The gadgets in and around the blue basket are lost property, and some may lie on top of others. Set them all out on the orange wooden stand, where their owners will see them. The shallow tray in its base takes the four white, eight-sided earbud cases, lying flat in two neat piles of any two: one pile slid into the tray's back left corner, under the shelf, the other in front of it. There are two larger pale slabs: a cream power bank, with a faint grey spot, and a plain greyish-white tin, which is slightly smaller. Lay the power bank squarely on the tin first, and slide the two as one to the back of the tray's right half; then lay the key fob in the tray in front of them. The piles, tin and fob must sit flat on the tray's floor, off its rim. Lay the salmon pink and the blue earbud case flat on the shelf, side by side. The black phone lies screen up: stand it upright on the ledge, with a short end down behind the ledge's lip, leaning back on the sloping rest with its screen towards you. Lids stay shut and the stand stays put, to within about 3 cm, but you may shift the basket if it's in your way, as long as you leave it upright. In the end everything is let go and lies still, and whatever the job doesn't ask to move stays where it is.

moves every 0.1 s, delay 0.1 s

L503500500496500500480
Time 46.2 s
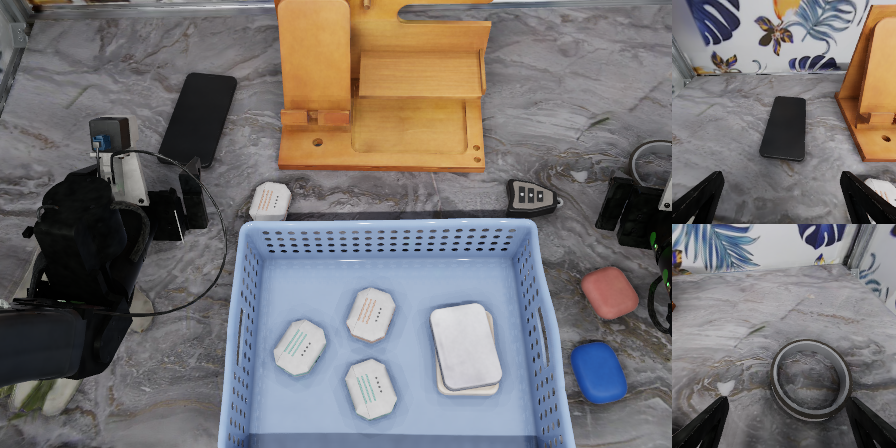C562 R585657351517545588598500482094 L438644354503532595600502496093

L507501499492500499480
L513501498485501500489
L519496499481502500500
L522503497474503501500
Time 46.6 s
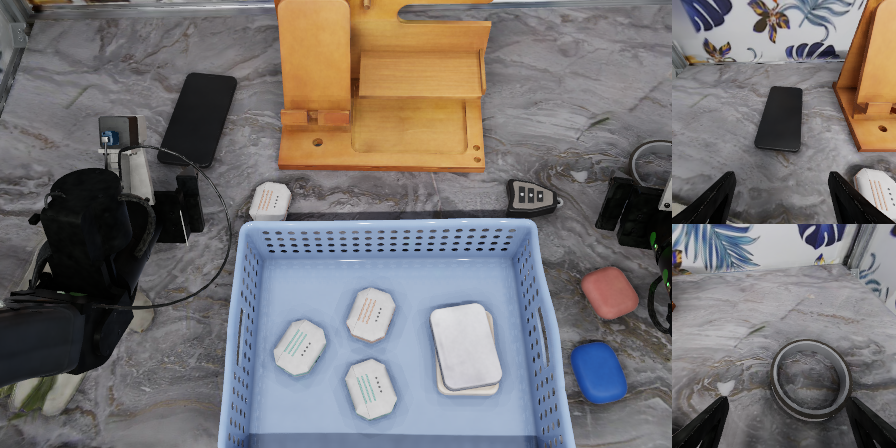C562 R585657351517545588598500482094 L441645353504540591600501494074

L523515492468504502500
L524522486463504503500
L526524482460505504500
L528525481458506505500
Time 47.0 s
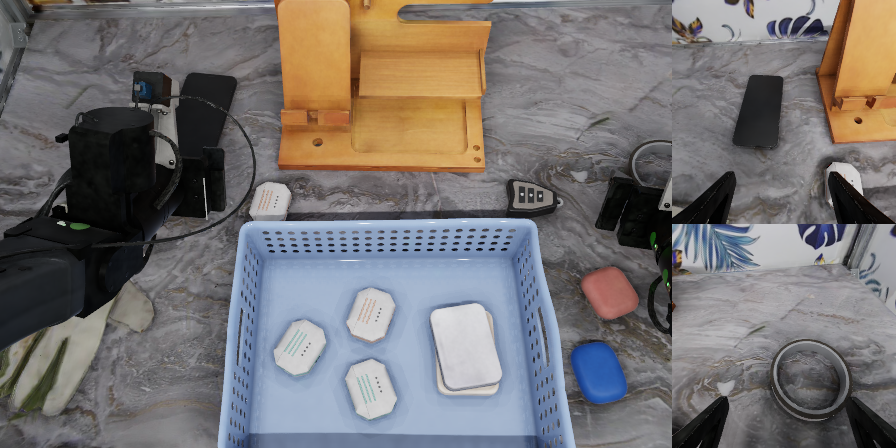C562 R585657351517545588598500482094 L449642355508560579599501489074

L528525479456506506500
L529527478455506507500
L530529476454506508500
L526529476460505507500
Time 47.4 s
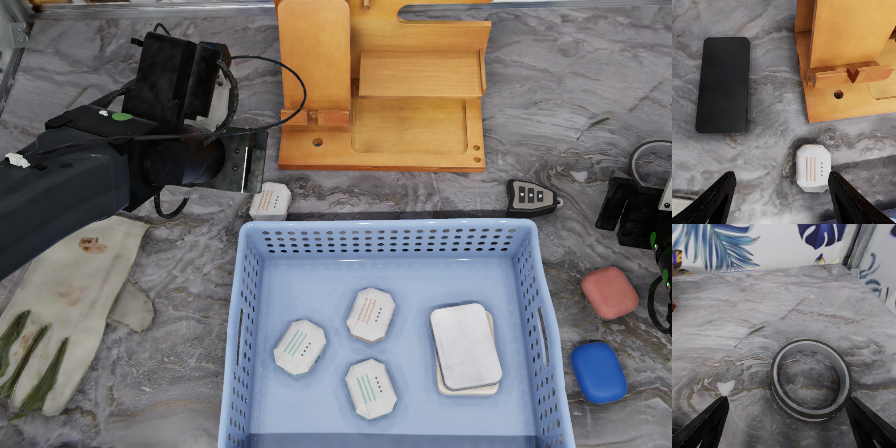C562 R585657351517545588598500482094 L460646356509585552598501481074

L520527476465505507500
L510521477474503505500
L505512482482501504500
L501506485488500503500
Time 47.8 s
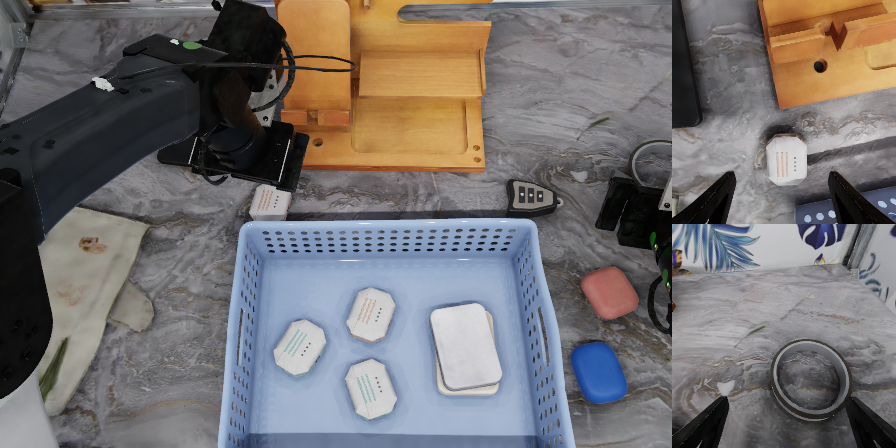C562 R585657351517545588598500482094 L468653354506596526597500476074

L500502489492500502500
L500502492495500501500
L500502493495500501500
L501502493496500501500
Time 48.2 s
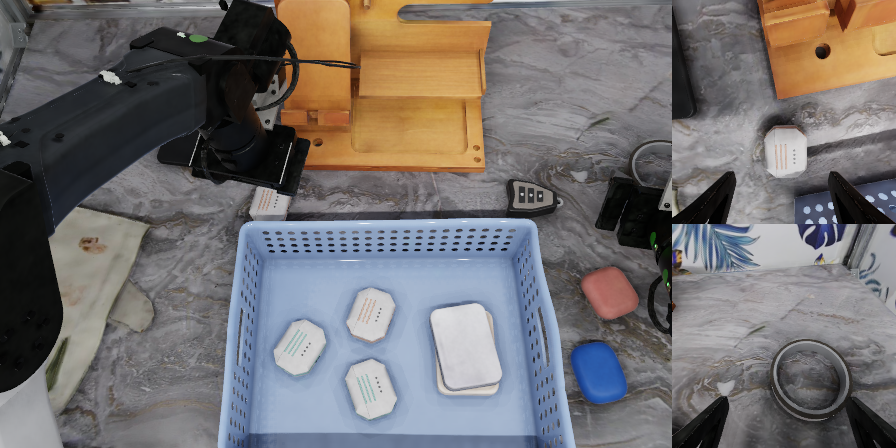C562 R585657351517545588598500482094 L468654353505598522597501476074

L500502494496500501500
L501502495497500501500
L501502497
hold
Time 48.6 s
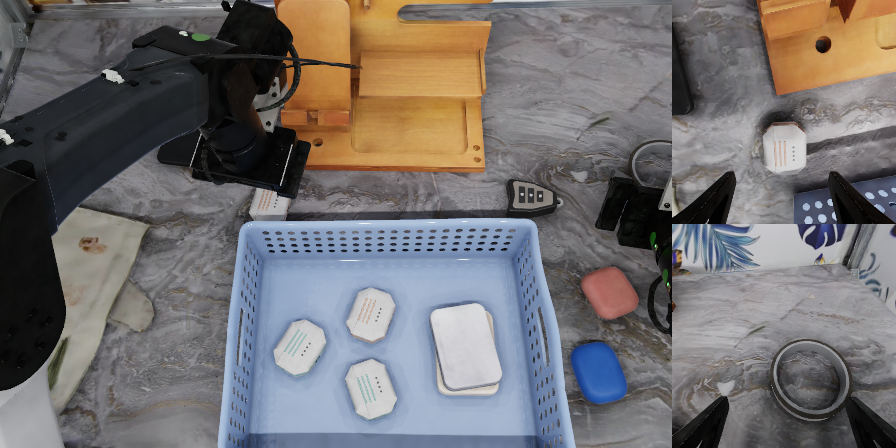C562 R585657351517545588598500482094 L468654352504598519597501475074

hold
hold
hold
L501508505501498500500
L503516509501496499500
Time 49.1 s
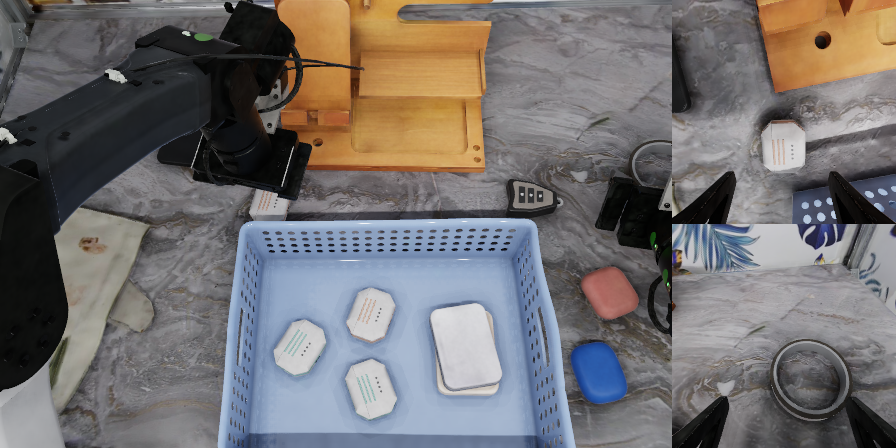C562 R585657351517545588598500482094 L468654351504598518597501476074

L503524509501496500500
L503526509501497499500
L502523506
L501522503
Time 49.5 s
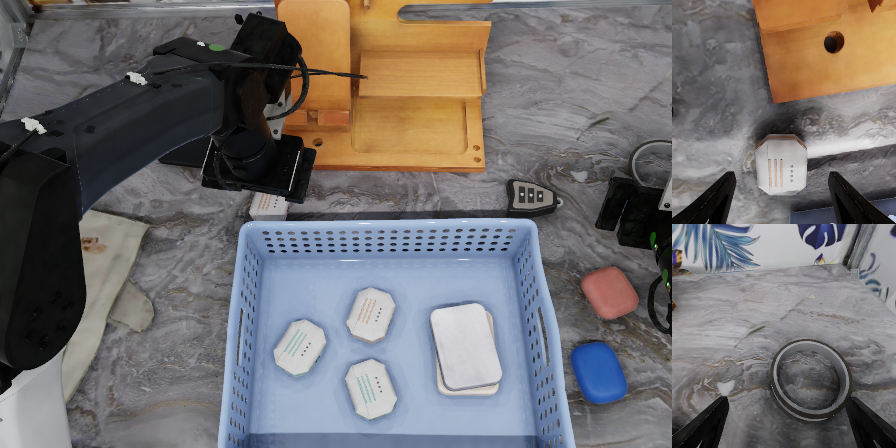C562 R585657351517545588598500482094 L469660353504598517598500479074

L499519499
L498517498
L498512498
L498508499
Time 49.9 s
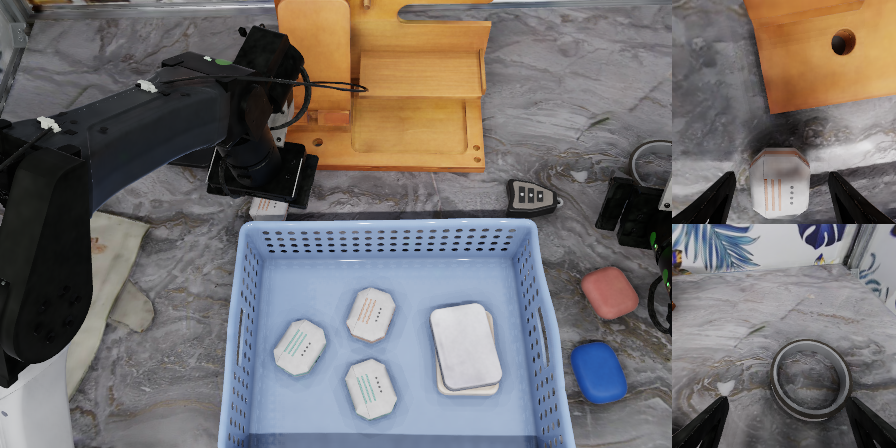C562 R585657351517545588598500482094 L469664354504598518598500479074

L498507499
L498507497
L498507497
L498507497
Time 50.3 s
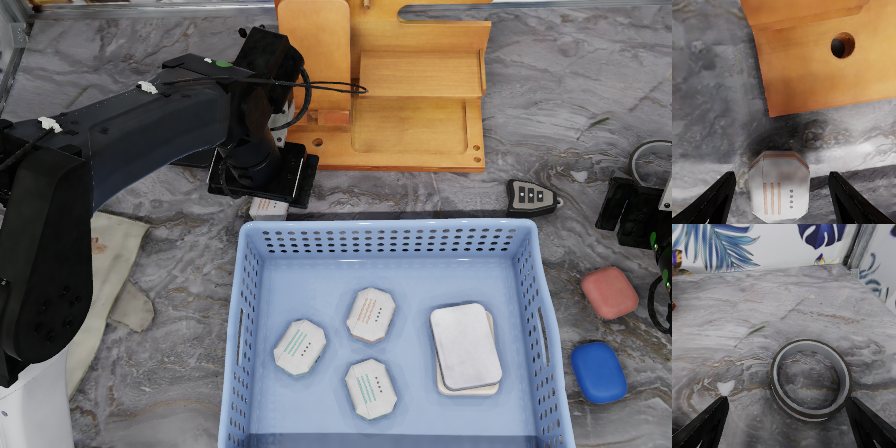C562 R585657351517545588598500482094 L469665354504598519598500479074

L498506497
L498504498
L499502499
hold
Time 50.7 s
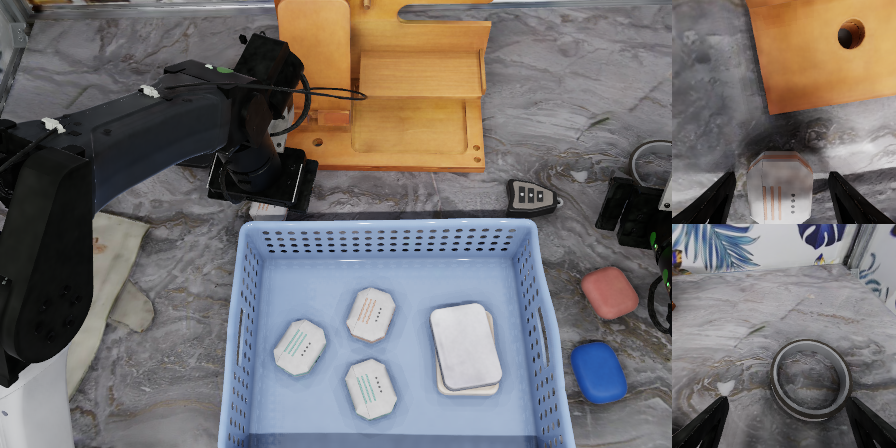C562 R585657351517545588598500482094 L469666353504598518598500479074

hold
hold
hold
L499500500499500501460
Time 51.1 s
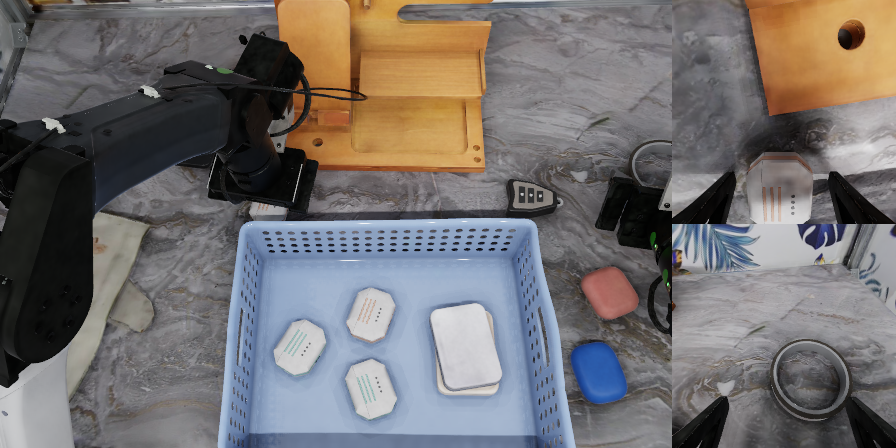C562 R585657351517545588598500482094 L469666353504598519598500479074

L499500500499500501460
L499500500500500501477
L500499500500500500487
L500499501500500500487
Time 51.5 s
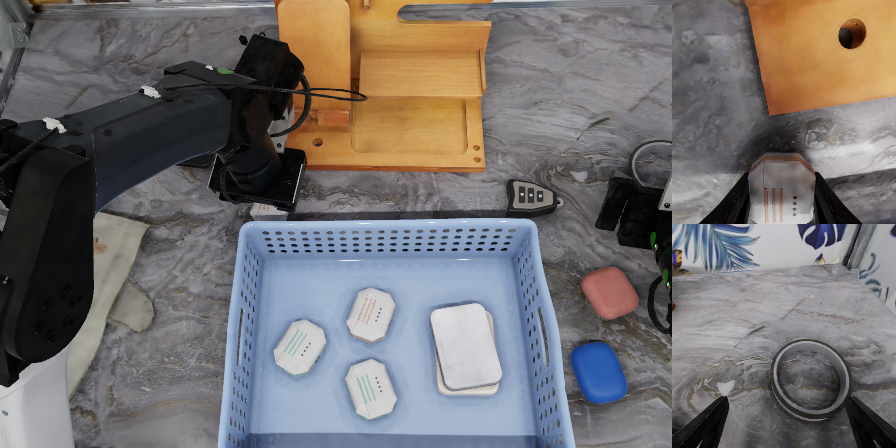C562 R585657351517545588598500482094 L469667353504598519598500479046

L500500500500500501487
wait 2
L501485500
L501470499500499500490
L516466502502496500490
L532466506505493500490
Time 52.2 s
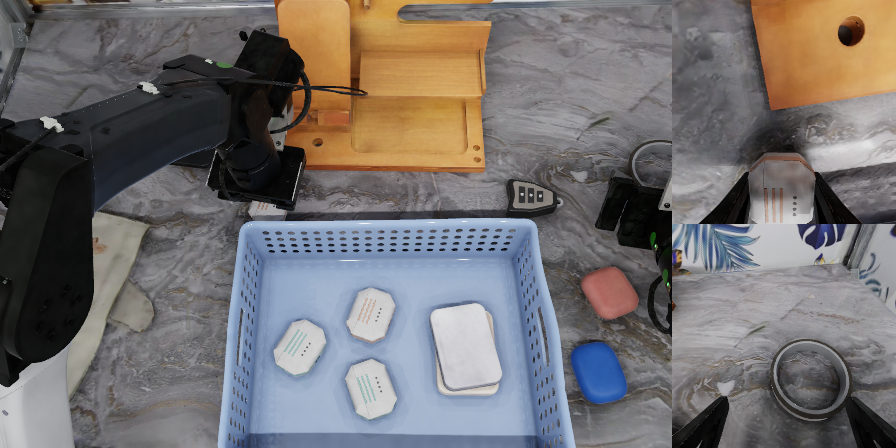C562 R585657351517545588598500482094 L469664353503599517598500480046

L555466509508491499490
L569468510510488500490
L564474510509487500490
L553477510508487501490
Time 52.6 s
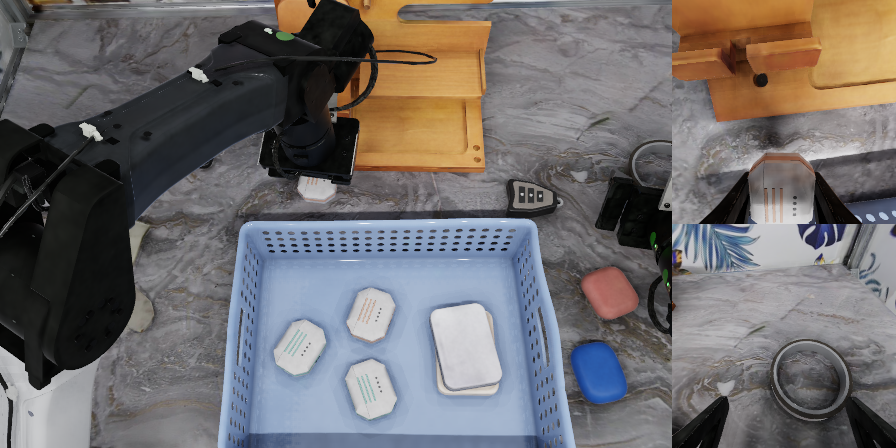C562 R585657351517545588598500482094 L489654356505597525599499485046

L529483508506489501490
L512487507504491502490
L497491504503493502490
L495492504502496502490
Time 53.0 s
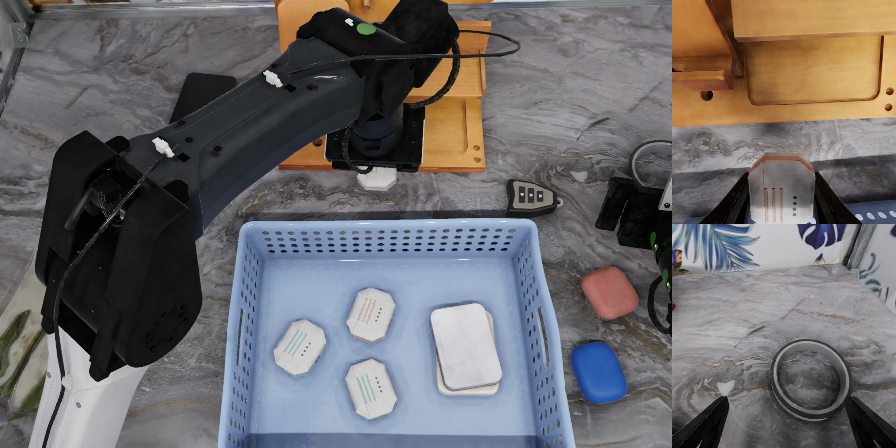C562 R585657351517545588598500482094 L503651357504595530600499491046

L495493504502497501490
L497493504503498501490
L498493505503499501490
L498493505503499501490
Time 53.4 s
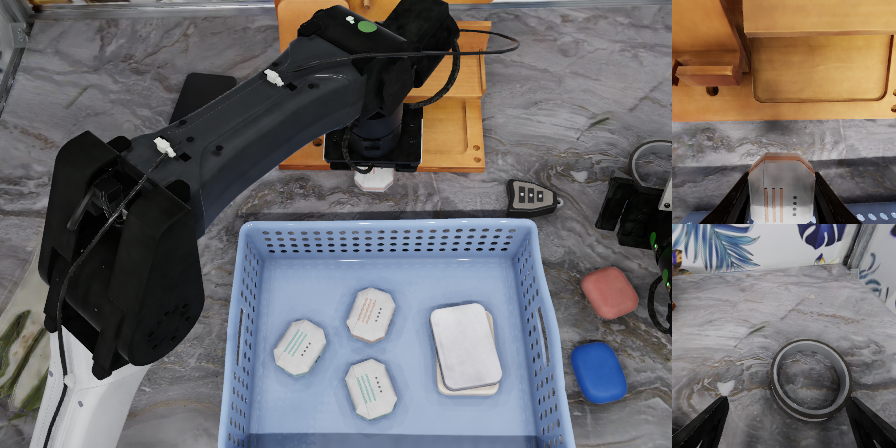C562 R585657351517545588598500482094 L502651357502596529600500494046

L498493505503499501490
L499495504
L499497502
L499498501
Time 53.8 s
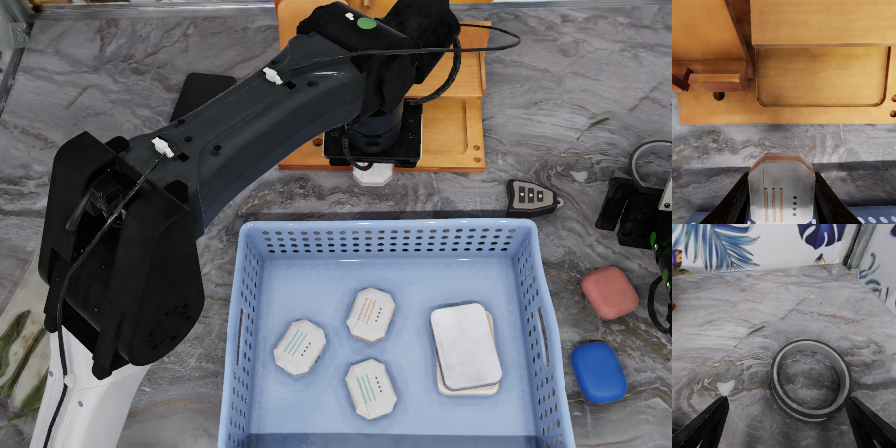C562 R585657351517545588598500482094 L502649358501595532600501494046

hold
hold
L499505510500500499490
L498511520501500498490
L497521528
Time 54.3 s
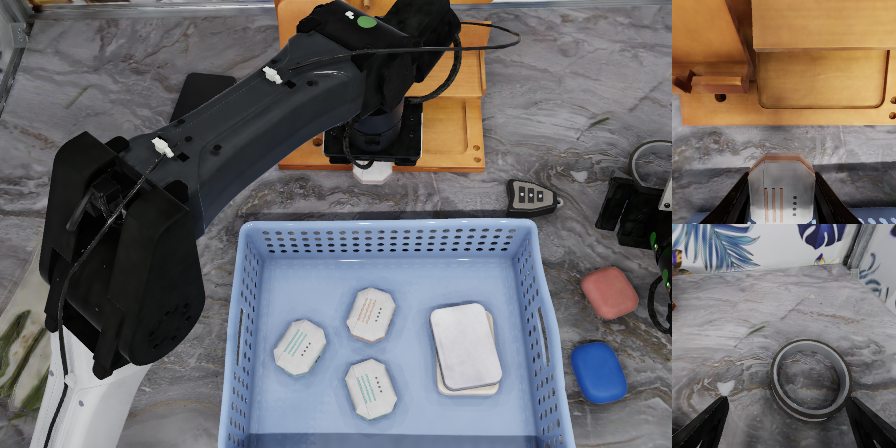C562 R585657351517545588598500482094 L502649359501595533600501495046

L495531531499500500490
L498531526
L501527520
L503519510
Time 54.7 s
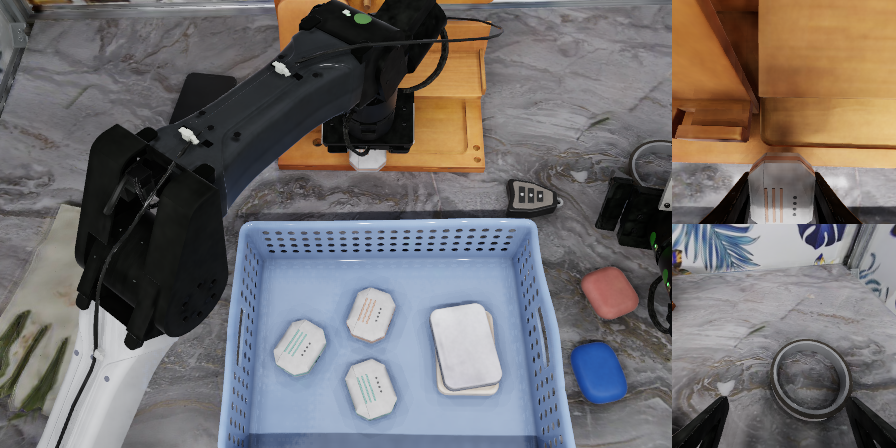C562 R585657351517545588598500482094 L500658368499595532600502497046

L504512508
L504508506501501497490
L503508505
L502509503
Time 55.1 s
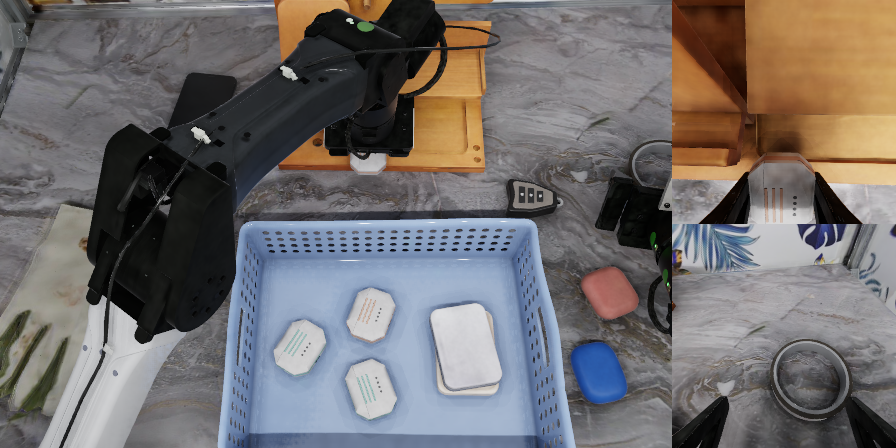C562 R585657351517545588598500482094 L500660369499595533600502497046

L501509501
L500510500
L499510499
L499510499
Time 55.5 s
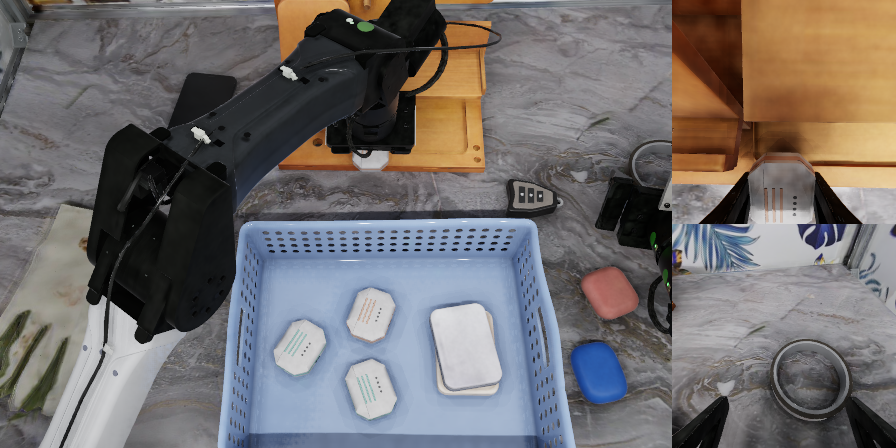C562 R585657351517545588598500482094 L501660370500594534600501497046

L499509499
L500506499
L500505499
L501503499
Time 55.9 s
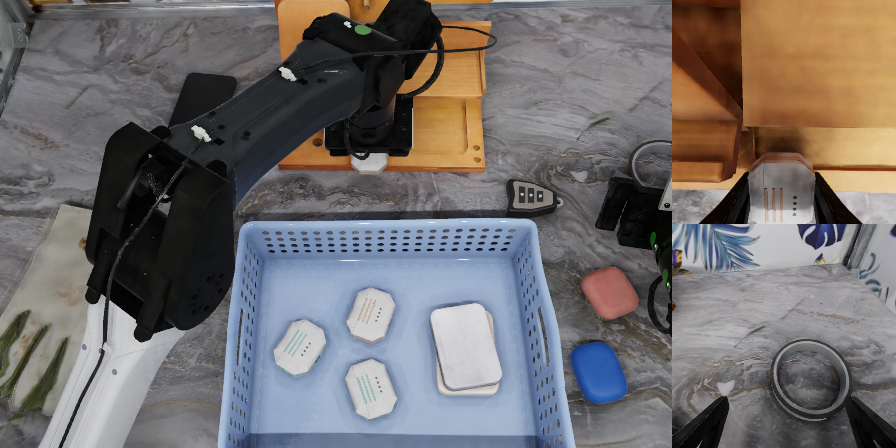C562 R585657351517545588598500482094 L501662370501594533600500497046

L501502499
hold
hold
L500501499500501501514
L500501499500501501506
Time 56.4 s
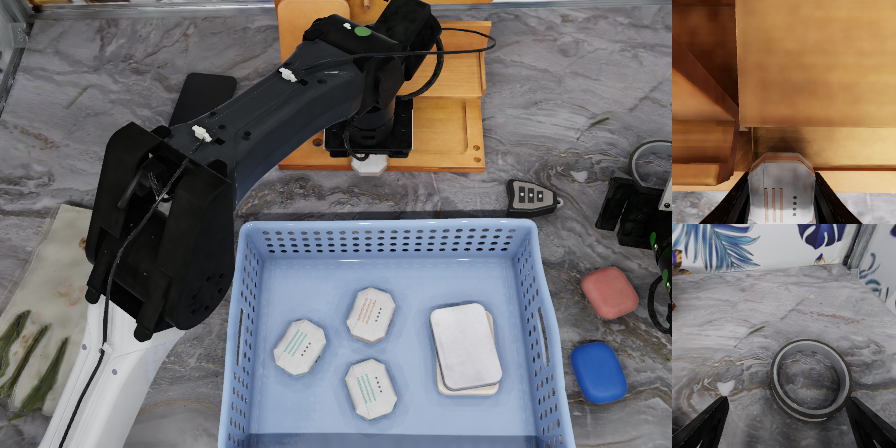C562 R585657351517545588598500482094 L501662370501595532600500496047

L500501500
L500500499
hold
hold
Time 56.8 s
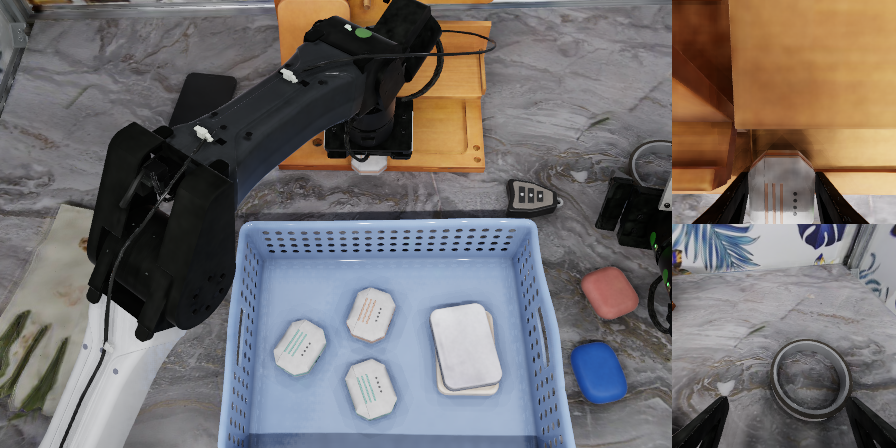C562 R585657351517545588598500482094 L501663370501595532600500495052

L500498500
L503476493501499499500
L506455487
L501440476503499500500
L498427467505501501500
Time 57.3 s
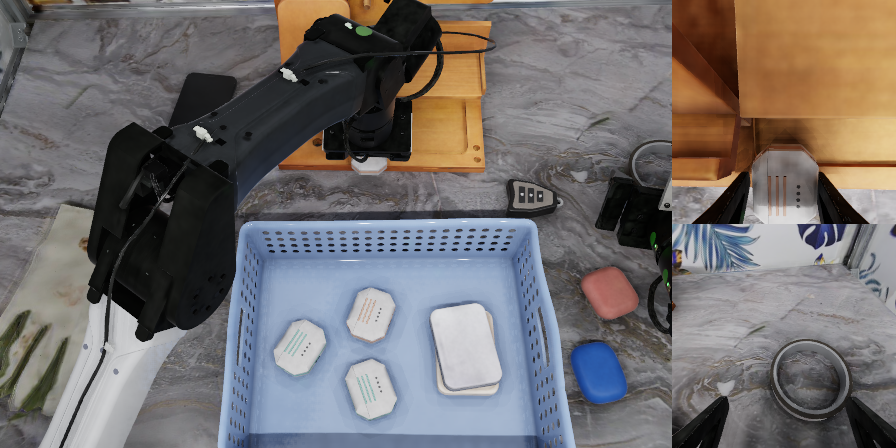C562 R585657351517545588598500482094 L500662368500595530600502495052

L498418456509504499500
L498414451512506498500
L499429442513508496500
L500445437513509496500
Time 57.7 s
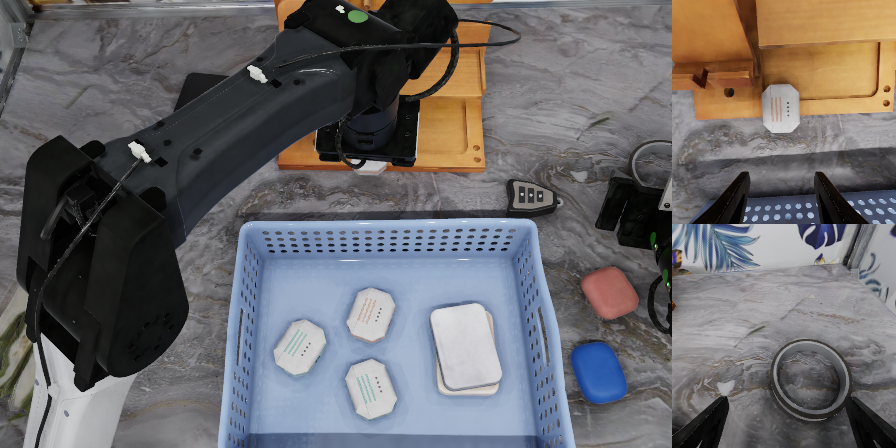C562 R585657351517545588598500482094 L500642354502594534599502489052

L501476433512509496522
L504495437512509495522
L504517442513508494512
L506527447514507492500
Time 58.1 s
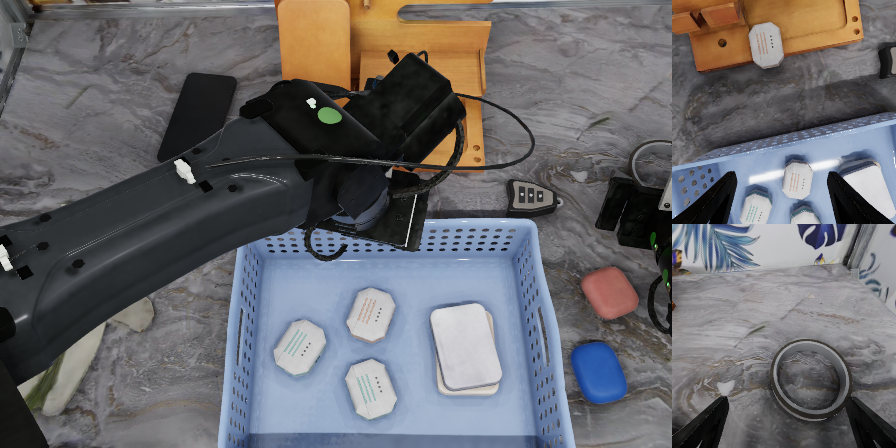C562 R585657351517545588598500482094 L499639328507592538597503475073

L507527460513505491500
L510522470513503490500
L511508488511500490500
L509499496510499491500
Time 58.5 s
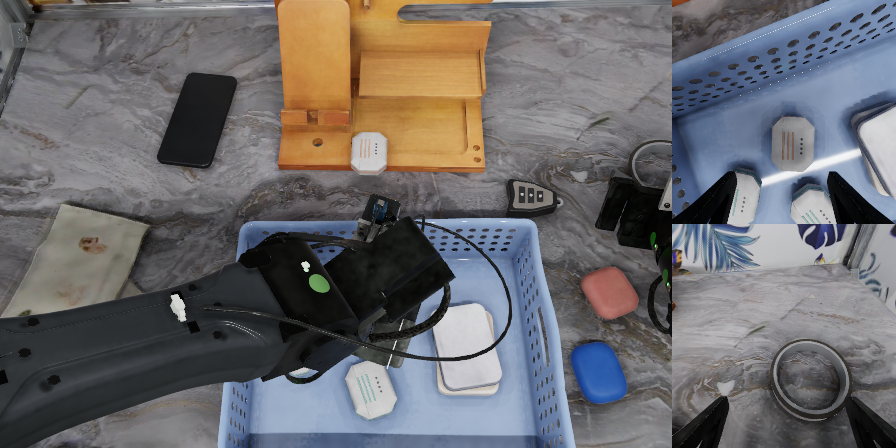C562 R585657351517545588598500482094 L496654310510591541594505465073

L509488504508498491500
L507485506507497493500
L505484505506497494500
L503485504506498495500
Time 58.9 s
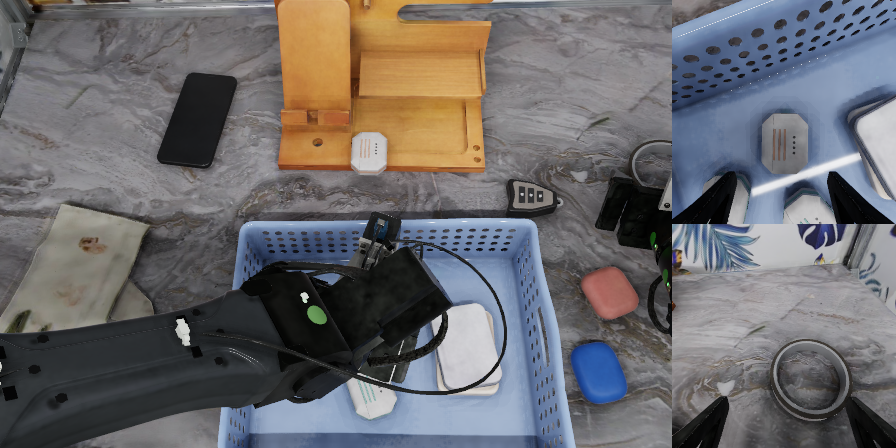C562 R585657351517545588598500482094 L498656309514589544594503465073

L503486504505498495500
L502486503505498496500
L502488503504498497500
L501493502502499498500
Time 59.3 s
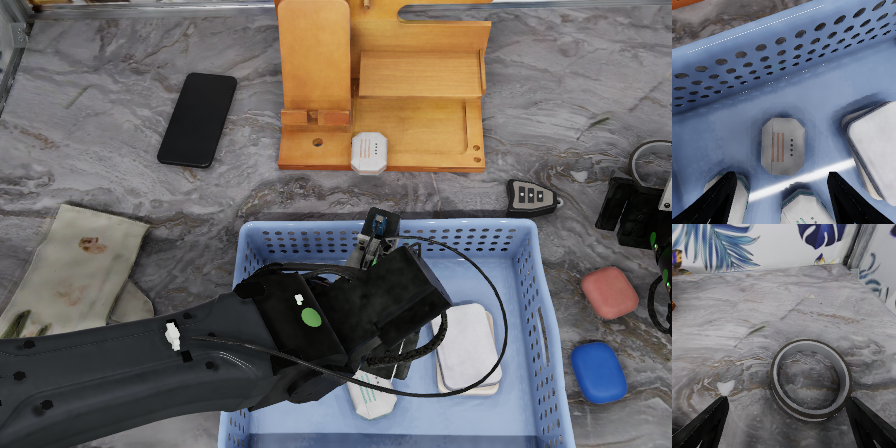C562 R585657351517545588598500482094 L499654309516587547594501466073

L500498501
hold
hold
L502507508501501499500
L504515516501503499500
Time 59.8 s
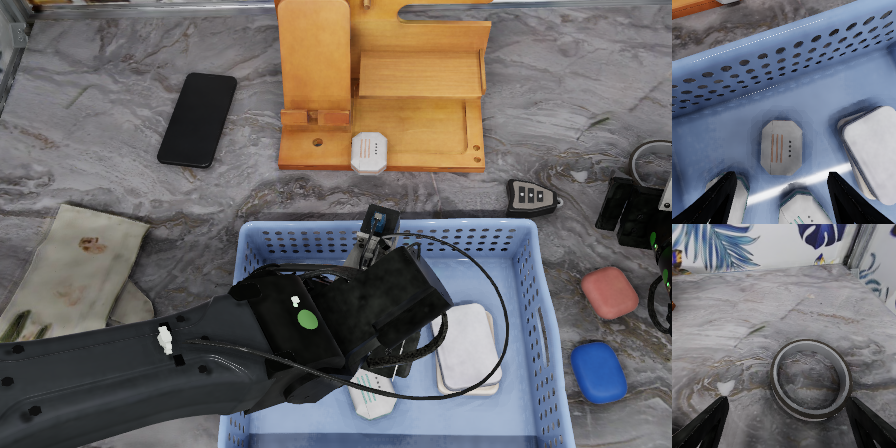C562 R585657351517545588598500482094 L499653310517586548594500467073

L505523516501503499500
L504531515500503500500
L504533507498504501500
L504531503498504501500
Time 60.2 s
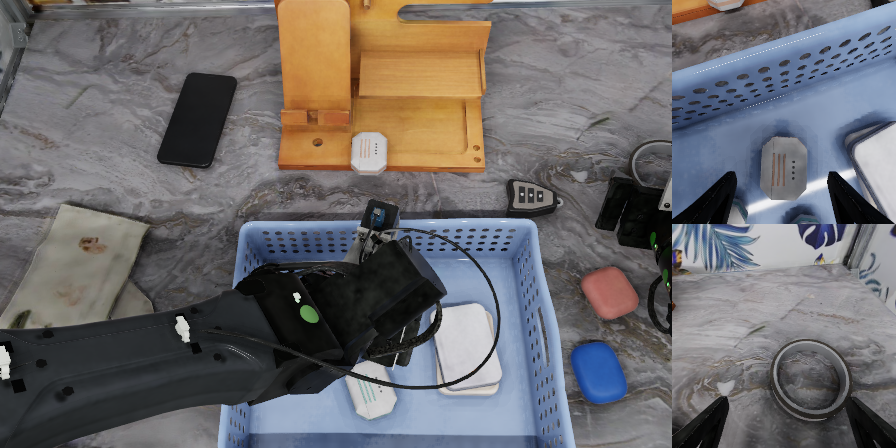C562 R585657351517545588598500482094 L500658314518584551594500466073

L504523501498503500500
L503520500497503500500
L502515499497502500500
L501513499497502501500
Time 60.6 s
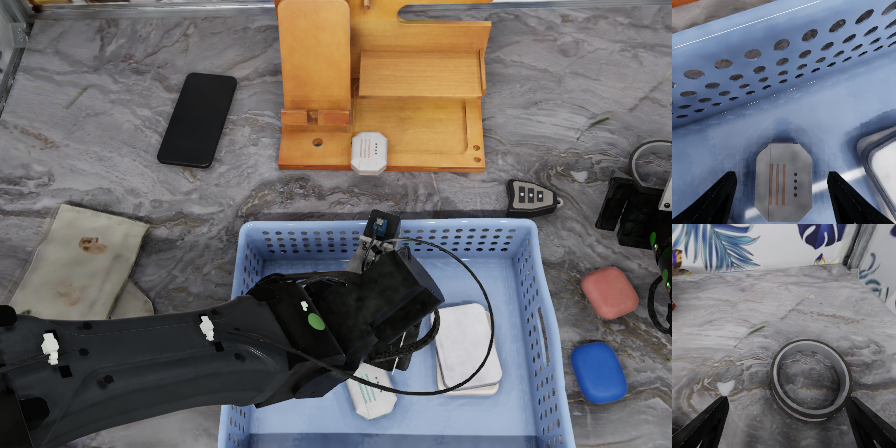C562 R585657351517545588598500482094 L500662314519584551594500465073

L500512498497502501500
L500512498496502502500
L499512498496502502500
L499512498496502502500
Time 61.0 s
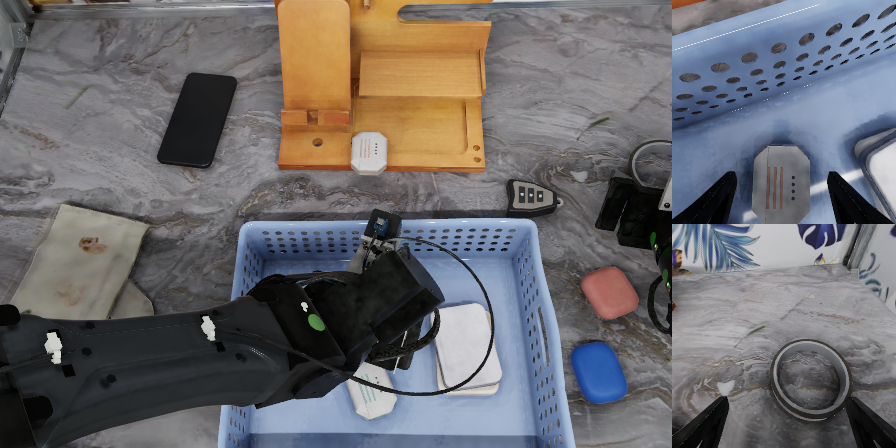C562 R585657351517545588598500482094 L500663314520584551594499465073

L499510498497502502500
L500505499
L501502499
hold
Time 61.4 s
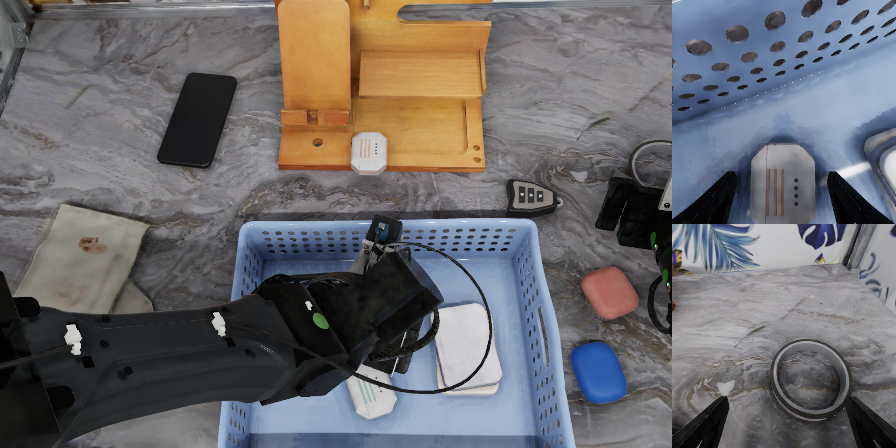C562 R585657351517545588598500482094 L500665314519586548593500464073

hold
hold
L500499501500500500460
L500499501500499500460
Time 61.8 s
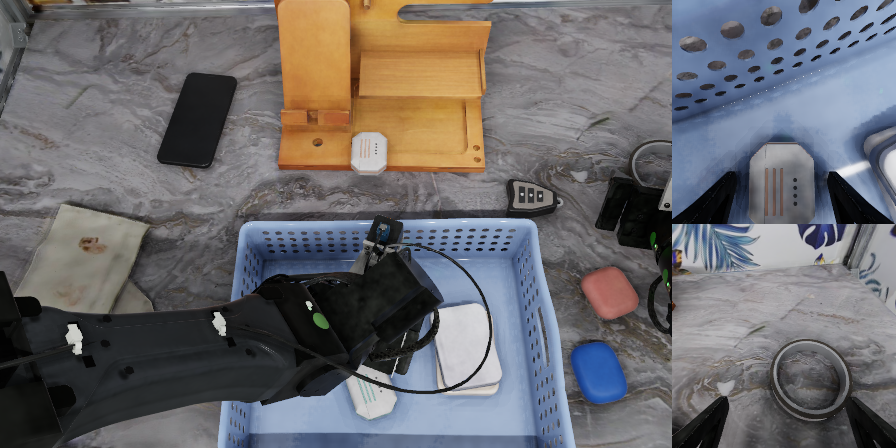C562 R585657351517545588598500482094 L500665314519586548593500463064

L501499501500500500478
L501499501500499500487
L500499501500499500487
L501499501500499500487
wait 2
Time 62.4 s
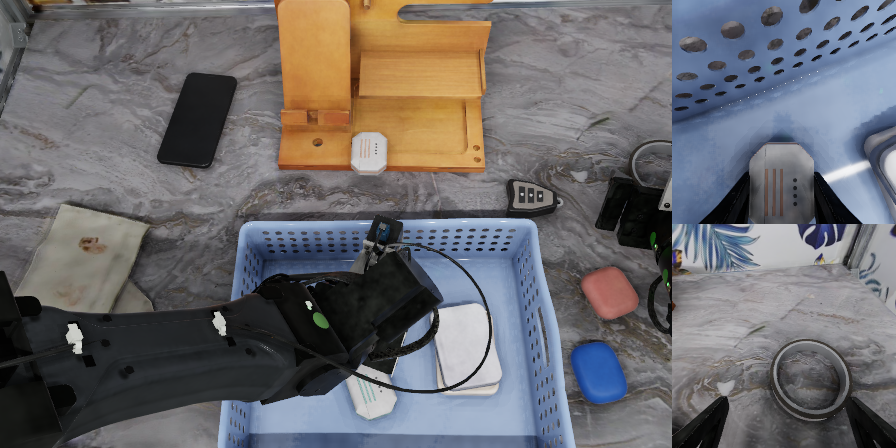C562 R585657351517545588598500482094 L500666314519586548593500463046

L500482499500500499490
L500466497
L498445500501499499490
L497427505502498498490
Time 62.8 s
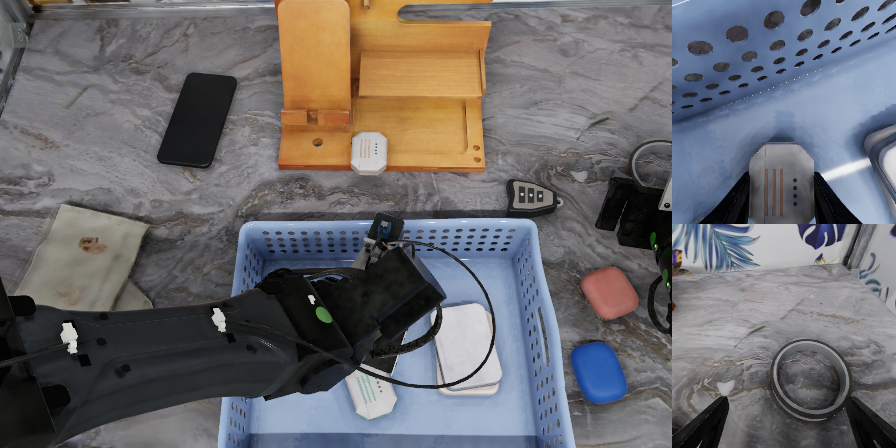C562 R585657351517545588598500482094 L500663314517587547593502463046

L495420511502497498490
L490424515500496500490
L487445528498493503490
L488463539497490504490
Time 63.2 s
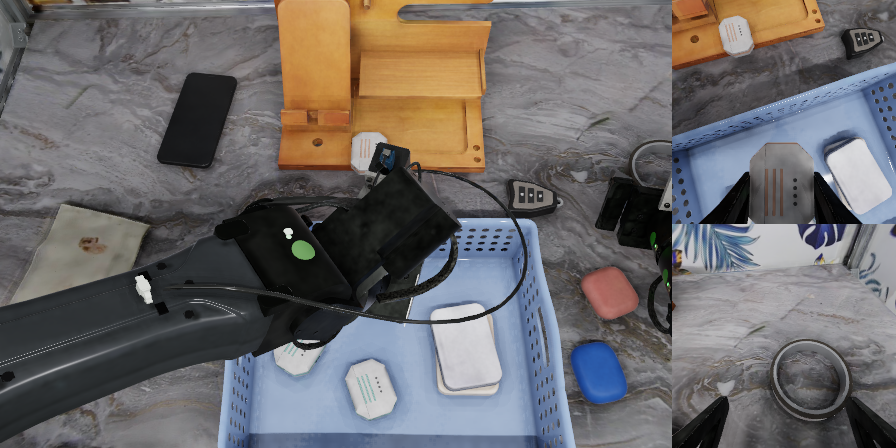C562 R585657351517545588598500482094 L502638320520584551595498468046

L490485554497488504490
L492502562496487504490
L493515564497487503490
L497519564499487501490
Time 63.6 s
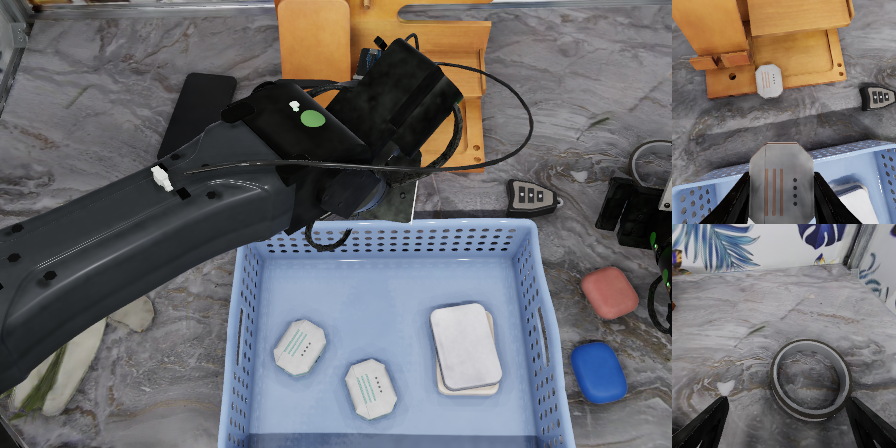C562 R585657351517545588598500482094 L500632340510585551598499483046

L500523549500491500490
L501525535501493499490
L501518519502496499490
L503509513503497498490
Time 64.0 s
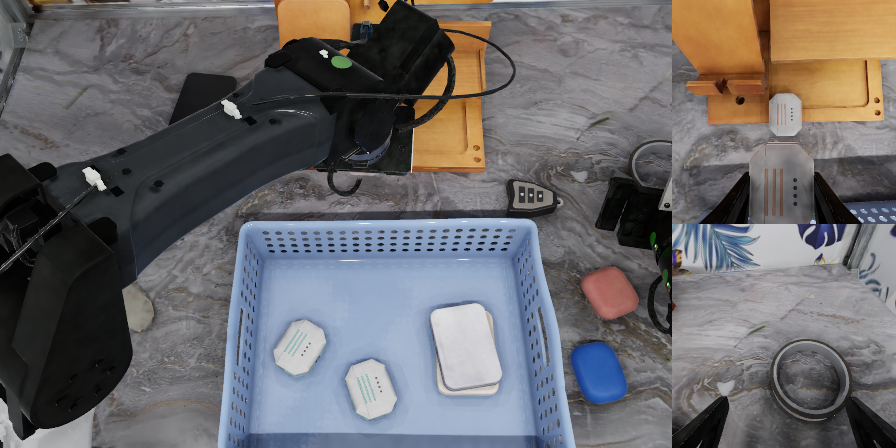C562 R585657351517545588598500482094 L499643355502587549600502493046

L504499510504498498490
L504496508504499498490
L503496506503499498490
L502495506503499498490
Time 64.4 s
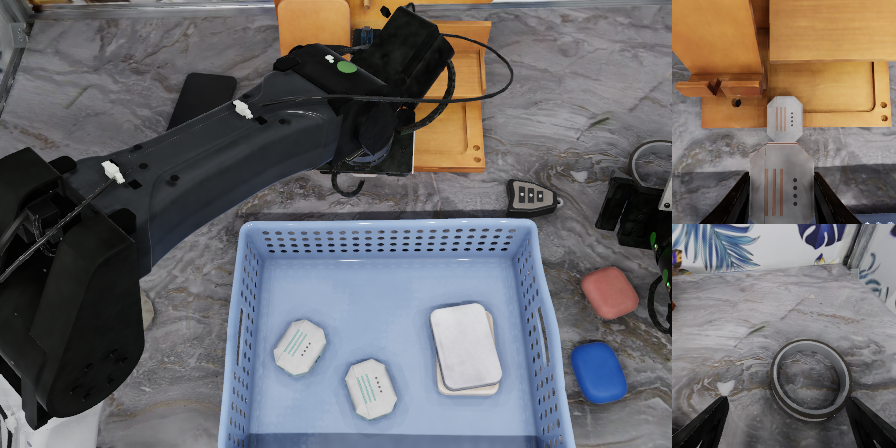C562 R585657351517545588598500482094 L499645357502587549600501494046

L502495506503499498490
L502495506503499499490
L502496505503499499490
L501496504
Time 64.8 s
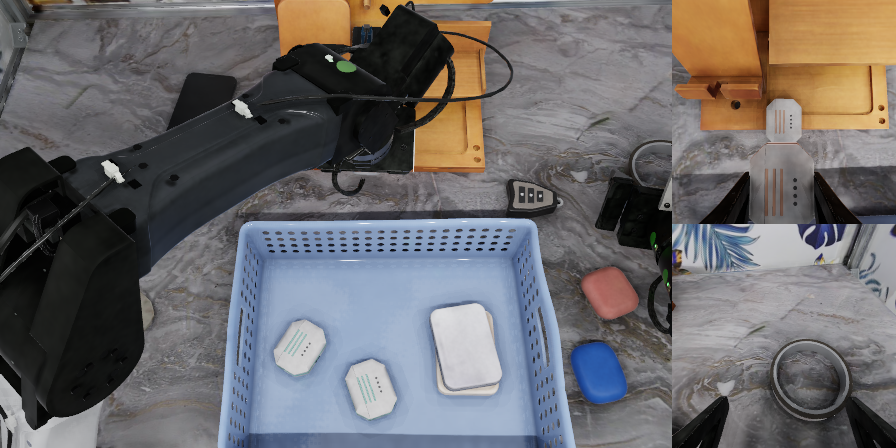C562 R585657351517545588598500482094 L500645357502587550600500494046

L500497502
L500498501
hold
hold
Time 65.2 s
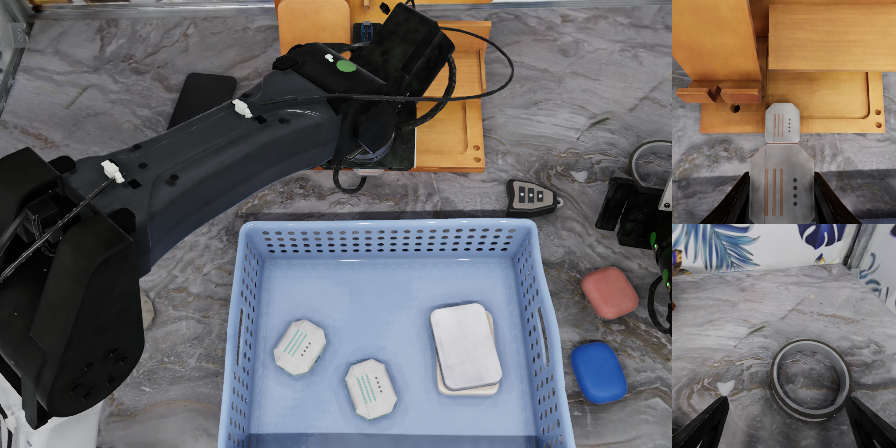C562 R585657351517545588598500482094 L500644358503586551600500495046

hold
hold
hold
L504504510500503499490
L508508520501505497490
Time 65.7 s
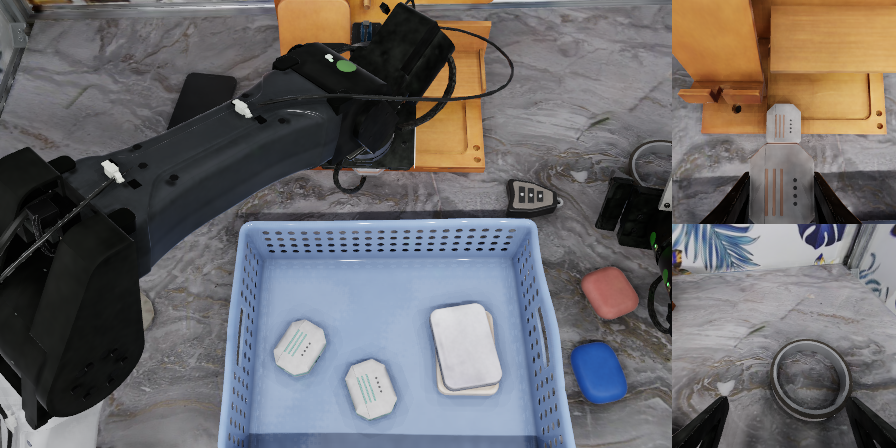C562 R585657351517545588598500482094 L500644358502586552600500495046

L506521529500504498490
L501534531499503499490
L498536522498501501490
L498532512
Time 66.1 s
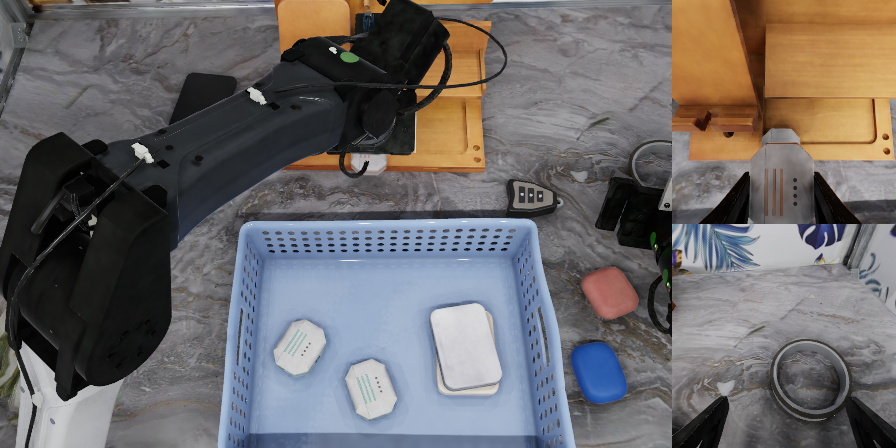C562 R586657351517545588598500482094 L500650367503585553600500495046

L502518504
L504507502
L502507500
L500509497498502500490
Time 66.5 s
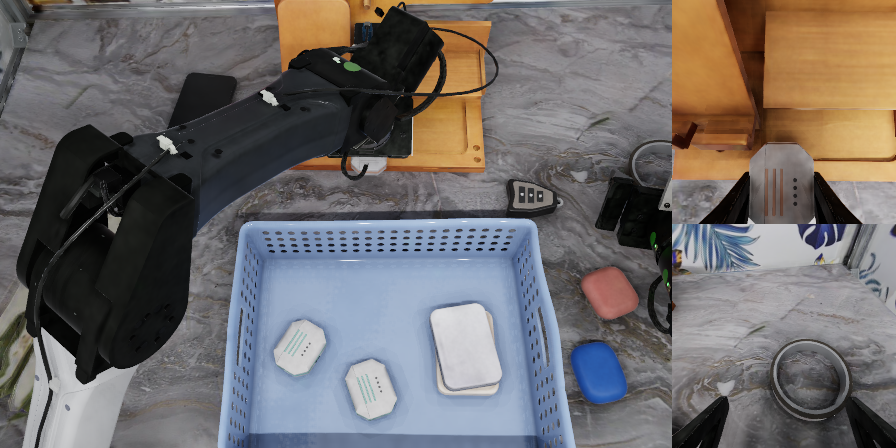C562 R586657351517545588598500482094 L500655370502584554600500496046

L499511496497502500490
L499513495497502501490
L499513495497502501490
L498513495496502501490
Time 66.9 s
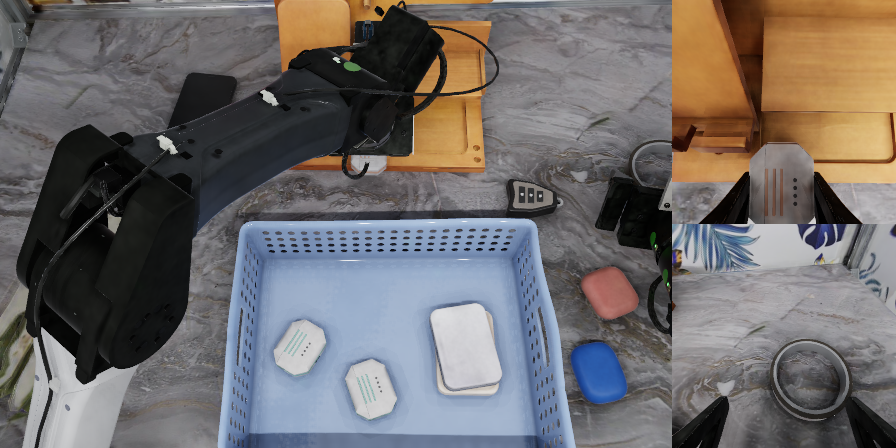C562 R586657351517545588598500482094 L501654370503584554600499496046

L498513495496502501490
L498513494496502501490
L498512495496502501490
L498509496497501501490
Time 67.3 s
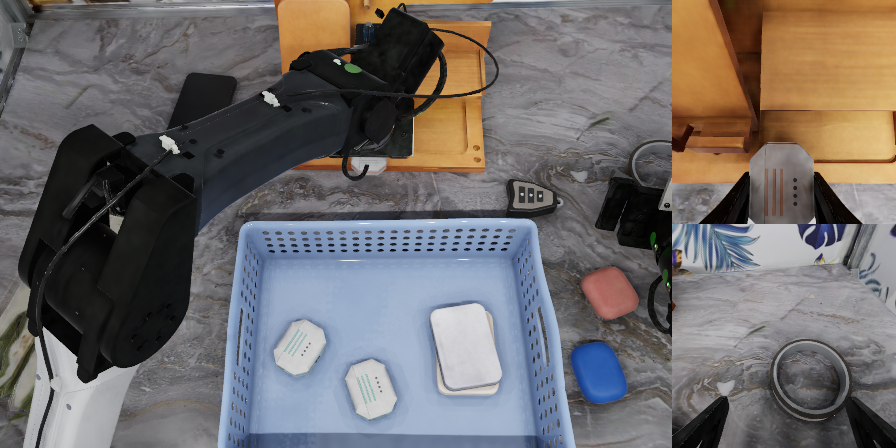C562 R586657351517545588598500482094 L501656370503585553600500495046

L499506497
L499502498
hold
hold
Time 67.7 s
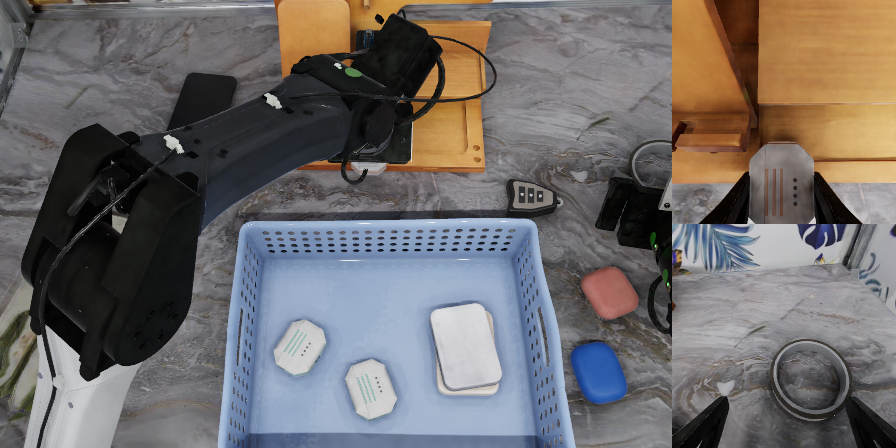C562 R586657351517545588598500482094 L500657369503585552600500495046

L499500499499500500524
L499500499500500500524
L500500499500500500517
hold
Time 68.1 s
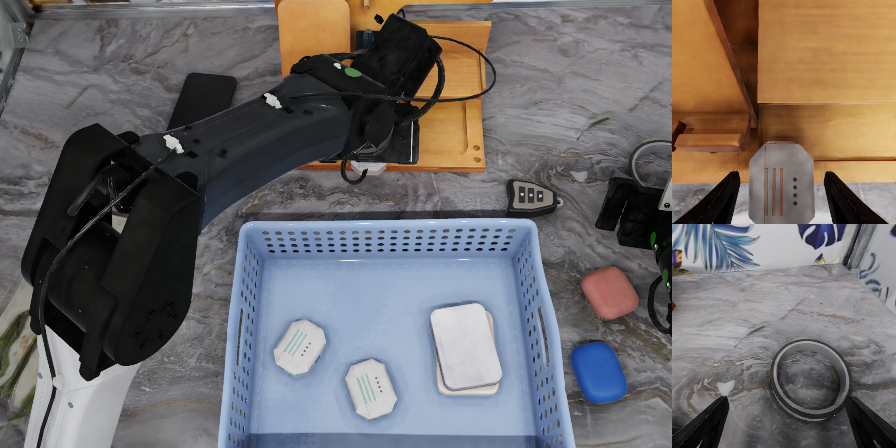C562 R586657351517545588598500482094 L500658369503586552600500494068

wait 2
L501486492
L501474483
L501472478500499500500
L502468477500499498500
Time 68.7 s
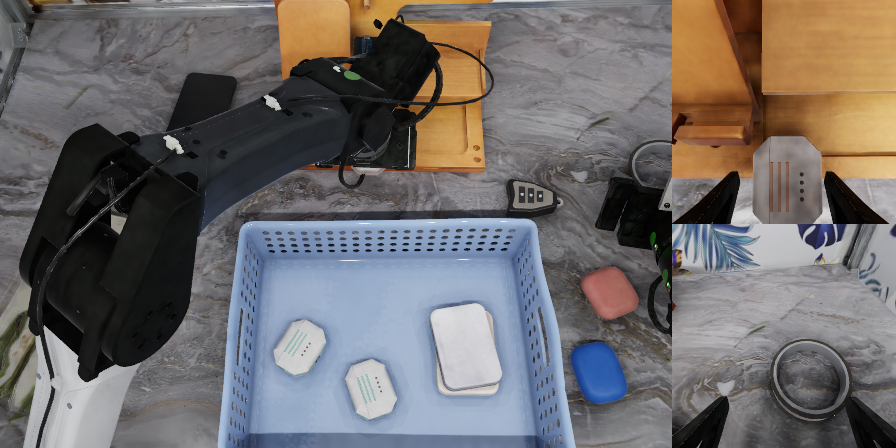C562 R586657351517545588598500482094 L499658367501587550600502494068

L506485471500497497500
L506506464497496497500
L505521469496496498500
L507521482498496498500
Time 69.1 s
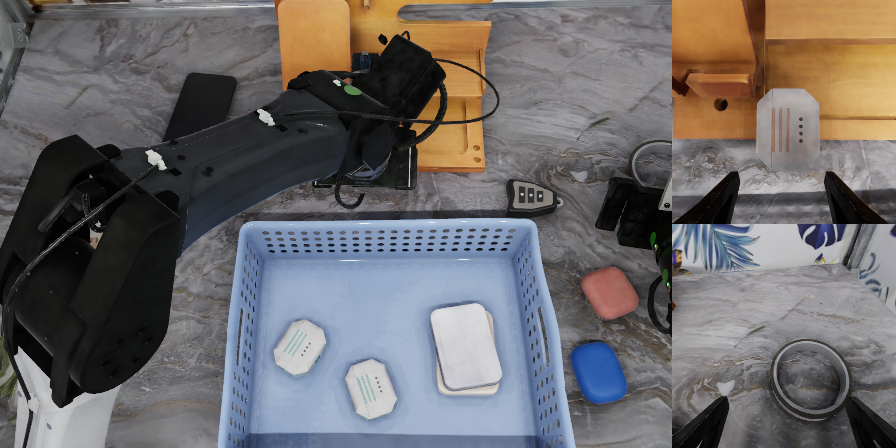C562 R586657351517545588598500482094 L499659357500589546600502496068

L506510497502497496460
L505506504503497496460
L504504503502498498460
L505501503502498498480
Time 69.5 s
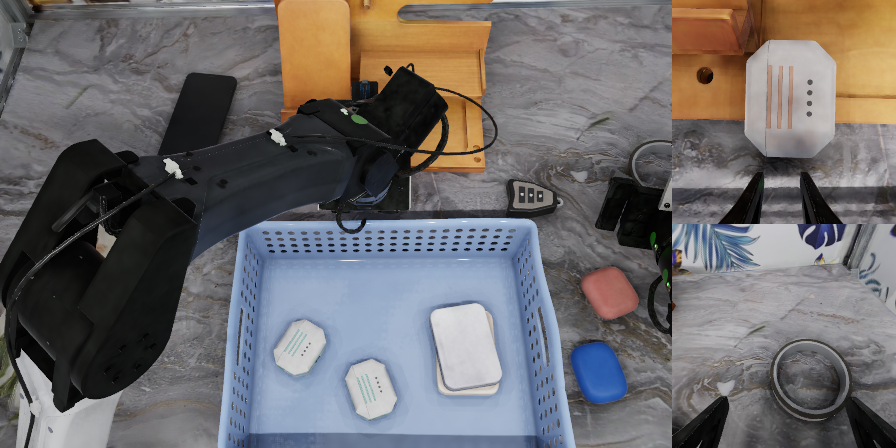C562 R586657351517545588598500482094 L499663354500590544600501497025

L504501502501499499489
L503501502
L503502501
L504502501
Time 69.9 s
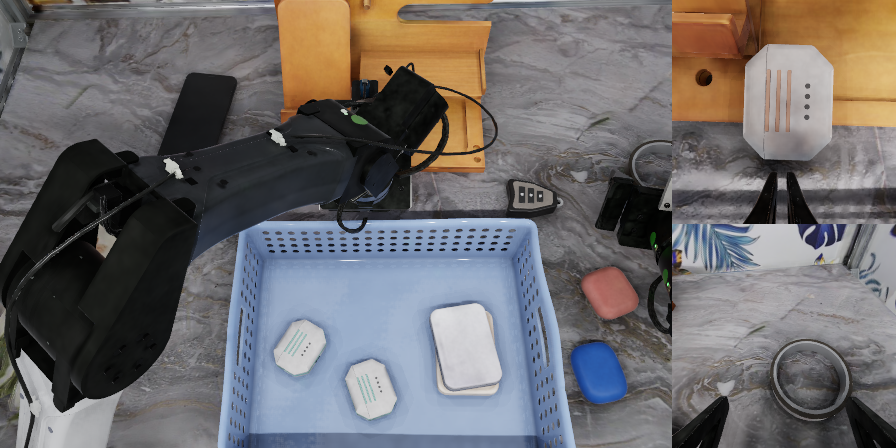C562 R586657351517545588598500482094 L499663354500589545600501498009

L503501501
L502500502
L502498502
L502497502
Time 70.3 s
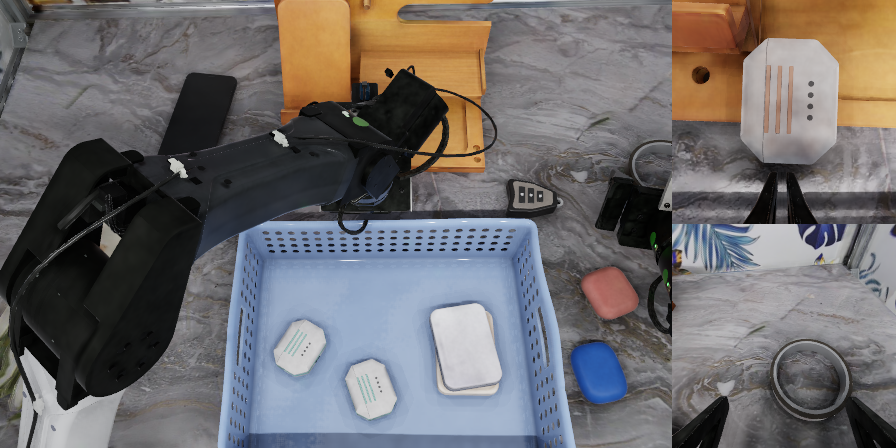C562 R586657351517545588598500482094 L499664354500590544600501499009

L502497502
L502497502
L502498501
hold
hold
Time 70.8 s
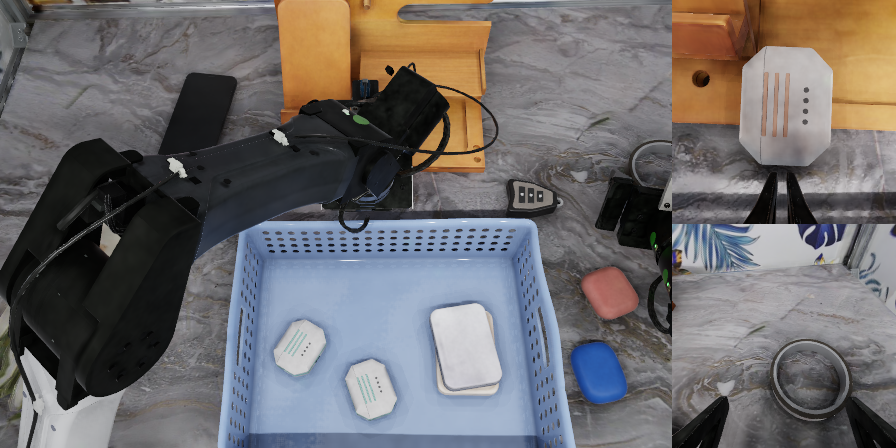C562 R586657351517545588598500482094 L500664355501589545600500499009

hold
L500500502
L500500505
L501500508
L500500509
L497501506
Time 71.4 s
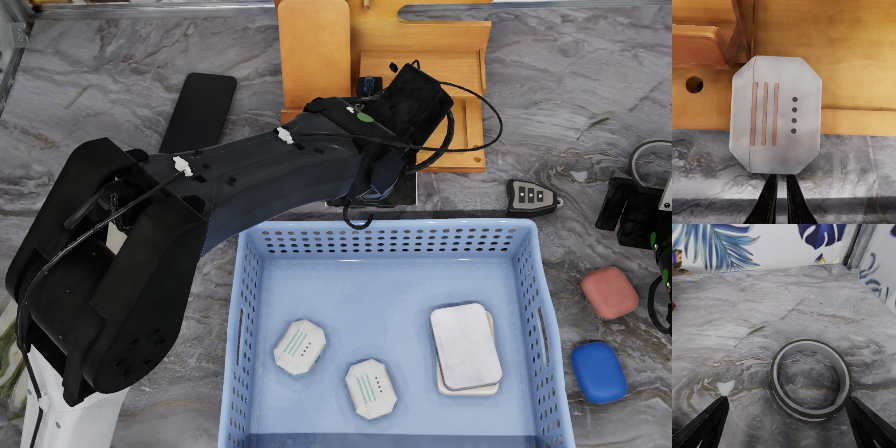C562 R586657351517545588598500482094 L501664357501589546600499499009

L495501501
L495502498
L495501498
L495502499
L494502499
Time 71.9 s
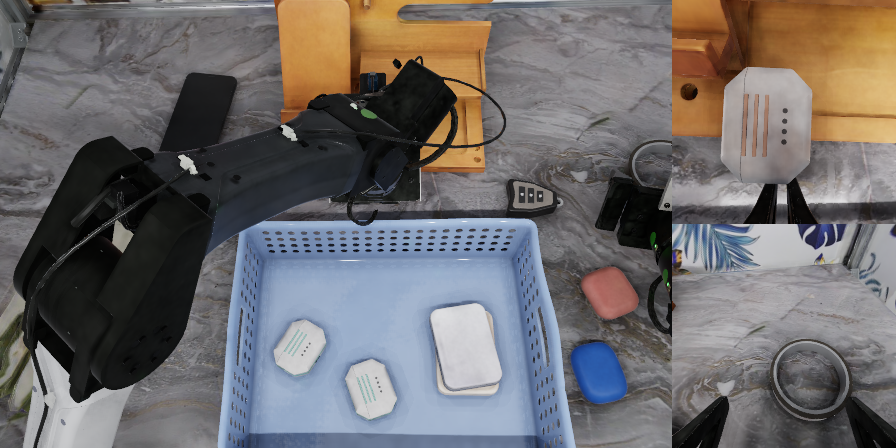C562 R586657351517545588598500482094 L502663357502589546600499499009

L495501499
L496501500
L497500500
L498500501
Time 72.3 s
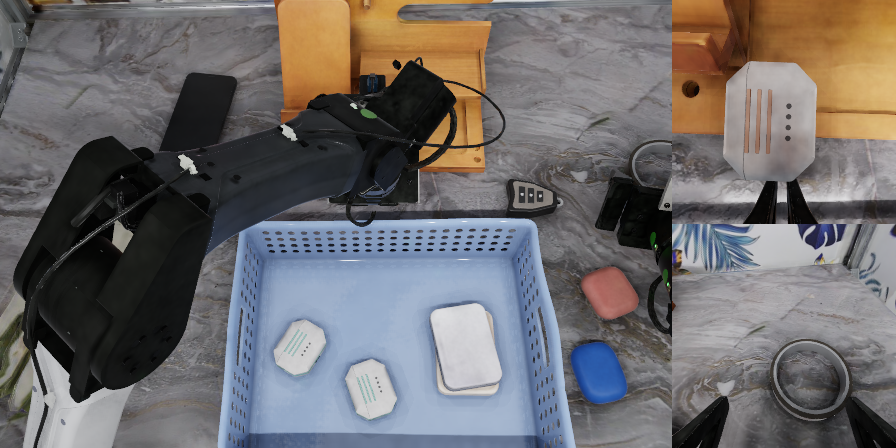C562 R586657351517545588598500482094 L501664357501589545600500498009

hold
hold
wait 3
L500500504
L499500508
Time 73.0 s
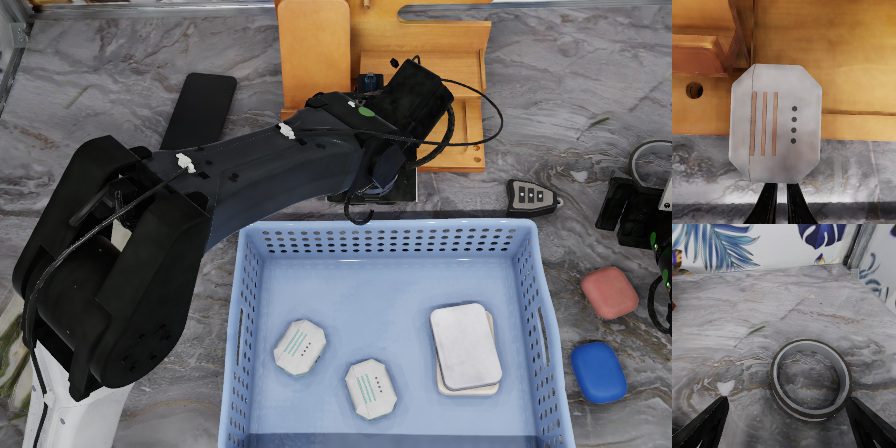C562 R586657351517545588598500482094 L501664357501589545600500498009

L499500512501500500500
L497501513
L499499518504499500500
L500497523507499500500
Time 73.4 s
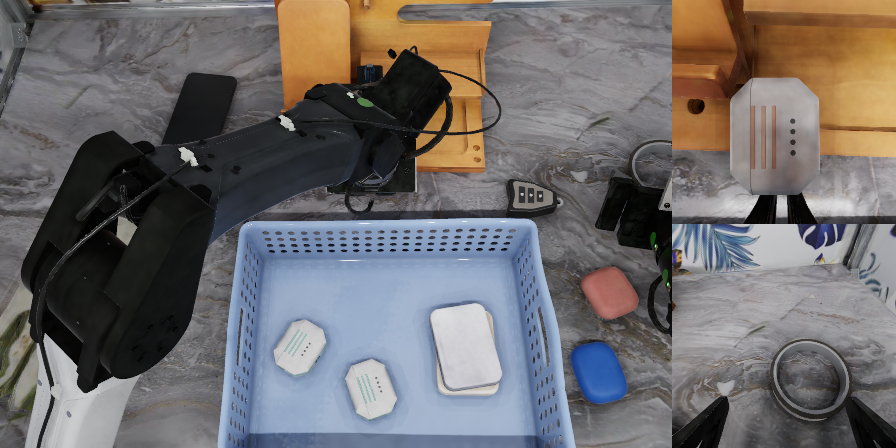C562 R586657351517545588598500482094 L501664361500589546600500499009

L501497525508499500500
L501496525508499500500
L501496526508499500500
L501495526508499500500
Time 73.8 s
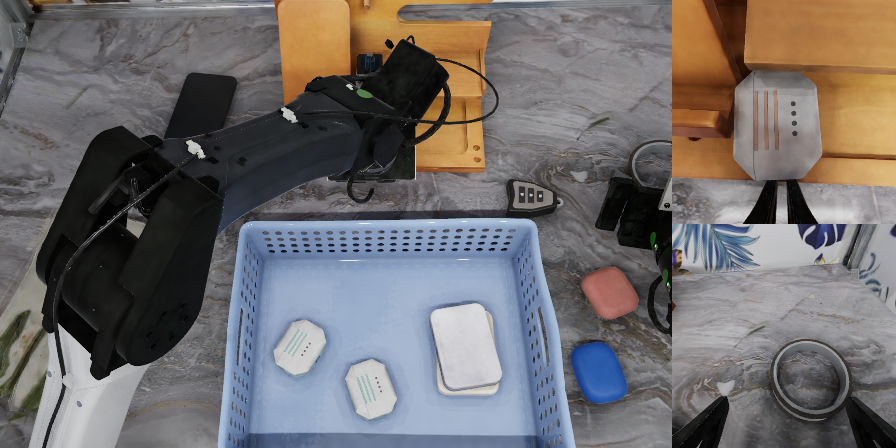C562 R586657351517545588598500482094 L501664367500587550600500499009

L499500522508499501500
L496505517508499502500
L496505515509499502500
L497504515510499501500
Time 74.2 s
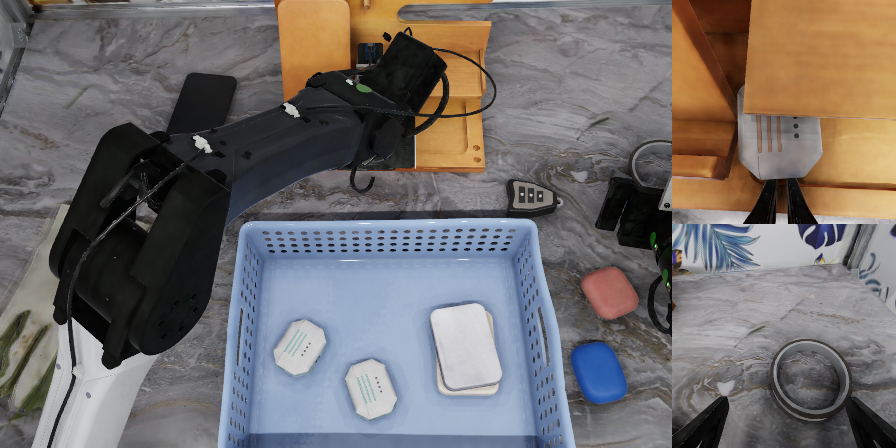C562 R586657351517545588598500482094 L501664372500584554600501499009

L496505514511499501500
L496505514511499501500
L496504514511499501500
L497501515511499500500
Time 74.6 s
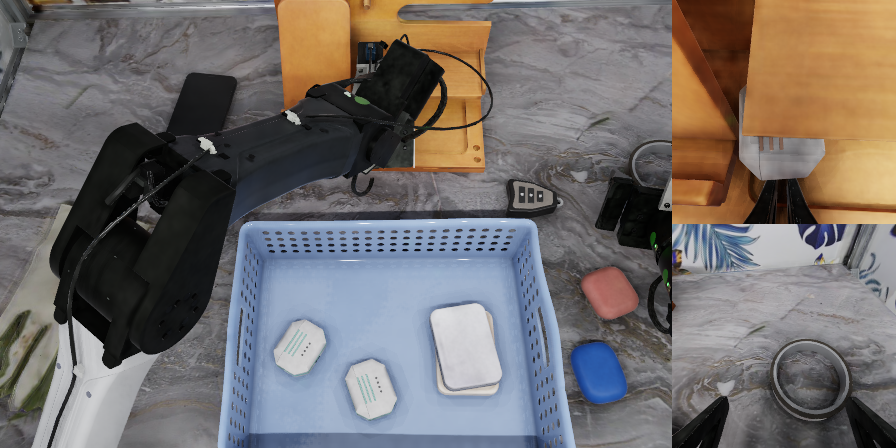C562 R586657351517545588598500482094 L501665375500579561600501499009

L497501515511499500500
L496501515511499500500
L496502514511498501500
L496502513511498501500
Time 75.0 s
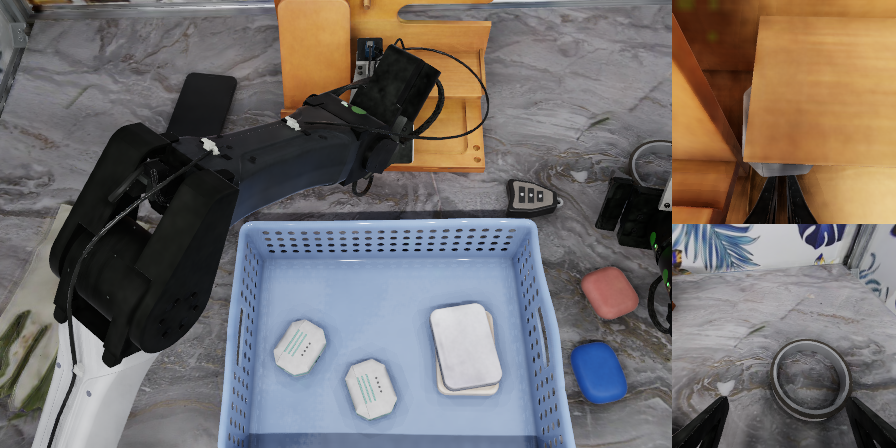C562 R586657351517545588598500482094 L501665379500574567600501499009

L497502512511498501500
L497502511511499500500
L497501511510499500500
L497501510510499500500
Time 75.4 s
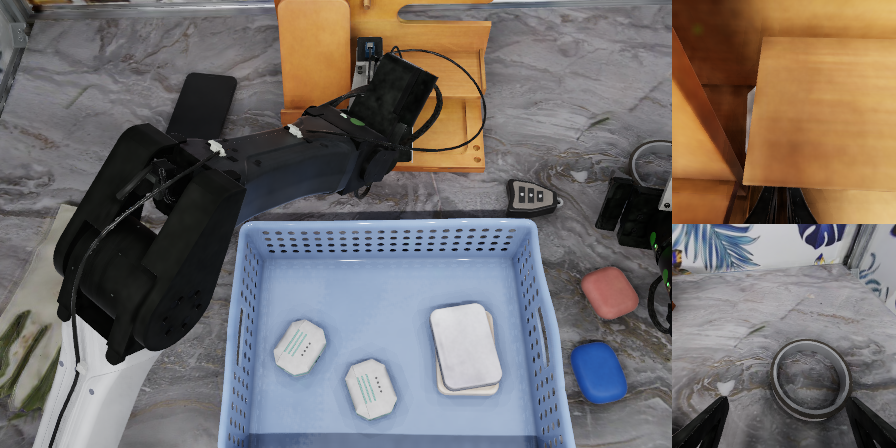C562 R586657351517545588598500482094 L501665382500568573600501499009

L497500510510498500500
L496501509509498500500
L496501508508498500500
L497501507507499500500
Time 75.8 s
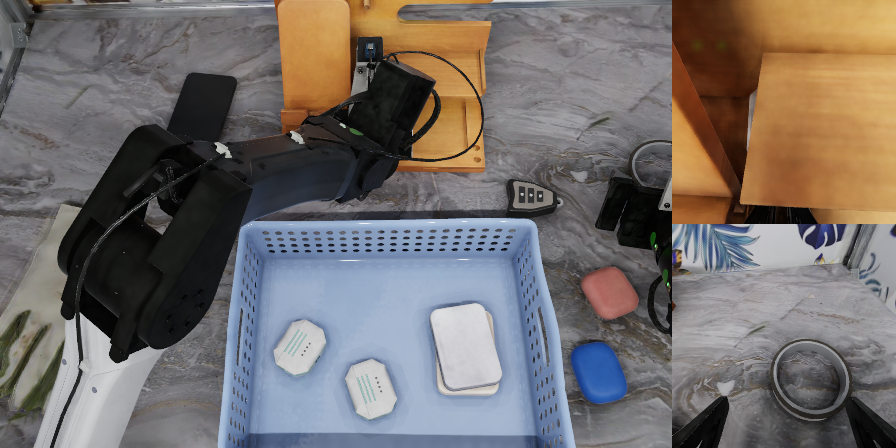C562 R586657351517545588598500482094 L501665384500563578600501499009

L496502505506499500500
L496503504505499500500
L499501503503500499500
L502500503502501499500
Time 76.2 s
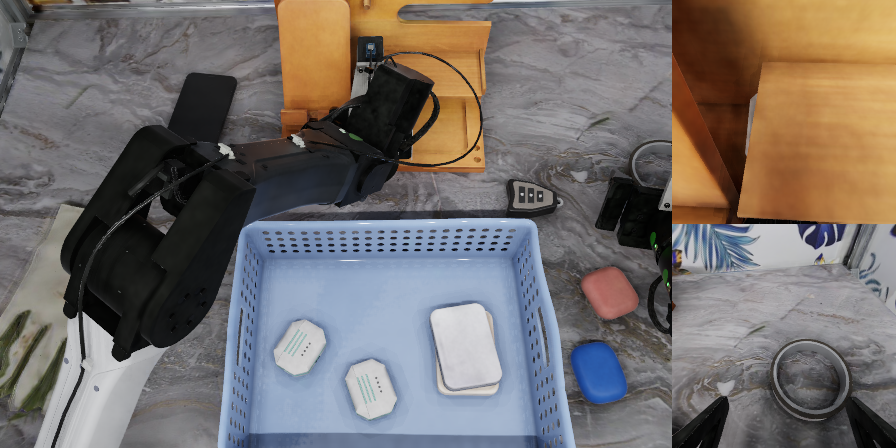C562 R586657351517545588598500482094 L501665386500560580600501499009

L502500502
L502500503
L502499503
L502499503
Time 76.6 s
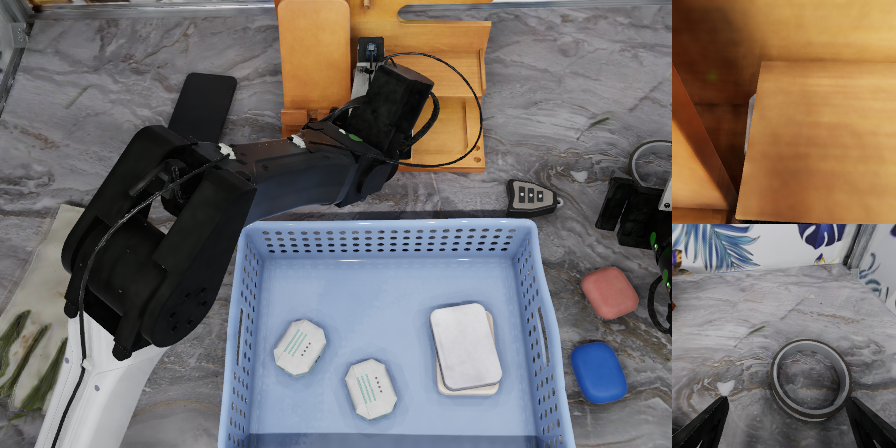C562 R586657351517545588598500482094 L501665386500560580600502499009

L502499503
L502499502
L502499502
L502499502
L502499502
L501499502
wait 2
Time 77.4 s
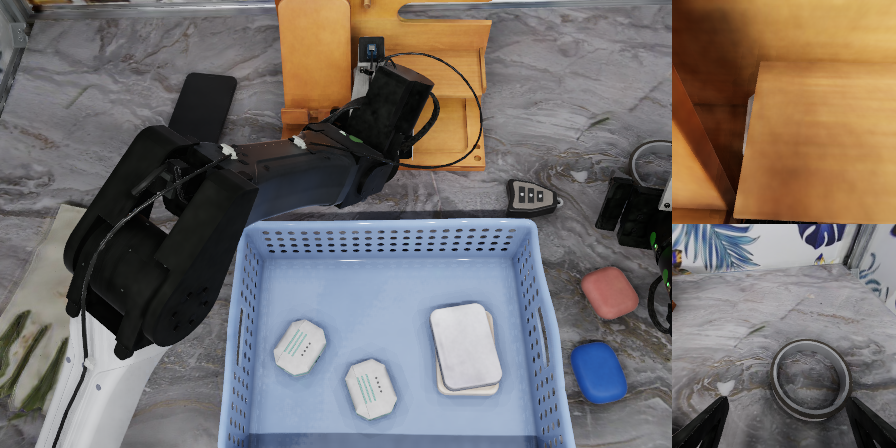C562 R586657351517545588598500482094 L502665386501559581600501499009

hold
hold
R498498490497500500490 L505489488501500498500
R496497480494501500490 L510479477503499496500
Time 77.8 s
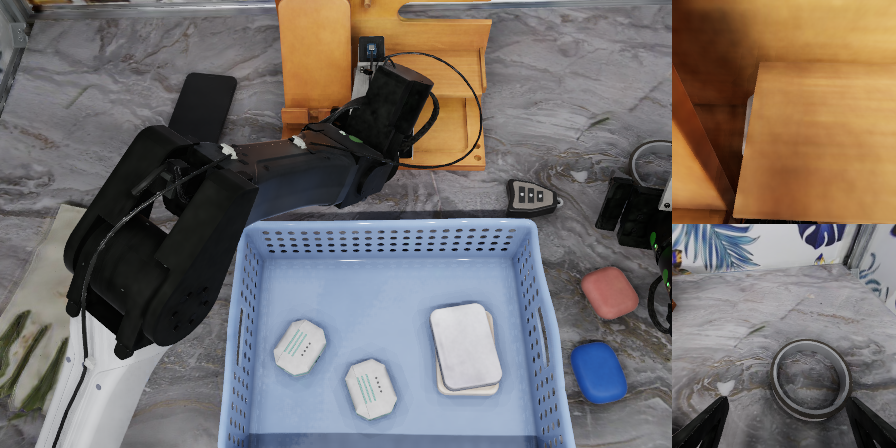C562 R586657351517545588598500482092 L502665386501559581600500498009

R493486467491500500495 L508470465501500498500
R489477459489500500500 L505462456499500500500
R484471457488499500500 L494452462501505500500
R482473457486499500500 L480447470504509499500
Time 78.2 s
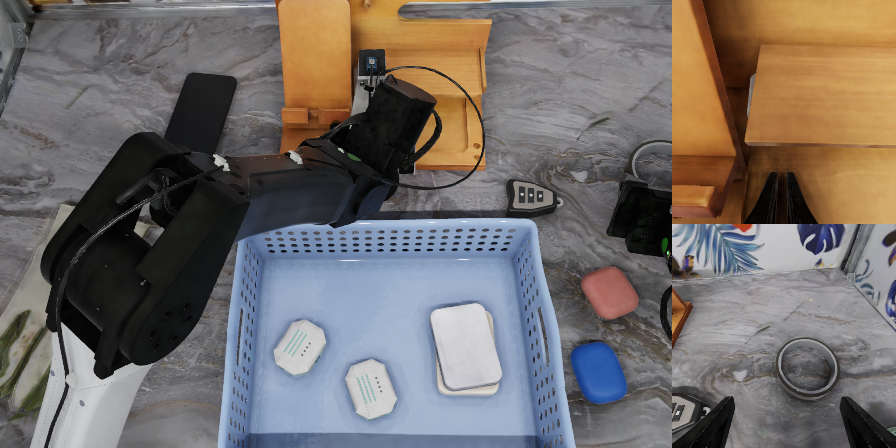C562 R583646344515546588599500483085 L503662378504559581600499496009

R479484454480498500500 L460453469506517500500
R476488453477498499500 L447459469507524501500
R468497449471497498500 L440463464507529501500
R462505445467497496500 L444461463508533500500
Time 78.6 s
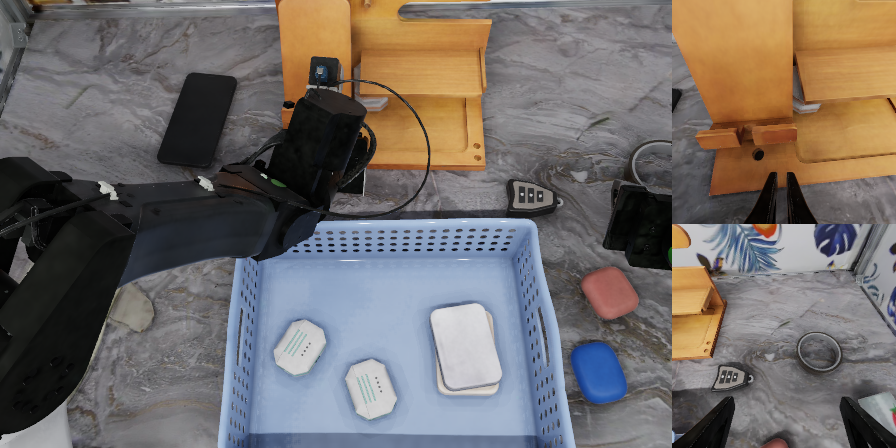C562 R572634333508554584599500490085 L486653367514558580599500483008

R453511444463496494500 L450457461509536499500
R449513444462496493500 L453457459509537498500
R447519445463496492500 L466464463507532498500
R448523447464496492500 L478475466505528499500
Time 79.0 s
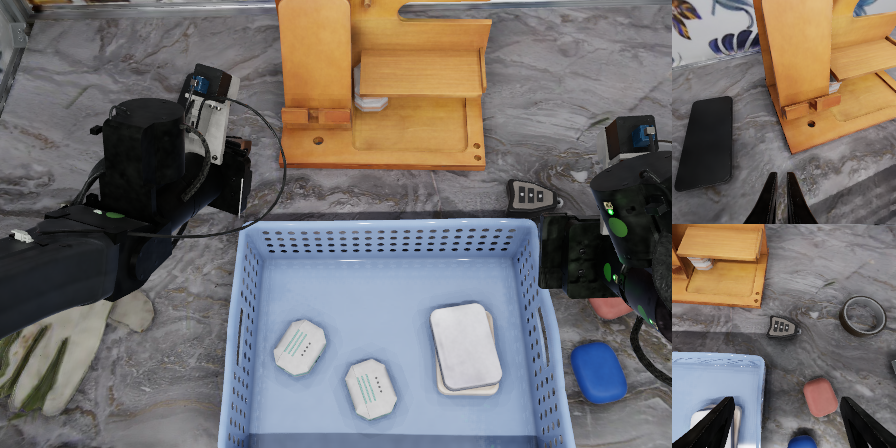C562 R550632321499577564600498504085 L461641358533551579592501461008

R453535449468497491500 L495489472501522500500
R454543453471497492500 L502499475498517500500
R468547460477499493500 L506502480496512499500
R477544469483500495500 L507501484497508499500
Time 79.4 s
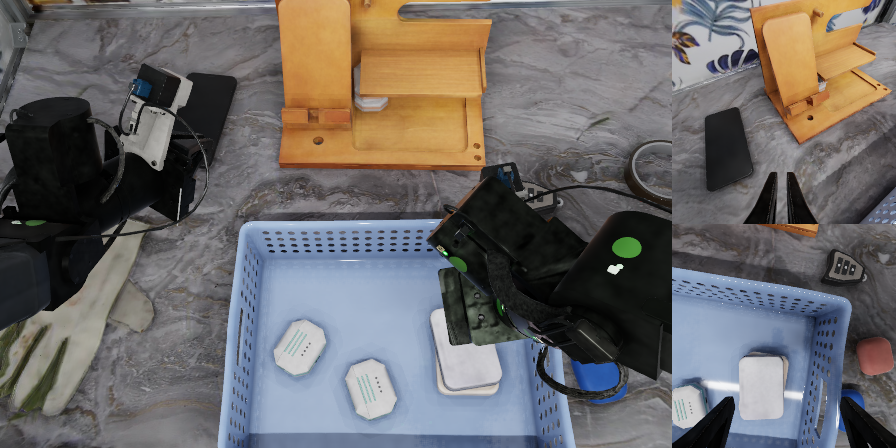C562 R531643308501593537599493515085 L454636354546547575584503446008

R489530480490501497500 L507500486497506499500
R495521487494501498500 L506499488497504499500
R500513491496501498500 L505499489497503499500
R503509493497501497500 L505499489498502499500
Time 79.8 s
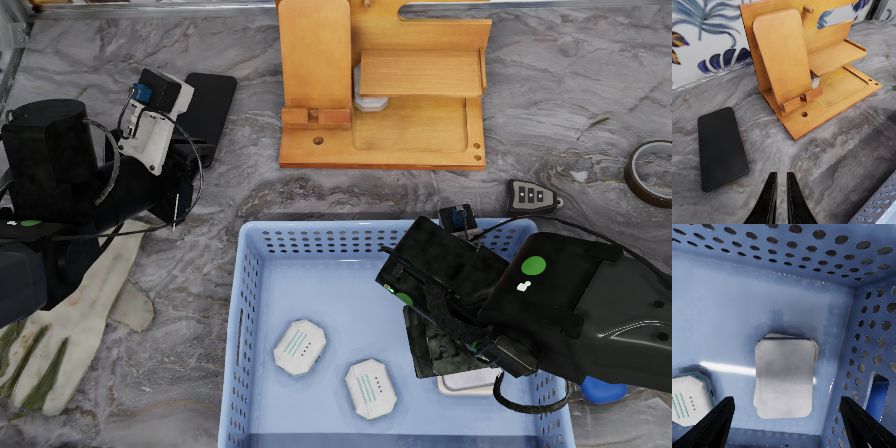C562 R525652303502596528598493516085 L455636353549547573582502443008

R504507493497500497500 L504499491
R505506493497500497500 L503501494
R505506493497500497500 L503502497
R506506493497500496500 L502502499
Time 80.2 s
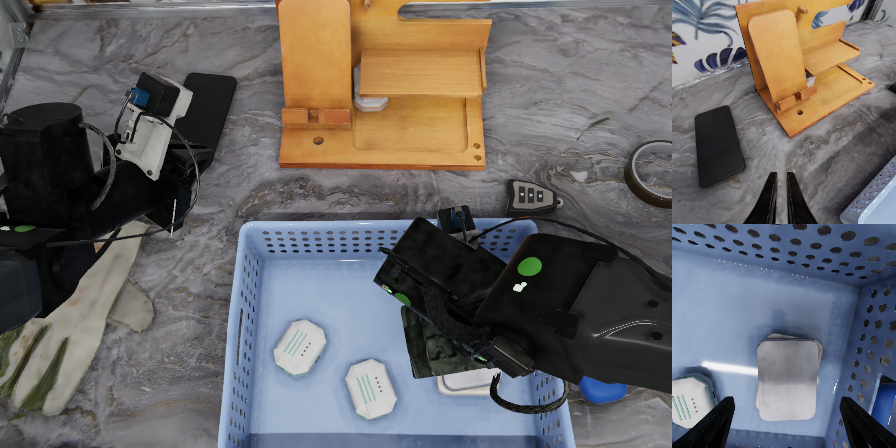C562 R525652303502596527599494515085 L455636351550548572582501442008

R506505493498500496500
R506504494498500497500
R505502496
R503501499
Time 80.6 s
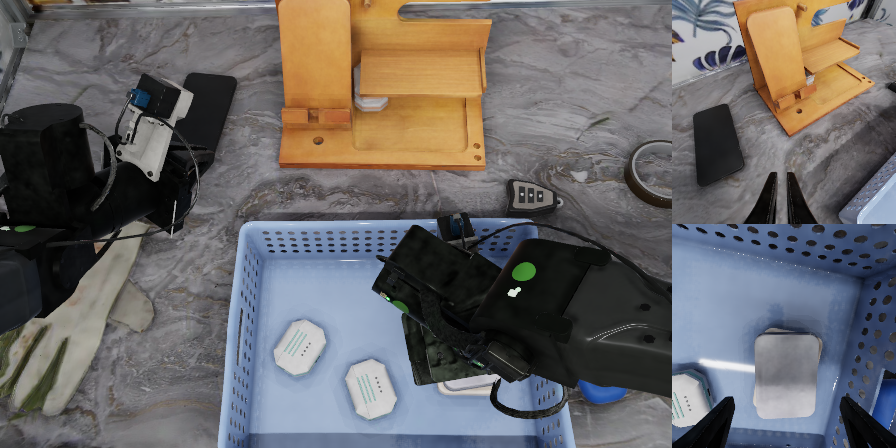C562 R525654301504597526598492516085 L455636350550548572582501442008

hold
hold
hold
R499500506502500504500
R498501511504500508500
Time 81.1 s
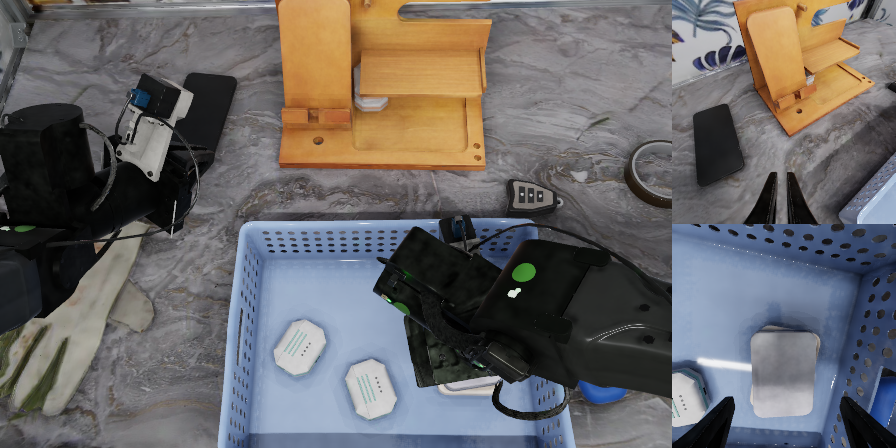C562 R526654301505597525598491516085 L455636350550548572582501442008

R497504511504500510500
R493503511505500511500
R490501508504499508500
R490502505503498506500
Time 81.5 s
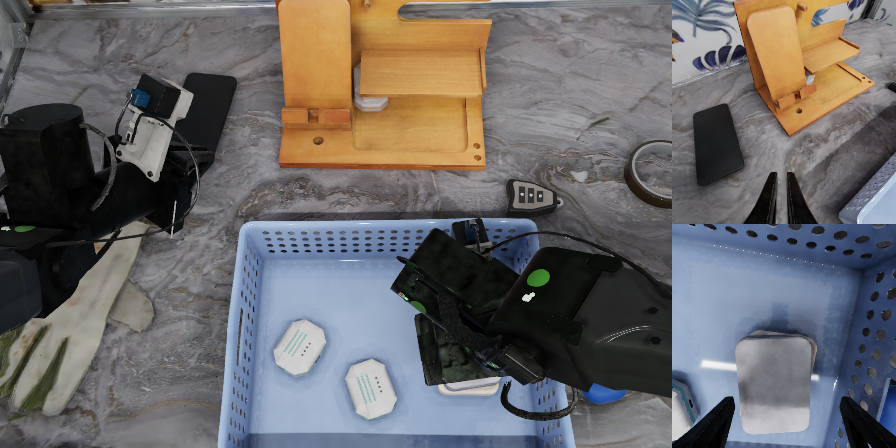C562 R528658302502597526599495513085 L455636350550548572582501442008

R491500504502499504500
R492501502501499503500
R493500503501499503500
R493501503501499503500
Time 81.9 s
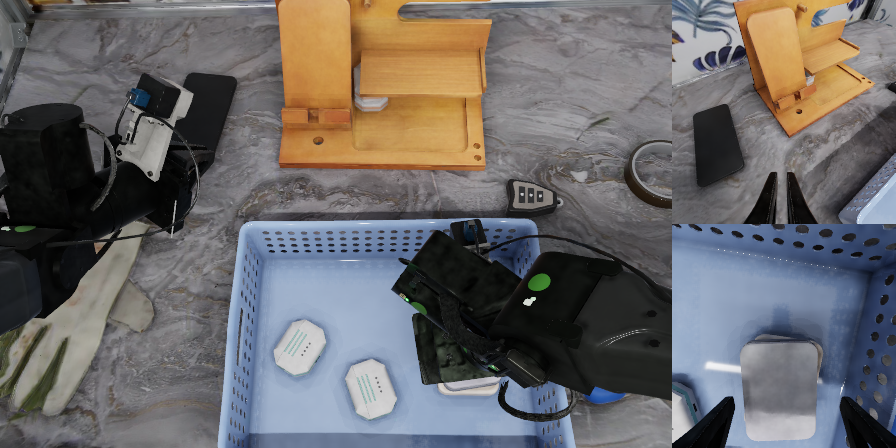C562 R527659302500596526599497513085 L455636350550548572582501442008

R493506503502499503500
R494513502501499502500
R495514502
R495511502
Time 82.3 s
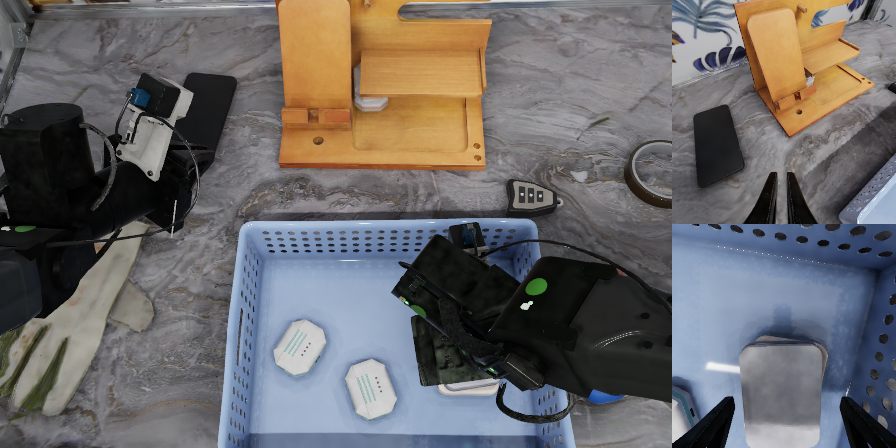C562 R527661302499596526599497513085 L455636350550548572582501442008

R494505503502499503500
R494501503502499503500
R494500503502499502500
R494499503
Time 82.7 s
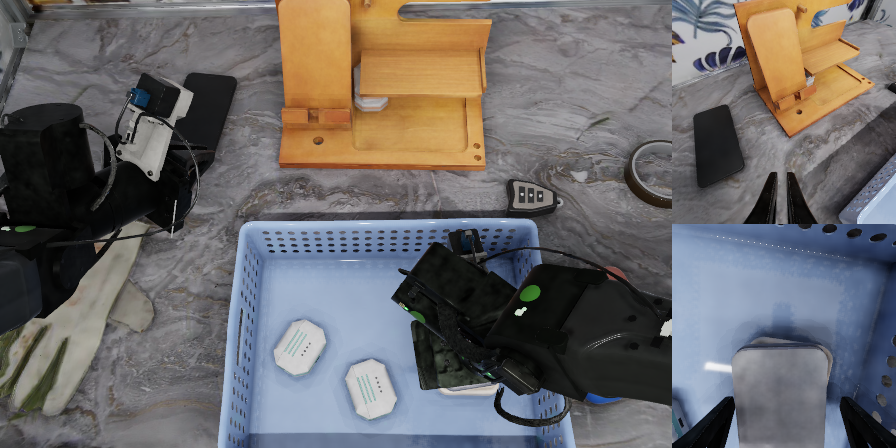C562 R527664302499596526599497513085 L455636350550548572582501442008

R495499502
R495499502
R496499502
R497499502
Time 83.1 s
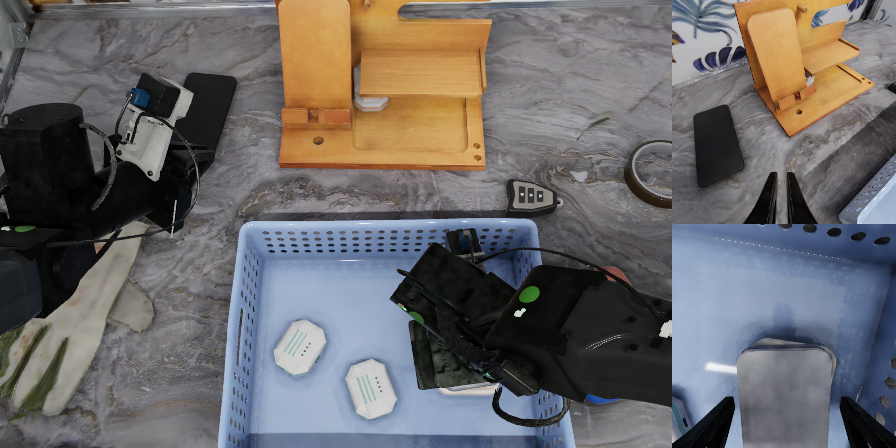C562 R526663303498596527599498513085 L455636350550548572582501442008

R498500502
R499500501
hold
hold
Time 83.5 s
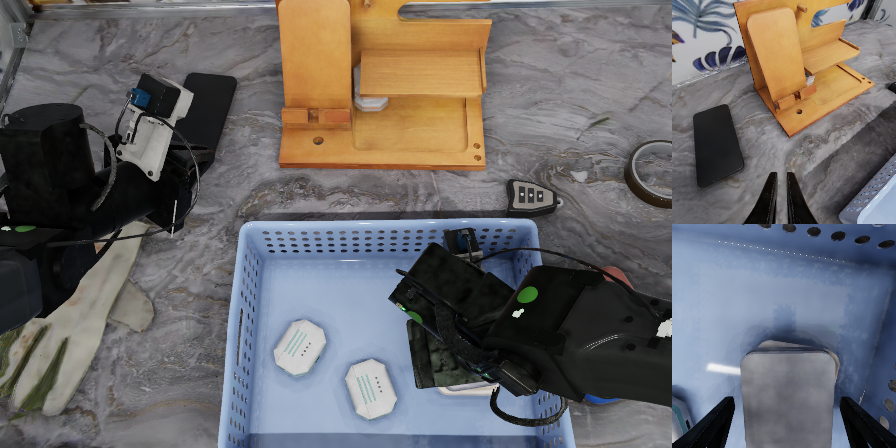C562 R526664303498596528599499514085 L455636350550548572582501442008

hold
R500499501500500500465
R500499501500500500465
R500499501500500500481
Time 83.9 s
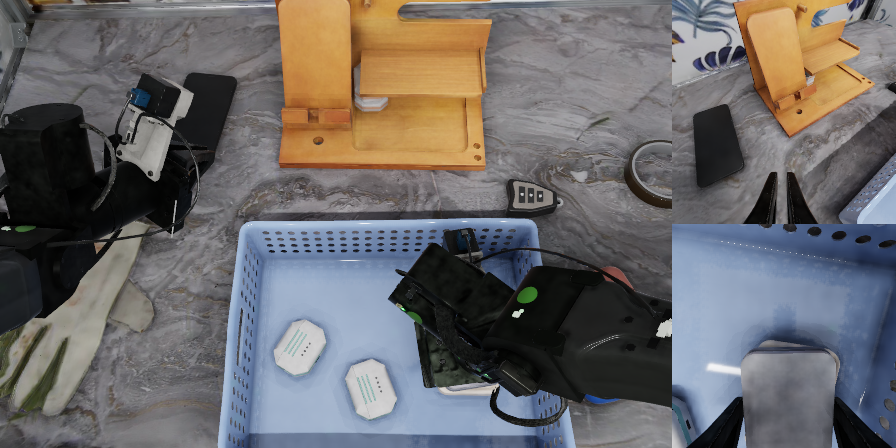C562 R525664303498596528599499514066 L455636350550548572582501442008

R500499501500500500488
R500499501500500500488
R500499500500500500488
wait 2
R500482500500499501490
R500465500500497501490
R500450509500490501490
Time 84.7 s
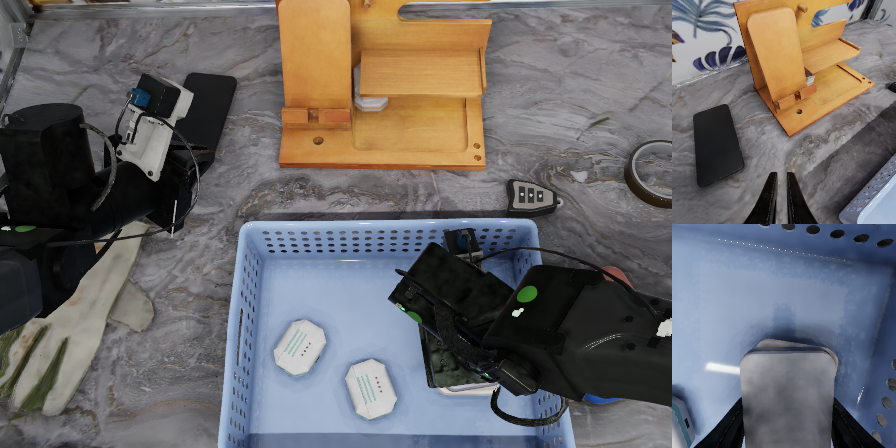C562 R526663303498596527599498514062 L455636350550548572582501442008

R501441517501484502490
R504442527499475500490
R507446531496468497490
R504451539496459497490
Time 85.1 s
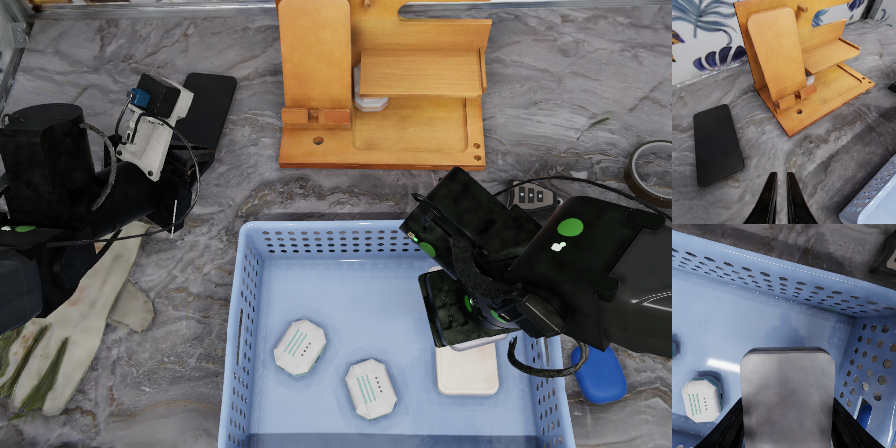C562 R525645311492595529596500527062 L455636350550548572582501442008

R501458545496453497490
R501478549496447497490
R500492552496444498490
R498512552497442500490
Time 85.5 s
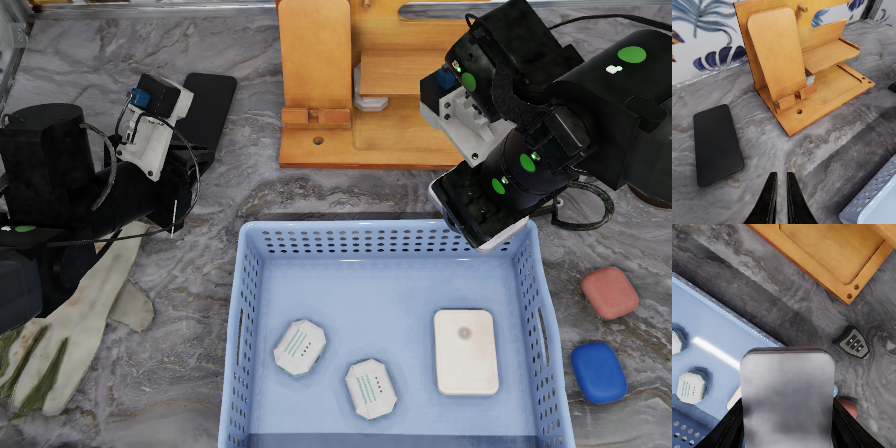C562 R527631332485596524579497561062 L455636350550548572582501442008

R496525552497442501490
R494537549497445502490
R494542548498448503490
R493539536498457504490
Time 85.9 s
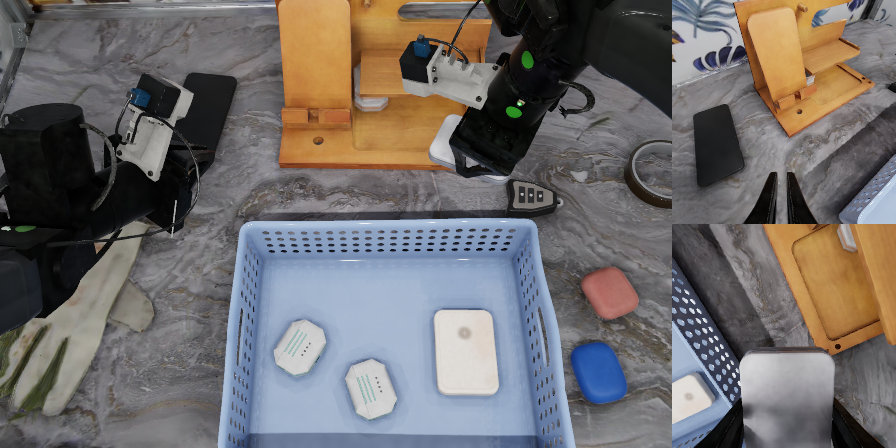C562 R530641354479597511542498591062 L455636350550548572582501442008

R494533526498465505490
R494519512498476505490
R494508504498484505490
R495501497498491505490
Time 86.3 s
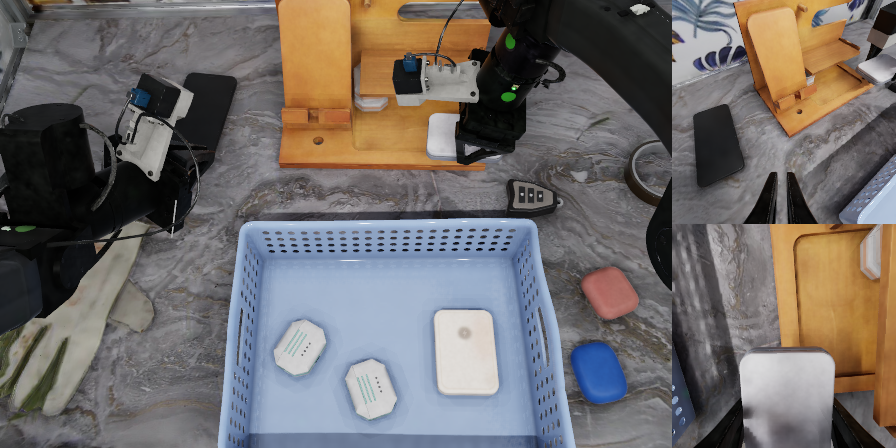C562 R530652365477597504512498599062 L455636350550548572582501442008

R495499495497495504490
R496500495497497504490
R496500495497498504490
R496500495496499504490
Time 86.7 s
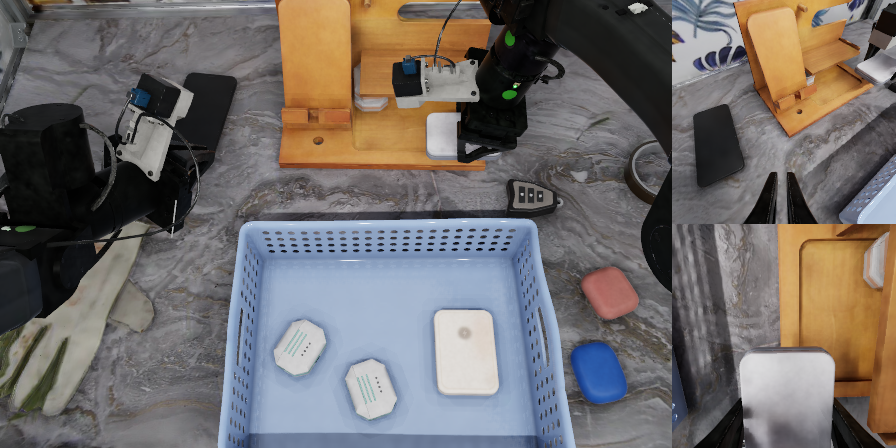C562 R530652365476597504506498600062 L455636350550548572582501442008

R496501495496499504490
R496501496497499503490
R497501497498499502490
R499501498
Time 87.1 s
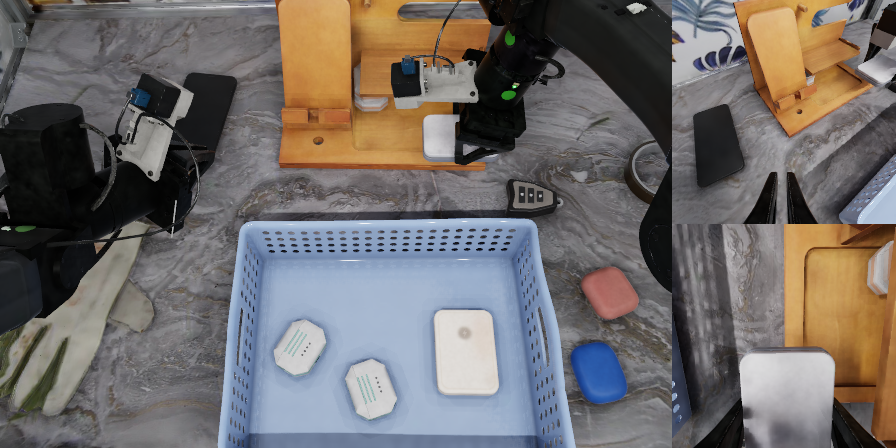C562 R528652365473596502505500600062 L455636350550548572582501442008

hold
hold
hold
hold
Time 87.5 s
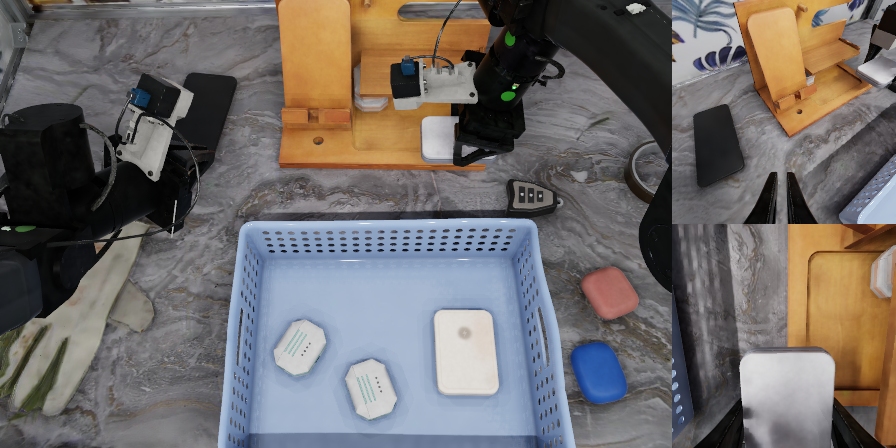C562 R528652364472596501505501600062 L455636350550548572582501442008

R489508503
R478516506502500500490
R474524509
R472528507503500499490
R478522508503500499490
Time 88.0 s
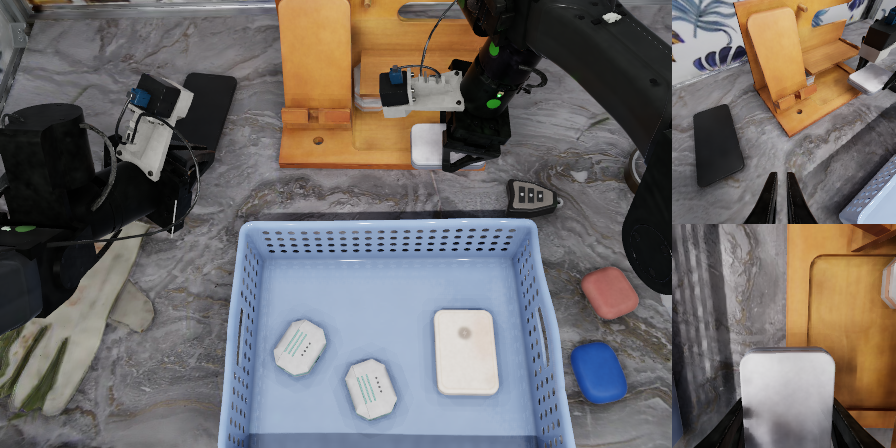C562 R524658365473596499503502600062 L455636350550548572582501442008

R487515509504501500490
R494509508504502500490
R498505507503502499490
R499504504502502499490
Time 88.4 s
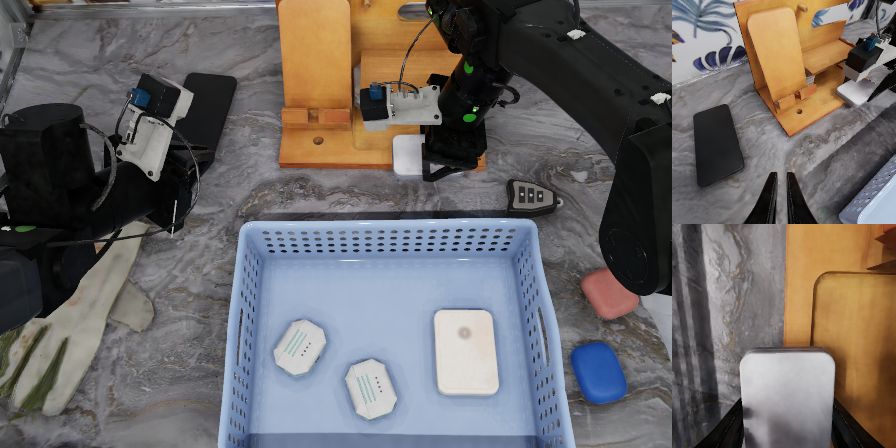C562 R519663366472596500502501600062 L455636350550548572582501442008

R500503502501502498490
R500503502501502498490
R500503502
R500503502
R500503502
R500502502
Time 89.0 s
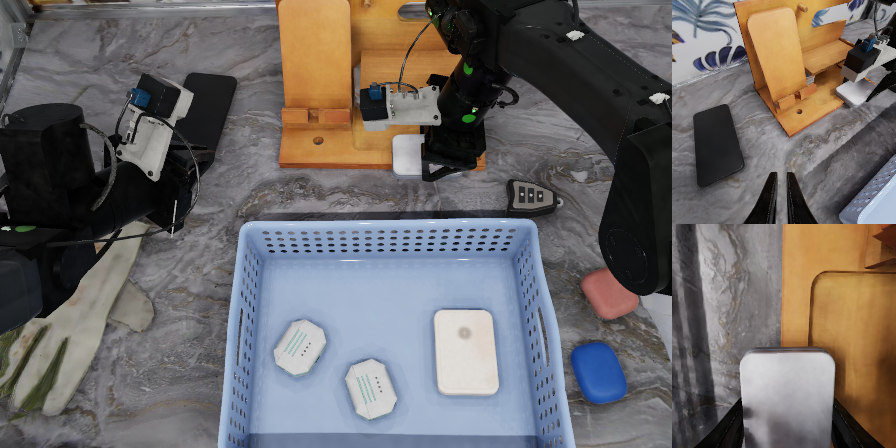C562 R520664366472596500503500600062 L455636350550548572582501442008

hold
hold
hold
hold
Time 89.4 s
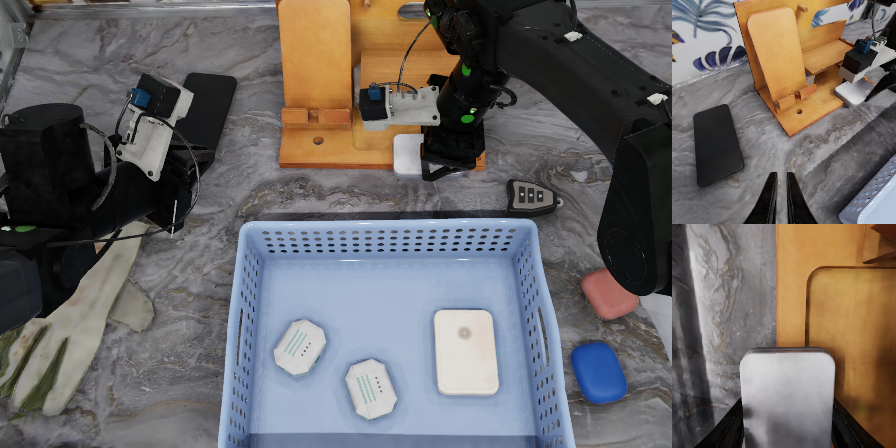C562 R520664367474596502504500600062 L455636350550548572582501442008

hold
hold
hold
R500500500500500501514
R500500500500500501509
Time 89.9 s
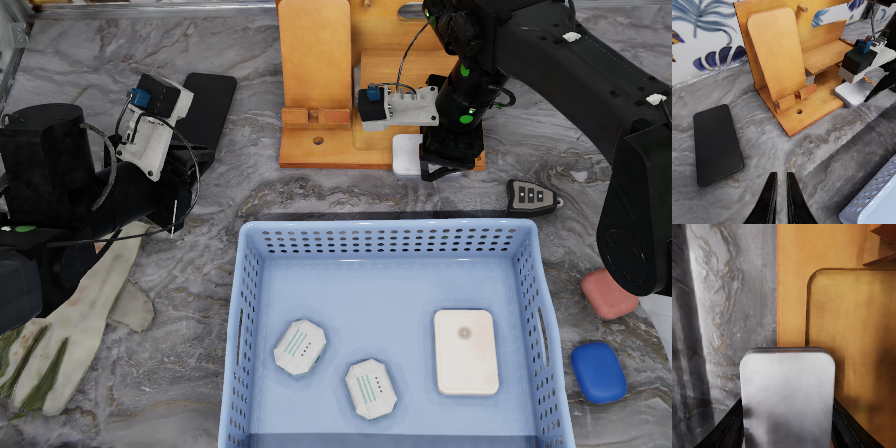C562 R519664367474596502504499600064 L455636350550548572582501442008

R500500500500500500506
hold
R501500498
R501500498
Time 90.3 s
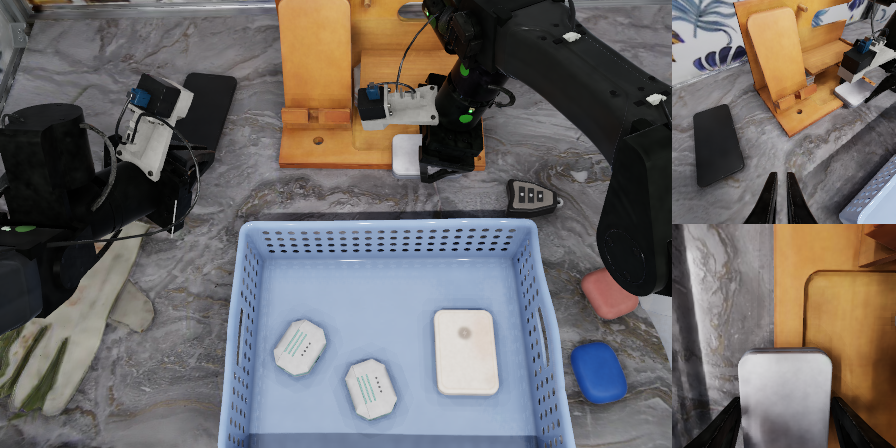C562 R519664367473596502504499600071 L455636350550548572582501442008

R501500498
R509479499500500501500
R517458499501500501500
R519438495502505502500
R517420493503510503500
R507415482505516504500
R498417473506520505500
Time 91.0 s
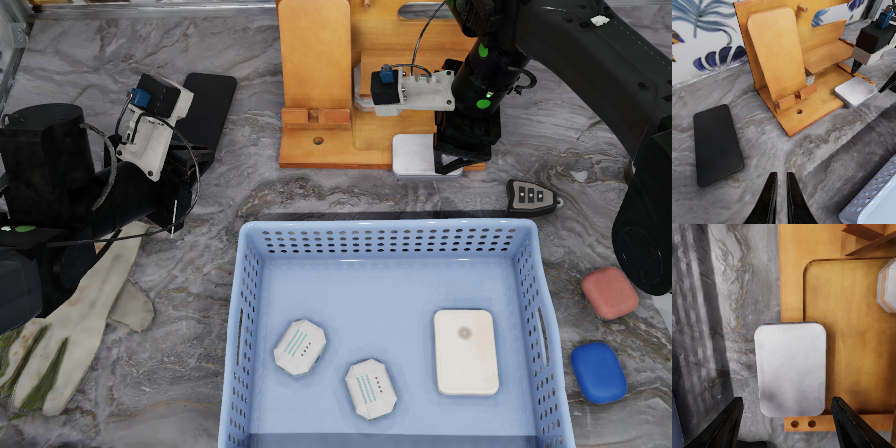C562 R524654365474597502509501600071 L455636350550548572582501442008

R496435460505527505500
R496452455504533505500
R501470452504541506513
R503478455505547506513
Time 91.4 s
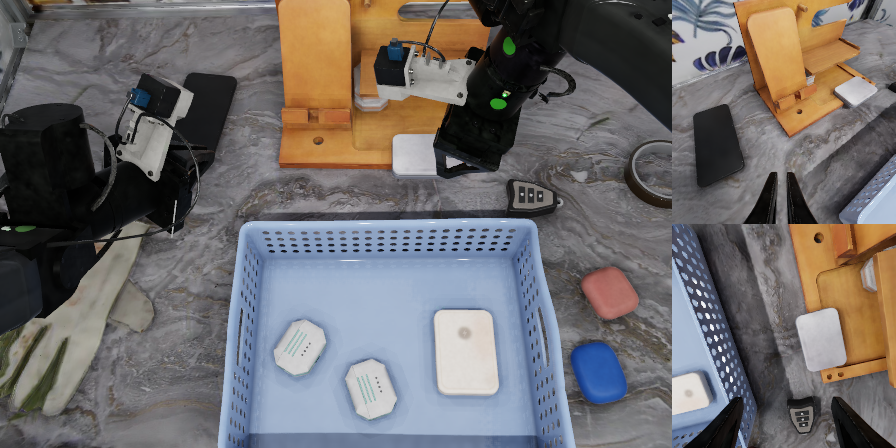C562 R523637349474596508533501594074 L455636350550548572582501442008

R504484451507554507508
R503486449509558507500
R503493447510561507500
R503498449510563508500
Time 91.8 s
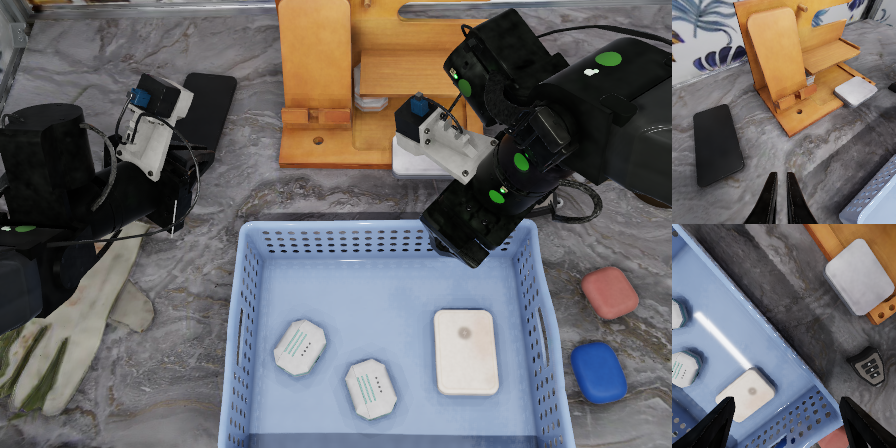C562 R524637325481596518571501571084 L455636350550548572582501442008

R503515454510560508500
R504530457510557508500
R504537471510546507500
R501536484510537506500
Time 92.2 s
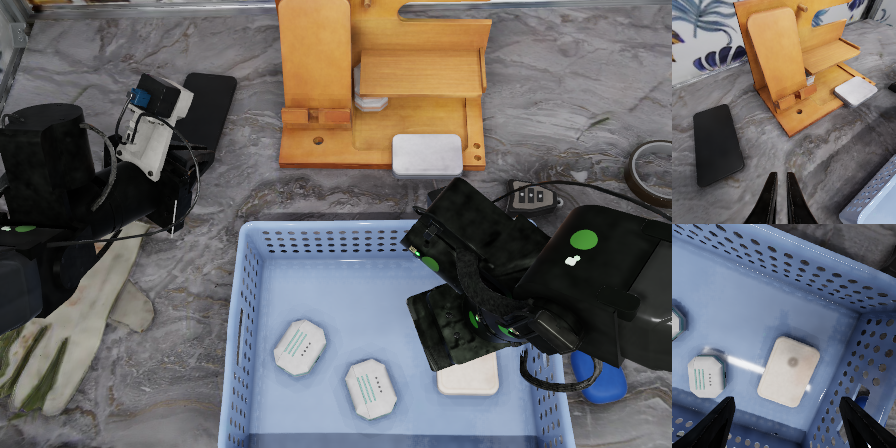C562 R525647303494596527595498530084 L455636350550548572582501442008

R498521500510526507500
R496512506509517506500
R496503509508511505500
R497498510507507503500
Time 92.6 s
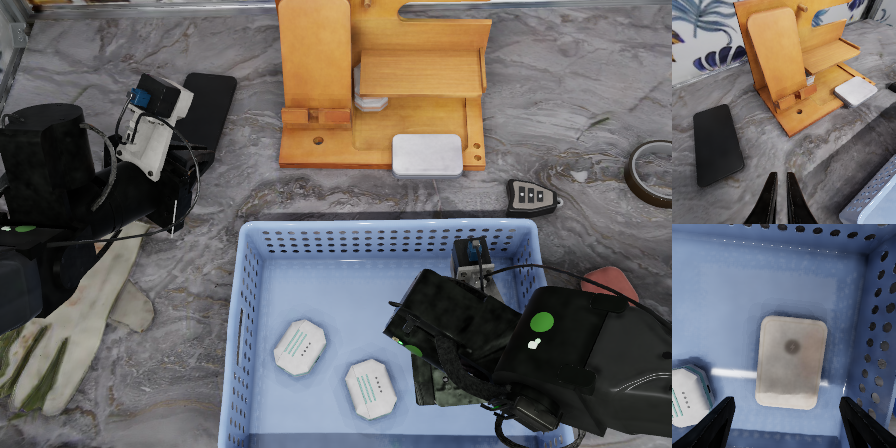C562 R525657297499595531600499507084 L455636350550548572582501442008

R497496509507504502500
R499496508506503501500
R499496508506502501500
R500496507505501500500
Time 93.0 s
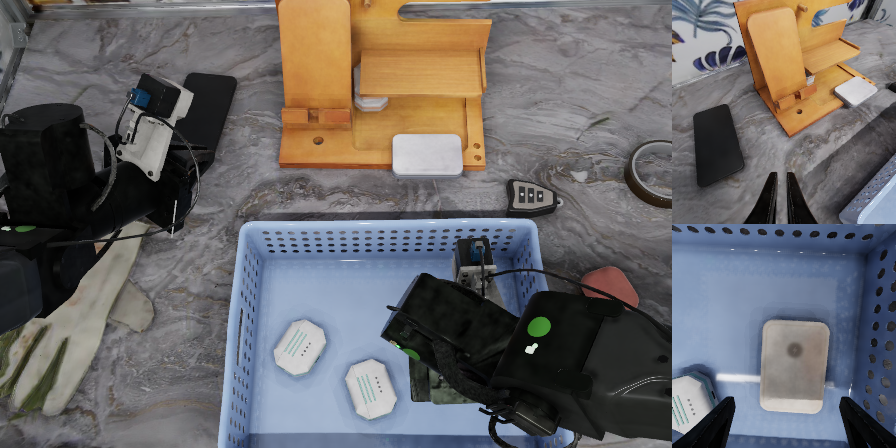C562 R525657298498594533600501504084 L455636350550548572582501442008

R500497506504501500500
R500497504
R500498502
hold
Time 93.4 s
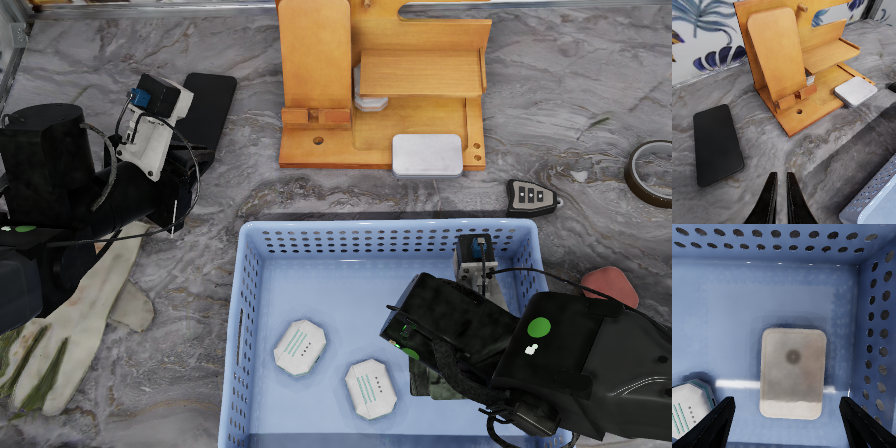C562 R525656300499593537600500503084 L455636350550548572582501442008

hold
hold
hold
R501506506500502501505
R502512512500505501505
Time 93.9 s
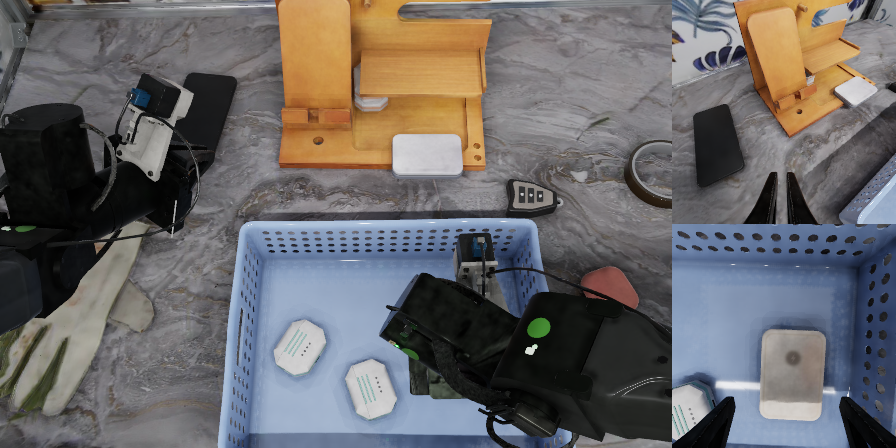C562 R525656300499593537600500503085 L455636350550548572582501442008

R502518513500505501500
R502523511500505501500
R501522506
R499519504
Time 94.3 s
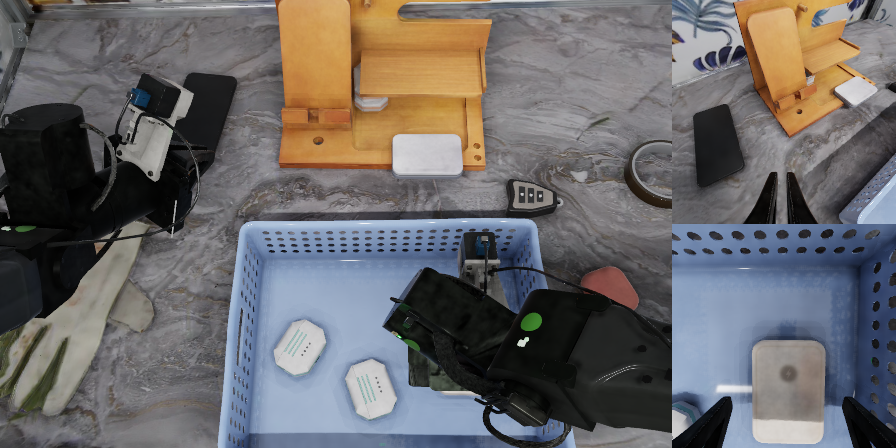C562 R526662302500593537600500498089 L455636350550548572582501442008

R498513504500501501500
R498510504
R499507503
R501505502
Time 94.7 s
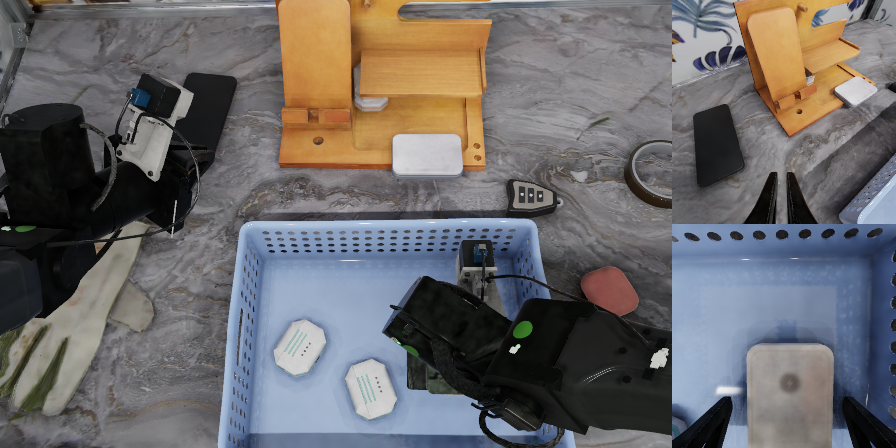C562 R526665303500593538600501498089 L455636350550548572582501442008

R502504502
R502504502
R502504501
R502504501
R501503500
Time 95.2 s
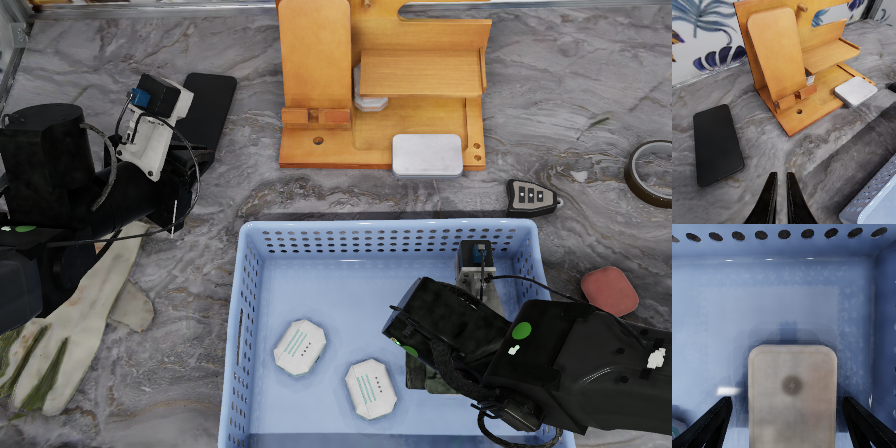C562 R525666303499592538600502498089 L455636350550548572582501442008

R501502500
hold
hold
hold
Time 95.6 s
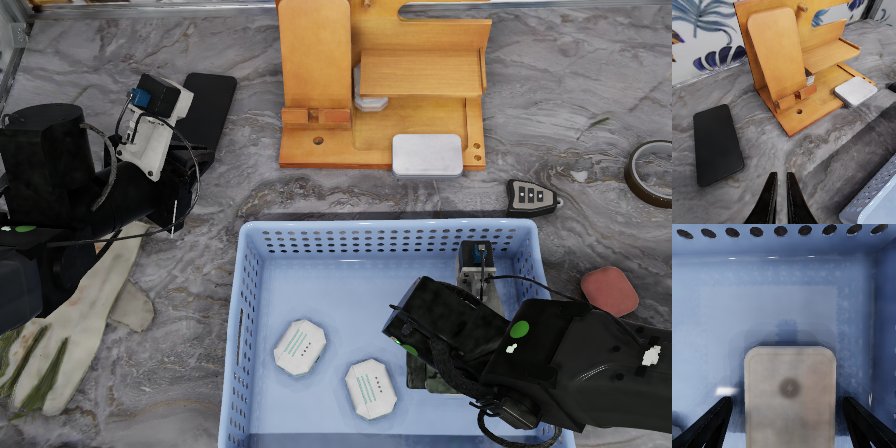C562 R526666303500593538600501498089 L455636350550548572582501442008

R500500500499500500464
R500500500499500500464
R499500499500500500481
R499500499500500500488
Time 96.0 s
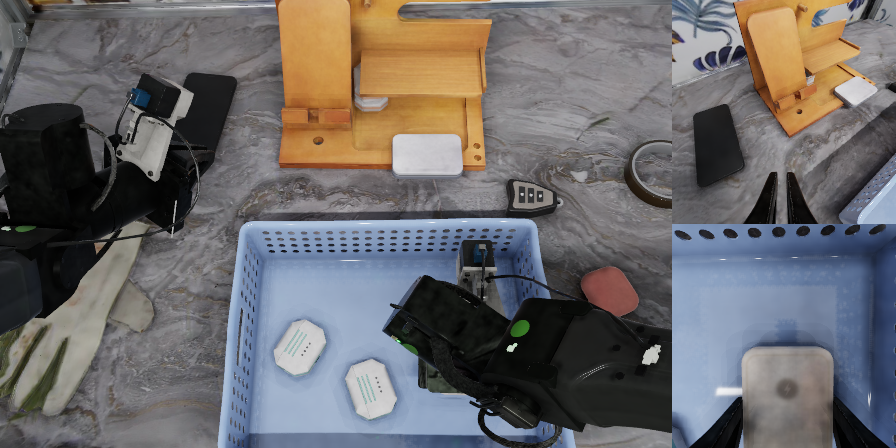C562 R526666303500593538600501497066 L455636350550548572582501442008

R499500499500500500488
R500500500500500500488
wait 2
R499482499499497500490
R499465498499495499490
R498445506499486500490
R496429516500479503490
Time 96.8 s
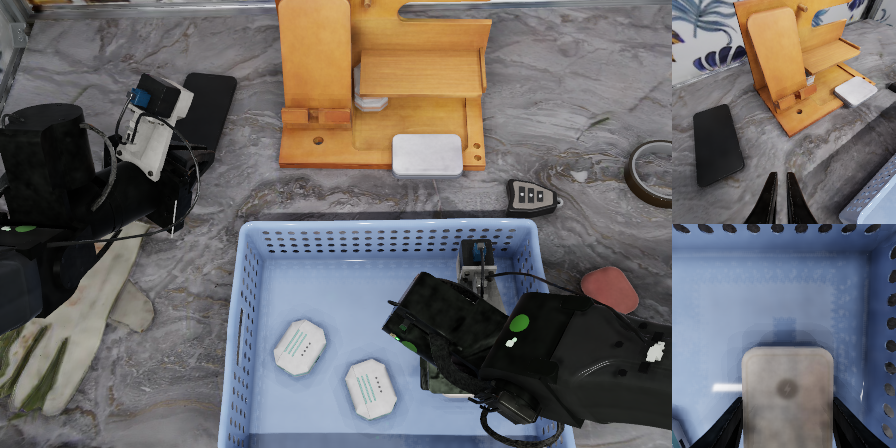C562 R526663302501594535600499500066 L455636350550548572582501442008

R499420527501470503490
R501418531502464501490
R501429537502456498490
R498439542501449497490
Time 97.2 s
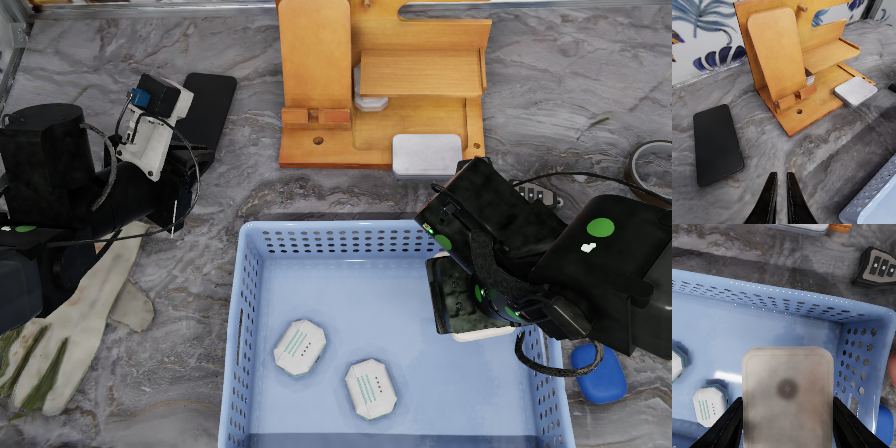C562 R526640313489593535598503522066 L455636350550548572582501442008

R497458551502443497490
R495476556503439497490
R495500557503437498490
R493512558503436499490
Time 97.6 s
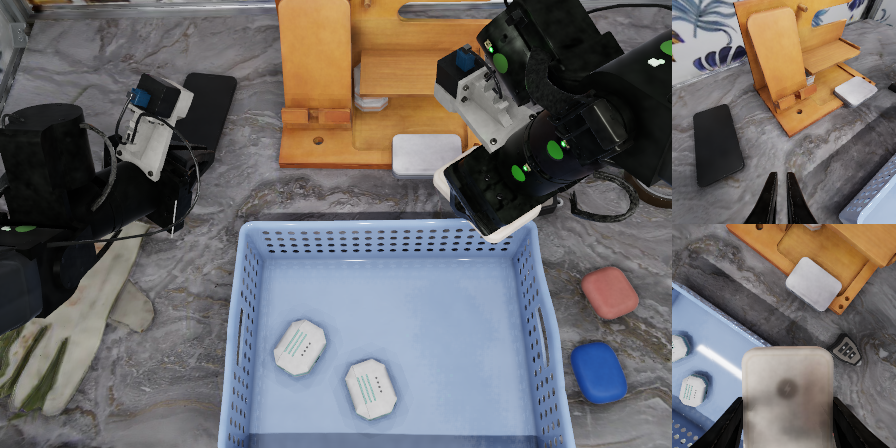C562 R529628334478594528579500562066 L455636350550548572582501442008

R490525556503437501490
R489532554504439503490
R489530542503448504490
R489525532503457505490
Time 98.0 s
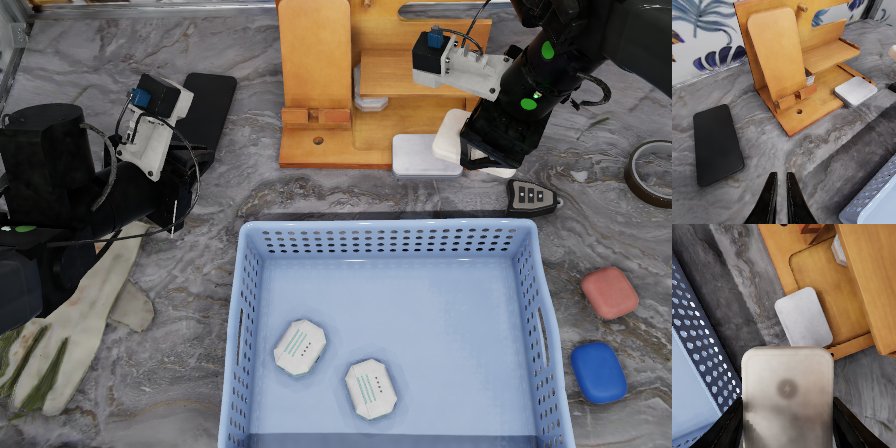C562 R531641356471595512537500593066 L455636350550548572582501442008

R490511517503470505490
R491500507502480506490
R492492499501487505490
R492489498501492505490
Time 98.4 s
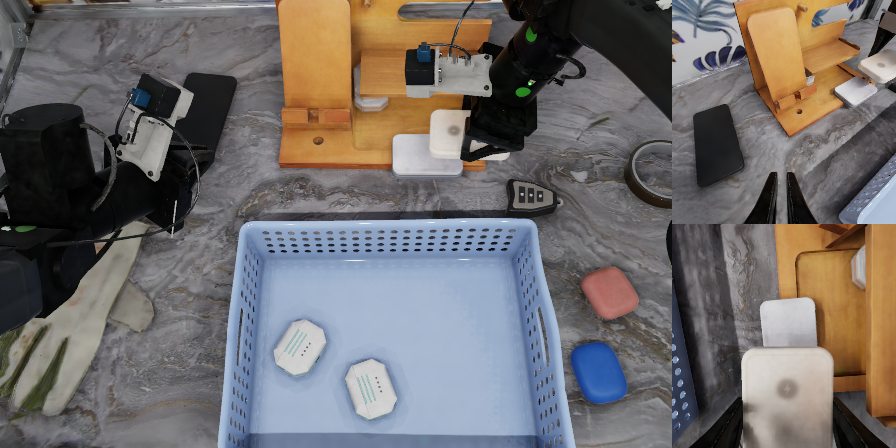C562 R530649364468595504510499599066 L455636350550548572582501442008

R492491497500495505490
R493493497499496505490
R493493497500497505490
R493493498500498505490
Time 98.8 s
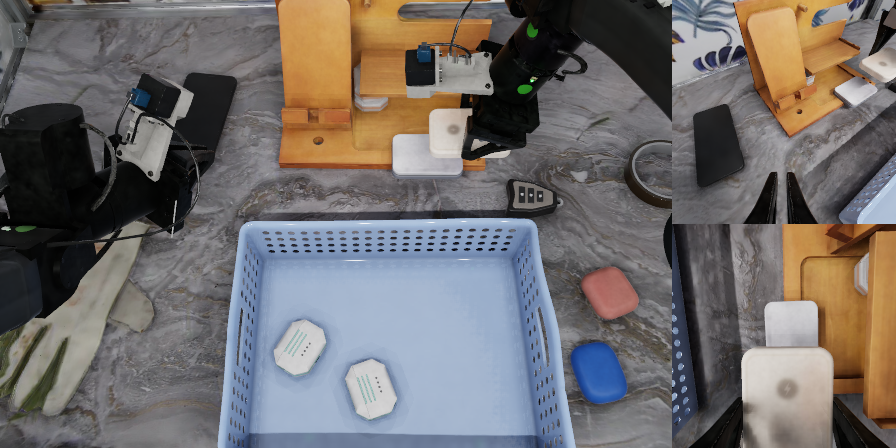C562 R530648364467594503506499600066 L455636350550548572582501442008

R494494499500498504490
R496494499
R498495500
R499497500
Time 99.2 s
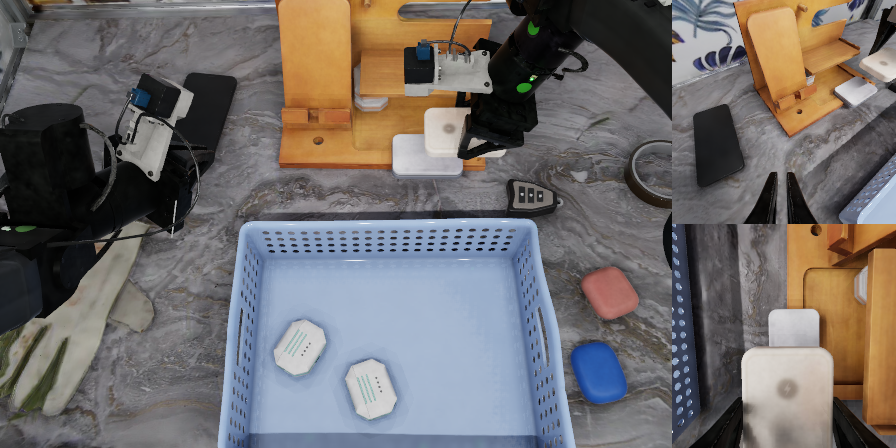C562 R528647364464593502505499600066 L455636350550548572582501442008

R500498500
hold
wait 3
R489506505501500500490
R477514509503500500490
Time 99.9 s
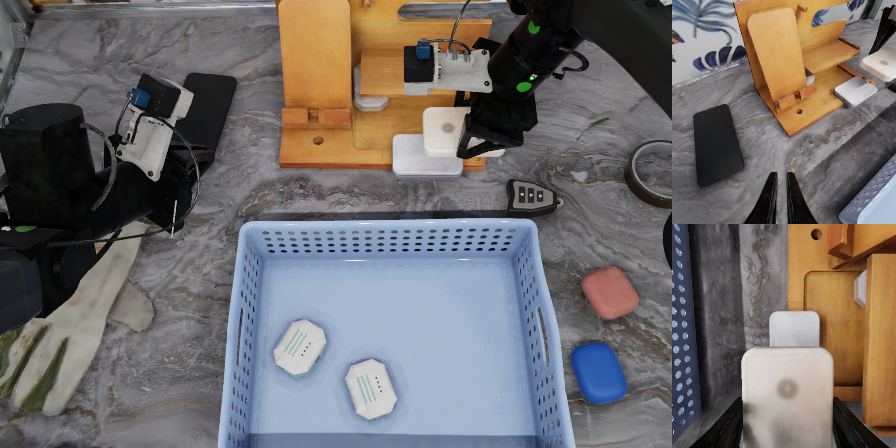C562 R528647364463593502504499600066 L455636350550548572582501442008

R472526510502499500490
R471538508500498499490
R481538505
R490531505498500499490
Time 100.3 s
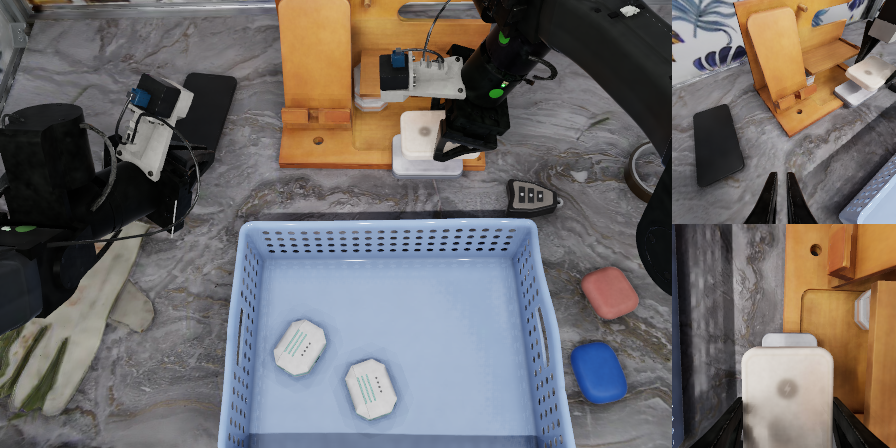C562 R521652366462593502501498600066 L455636350550548572582501442008

R497518504
R498513502
R498511502
R498511502
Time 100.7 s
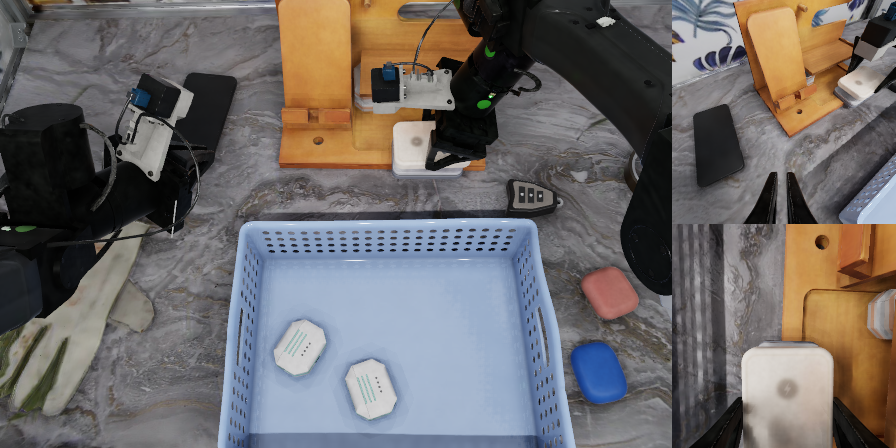C562 R520657367463593501500499600066 L455636350550548572582501442008

R499512501
R499513500
R499514499
R500514499
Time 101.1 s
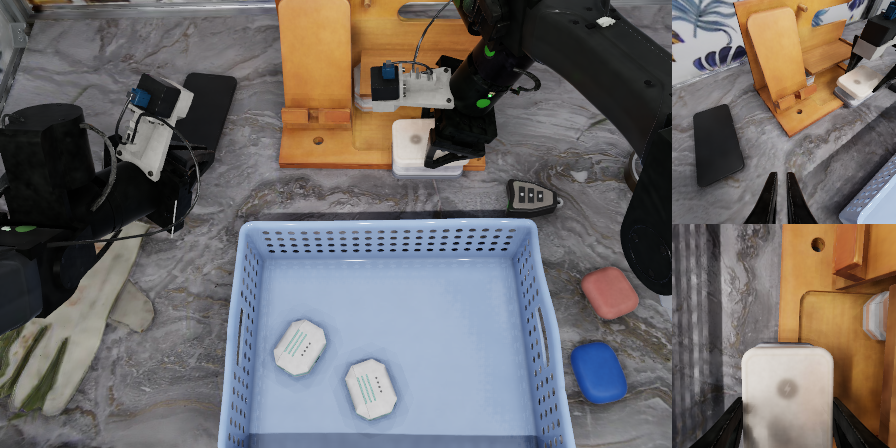C562 R519657367462593503501497600066 L455636350550548572582501442008

R500514498498501498490
R500513497498501498490
R500513498498501498490
R500513497498501498490
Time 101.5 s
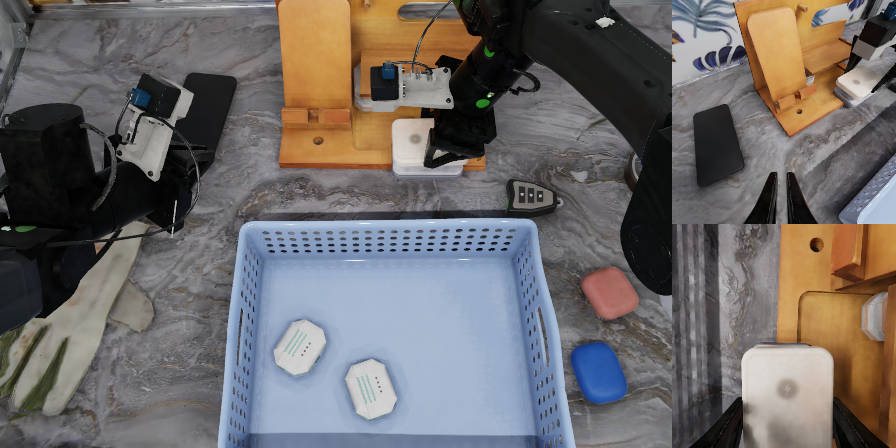C562 R519657367462593503501497600066 L455636350550548572582501442008

R500510498
R500505499
hold
hold
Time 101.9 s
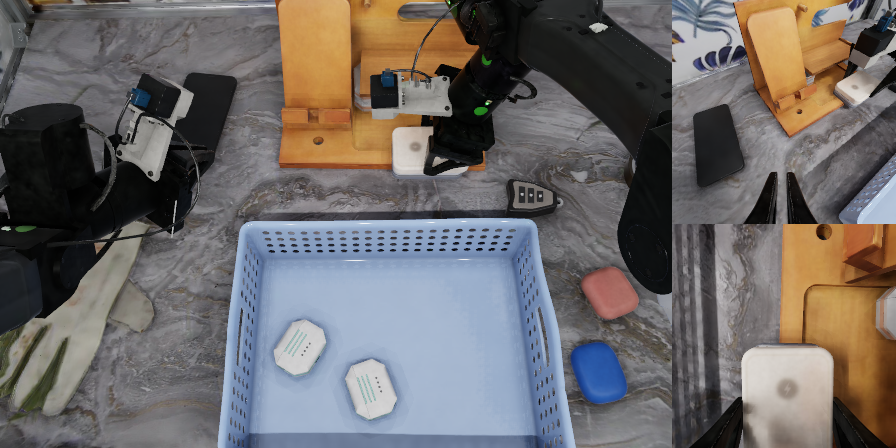C562 R519660367463593501502499600066 L455636350550548572582501442008

hold
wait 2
R501500500500500500518
R501500500500500500518
R500500500500500500513
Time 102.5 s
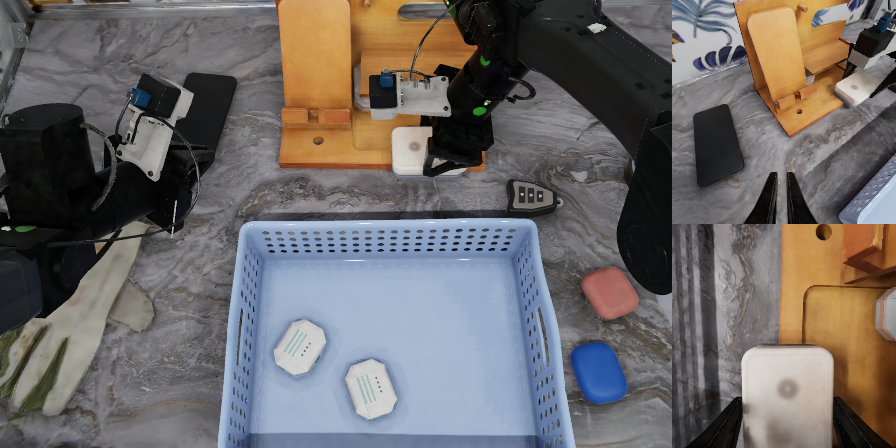C562 R519660367463593502502499600077 L455636350550548572582501442008

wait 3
R509479501501500501500
R517458502502500502500
R521455501501506501500
R523457500501512500500
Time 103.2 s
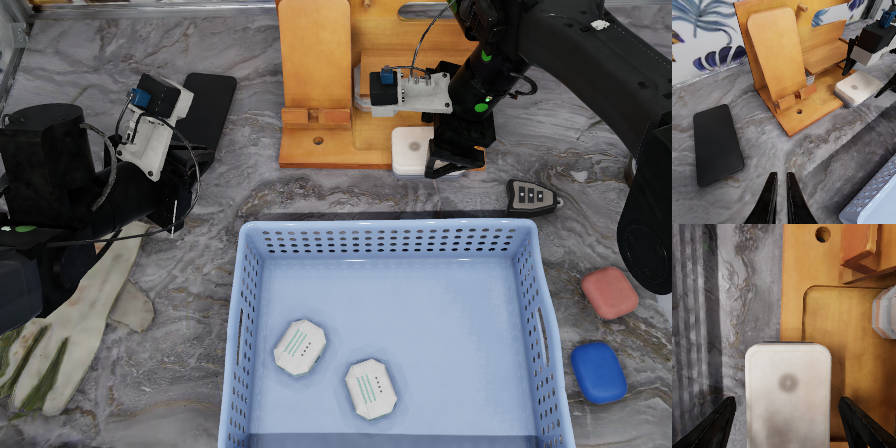C562 R520657367464593502502499600083 L455636350550548572582501442008

R511467495502524501500
R498472493504533503500
R491477492505546505500
R487476497508556506500
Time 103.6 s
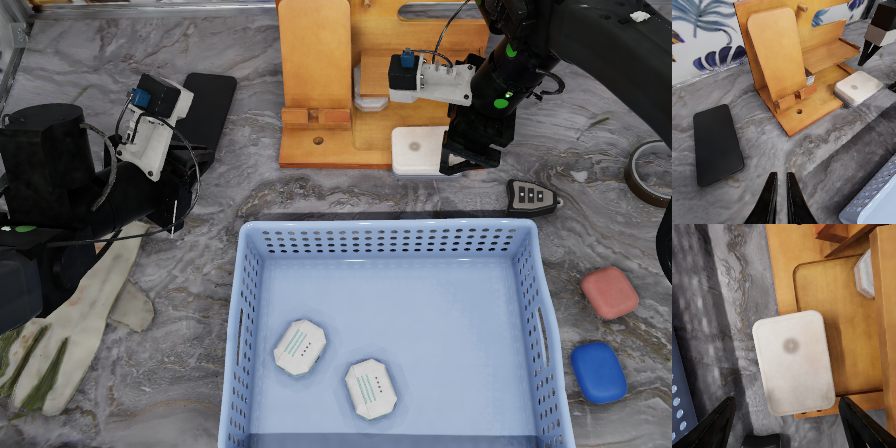C562 R525653363467594506524502597083 L455636350550548572582501442008

R490479498508563506461
R494480501508567506461
R497486501508568506480
R499491499507569506500
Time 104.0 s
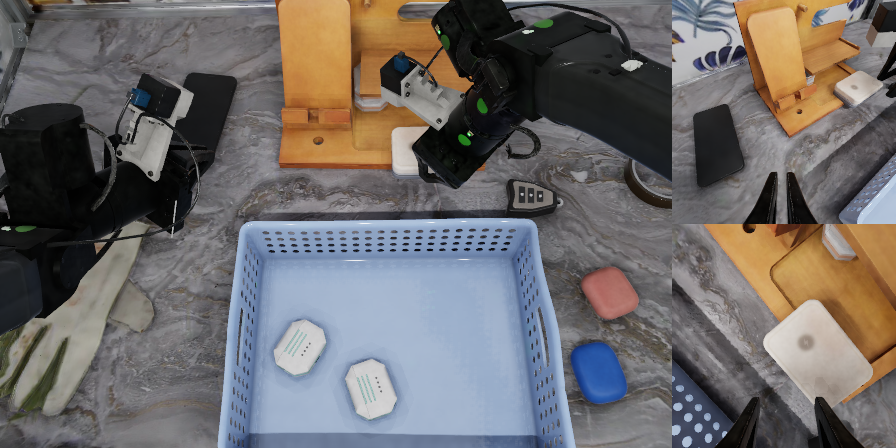C562 R520653356477594523571500571045 L455636350550548572582501442008

R500498497506565505500
R500501497506562505500
R501503502507549504500
R503509505506537503500
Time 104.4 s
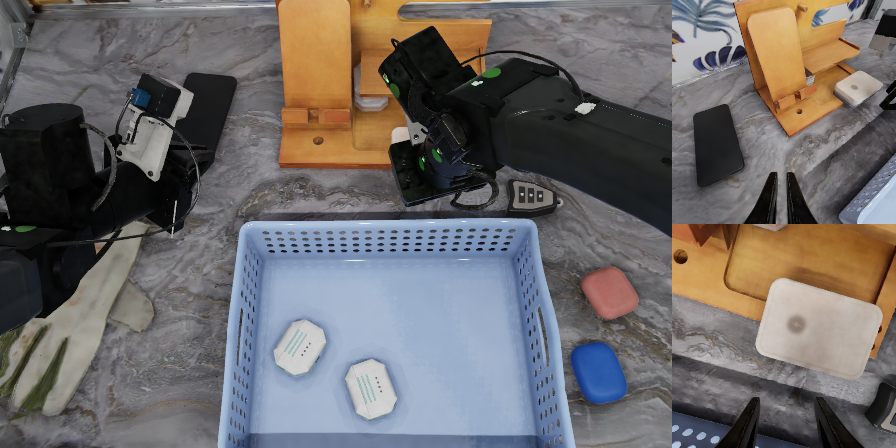C562 R517655351493594534598500521045 L455636350550548572582501442008

R508518509505524501500
R510525512504514500500
R509522510503508499500
R507515510503505499500
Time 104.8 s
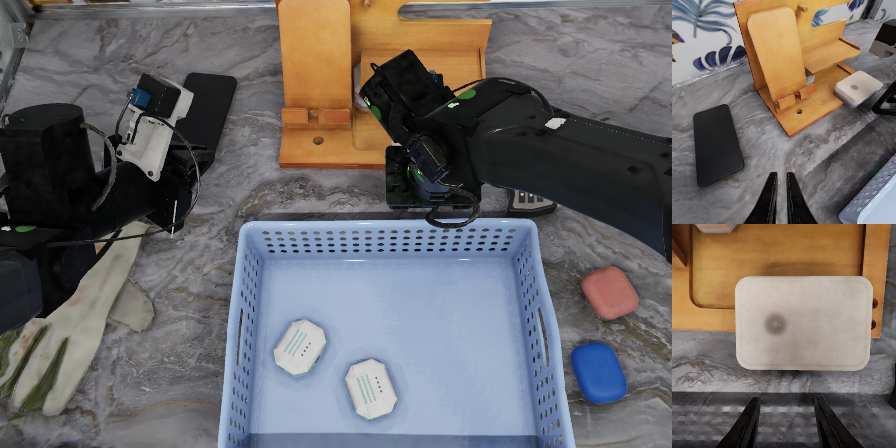C562 R517661351500593536600501499045 L455636350550548572582501442008

R506506510504504499500
R506502509504503499500
R507501508503503499500
R507501506503503499500
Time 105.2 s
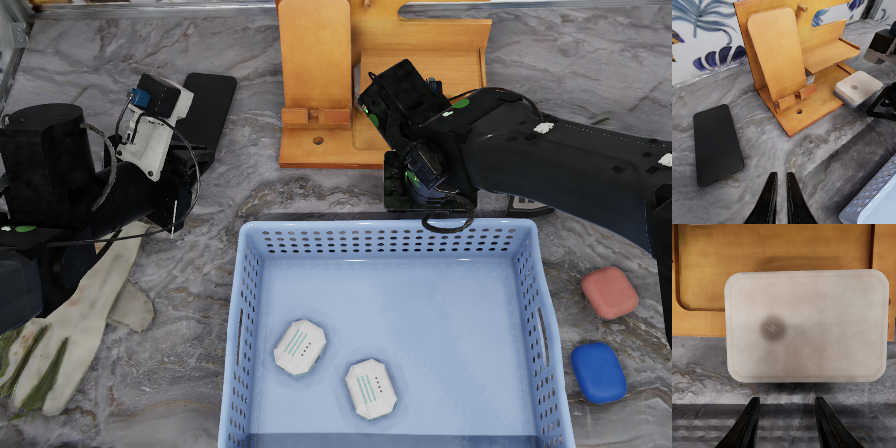C562 R517663352500593537600501498045 L455636350550548572582501442008

R507501506503503499500
R507502506502502499500
R506500505
R504500504
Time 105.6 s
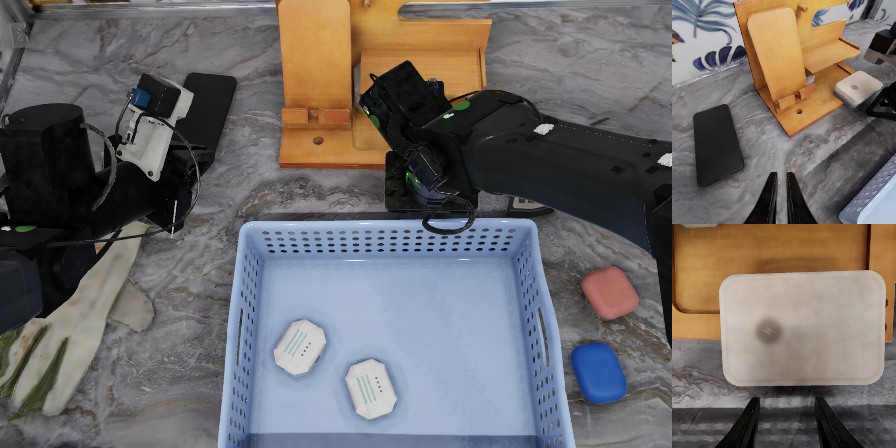C562 R518664353500593538600501496045 L455636350550548572582501442008

R502500502
hold
hold
hold
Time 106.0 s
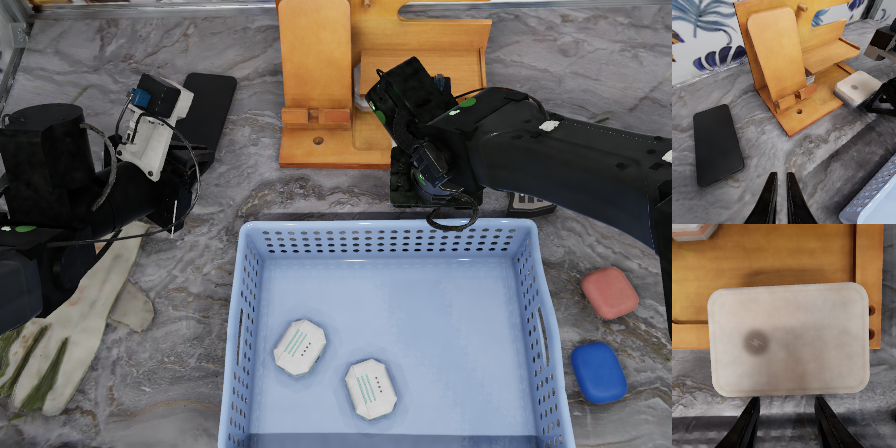C562 R519664354501592539600501495045 L455636350550548572582501442008

R500501501
R500501502
R500501504
R500500506
R499499506
R498496505
R497494505
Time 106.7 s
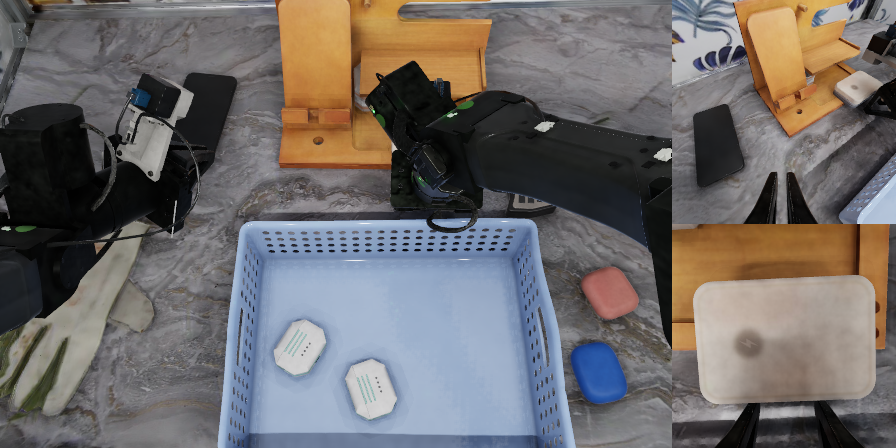C562 R520666354502593537600500495045 L455636350550548572582501442008

R496493505
R496493505
R496493505
R496493511503499501500
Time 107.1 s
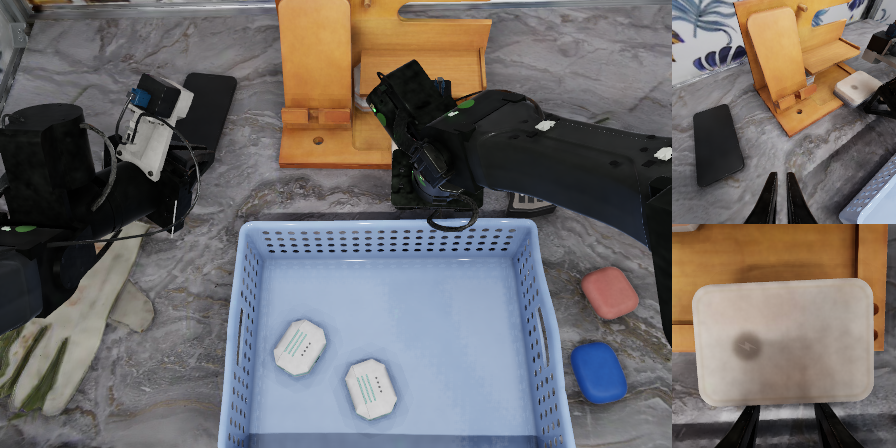C562 R519665354502593538600500495045 L455636350550548572582501442008

R497494515505499500500
R499496518505500500500
R501498519505501499500
R503499520504501498500
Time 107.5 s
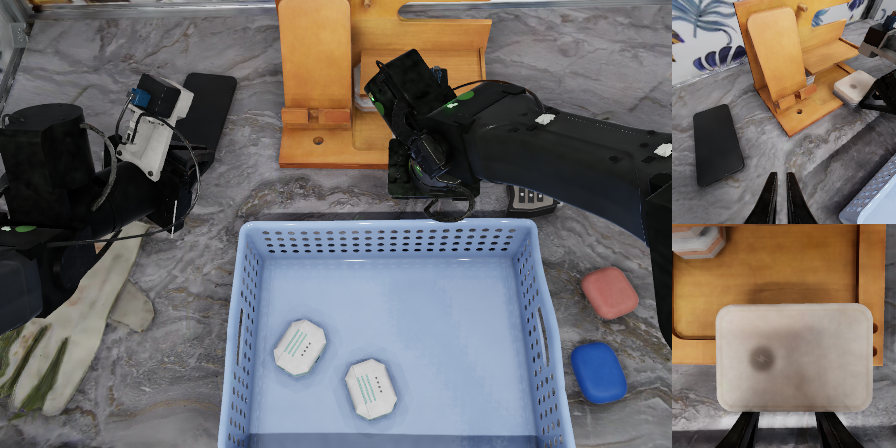C562 R519664358501591541600501496045 L455636350550548572582501442008

R504499520503501498500
R504499519
R505500517
R504501516
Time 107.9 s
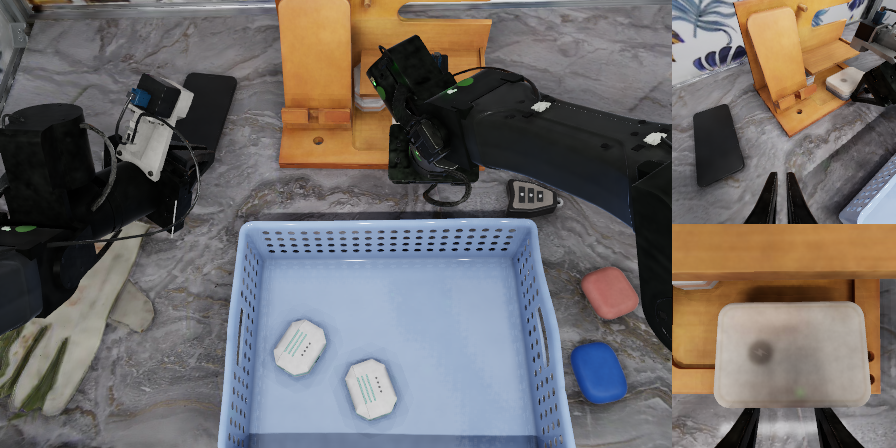C562 R519664364502590543600500495045 L455636350550548572582501442008

R503501517501500498500
R501500520504500499500
R500498523506500499500
R501500523508500500500
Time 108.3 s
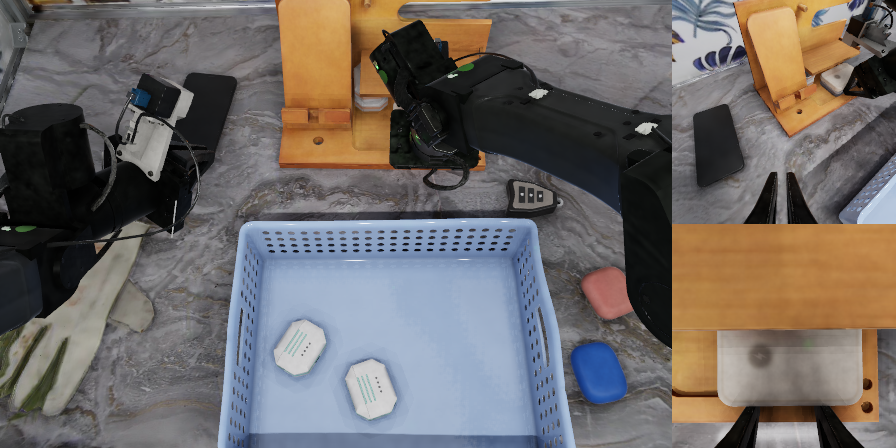C562 R520664369503589545600499495045 L455636350550548572582501442008

R501501525509501500500
R502499519509501500500
R503497514509501500500
R500497509509500500500
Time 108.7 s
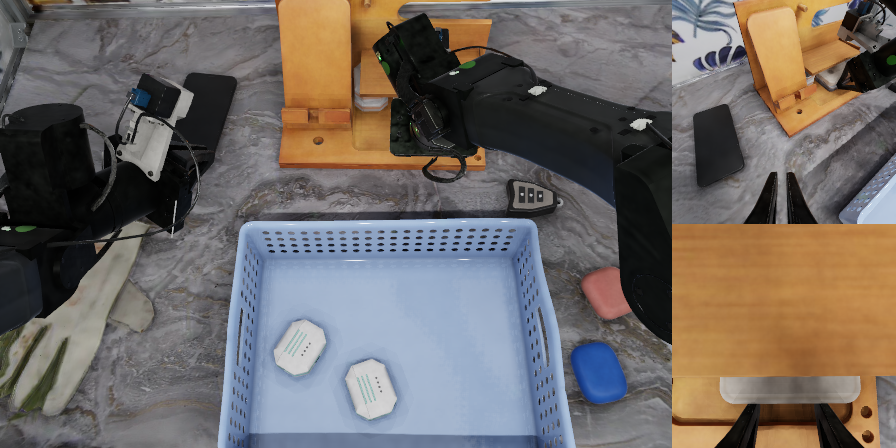C562 R520663375503586551600500495045 L455636350550548572582501442008

R498498506509499499500
R497498503508499499500
R497498502507499499500
R497497501507499500500
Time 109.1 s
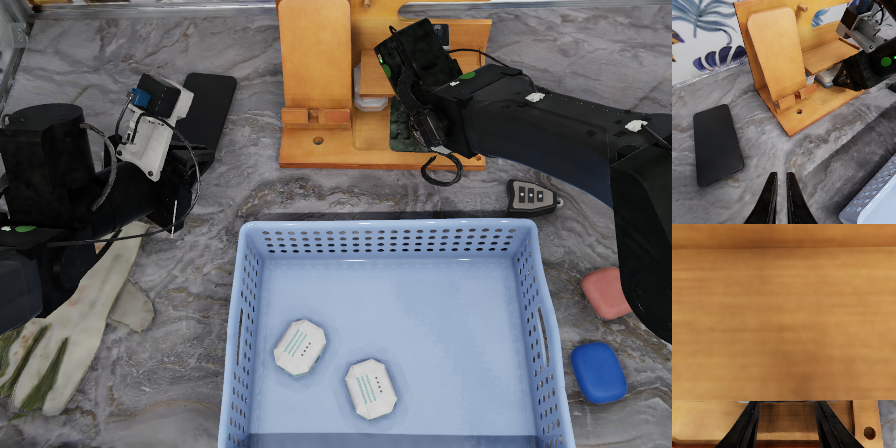C562 R520663378503581558600500495045 L455636350550548572582501442008

R497497501507499500500
R497496502508499500500
R498492504509500500500
R496489507510500501500
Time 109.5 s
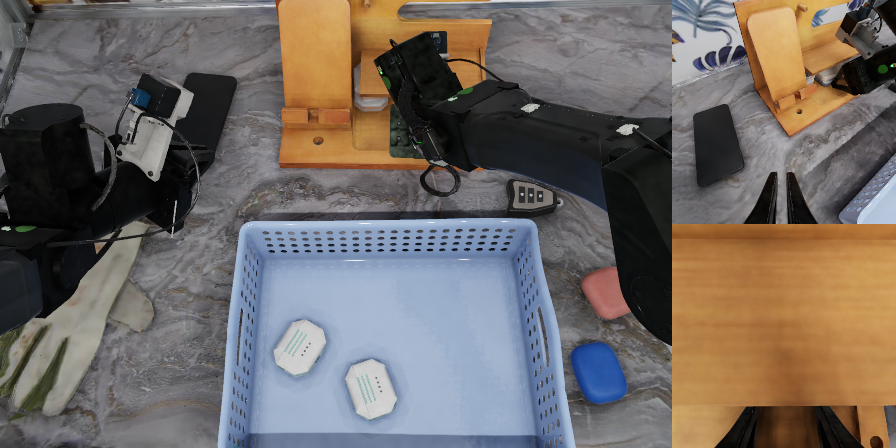C562 R520666379504579561600498495045 L455636350550548572582501442008

R496488507510500501500
R496492507509500501500
R497497506509500500500
R497499506509500500500
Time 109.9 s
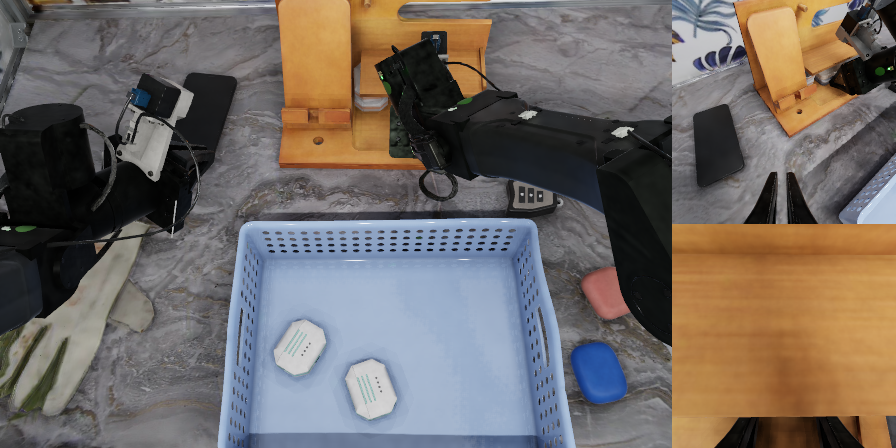C562 R520665381505575566600498495045 L455636350550548572582501442008

R498502505508500500500
R497502505508500500500
R497502504507500500500
R497503503506500500500
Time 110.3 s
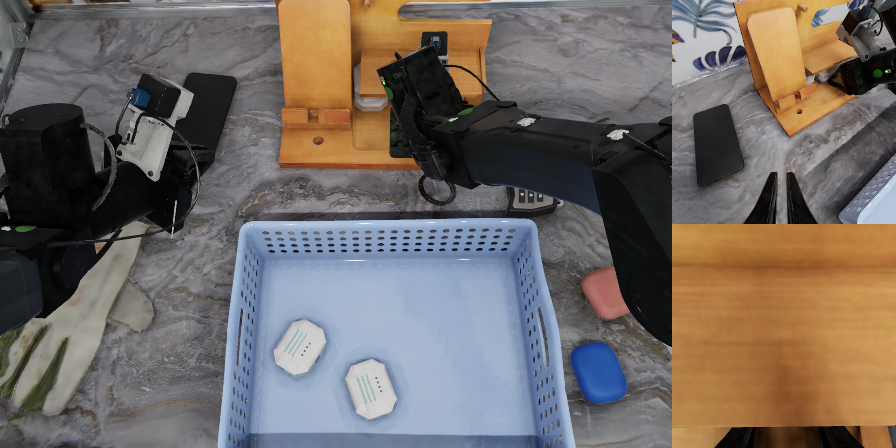C562 R521665382505571571600498495045 L455636350550548572582501442008

R497503501504500500500
R498501502502499501500
R498500503
R498500503
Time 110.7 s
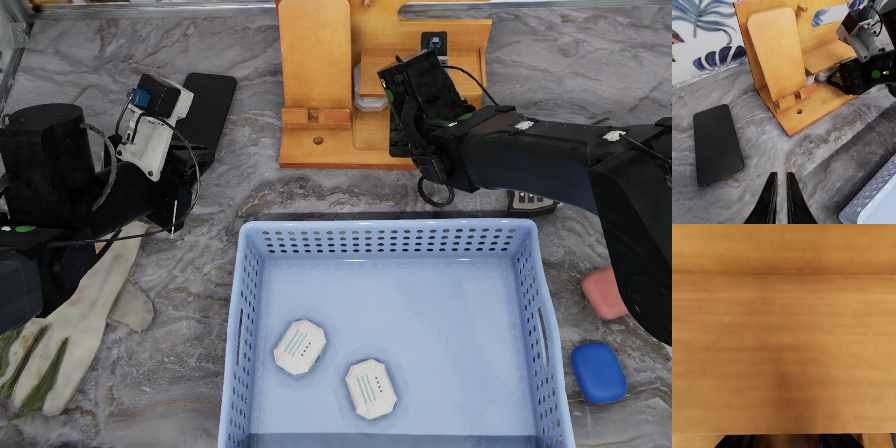C562 R521665383505569572600498495045 L455636350550548572582501442008

R498500503
R497500502
R497500502
R497500502
R497500502
R497500502
R498500501
hold
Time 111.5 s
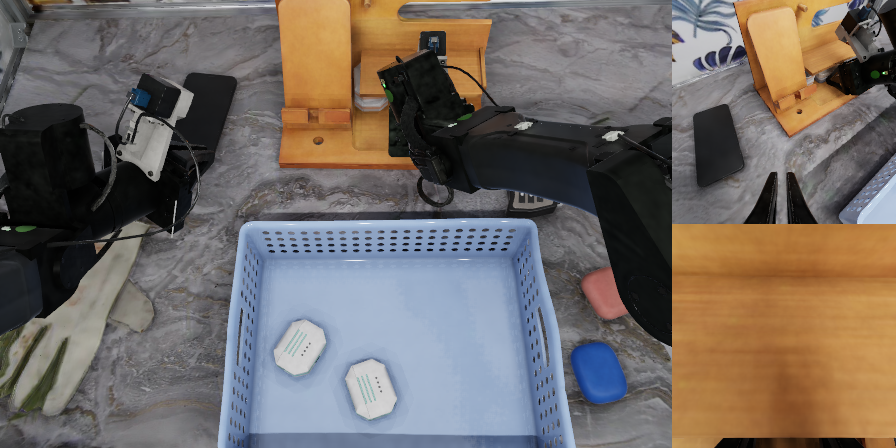C562 R520665383504568573600498496045 L455636350550548572582501442008

hold
hold
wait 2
R500490492501501502500
R499481485503503503500
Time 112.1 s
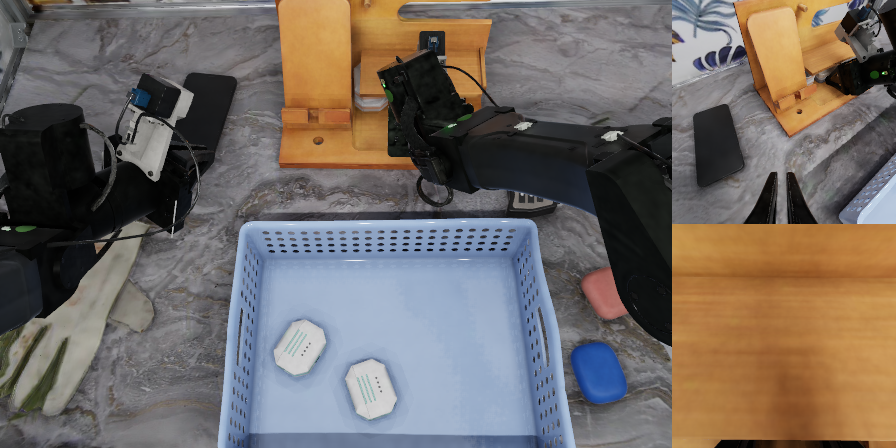C562 R520665384503568573600499496045 L455636350550548572582501442008

R502476473501503502500
R503472462498502500500
R506468459494501500500
R511466460492501500500
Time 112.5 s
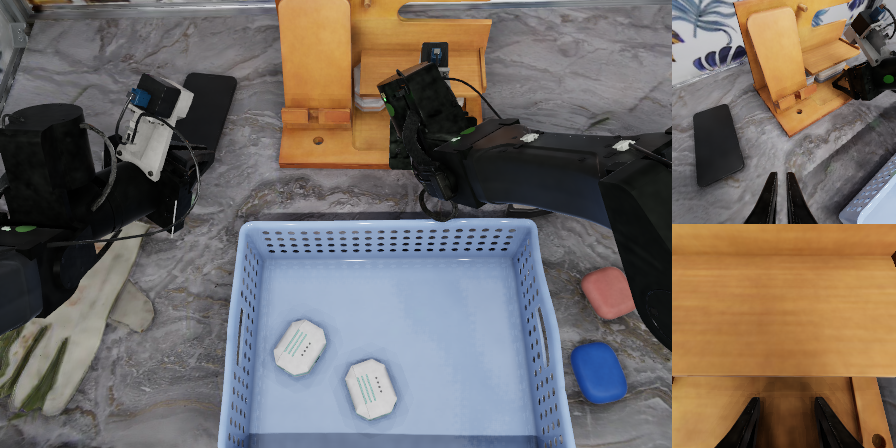C562 R520664377503569572600500496045 L455636350550548572582501442008

R533475458483503500500
R551488453474505500500
R564497446466506501500
R574500442462507501500
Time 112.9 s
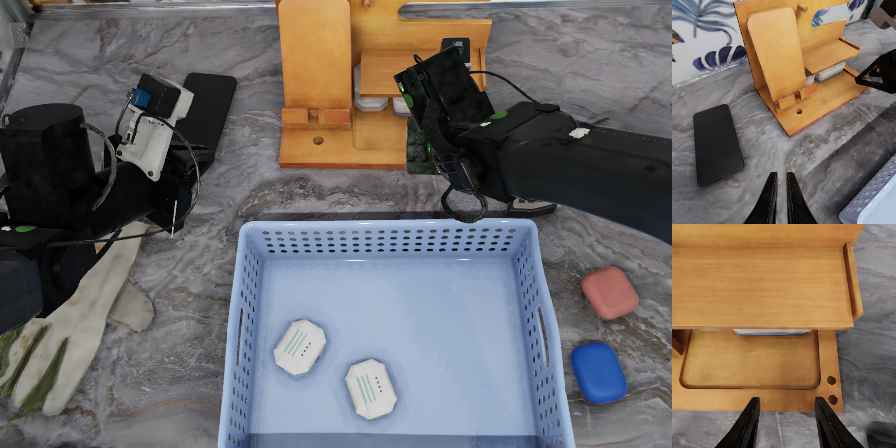C562 R527656367503579562600500495045 L455636350550548572582501442008

R563501441465505501540
R549499444469503502540
R530498454477501502526
R518496464484500501505
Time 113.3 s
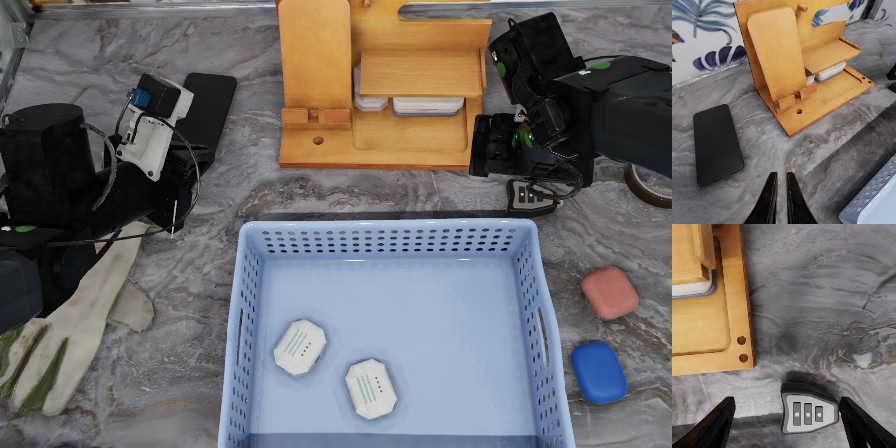C562 R547657357505593536599501485085 L455636350550548572582501442008

R509493474490499500500
R505490481495499500500
R503488485497499500500
R504488487
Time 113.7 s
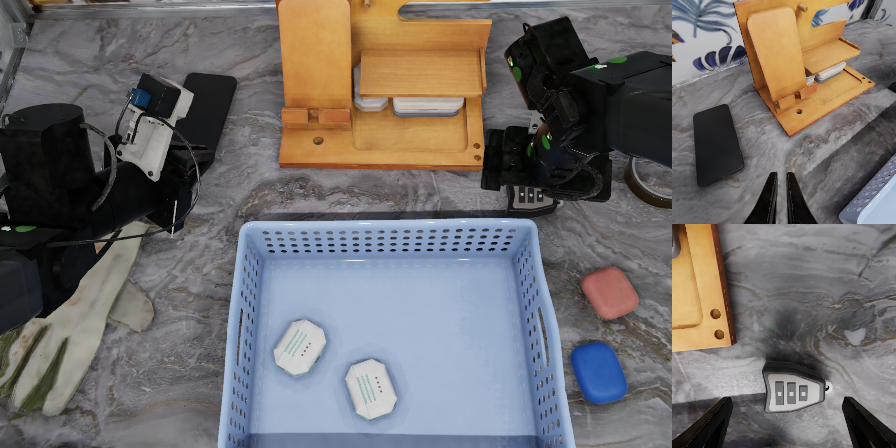C562 R550658352504596527599500485089 L455636350550548572582501442008

R504488488
R504488488
R504490490
R503496492
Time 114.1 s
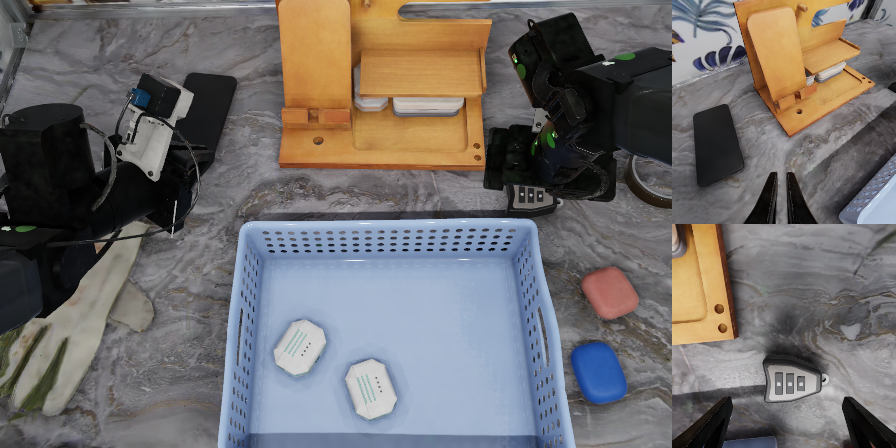C562 R550656350503596527599501486089 L455636350550548572582501442008

R502502495
R501504497
R500502499
hold
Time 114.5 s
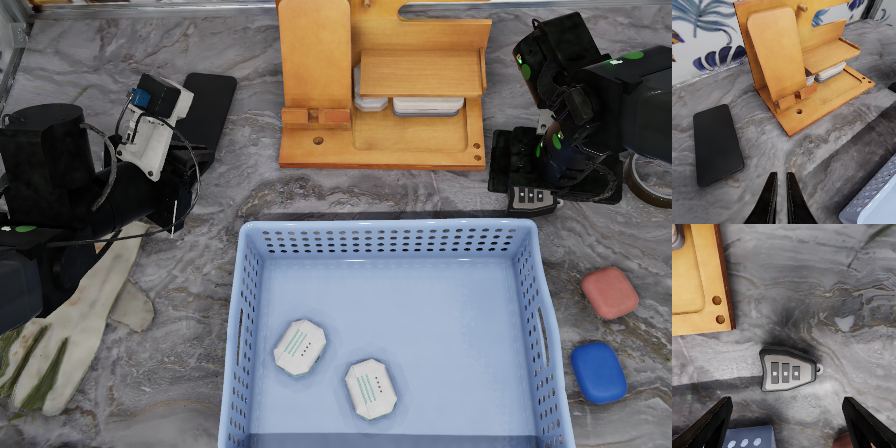C562 R550655349504597526599500486089 L455636350550548572582501442008

hold
R500502501
R499501501
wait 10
R500509506
R501517510501500500500
R501524510
R502527508
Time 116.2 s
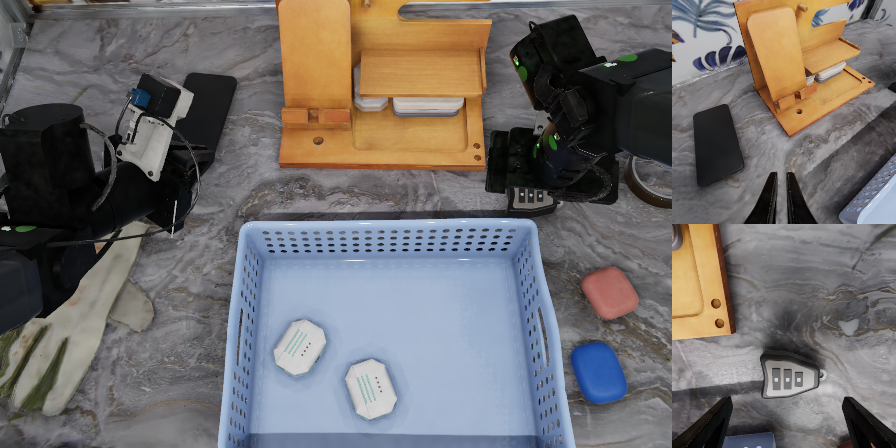C562 R550657350504596526599500486089 L455636350550548572582501442008

R503525504
R503523503
R503517502
R502513501
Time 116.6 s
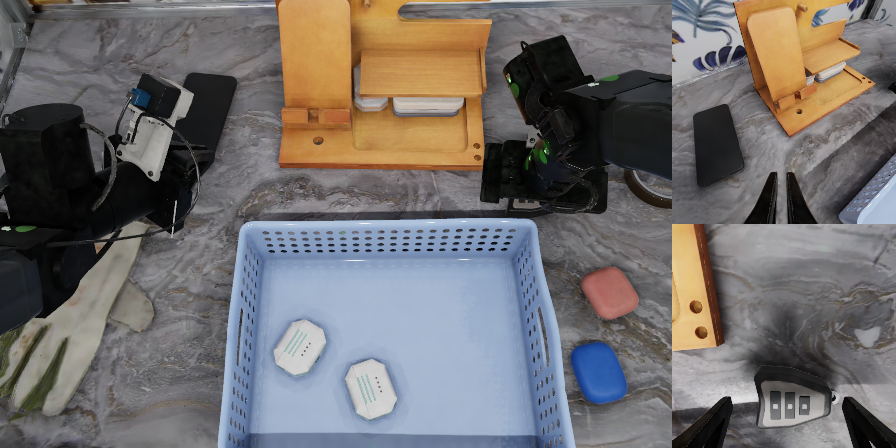C562 R550664351504596526599500486089 L455636350550548572582501442008

R502508500
R502506500
R503506499
R503506498
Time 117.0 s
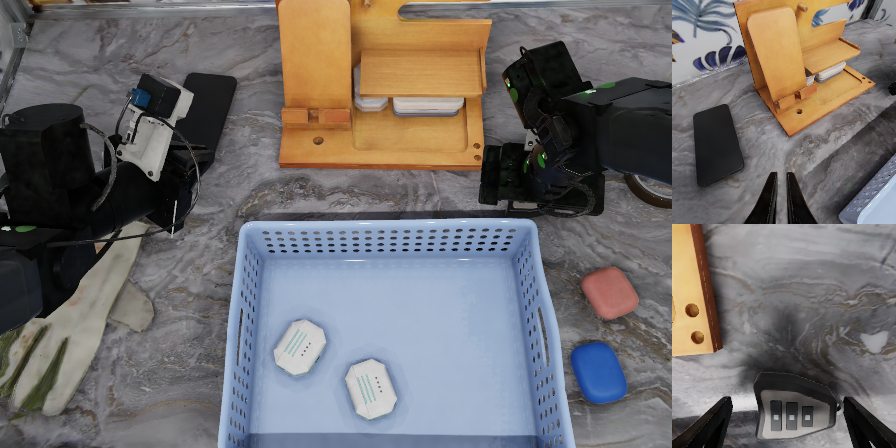C562 R550665352503596528599501486089 L455636350550548572582501442008

R503506498
R504506497
R503505497
R502503498
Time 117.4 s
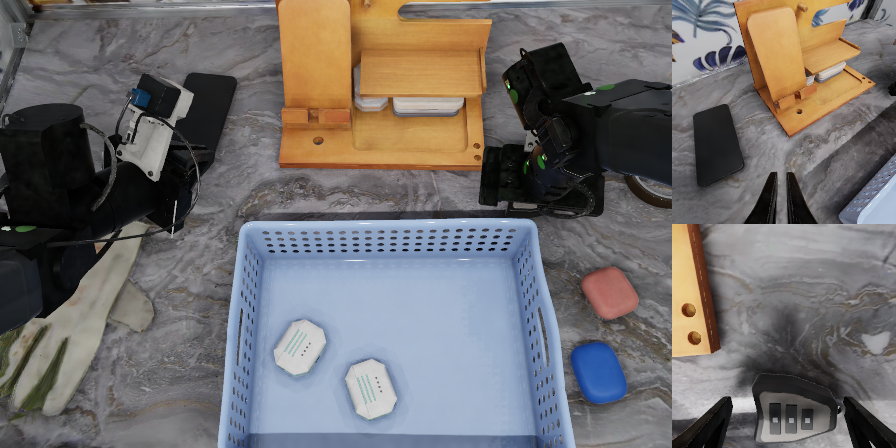C562 R550666351503596527599500486089 L455636350550548572582501442008

hold
hold
hold
hold
R500500500499500500460
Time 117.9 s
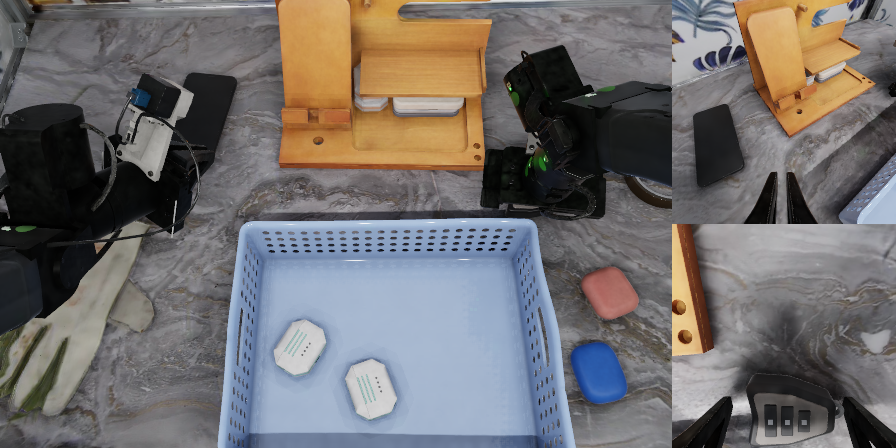C562 R551667351504596526599500486089 L455636350550548572582501442008

R500500500499500500460
R500500500499500500478
R500500500499500500488
R500500500499500500488
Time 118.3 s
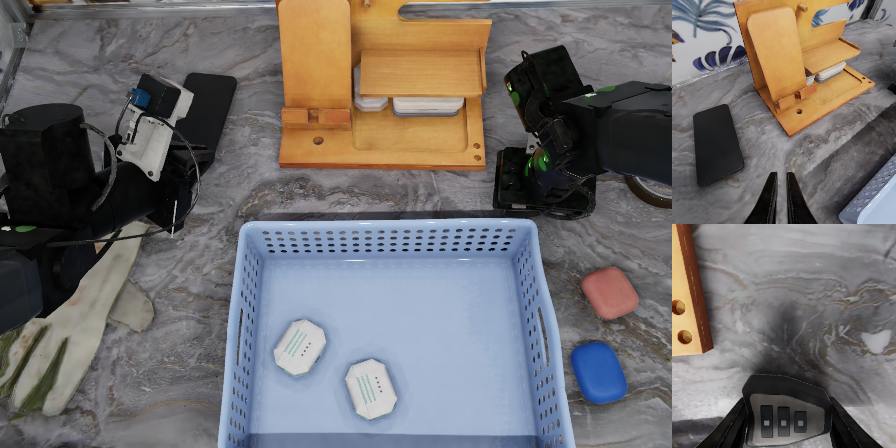C562 R551667351503596526599500486061 L455636350550548572582501442008

R500500500499500500488
hold
hold
R498485499
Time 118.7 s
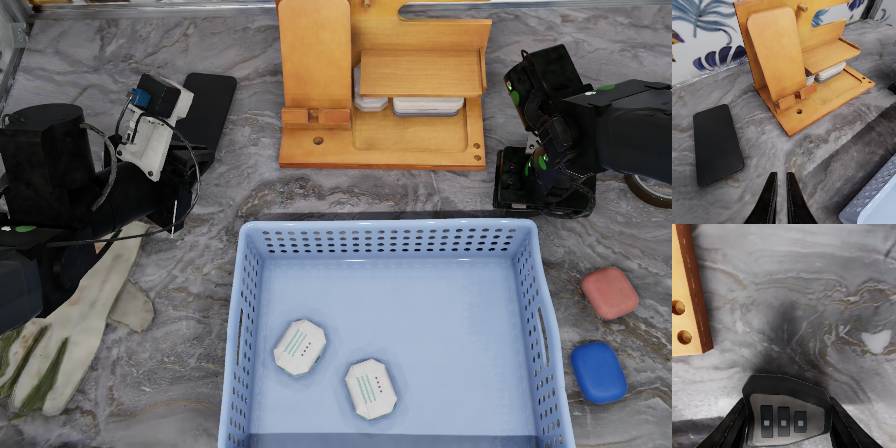C562 R551667351503597526599500486061 L455636350550548572582501442008

R497471497
R483465504502499499490
R470463513504498500490
R447459522507496500490
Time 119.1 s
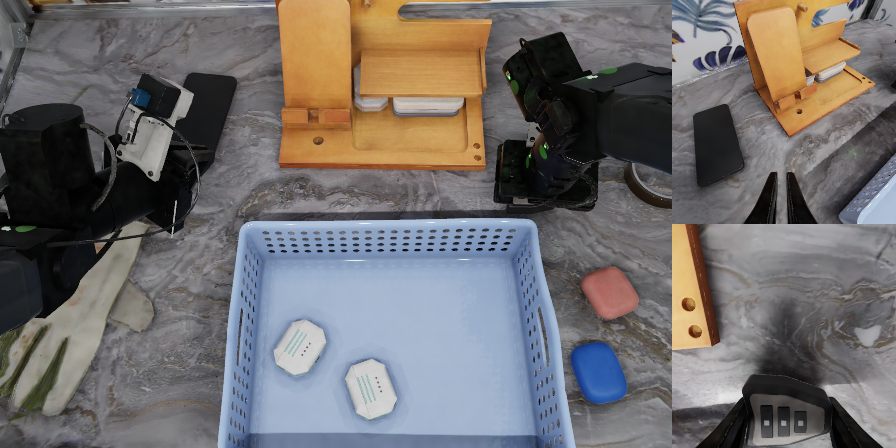C562 R549662351504597523599499487061 L455636350550548572582501442008

R434462527507495499490
R438470524506496498490
R449474520505498498490
R472481511503500498490
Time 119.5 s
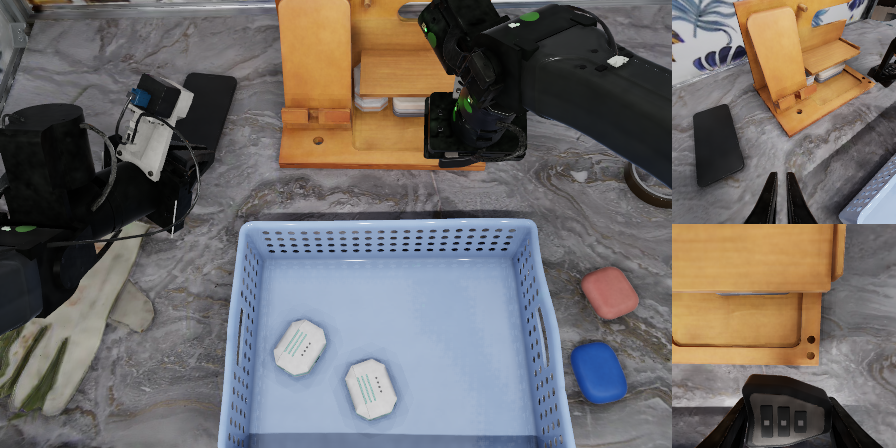C562 R527651362499595531600502497061 L455636350550548572582501442008

R487485508503502498490
R498490503502503498490
R500492502502503498490
R499493502503503499490
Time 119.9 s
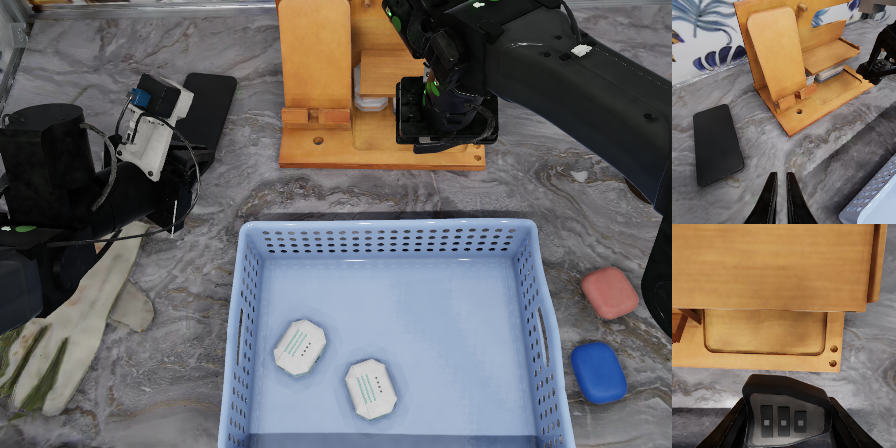C562 R521649364500595531600501498061 L455636350550548572582501442008

R499492502503502499490
R498492503504502500490
R498491503504502500490
R497492504504502500490
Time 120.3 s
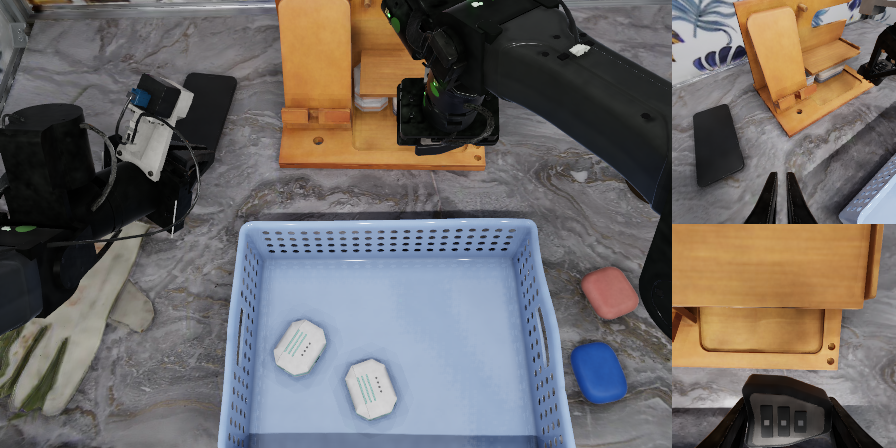C562 R522649364501595531600500497061 L455636350550548572582501442008

R497492504504501501490
R498493504503501501490
R499494503
R500495502
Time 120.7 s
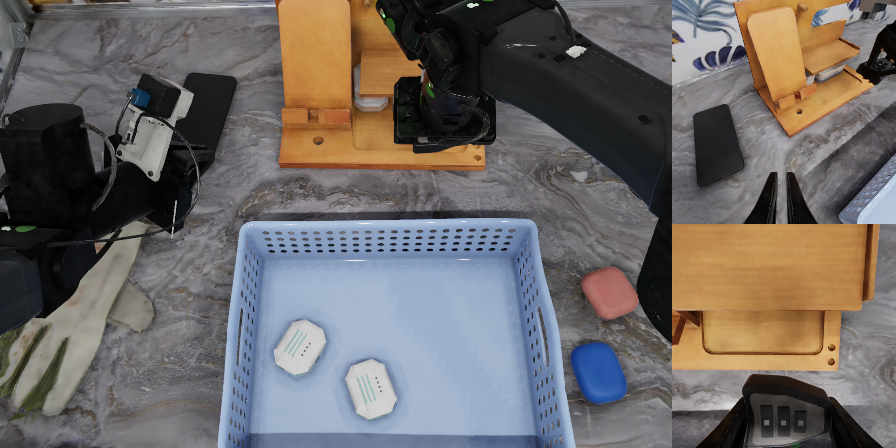C562 R521648364502595532600499496061 L455636350550548572582501442008

R499495502
R499496501
R500496501
R500497501
R500497500
R500497500
R500497500
R500497500
R500497500
R500497500
R500497500
R500497500
R500497500
R500498500
hold
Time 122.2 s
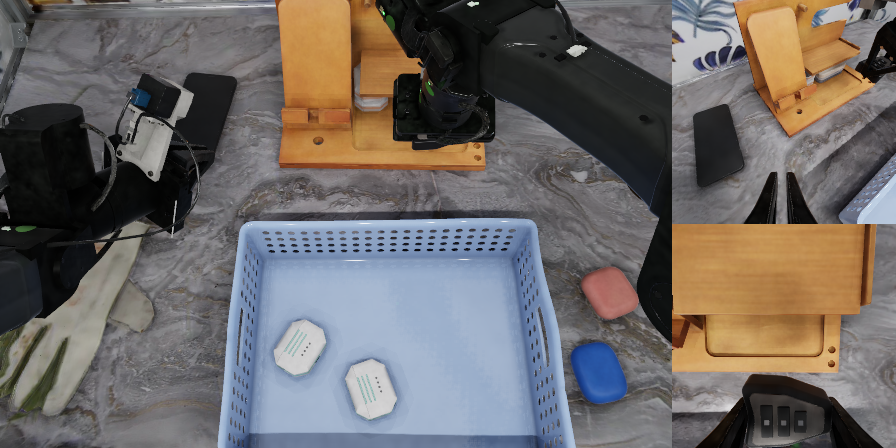C562 R521648365502594534600500496061 L455636350550548572582501442008

hold
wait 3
R501506510500499501490
R502512521500498502490
R500523530
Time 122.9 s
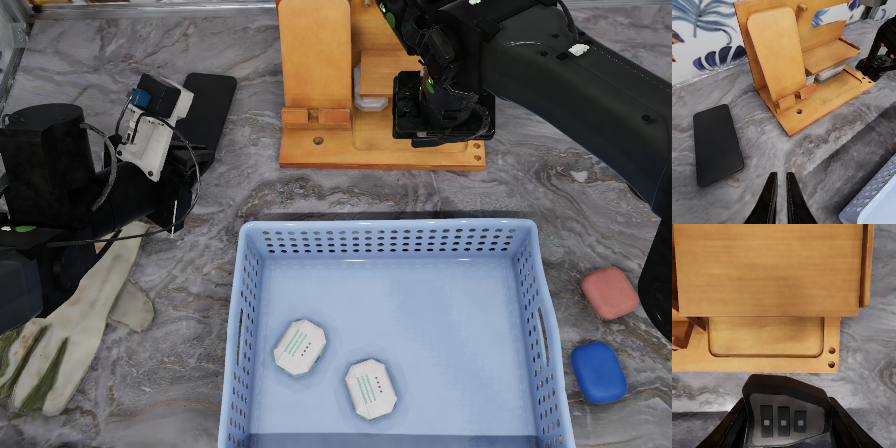C562 R520646366500594535600501496061 L455636350550548572582501442008

R500539535499499501490
R500560524495499498490
R501569511493499496490
R499558505493499496490
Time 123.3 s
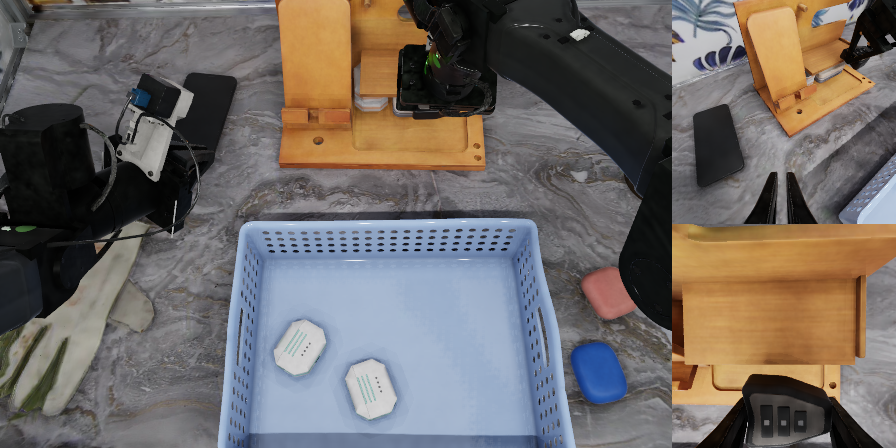C562 R522649376499592538600504494061 L455636350550548572582501442008

R498545505496499496490
R499537504497499497490
R499531503497499497490
R500528503498499498490
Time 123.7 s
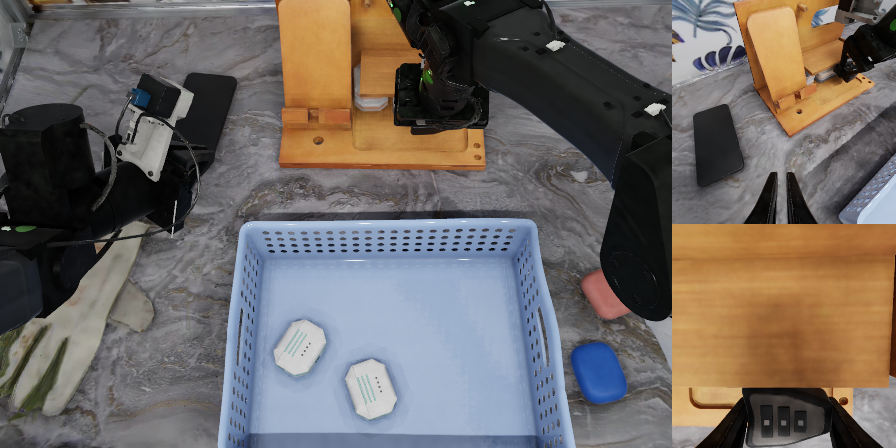C562 R522656377500593536600502494061 L455636350550548572582501442008

R499529503498499498490
R500530502498499498490
R500531502498499498490
R500531502498499498490
R500530502498500498490
R500530502497500498490
R500530502497500498490
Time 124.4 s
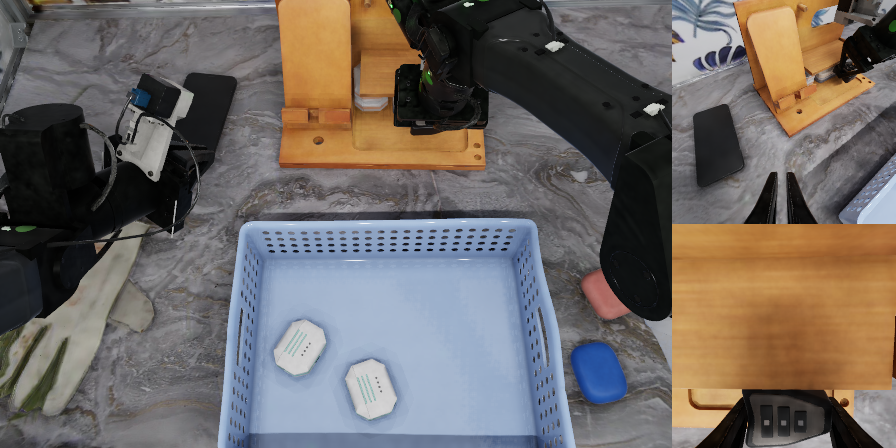C562 R521657377500593536600502495061 L455636350550548572582501442008

R500527501497500498490
R502518498497500497490
R503507497
R502500498
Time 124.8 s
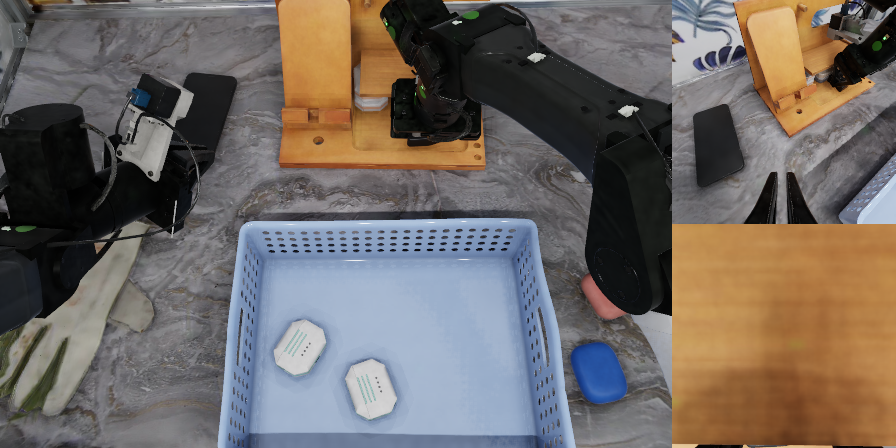C562 R521664378501594534600501495061 L455636350550548572582501442008

R502499498
R502499498
R501499498
R501499497
R501499498
R501499498
R501499498
R501499498
R501499498
R501499498
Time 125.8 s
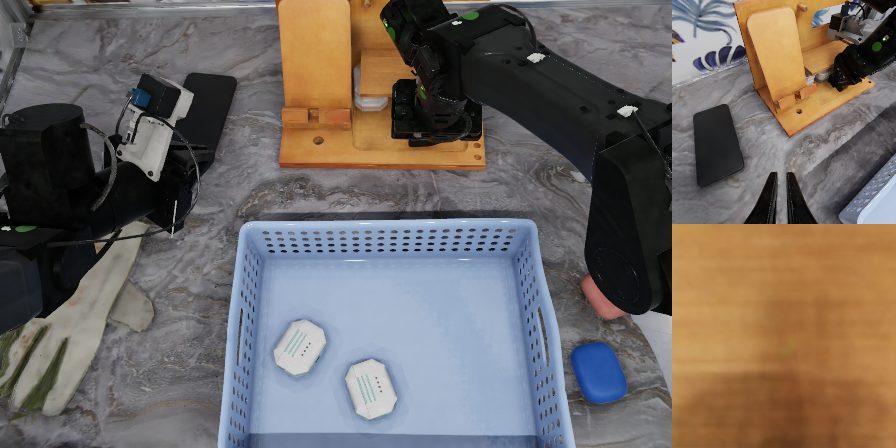C562 R521665378502594534600500495061 L455636350550548572582501442008

hold
hold
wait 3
R500499499500500500518
R500499499500500500518
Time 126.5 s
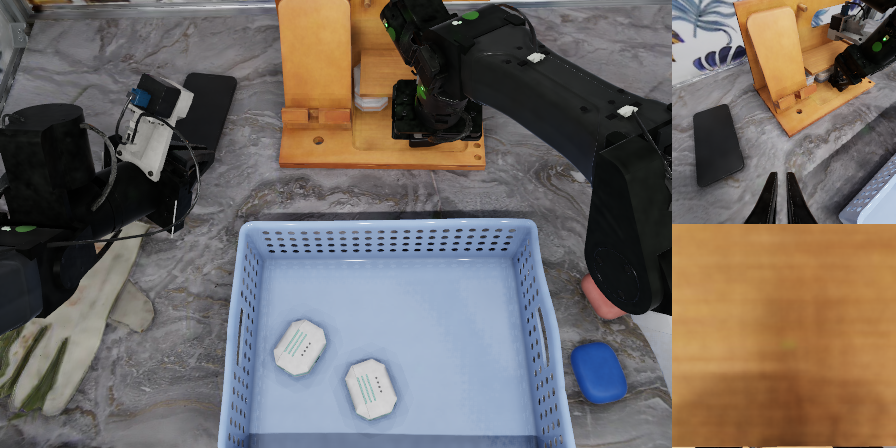C562 R522665378502594534600500495063 L455636350550548572582501442008

R500499500500500501513
R498498503
R497497503
R497497503
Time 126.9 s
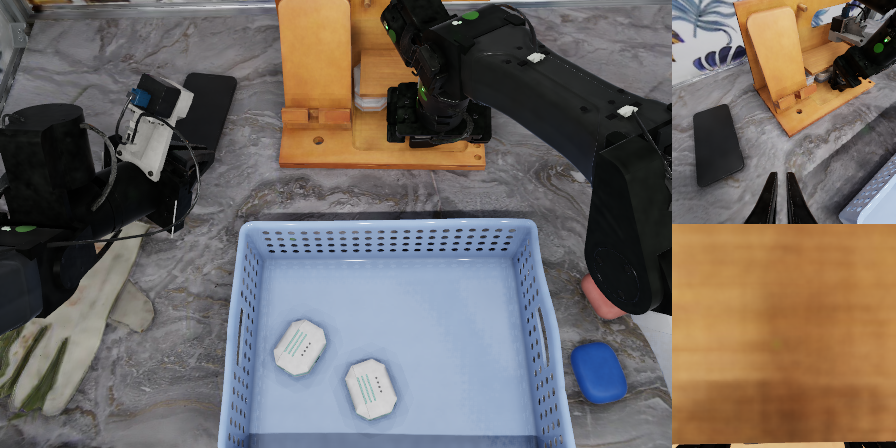C562 R522665376503595532600498495078 L455636350550548572582501442008

R497482494502501502500
R496465484502502501500
R500450474504502502500
R503439469507501502500
R516439456507501502500
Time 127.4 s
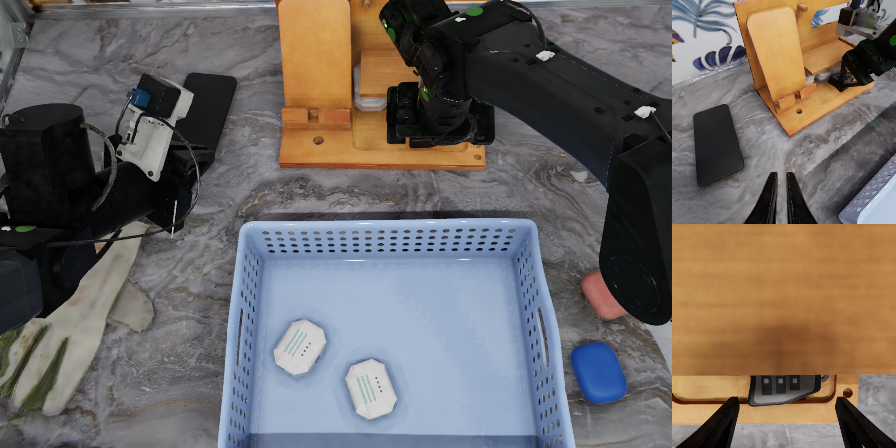C562 R522658371503595533600498496078 L455636350550548572582501442008

R526445450506501502500
R533453442504501501500
R535456439502500500500
R533460438503498500489
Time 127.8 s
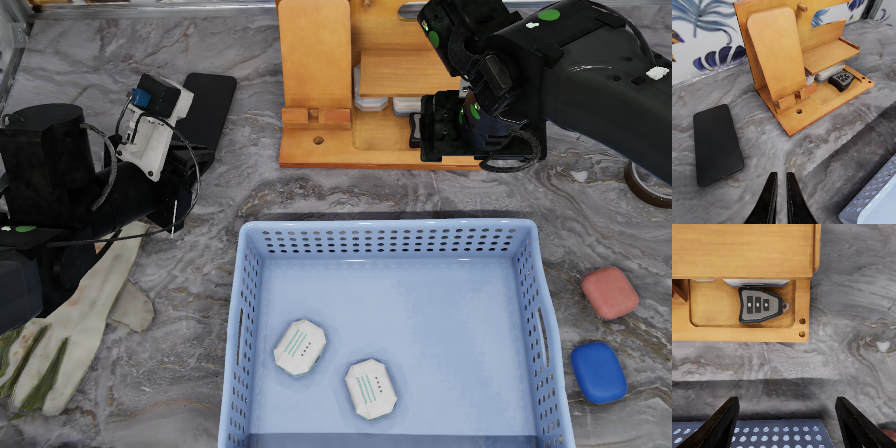C562 R531640352502593536600499497078 L455636350550548572582501442008

R533463436504497500489
R532471436506495502494
R531477437508494505500
R531489438509492506500
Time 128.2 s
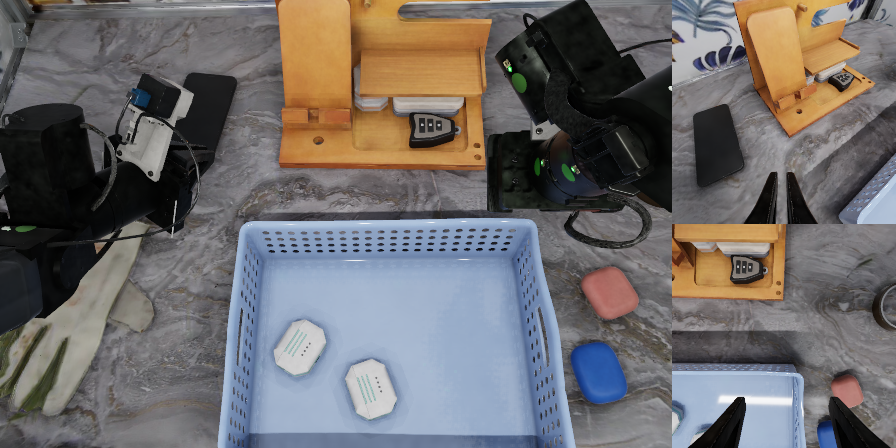C562 R542628330498591542600502500067 L455636350550548572582501442008

R529498440510491507500
R526516444510491507500
R524528448510491507500
R519546456508492506500
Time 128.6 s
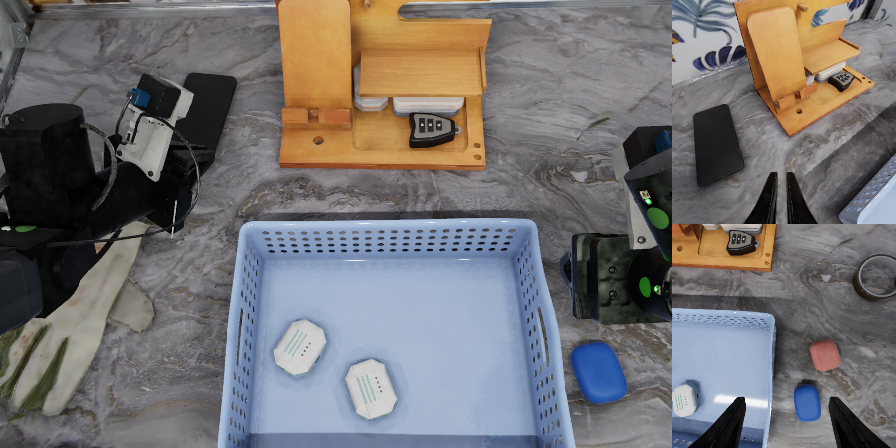C562 R554629308490585551599507507067 L455636350550548572582501442008

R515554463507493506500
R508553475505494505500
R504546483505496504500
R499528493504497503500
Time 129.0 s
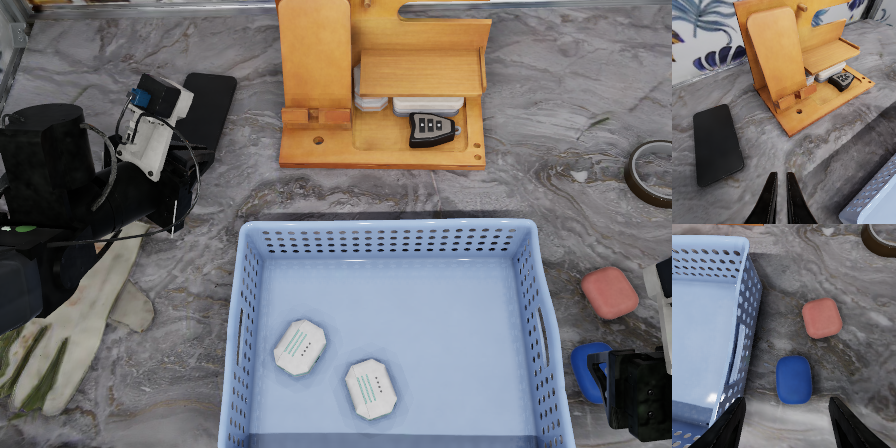C562 R561648293484582556599511513067 L455636350550548572582501442008

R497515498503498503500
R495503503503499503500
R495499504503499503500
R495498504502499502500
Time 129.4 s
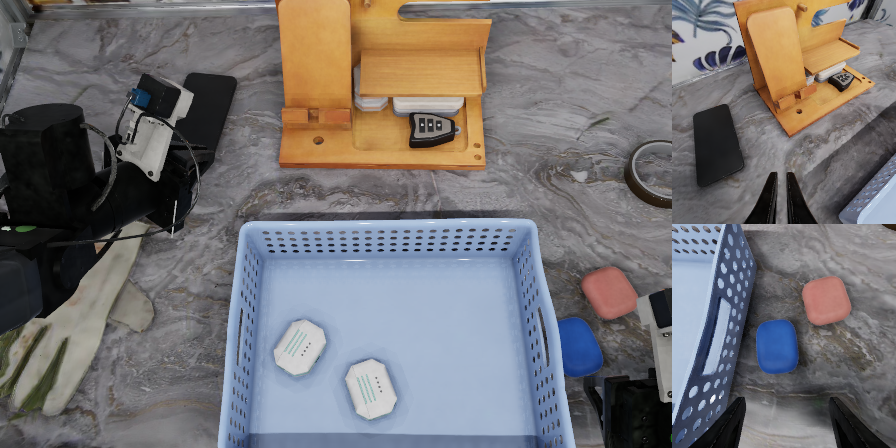C562 R562654291482581556598511515067 L455636350550548572582501442008

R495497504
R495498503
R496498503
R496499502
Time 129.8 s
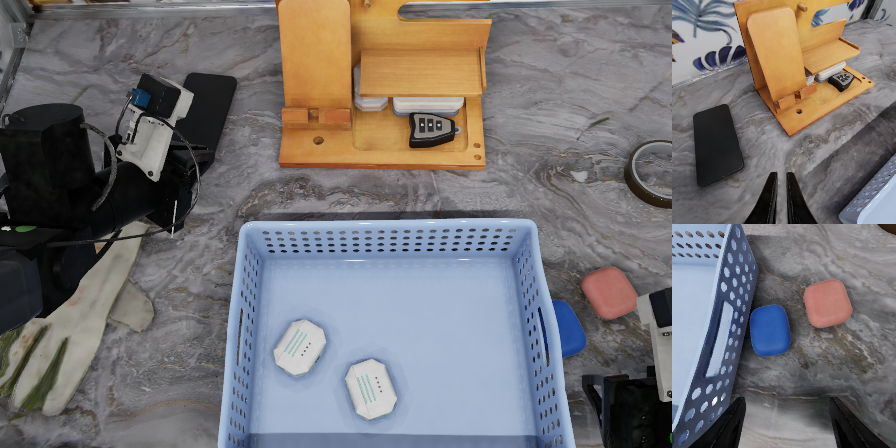C562 R562654292481580558598512515067 L455636350550548572582501442008

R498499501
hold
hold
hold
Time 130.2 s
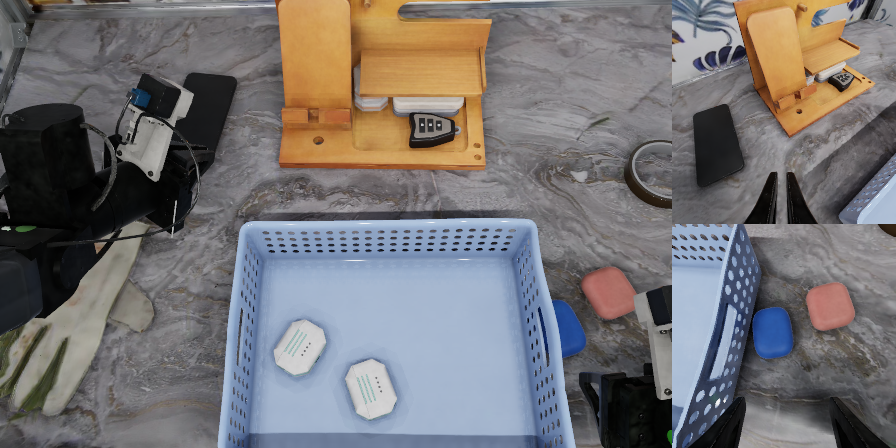C562 R561654292481579558598512516067 L455636350550548572582501442008

R500500505501498500500
R501500509501496499500
R505498521504493497500
R507496530507489496500
R510495541509486494500
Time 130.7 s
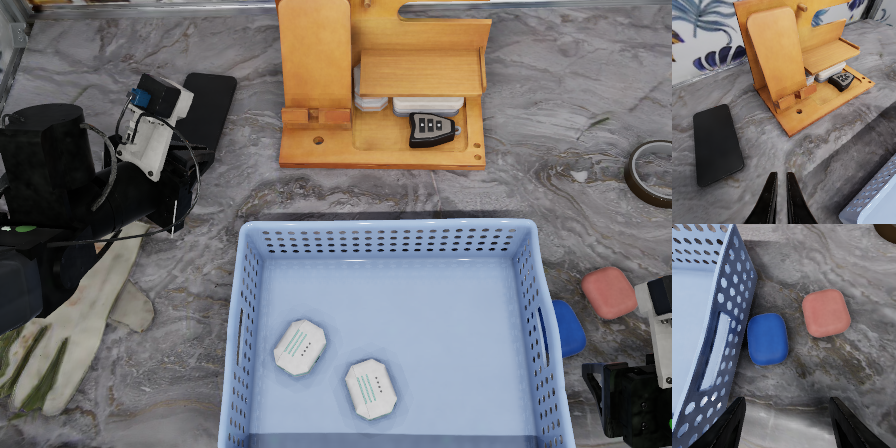C562 R563654296482580558598510516067 L455636350550548572582501442008

R511493548511482493500
R509493546511482494500
R506488543512483495500
R501481535513486498500
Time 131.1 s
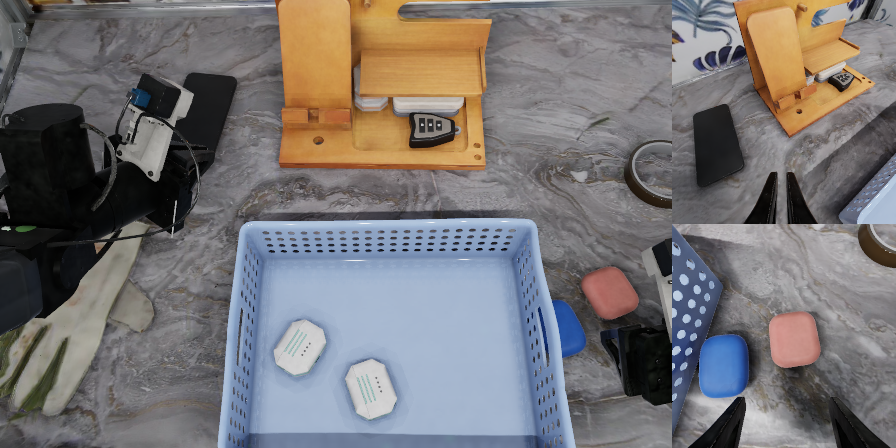C562 R571659306484582555597503523067 L455636350550548572582501442008

R499480528511490499500
R498482519509493500500
R498487511506496500500
R498490507504497500500
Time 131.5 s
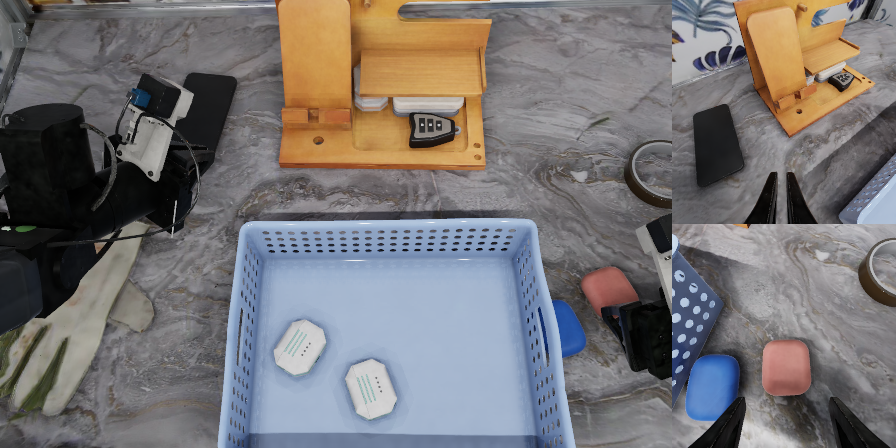C562 R571657313481579559595500532067 L455636350550548572582501442008

R499491505503499501500
R499491505503499501500
R499491505503499501500
R499492504
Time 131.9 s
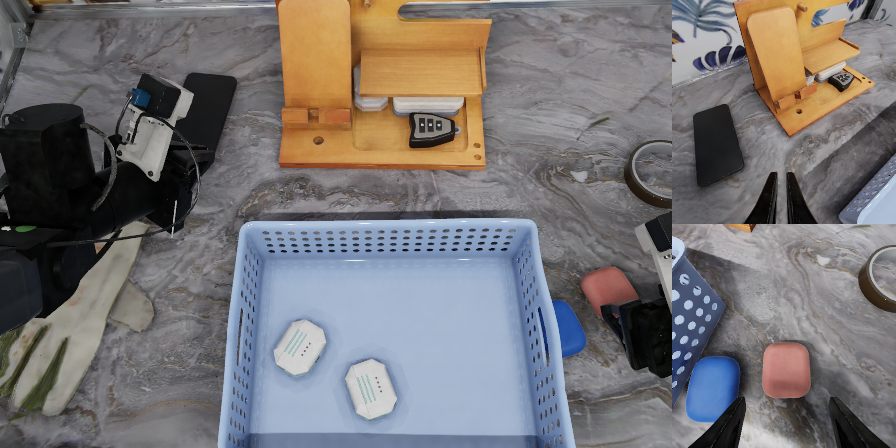C562 R571656313480578559594499533067 L455636350550548572582501442008

R499494503
R500496502
R500498501
hold
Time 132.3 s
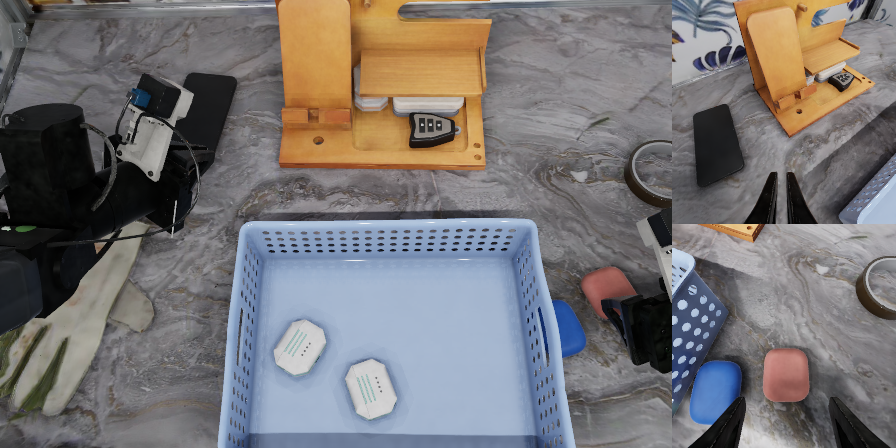C562 R571655314479577561594499534067 L455636350550548572582501442008

hold
hold
R499509503499501500500
R497518506498502499500
R496521507497502499500
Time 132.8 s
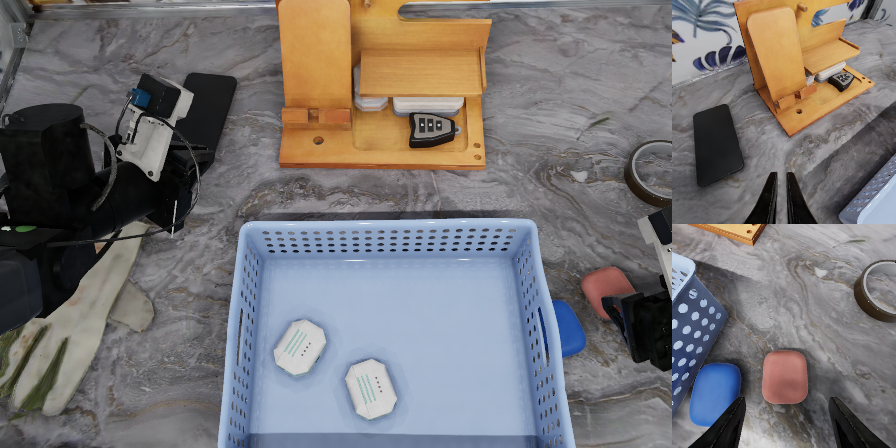C562 R571654315479576562594498534067 L455636350550548572582501442008

R496521506497502499500
R499517502497503499500
R501511501499502500500
R501508500
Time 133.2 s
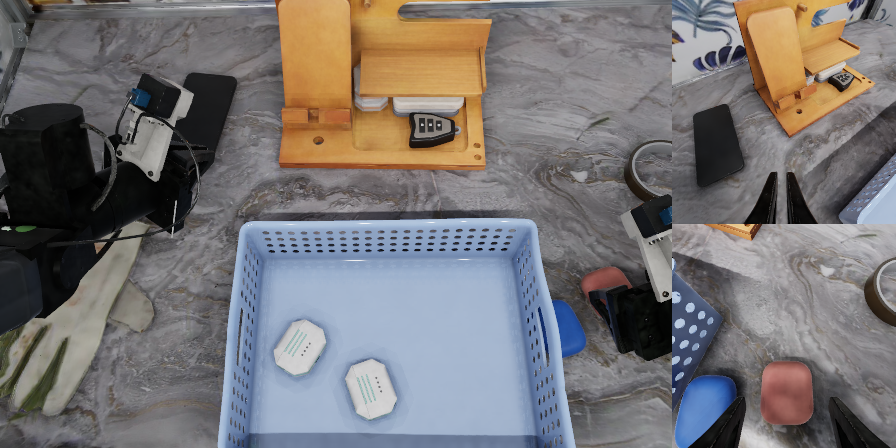C562 R569658318479577560594499535067 L455636350550548572582501442008

R501508499499501500500
R500507499499500500500
R500505500500500501500
R500512500
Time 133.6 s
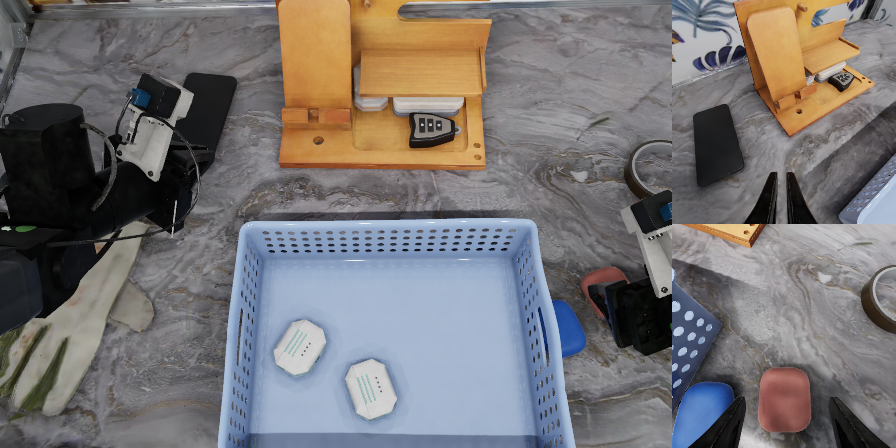C562 R569657320479576562594498535067 L455636350550548572582501442008

R500518499
R500525496
R500527494
R501523493
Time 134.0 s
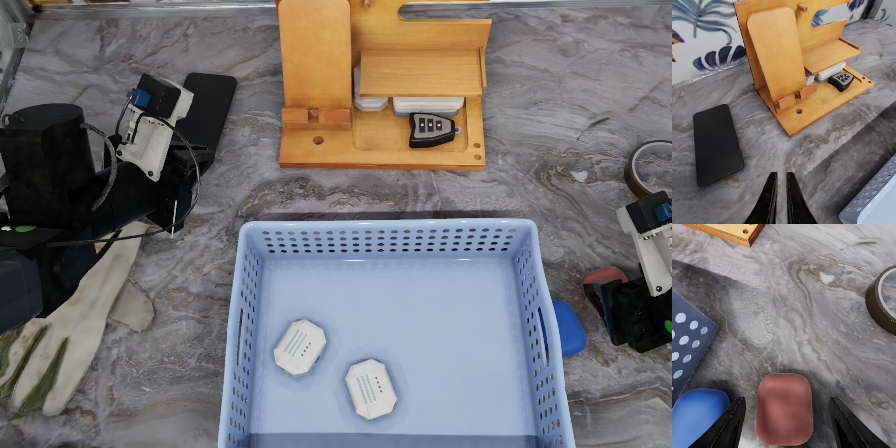C562 R569661321478575562594499535067 L455636350550548572582501442008

R501518494
R500512495
R500511495
R500510494
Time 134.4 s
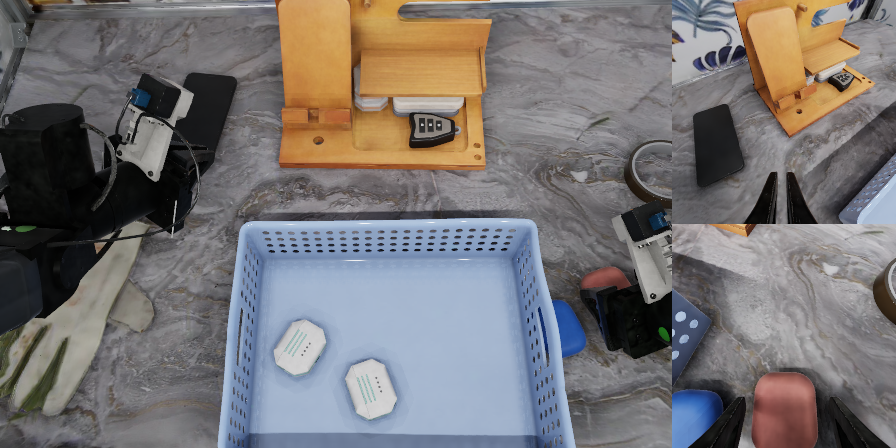C562 R569663321478575563594498535067 L455636350550548572582501442008

R501512492496500499500
R501512491496500499500
R501512491496500499500
R501511492496501500500
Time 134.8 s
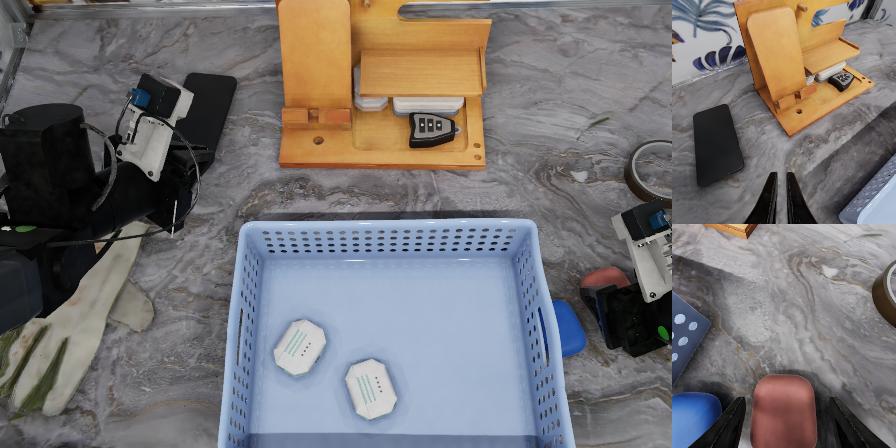C562 R569664321478575563594498535067 L455636350550548572582501442008

R501507494
R501503498
hold
hold
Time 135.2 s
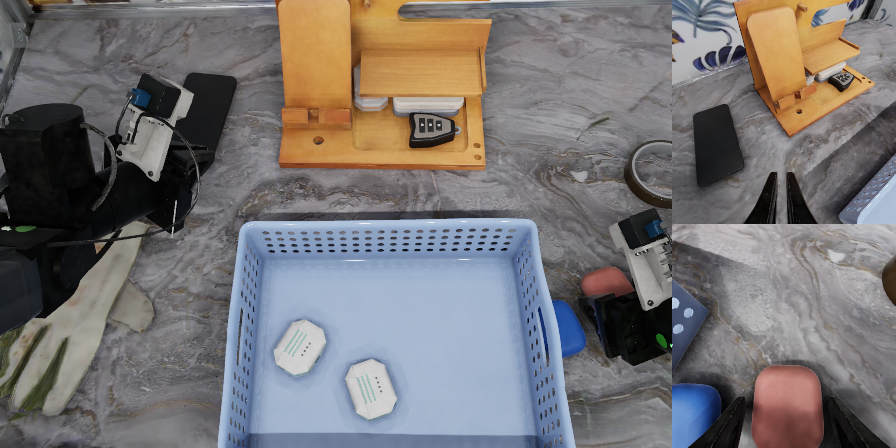C562 R569666319478576561594499535067 L455636350550548572582501442008

hold
R501500500500500500470
R501500500500500500470
R500500499500500500484
R500500499500500499489
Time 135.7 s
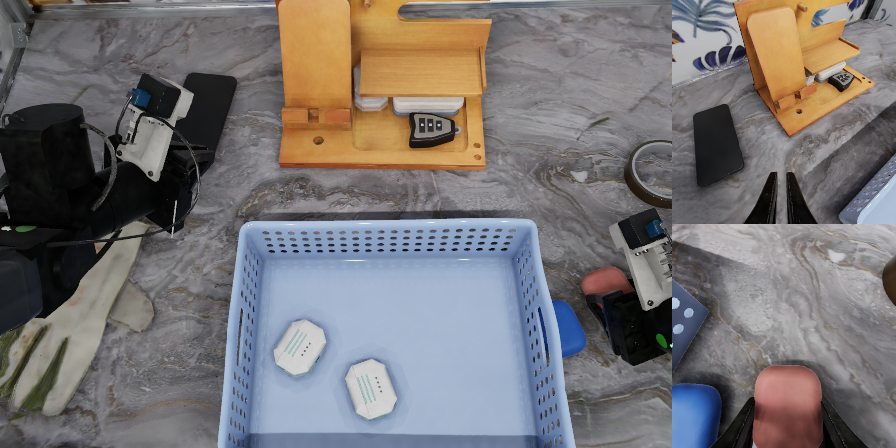C562 R569666319478576561594499535048 L455636350550548572582501442008

R500500500500500499489
R501500500500500499489
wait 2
R501487499499501500490
R502474498
R499453501499502500490
R494436505500503500490
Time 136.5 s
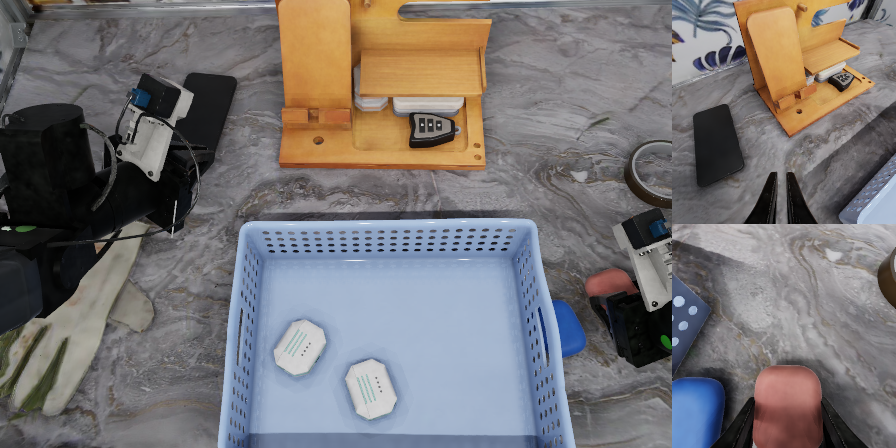C562 R569662318479577560594499534048 L455636350550548572582501442008

R489431511498505501490
R485435512495506501490
R476448524494510502490
R468458536494513502490
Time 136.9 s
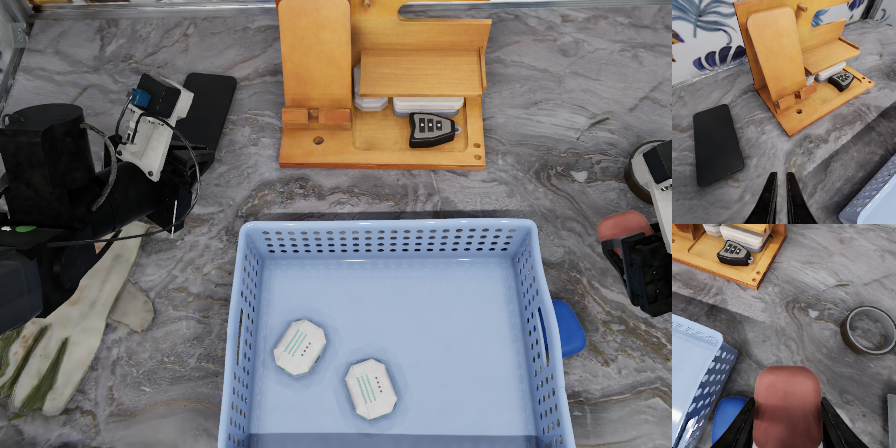C562 R565639325481574564595497532048 L455636350550548572582501442008

R459473550496516502490
R456480559499519502490
R456488563501521502490
R456492564502521502490
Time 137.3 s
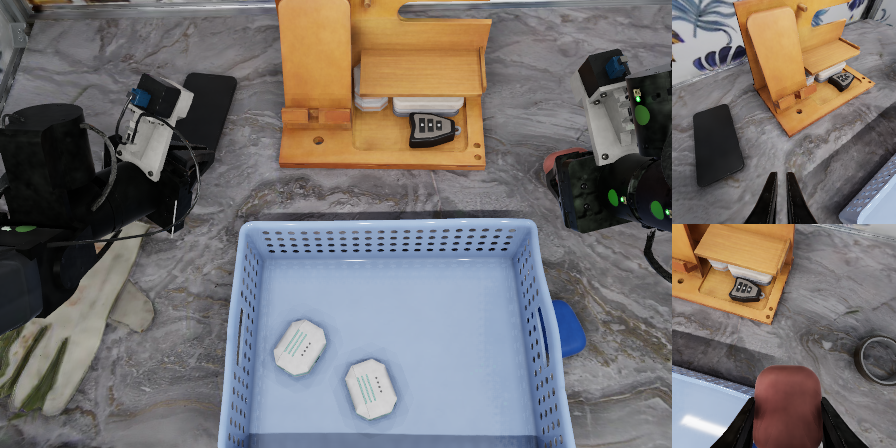C562 R550632341487578561597499523048 L455636350550548572582501442008

R455494565503521502490
R454496566503520502490
R459500557503517502490
R466505547503514502490
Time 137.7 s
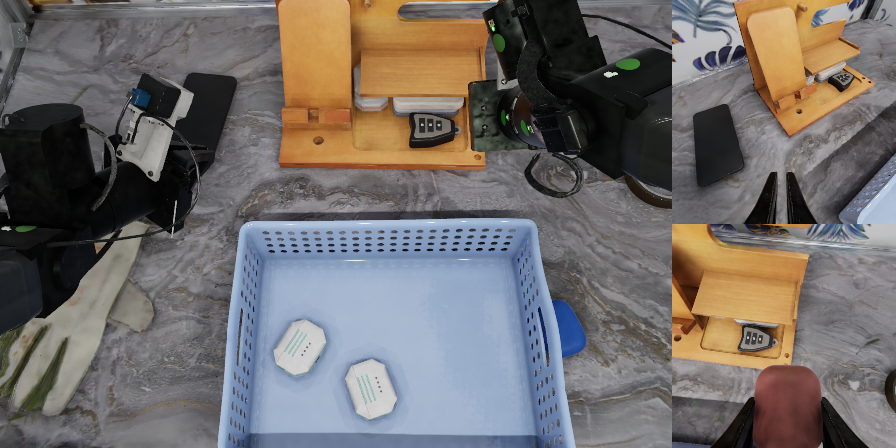C562 R534634362497578562600499507048 L455636350550548572582501442008

R480506528502511501490
R488504518501508500490
R494500509501505500490
R496495506502503501490
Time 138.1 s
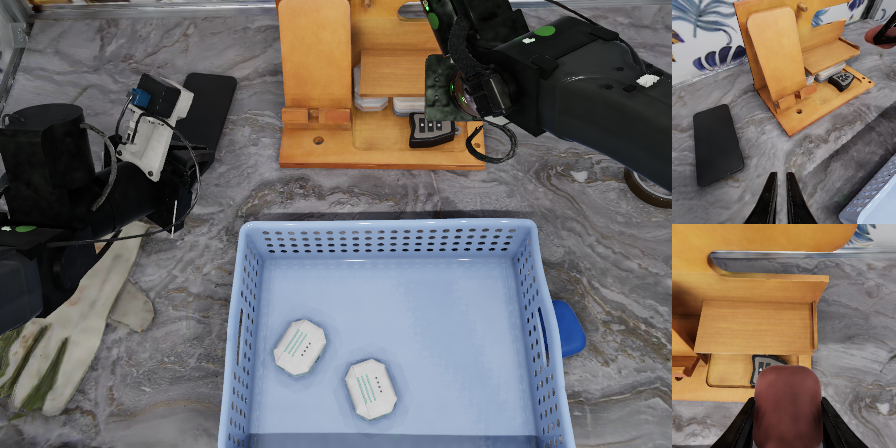C562 R528637372502578562600499497048 L455636350550548572582501442008

R496495504
R496495504
R496495504
R496495503
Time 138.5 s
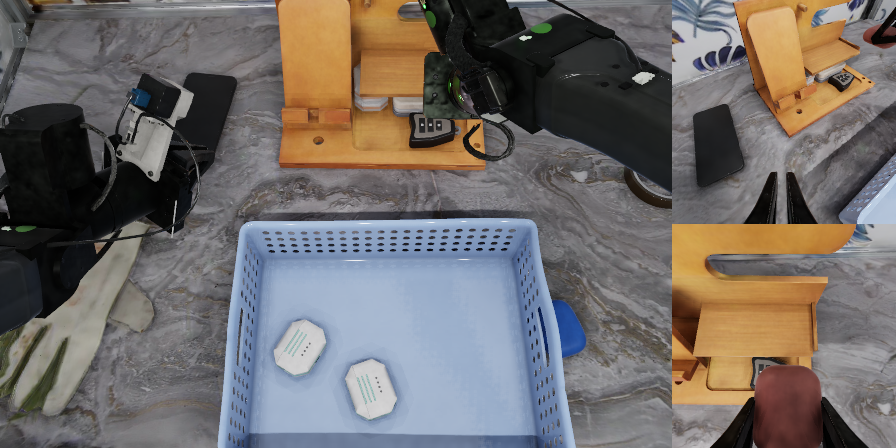C562 R528637372503578563600500496048 L455636350550548572582501442008

R496496503
R497497502
R498499502
hold
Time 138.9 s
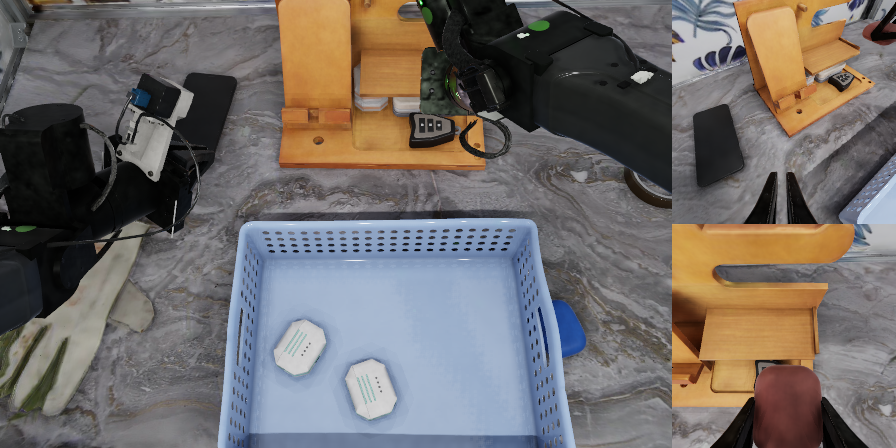C562 R527636373503577564600500495048 L455636350550548572582501442008

hold
hold
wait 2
R500505512
R500510524501498500490
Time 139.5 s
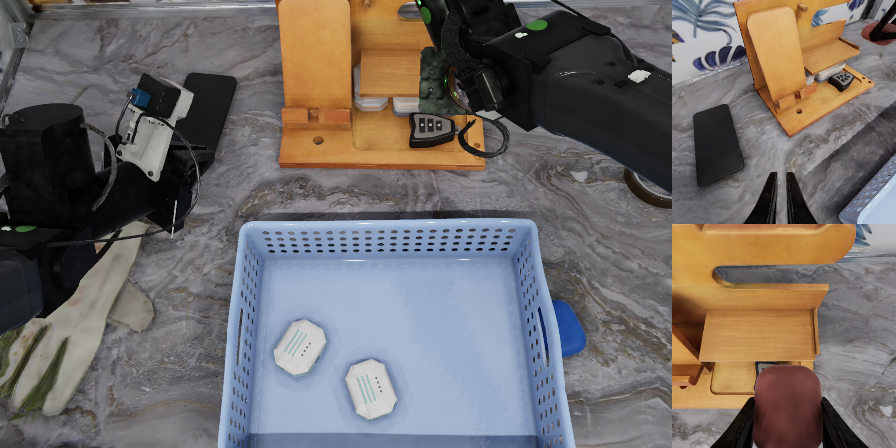C562 R527636373503577564600500495048 L455636350550548572582501442008

R501518535500499500490
R503525539
R504523537
R502518531
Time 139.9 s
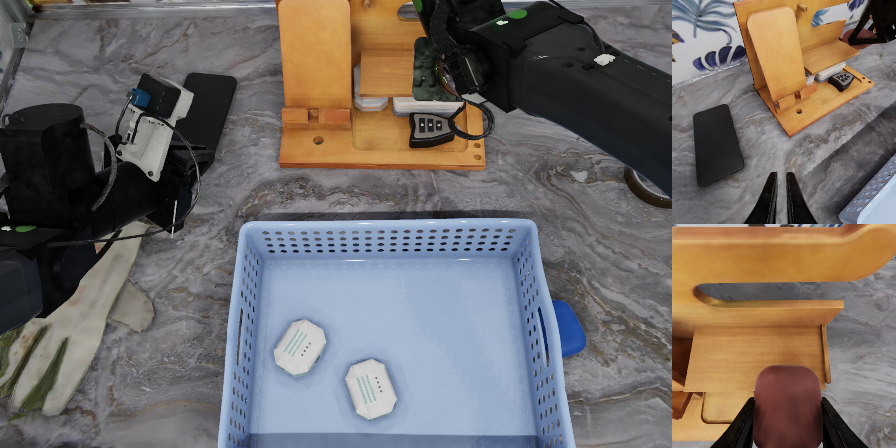C562 R527643383504577563600499494048 L455636350550548572582501442008

R500512521501498500490
R498507516502497501490
R497505510501497501490
R498504507
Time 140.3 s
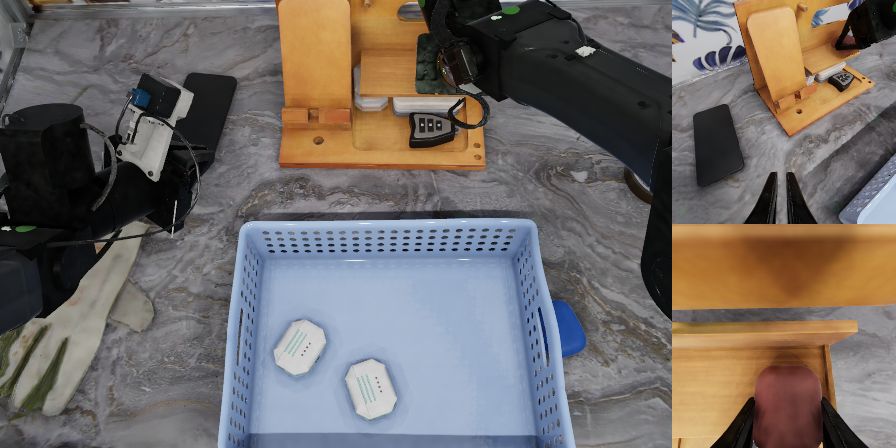C562 R528648389505577563600499493048 L455636350550548572582501442008

R499502506
R500501505
R500501505
R500501504
R500500504
R500500504
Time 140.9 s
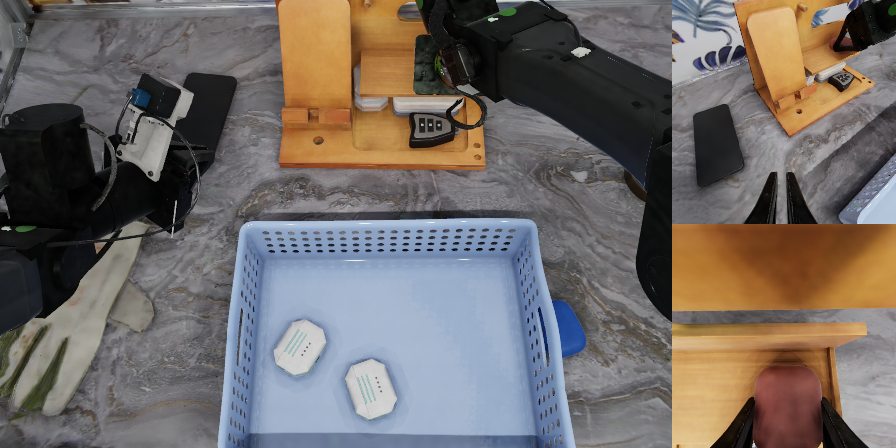C562 R527649390505577563600499494048 L455636350550548572582501442008

R500501503
R500501502
hold
hold
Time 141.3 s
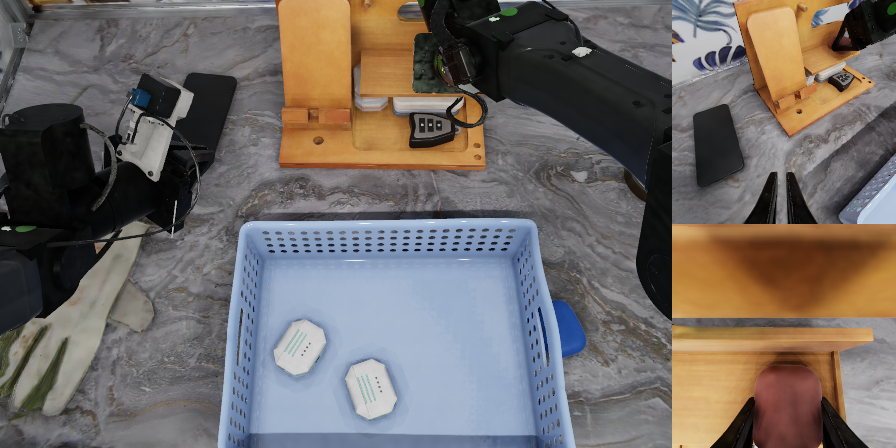C562 R527649391503577564600500496048 L455636350550548572582501442008

hold
hold
hold
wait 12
R500501499500500500514
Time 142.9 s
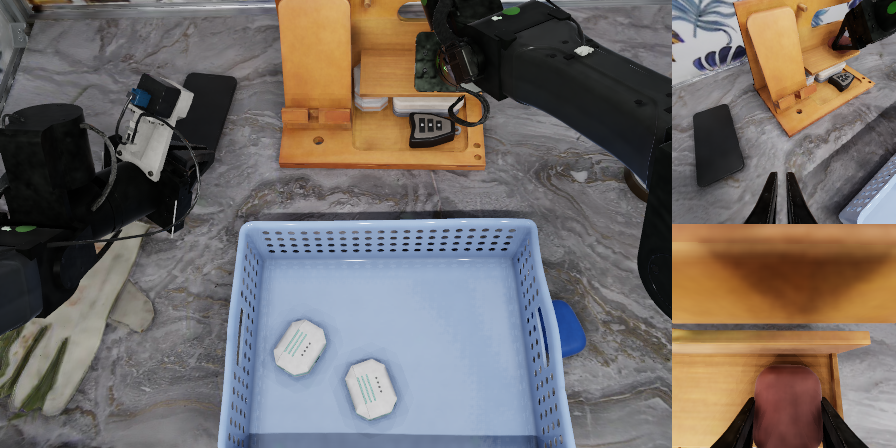C562 R527648391503577564600500496048 L455636350550548572582501442008

R500501499500500500513
R500500500500500500510
hold
hold
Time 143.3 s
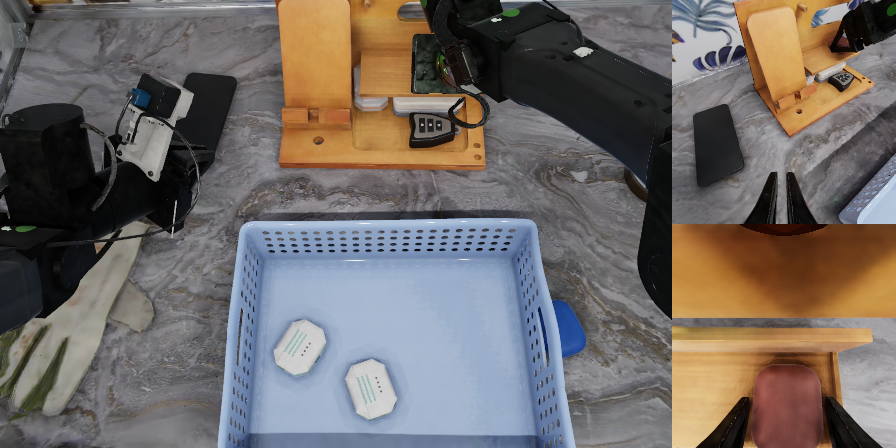C562 R527649391503577564600500496061 L455636350550548572582501442008

hold
R500485488501501500500
R499471475502502499500
R499460463503495500500
R496446456506488502500
R508444447507478503500
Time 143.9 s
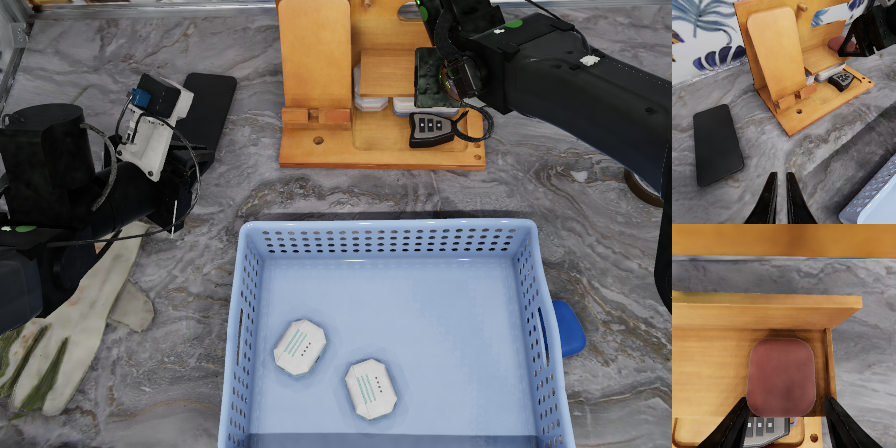C562 R528648383504579562600498497061 L455636350550548572582501442008

R519447442508471504500
R524455433507463503500
R525458431507459502500
R520467425506452502528
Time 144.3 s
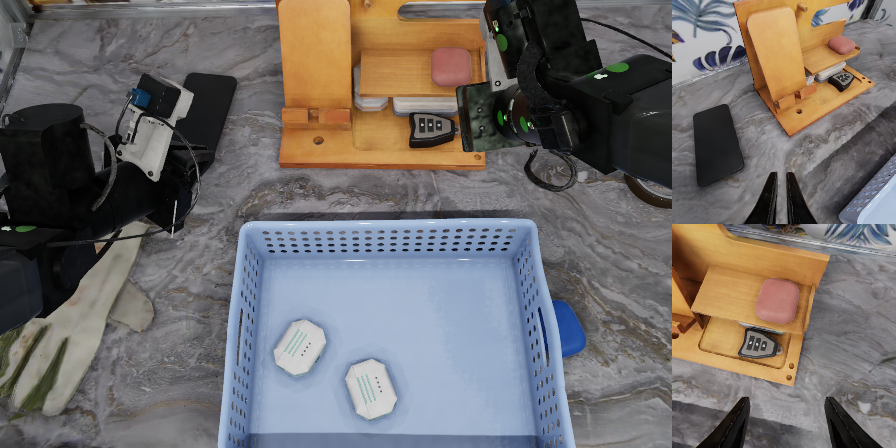C562 R537637361487578561598499522061 L455636350550548572582501442008

R517476418504446501528
R515487415504441501514
R514495414503437501500
R512509420503434502500
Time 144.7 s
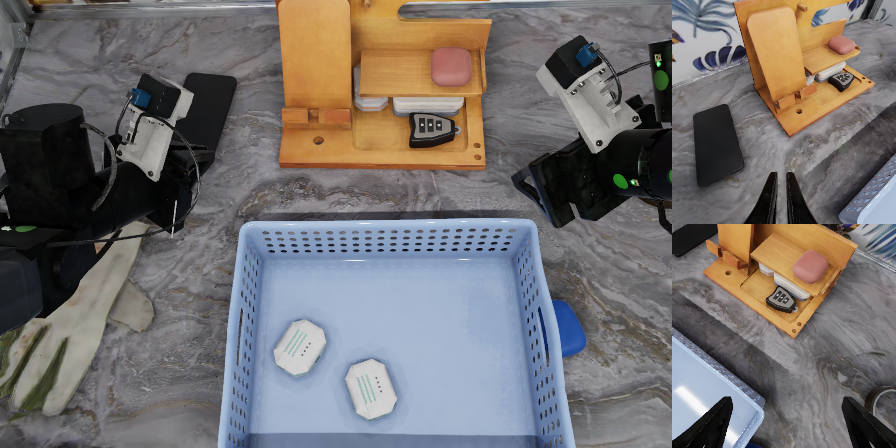C562 R548630339462575553579497561088 L455636350550548572582501442008

R509519423503432503500
R505535430502432505500
R503546435501433506500
R500550445499441507500
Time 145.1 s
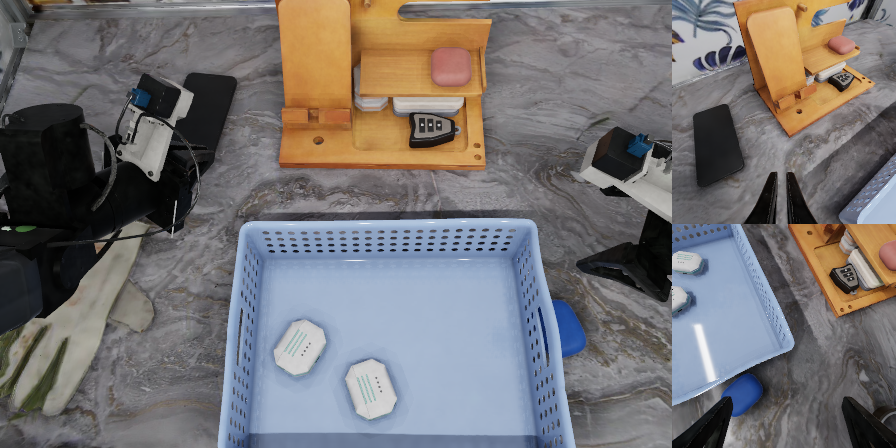C562 R557638323441577525534496594088 L455636350550548572582501442008

R499545454500448508500
R497527466501462508500
R495511476501475508500
R495497484501486507500
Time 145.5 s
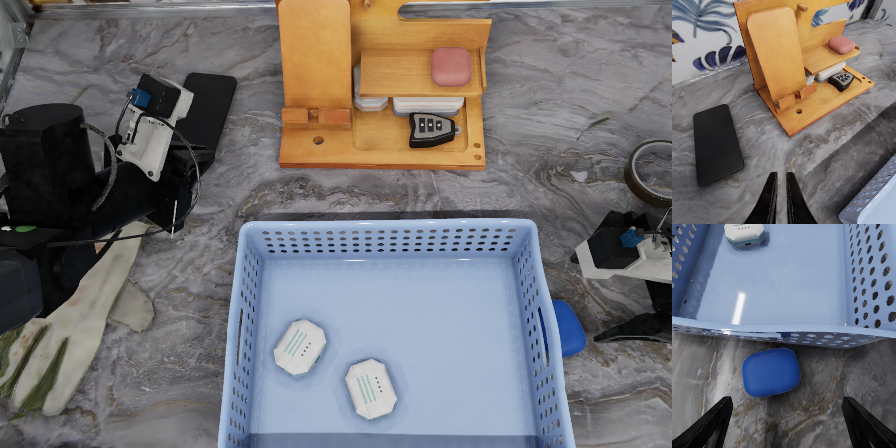C562 R558656313435576493488499599088 L455636350550548572582501442008

R495492488499493506500
R495490489497496505500
R494490490495498505500
R494490489494499504500
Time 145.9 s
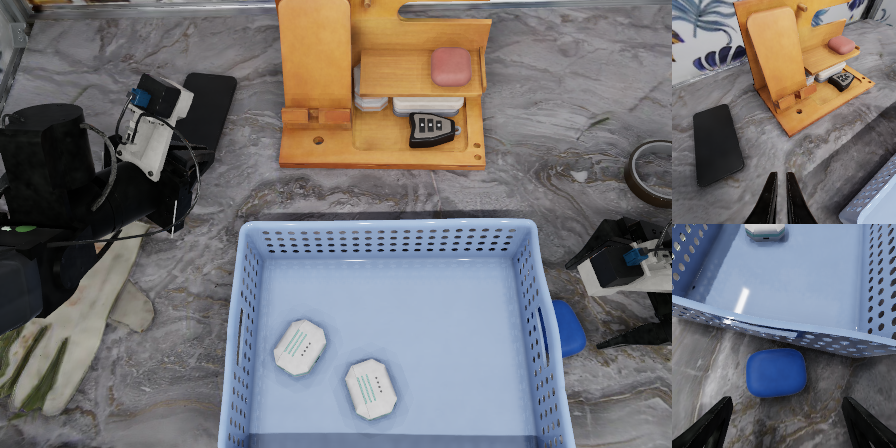C562 R558657312435575491479494598088 L455636350550548572582501442008

R494490490494500504500
R495491490494500504500
R496493492495500503500
R497495494497500502500
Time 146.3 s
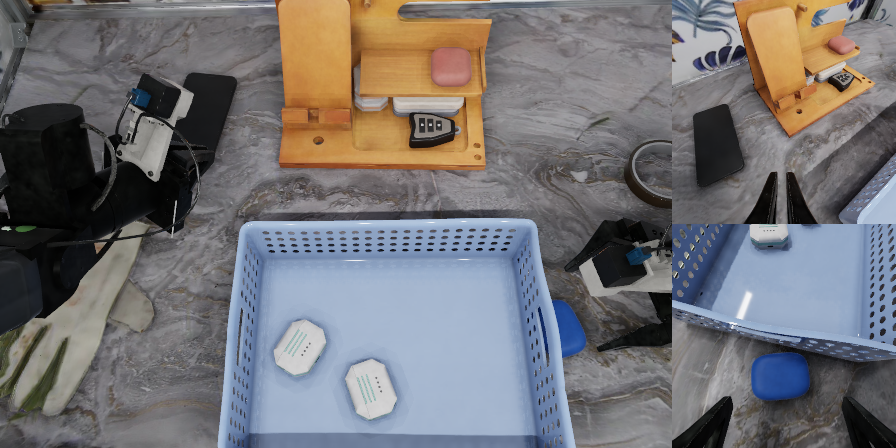C562 R557655311433574488479496598088 L455636350550548572582501442008

R498497496
R500499498
hold
hold
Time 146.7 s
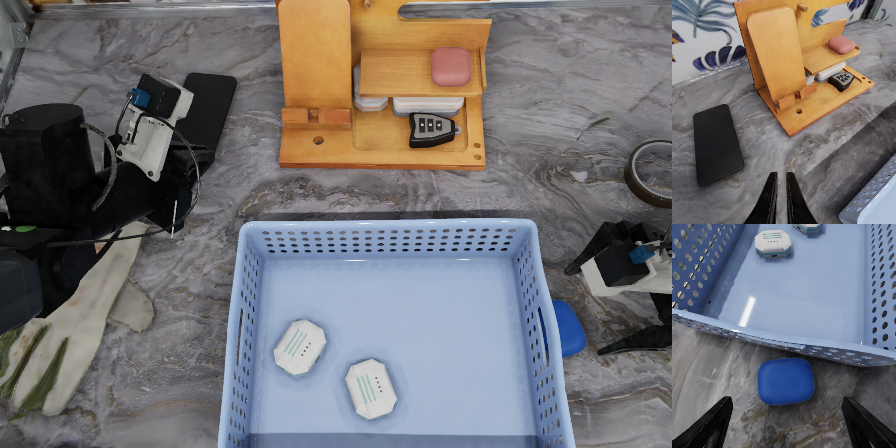C562 R557654310432572487479498598088 L455636350550548572582501442008

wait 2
R492506499501498500500
R483512498501495500500
R482520497501495500500
R485526497500496500500
R493529499
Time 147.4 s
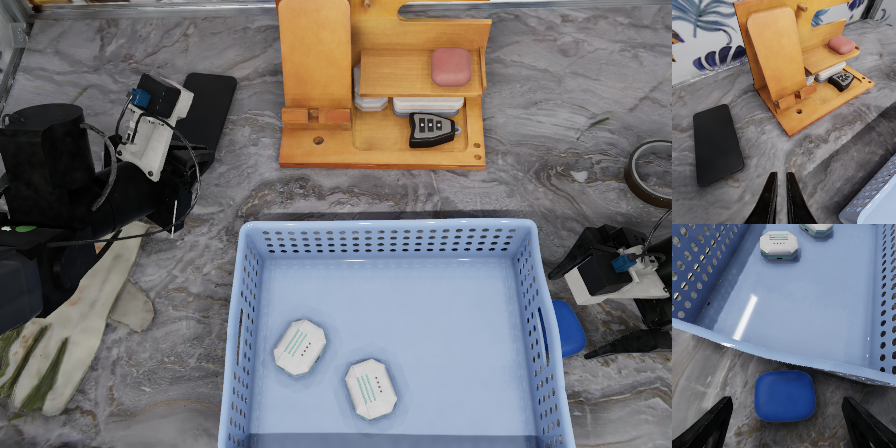C562 R553657309433572484474497596088 L455636350550548572582501442008

R497528501
R498522502
R498517501
R498512501
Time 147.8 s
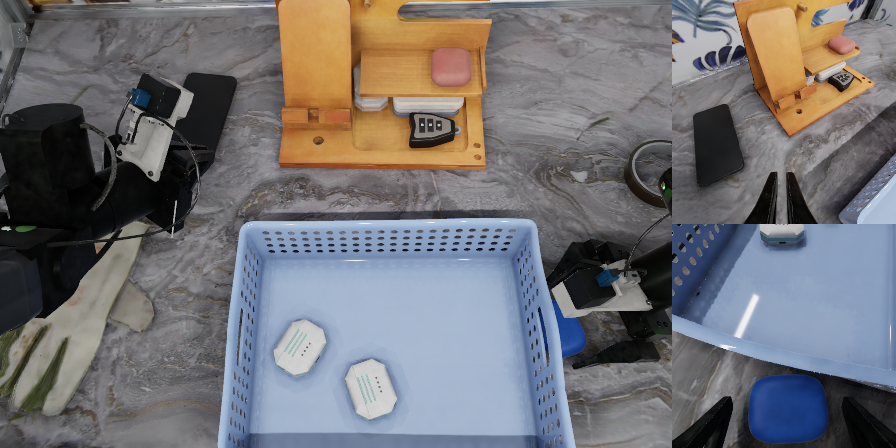C562 R552663308433572483473497596088 L455636350550548572582501442008

R498508499
R498507499
R498506498
R498506497
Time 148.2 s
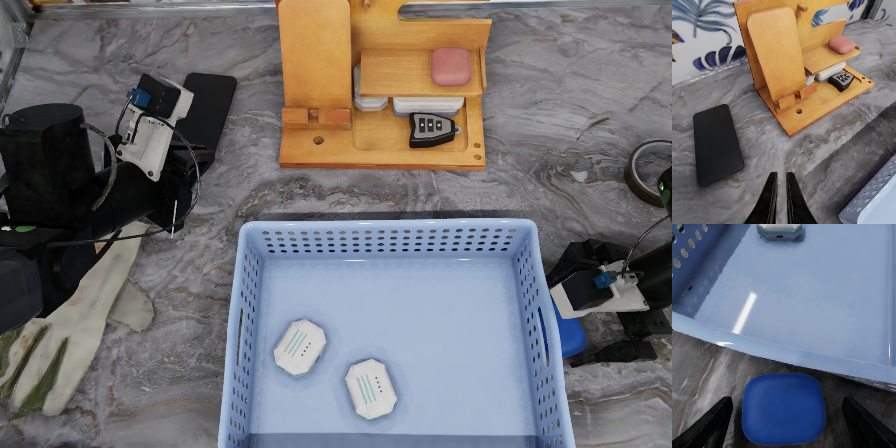C562 R552664309433572485473495596088 L455636350550548572582501442008

R498506497497501500500
R498505497
R499503499
hold
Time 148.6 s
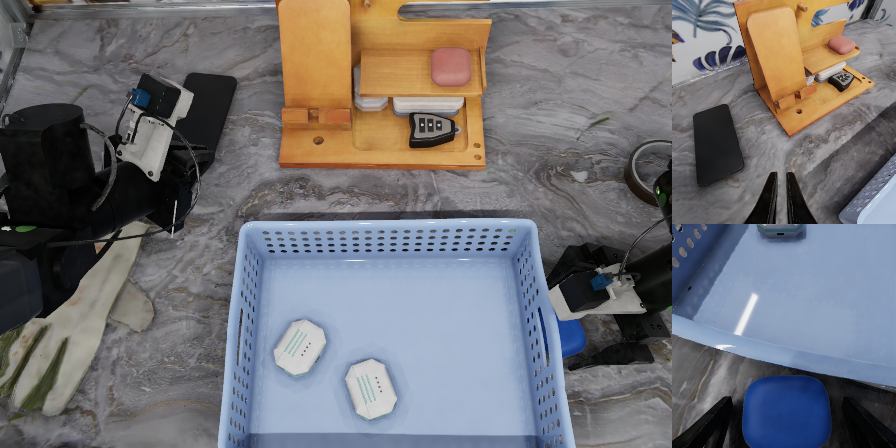C562 R552666309433572483474497596088 L455636350550548572582501442008

hold
hold
hold
R500500499500499500462
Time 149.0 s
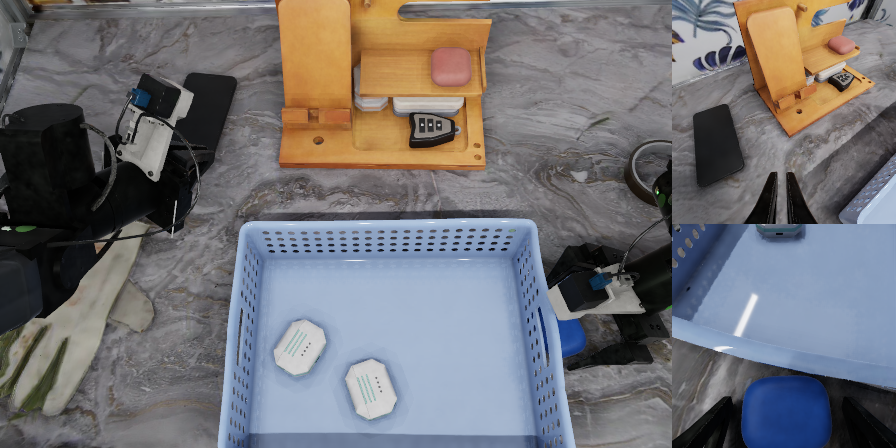C562 R552666309433572484474498596088 L455636350550548572582501442008

R500500499500499500462
R500500499500499500480
R500500500500499500487
R500500500500500500487
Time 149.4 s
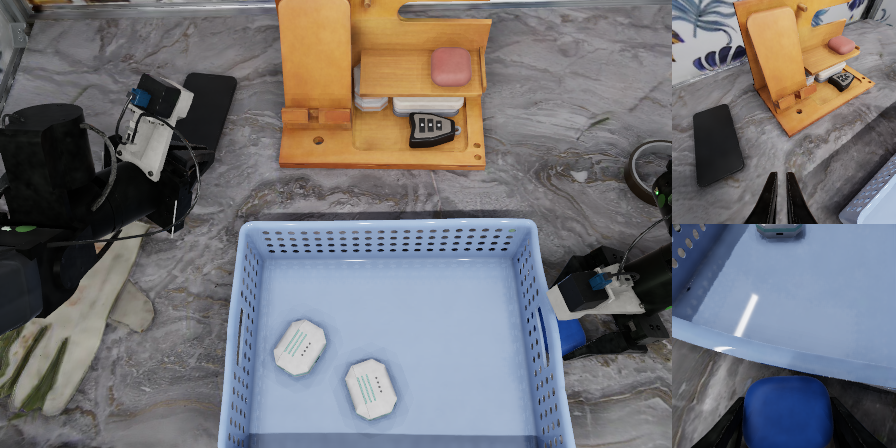C562 R552666309432572483474498597065 L455636350550548572582501442008

R500500500500500500487
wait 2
R507484502501499498490
R514469504502499496490
R521452515502504490490
R525441525503509485490
R526433534503514479490
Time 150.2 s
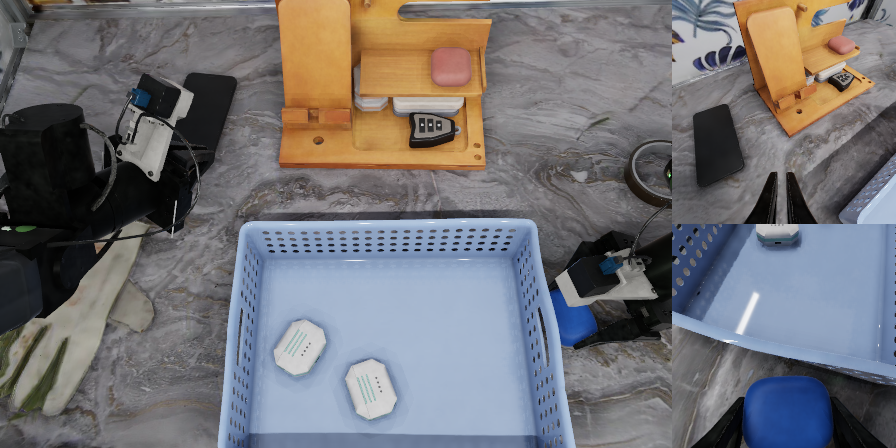C562 R554658312435575485474497597065 L455636350550548572582501442008

R526432536501517476490
R519438543498527477490
R511444548496534479490
R493455554496546487490
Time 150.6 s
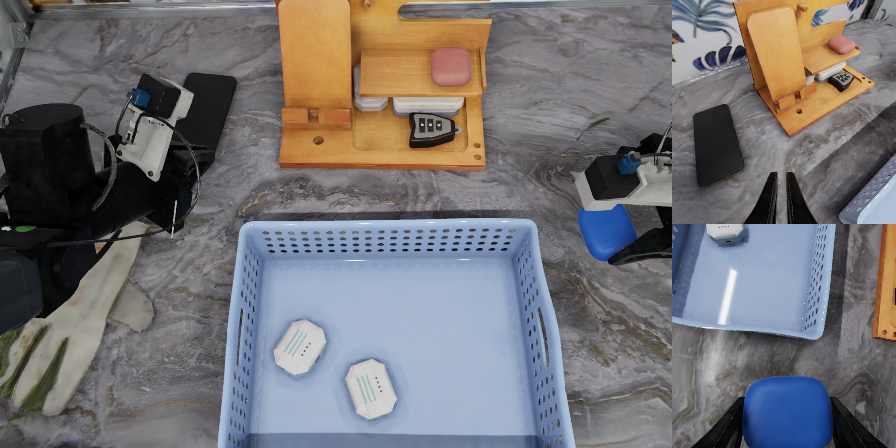C562 R560637328450586500490494599065 L455636350550548572582501442008

R480464561498555494490
R466478555500562502490
R459482554503566507490
R455484558507568510490
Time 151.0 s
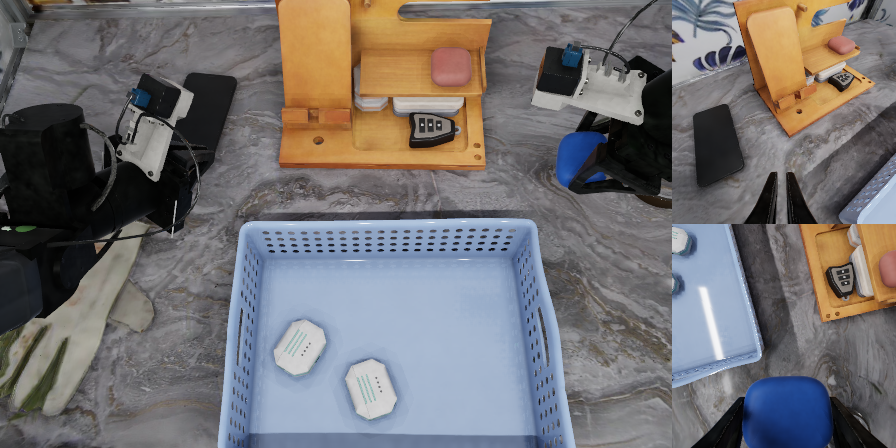C562 R551628341460590515534499594065 L455636350550548572582501442008

R454483562511569512490
R452484565515568512490
R451491566517567512490
R450497569521564512490
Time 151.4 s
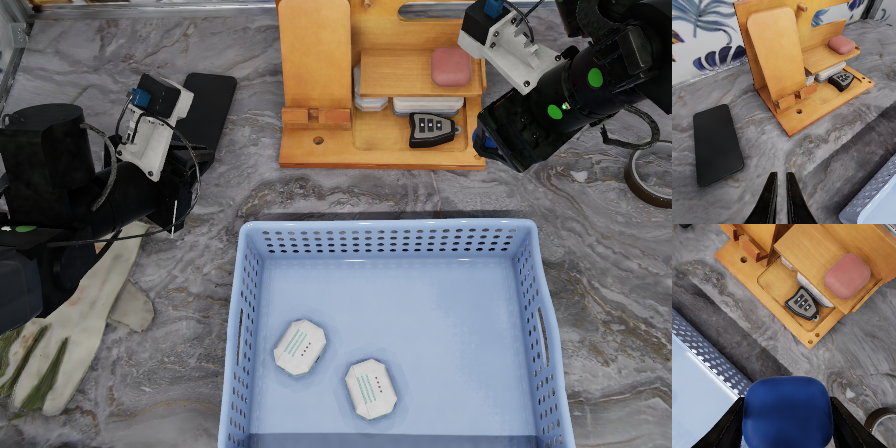C562 R532630351472589536579500562065 L455636350550548572582501442008

R449496571526561511490
R455493566528552510490
R462490560529544509490
R478484547525532508490
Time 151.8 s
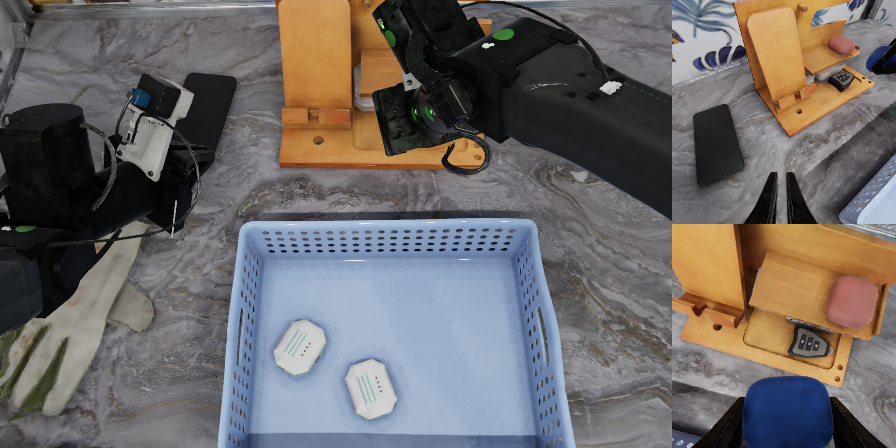C562 R513641364493584553598496520065 L455636350550548572582501442008

R489479538522523507490
R498472530518516507490
R501469527516512506490
R500469524515509506490
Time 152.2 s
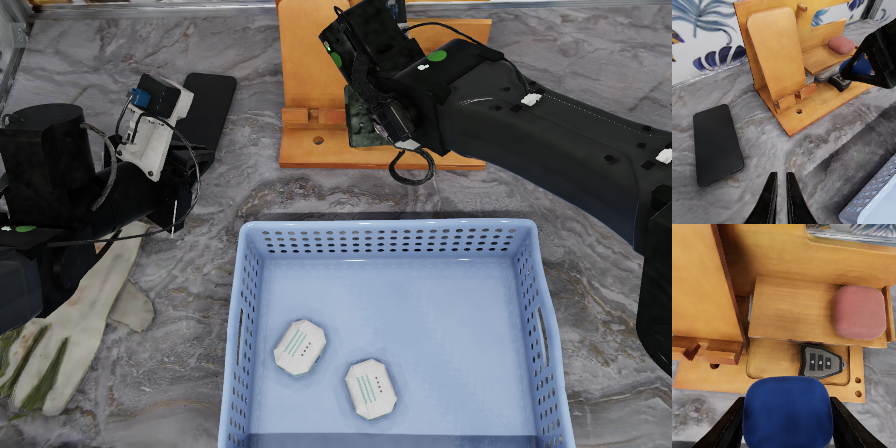C562 R509644369502579561600495503065 L455636350550548572582501442008

R499472522514507505490
R499475520513507504490
R499475520512506504490
R499477517511505504490
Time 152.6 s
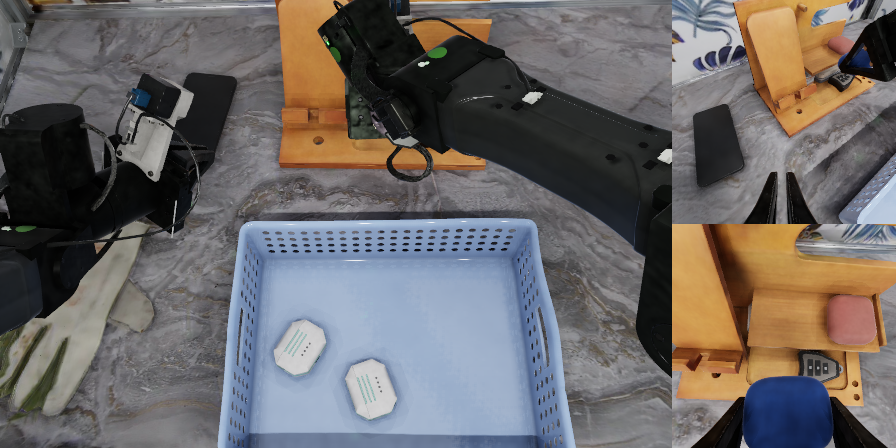C562 R509642371503577564600496499065 L455636350550548572582501442008

R499483513508503503490
R500491508505502502490
R500495504502501501490
R500497502
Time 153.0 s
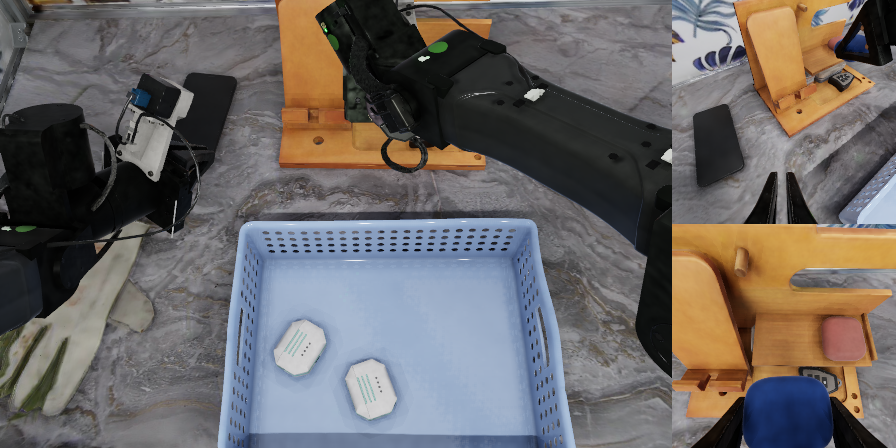C562 R508637375504572570600499496065 L455636350550548572582501442008

R500498501
hold
hold
R501502499
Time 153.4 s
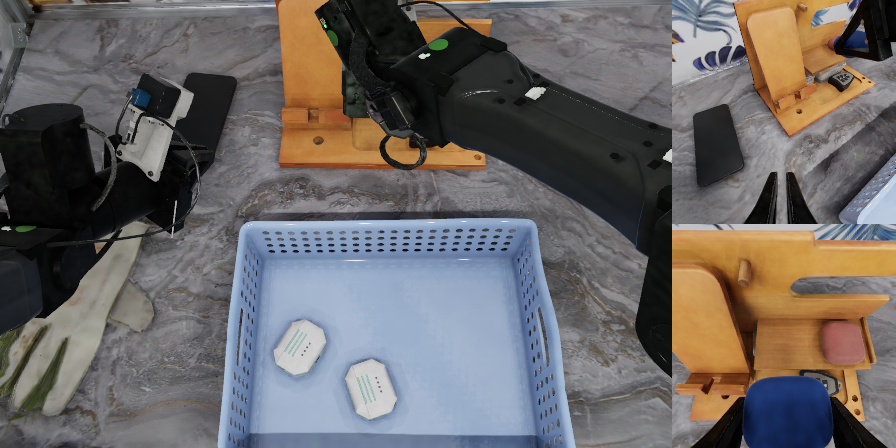C562 R508636375504571571600499495065 L455636350550548572582501442008

R501502499
R500502499
R500502498
R500502498
R500502499
R500502499
R500502499
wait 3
R500507511
R502513522500499500490
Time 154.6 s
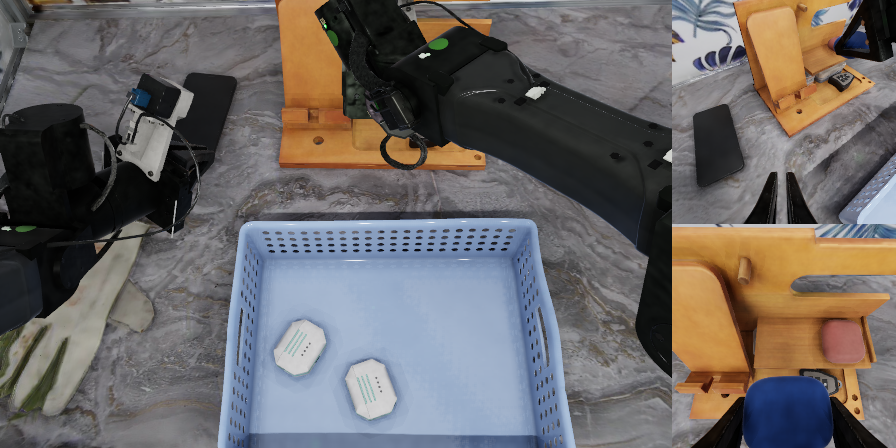C562 R508636375503571570600499496065 L455636350550548572582501442008

R502519534
R503523541
R500519538501499500490
R497515530
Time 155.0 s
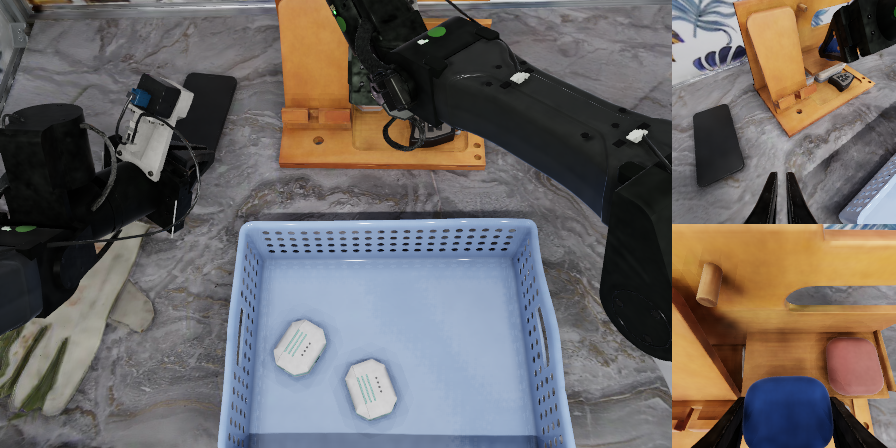C562 R510644385505572569600499494065 L455636350550548572582501442008

R497511519
R494508511
R495505506
R496504506
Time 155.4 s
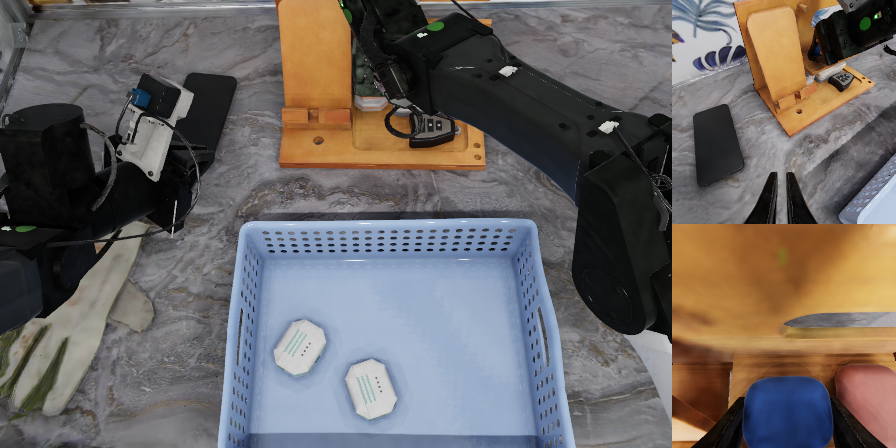C562 R511649392505572569600499494065 L455636350550548572582501442008

R497501505
R497501504
R497501503
R498501503
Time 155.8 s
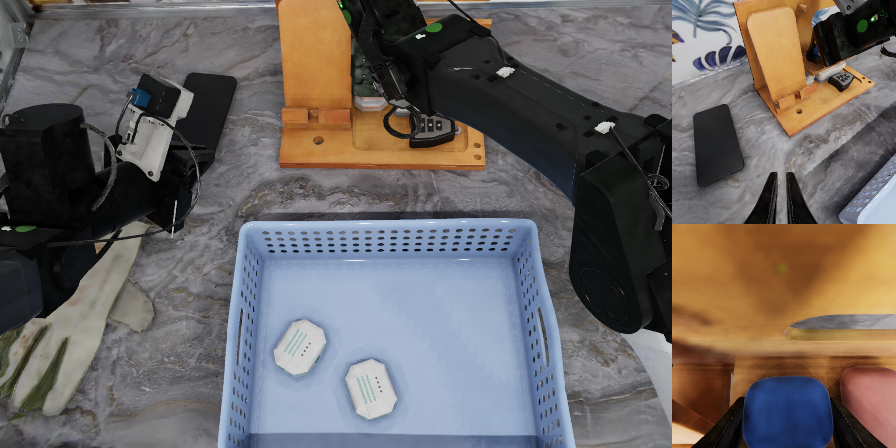C562 R510649392504572569600499495065 L455636350550548572582501442008

R498501503
R498501503
R498501502
R499501502
R499501501
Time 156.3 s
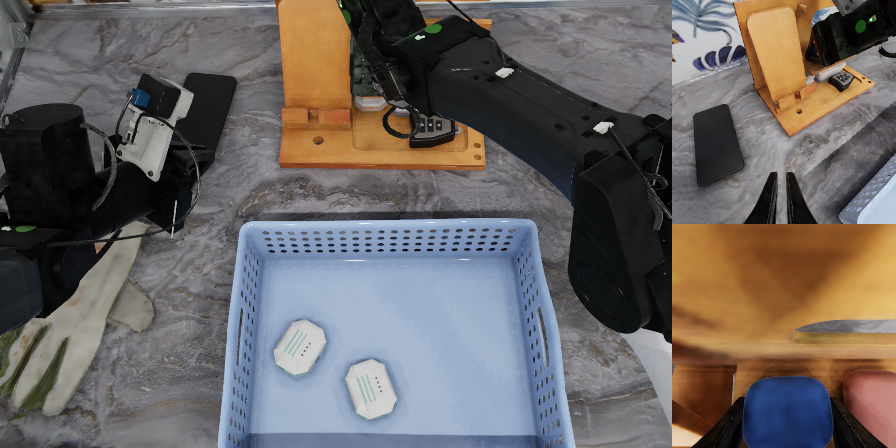C562 R510649393503571570600500495065 L455636350550548572582501442008

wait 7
R501501499
R501501499
hold
hold
hold
hold
R501502499
hold
hold
R501501499500501500514
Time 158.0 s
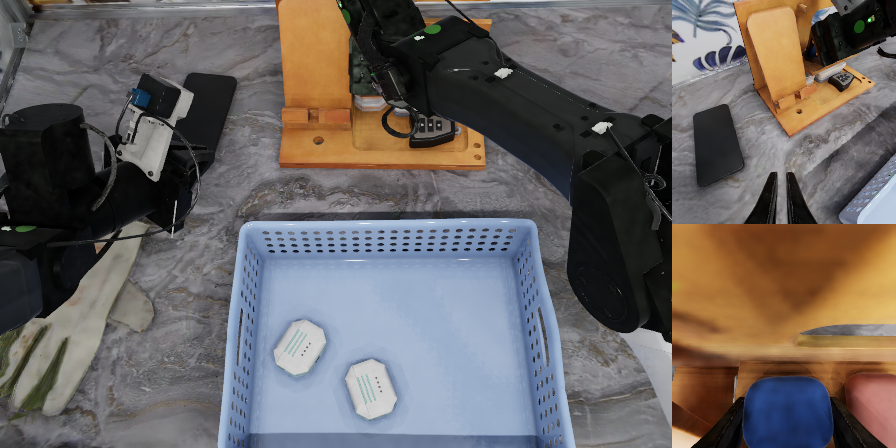C562 R509649393503571570600500496065 L455636350550548572582501442008

R501501499500501500511
R501501499500501500509
hold
hold
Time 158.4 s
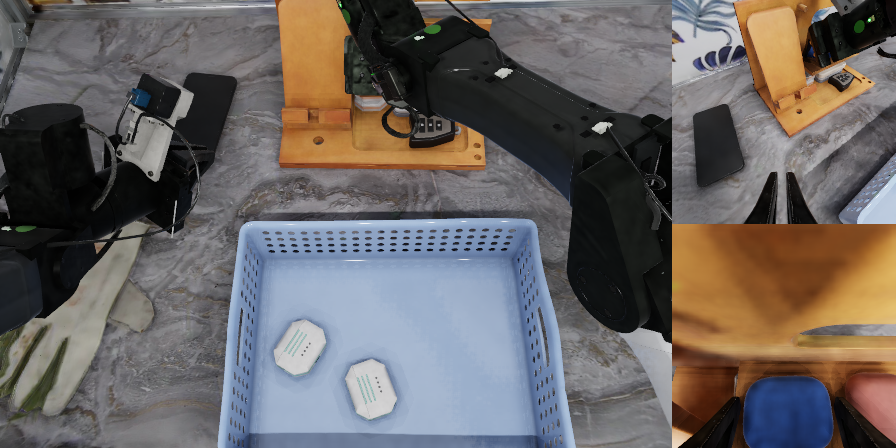C562 R509649393503571570600500496076 L455636350550548572582501442008

hold
R499485490502502501500
R497468480504503502500
R491457464503497502500
R485447452501490502500
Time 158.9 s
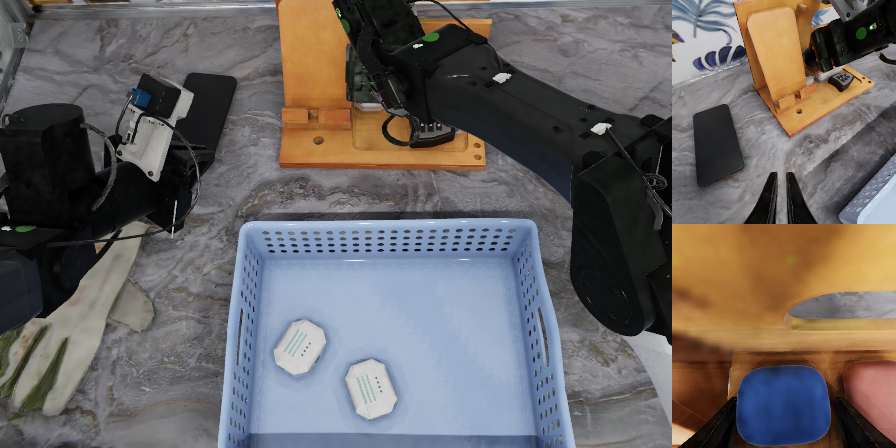C562 R510650390505572569600499494076 L455636350550548572582501442008

R480441439499481502500
R478440430497474502500
R477449423496469501500
R475457421495466500500
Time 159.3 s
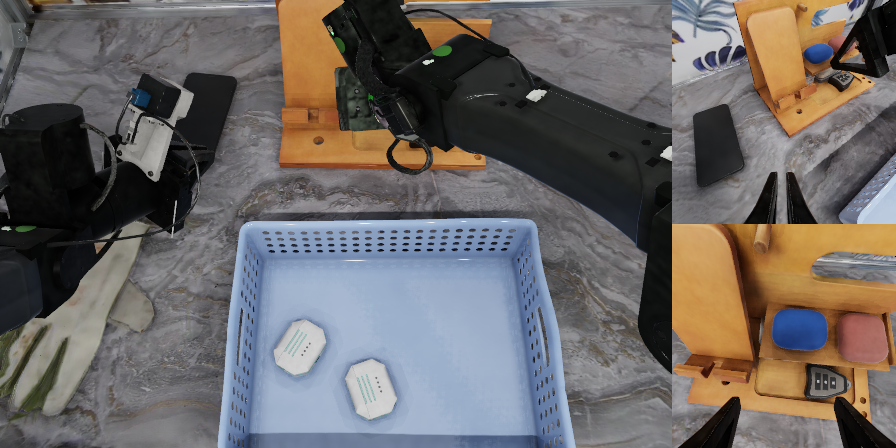C562 R506639371495575566600498510076 L455636350550548572582501442008

R473470419495464499513
R472479419494463498513
R471490420495463498507
R470497423496464499500
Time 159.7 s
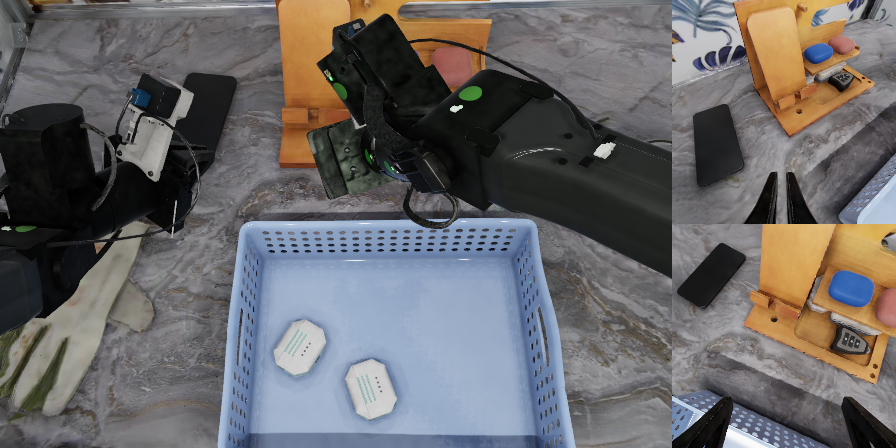C562 R498633347476580556591498541088 L455636350550548572582501442008

R472511426496465499500
R472520429497467499500
R473526434498469500500
R472528437499470502500
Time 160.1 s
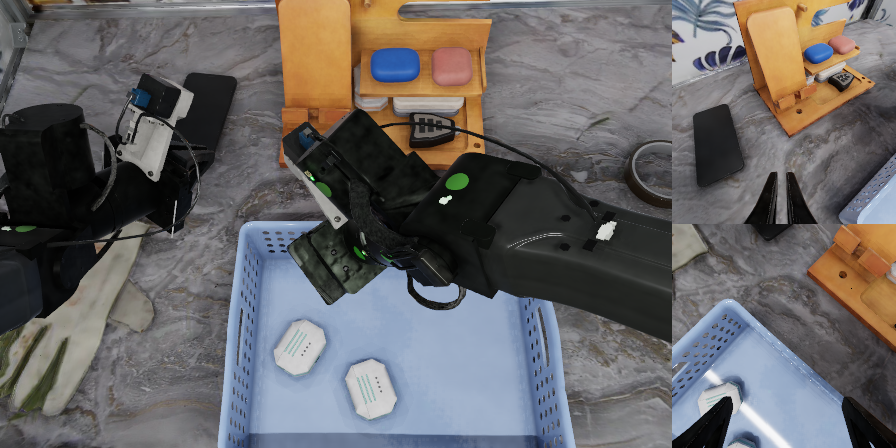C562 R492642323467586539573498568088 L455636350550548572582501442008

R474521448500474504500
R475514458501478505500
R479503474502485506500
R483499483502489505500
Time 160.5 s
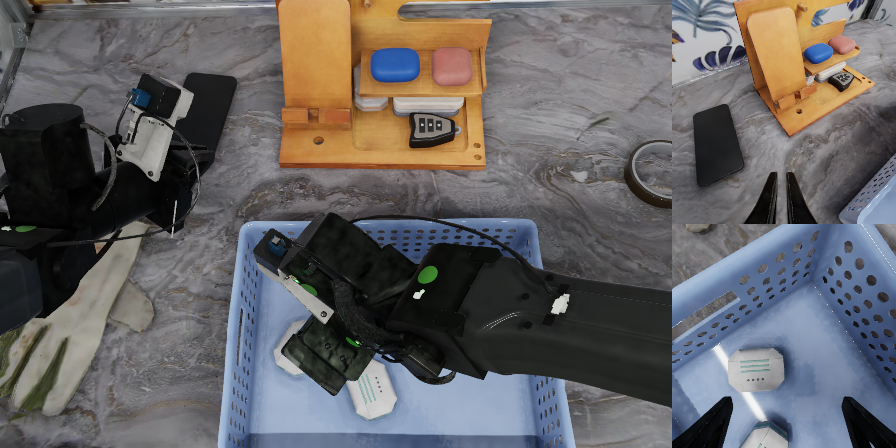C562 R488655307463589527556498583088 L455636350550548572582501442008

R487496490501493505500
R490495494501494504500
R492495494500495503500
R493495494500495503500
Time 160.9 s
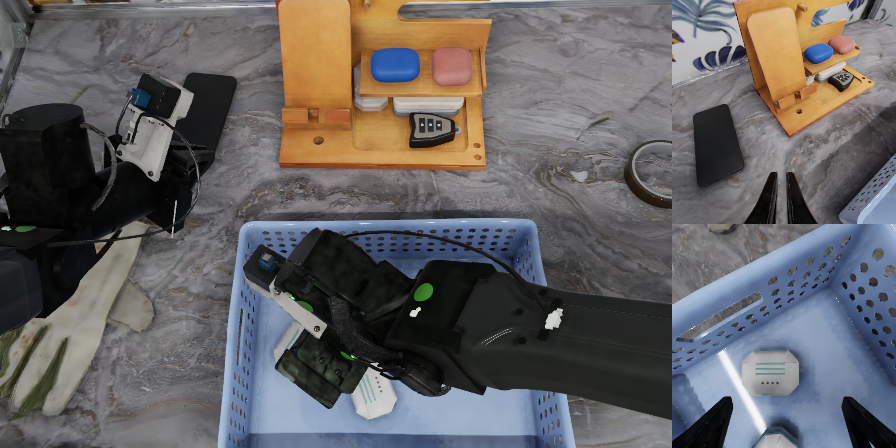C562 R486655305460588527552498585088 L455636350550548572582501442008

R493496494500496502500
R493496494500496502500
R494496495500496502500
R496496497500497502500
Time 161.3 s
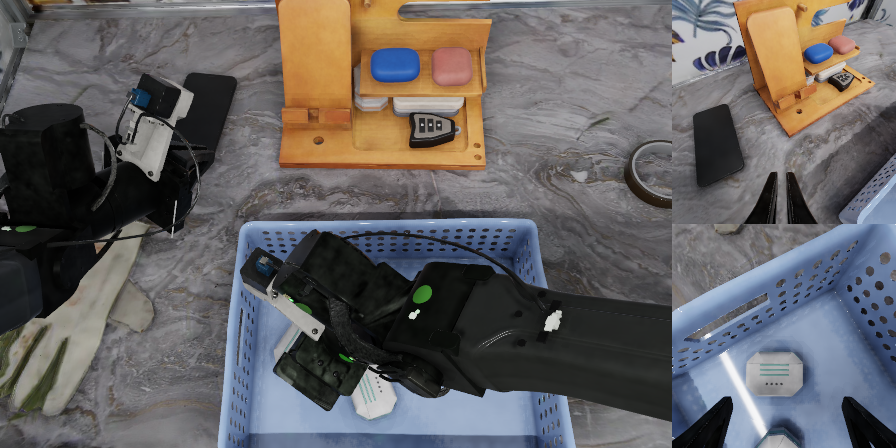C562 R485655304458587526551499586088 L455636350550548572582501442008

R497496499
R499497500
R500497500
R500498501
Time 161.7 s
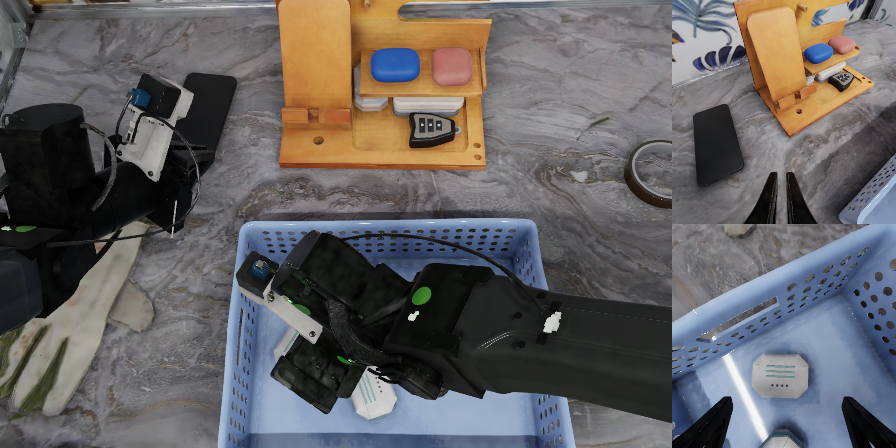C562 R484655303457587525549499587088 L455636350550548572582501442008

R500498500
R500498500
R500498501
R500498500
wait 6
R493505501500502500500
R485511503501504501500
R483519503501504501500
R484527505500504500500
R490529506500504499500
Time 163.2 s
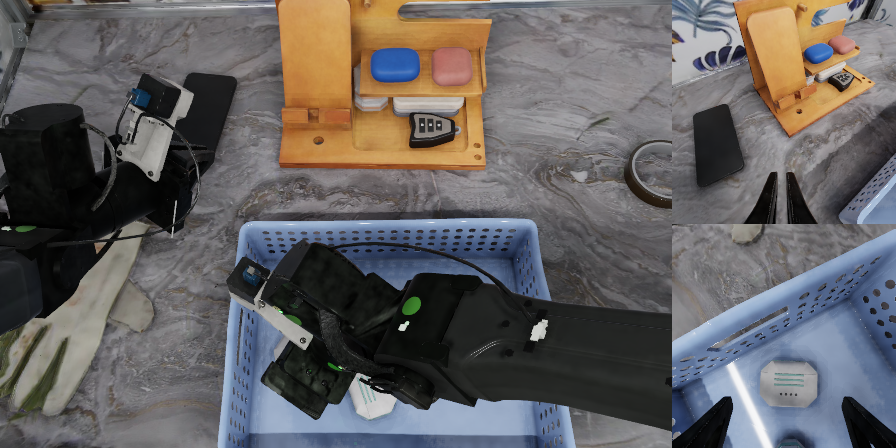C562 R481656302455586525549500587088 L455636350550548572582501442008

R494527506500503499500
R496522505
R499521503
R502520502499502497500
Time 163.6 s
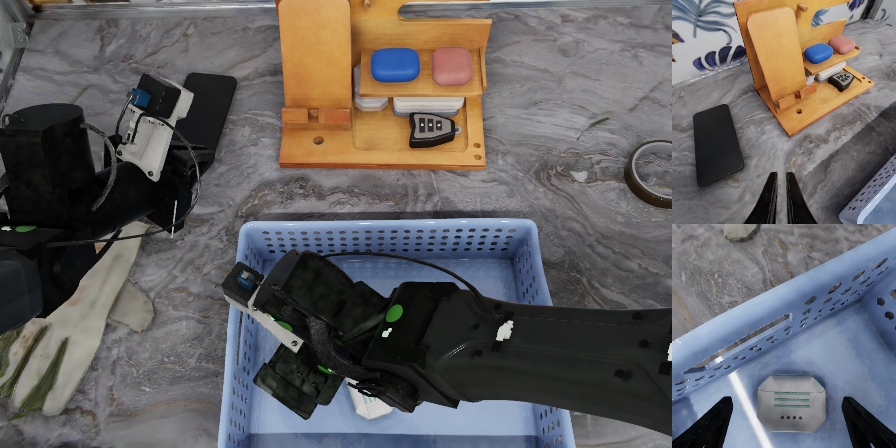C562 R478661303455585526550500587088 L455636350550548572582501442008

R503518501499502497500
R503517501499502497500
R503517501499502496500
R503517501499502496500
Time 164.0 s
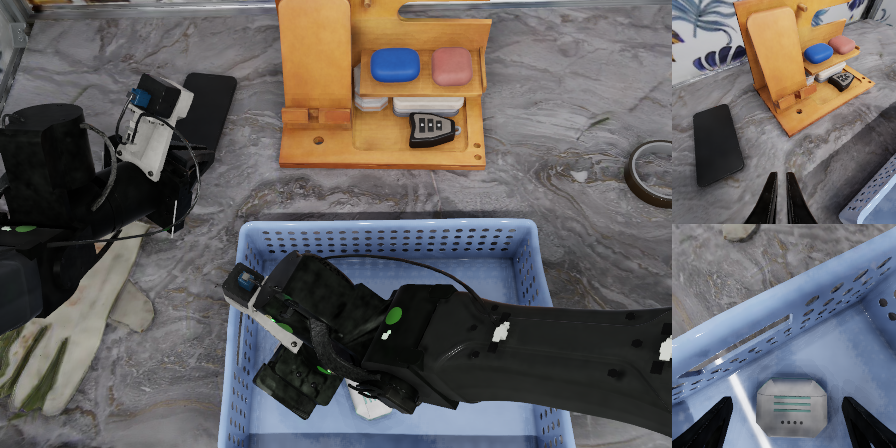C562 R478661303454585526550500587088 L455636350550548572582501442008

R503517501499502496500
R503514501499501497500
R501506500
hold
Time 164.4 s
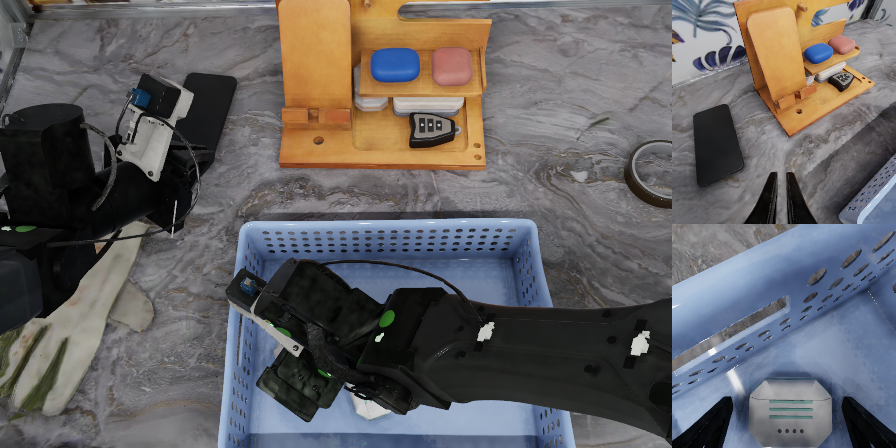C562 R479665303457587526551499586088 L455636350550548572582501442008

hold
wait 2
R500500500500500500460
R500500500500500500460
R500500500500500500478
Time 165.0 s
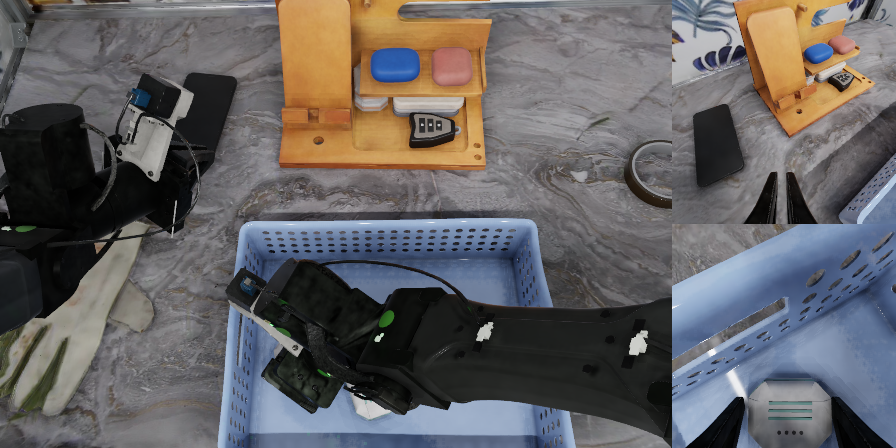C562 R479665304457586526551499586065 L455636350550548572582501442008

R500500500500500500488
R500500500500500500488
R500500500500500500488
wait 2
R502481502500499500490
R504463503500498500490
R509444511500494500490
R513426520500491502490
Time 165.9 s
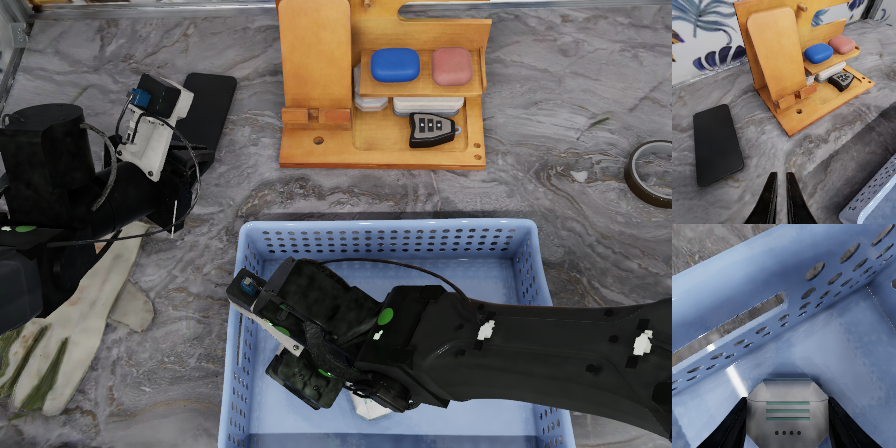C562 R480664303459588525551499586060 L455636350550548572582501442008

R517414532502488503490
R523414536502486502490
R528432539501482499490
R532449541500480496490
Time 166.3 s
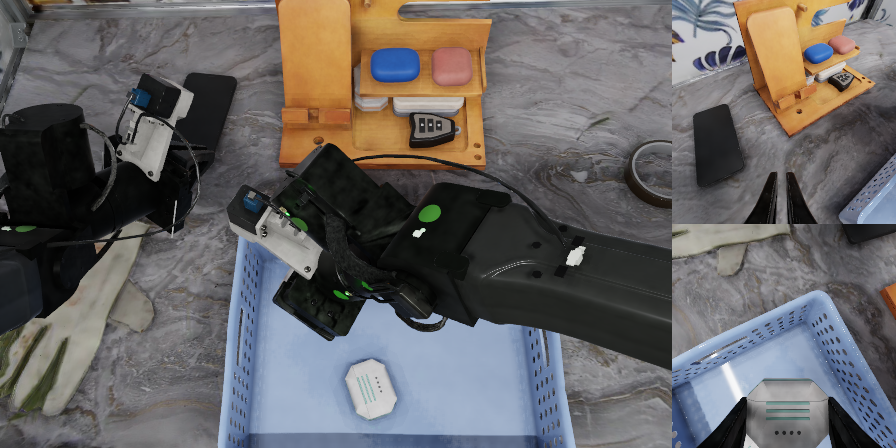C562 R484640317455585525546498589060 L455636350550548572582501442008

R535468548501478496490
R534485553501477495490
R533511555500476495490
R530525554500476496490
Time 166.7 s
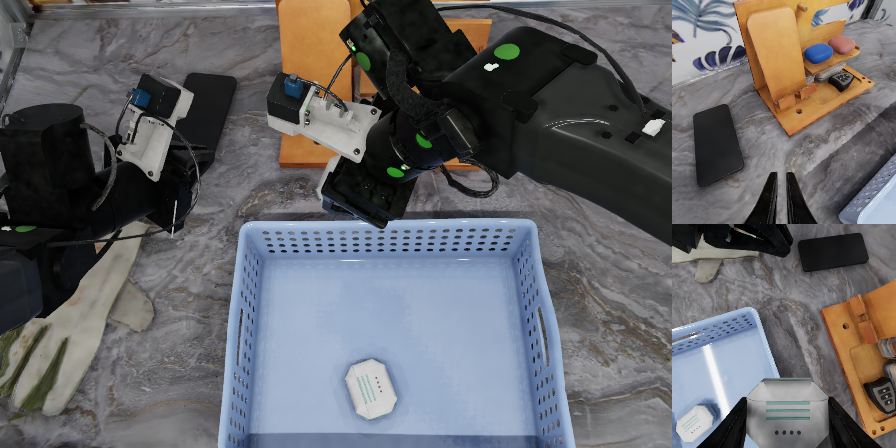C562 R495629338453585523534493594060 L455636350550548572582501442008

R527535551500476498490
R524537549501477500490
R518532540502480501490
R513527532502482502490
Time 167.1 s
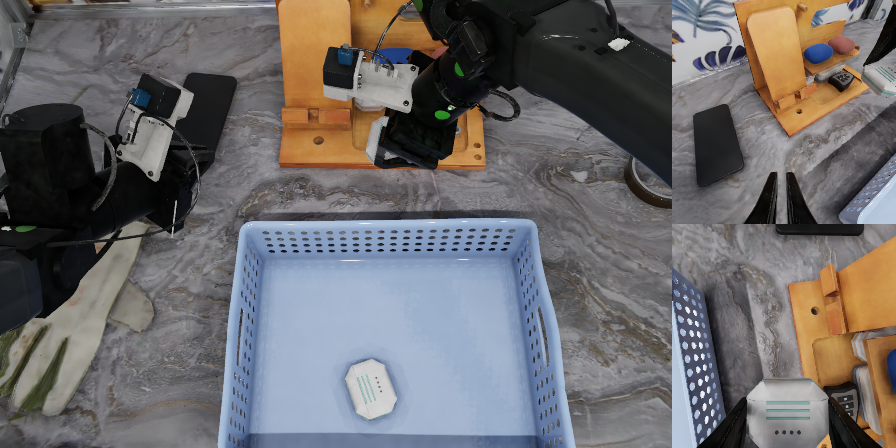C562 R506643359455588516519493598060 L455636350550548572582501442008

R506514517501486503490
R501505509500489504490
R500497501499492504490
R498493498499494504490
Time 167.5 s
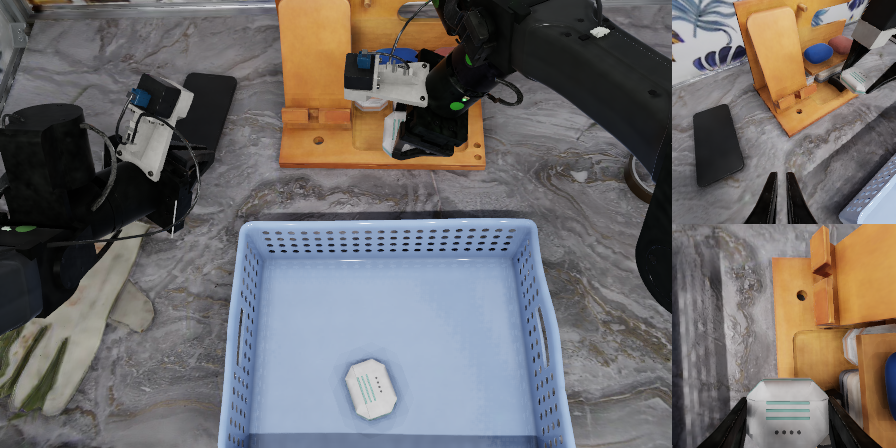C562 R510651367455588512509491599060 L455636350550548572582501442008

R499493497499496503490
R499494496498497503490
R500495496498498503490
R500495496498498503490
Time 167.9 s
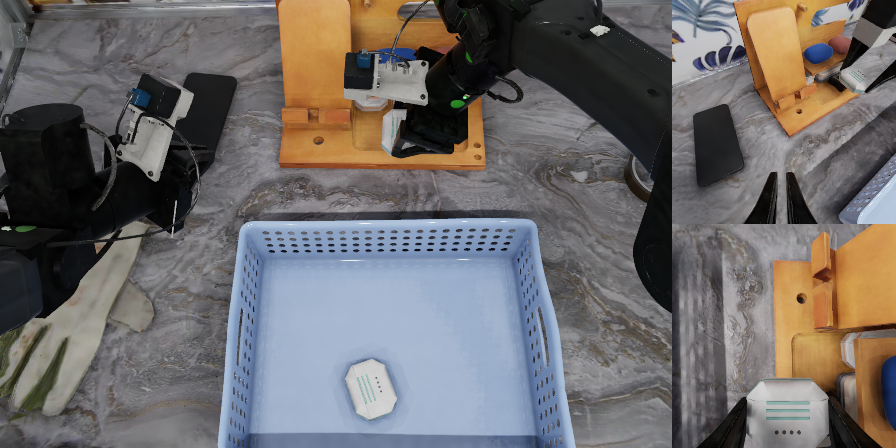C562 R509651367454588512507490599060 L455636350550548572582501442008

R500495497498498502490
R500495498
R499496499
hold
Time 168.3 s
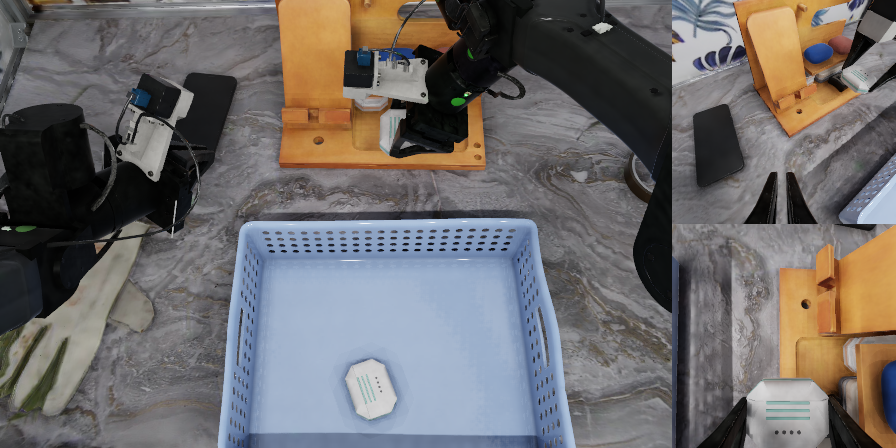C562 R509649366451587510505491599060 L455636350550548572582501442008

R501503499
R501503500
R501503500
R500502501
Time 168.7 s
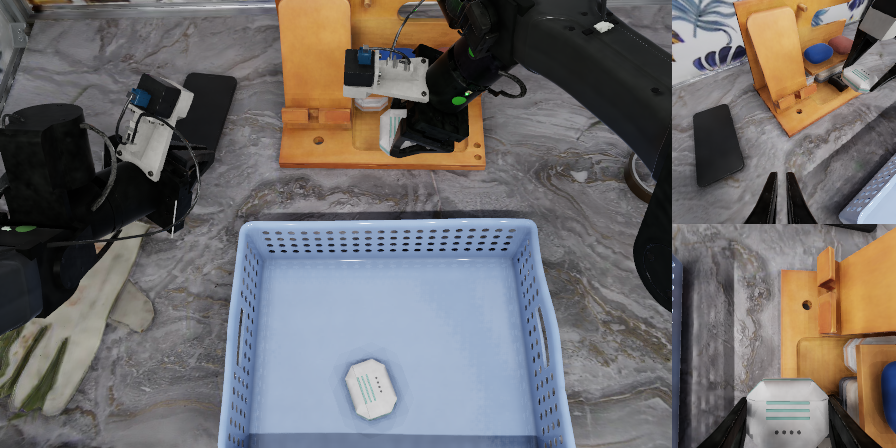C562 R509649366451587509505492600060 L455636350550548572582501442008

hold
hold
hold
hold
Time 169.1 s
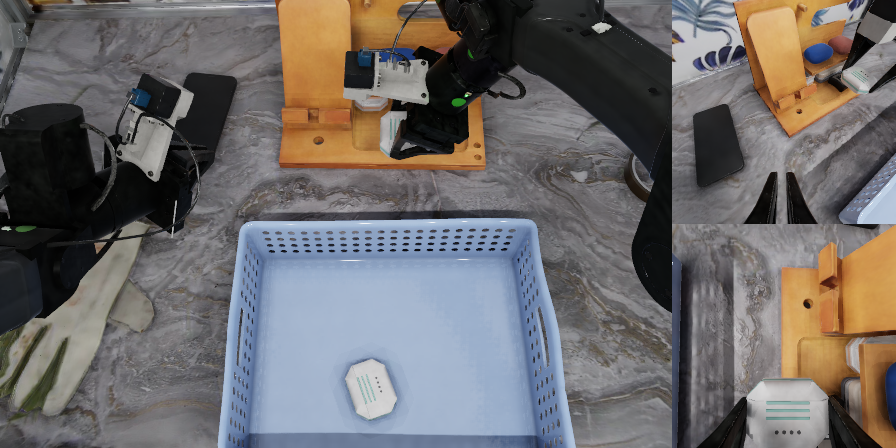C562 R509649366452587509505493600060 L455636350550548572582501442008

hold
R493505504501501500490
R485512506502501500490
R481522507
R477529506501500500490
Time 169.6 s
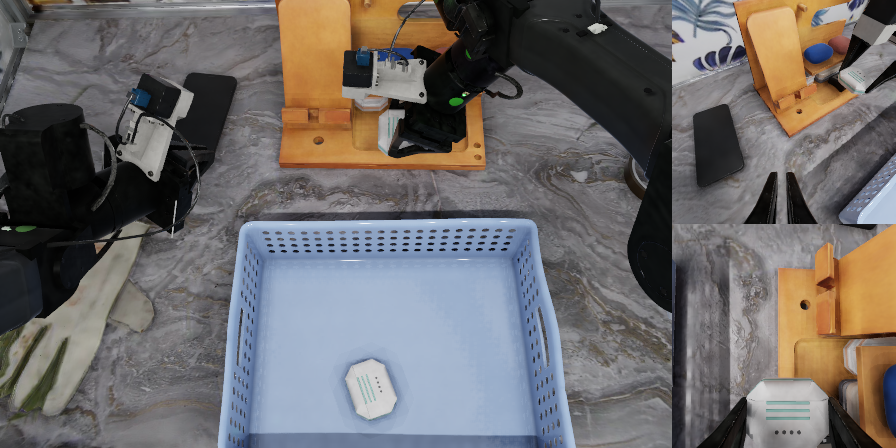C562 R508651367451587509505492600060 L455636350550548572582501442008

R479527505
R483521506
R489513506
R493507507503502501490
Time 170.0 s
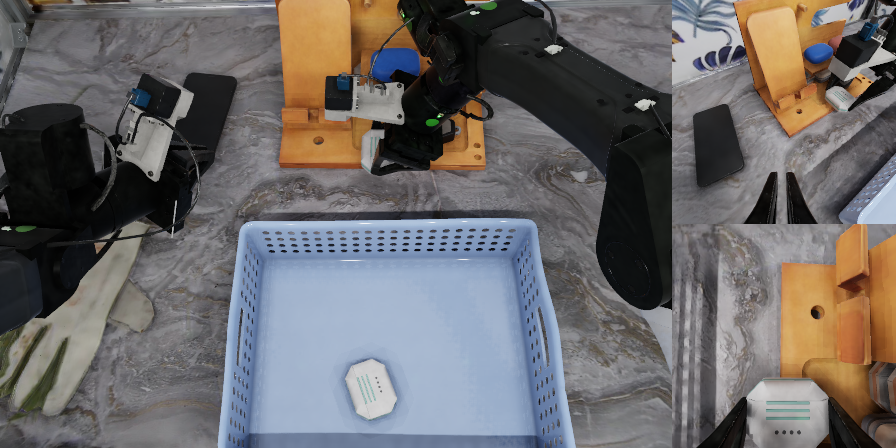C562 R503661367451587507503494600060 L455636350550548572582501442008

R494505505
R496506502
R497507500
R498508498
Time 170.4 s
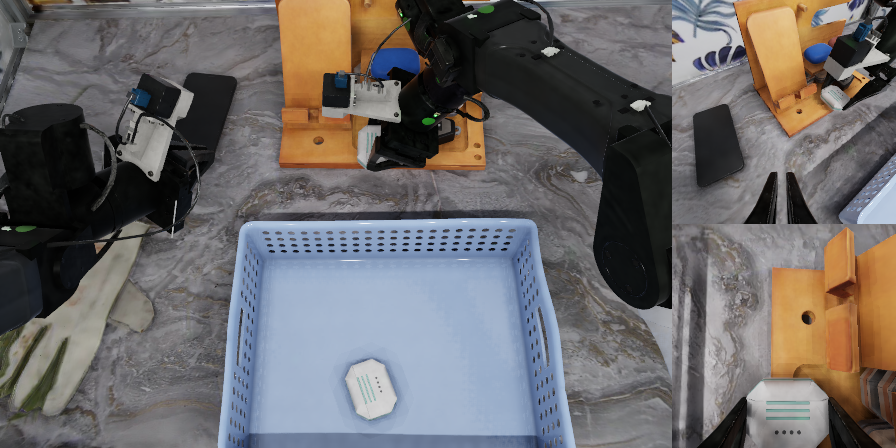C562 R502661369450586510504491600060 L455636350550548572582501442008

R498507498
R498508497
R498508497
R499507497
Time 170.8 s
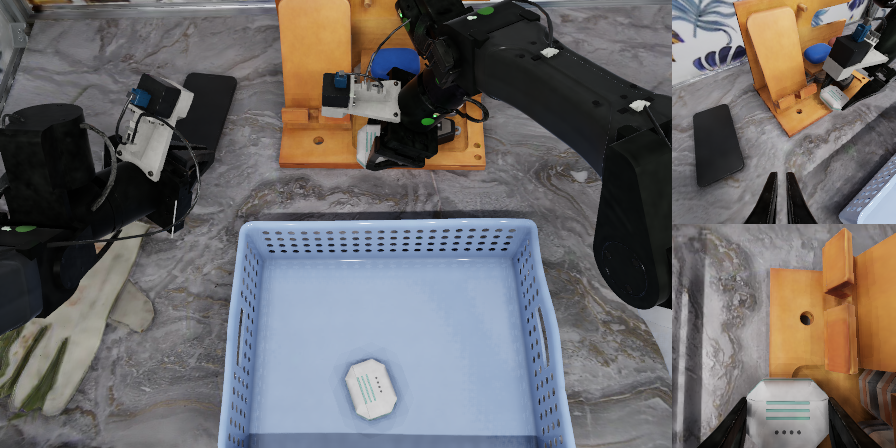C562 R502661369450586510505491599060 L455636350550548572582501442008

R499504498
R500502499
hold
hold
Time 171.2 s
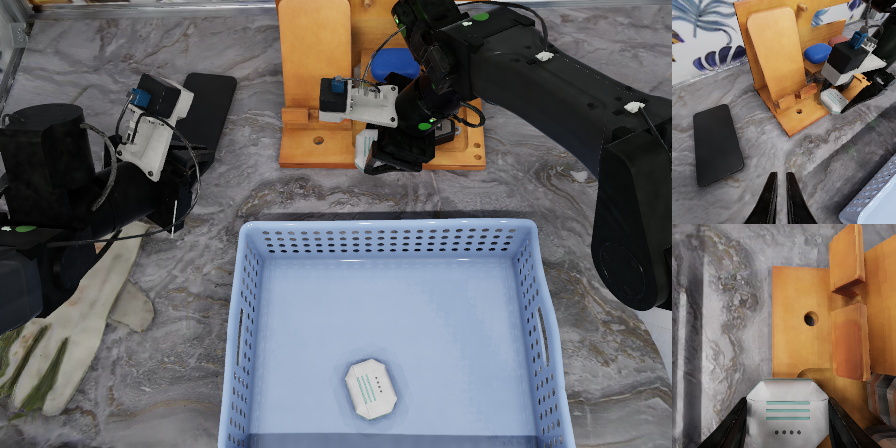C562 R501662369450586510505491599060 L455636350550548572582501442008

hold
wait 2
R501501499499500499514
R501501499499500499513
R501501499499500499510
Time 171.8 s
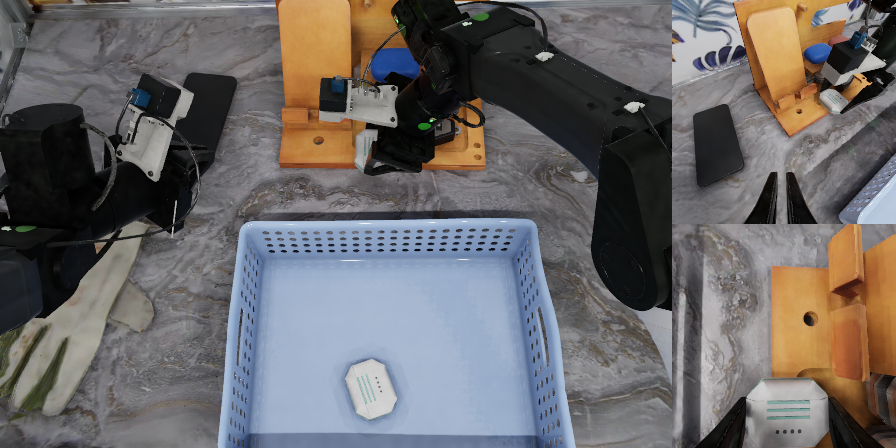C562 R501662369451586510505491599067 L455636350550548572582501442008

hold
hold
hold
R508482498500498501500 L507497493498510503540
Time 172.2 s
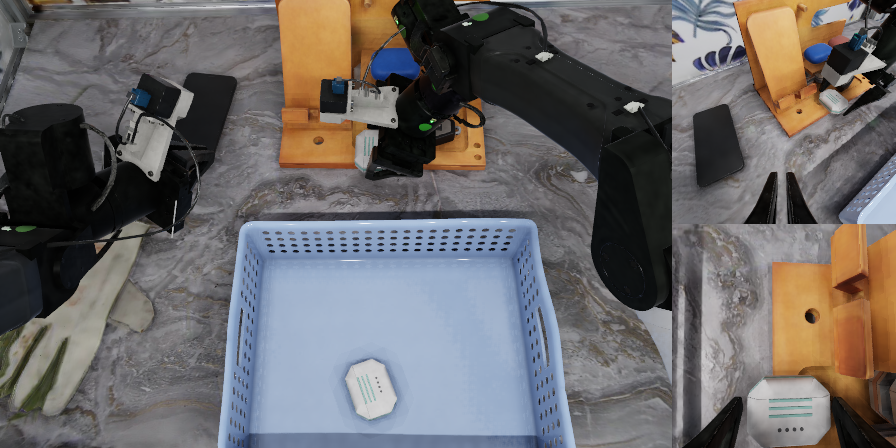C562 R501663368452587510506492600072 L455636350550548572582501442008

R516463496500497503500 L515496485496519505540
R525445498502503507500 L530500470492535508540
R530427500505508512500 L542507455488548511527
R544415498507516518500 L544513445487555514517
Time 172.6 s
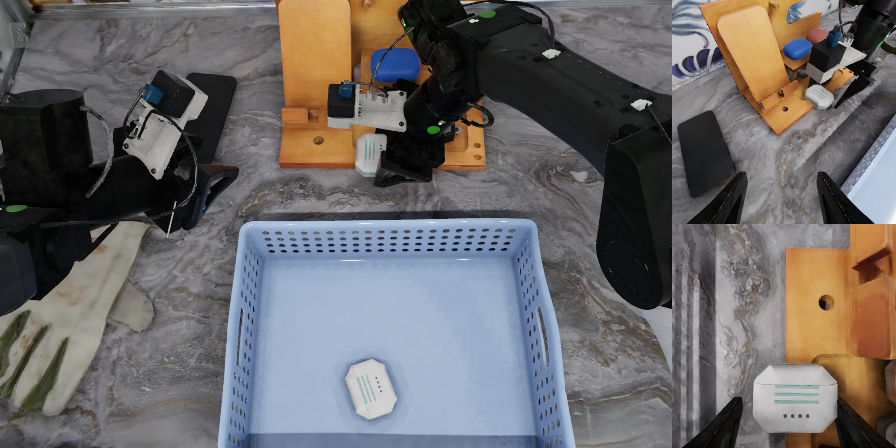C562 R506661365453588506506497600072 L460634348559553561570504428062

R550413497509522522500 L543517436486557516505
R555431494509526524500 L539516430487559519500
R555447495510528524500 L534513428490560522500
R558464495512529524500 L533512427493562522500
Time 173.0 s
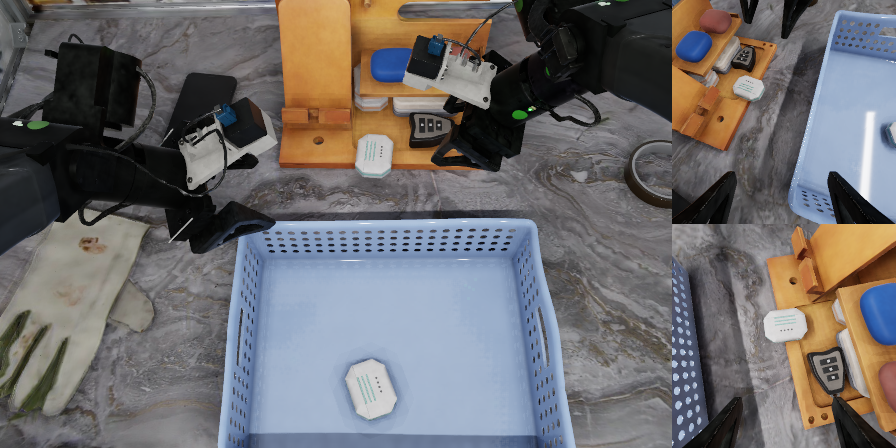C562 R525644360444580521530497595072 L473636336570569520521507402073

R561470497515531524500 L529513426495561522500
R564470497519532525500 L526519428499560522500
R567466498523533525500 L523523432502559521500
R557464502523527520500 L522531437505558520500
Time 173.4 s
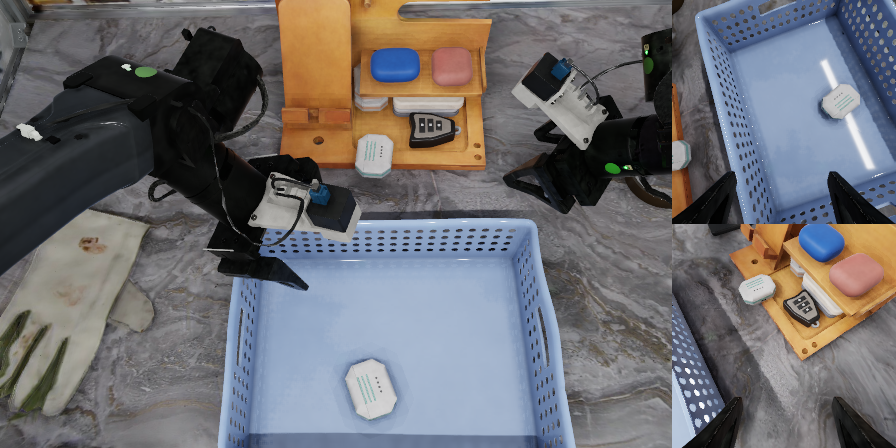C562 R547645351443569544562502578072 L488638318555582482459508409073

R545464505522521516500 L521536443508557519500
R525465508520513511500 L516537453508549516500
R514471505516507507500 L512535462508542514500
R506473505513503505500 L504525475506529510500
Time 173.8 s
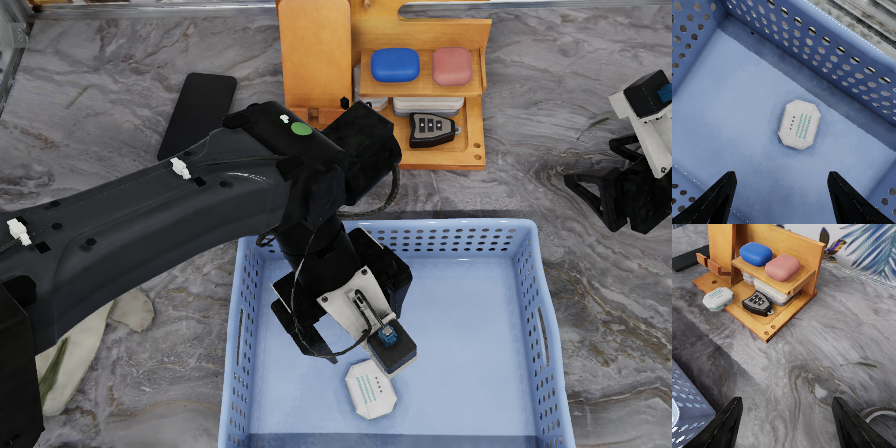C562 R562643349448556565579503561072 L499649300526591467415506448073

R504474506511501503500 L500516485504519507500
R502476505510501502500 L496508494501510505500
R502478504509500501500 L493506496499505505500
R502479503509500501500 L492505496498503505500
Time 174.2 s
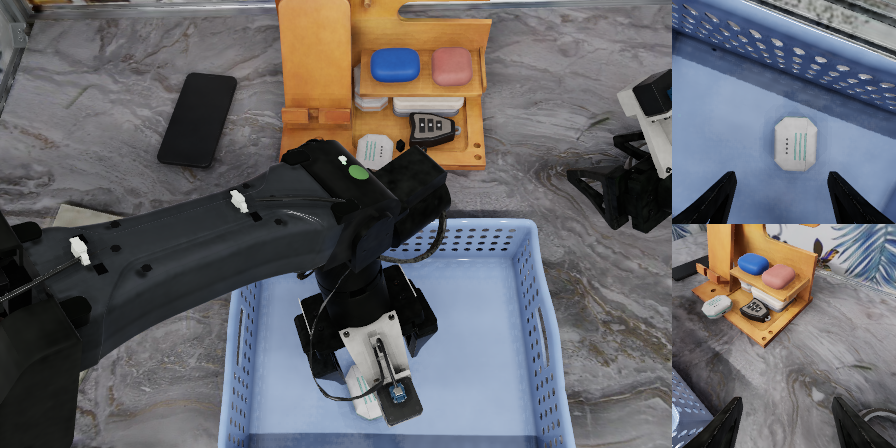C562 R563642350448553567580503560072 L501653296516594469406505466073

R502479503509500501500 L493503496497502504500
R502482502508500501500 L493503495497501504500
R501489501505500501500 L493503494497501504500
R500497501 L493502494497501504500
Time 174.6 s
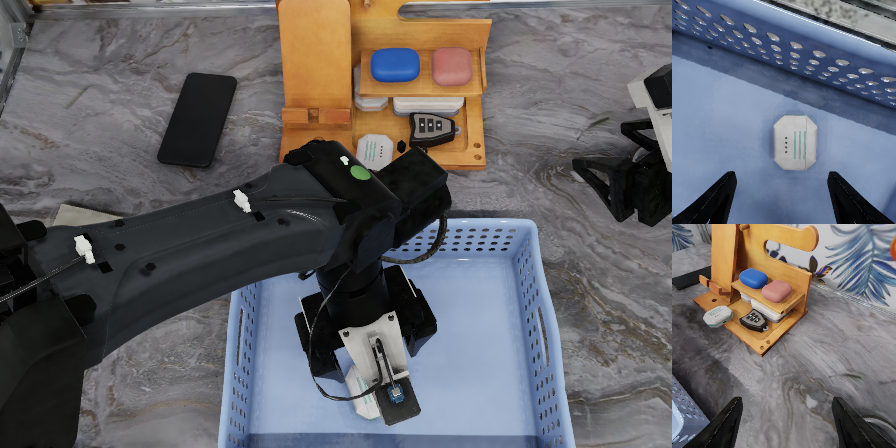C562 R563637351448548571580499560072 L501654296515594470406505467073

R500501500 L494501495497500504500
L495500496498500503500
R500502499 L497500497
R500502499 L498499498
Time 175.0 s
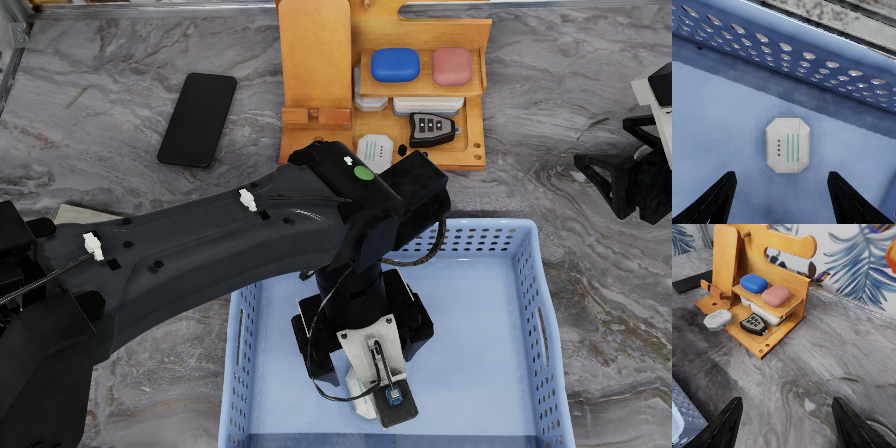C562 R563636351448546572580498560072 L499654295512594468405501468073

R500502499
hold
hold
hold
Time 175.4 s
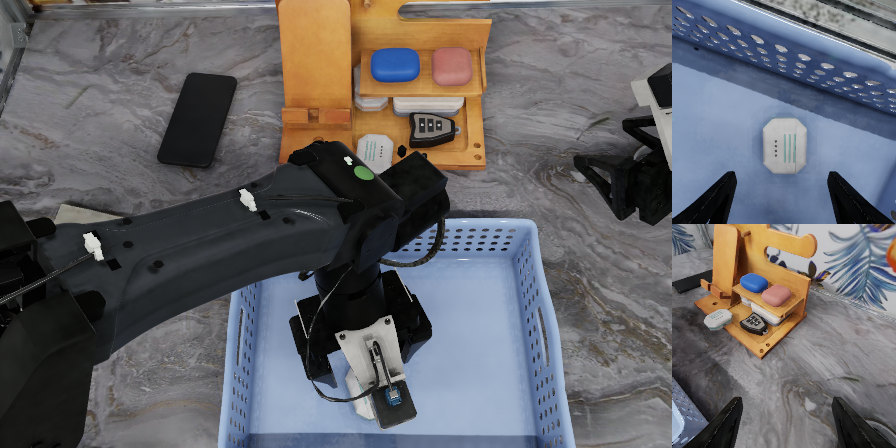C562 R563636351448546572580498560072 L499654295512594467405501468073

L502507496
L504515491
L504523490
L503527492
L503526498
L503525502
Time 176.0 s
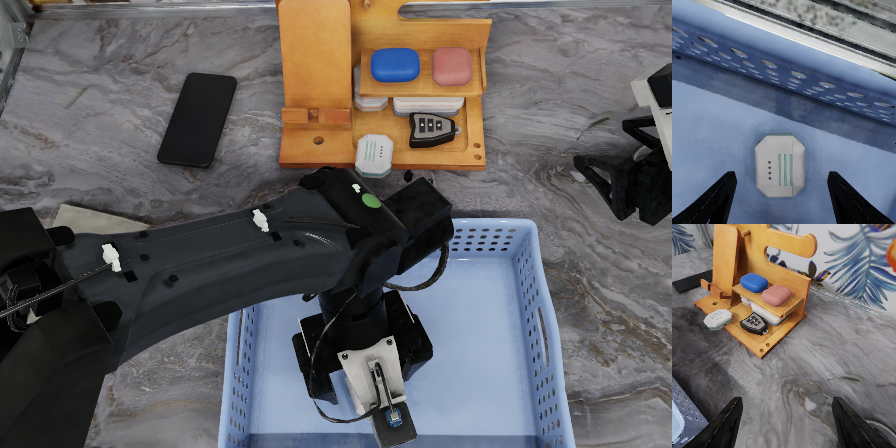C562 R563636351448546572580498560072 L499659291510594467405500469073

L503521502
L502517501
L501512501
L500509500
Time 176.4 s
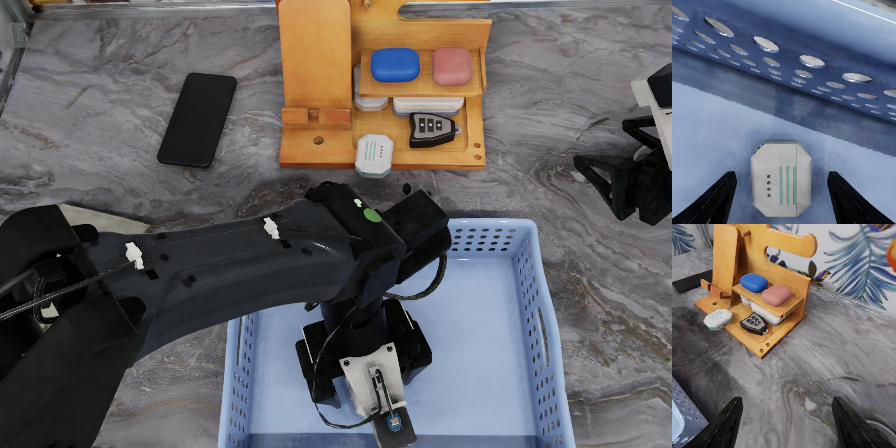C562 R563636351448546572580498560072 L499664292511594467405501469073

L500507500
L500507500
L499507499
L499507499
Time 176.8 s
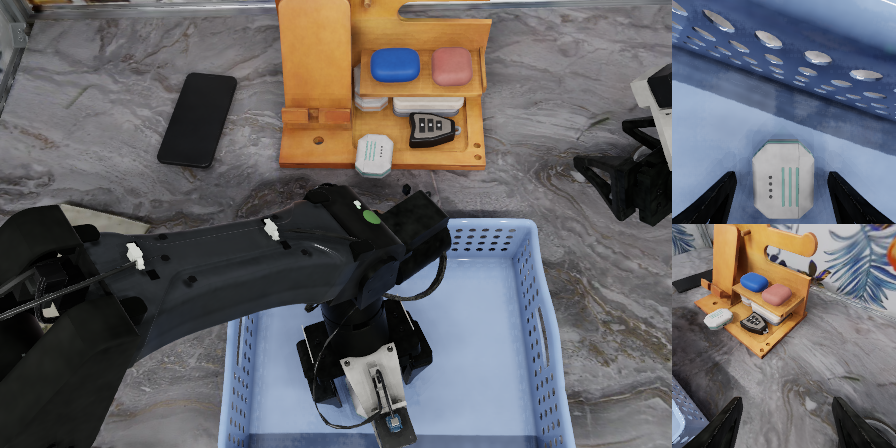C562 R563636351448547571580499560072 L500664292512594468405501469073

L499506499
L500504500
hold
hold
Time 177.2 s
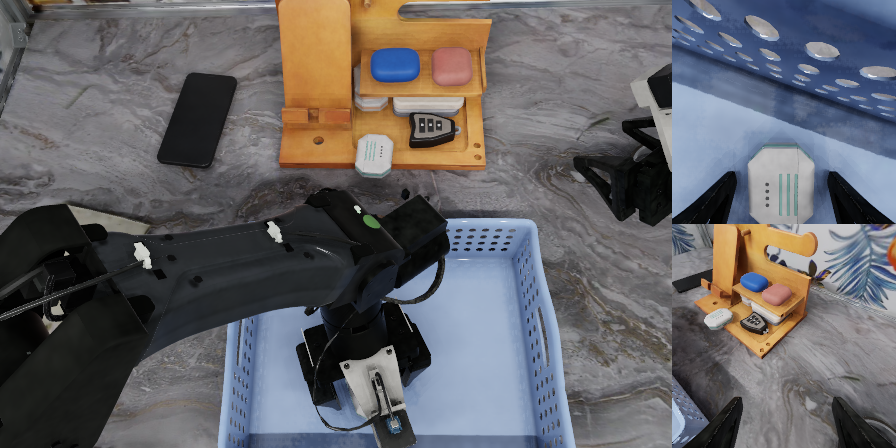C562 R563636351448547571580499560072 L499666292512594468405501468073

hold
hold
hold
L499500499499500500460
L499500499499501500460
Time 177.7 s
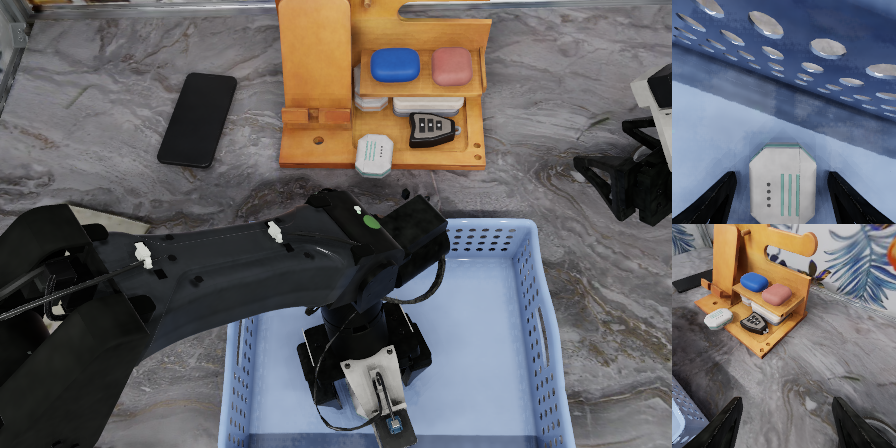C562 R563636351448547571580499560072 L500666292512594468405501468064

L500500499499501500478
L500499499499501500488
L500499499499501500488
L500499499499500500488
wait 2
L498480503499498500490
L497461507500495499490
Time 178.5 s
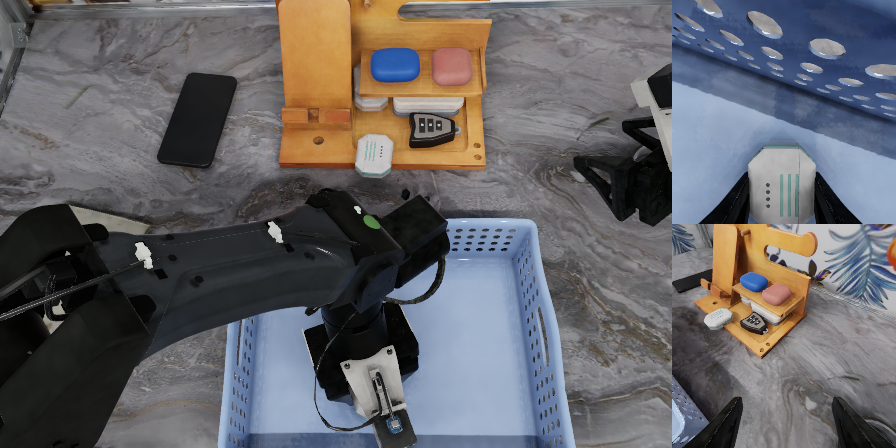C562 R563636351448547571580499560072 L499666291511594468405501468046

L499446516500483498490
L500437524500472496490
L499429533500457496490
L499425538500448497490
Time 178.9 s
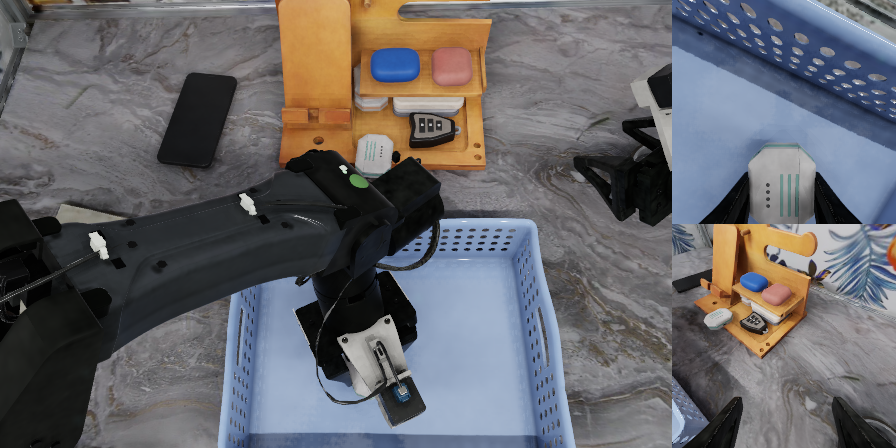C562 R563636351448547571580499559072 L499655297516594469411500454046

L498430544501440498490
L497437548502436499490
L499453553501433498490
L502465560502431498490
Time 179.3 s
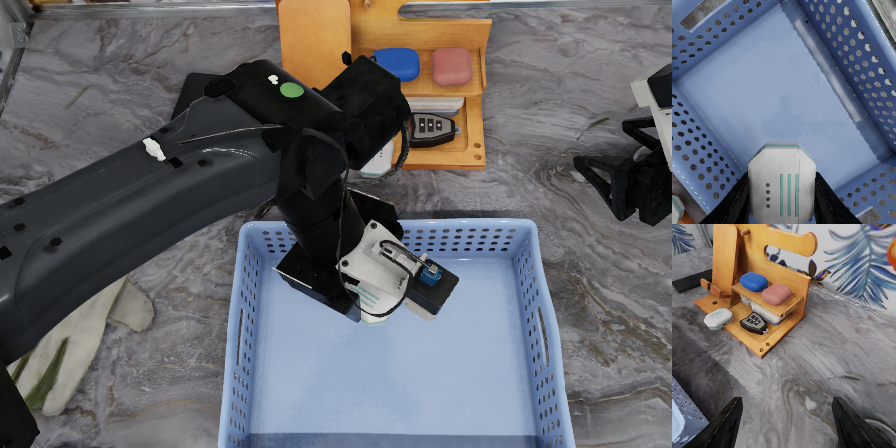C562 R563636351448547571580499559072 L499637310530594482449500414046

L502475562503430497490
L503480564505430496490
L503490564505429496490
L503496565505429497490
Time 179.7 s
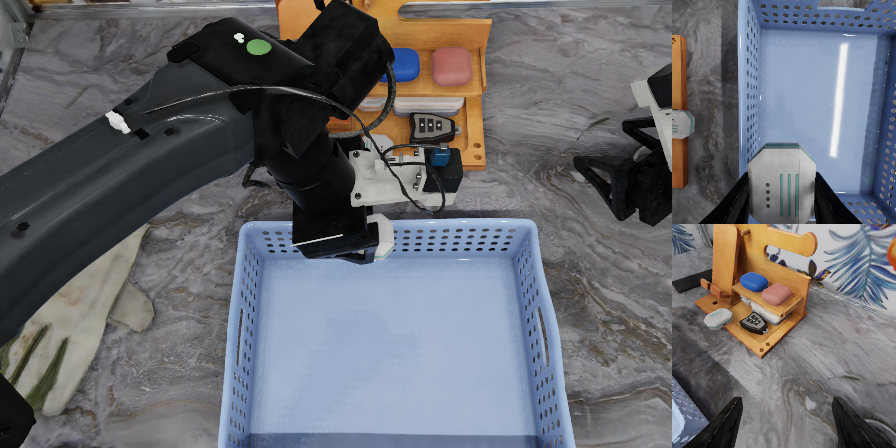C562 R563636351448547571580499559072 L499633323533594501511497401046

L503501566505429497490
L502503567507428497490
L501506568508428497490
L499507568510429497490
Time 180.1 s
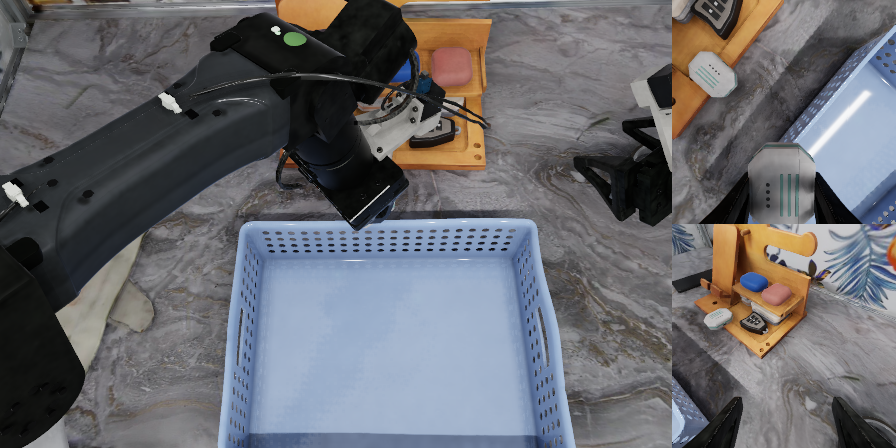C562 R563636351448547571580499559072 L500639337522596516568497427046

L499505564511436497490
L498504557511443498490
L496497545511458498490
L495492534510470499490
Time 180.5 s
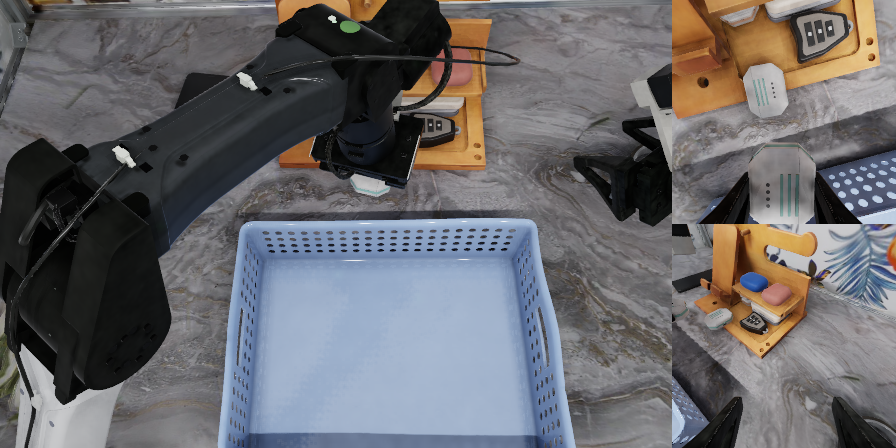C562 R563636351448547571580499559072 L502646351508596527597499475046

L493487523509481499490
L494484520510488499490
L494484518509492500490
L495485517509494500490
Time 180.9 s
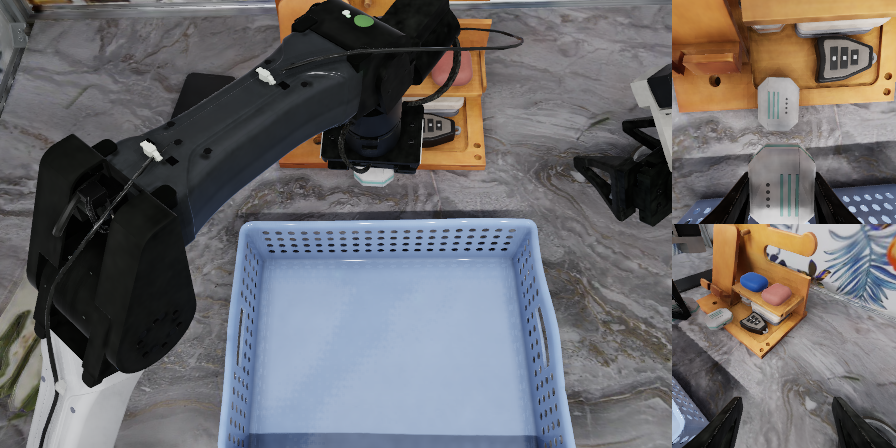C562 R563636351448547571580499559072 L502647354503596528600499490046

L495485517509494500490
L495486518509495500490
L497486516509496500490
L499488513508497499490
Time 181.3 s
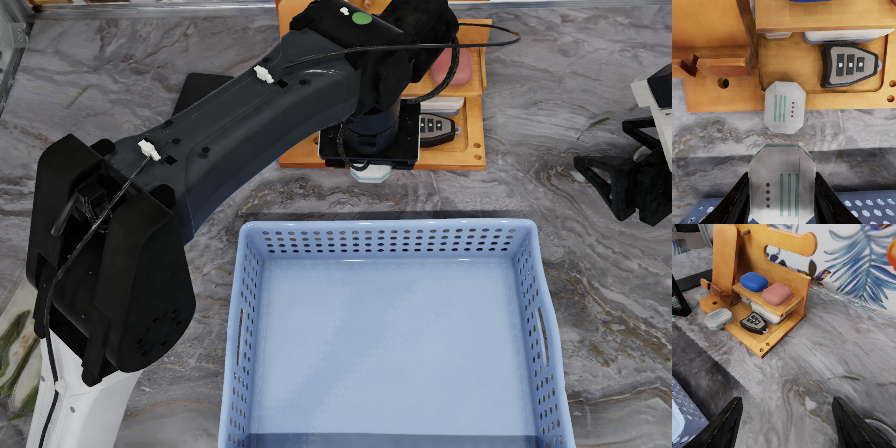C562 R563636351448547571580499559072 L501646356501595530600501494046

L501491508505499499490
L502493504503500499490
L501494501
L501495500
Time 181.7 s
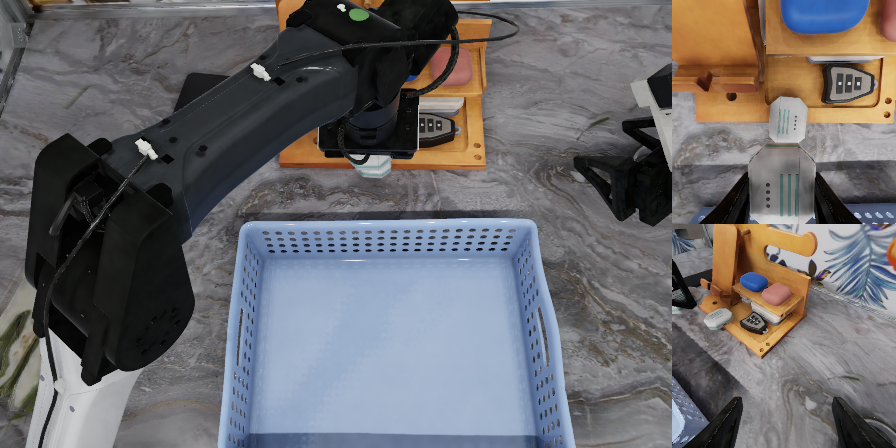C562 R563636351448547571580499559072 L500645359501594535600501496046

L501495499
L501495499
L501496498
L501496499
L500496499
L501496499
L501496499
L501498499
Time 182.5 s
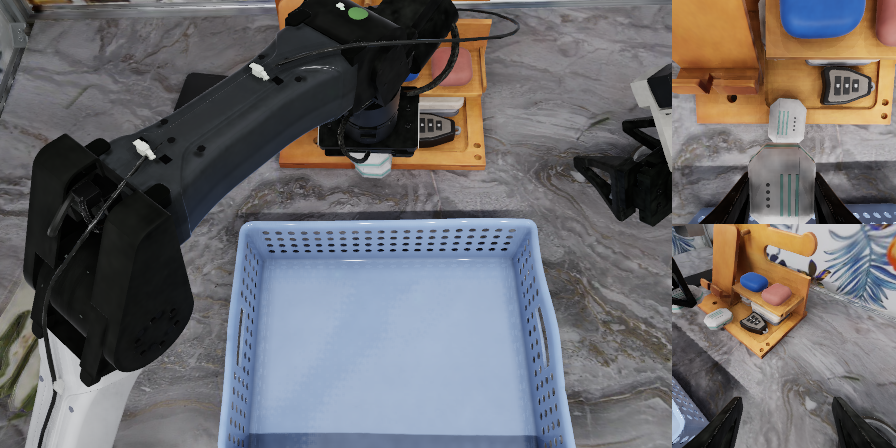C562 R563636351448547571580499559072 L501644359501593536600501496046

L500499499
hold
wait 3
L505508508500505498490
L510515517501509497490
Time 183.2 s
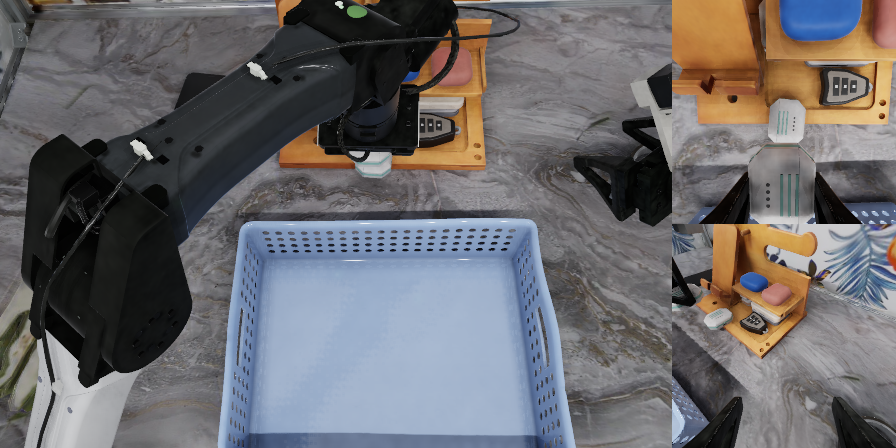C562 R563636351448547571580499559072 L501644359501593536600500495046

L509525526501510498490
L506537531500508499490
L502547525498504502490
L499552515495502504490
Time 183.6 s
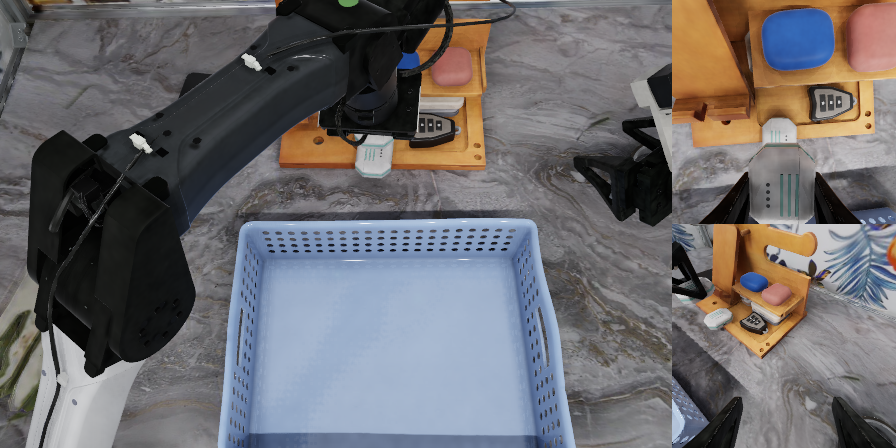C562 R563636351448547571580499559072 L502644365507592540599497488046

L500542506495501503490
L502530504497501501490
L502524504
L502524504
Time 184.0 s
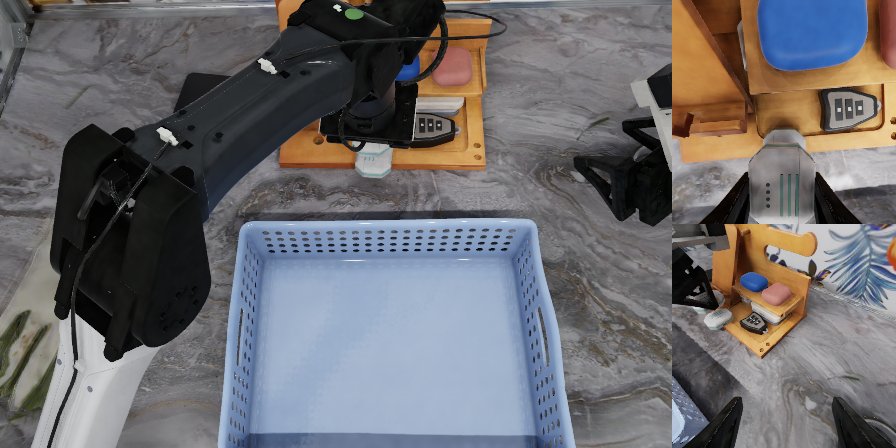C562 R563636351448547571580499559072 L502651367505593537599500487046

L501526502
L500528501497500501490
L499528500496500502490
L498528499496500502490
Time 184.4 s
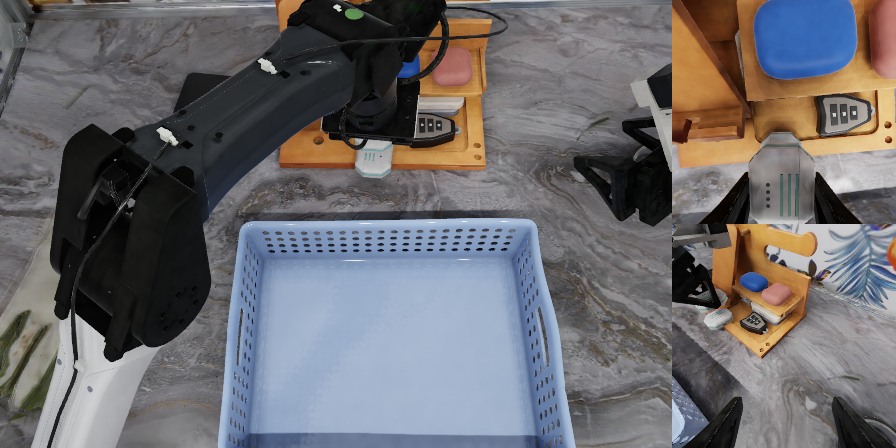C562 R563636351448547571580499559072 L503650368507592539599499487046

L498529498496499502490
L498529498496499502490
L498528498496500502490
L498525499496500502490
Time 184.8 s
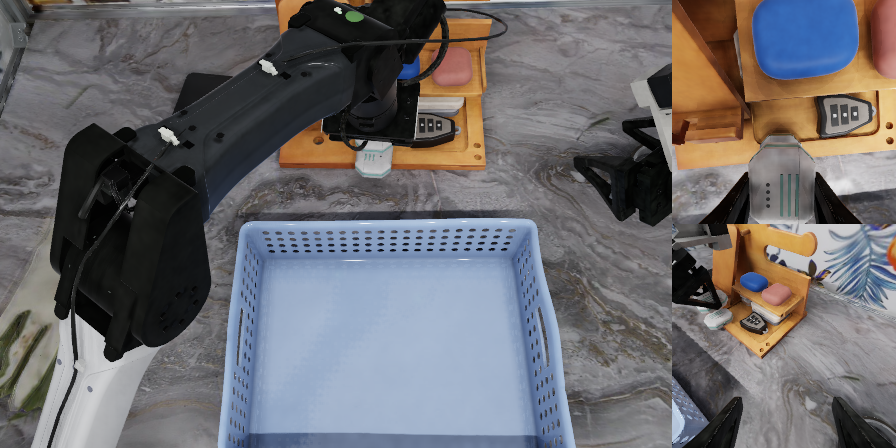C562 R563636351448547571580499559072 L503652368506592539599499486046

L499520499496499502490
L499512499
L499503500
L500498500
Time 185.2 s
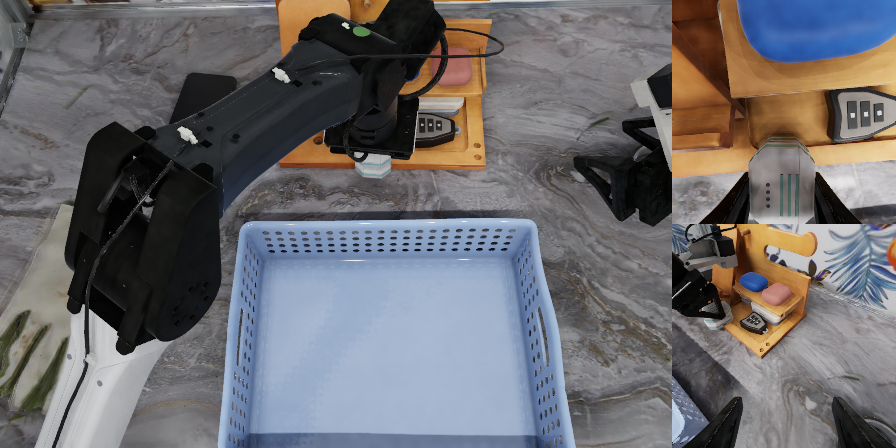C562 R563636351448547571580499559072 L502658368504593536599501487046

L500498500
hold
hold
hold
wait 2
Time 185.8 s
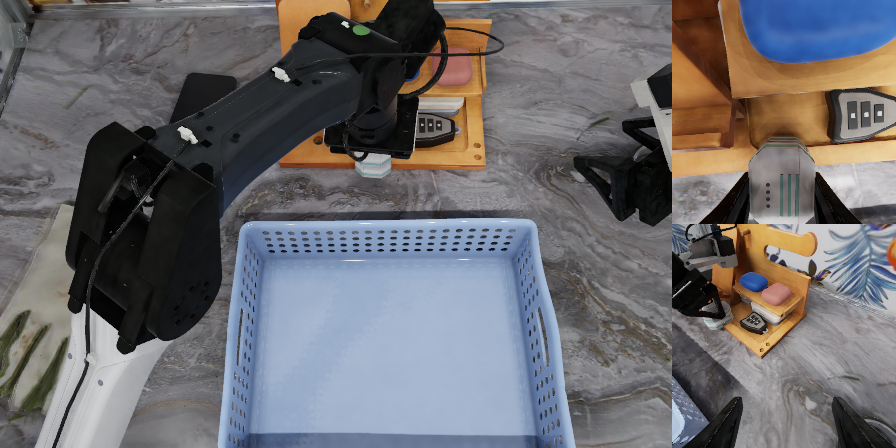C562 R563636351448547571580499559072 L502658368504594535599500487046

hold
hold
hold
L500499501501501499524
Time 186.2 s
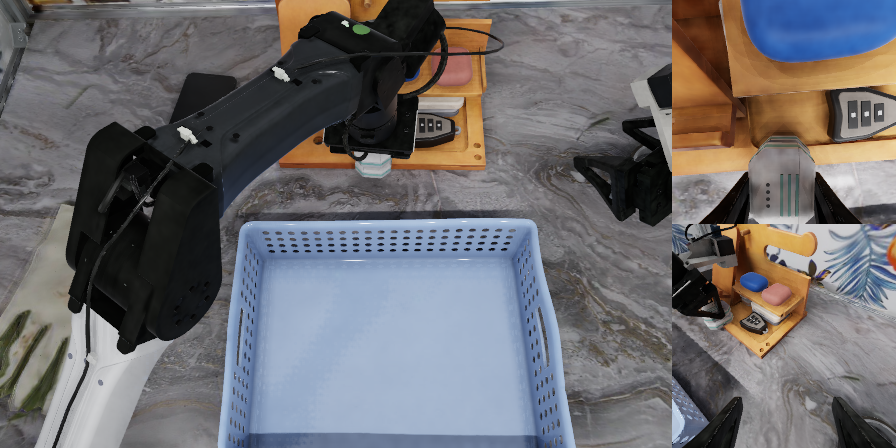C562 R563636351448547571580499559072 L502658368504594535599500487046

L500499501501501499524
L500499500501501499517
hold
hold
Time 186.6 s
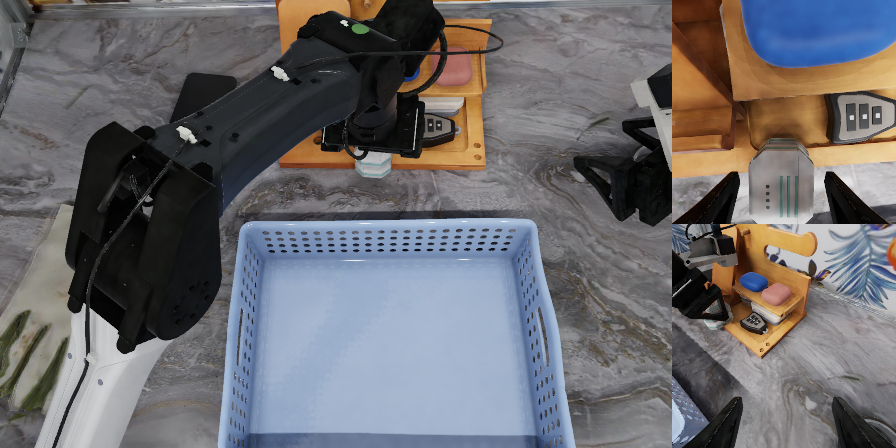C562 R563636351448547571580499559072 L502658368505593535599500487068

L500498499
L504476493
L508456486503500499500
L507455484504499499500
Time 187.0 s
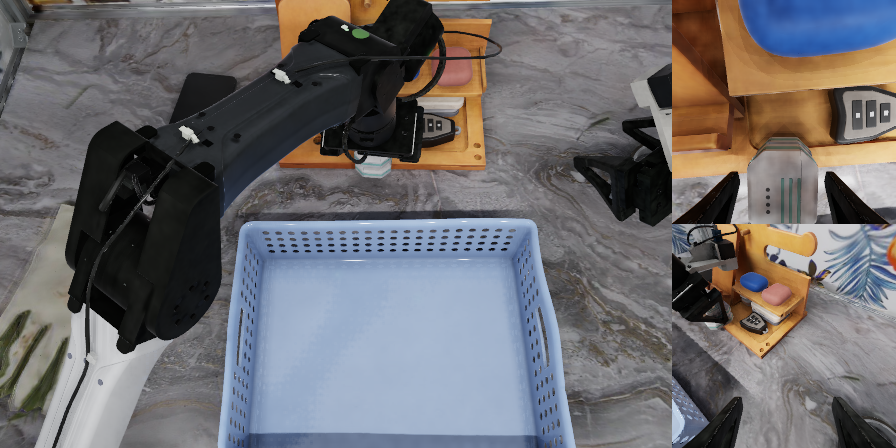C562 R563636351448547571580499559072 L502659367504594534599500487068

L505457486507498498500
L505479481508495498500
L502506475508492499500
L502524473508490500500
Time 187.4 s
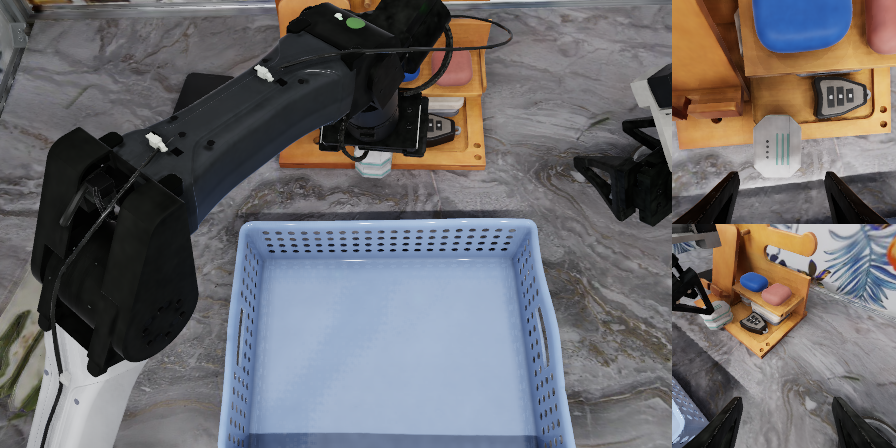C562 R563636351448547571580499559072 L502650362506593538599499489068

L506526476510489499500
L508518491511491498460
L507509504511493497460
L504501514510495497460
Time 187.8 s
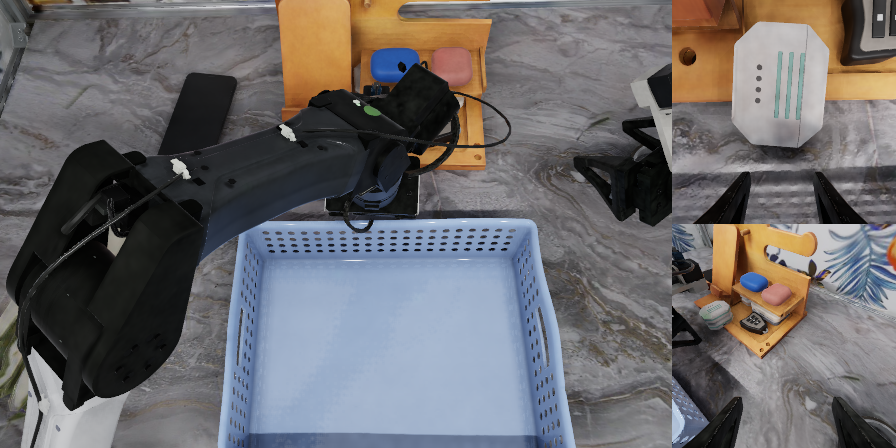C562 R563636351448547571580499559072 L502663351500592539600502494040

L501501513507496498480
L498500509505496500489
L497500506503497501500
L495501504502497502500
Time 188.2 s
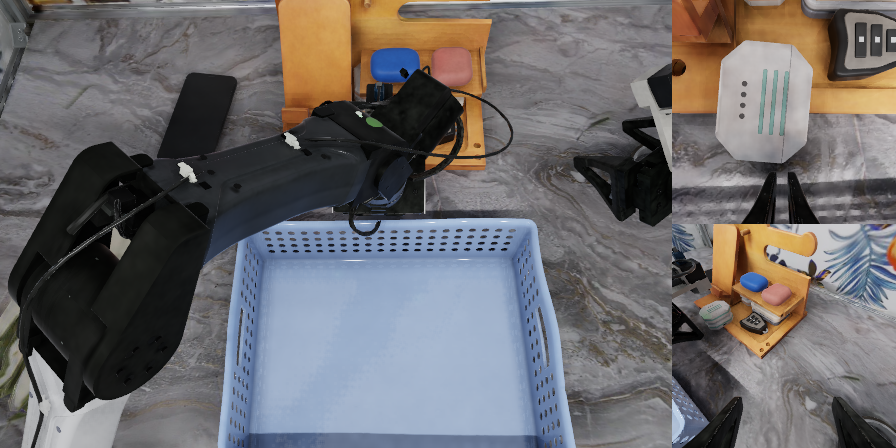C562 R563636351448547571580499559072 L504663353503590544600498496010

L495502503502497502500
L495502503502497502500
L495502503502497502500
L495502502501498502500
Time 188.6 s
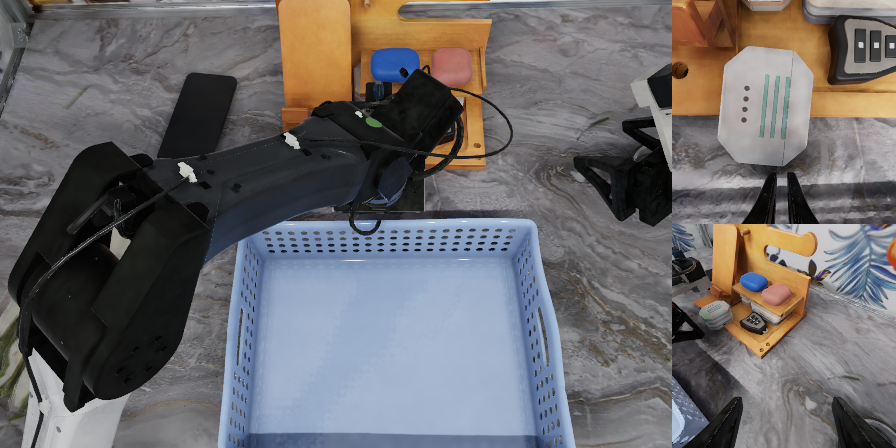C562 R563636351448547571580499559072 L503663354503589545600498497010

L496502501
L498502500
L499502499
L500503499
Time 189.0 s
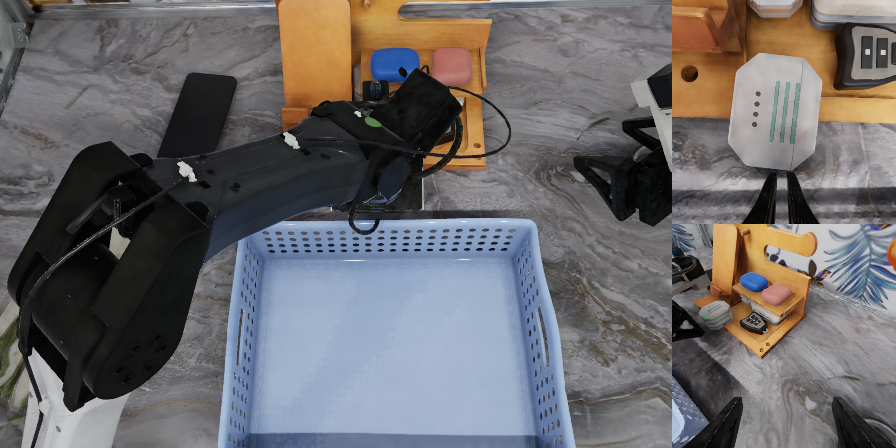C562 R563636351448547571580499559072 L503663354501589546600499498010

L500503498
L500502498
L500502498
L500502499
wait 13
L500500502
L499500504
L499500507
L499498510
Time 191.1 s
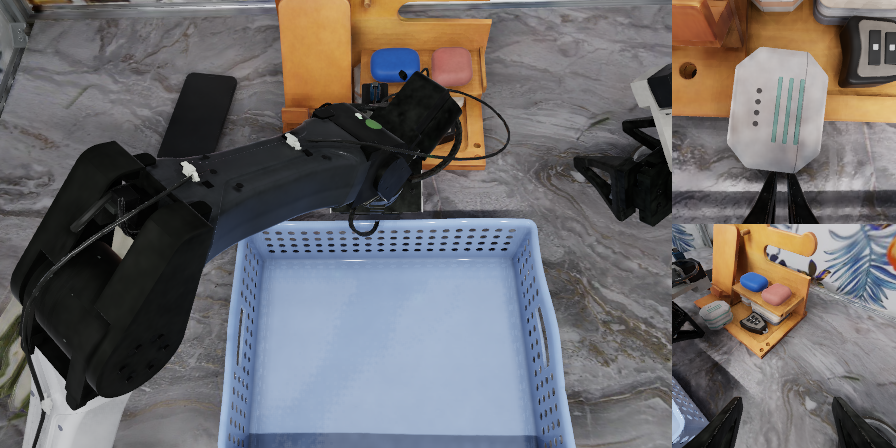C562 R563636351448547571580499559072 L502665354500589545600501499010

L501495510
L503491509
L505489507502500498500
L506490506502500498500
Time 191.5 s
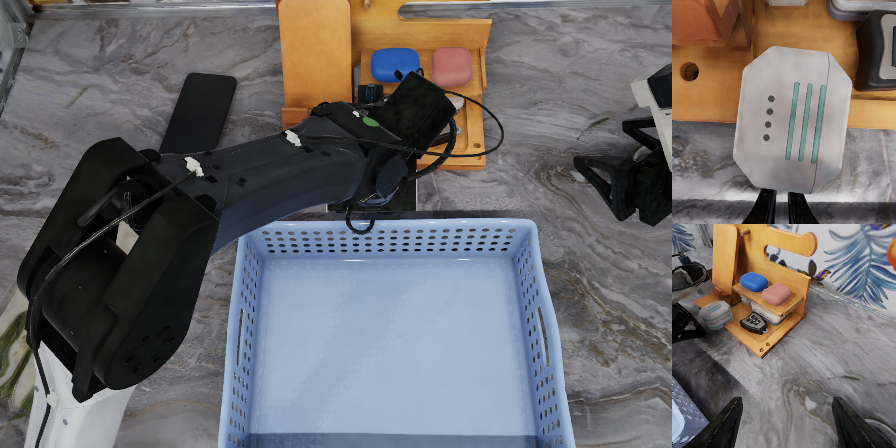C562 R563636351448547571580499559072 L501666355499590544600502499010

L506490506502500498500
L505490506502500498500
L504492508
L502496510
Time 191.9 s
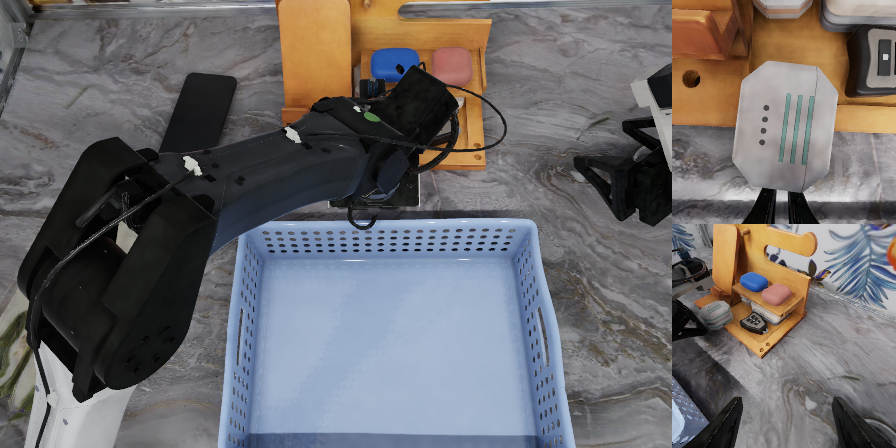C562 R563636351448547571580499559072 L502664356500589545600501499010

L501499512
L499501513500501500500
L498502515
L498500516
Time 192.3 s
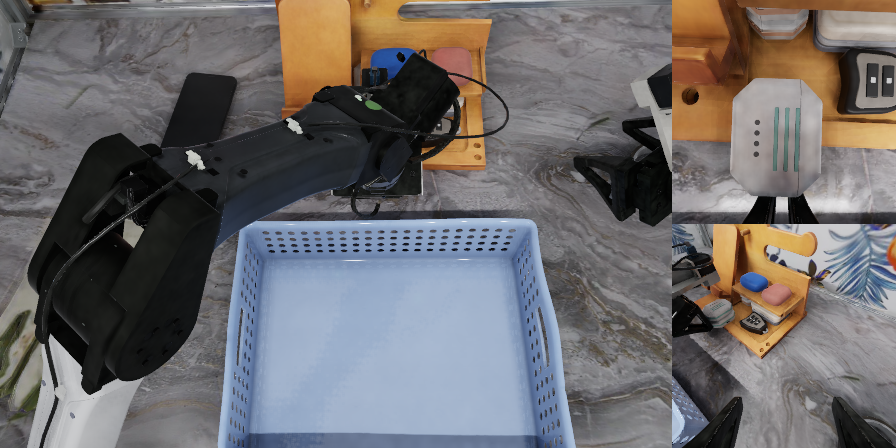C562 R563636351448547571580499559072 L502664360500589546600500499010

L499499518501501500500
L498500518
L498500517501501500500
L498501516
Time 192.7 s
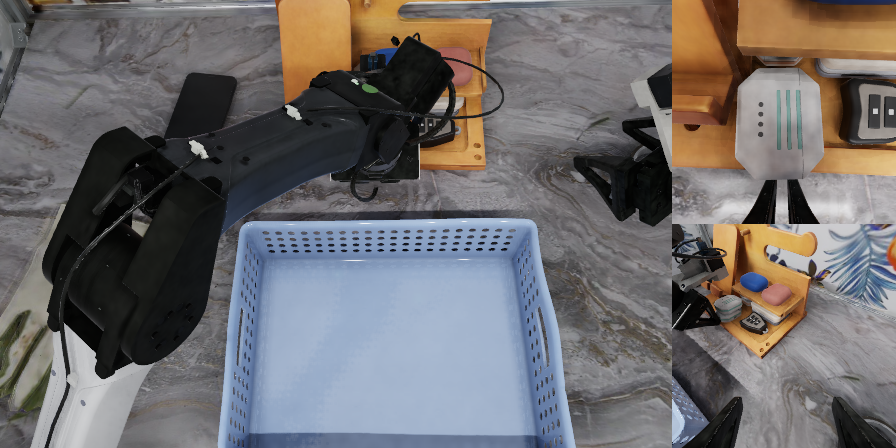C562 R563636351448547571580499559072 L502664366500588547600500499010

L498500514502501500500
L498500512
L499500510
L501499510
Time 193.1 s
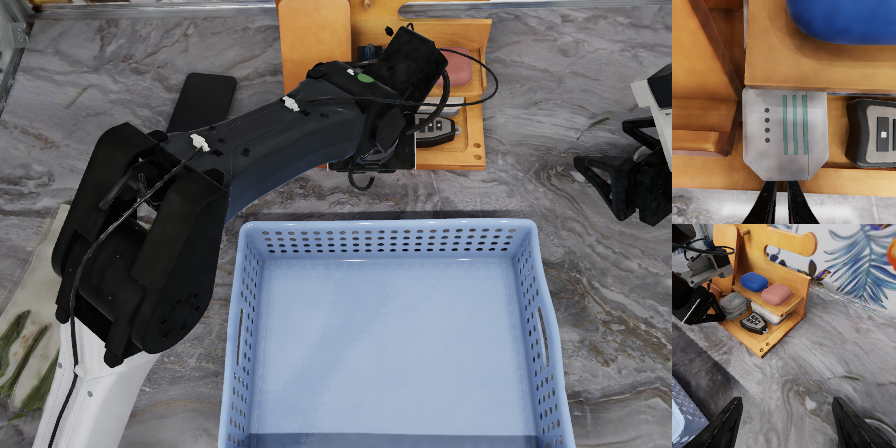C562 R563636351448547571580499559072 L501664369500588547600501499010

L501499507
L500499504
L500499503
L500499503
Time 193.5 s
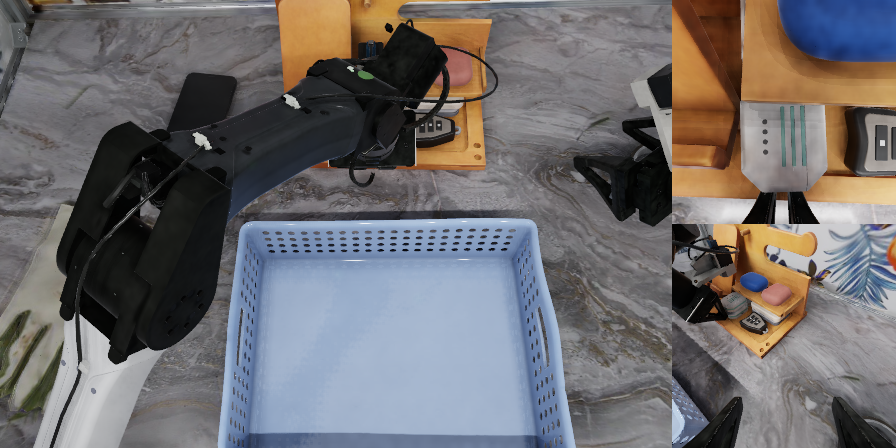C562 R563636351448547571580499559072 L501664370500588548600501499010

L500499503
L500499502
L501499502
L501499502
L501499502
L501499502
L501499502
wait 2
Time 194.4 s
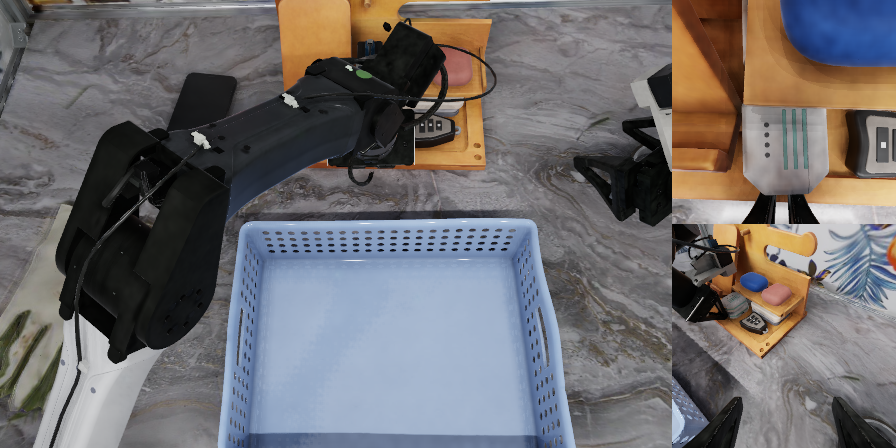C562 R563636351448547571580499559072 L501664371500588548600500499010

L505491490503499499500
L508483480505498498500
L505474466503499500500
L500463456500499502500
L487454467499501501500
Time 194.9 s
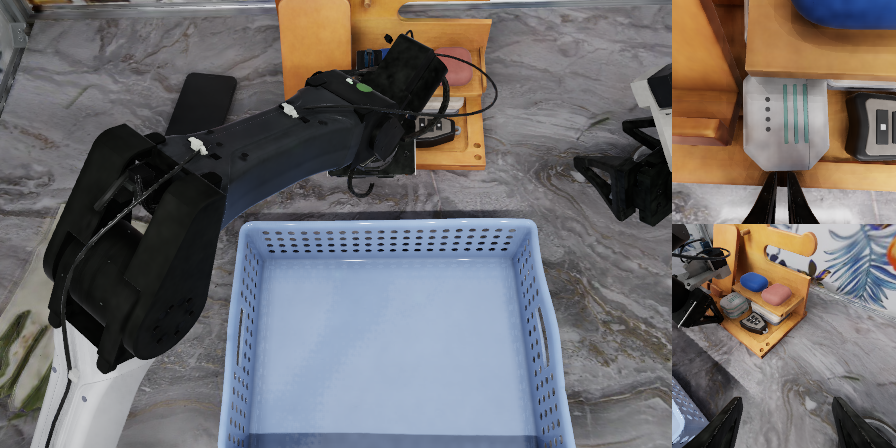C562 R563636351448547571580499559072 L502663366501587549600500499010

L471451480497502501500
L450448500497504501500
L436449514496505501500
L425460520494507502500
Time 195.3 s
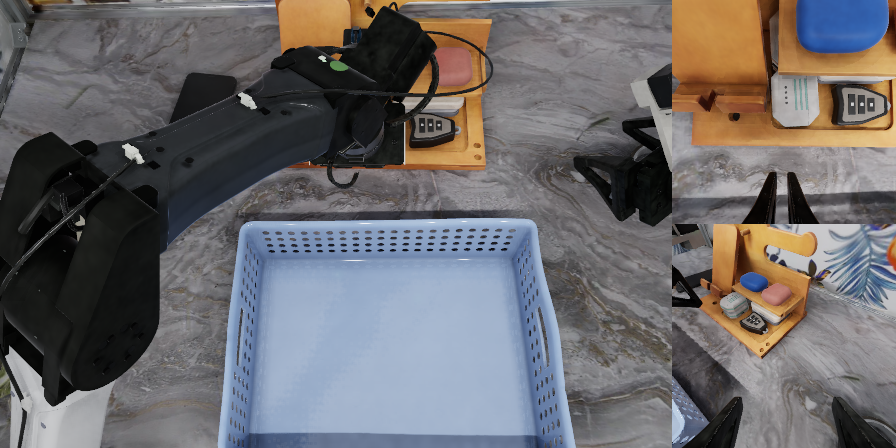C562 R563636351448547571580499559072 L495650364503587549600499497010

L424468521493509502500
L427485520493512502540
L430498518492513502540
L434516518492513502540
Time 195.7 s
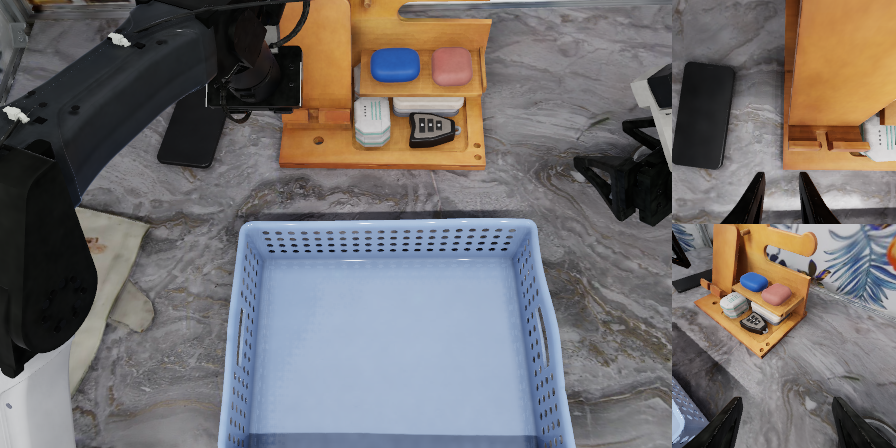C562 R563636351448547571580499559072 L467642377502589545600500496038

L438532519492513502540
L450543514491512501536
L460544512492511500517
L479527509496509499500
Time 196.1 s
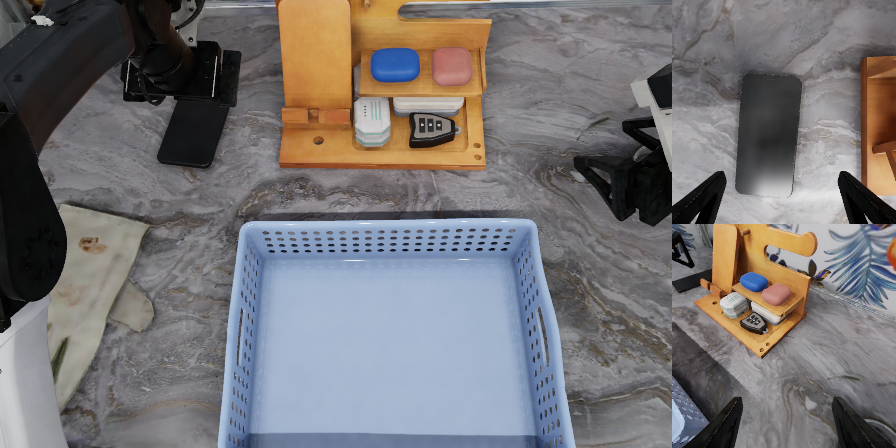C562 R563636351448547571580499559072 L443652384502593538600502490091

L492512507499507499500
L503500503501506499500
L506497502501504498500
L508498500500503498500
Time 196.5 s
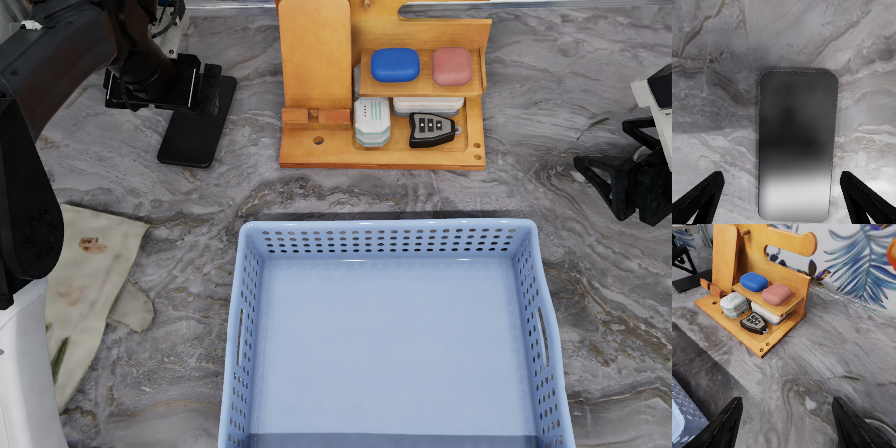C562 R563636351448547571580499559072 L437658387503593536599502486093

L508499498
L508499498
L508500497
L506500498
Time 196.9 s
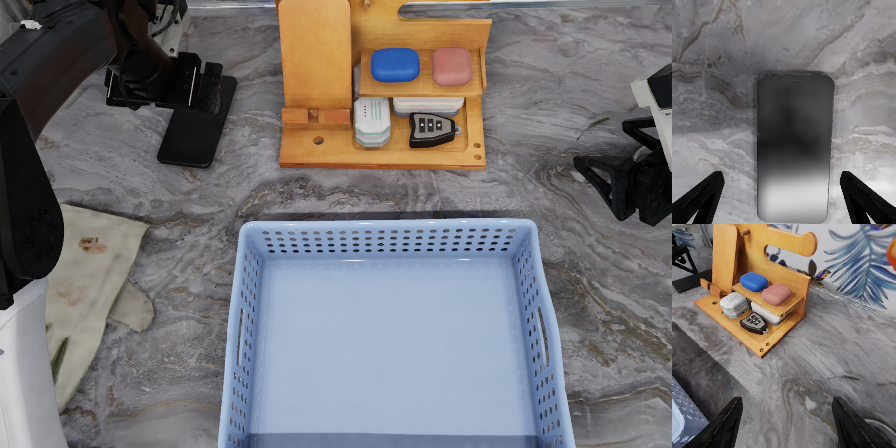C562 R563636351448547571580499559072 L437658387504593536599501485093

L504499498
L503499498
L502500497
L502501497
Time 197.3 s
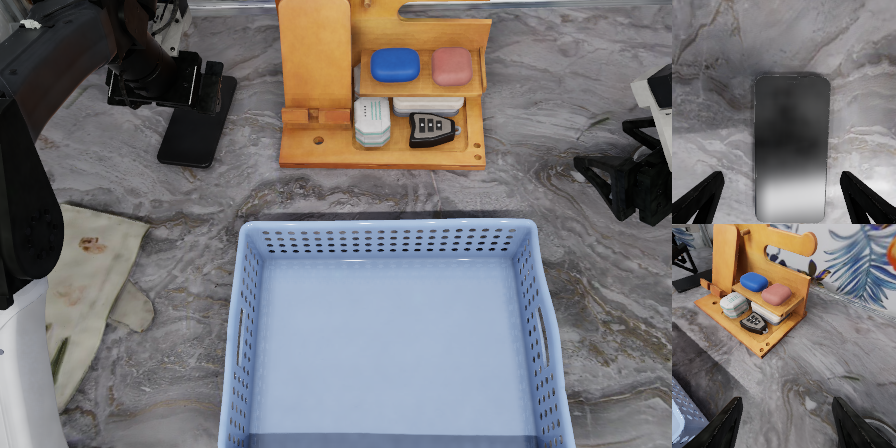C562 R563636351448547571580499559072 L438657387505593536599500485093

L502501498
L501501498
hold
hold
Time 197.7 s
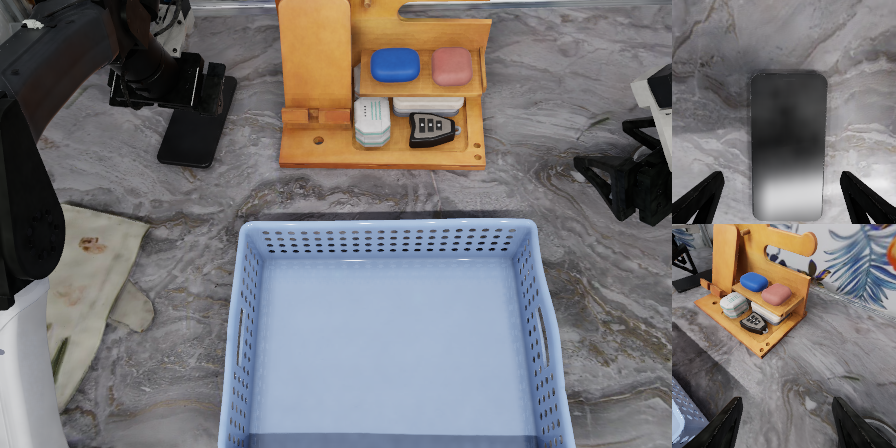C562 R563636351448547571580499559072 L439657387506593535599500484093

hold
L505506502500501500500
L510511505
L511515507
L509516509
L502513507
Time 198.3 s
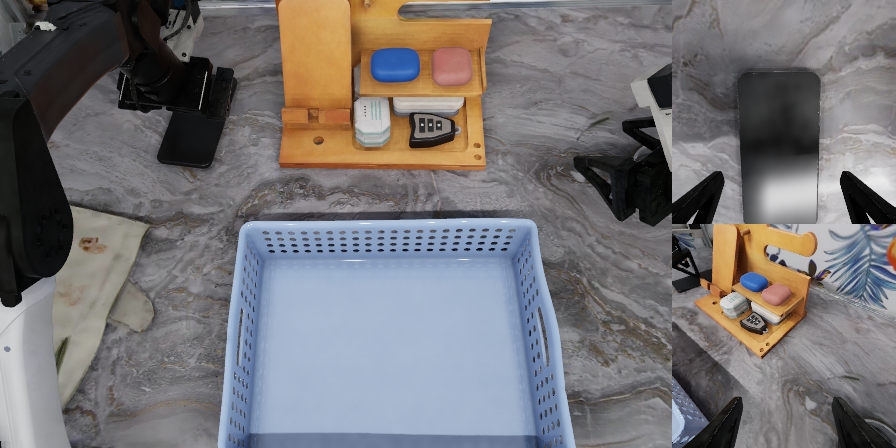C562 R563636351448547571580499559072 L441661387506594534598500482093

L497508505502499500500
L495502507503499500500
L494501506
L495503505
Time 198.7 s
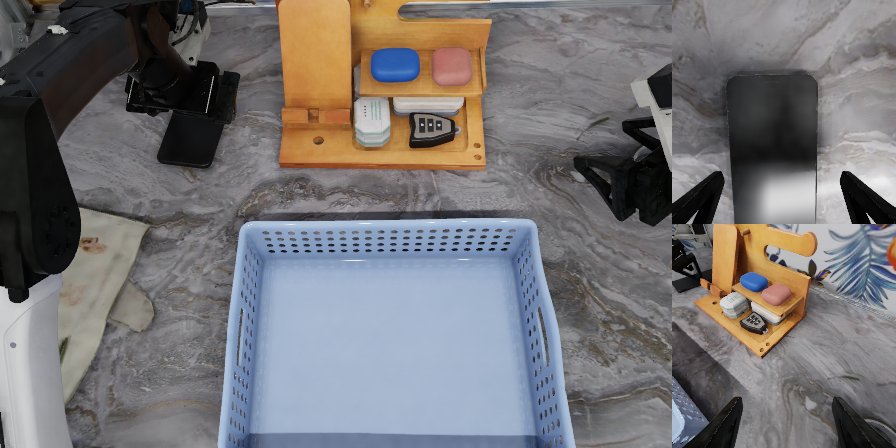C562 R563636351448547571580499559072 L442662388506594534598500482093

L496504505
L497509505
L497514505
L497516505
L496516502
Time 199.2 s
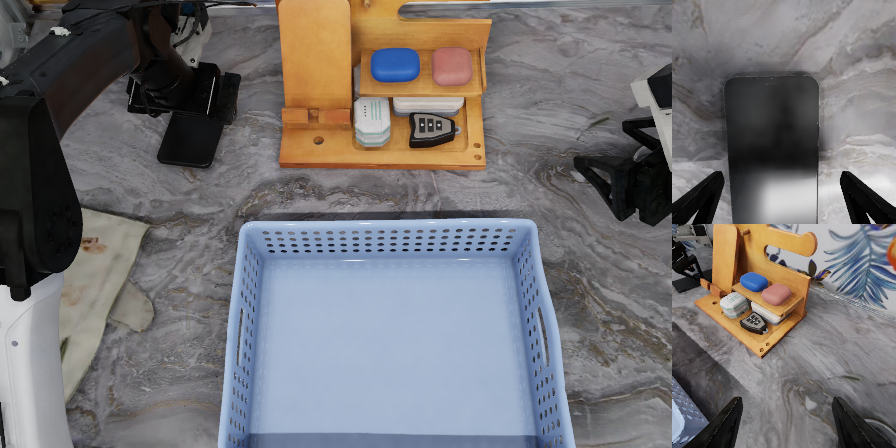C562 R563636351448547571580499559072 L442664388506594535598500481093

L496515500
L496513499
L496510500
L496509500
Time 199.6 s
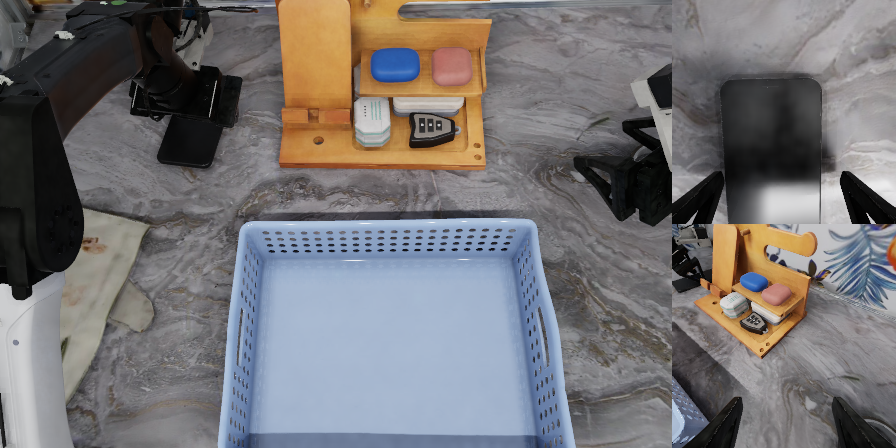C562 R563636351448547571580499559072 L442665389507593535598500481093

L496509499
L496509498
L496509498
L496506499
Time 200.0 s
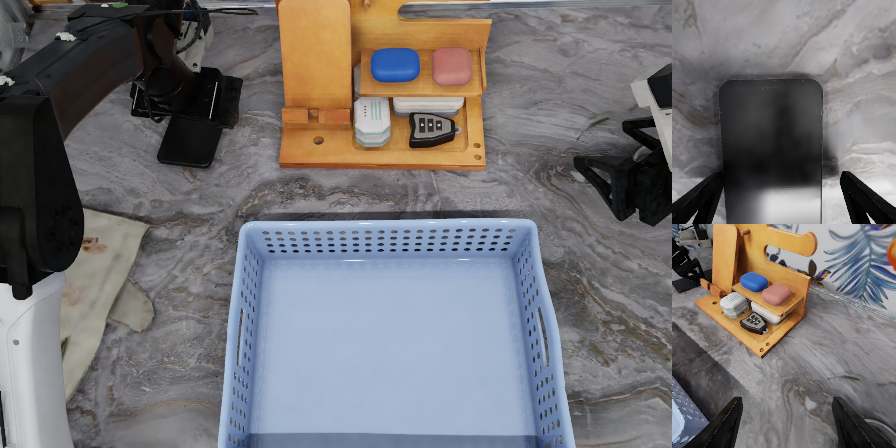C562 R563636351448547571580499559072 L442667389507593535598500481093

L497503501
L498500501
hold
hold
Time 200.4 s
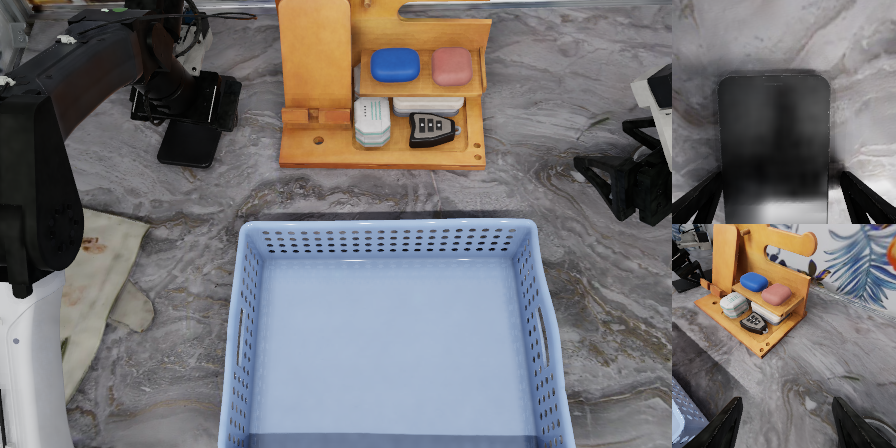C562 R563636351448547571580499559072 L442668389506593535598500482093

hold
L499500499500499501473
L499500499500499501473
L500500499500500500485
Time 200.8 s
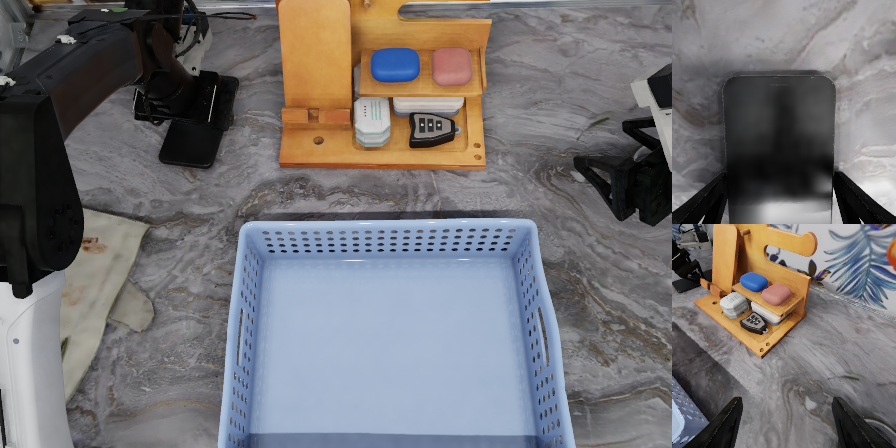C562 R563636351448547571580499559072 L441668389506593535598500482080

L500500499500500500489
L500500499500500500489
L500500499500500500489
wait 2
L501484501506499499490
L502468503512497497490
L503455503520496497490
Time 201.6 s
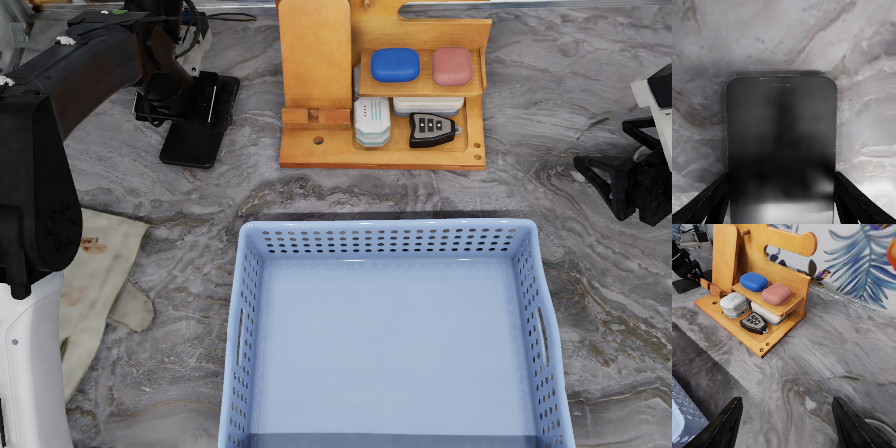C562 R563636351448547571580499559072 L441668388506593537598500482078

L505442508527494498490
L508427514534494497490
L510413523541493496490
L517401526544494496490
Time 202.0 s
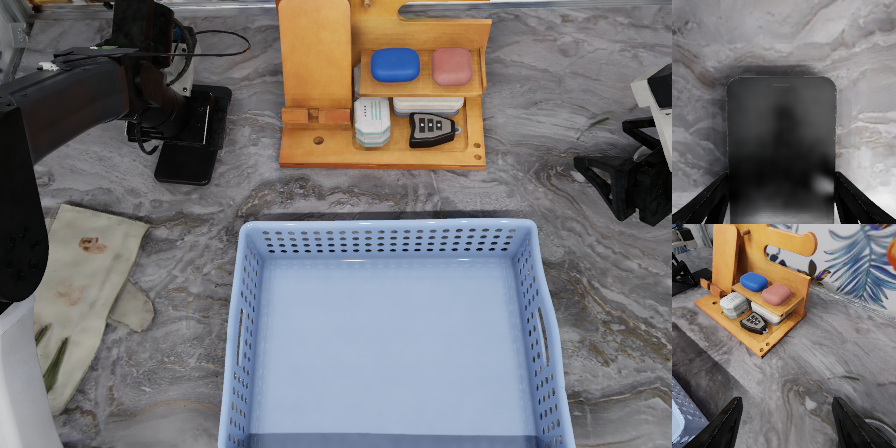C562 R563636351448547571580499559072 L440665381505589546599501487078

L522395525545495496490
L526396522542497496490
L528400518538498495490
L532407516536498495490
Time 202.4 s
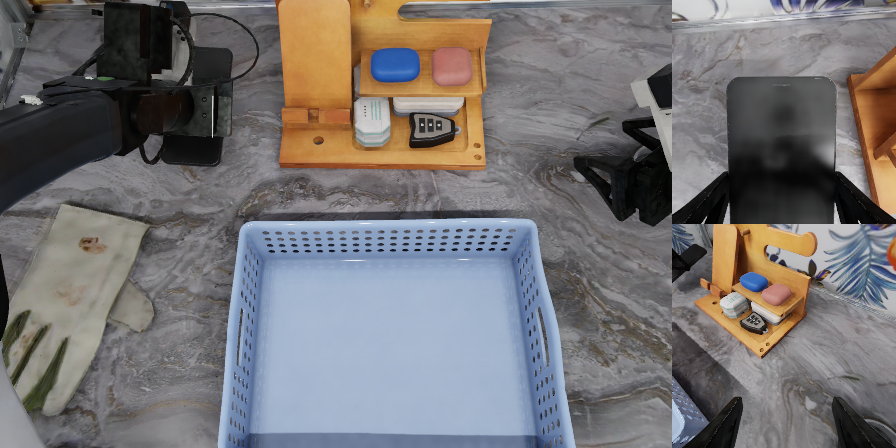C562 R563636351448547571580499559072 L446649381506573568599502490078

L536412513535498495490
L545421513536497495490
L550427514537497495490
L553433516538495494490
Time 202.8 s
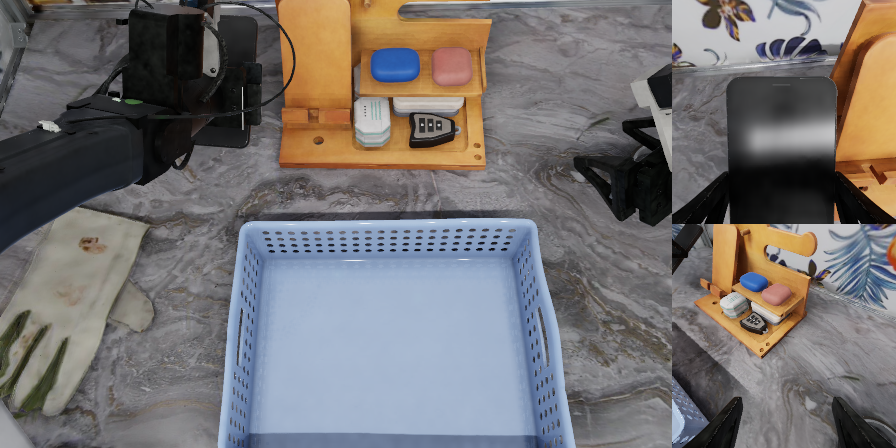C562 R563636351448547571580499559072 L458639381508558581599503488078

L552437517539494493490
L549445518537492492490
L545456517534492492490
L533460513527493492490
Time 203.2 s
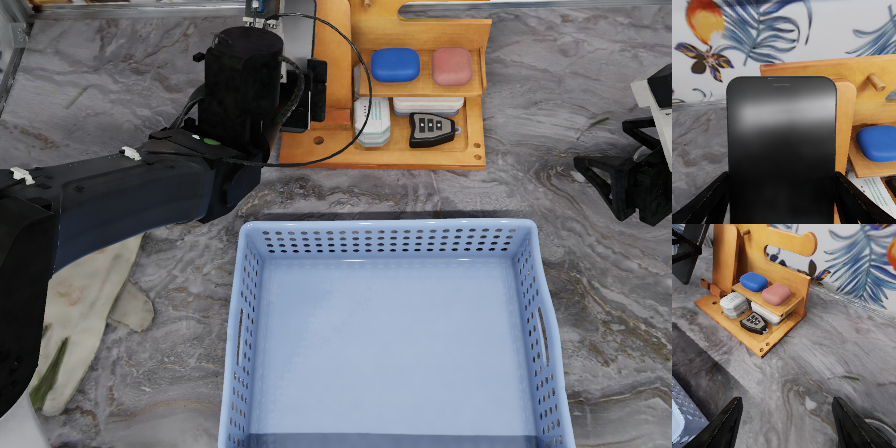C562 R563636351448547571580499559072 L476635382509537592599505489078

L522457512524494492490
L511450511521494492490
L505446511519495492490
L503449511517496493490
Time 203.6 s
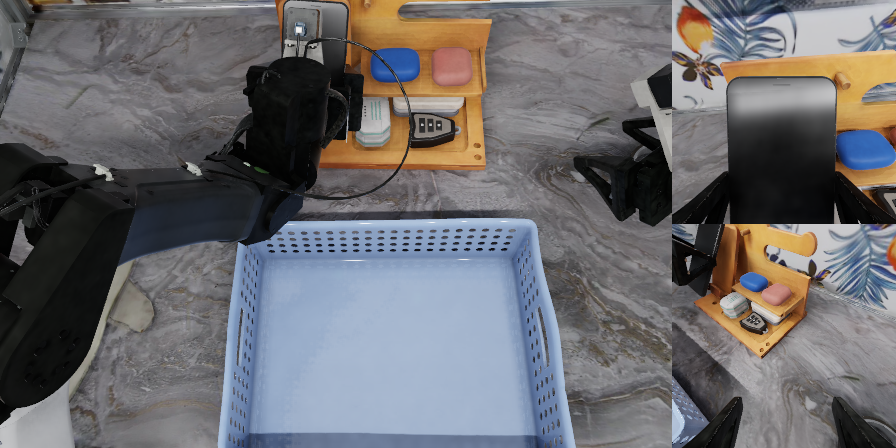C562 R563636351448547571580499559072 L484637383507529596599506491078

L503452510515497493490
L504454509514498493490
L505456509513498493490
L504458509512499494490
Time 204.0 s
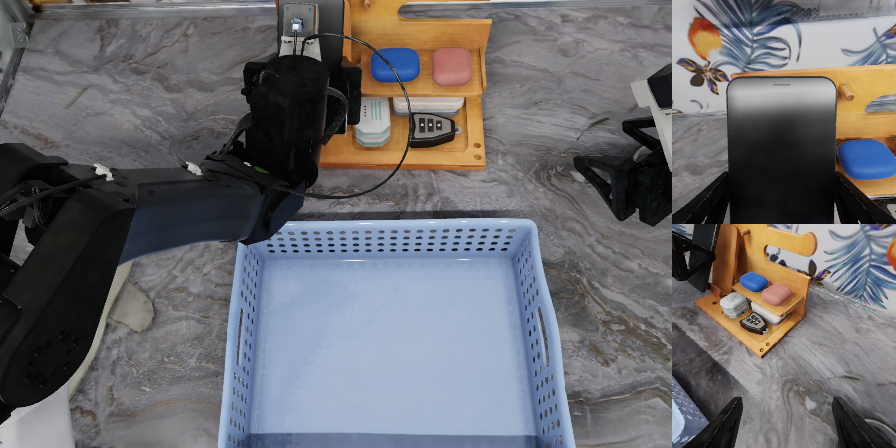C562 R563636351448547571580499559072 L483635384505525597600505494078

L503465507511499495490
L502476503507500496490
L501487500504500498490
L501492499
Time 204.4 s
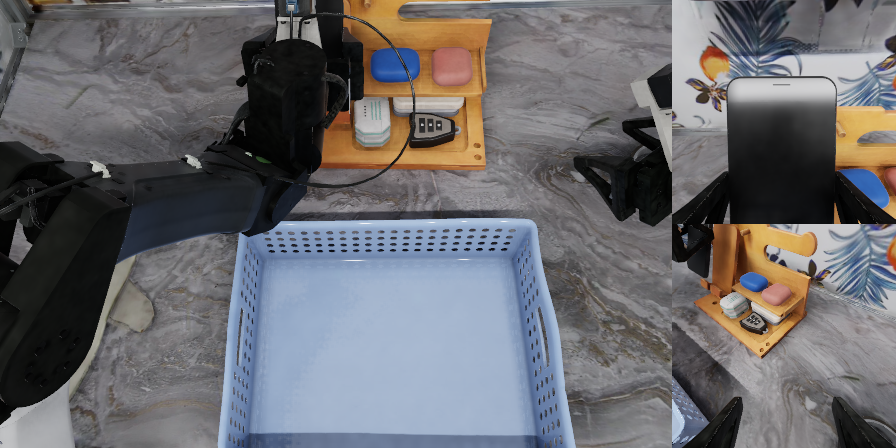C562 R563636351448547571580499559072 L484627386504516599600501495078

L501493499
L501495498
L501495498
L501495499
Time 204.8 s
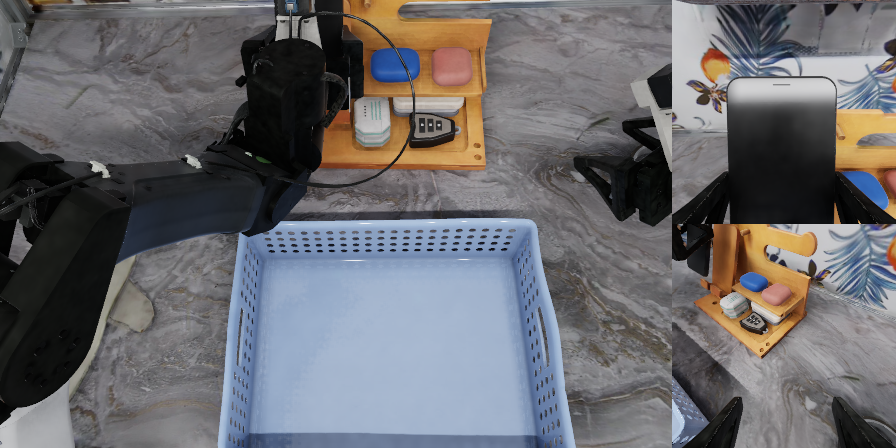C562 R563636351448547571580499559072 L484626386504515599600501496078

L501497499
hold
L502502499
L501502499
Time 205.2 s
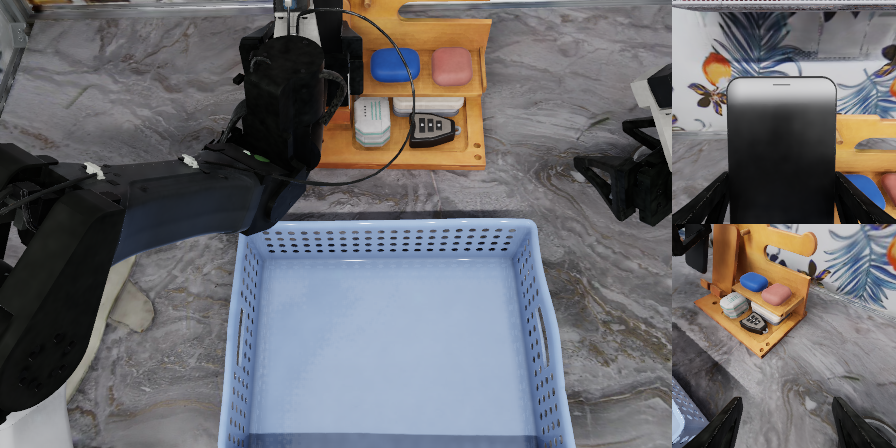C562 R563636351448547571580499559072 L484625386504514599600500495078

L501502499
L500502500
L500502500
L500502500
L500502500
L500502500
L497510513
L494517526500501500490
L496528530
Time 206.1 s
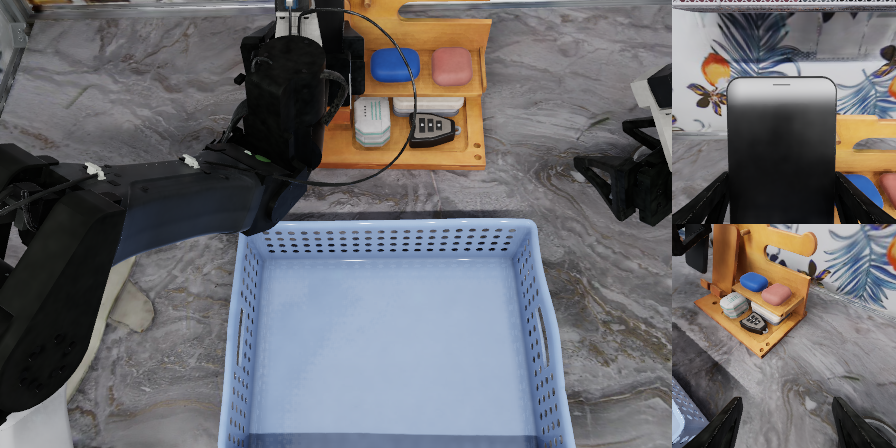C562 R563636351448547571580499559072 L485624387505513599600500495078

L496545529
L499552514496500502490
L505547503496500502490
L505530499
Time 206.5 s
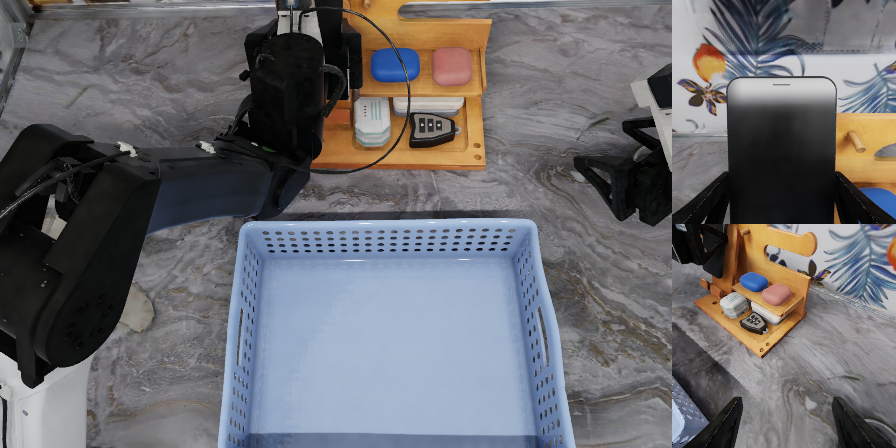C562 R563636351448547571580499559072 L484632393504514599600500495078

L503520498
L503520498
L502524497
L500528497497500501490
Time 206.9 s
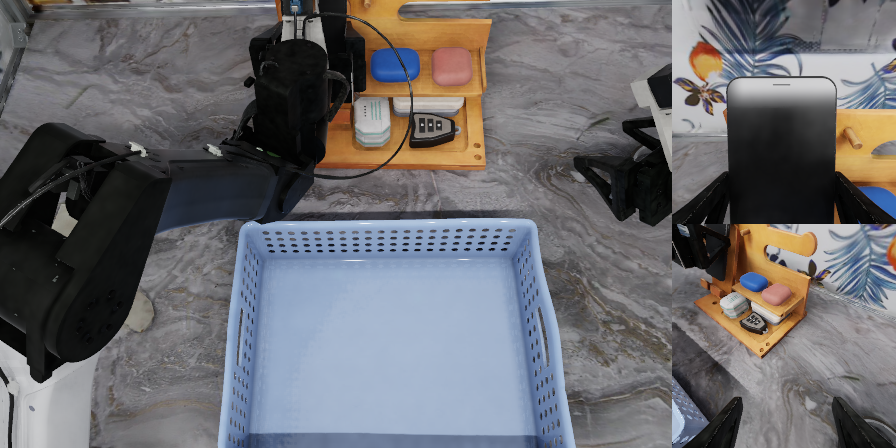C562 R563636351448547571580499559072 L485632393505512599600499495078

L499530497496500502490
L498531497496500502490
L498532497496500502490
L498531497495500502490
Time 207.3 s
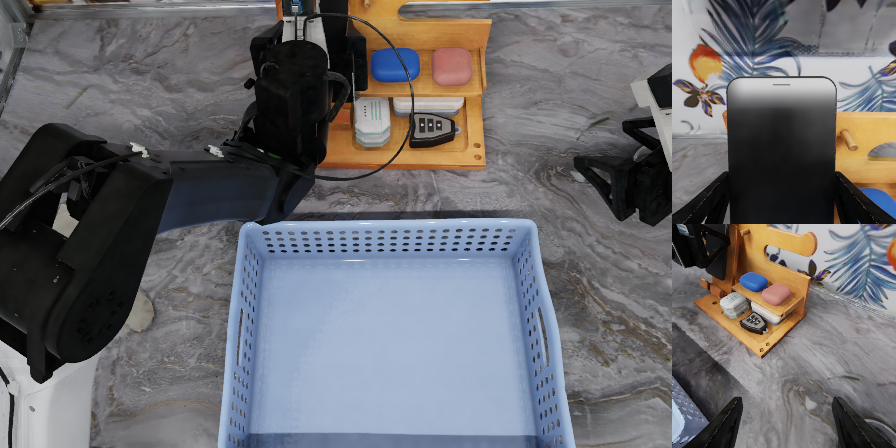C562 R563636351448547571580499559072 L485631393506511599600499494078

L499531498495500502490
L499531498495500502490
L499529498495500502490
L499520498497500502490
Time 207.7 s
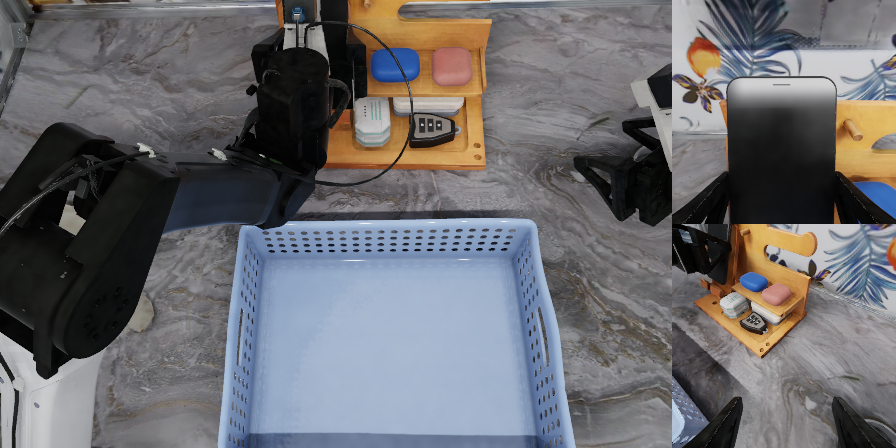C562 R563636351448547571580499559072 L485636393505513599600500494078

L499506499
hold
hold
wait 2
L500500500500500500517
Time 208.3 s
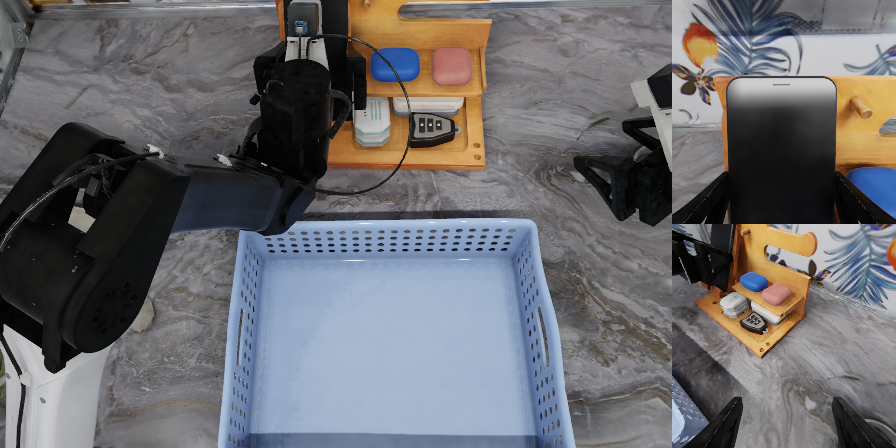C562 R563636351448547571580499559072 L485639392505515599600501494078

L500500501500500500517
L500501501499500500513
L499506500
L499507500497500501500
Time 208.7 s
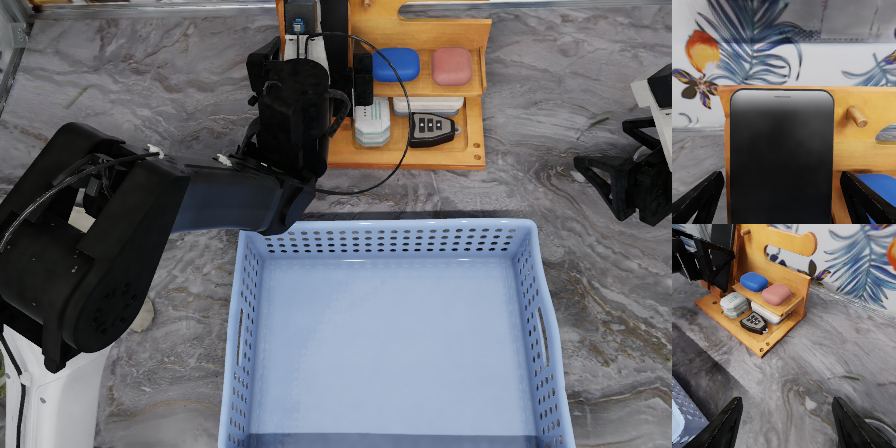C562 R563636351448547571580499559072 L485637392506512599600499494093

L500507499497500501500
L499508488493500501500
L498508477488499501500
L497507460484500501500
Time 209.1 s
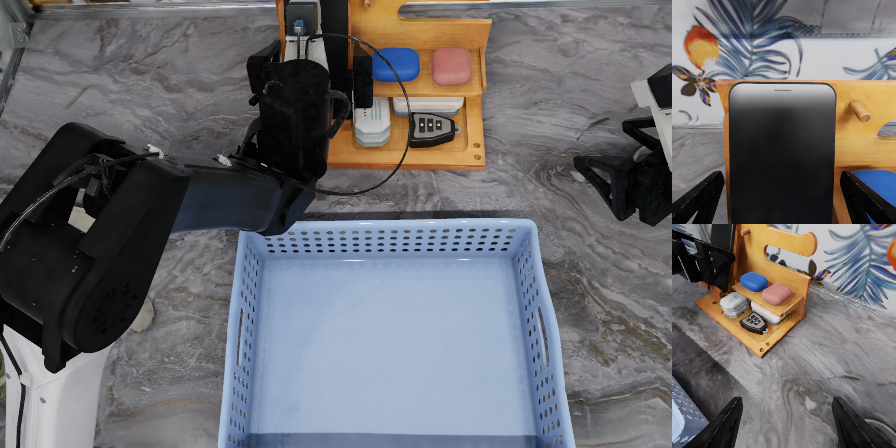C562 R563636351448547571580499559072 L485640391505516599600500495093

L499498449484500501500
L500488437485501500500
L499487431484502500500
L497491436485501501500
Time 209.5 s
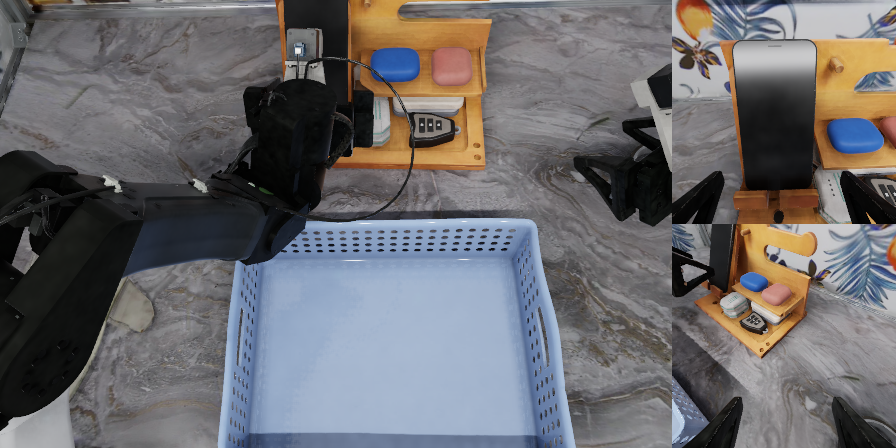C562 R563636351448547571580499559072 L485640375508532594600501491093

L495494446487501501500
L494499463491499502500
L492505474493498502500
L492505485495498502500
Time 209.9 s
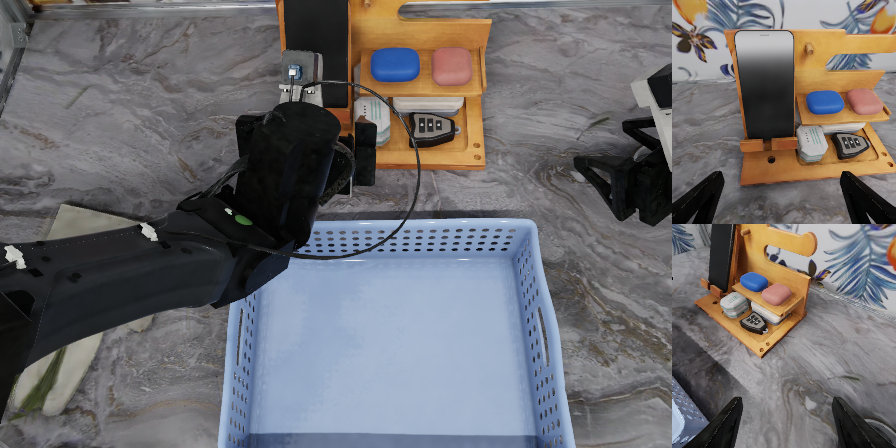C562 R563636351448547571580499559072 L486635360512541590599499487093

L493502491497498502500
L494498494
L495495495
L495494496
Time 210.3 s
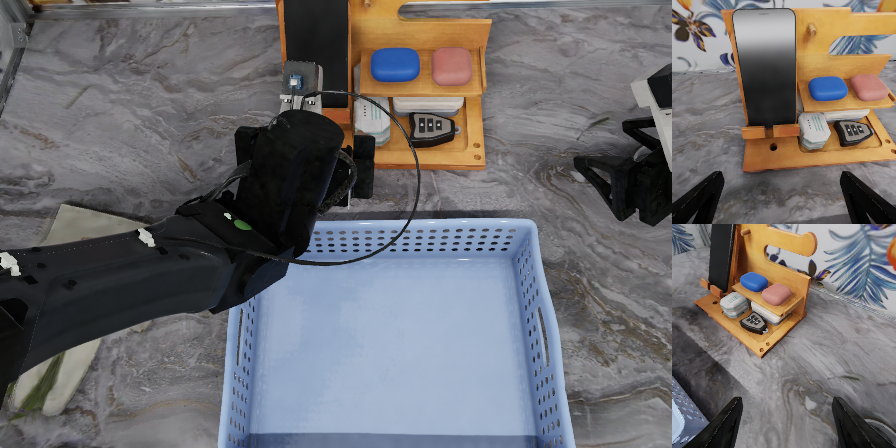C562 R563636351448547571580499559072 L486638358511545589599500487093

L495493496
L496494497
L497497498
L498501499
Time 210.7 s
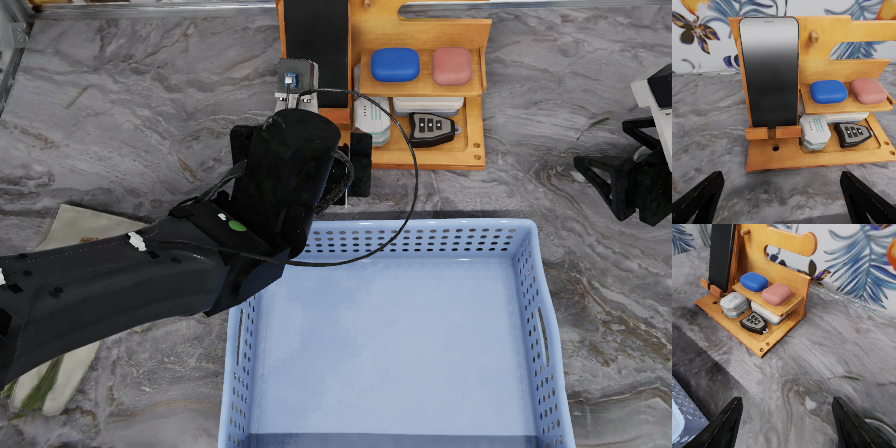C562 R563636351448547571580499559072 L485636357511544589599500488093

L499503499
hold
hold
hold
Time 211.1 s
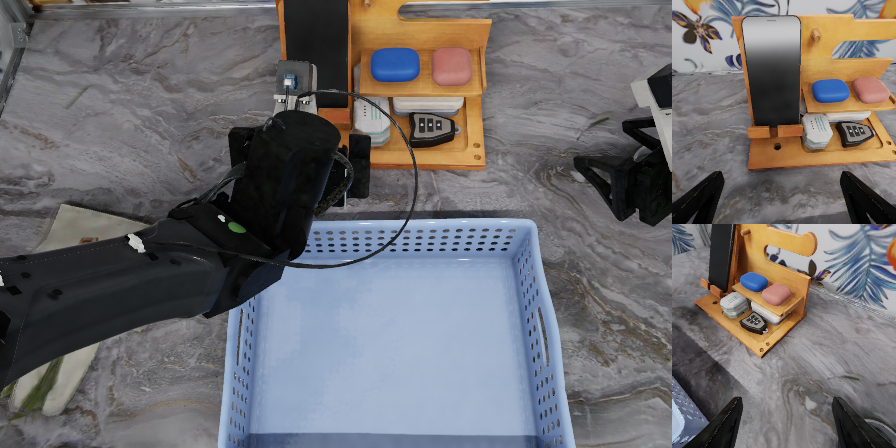C562 R563636351448547571580499559072 L484636357510544589599501489093

hold
hold
hold
hold
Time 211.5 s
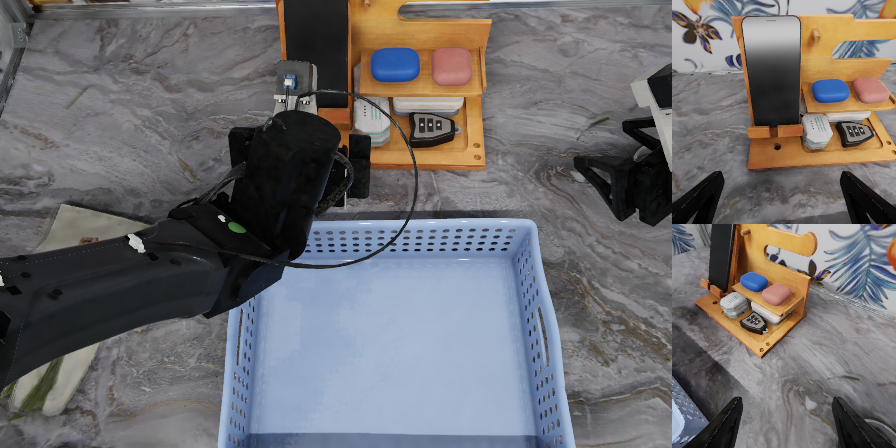C562 R563636351448547571580499559072 L484636357510544589599501489093

hold
hold
hold
hold
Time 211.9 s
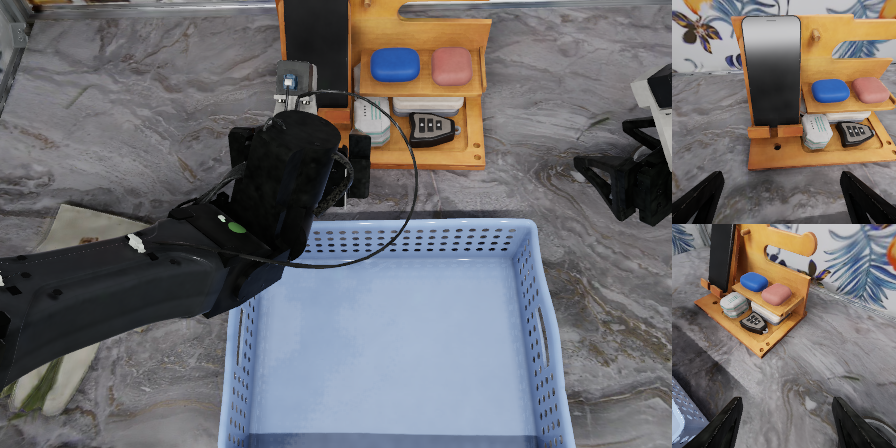C562 R563636351448547571580499559072 L484636357510544589599501489093

hold
hold
hold
hold
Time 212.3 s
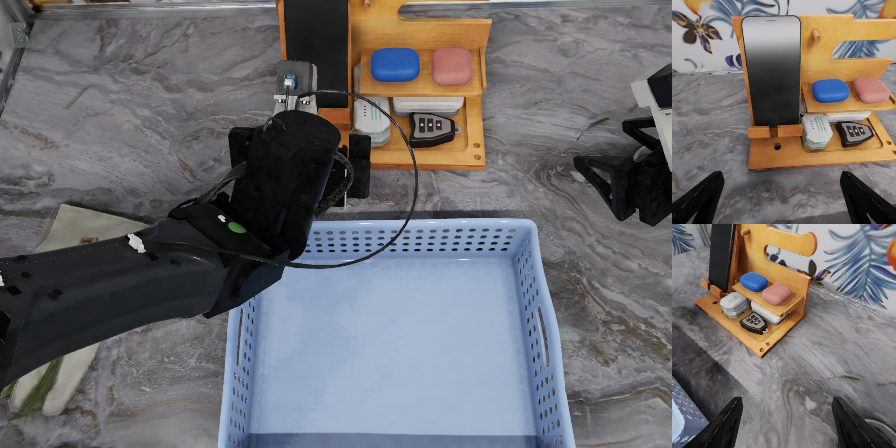C562 R563636351448547571580499559072 L484636357510544589599501489093

done
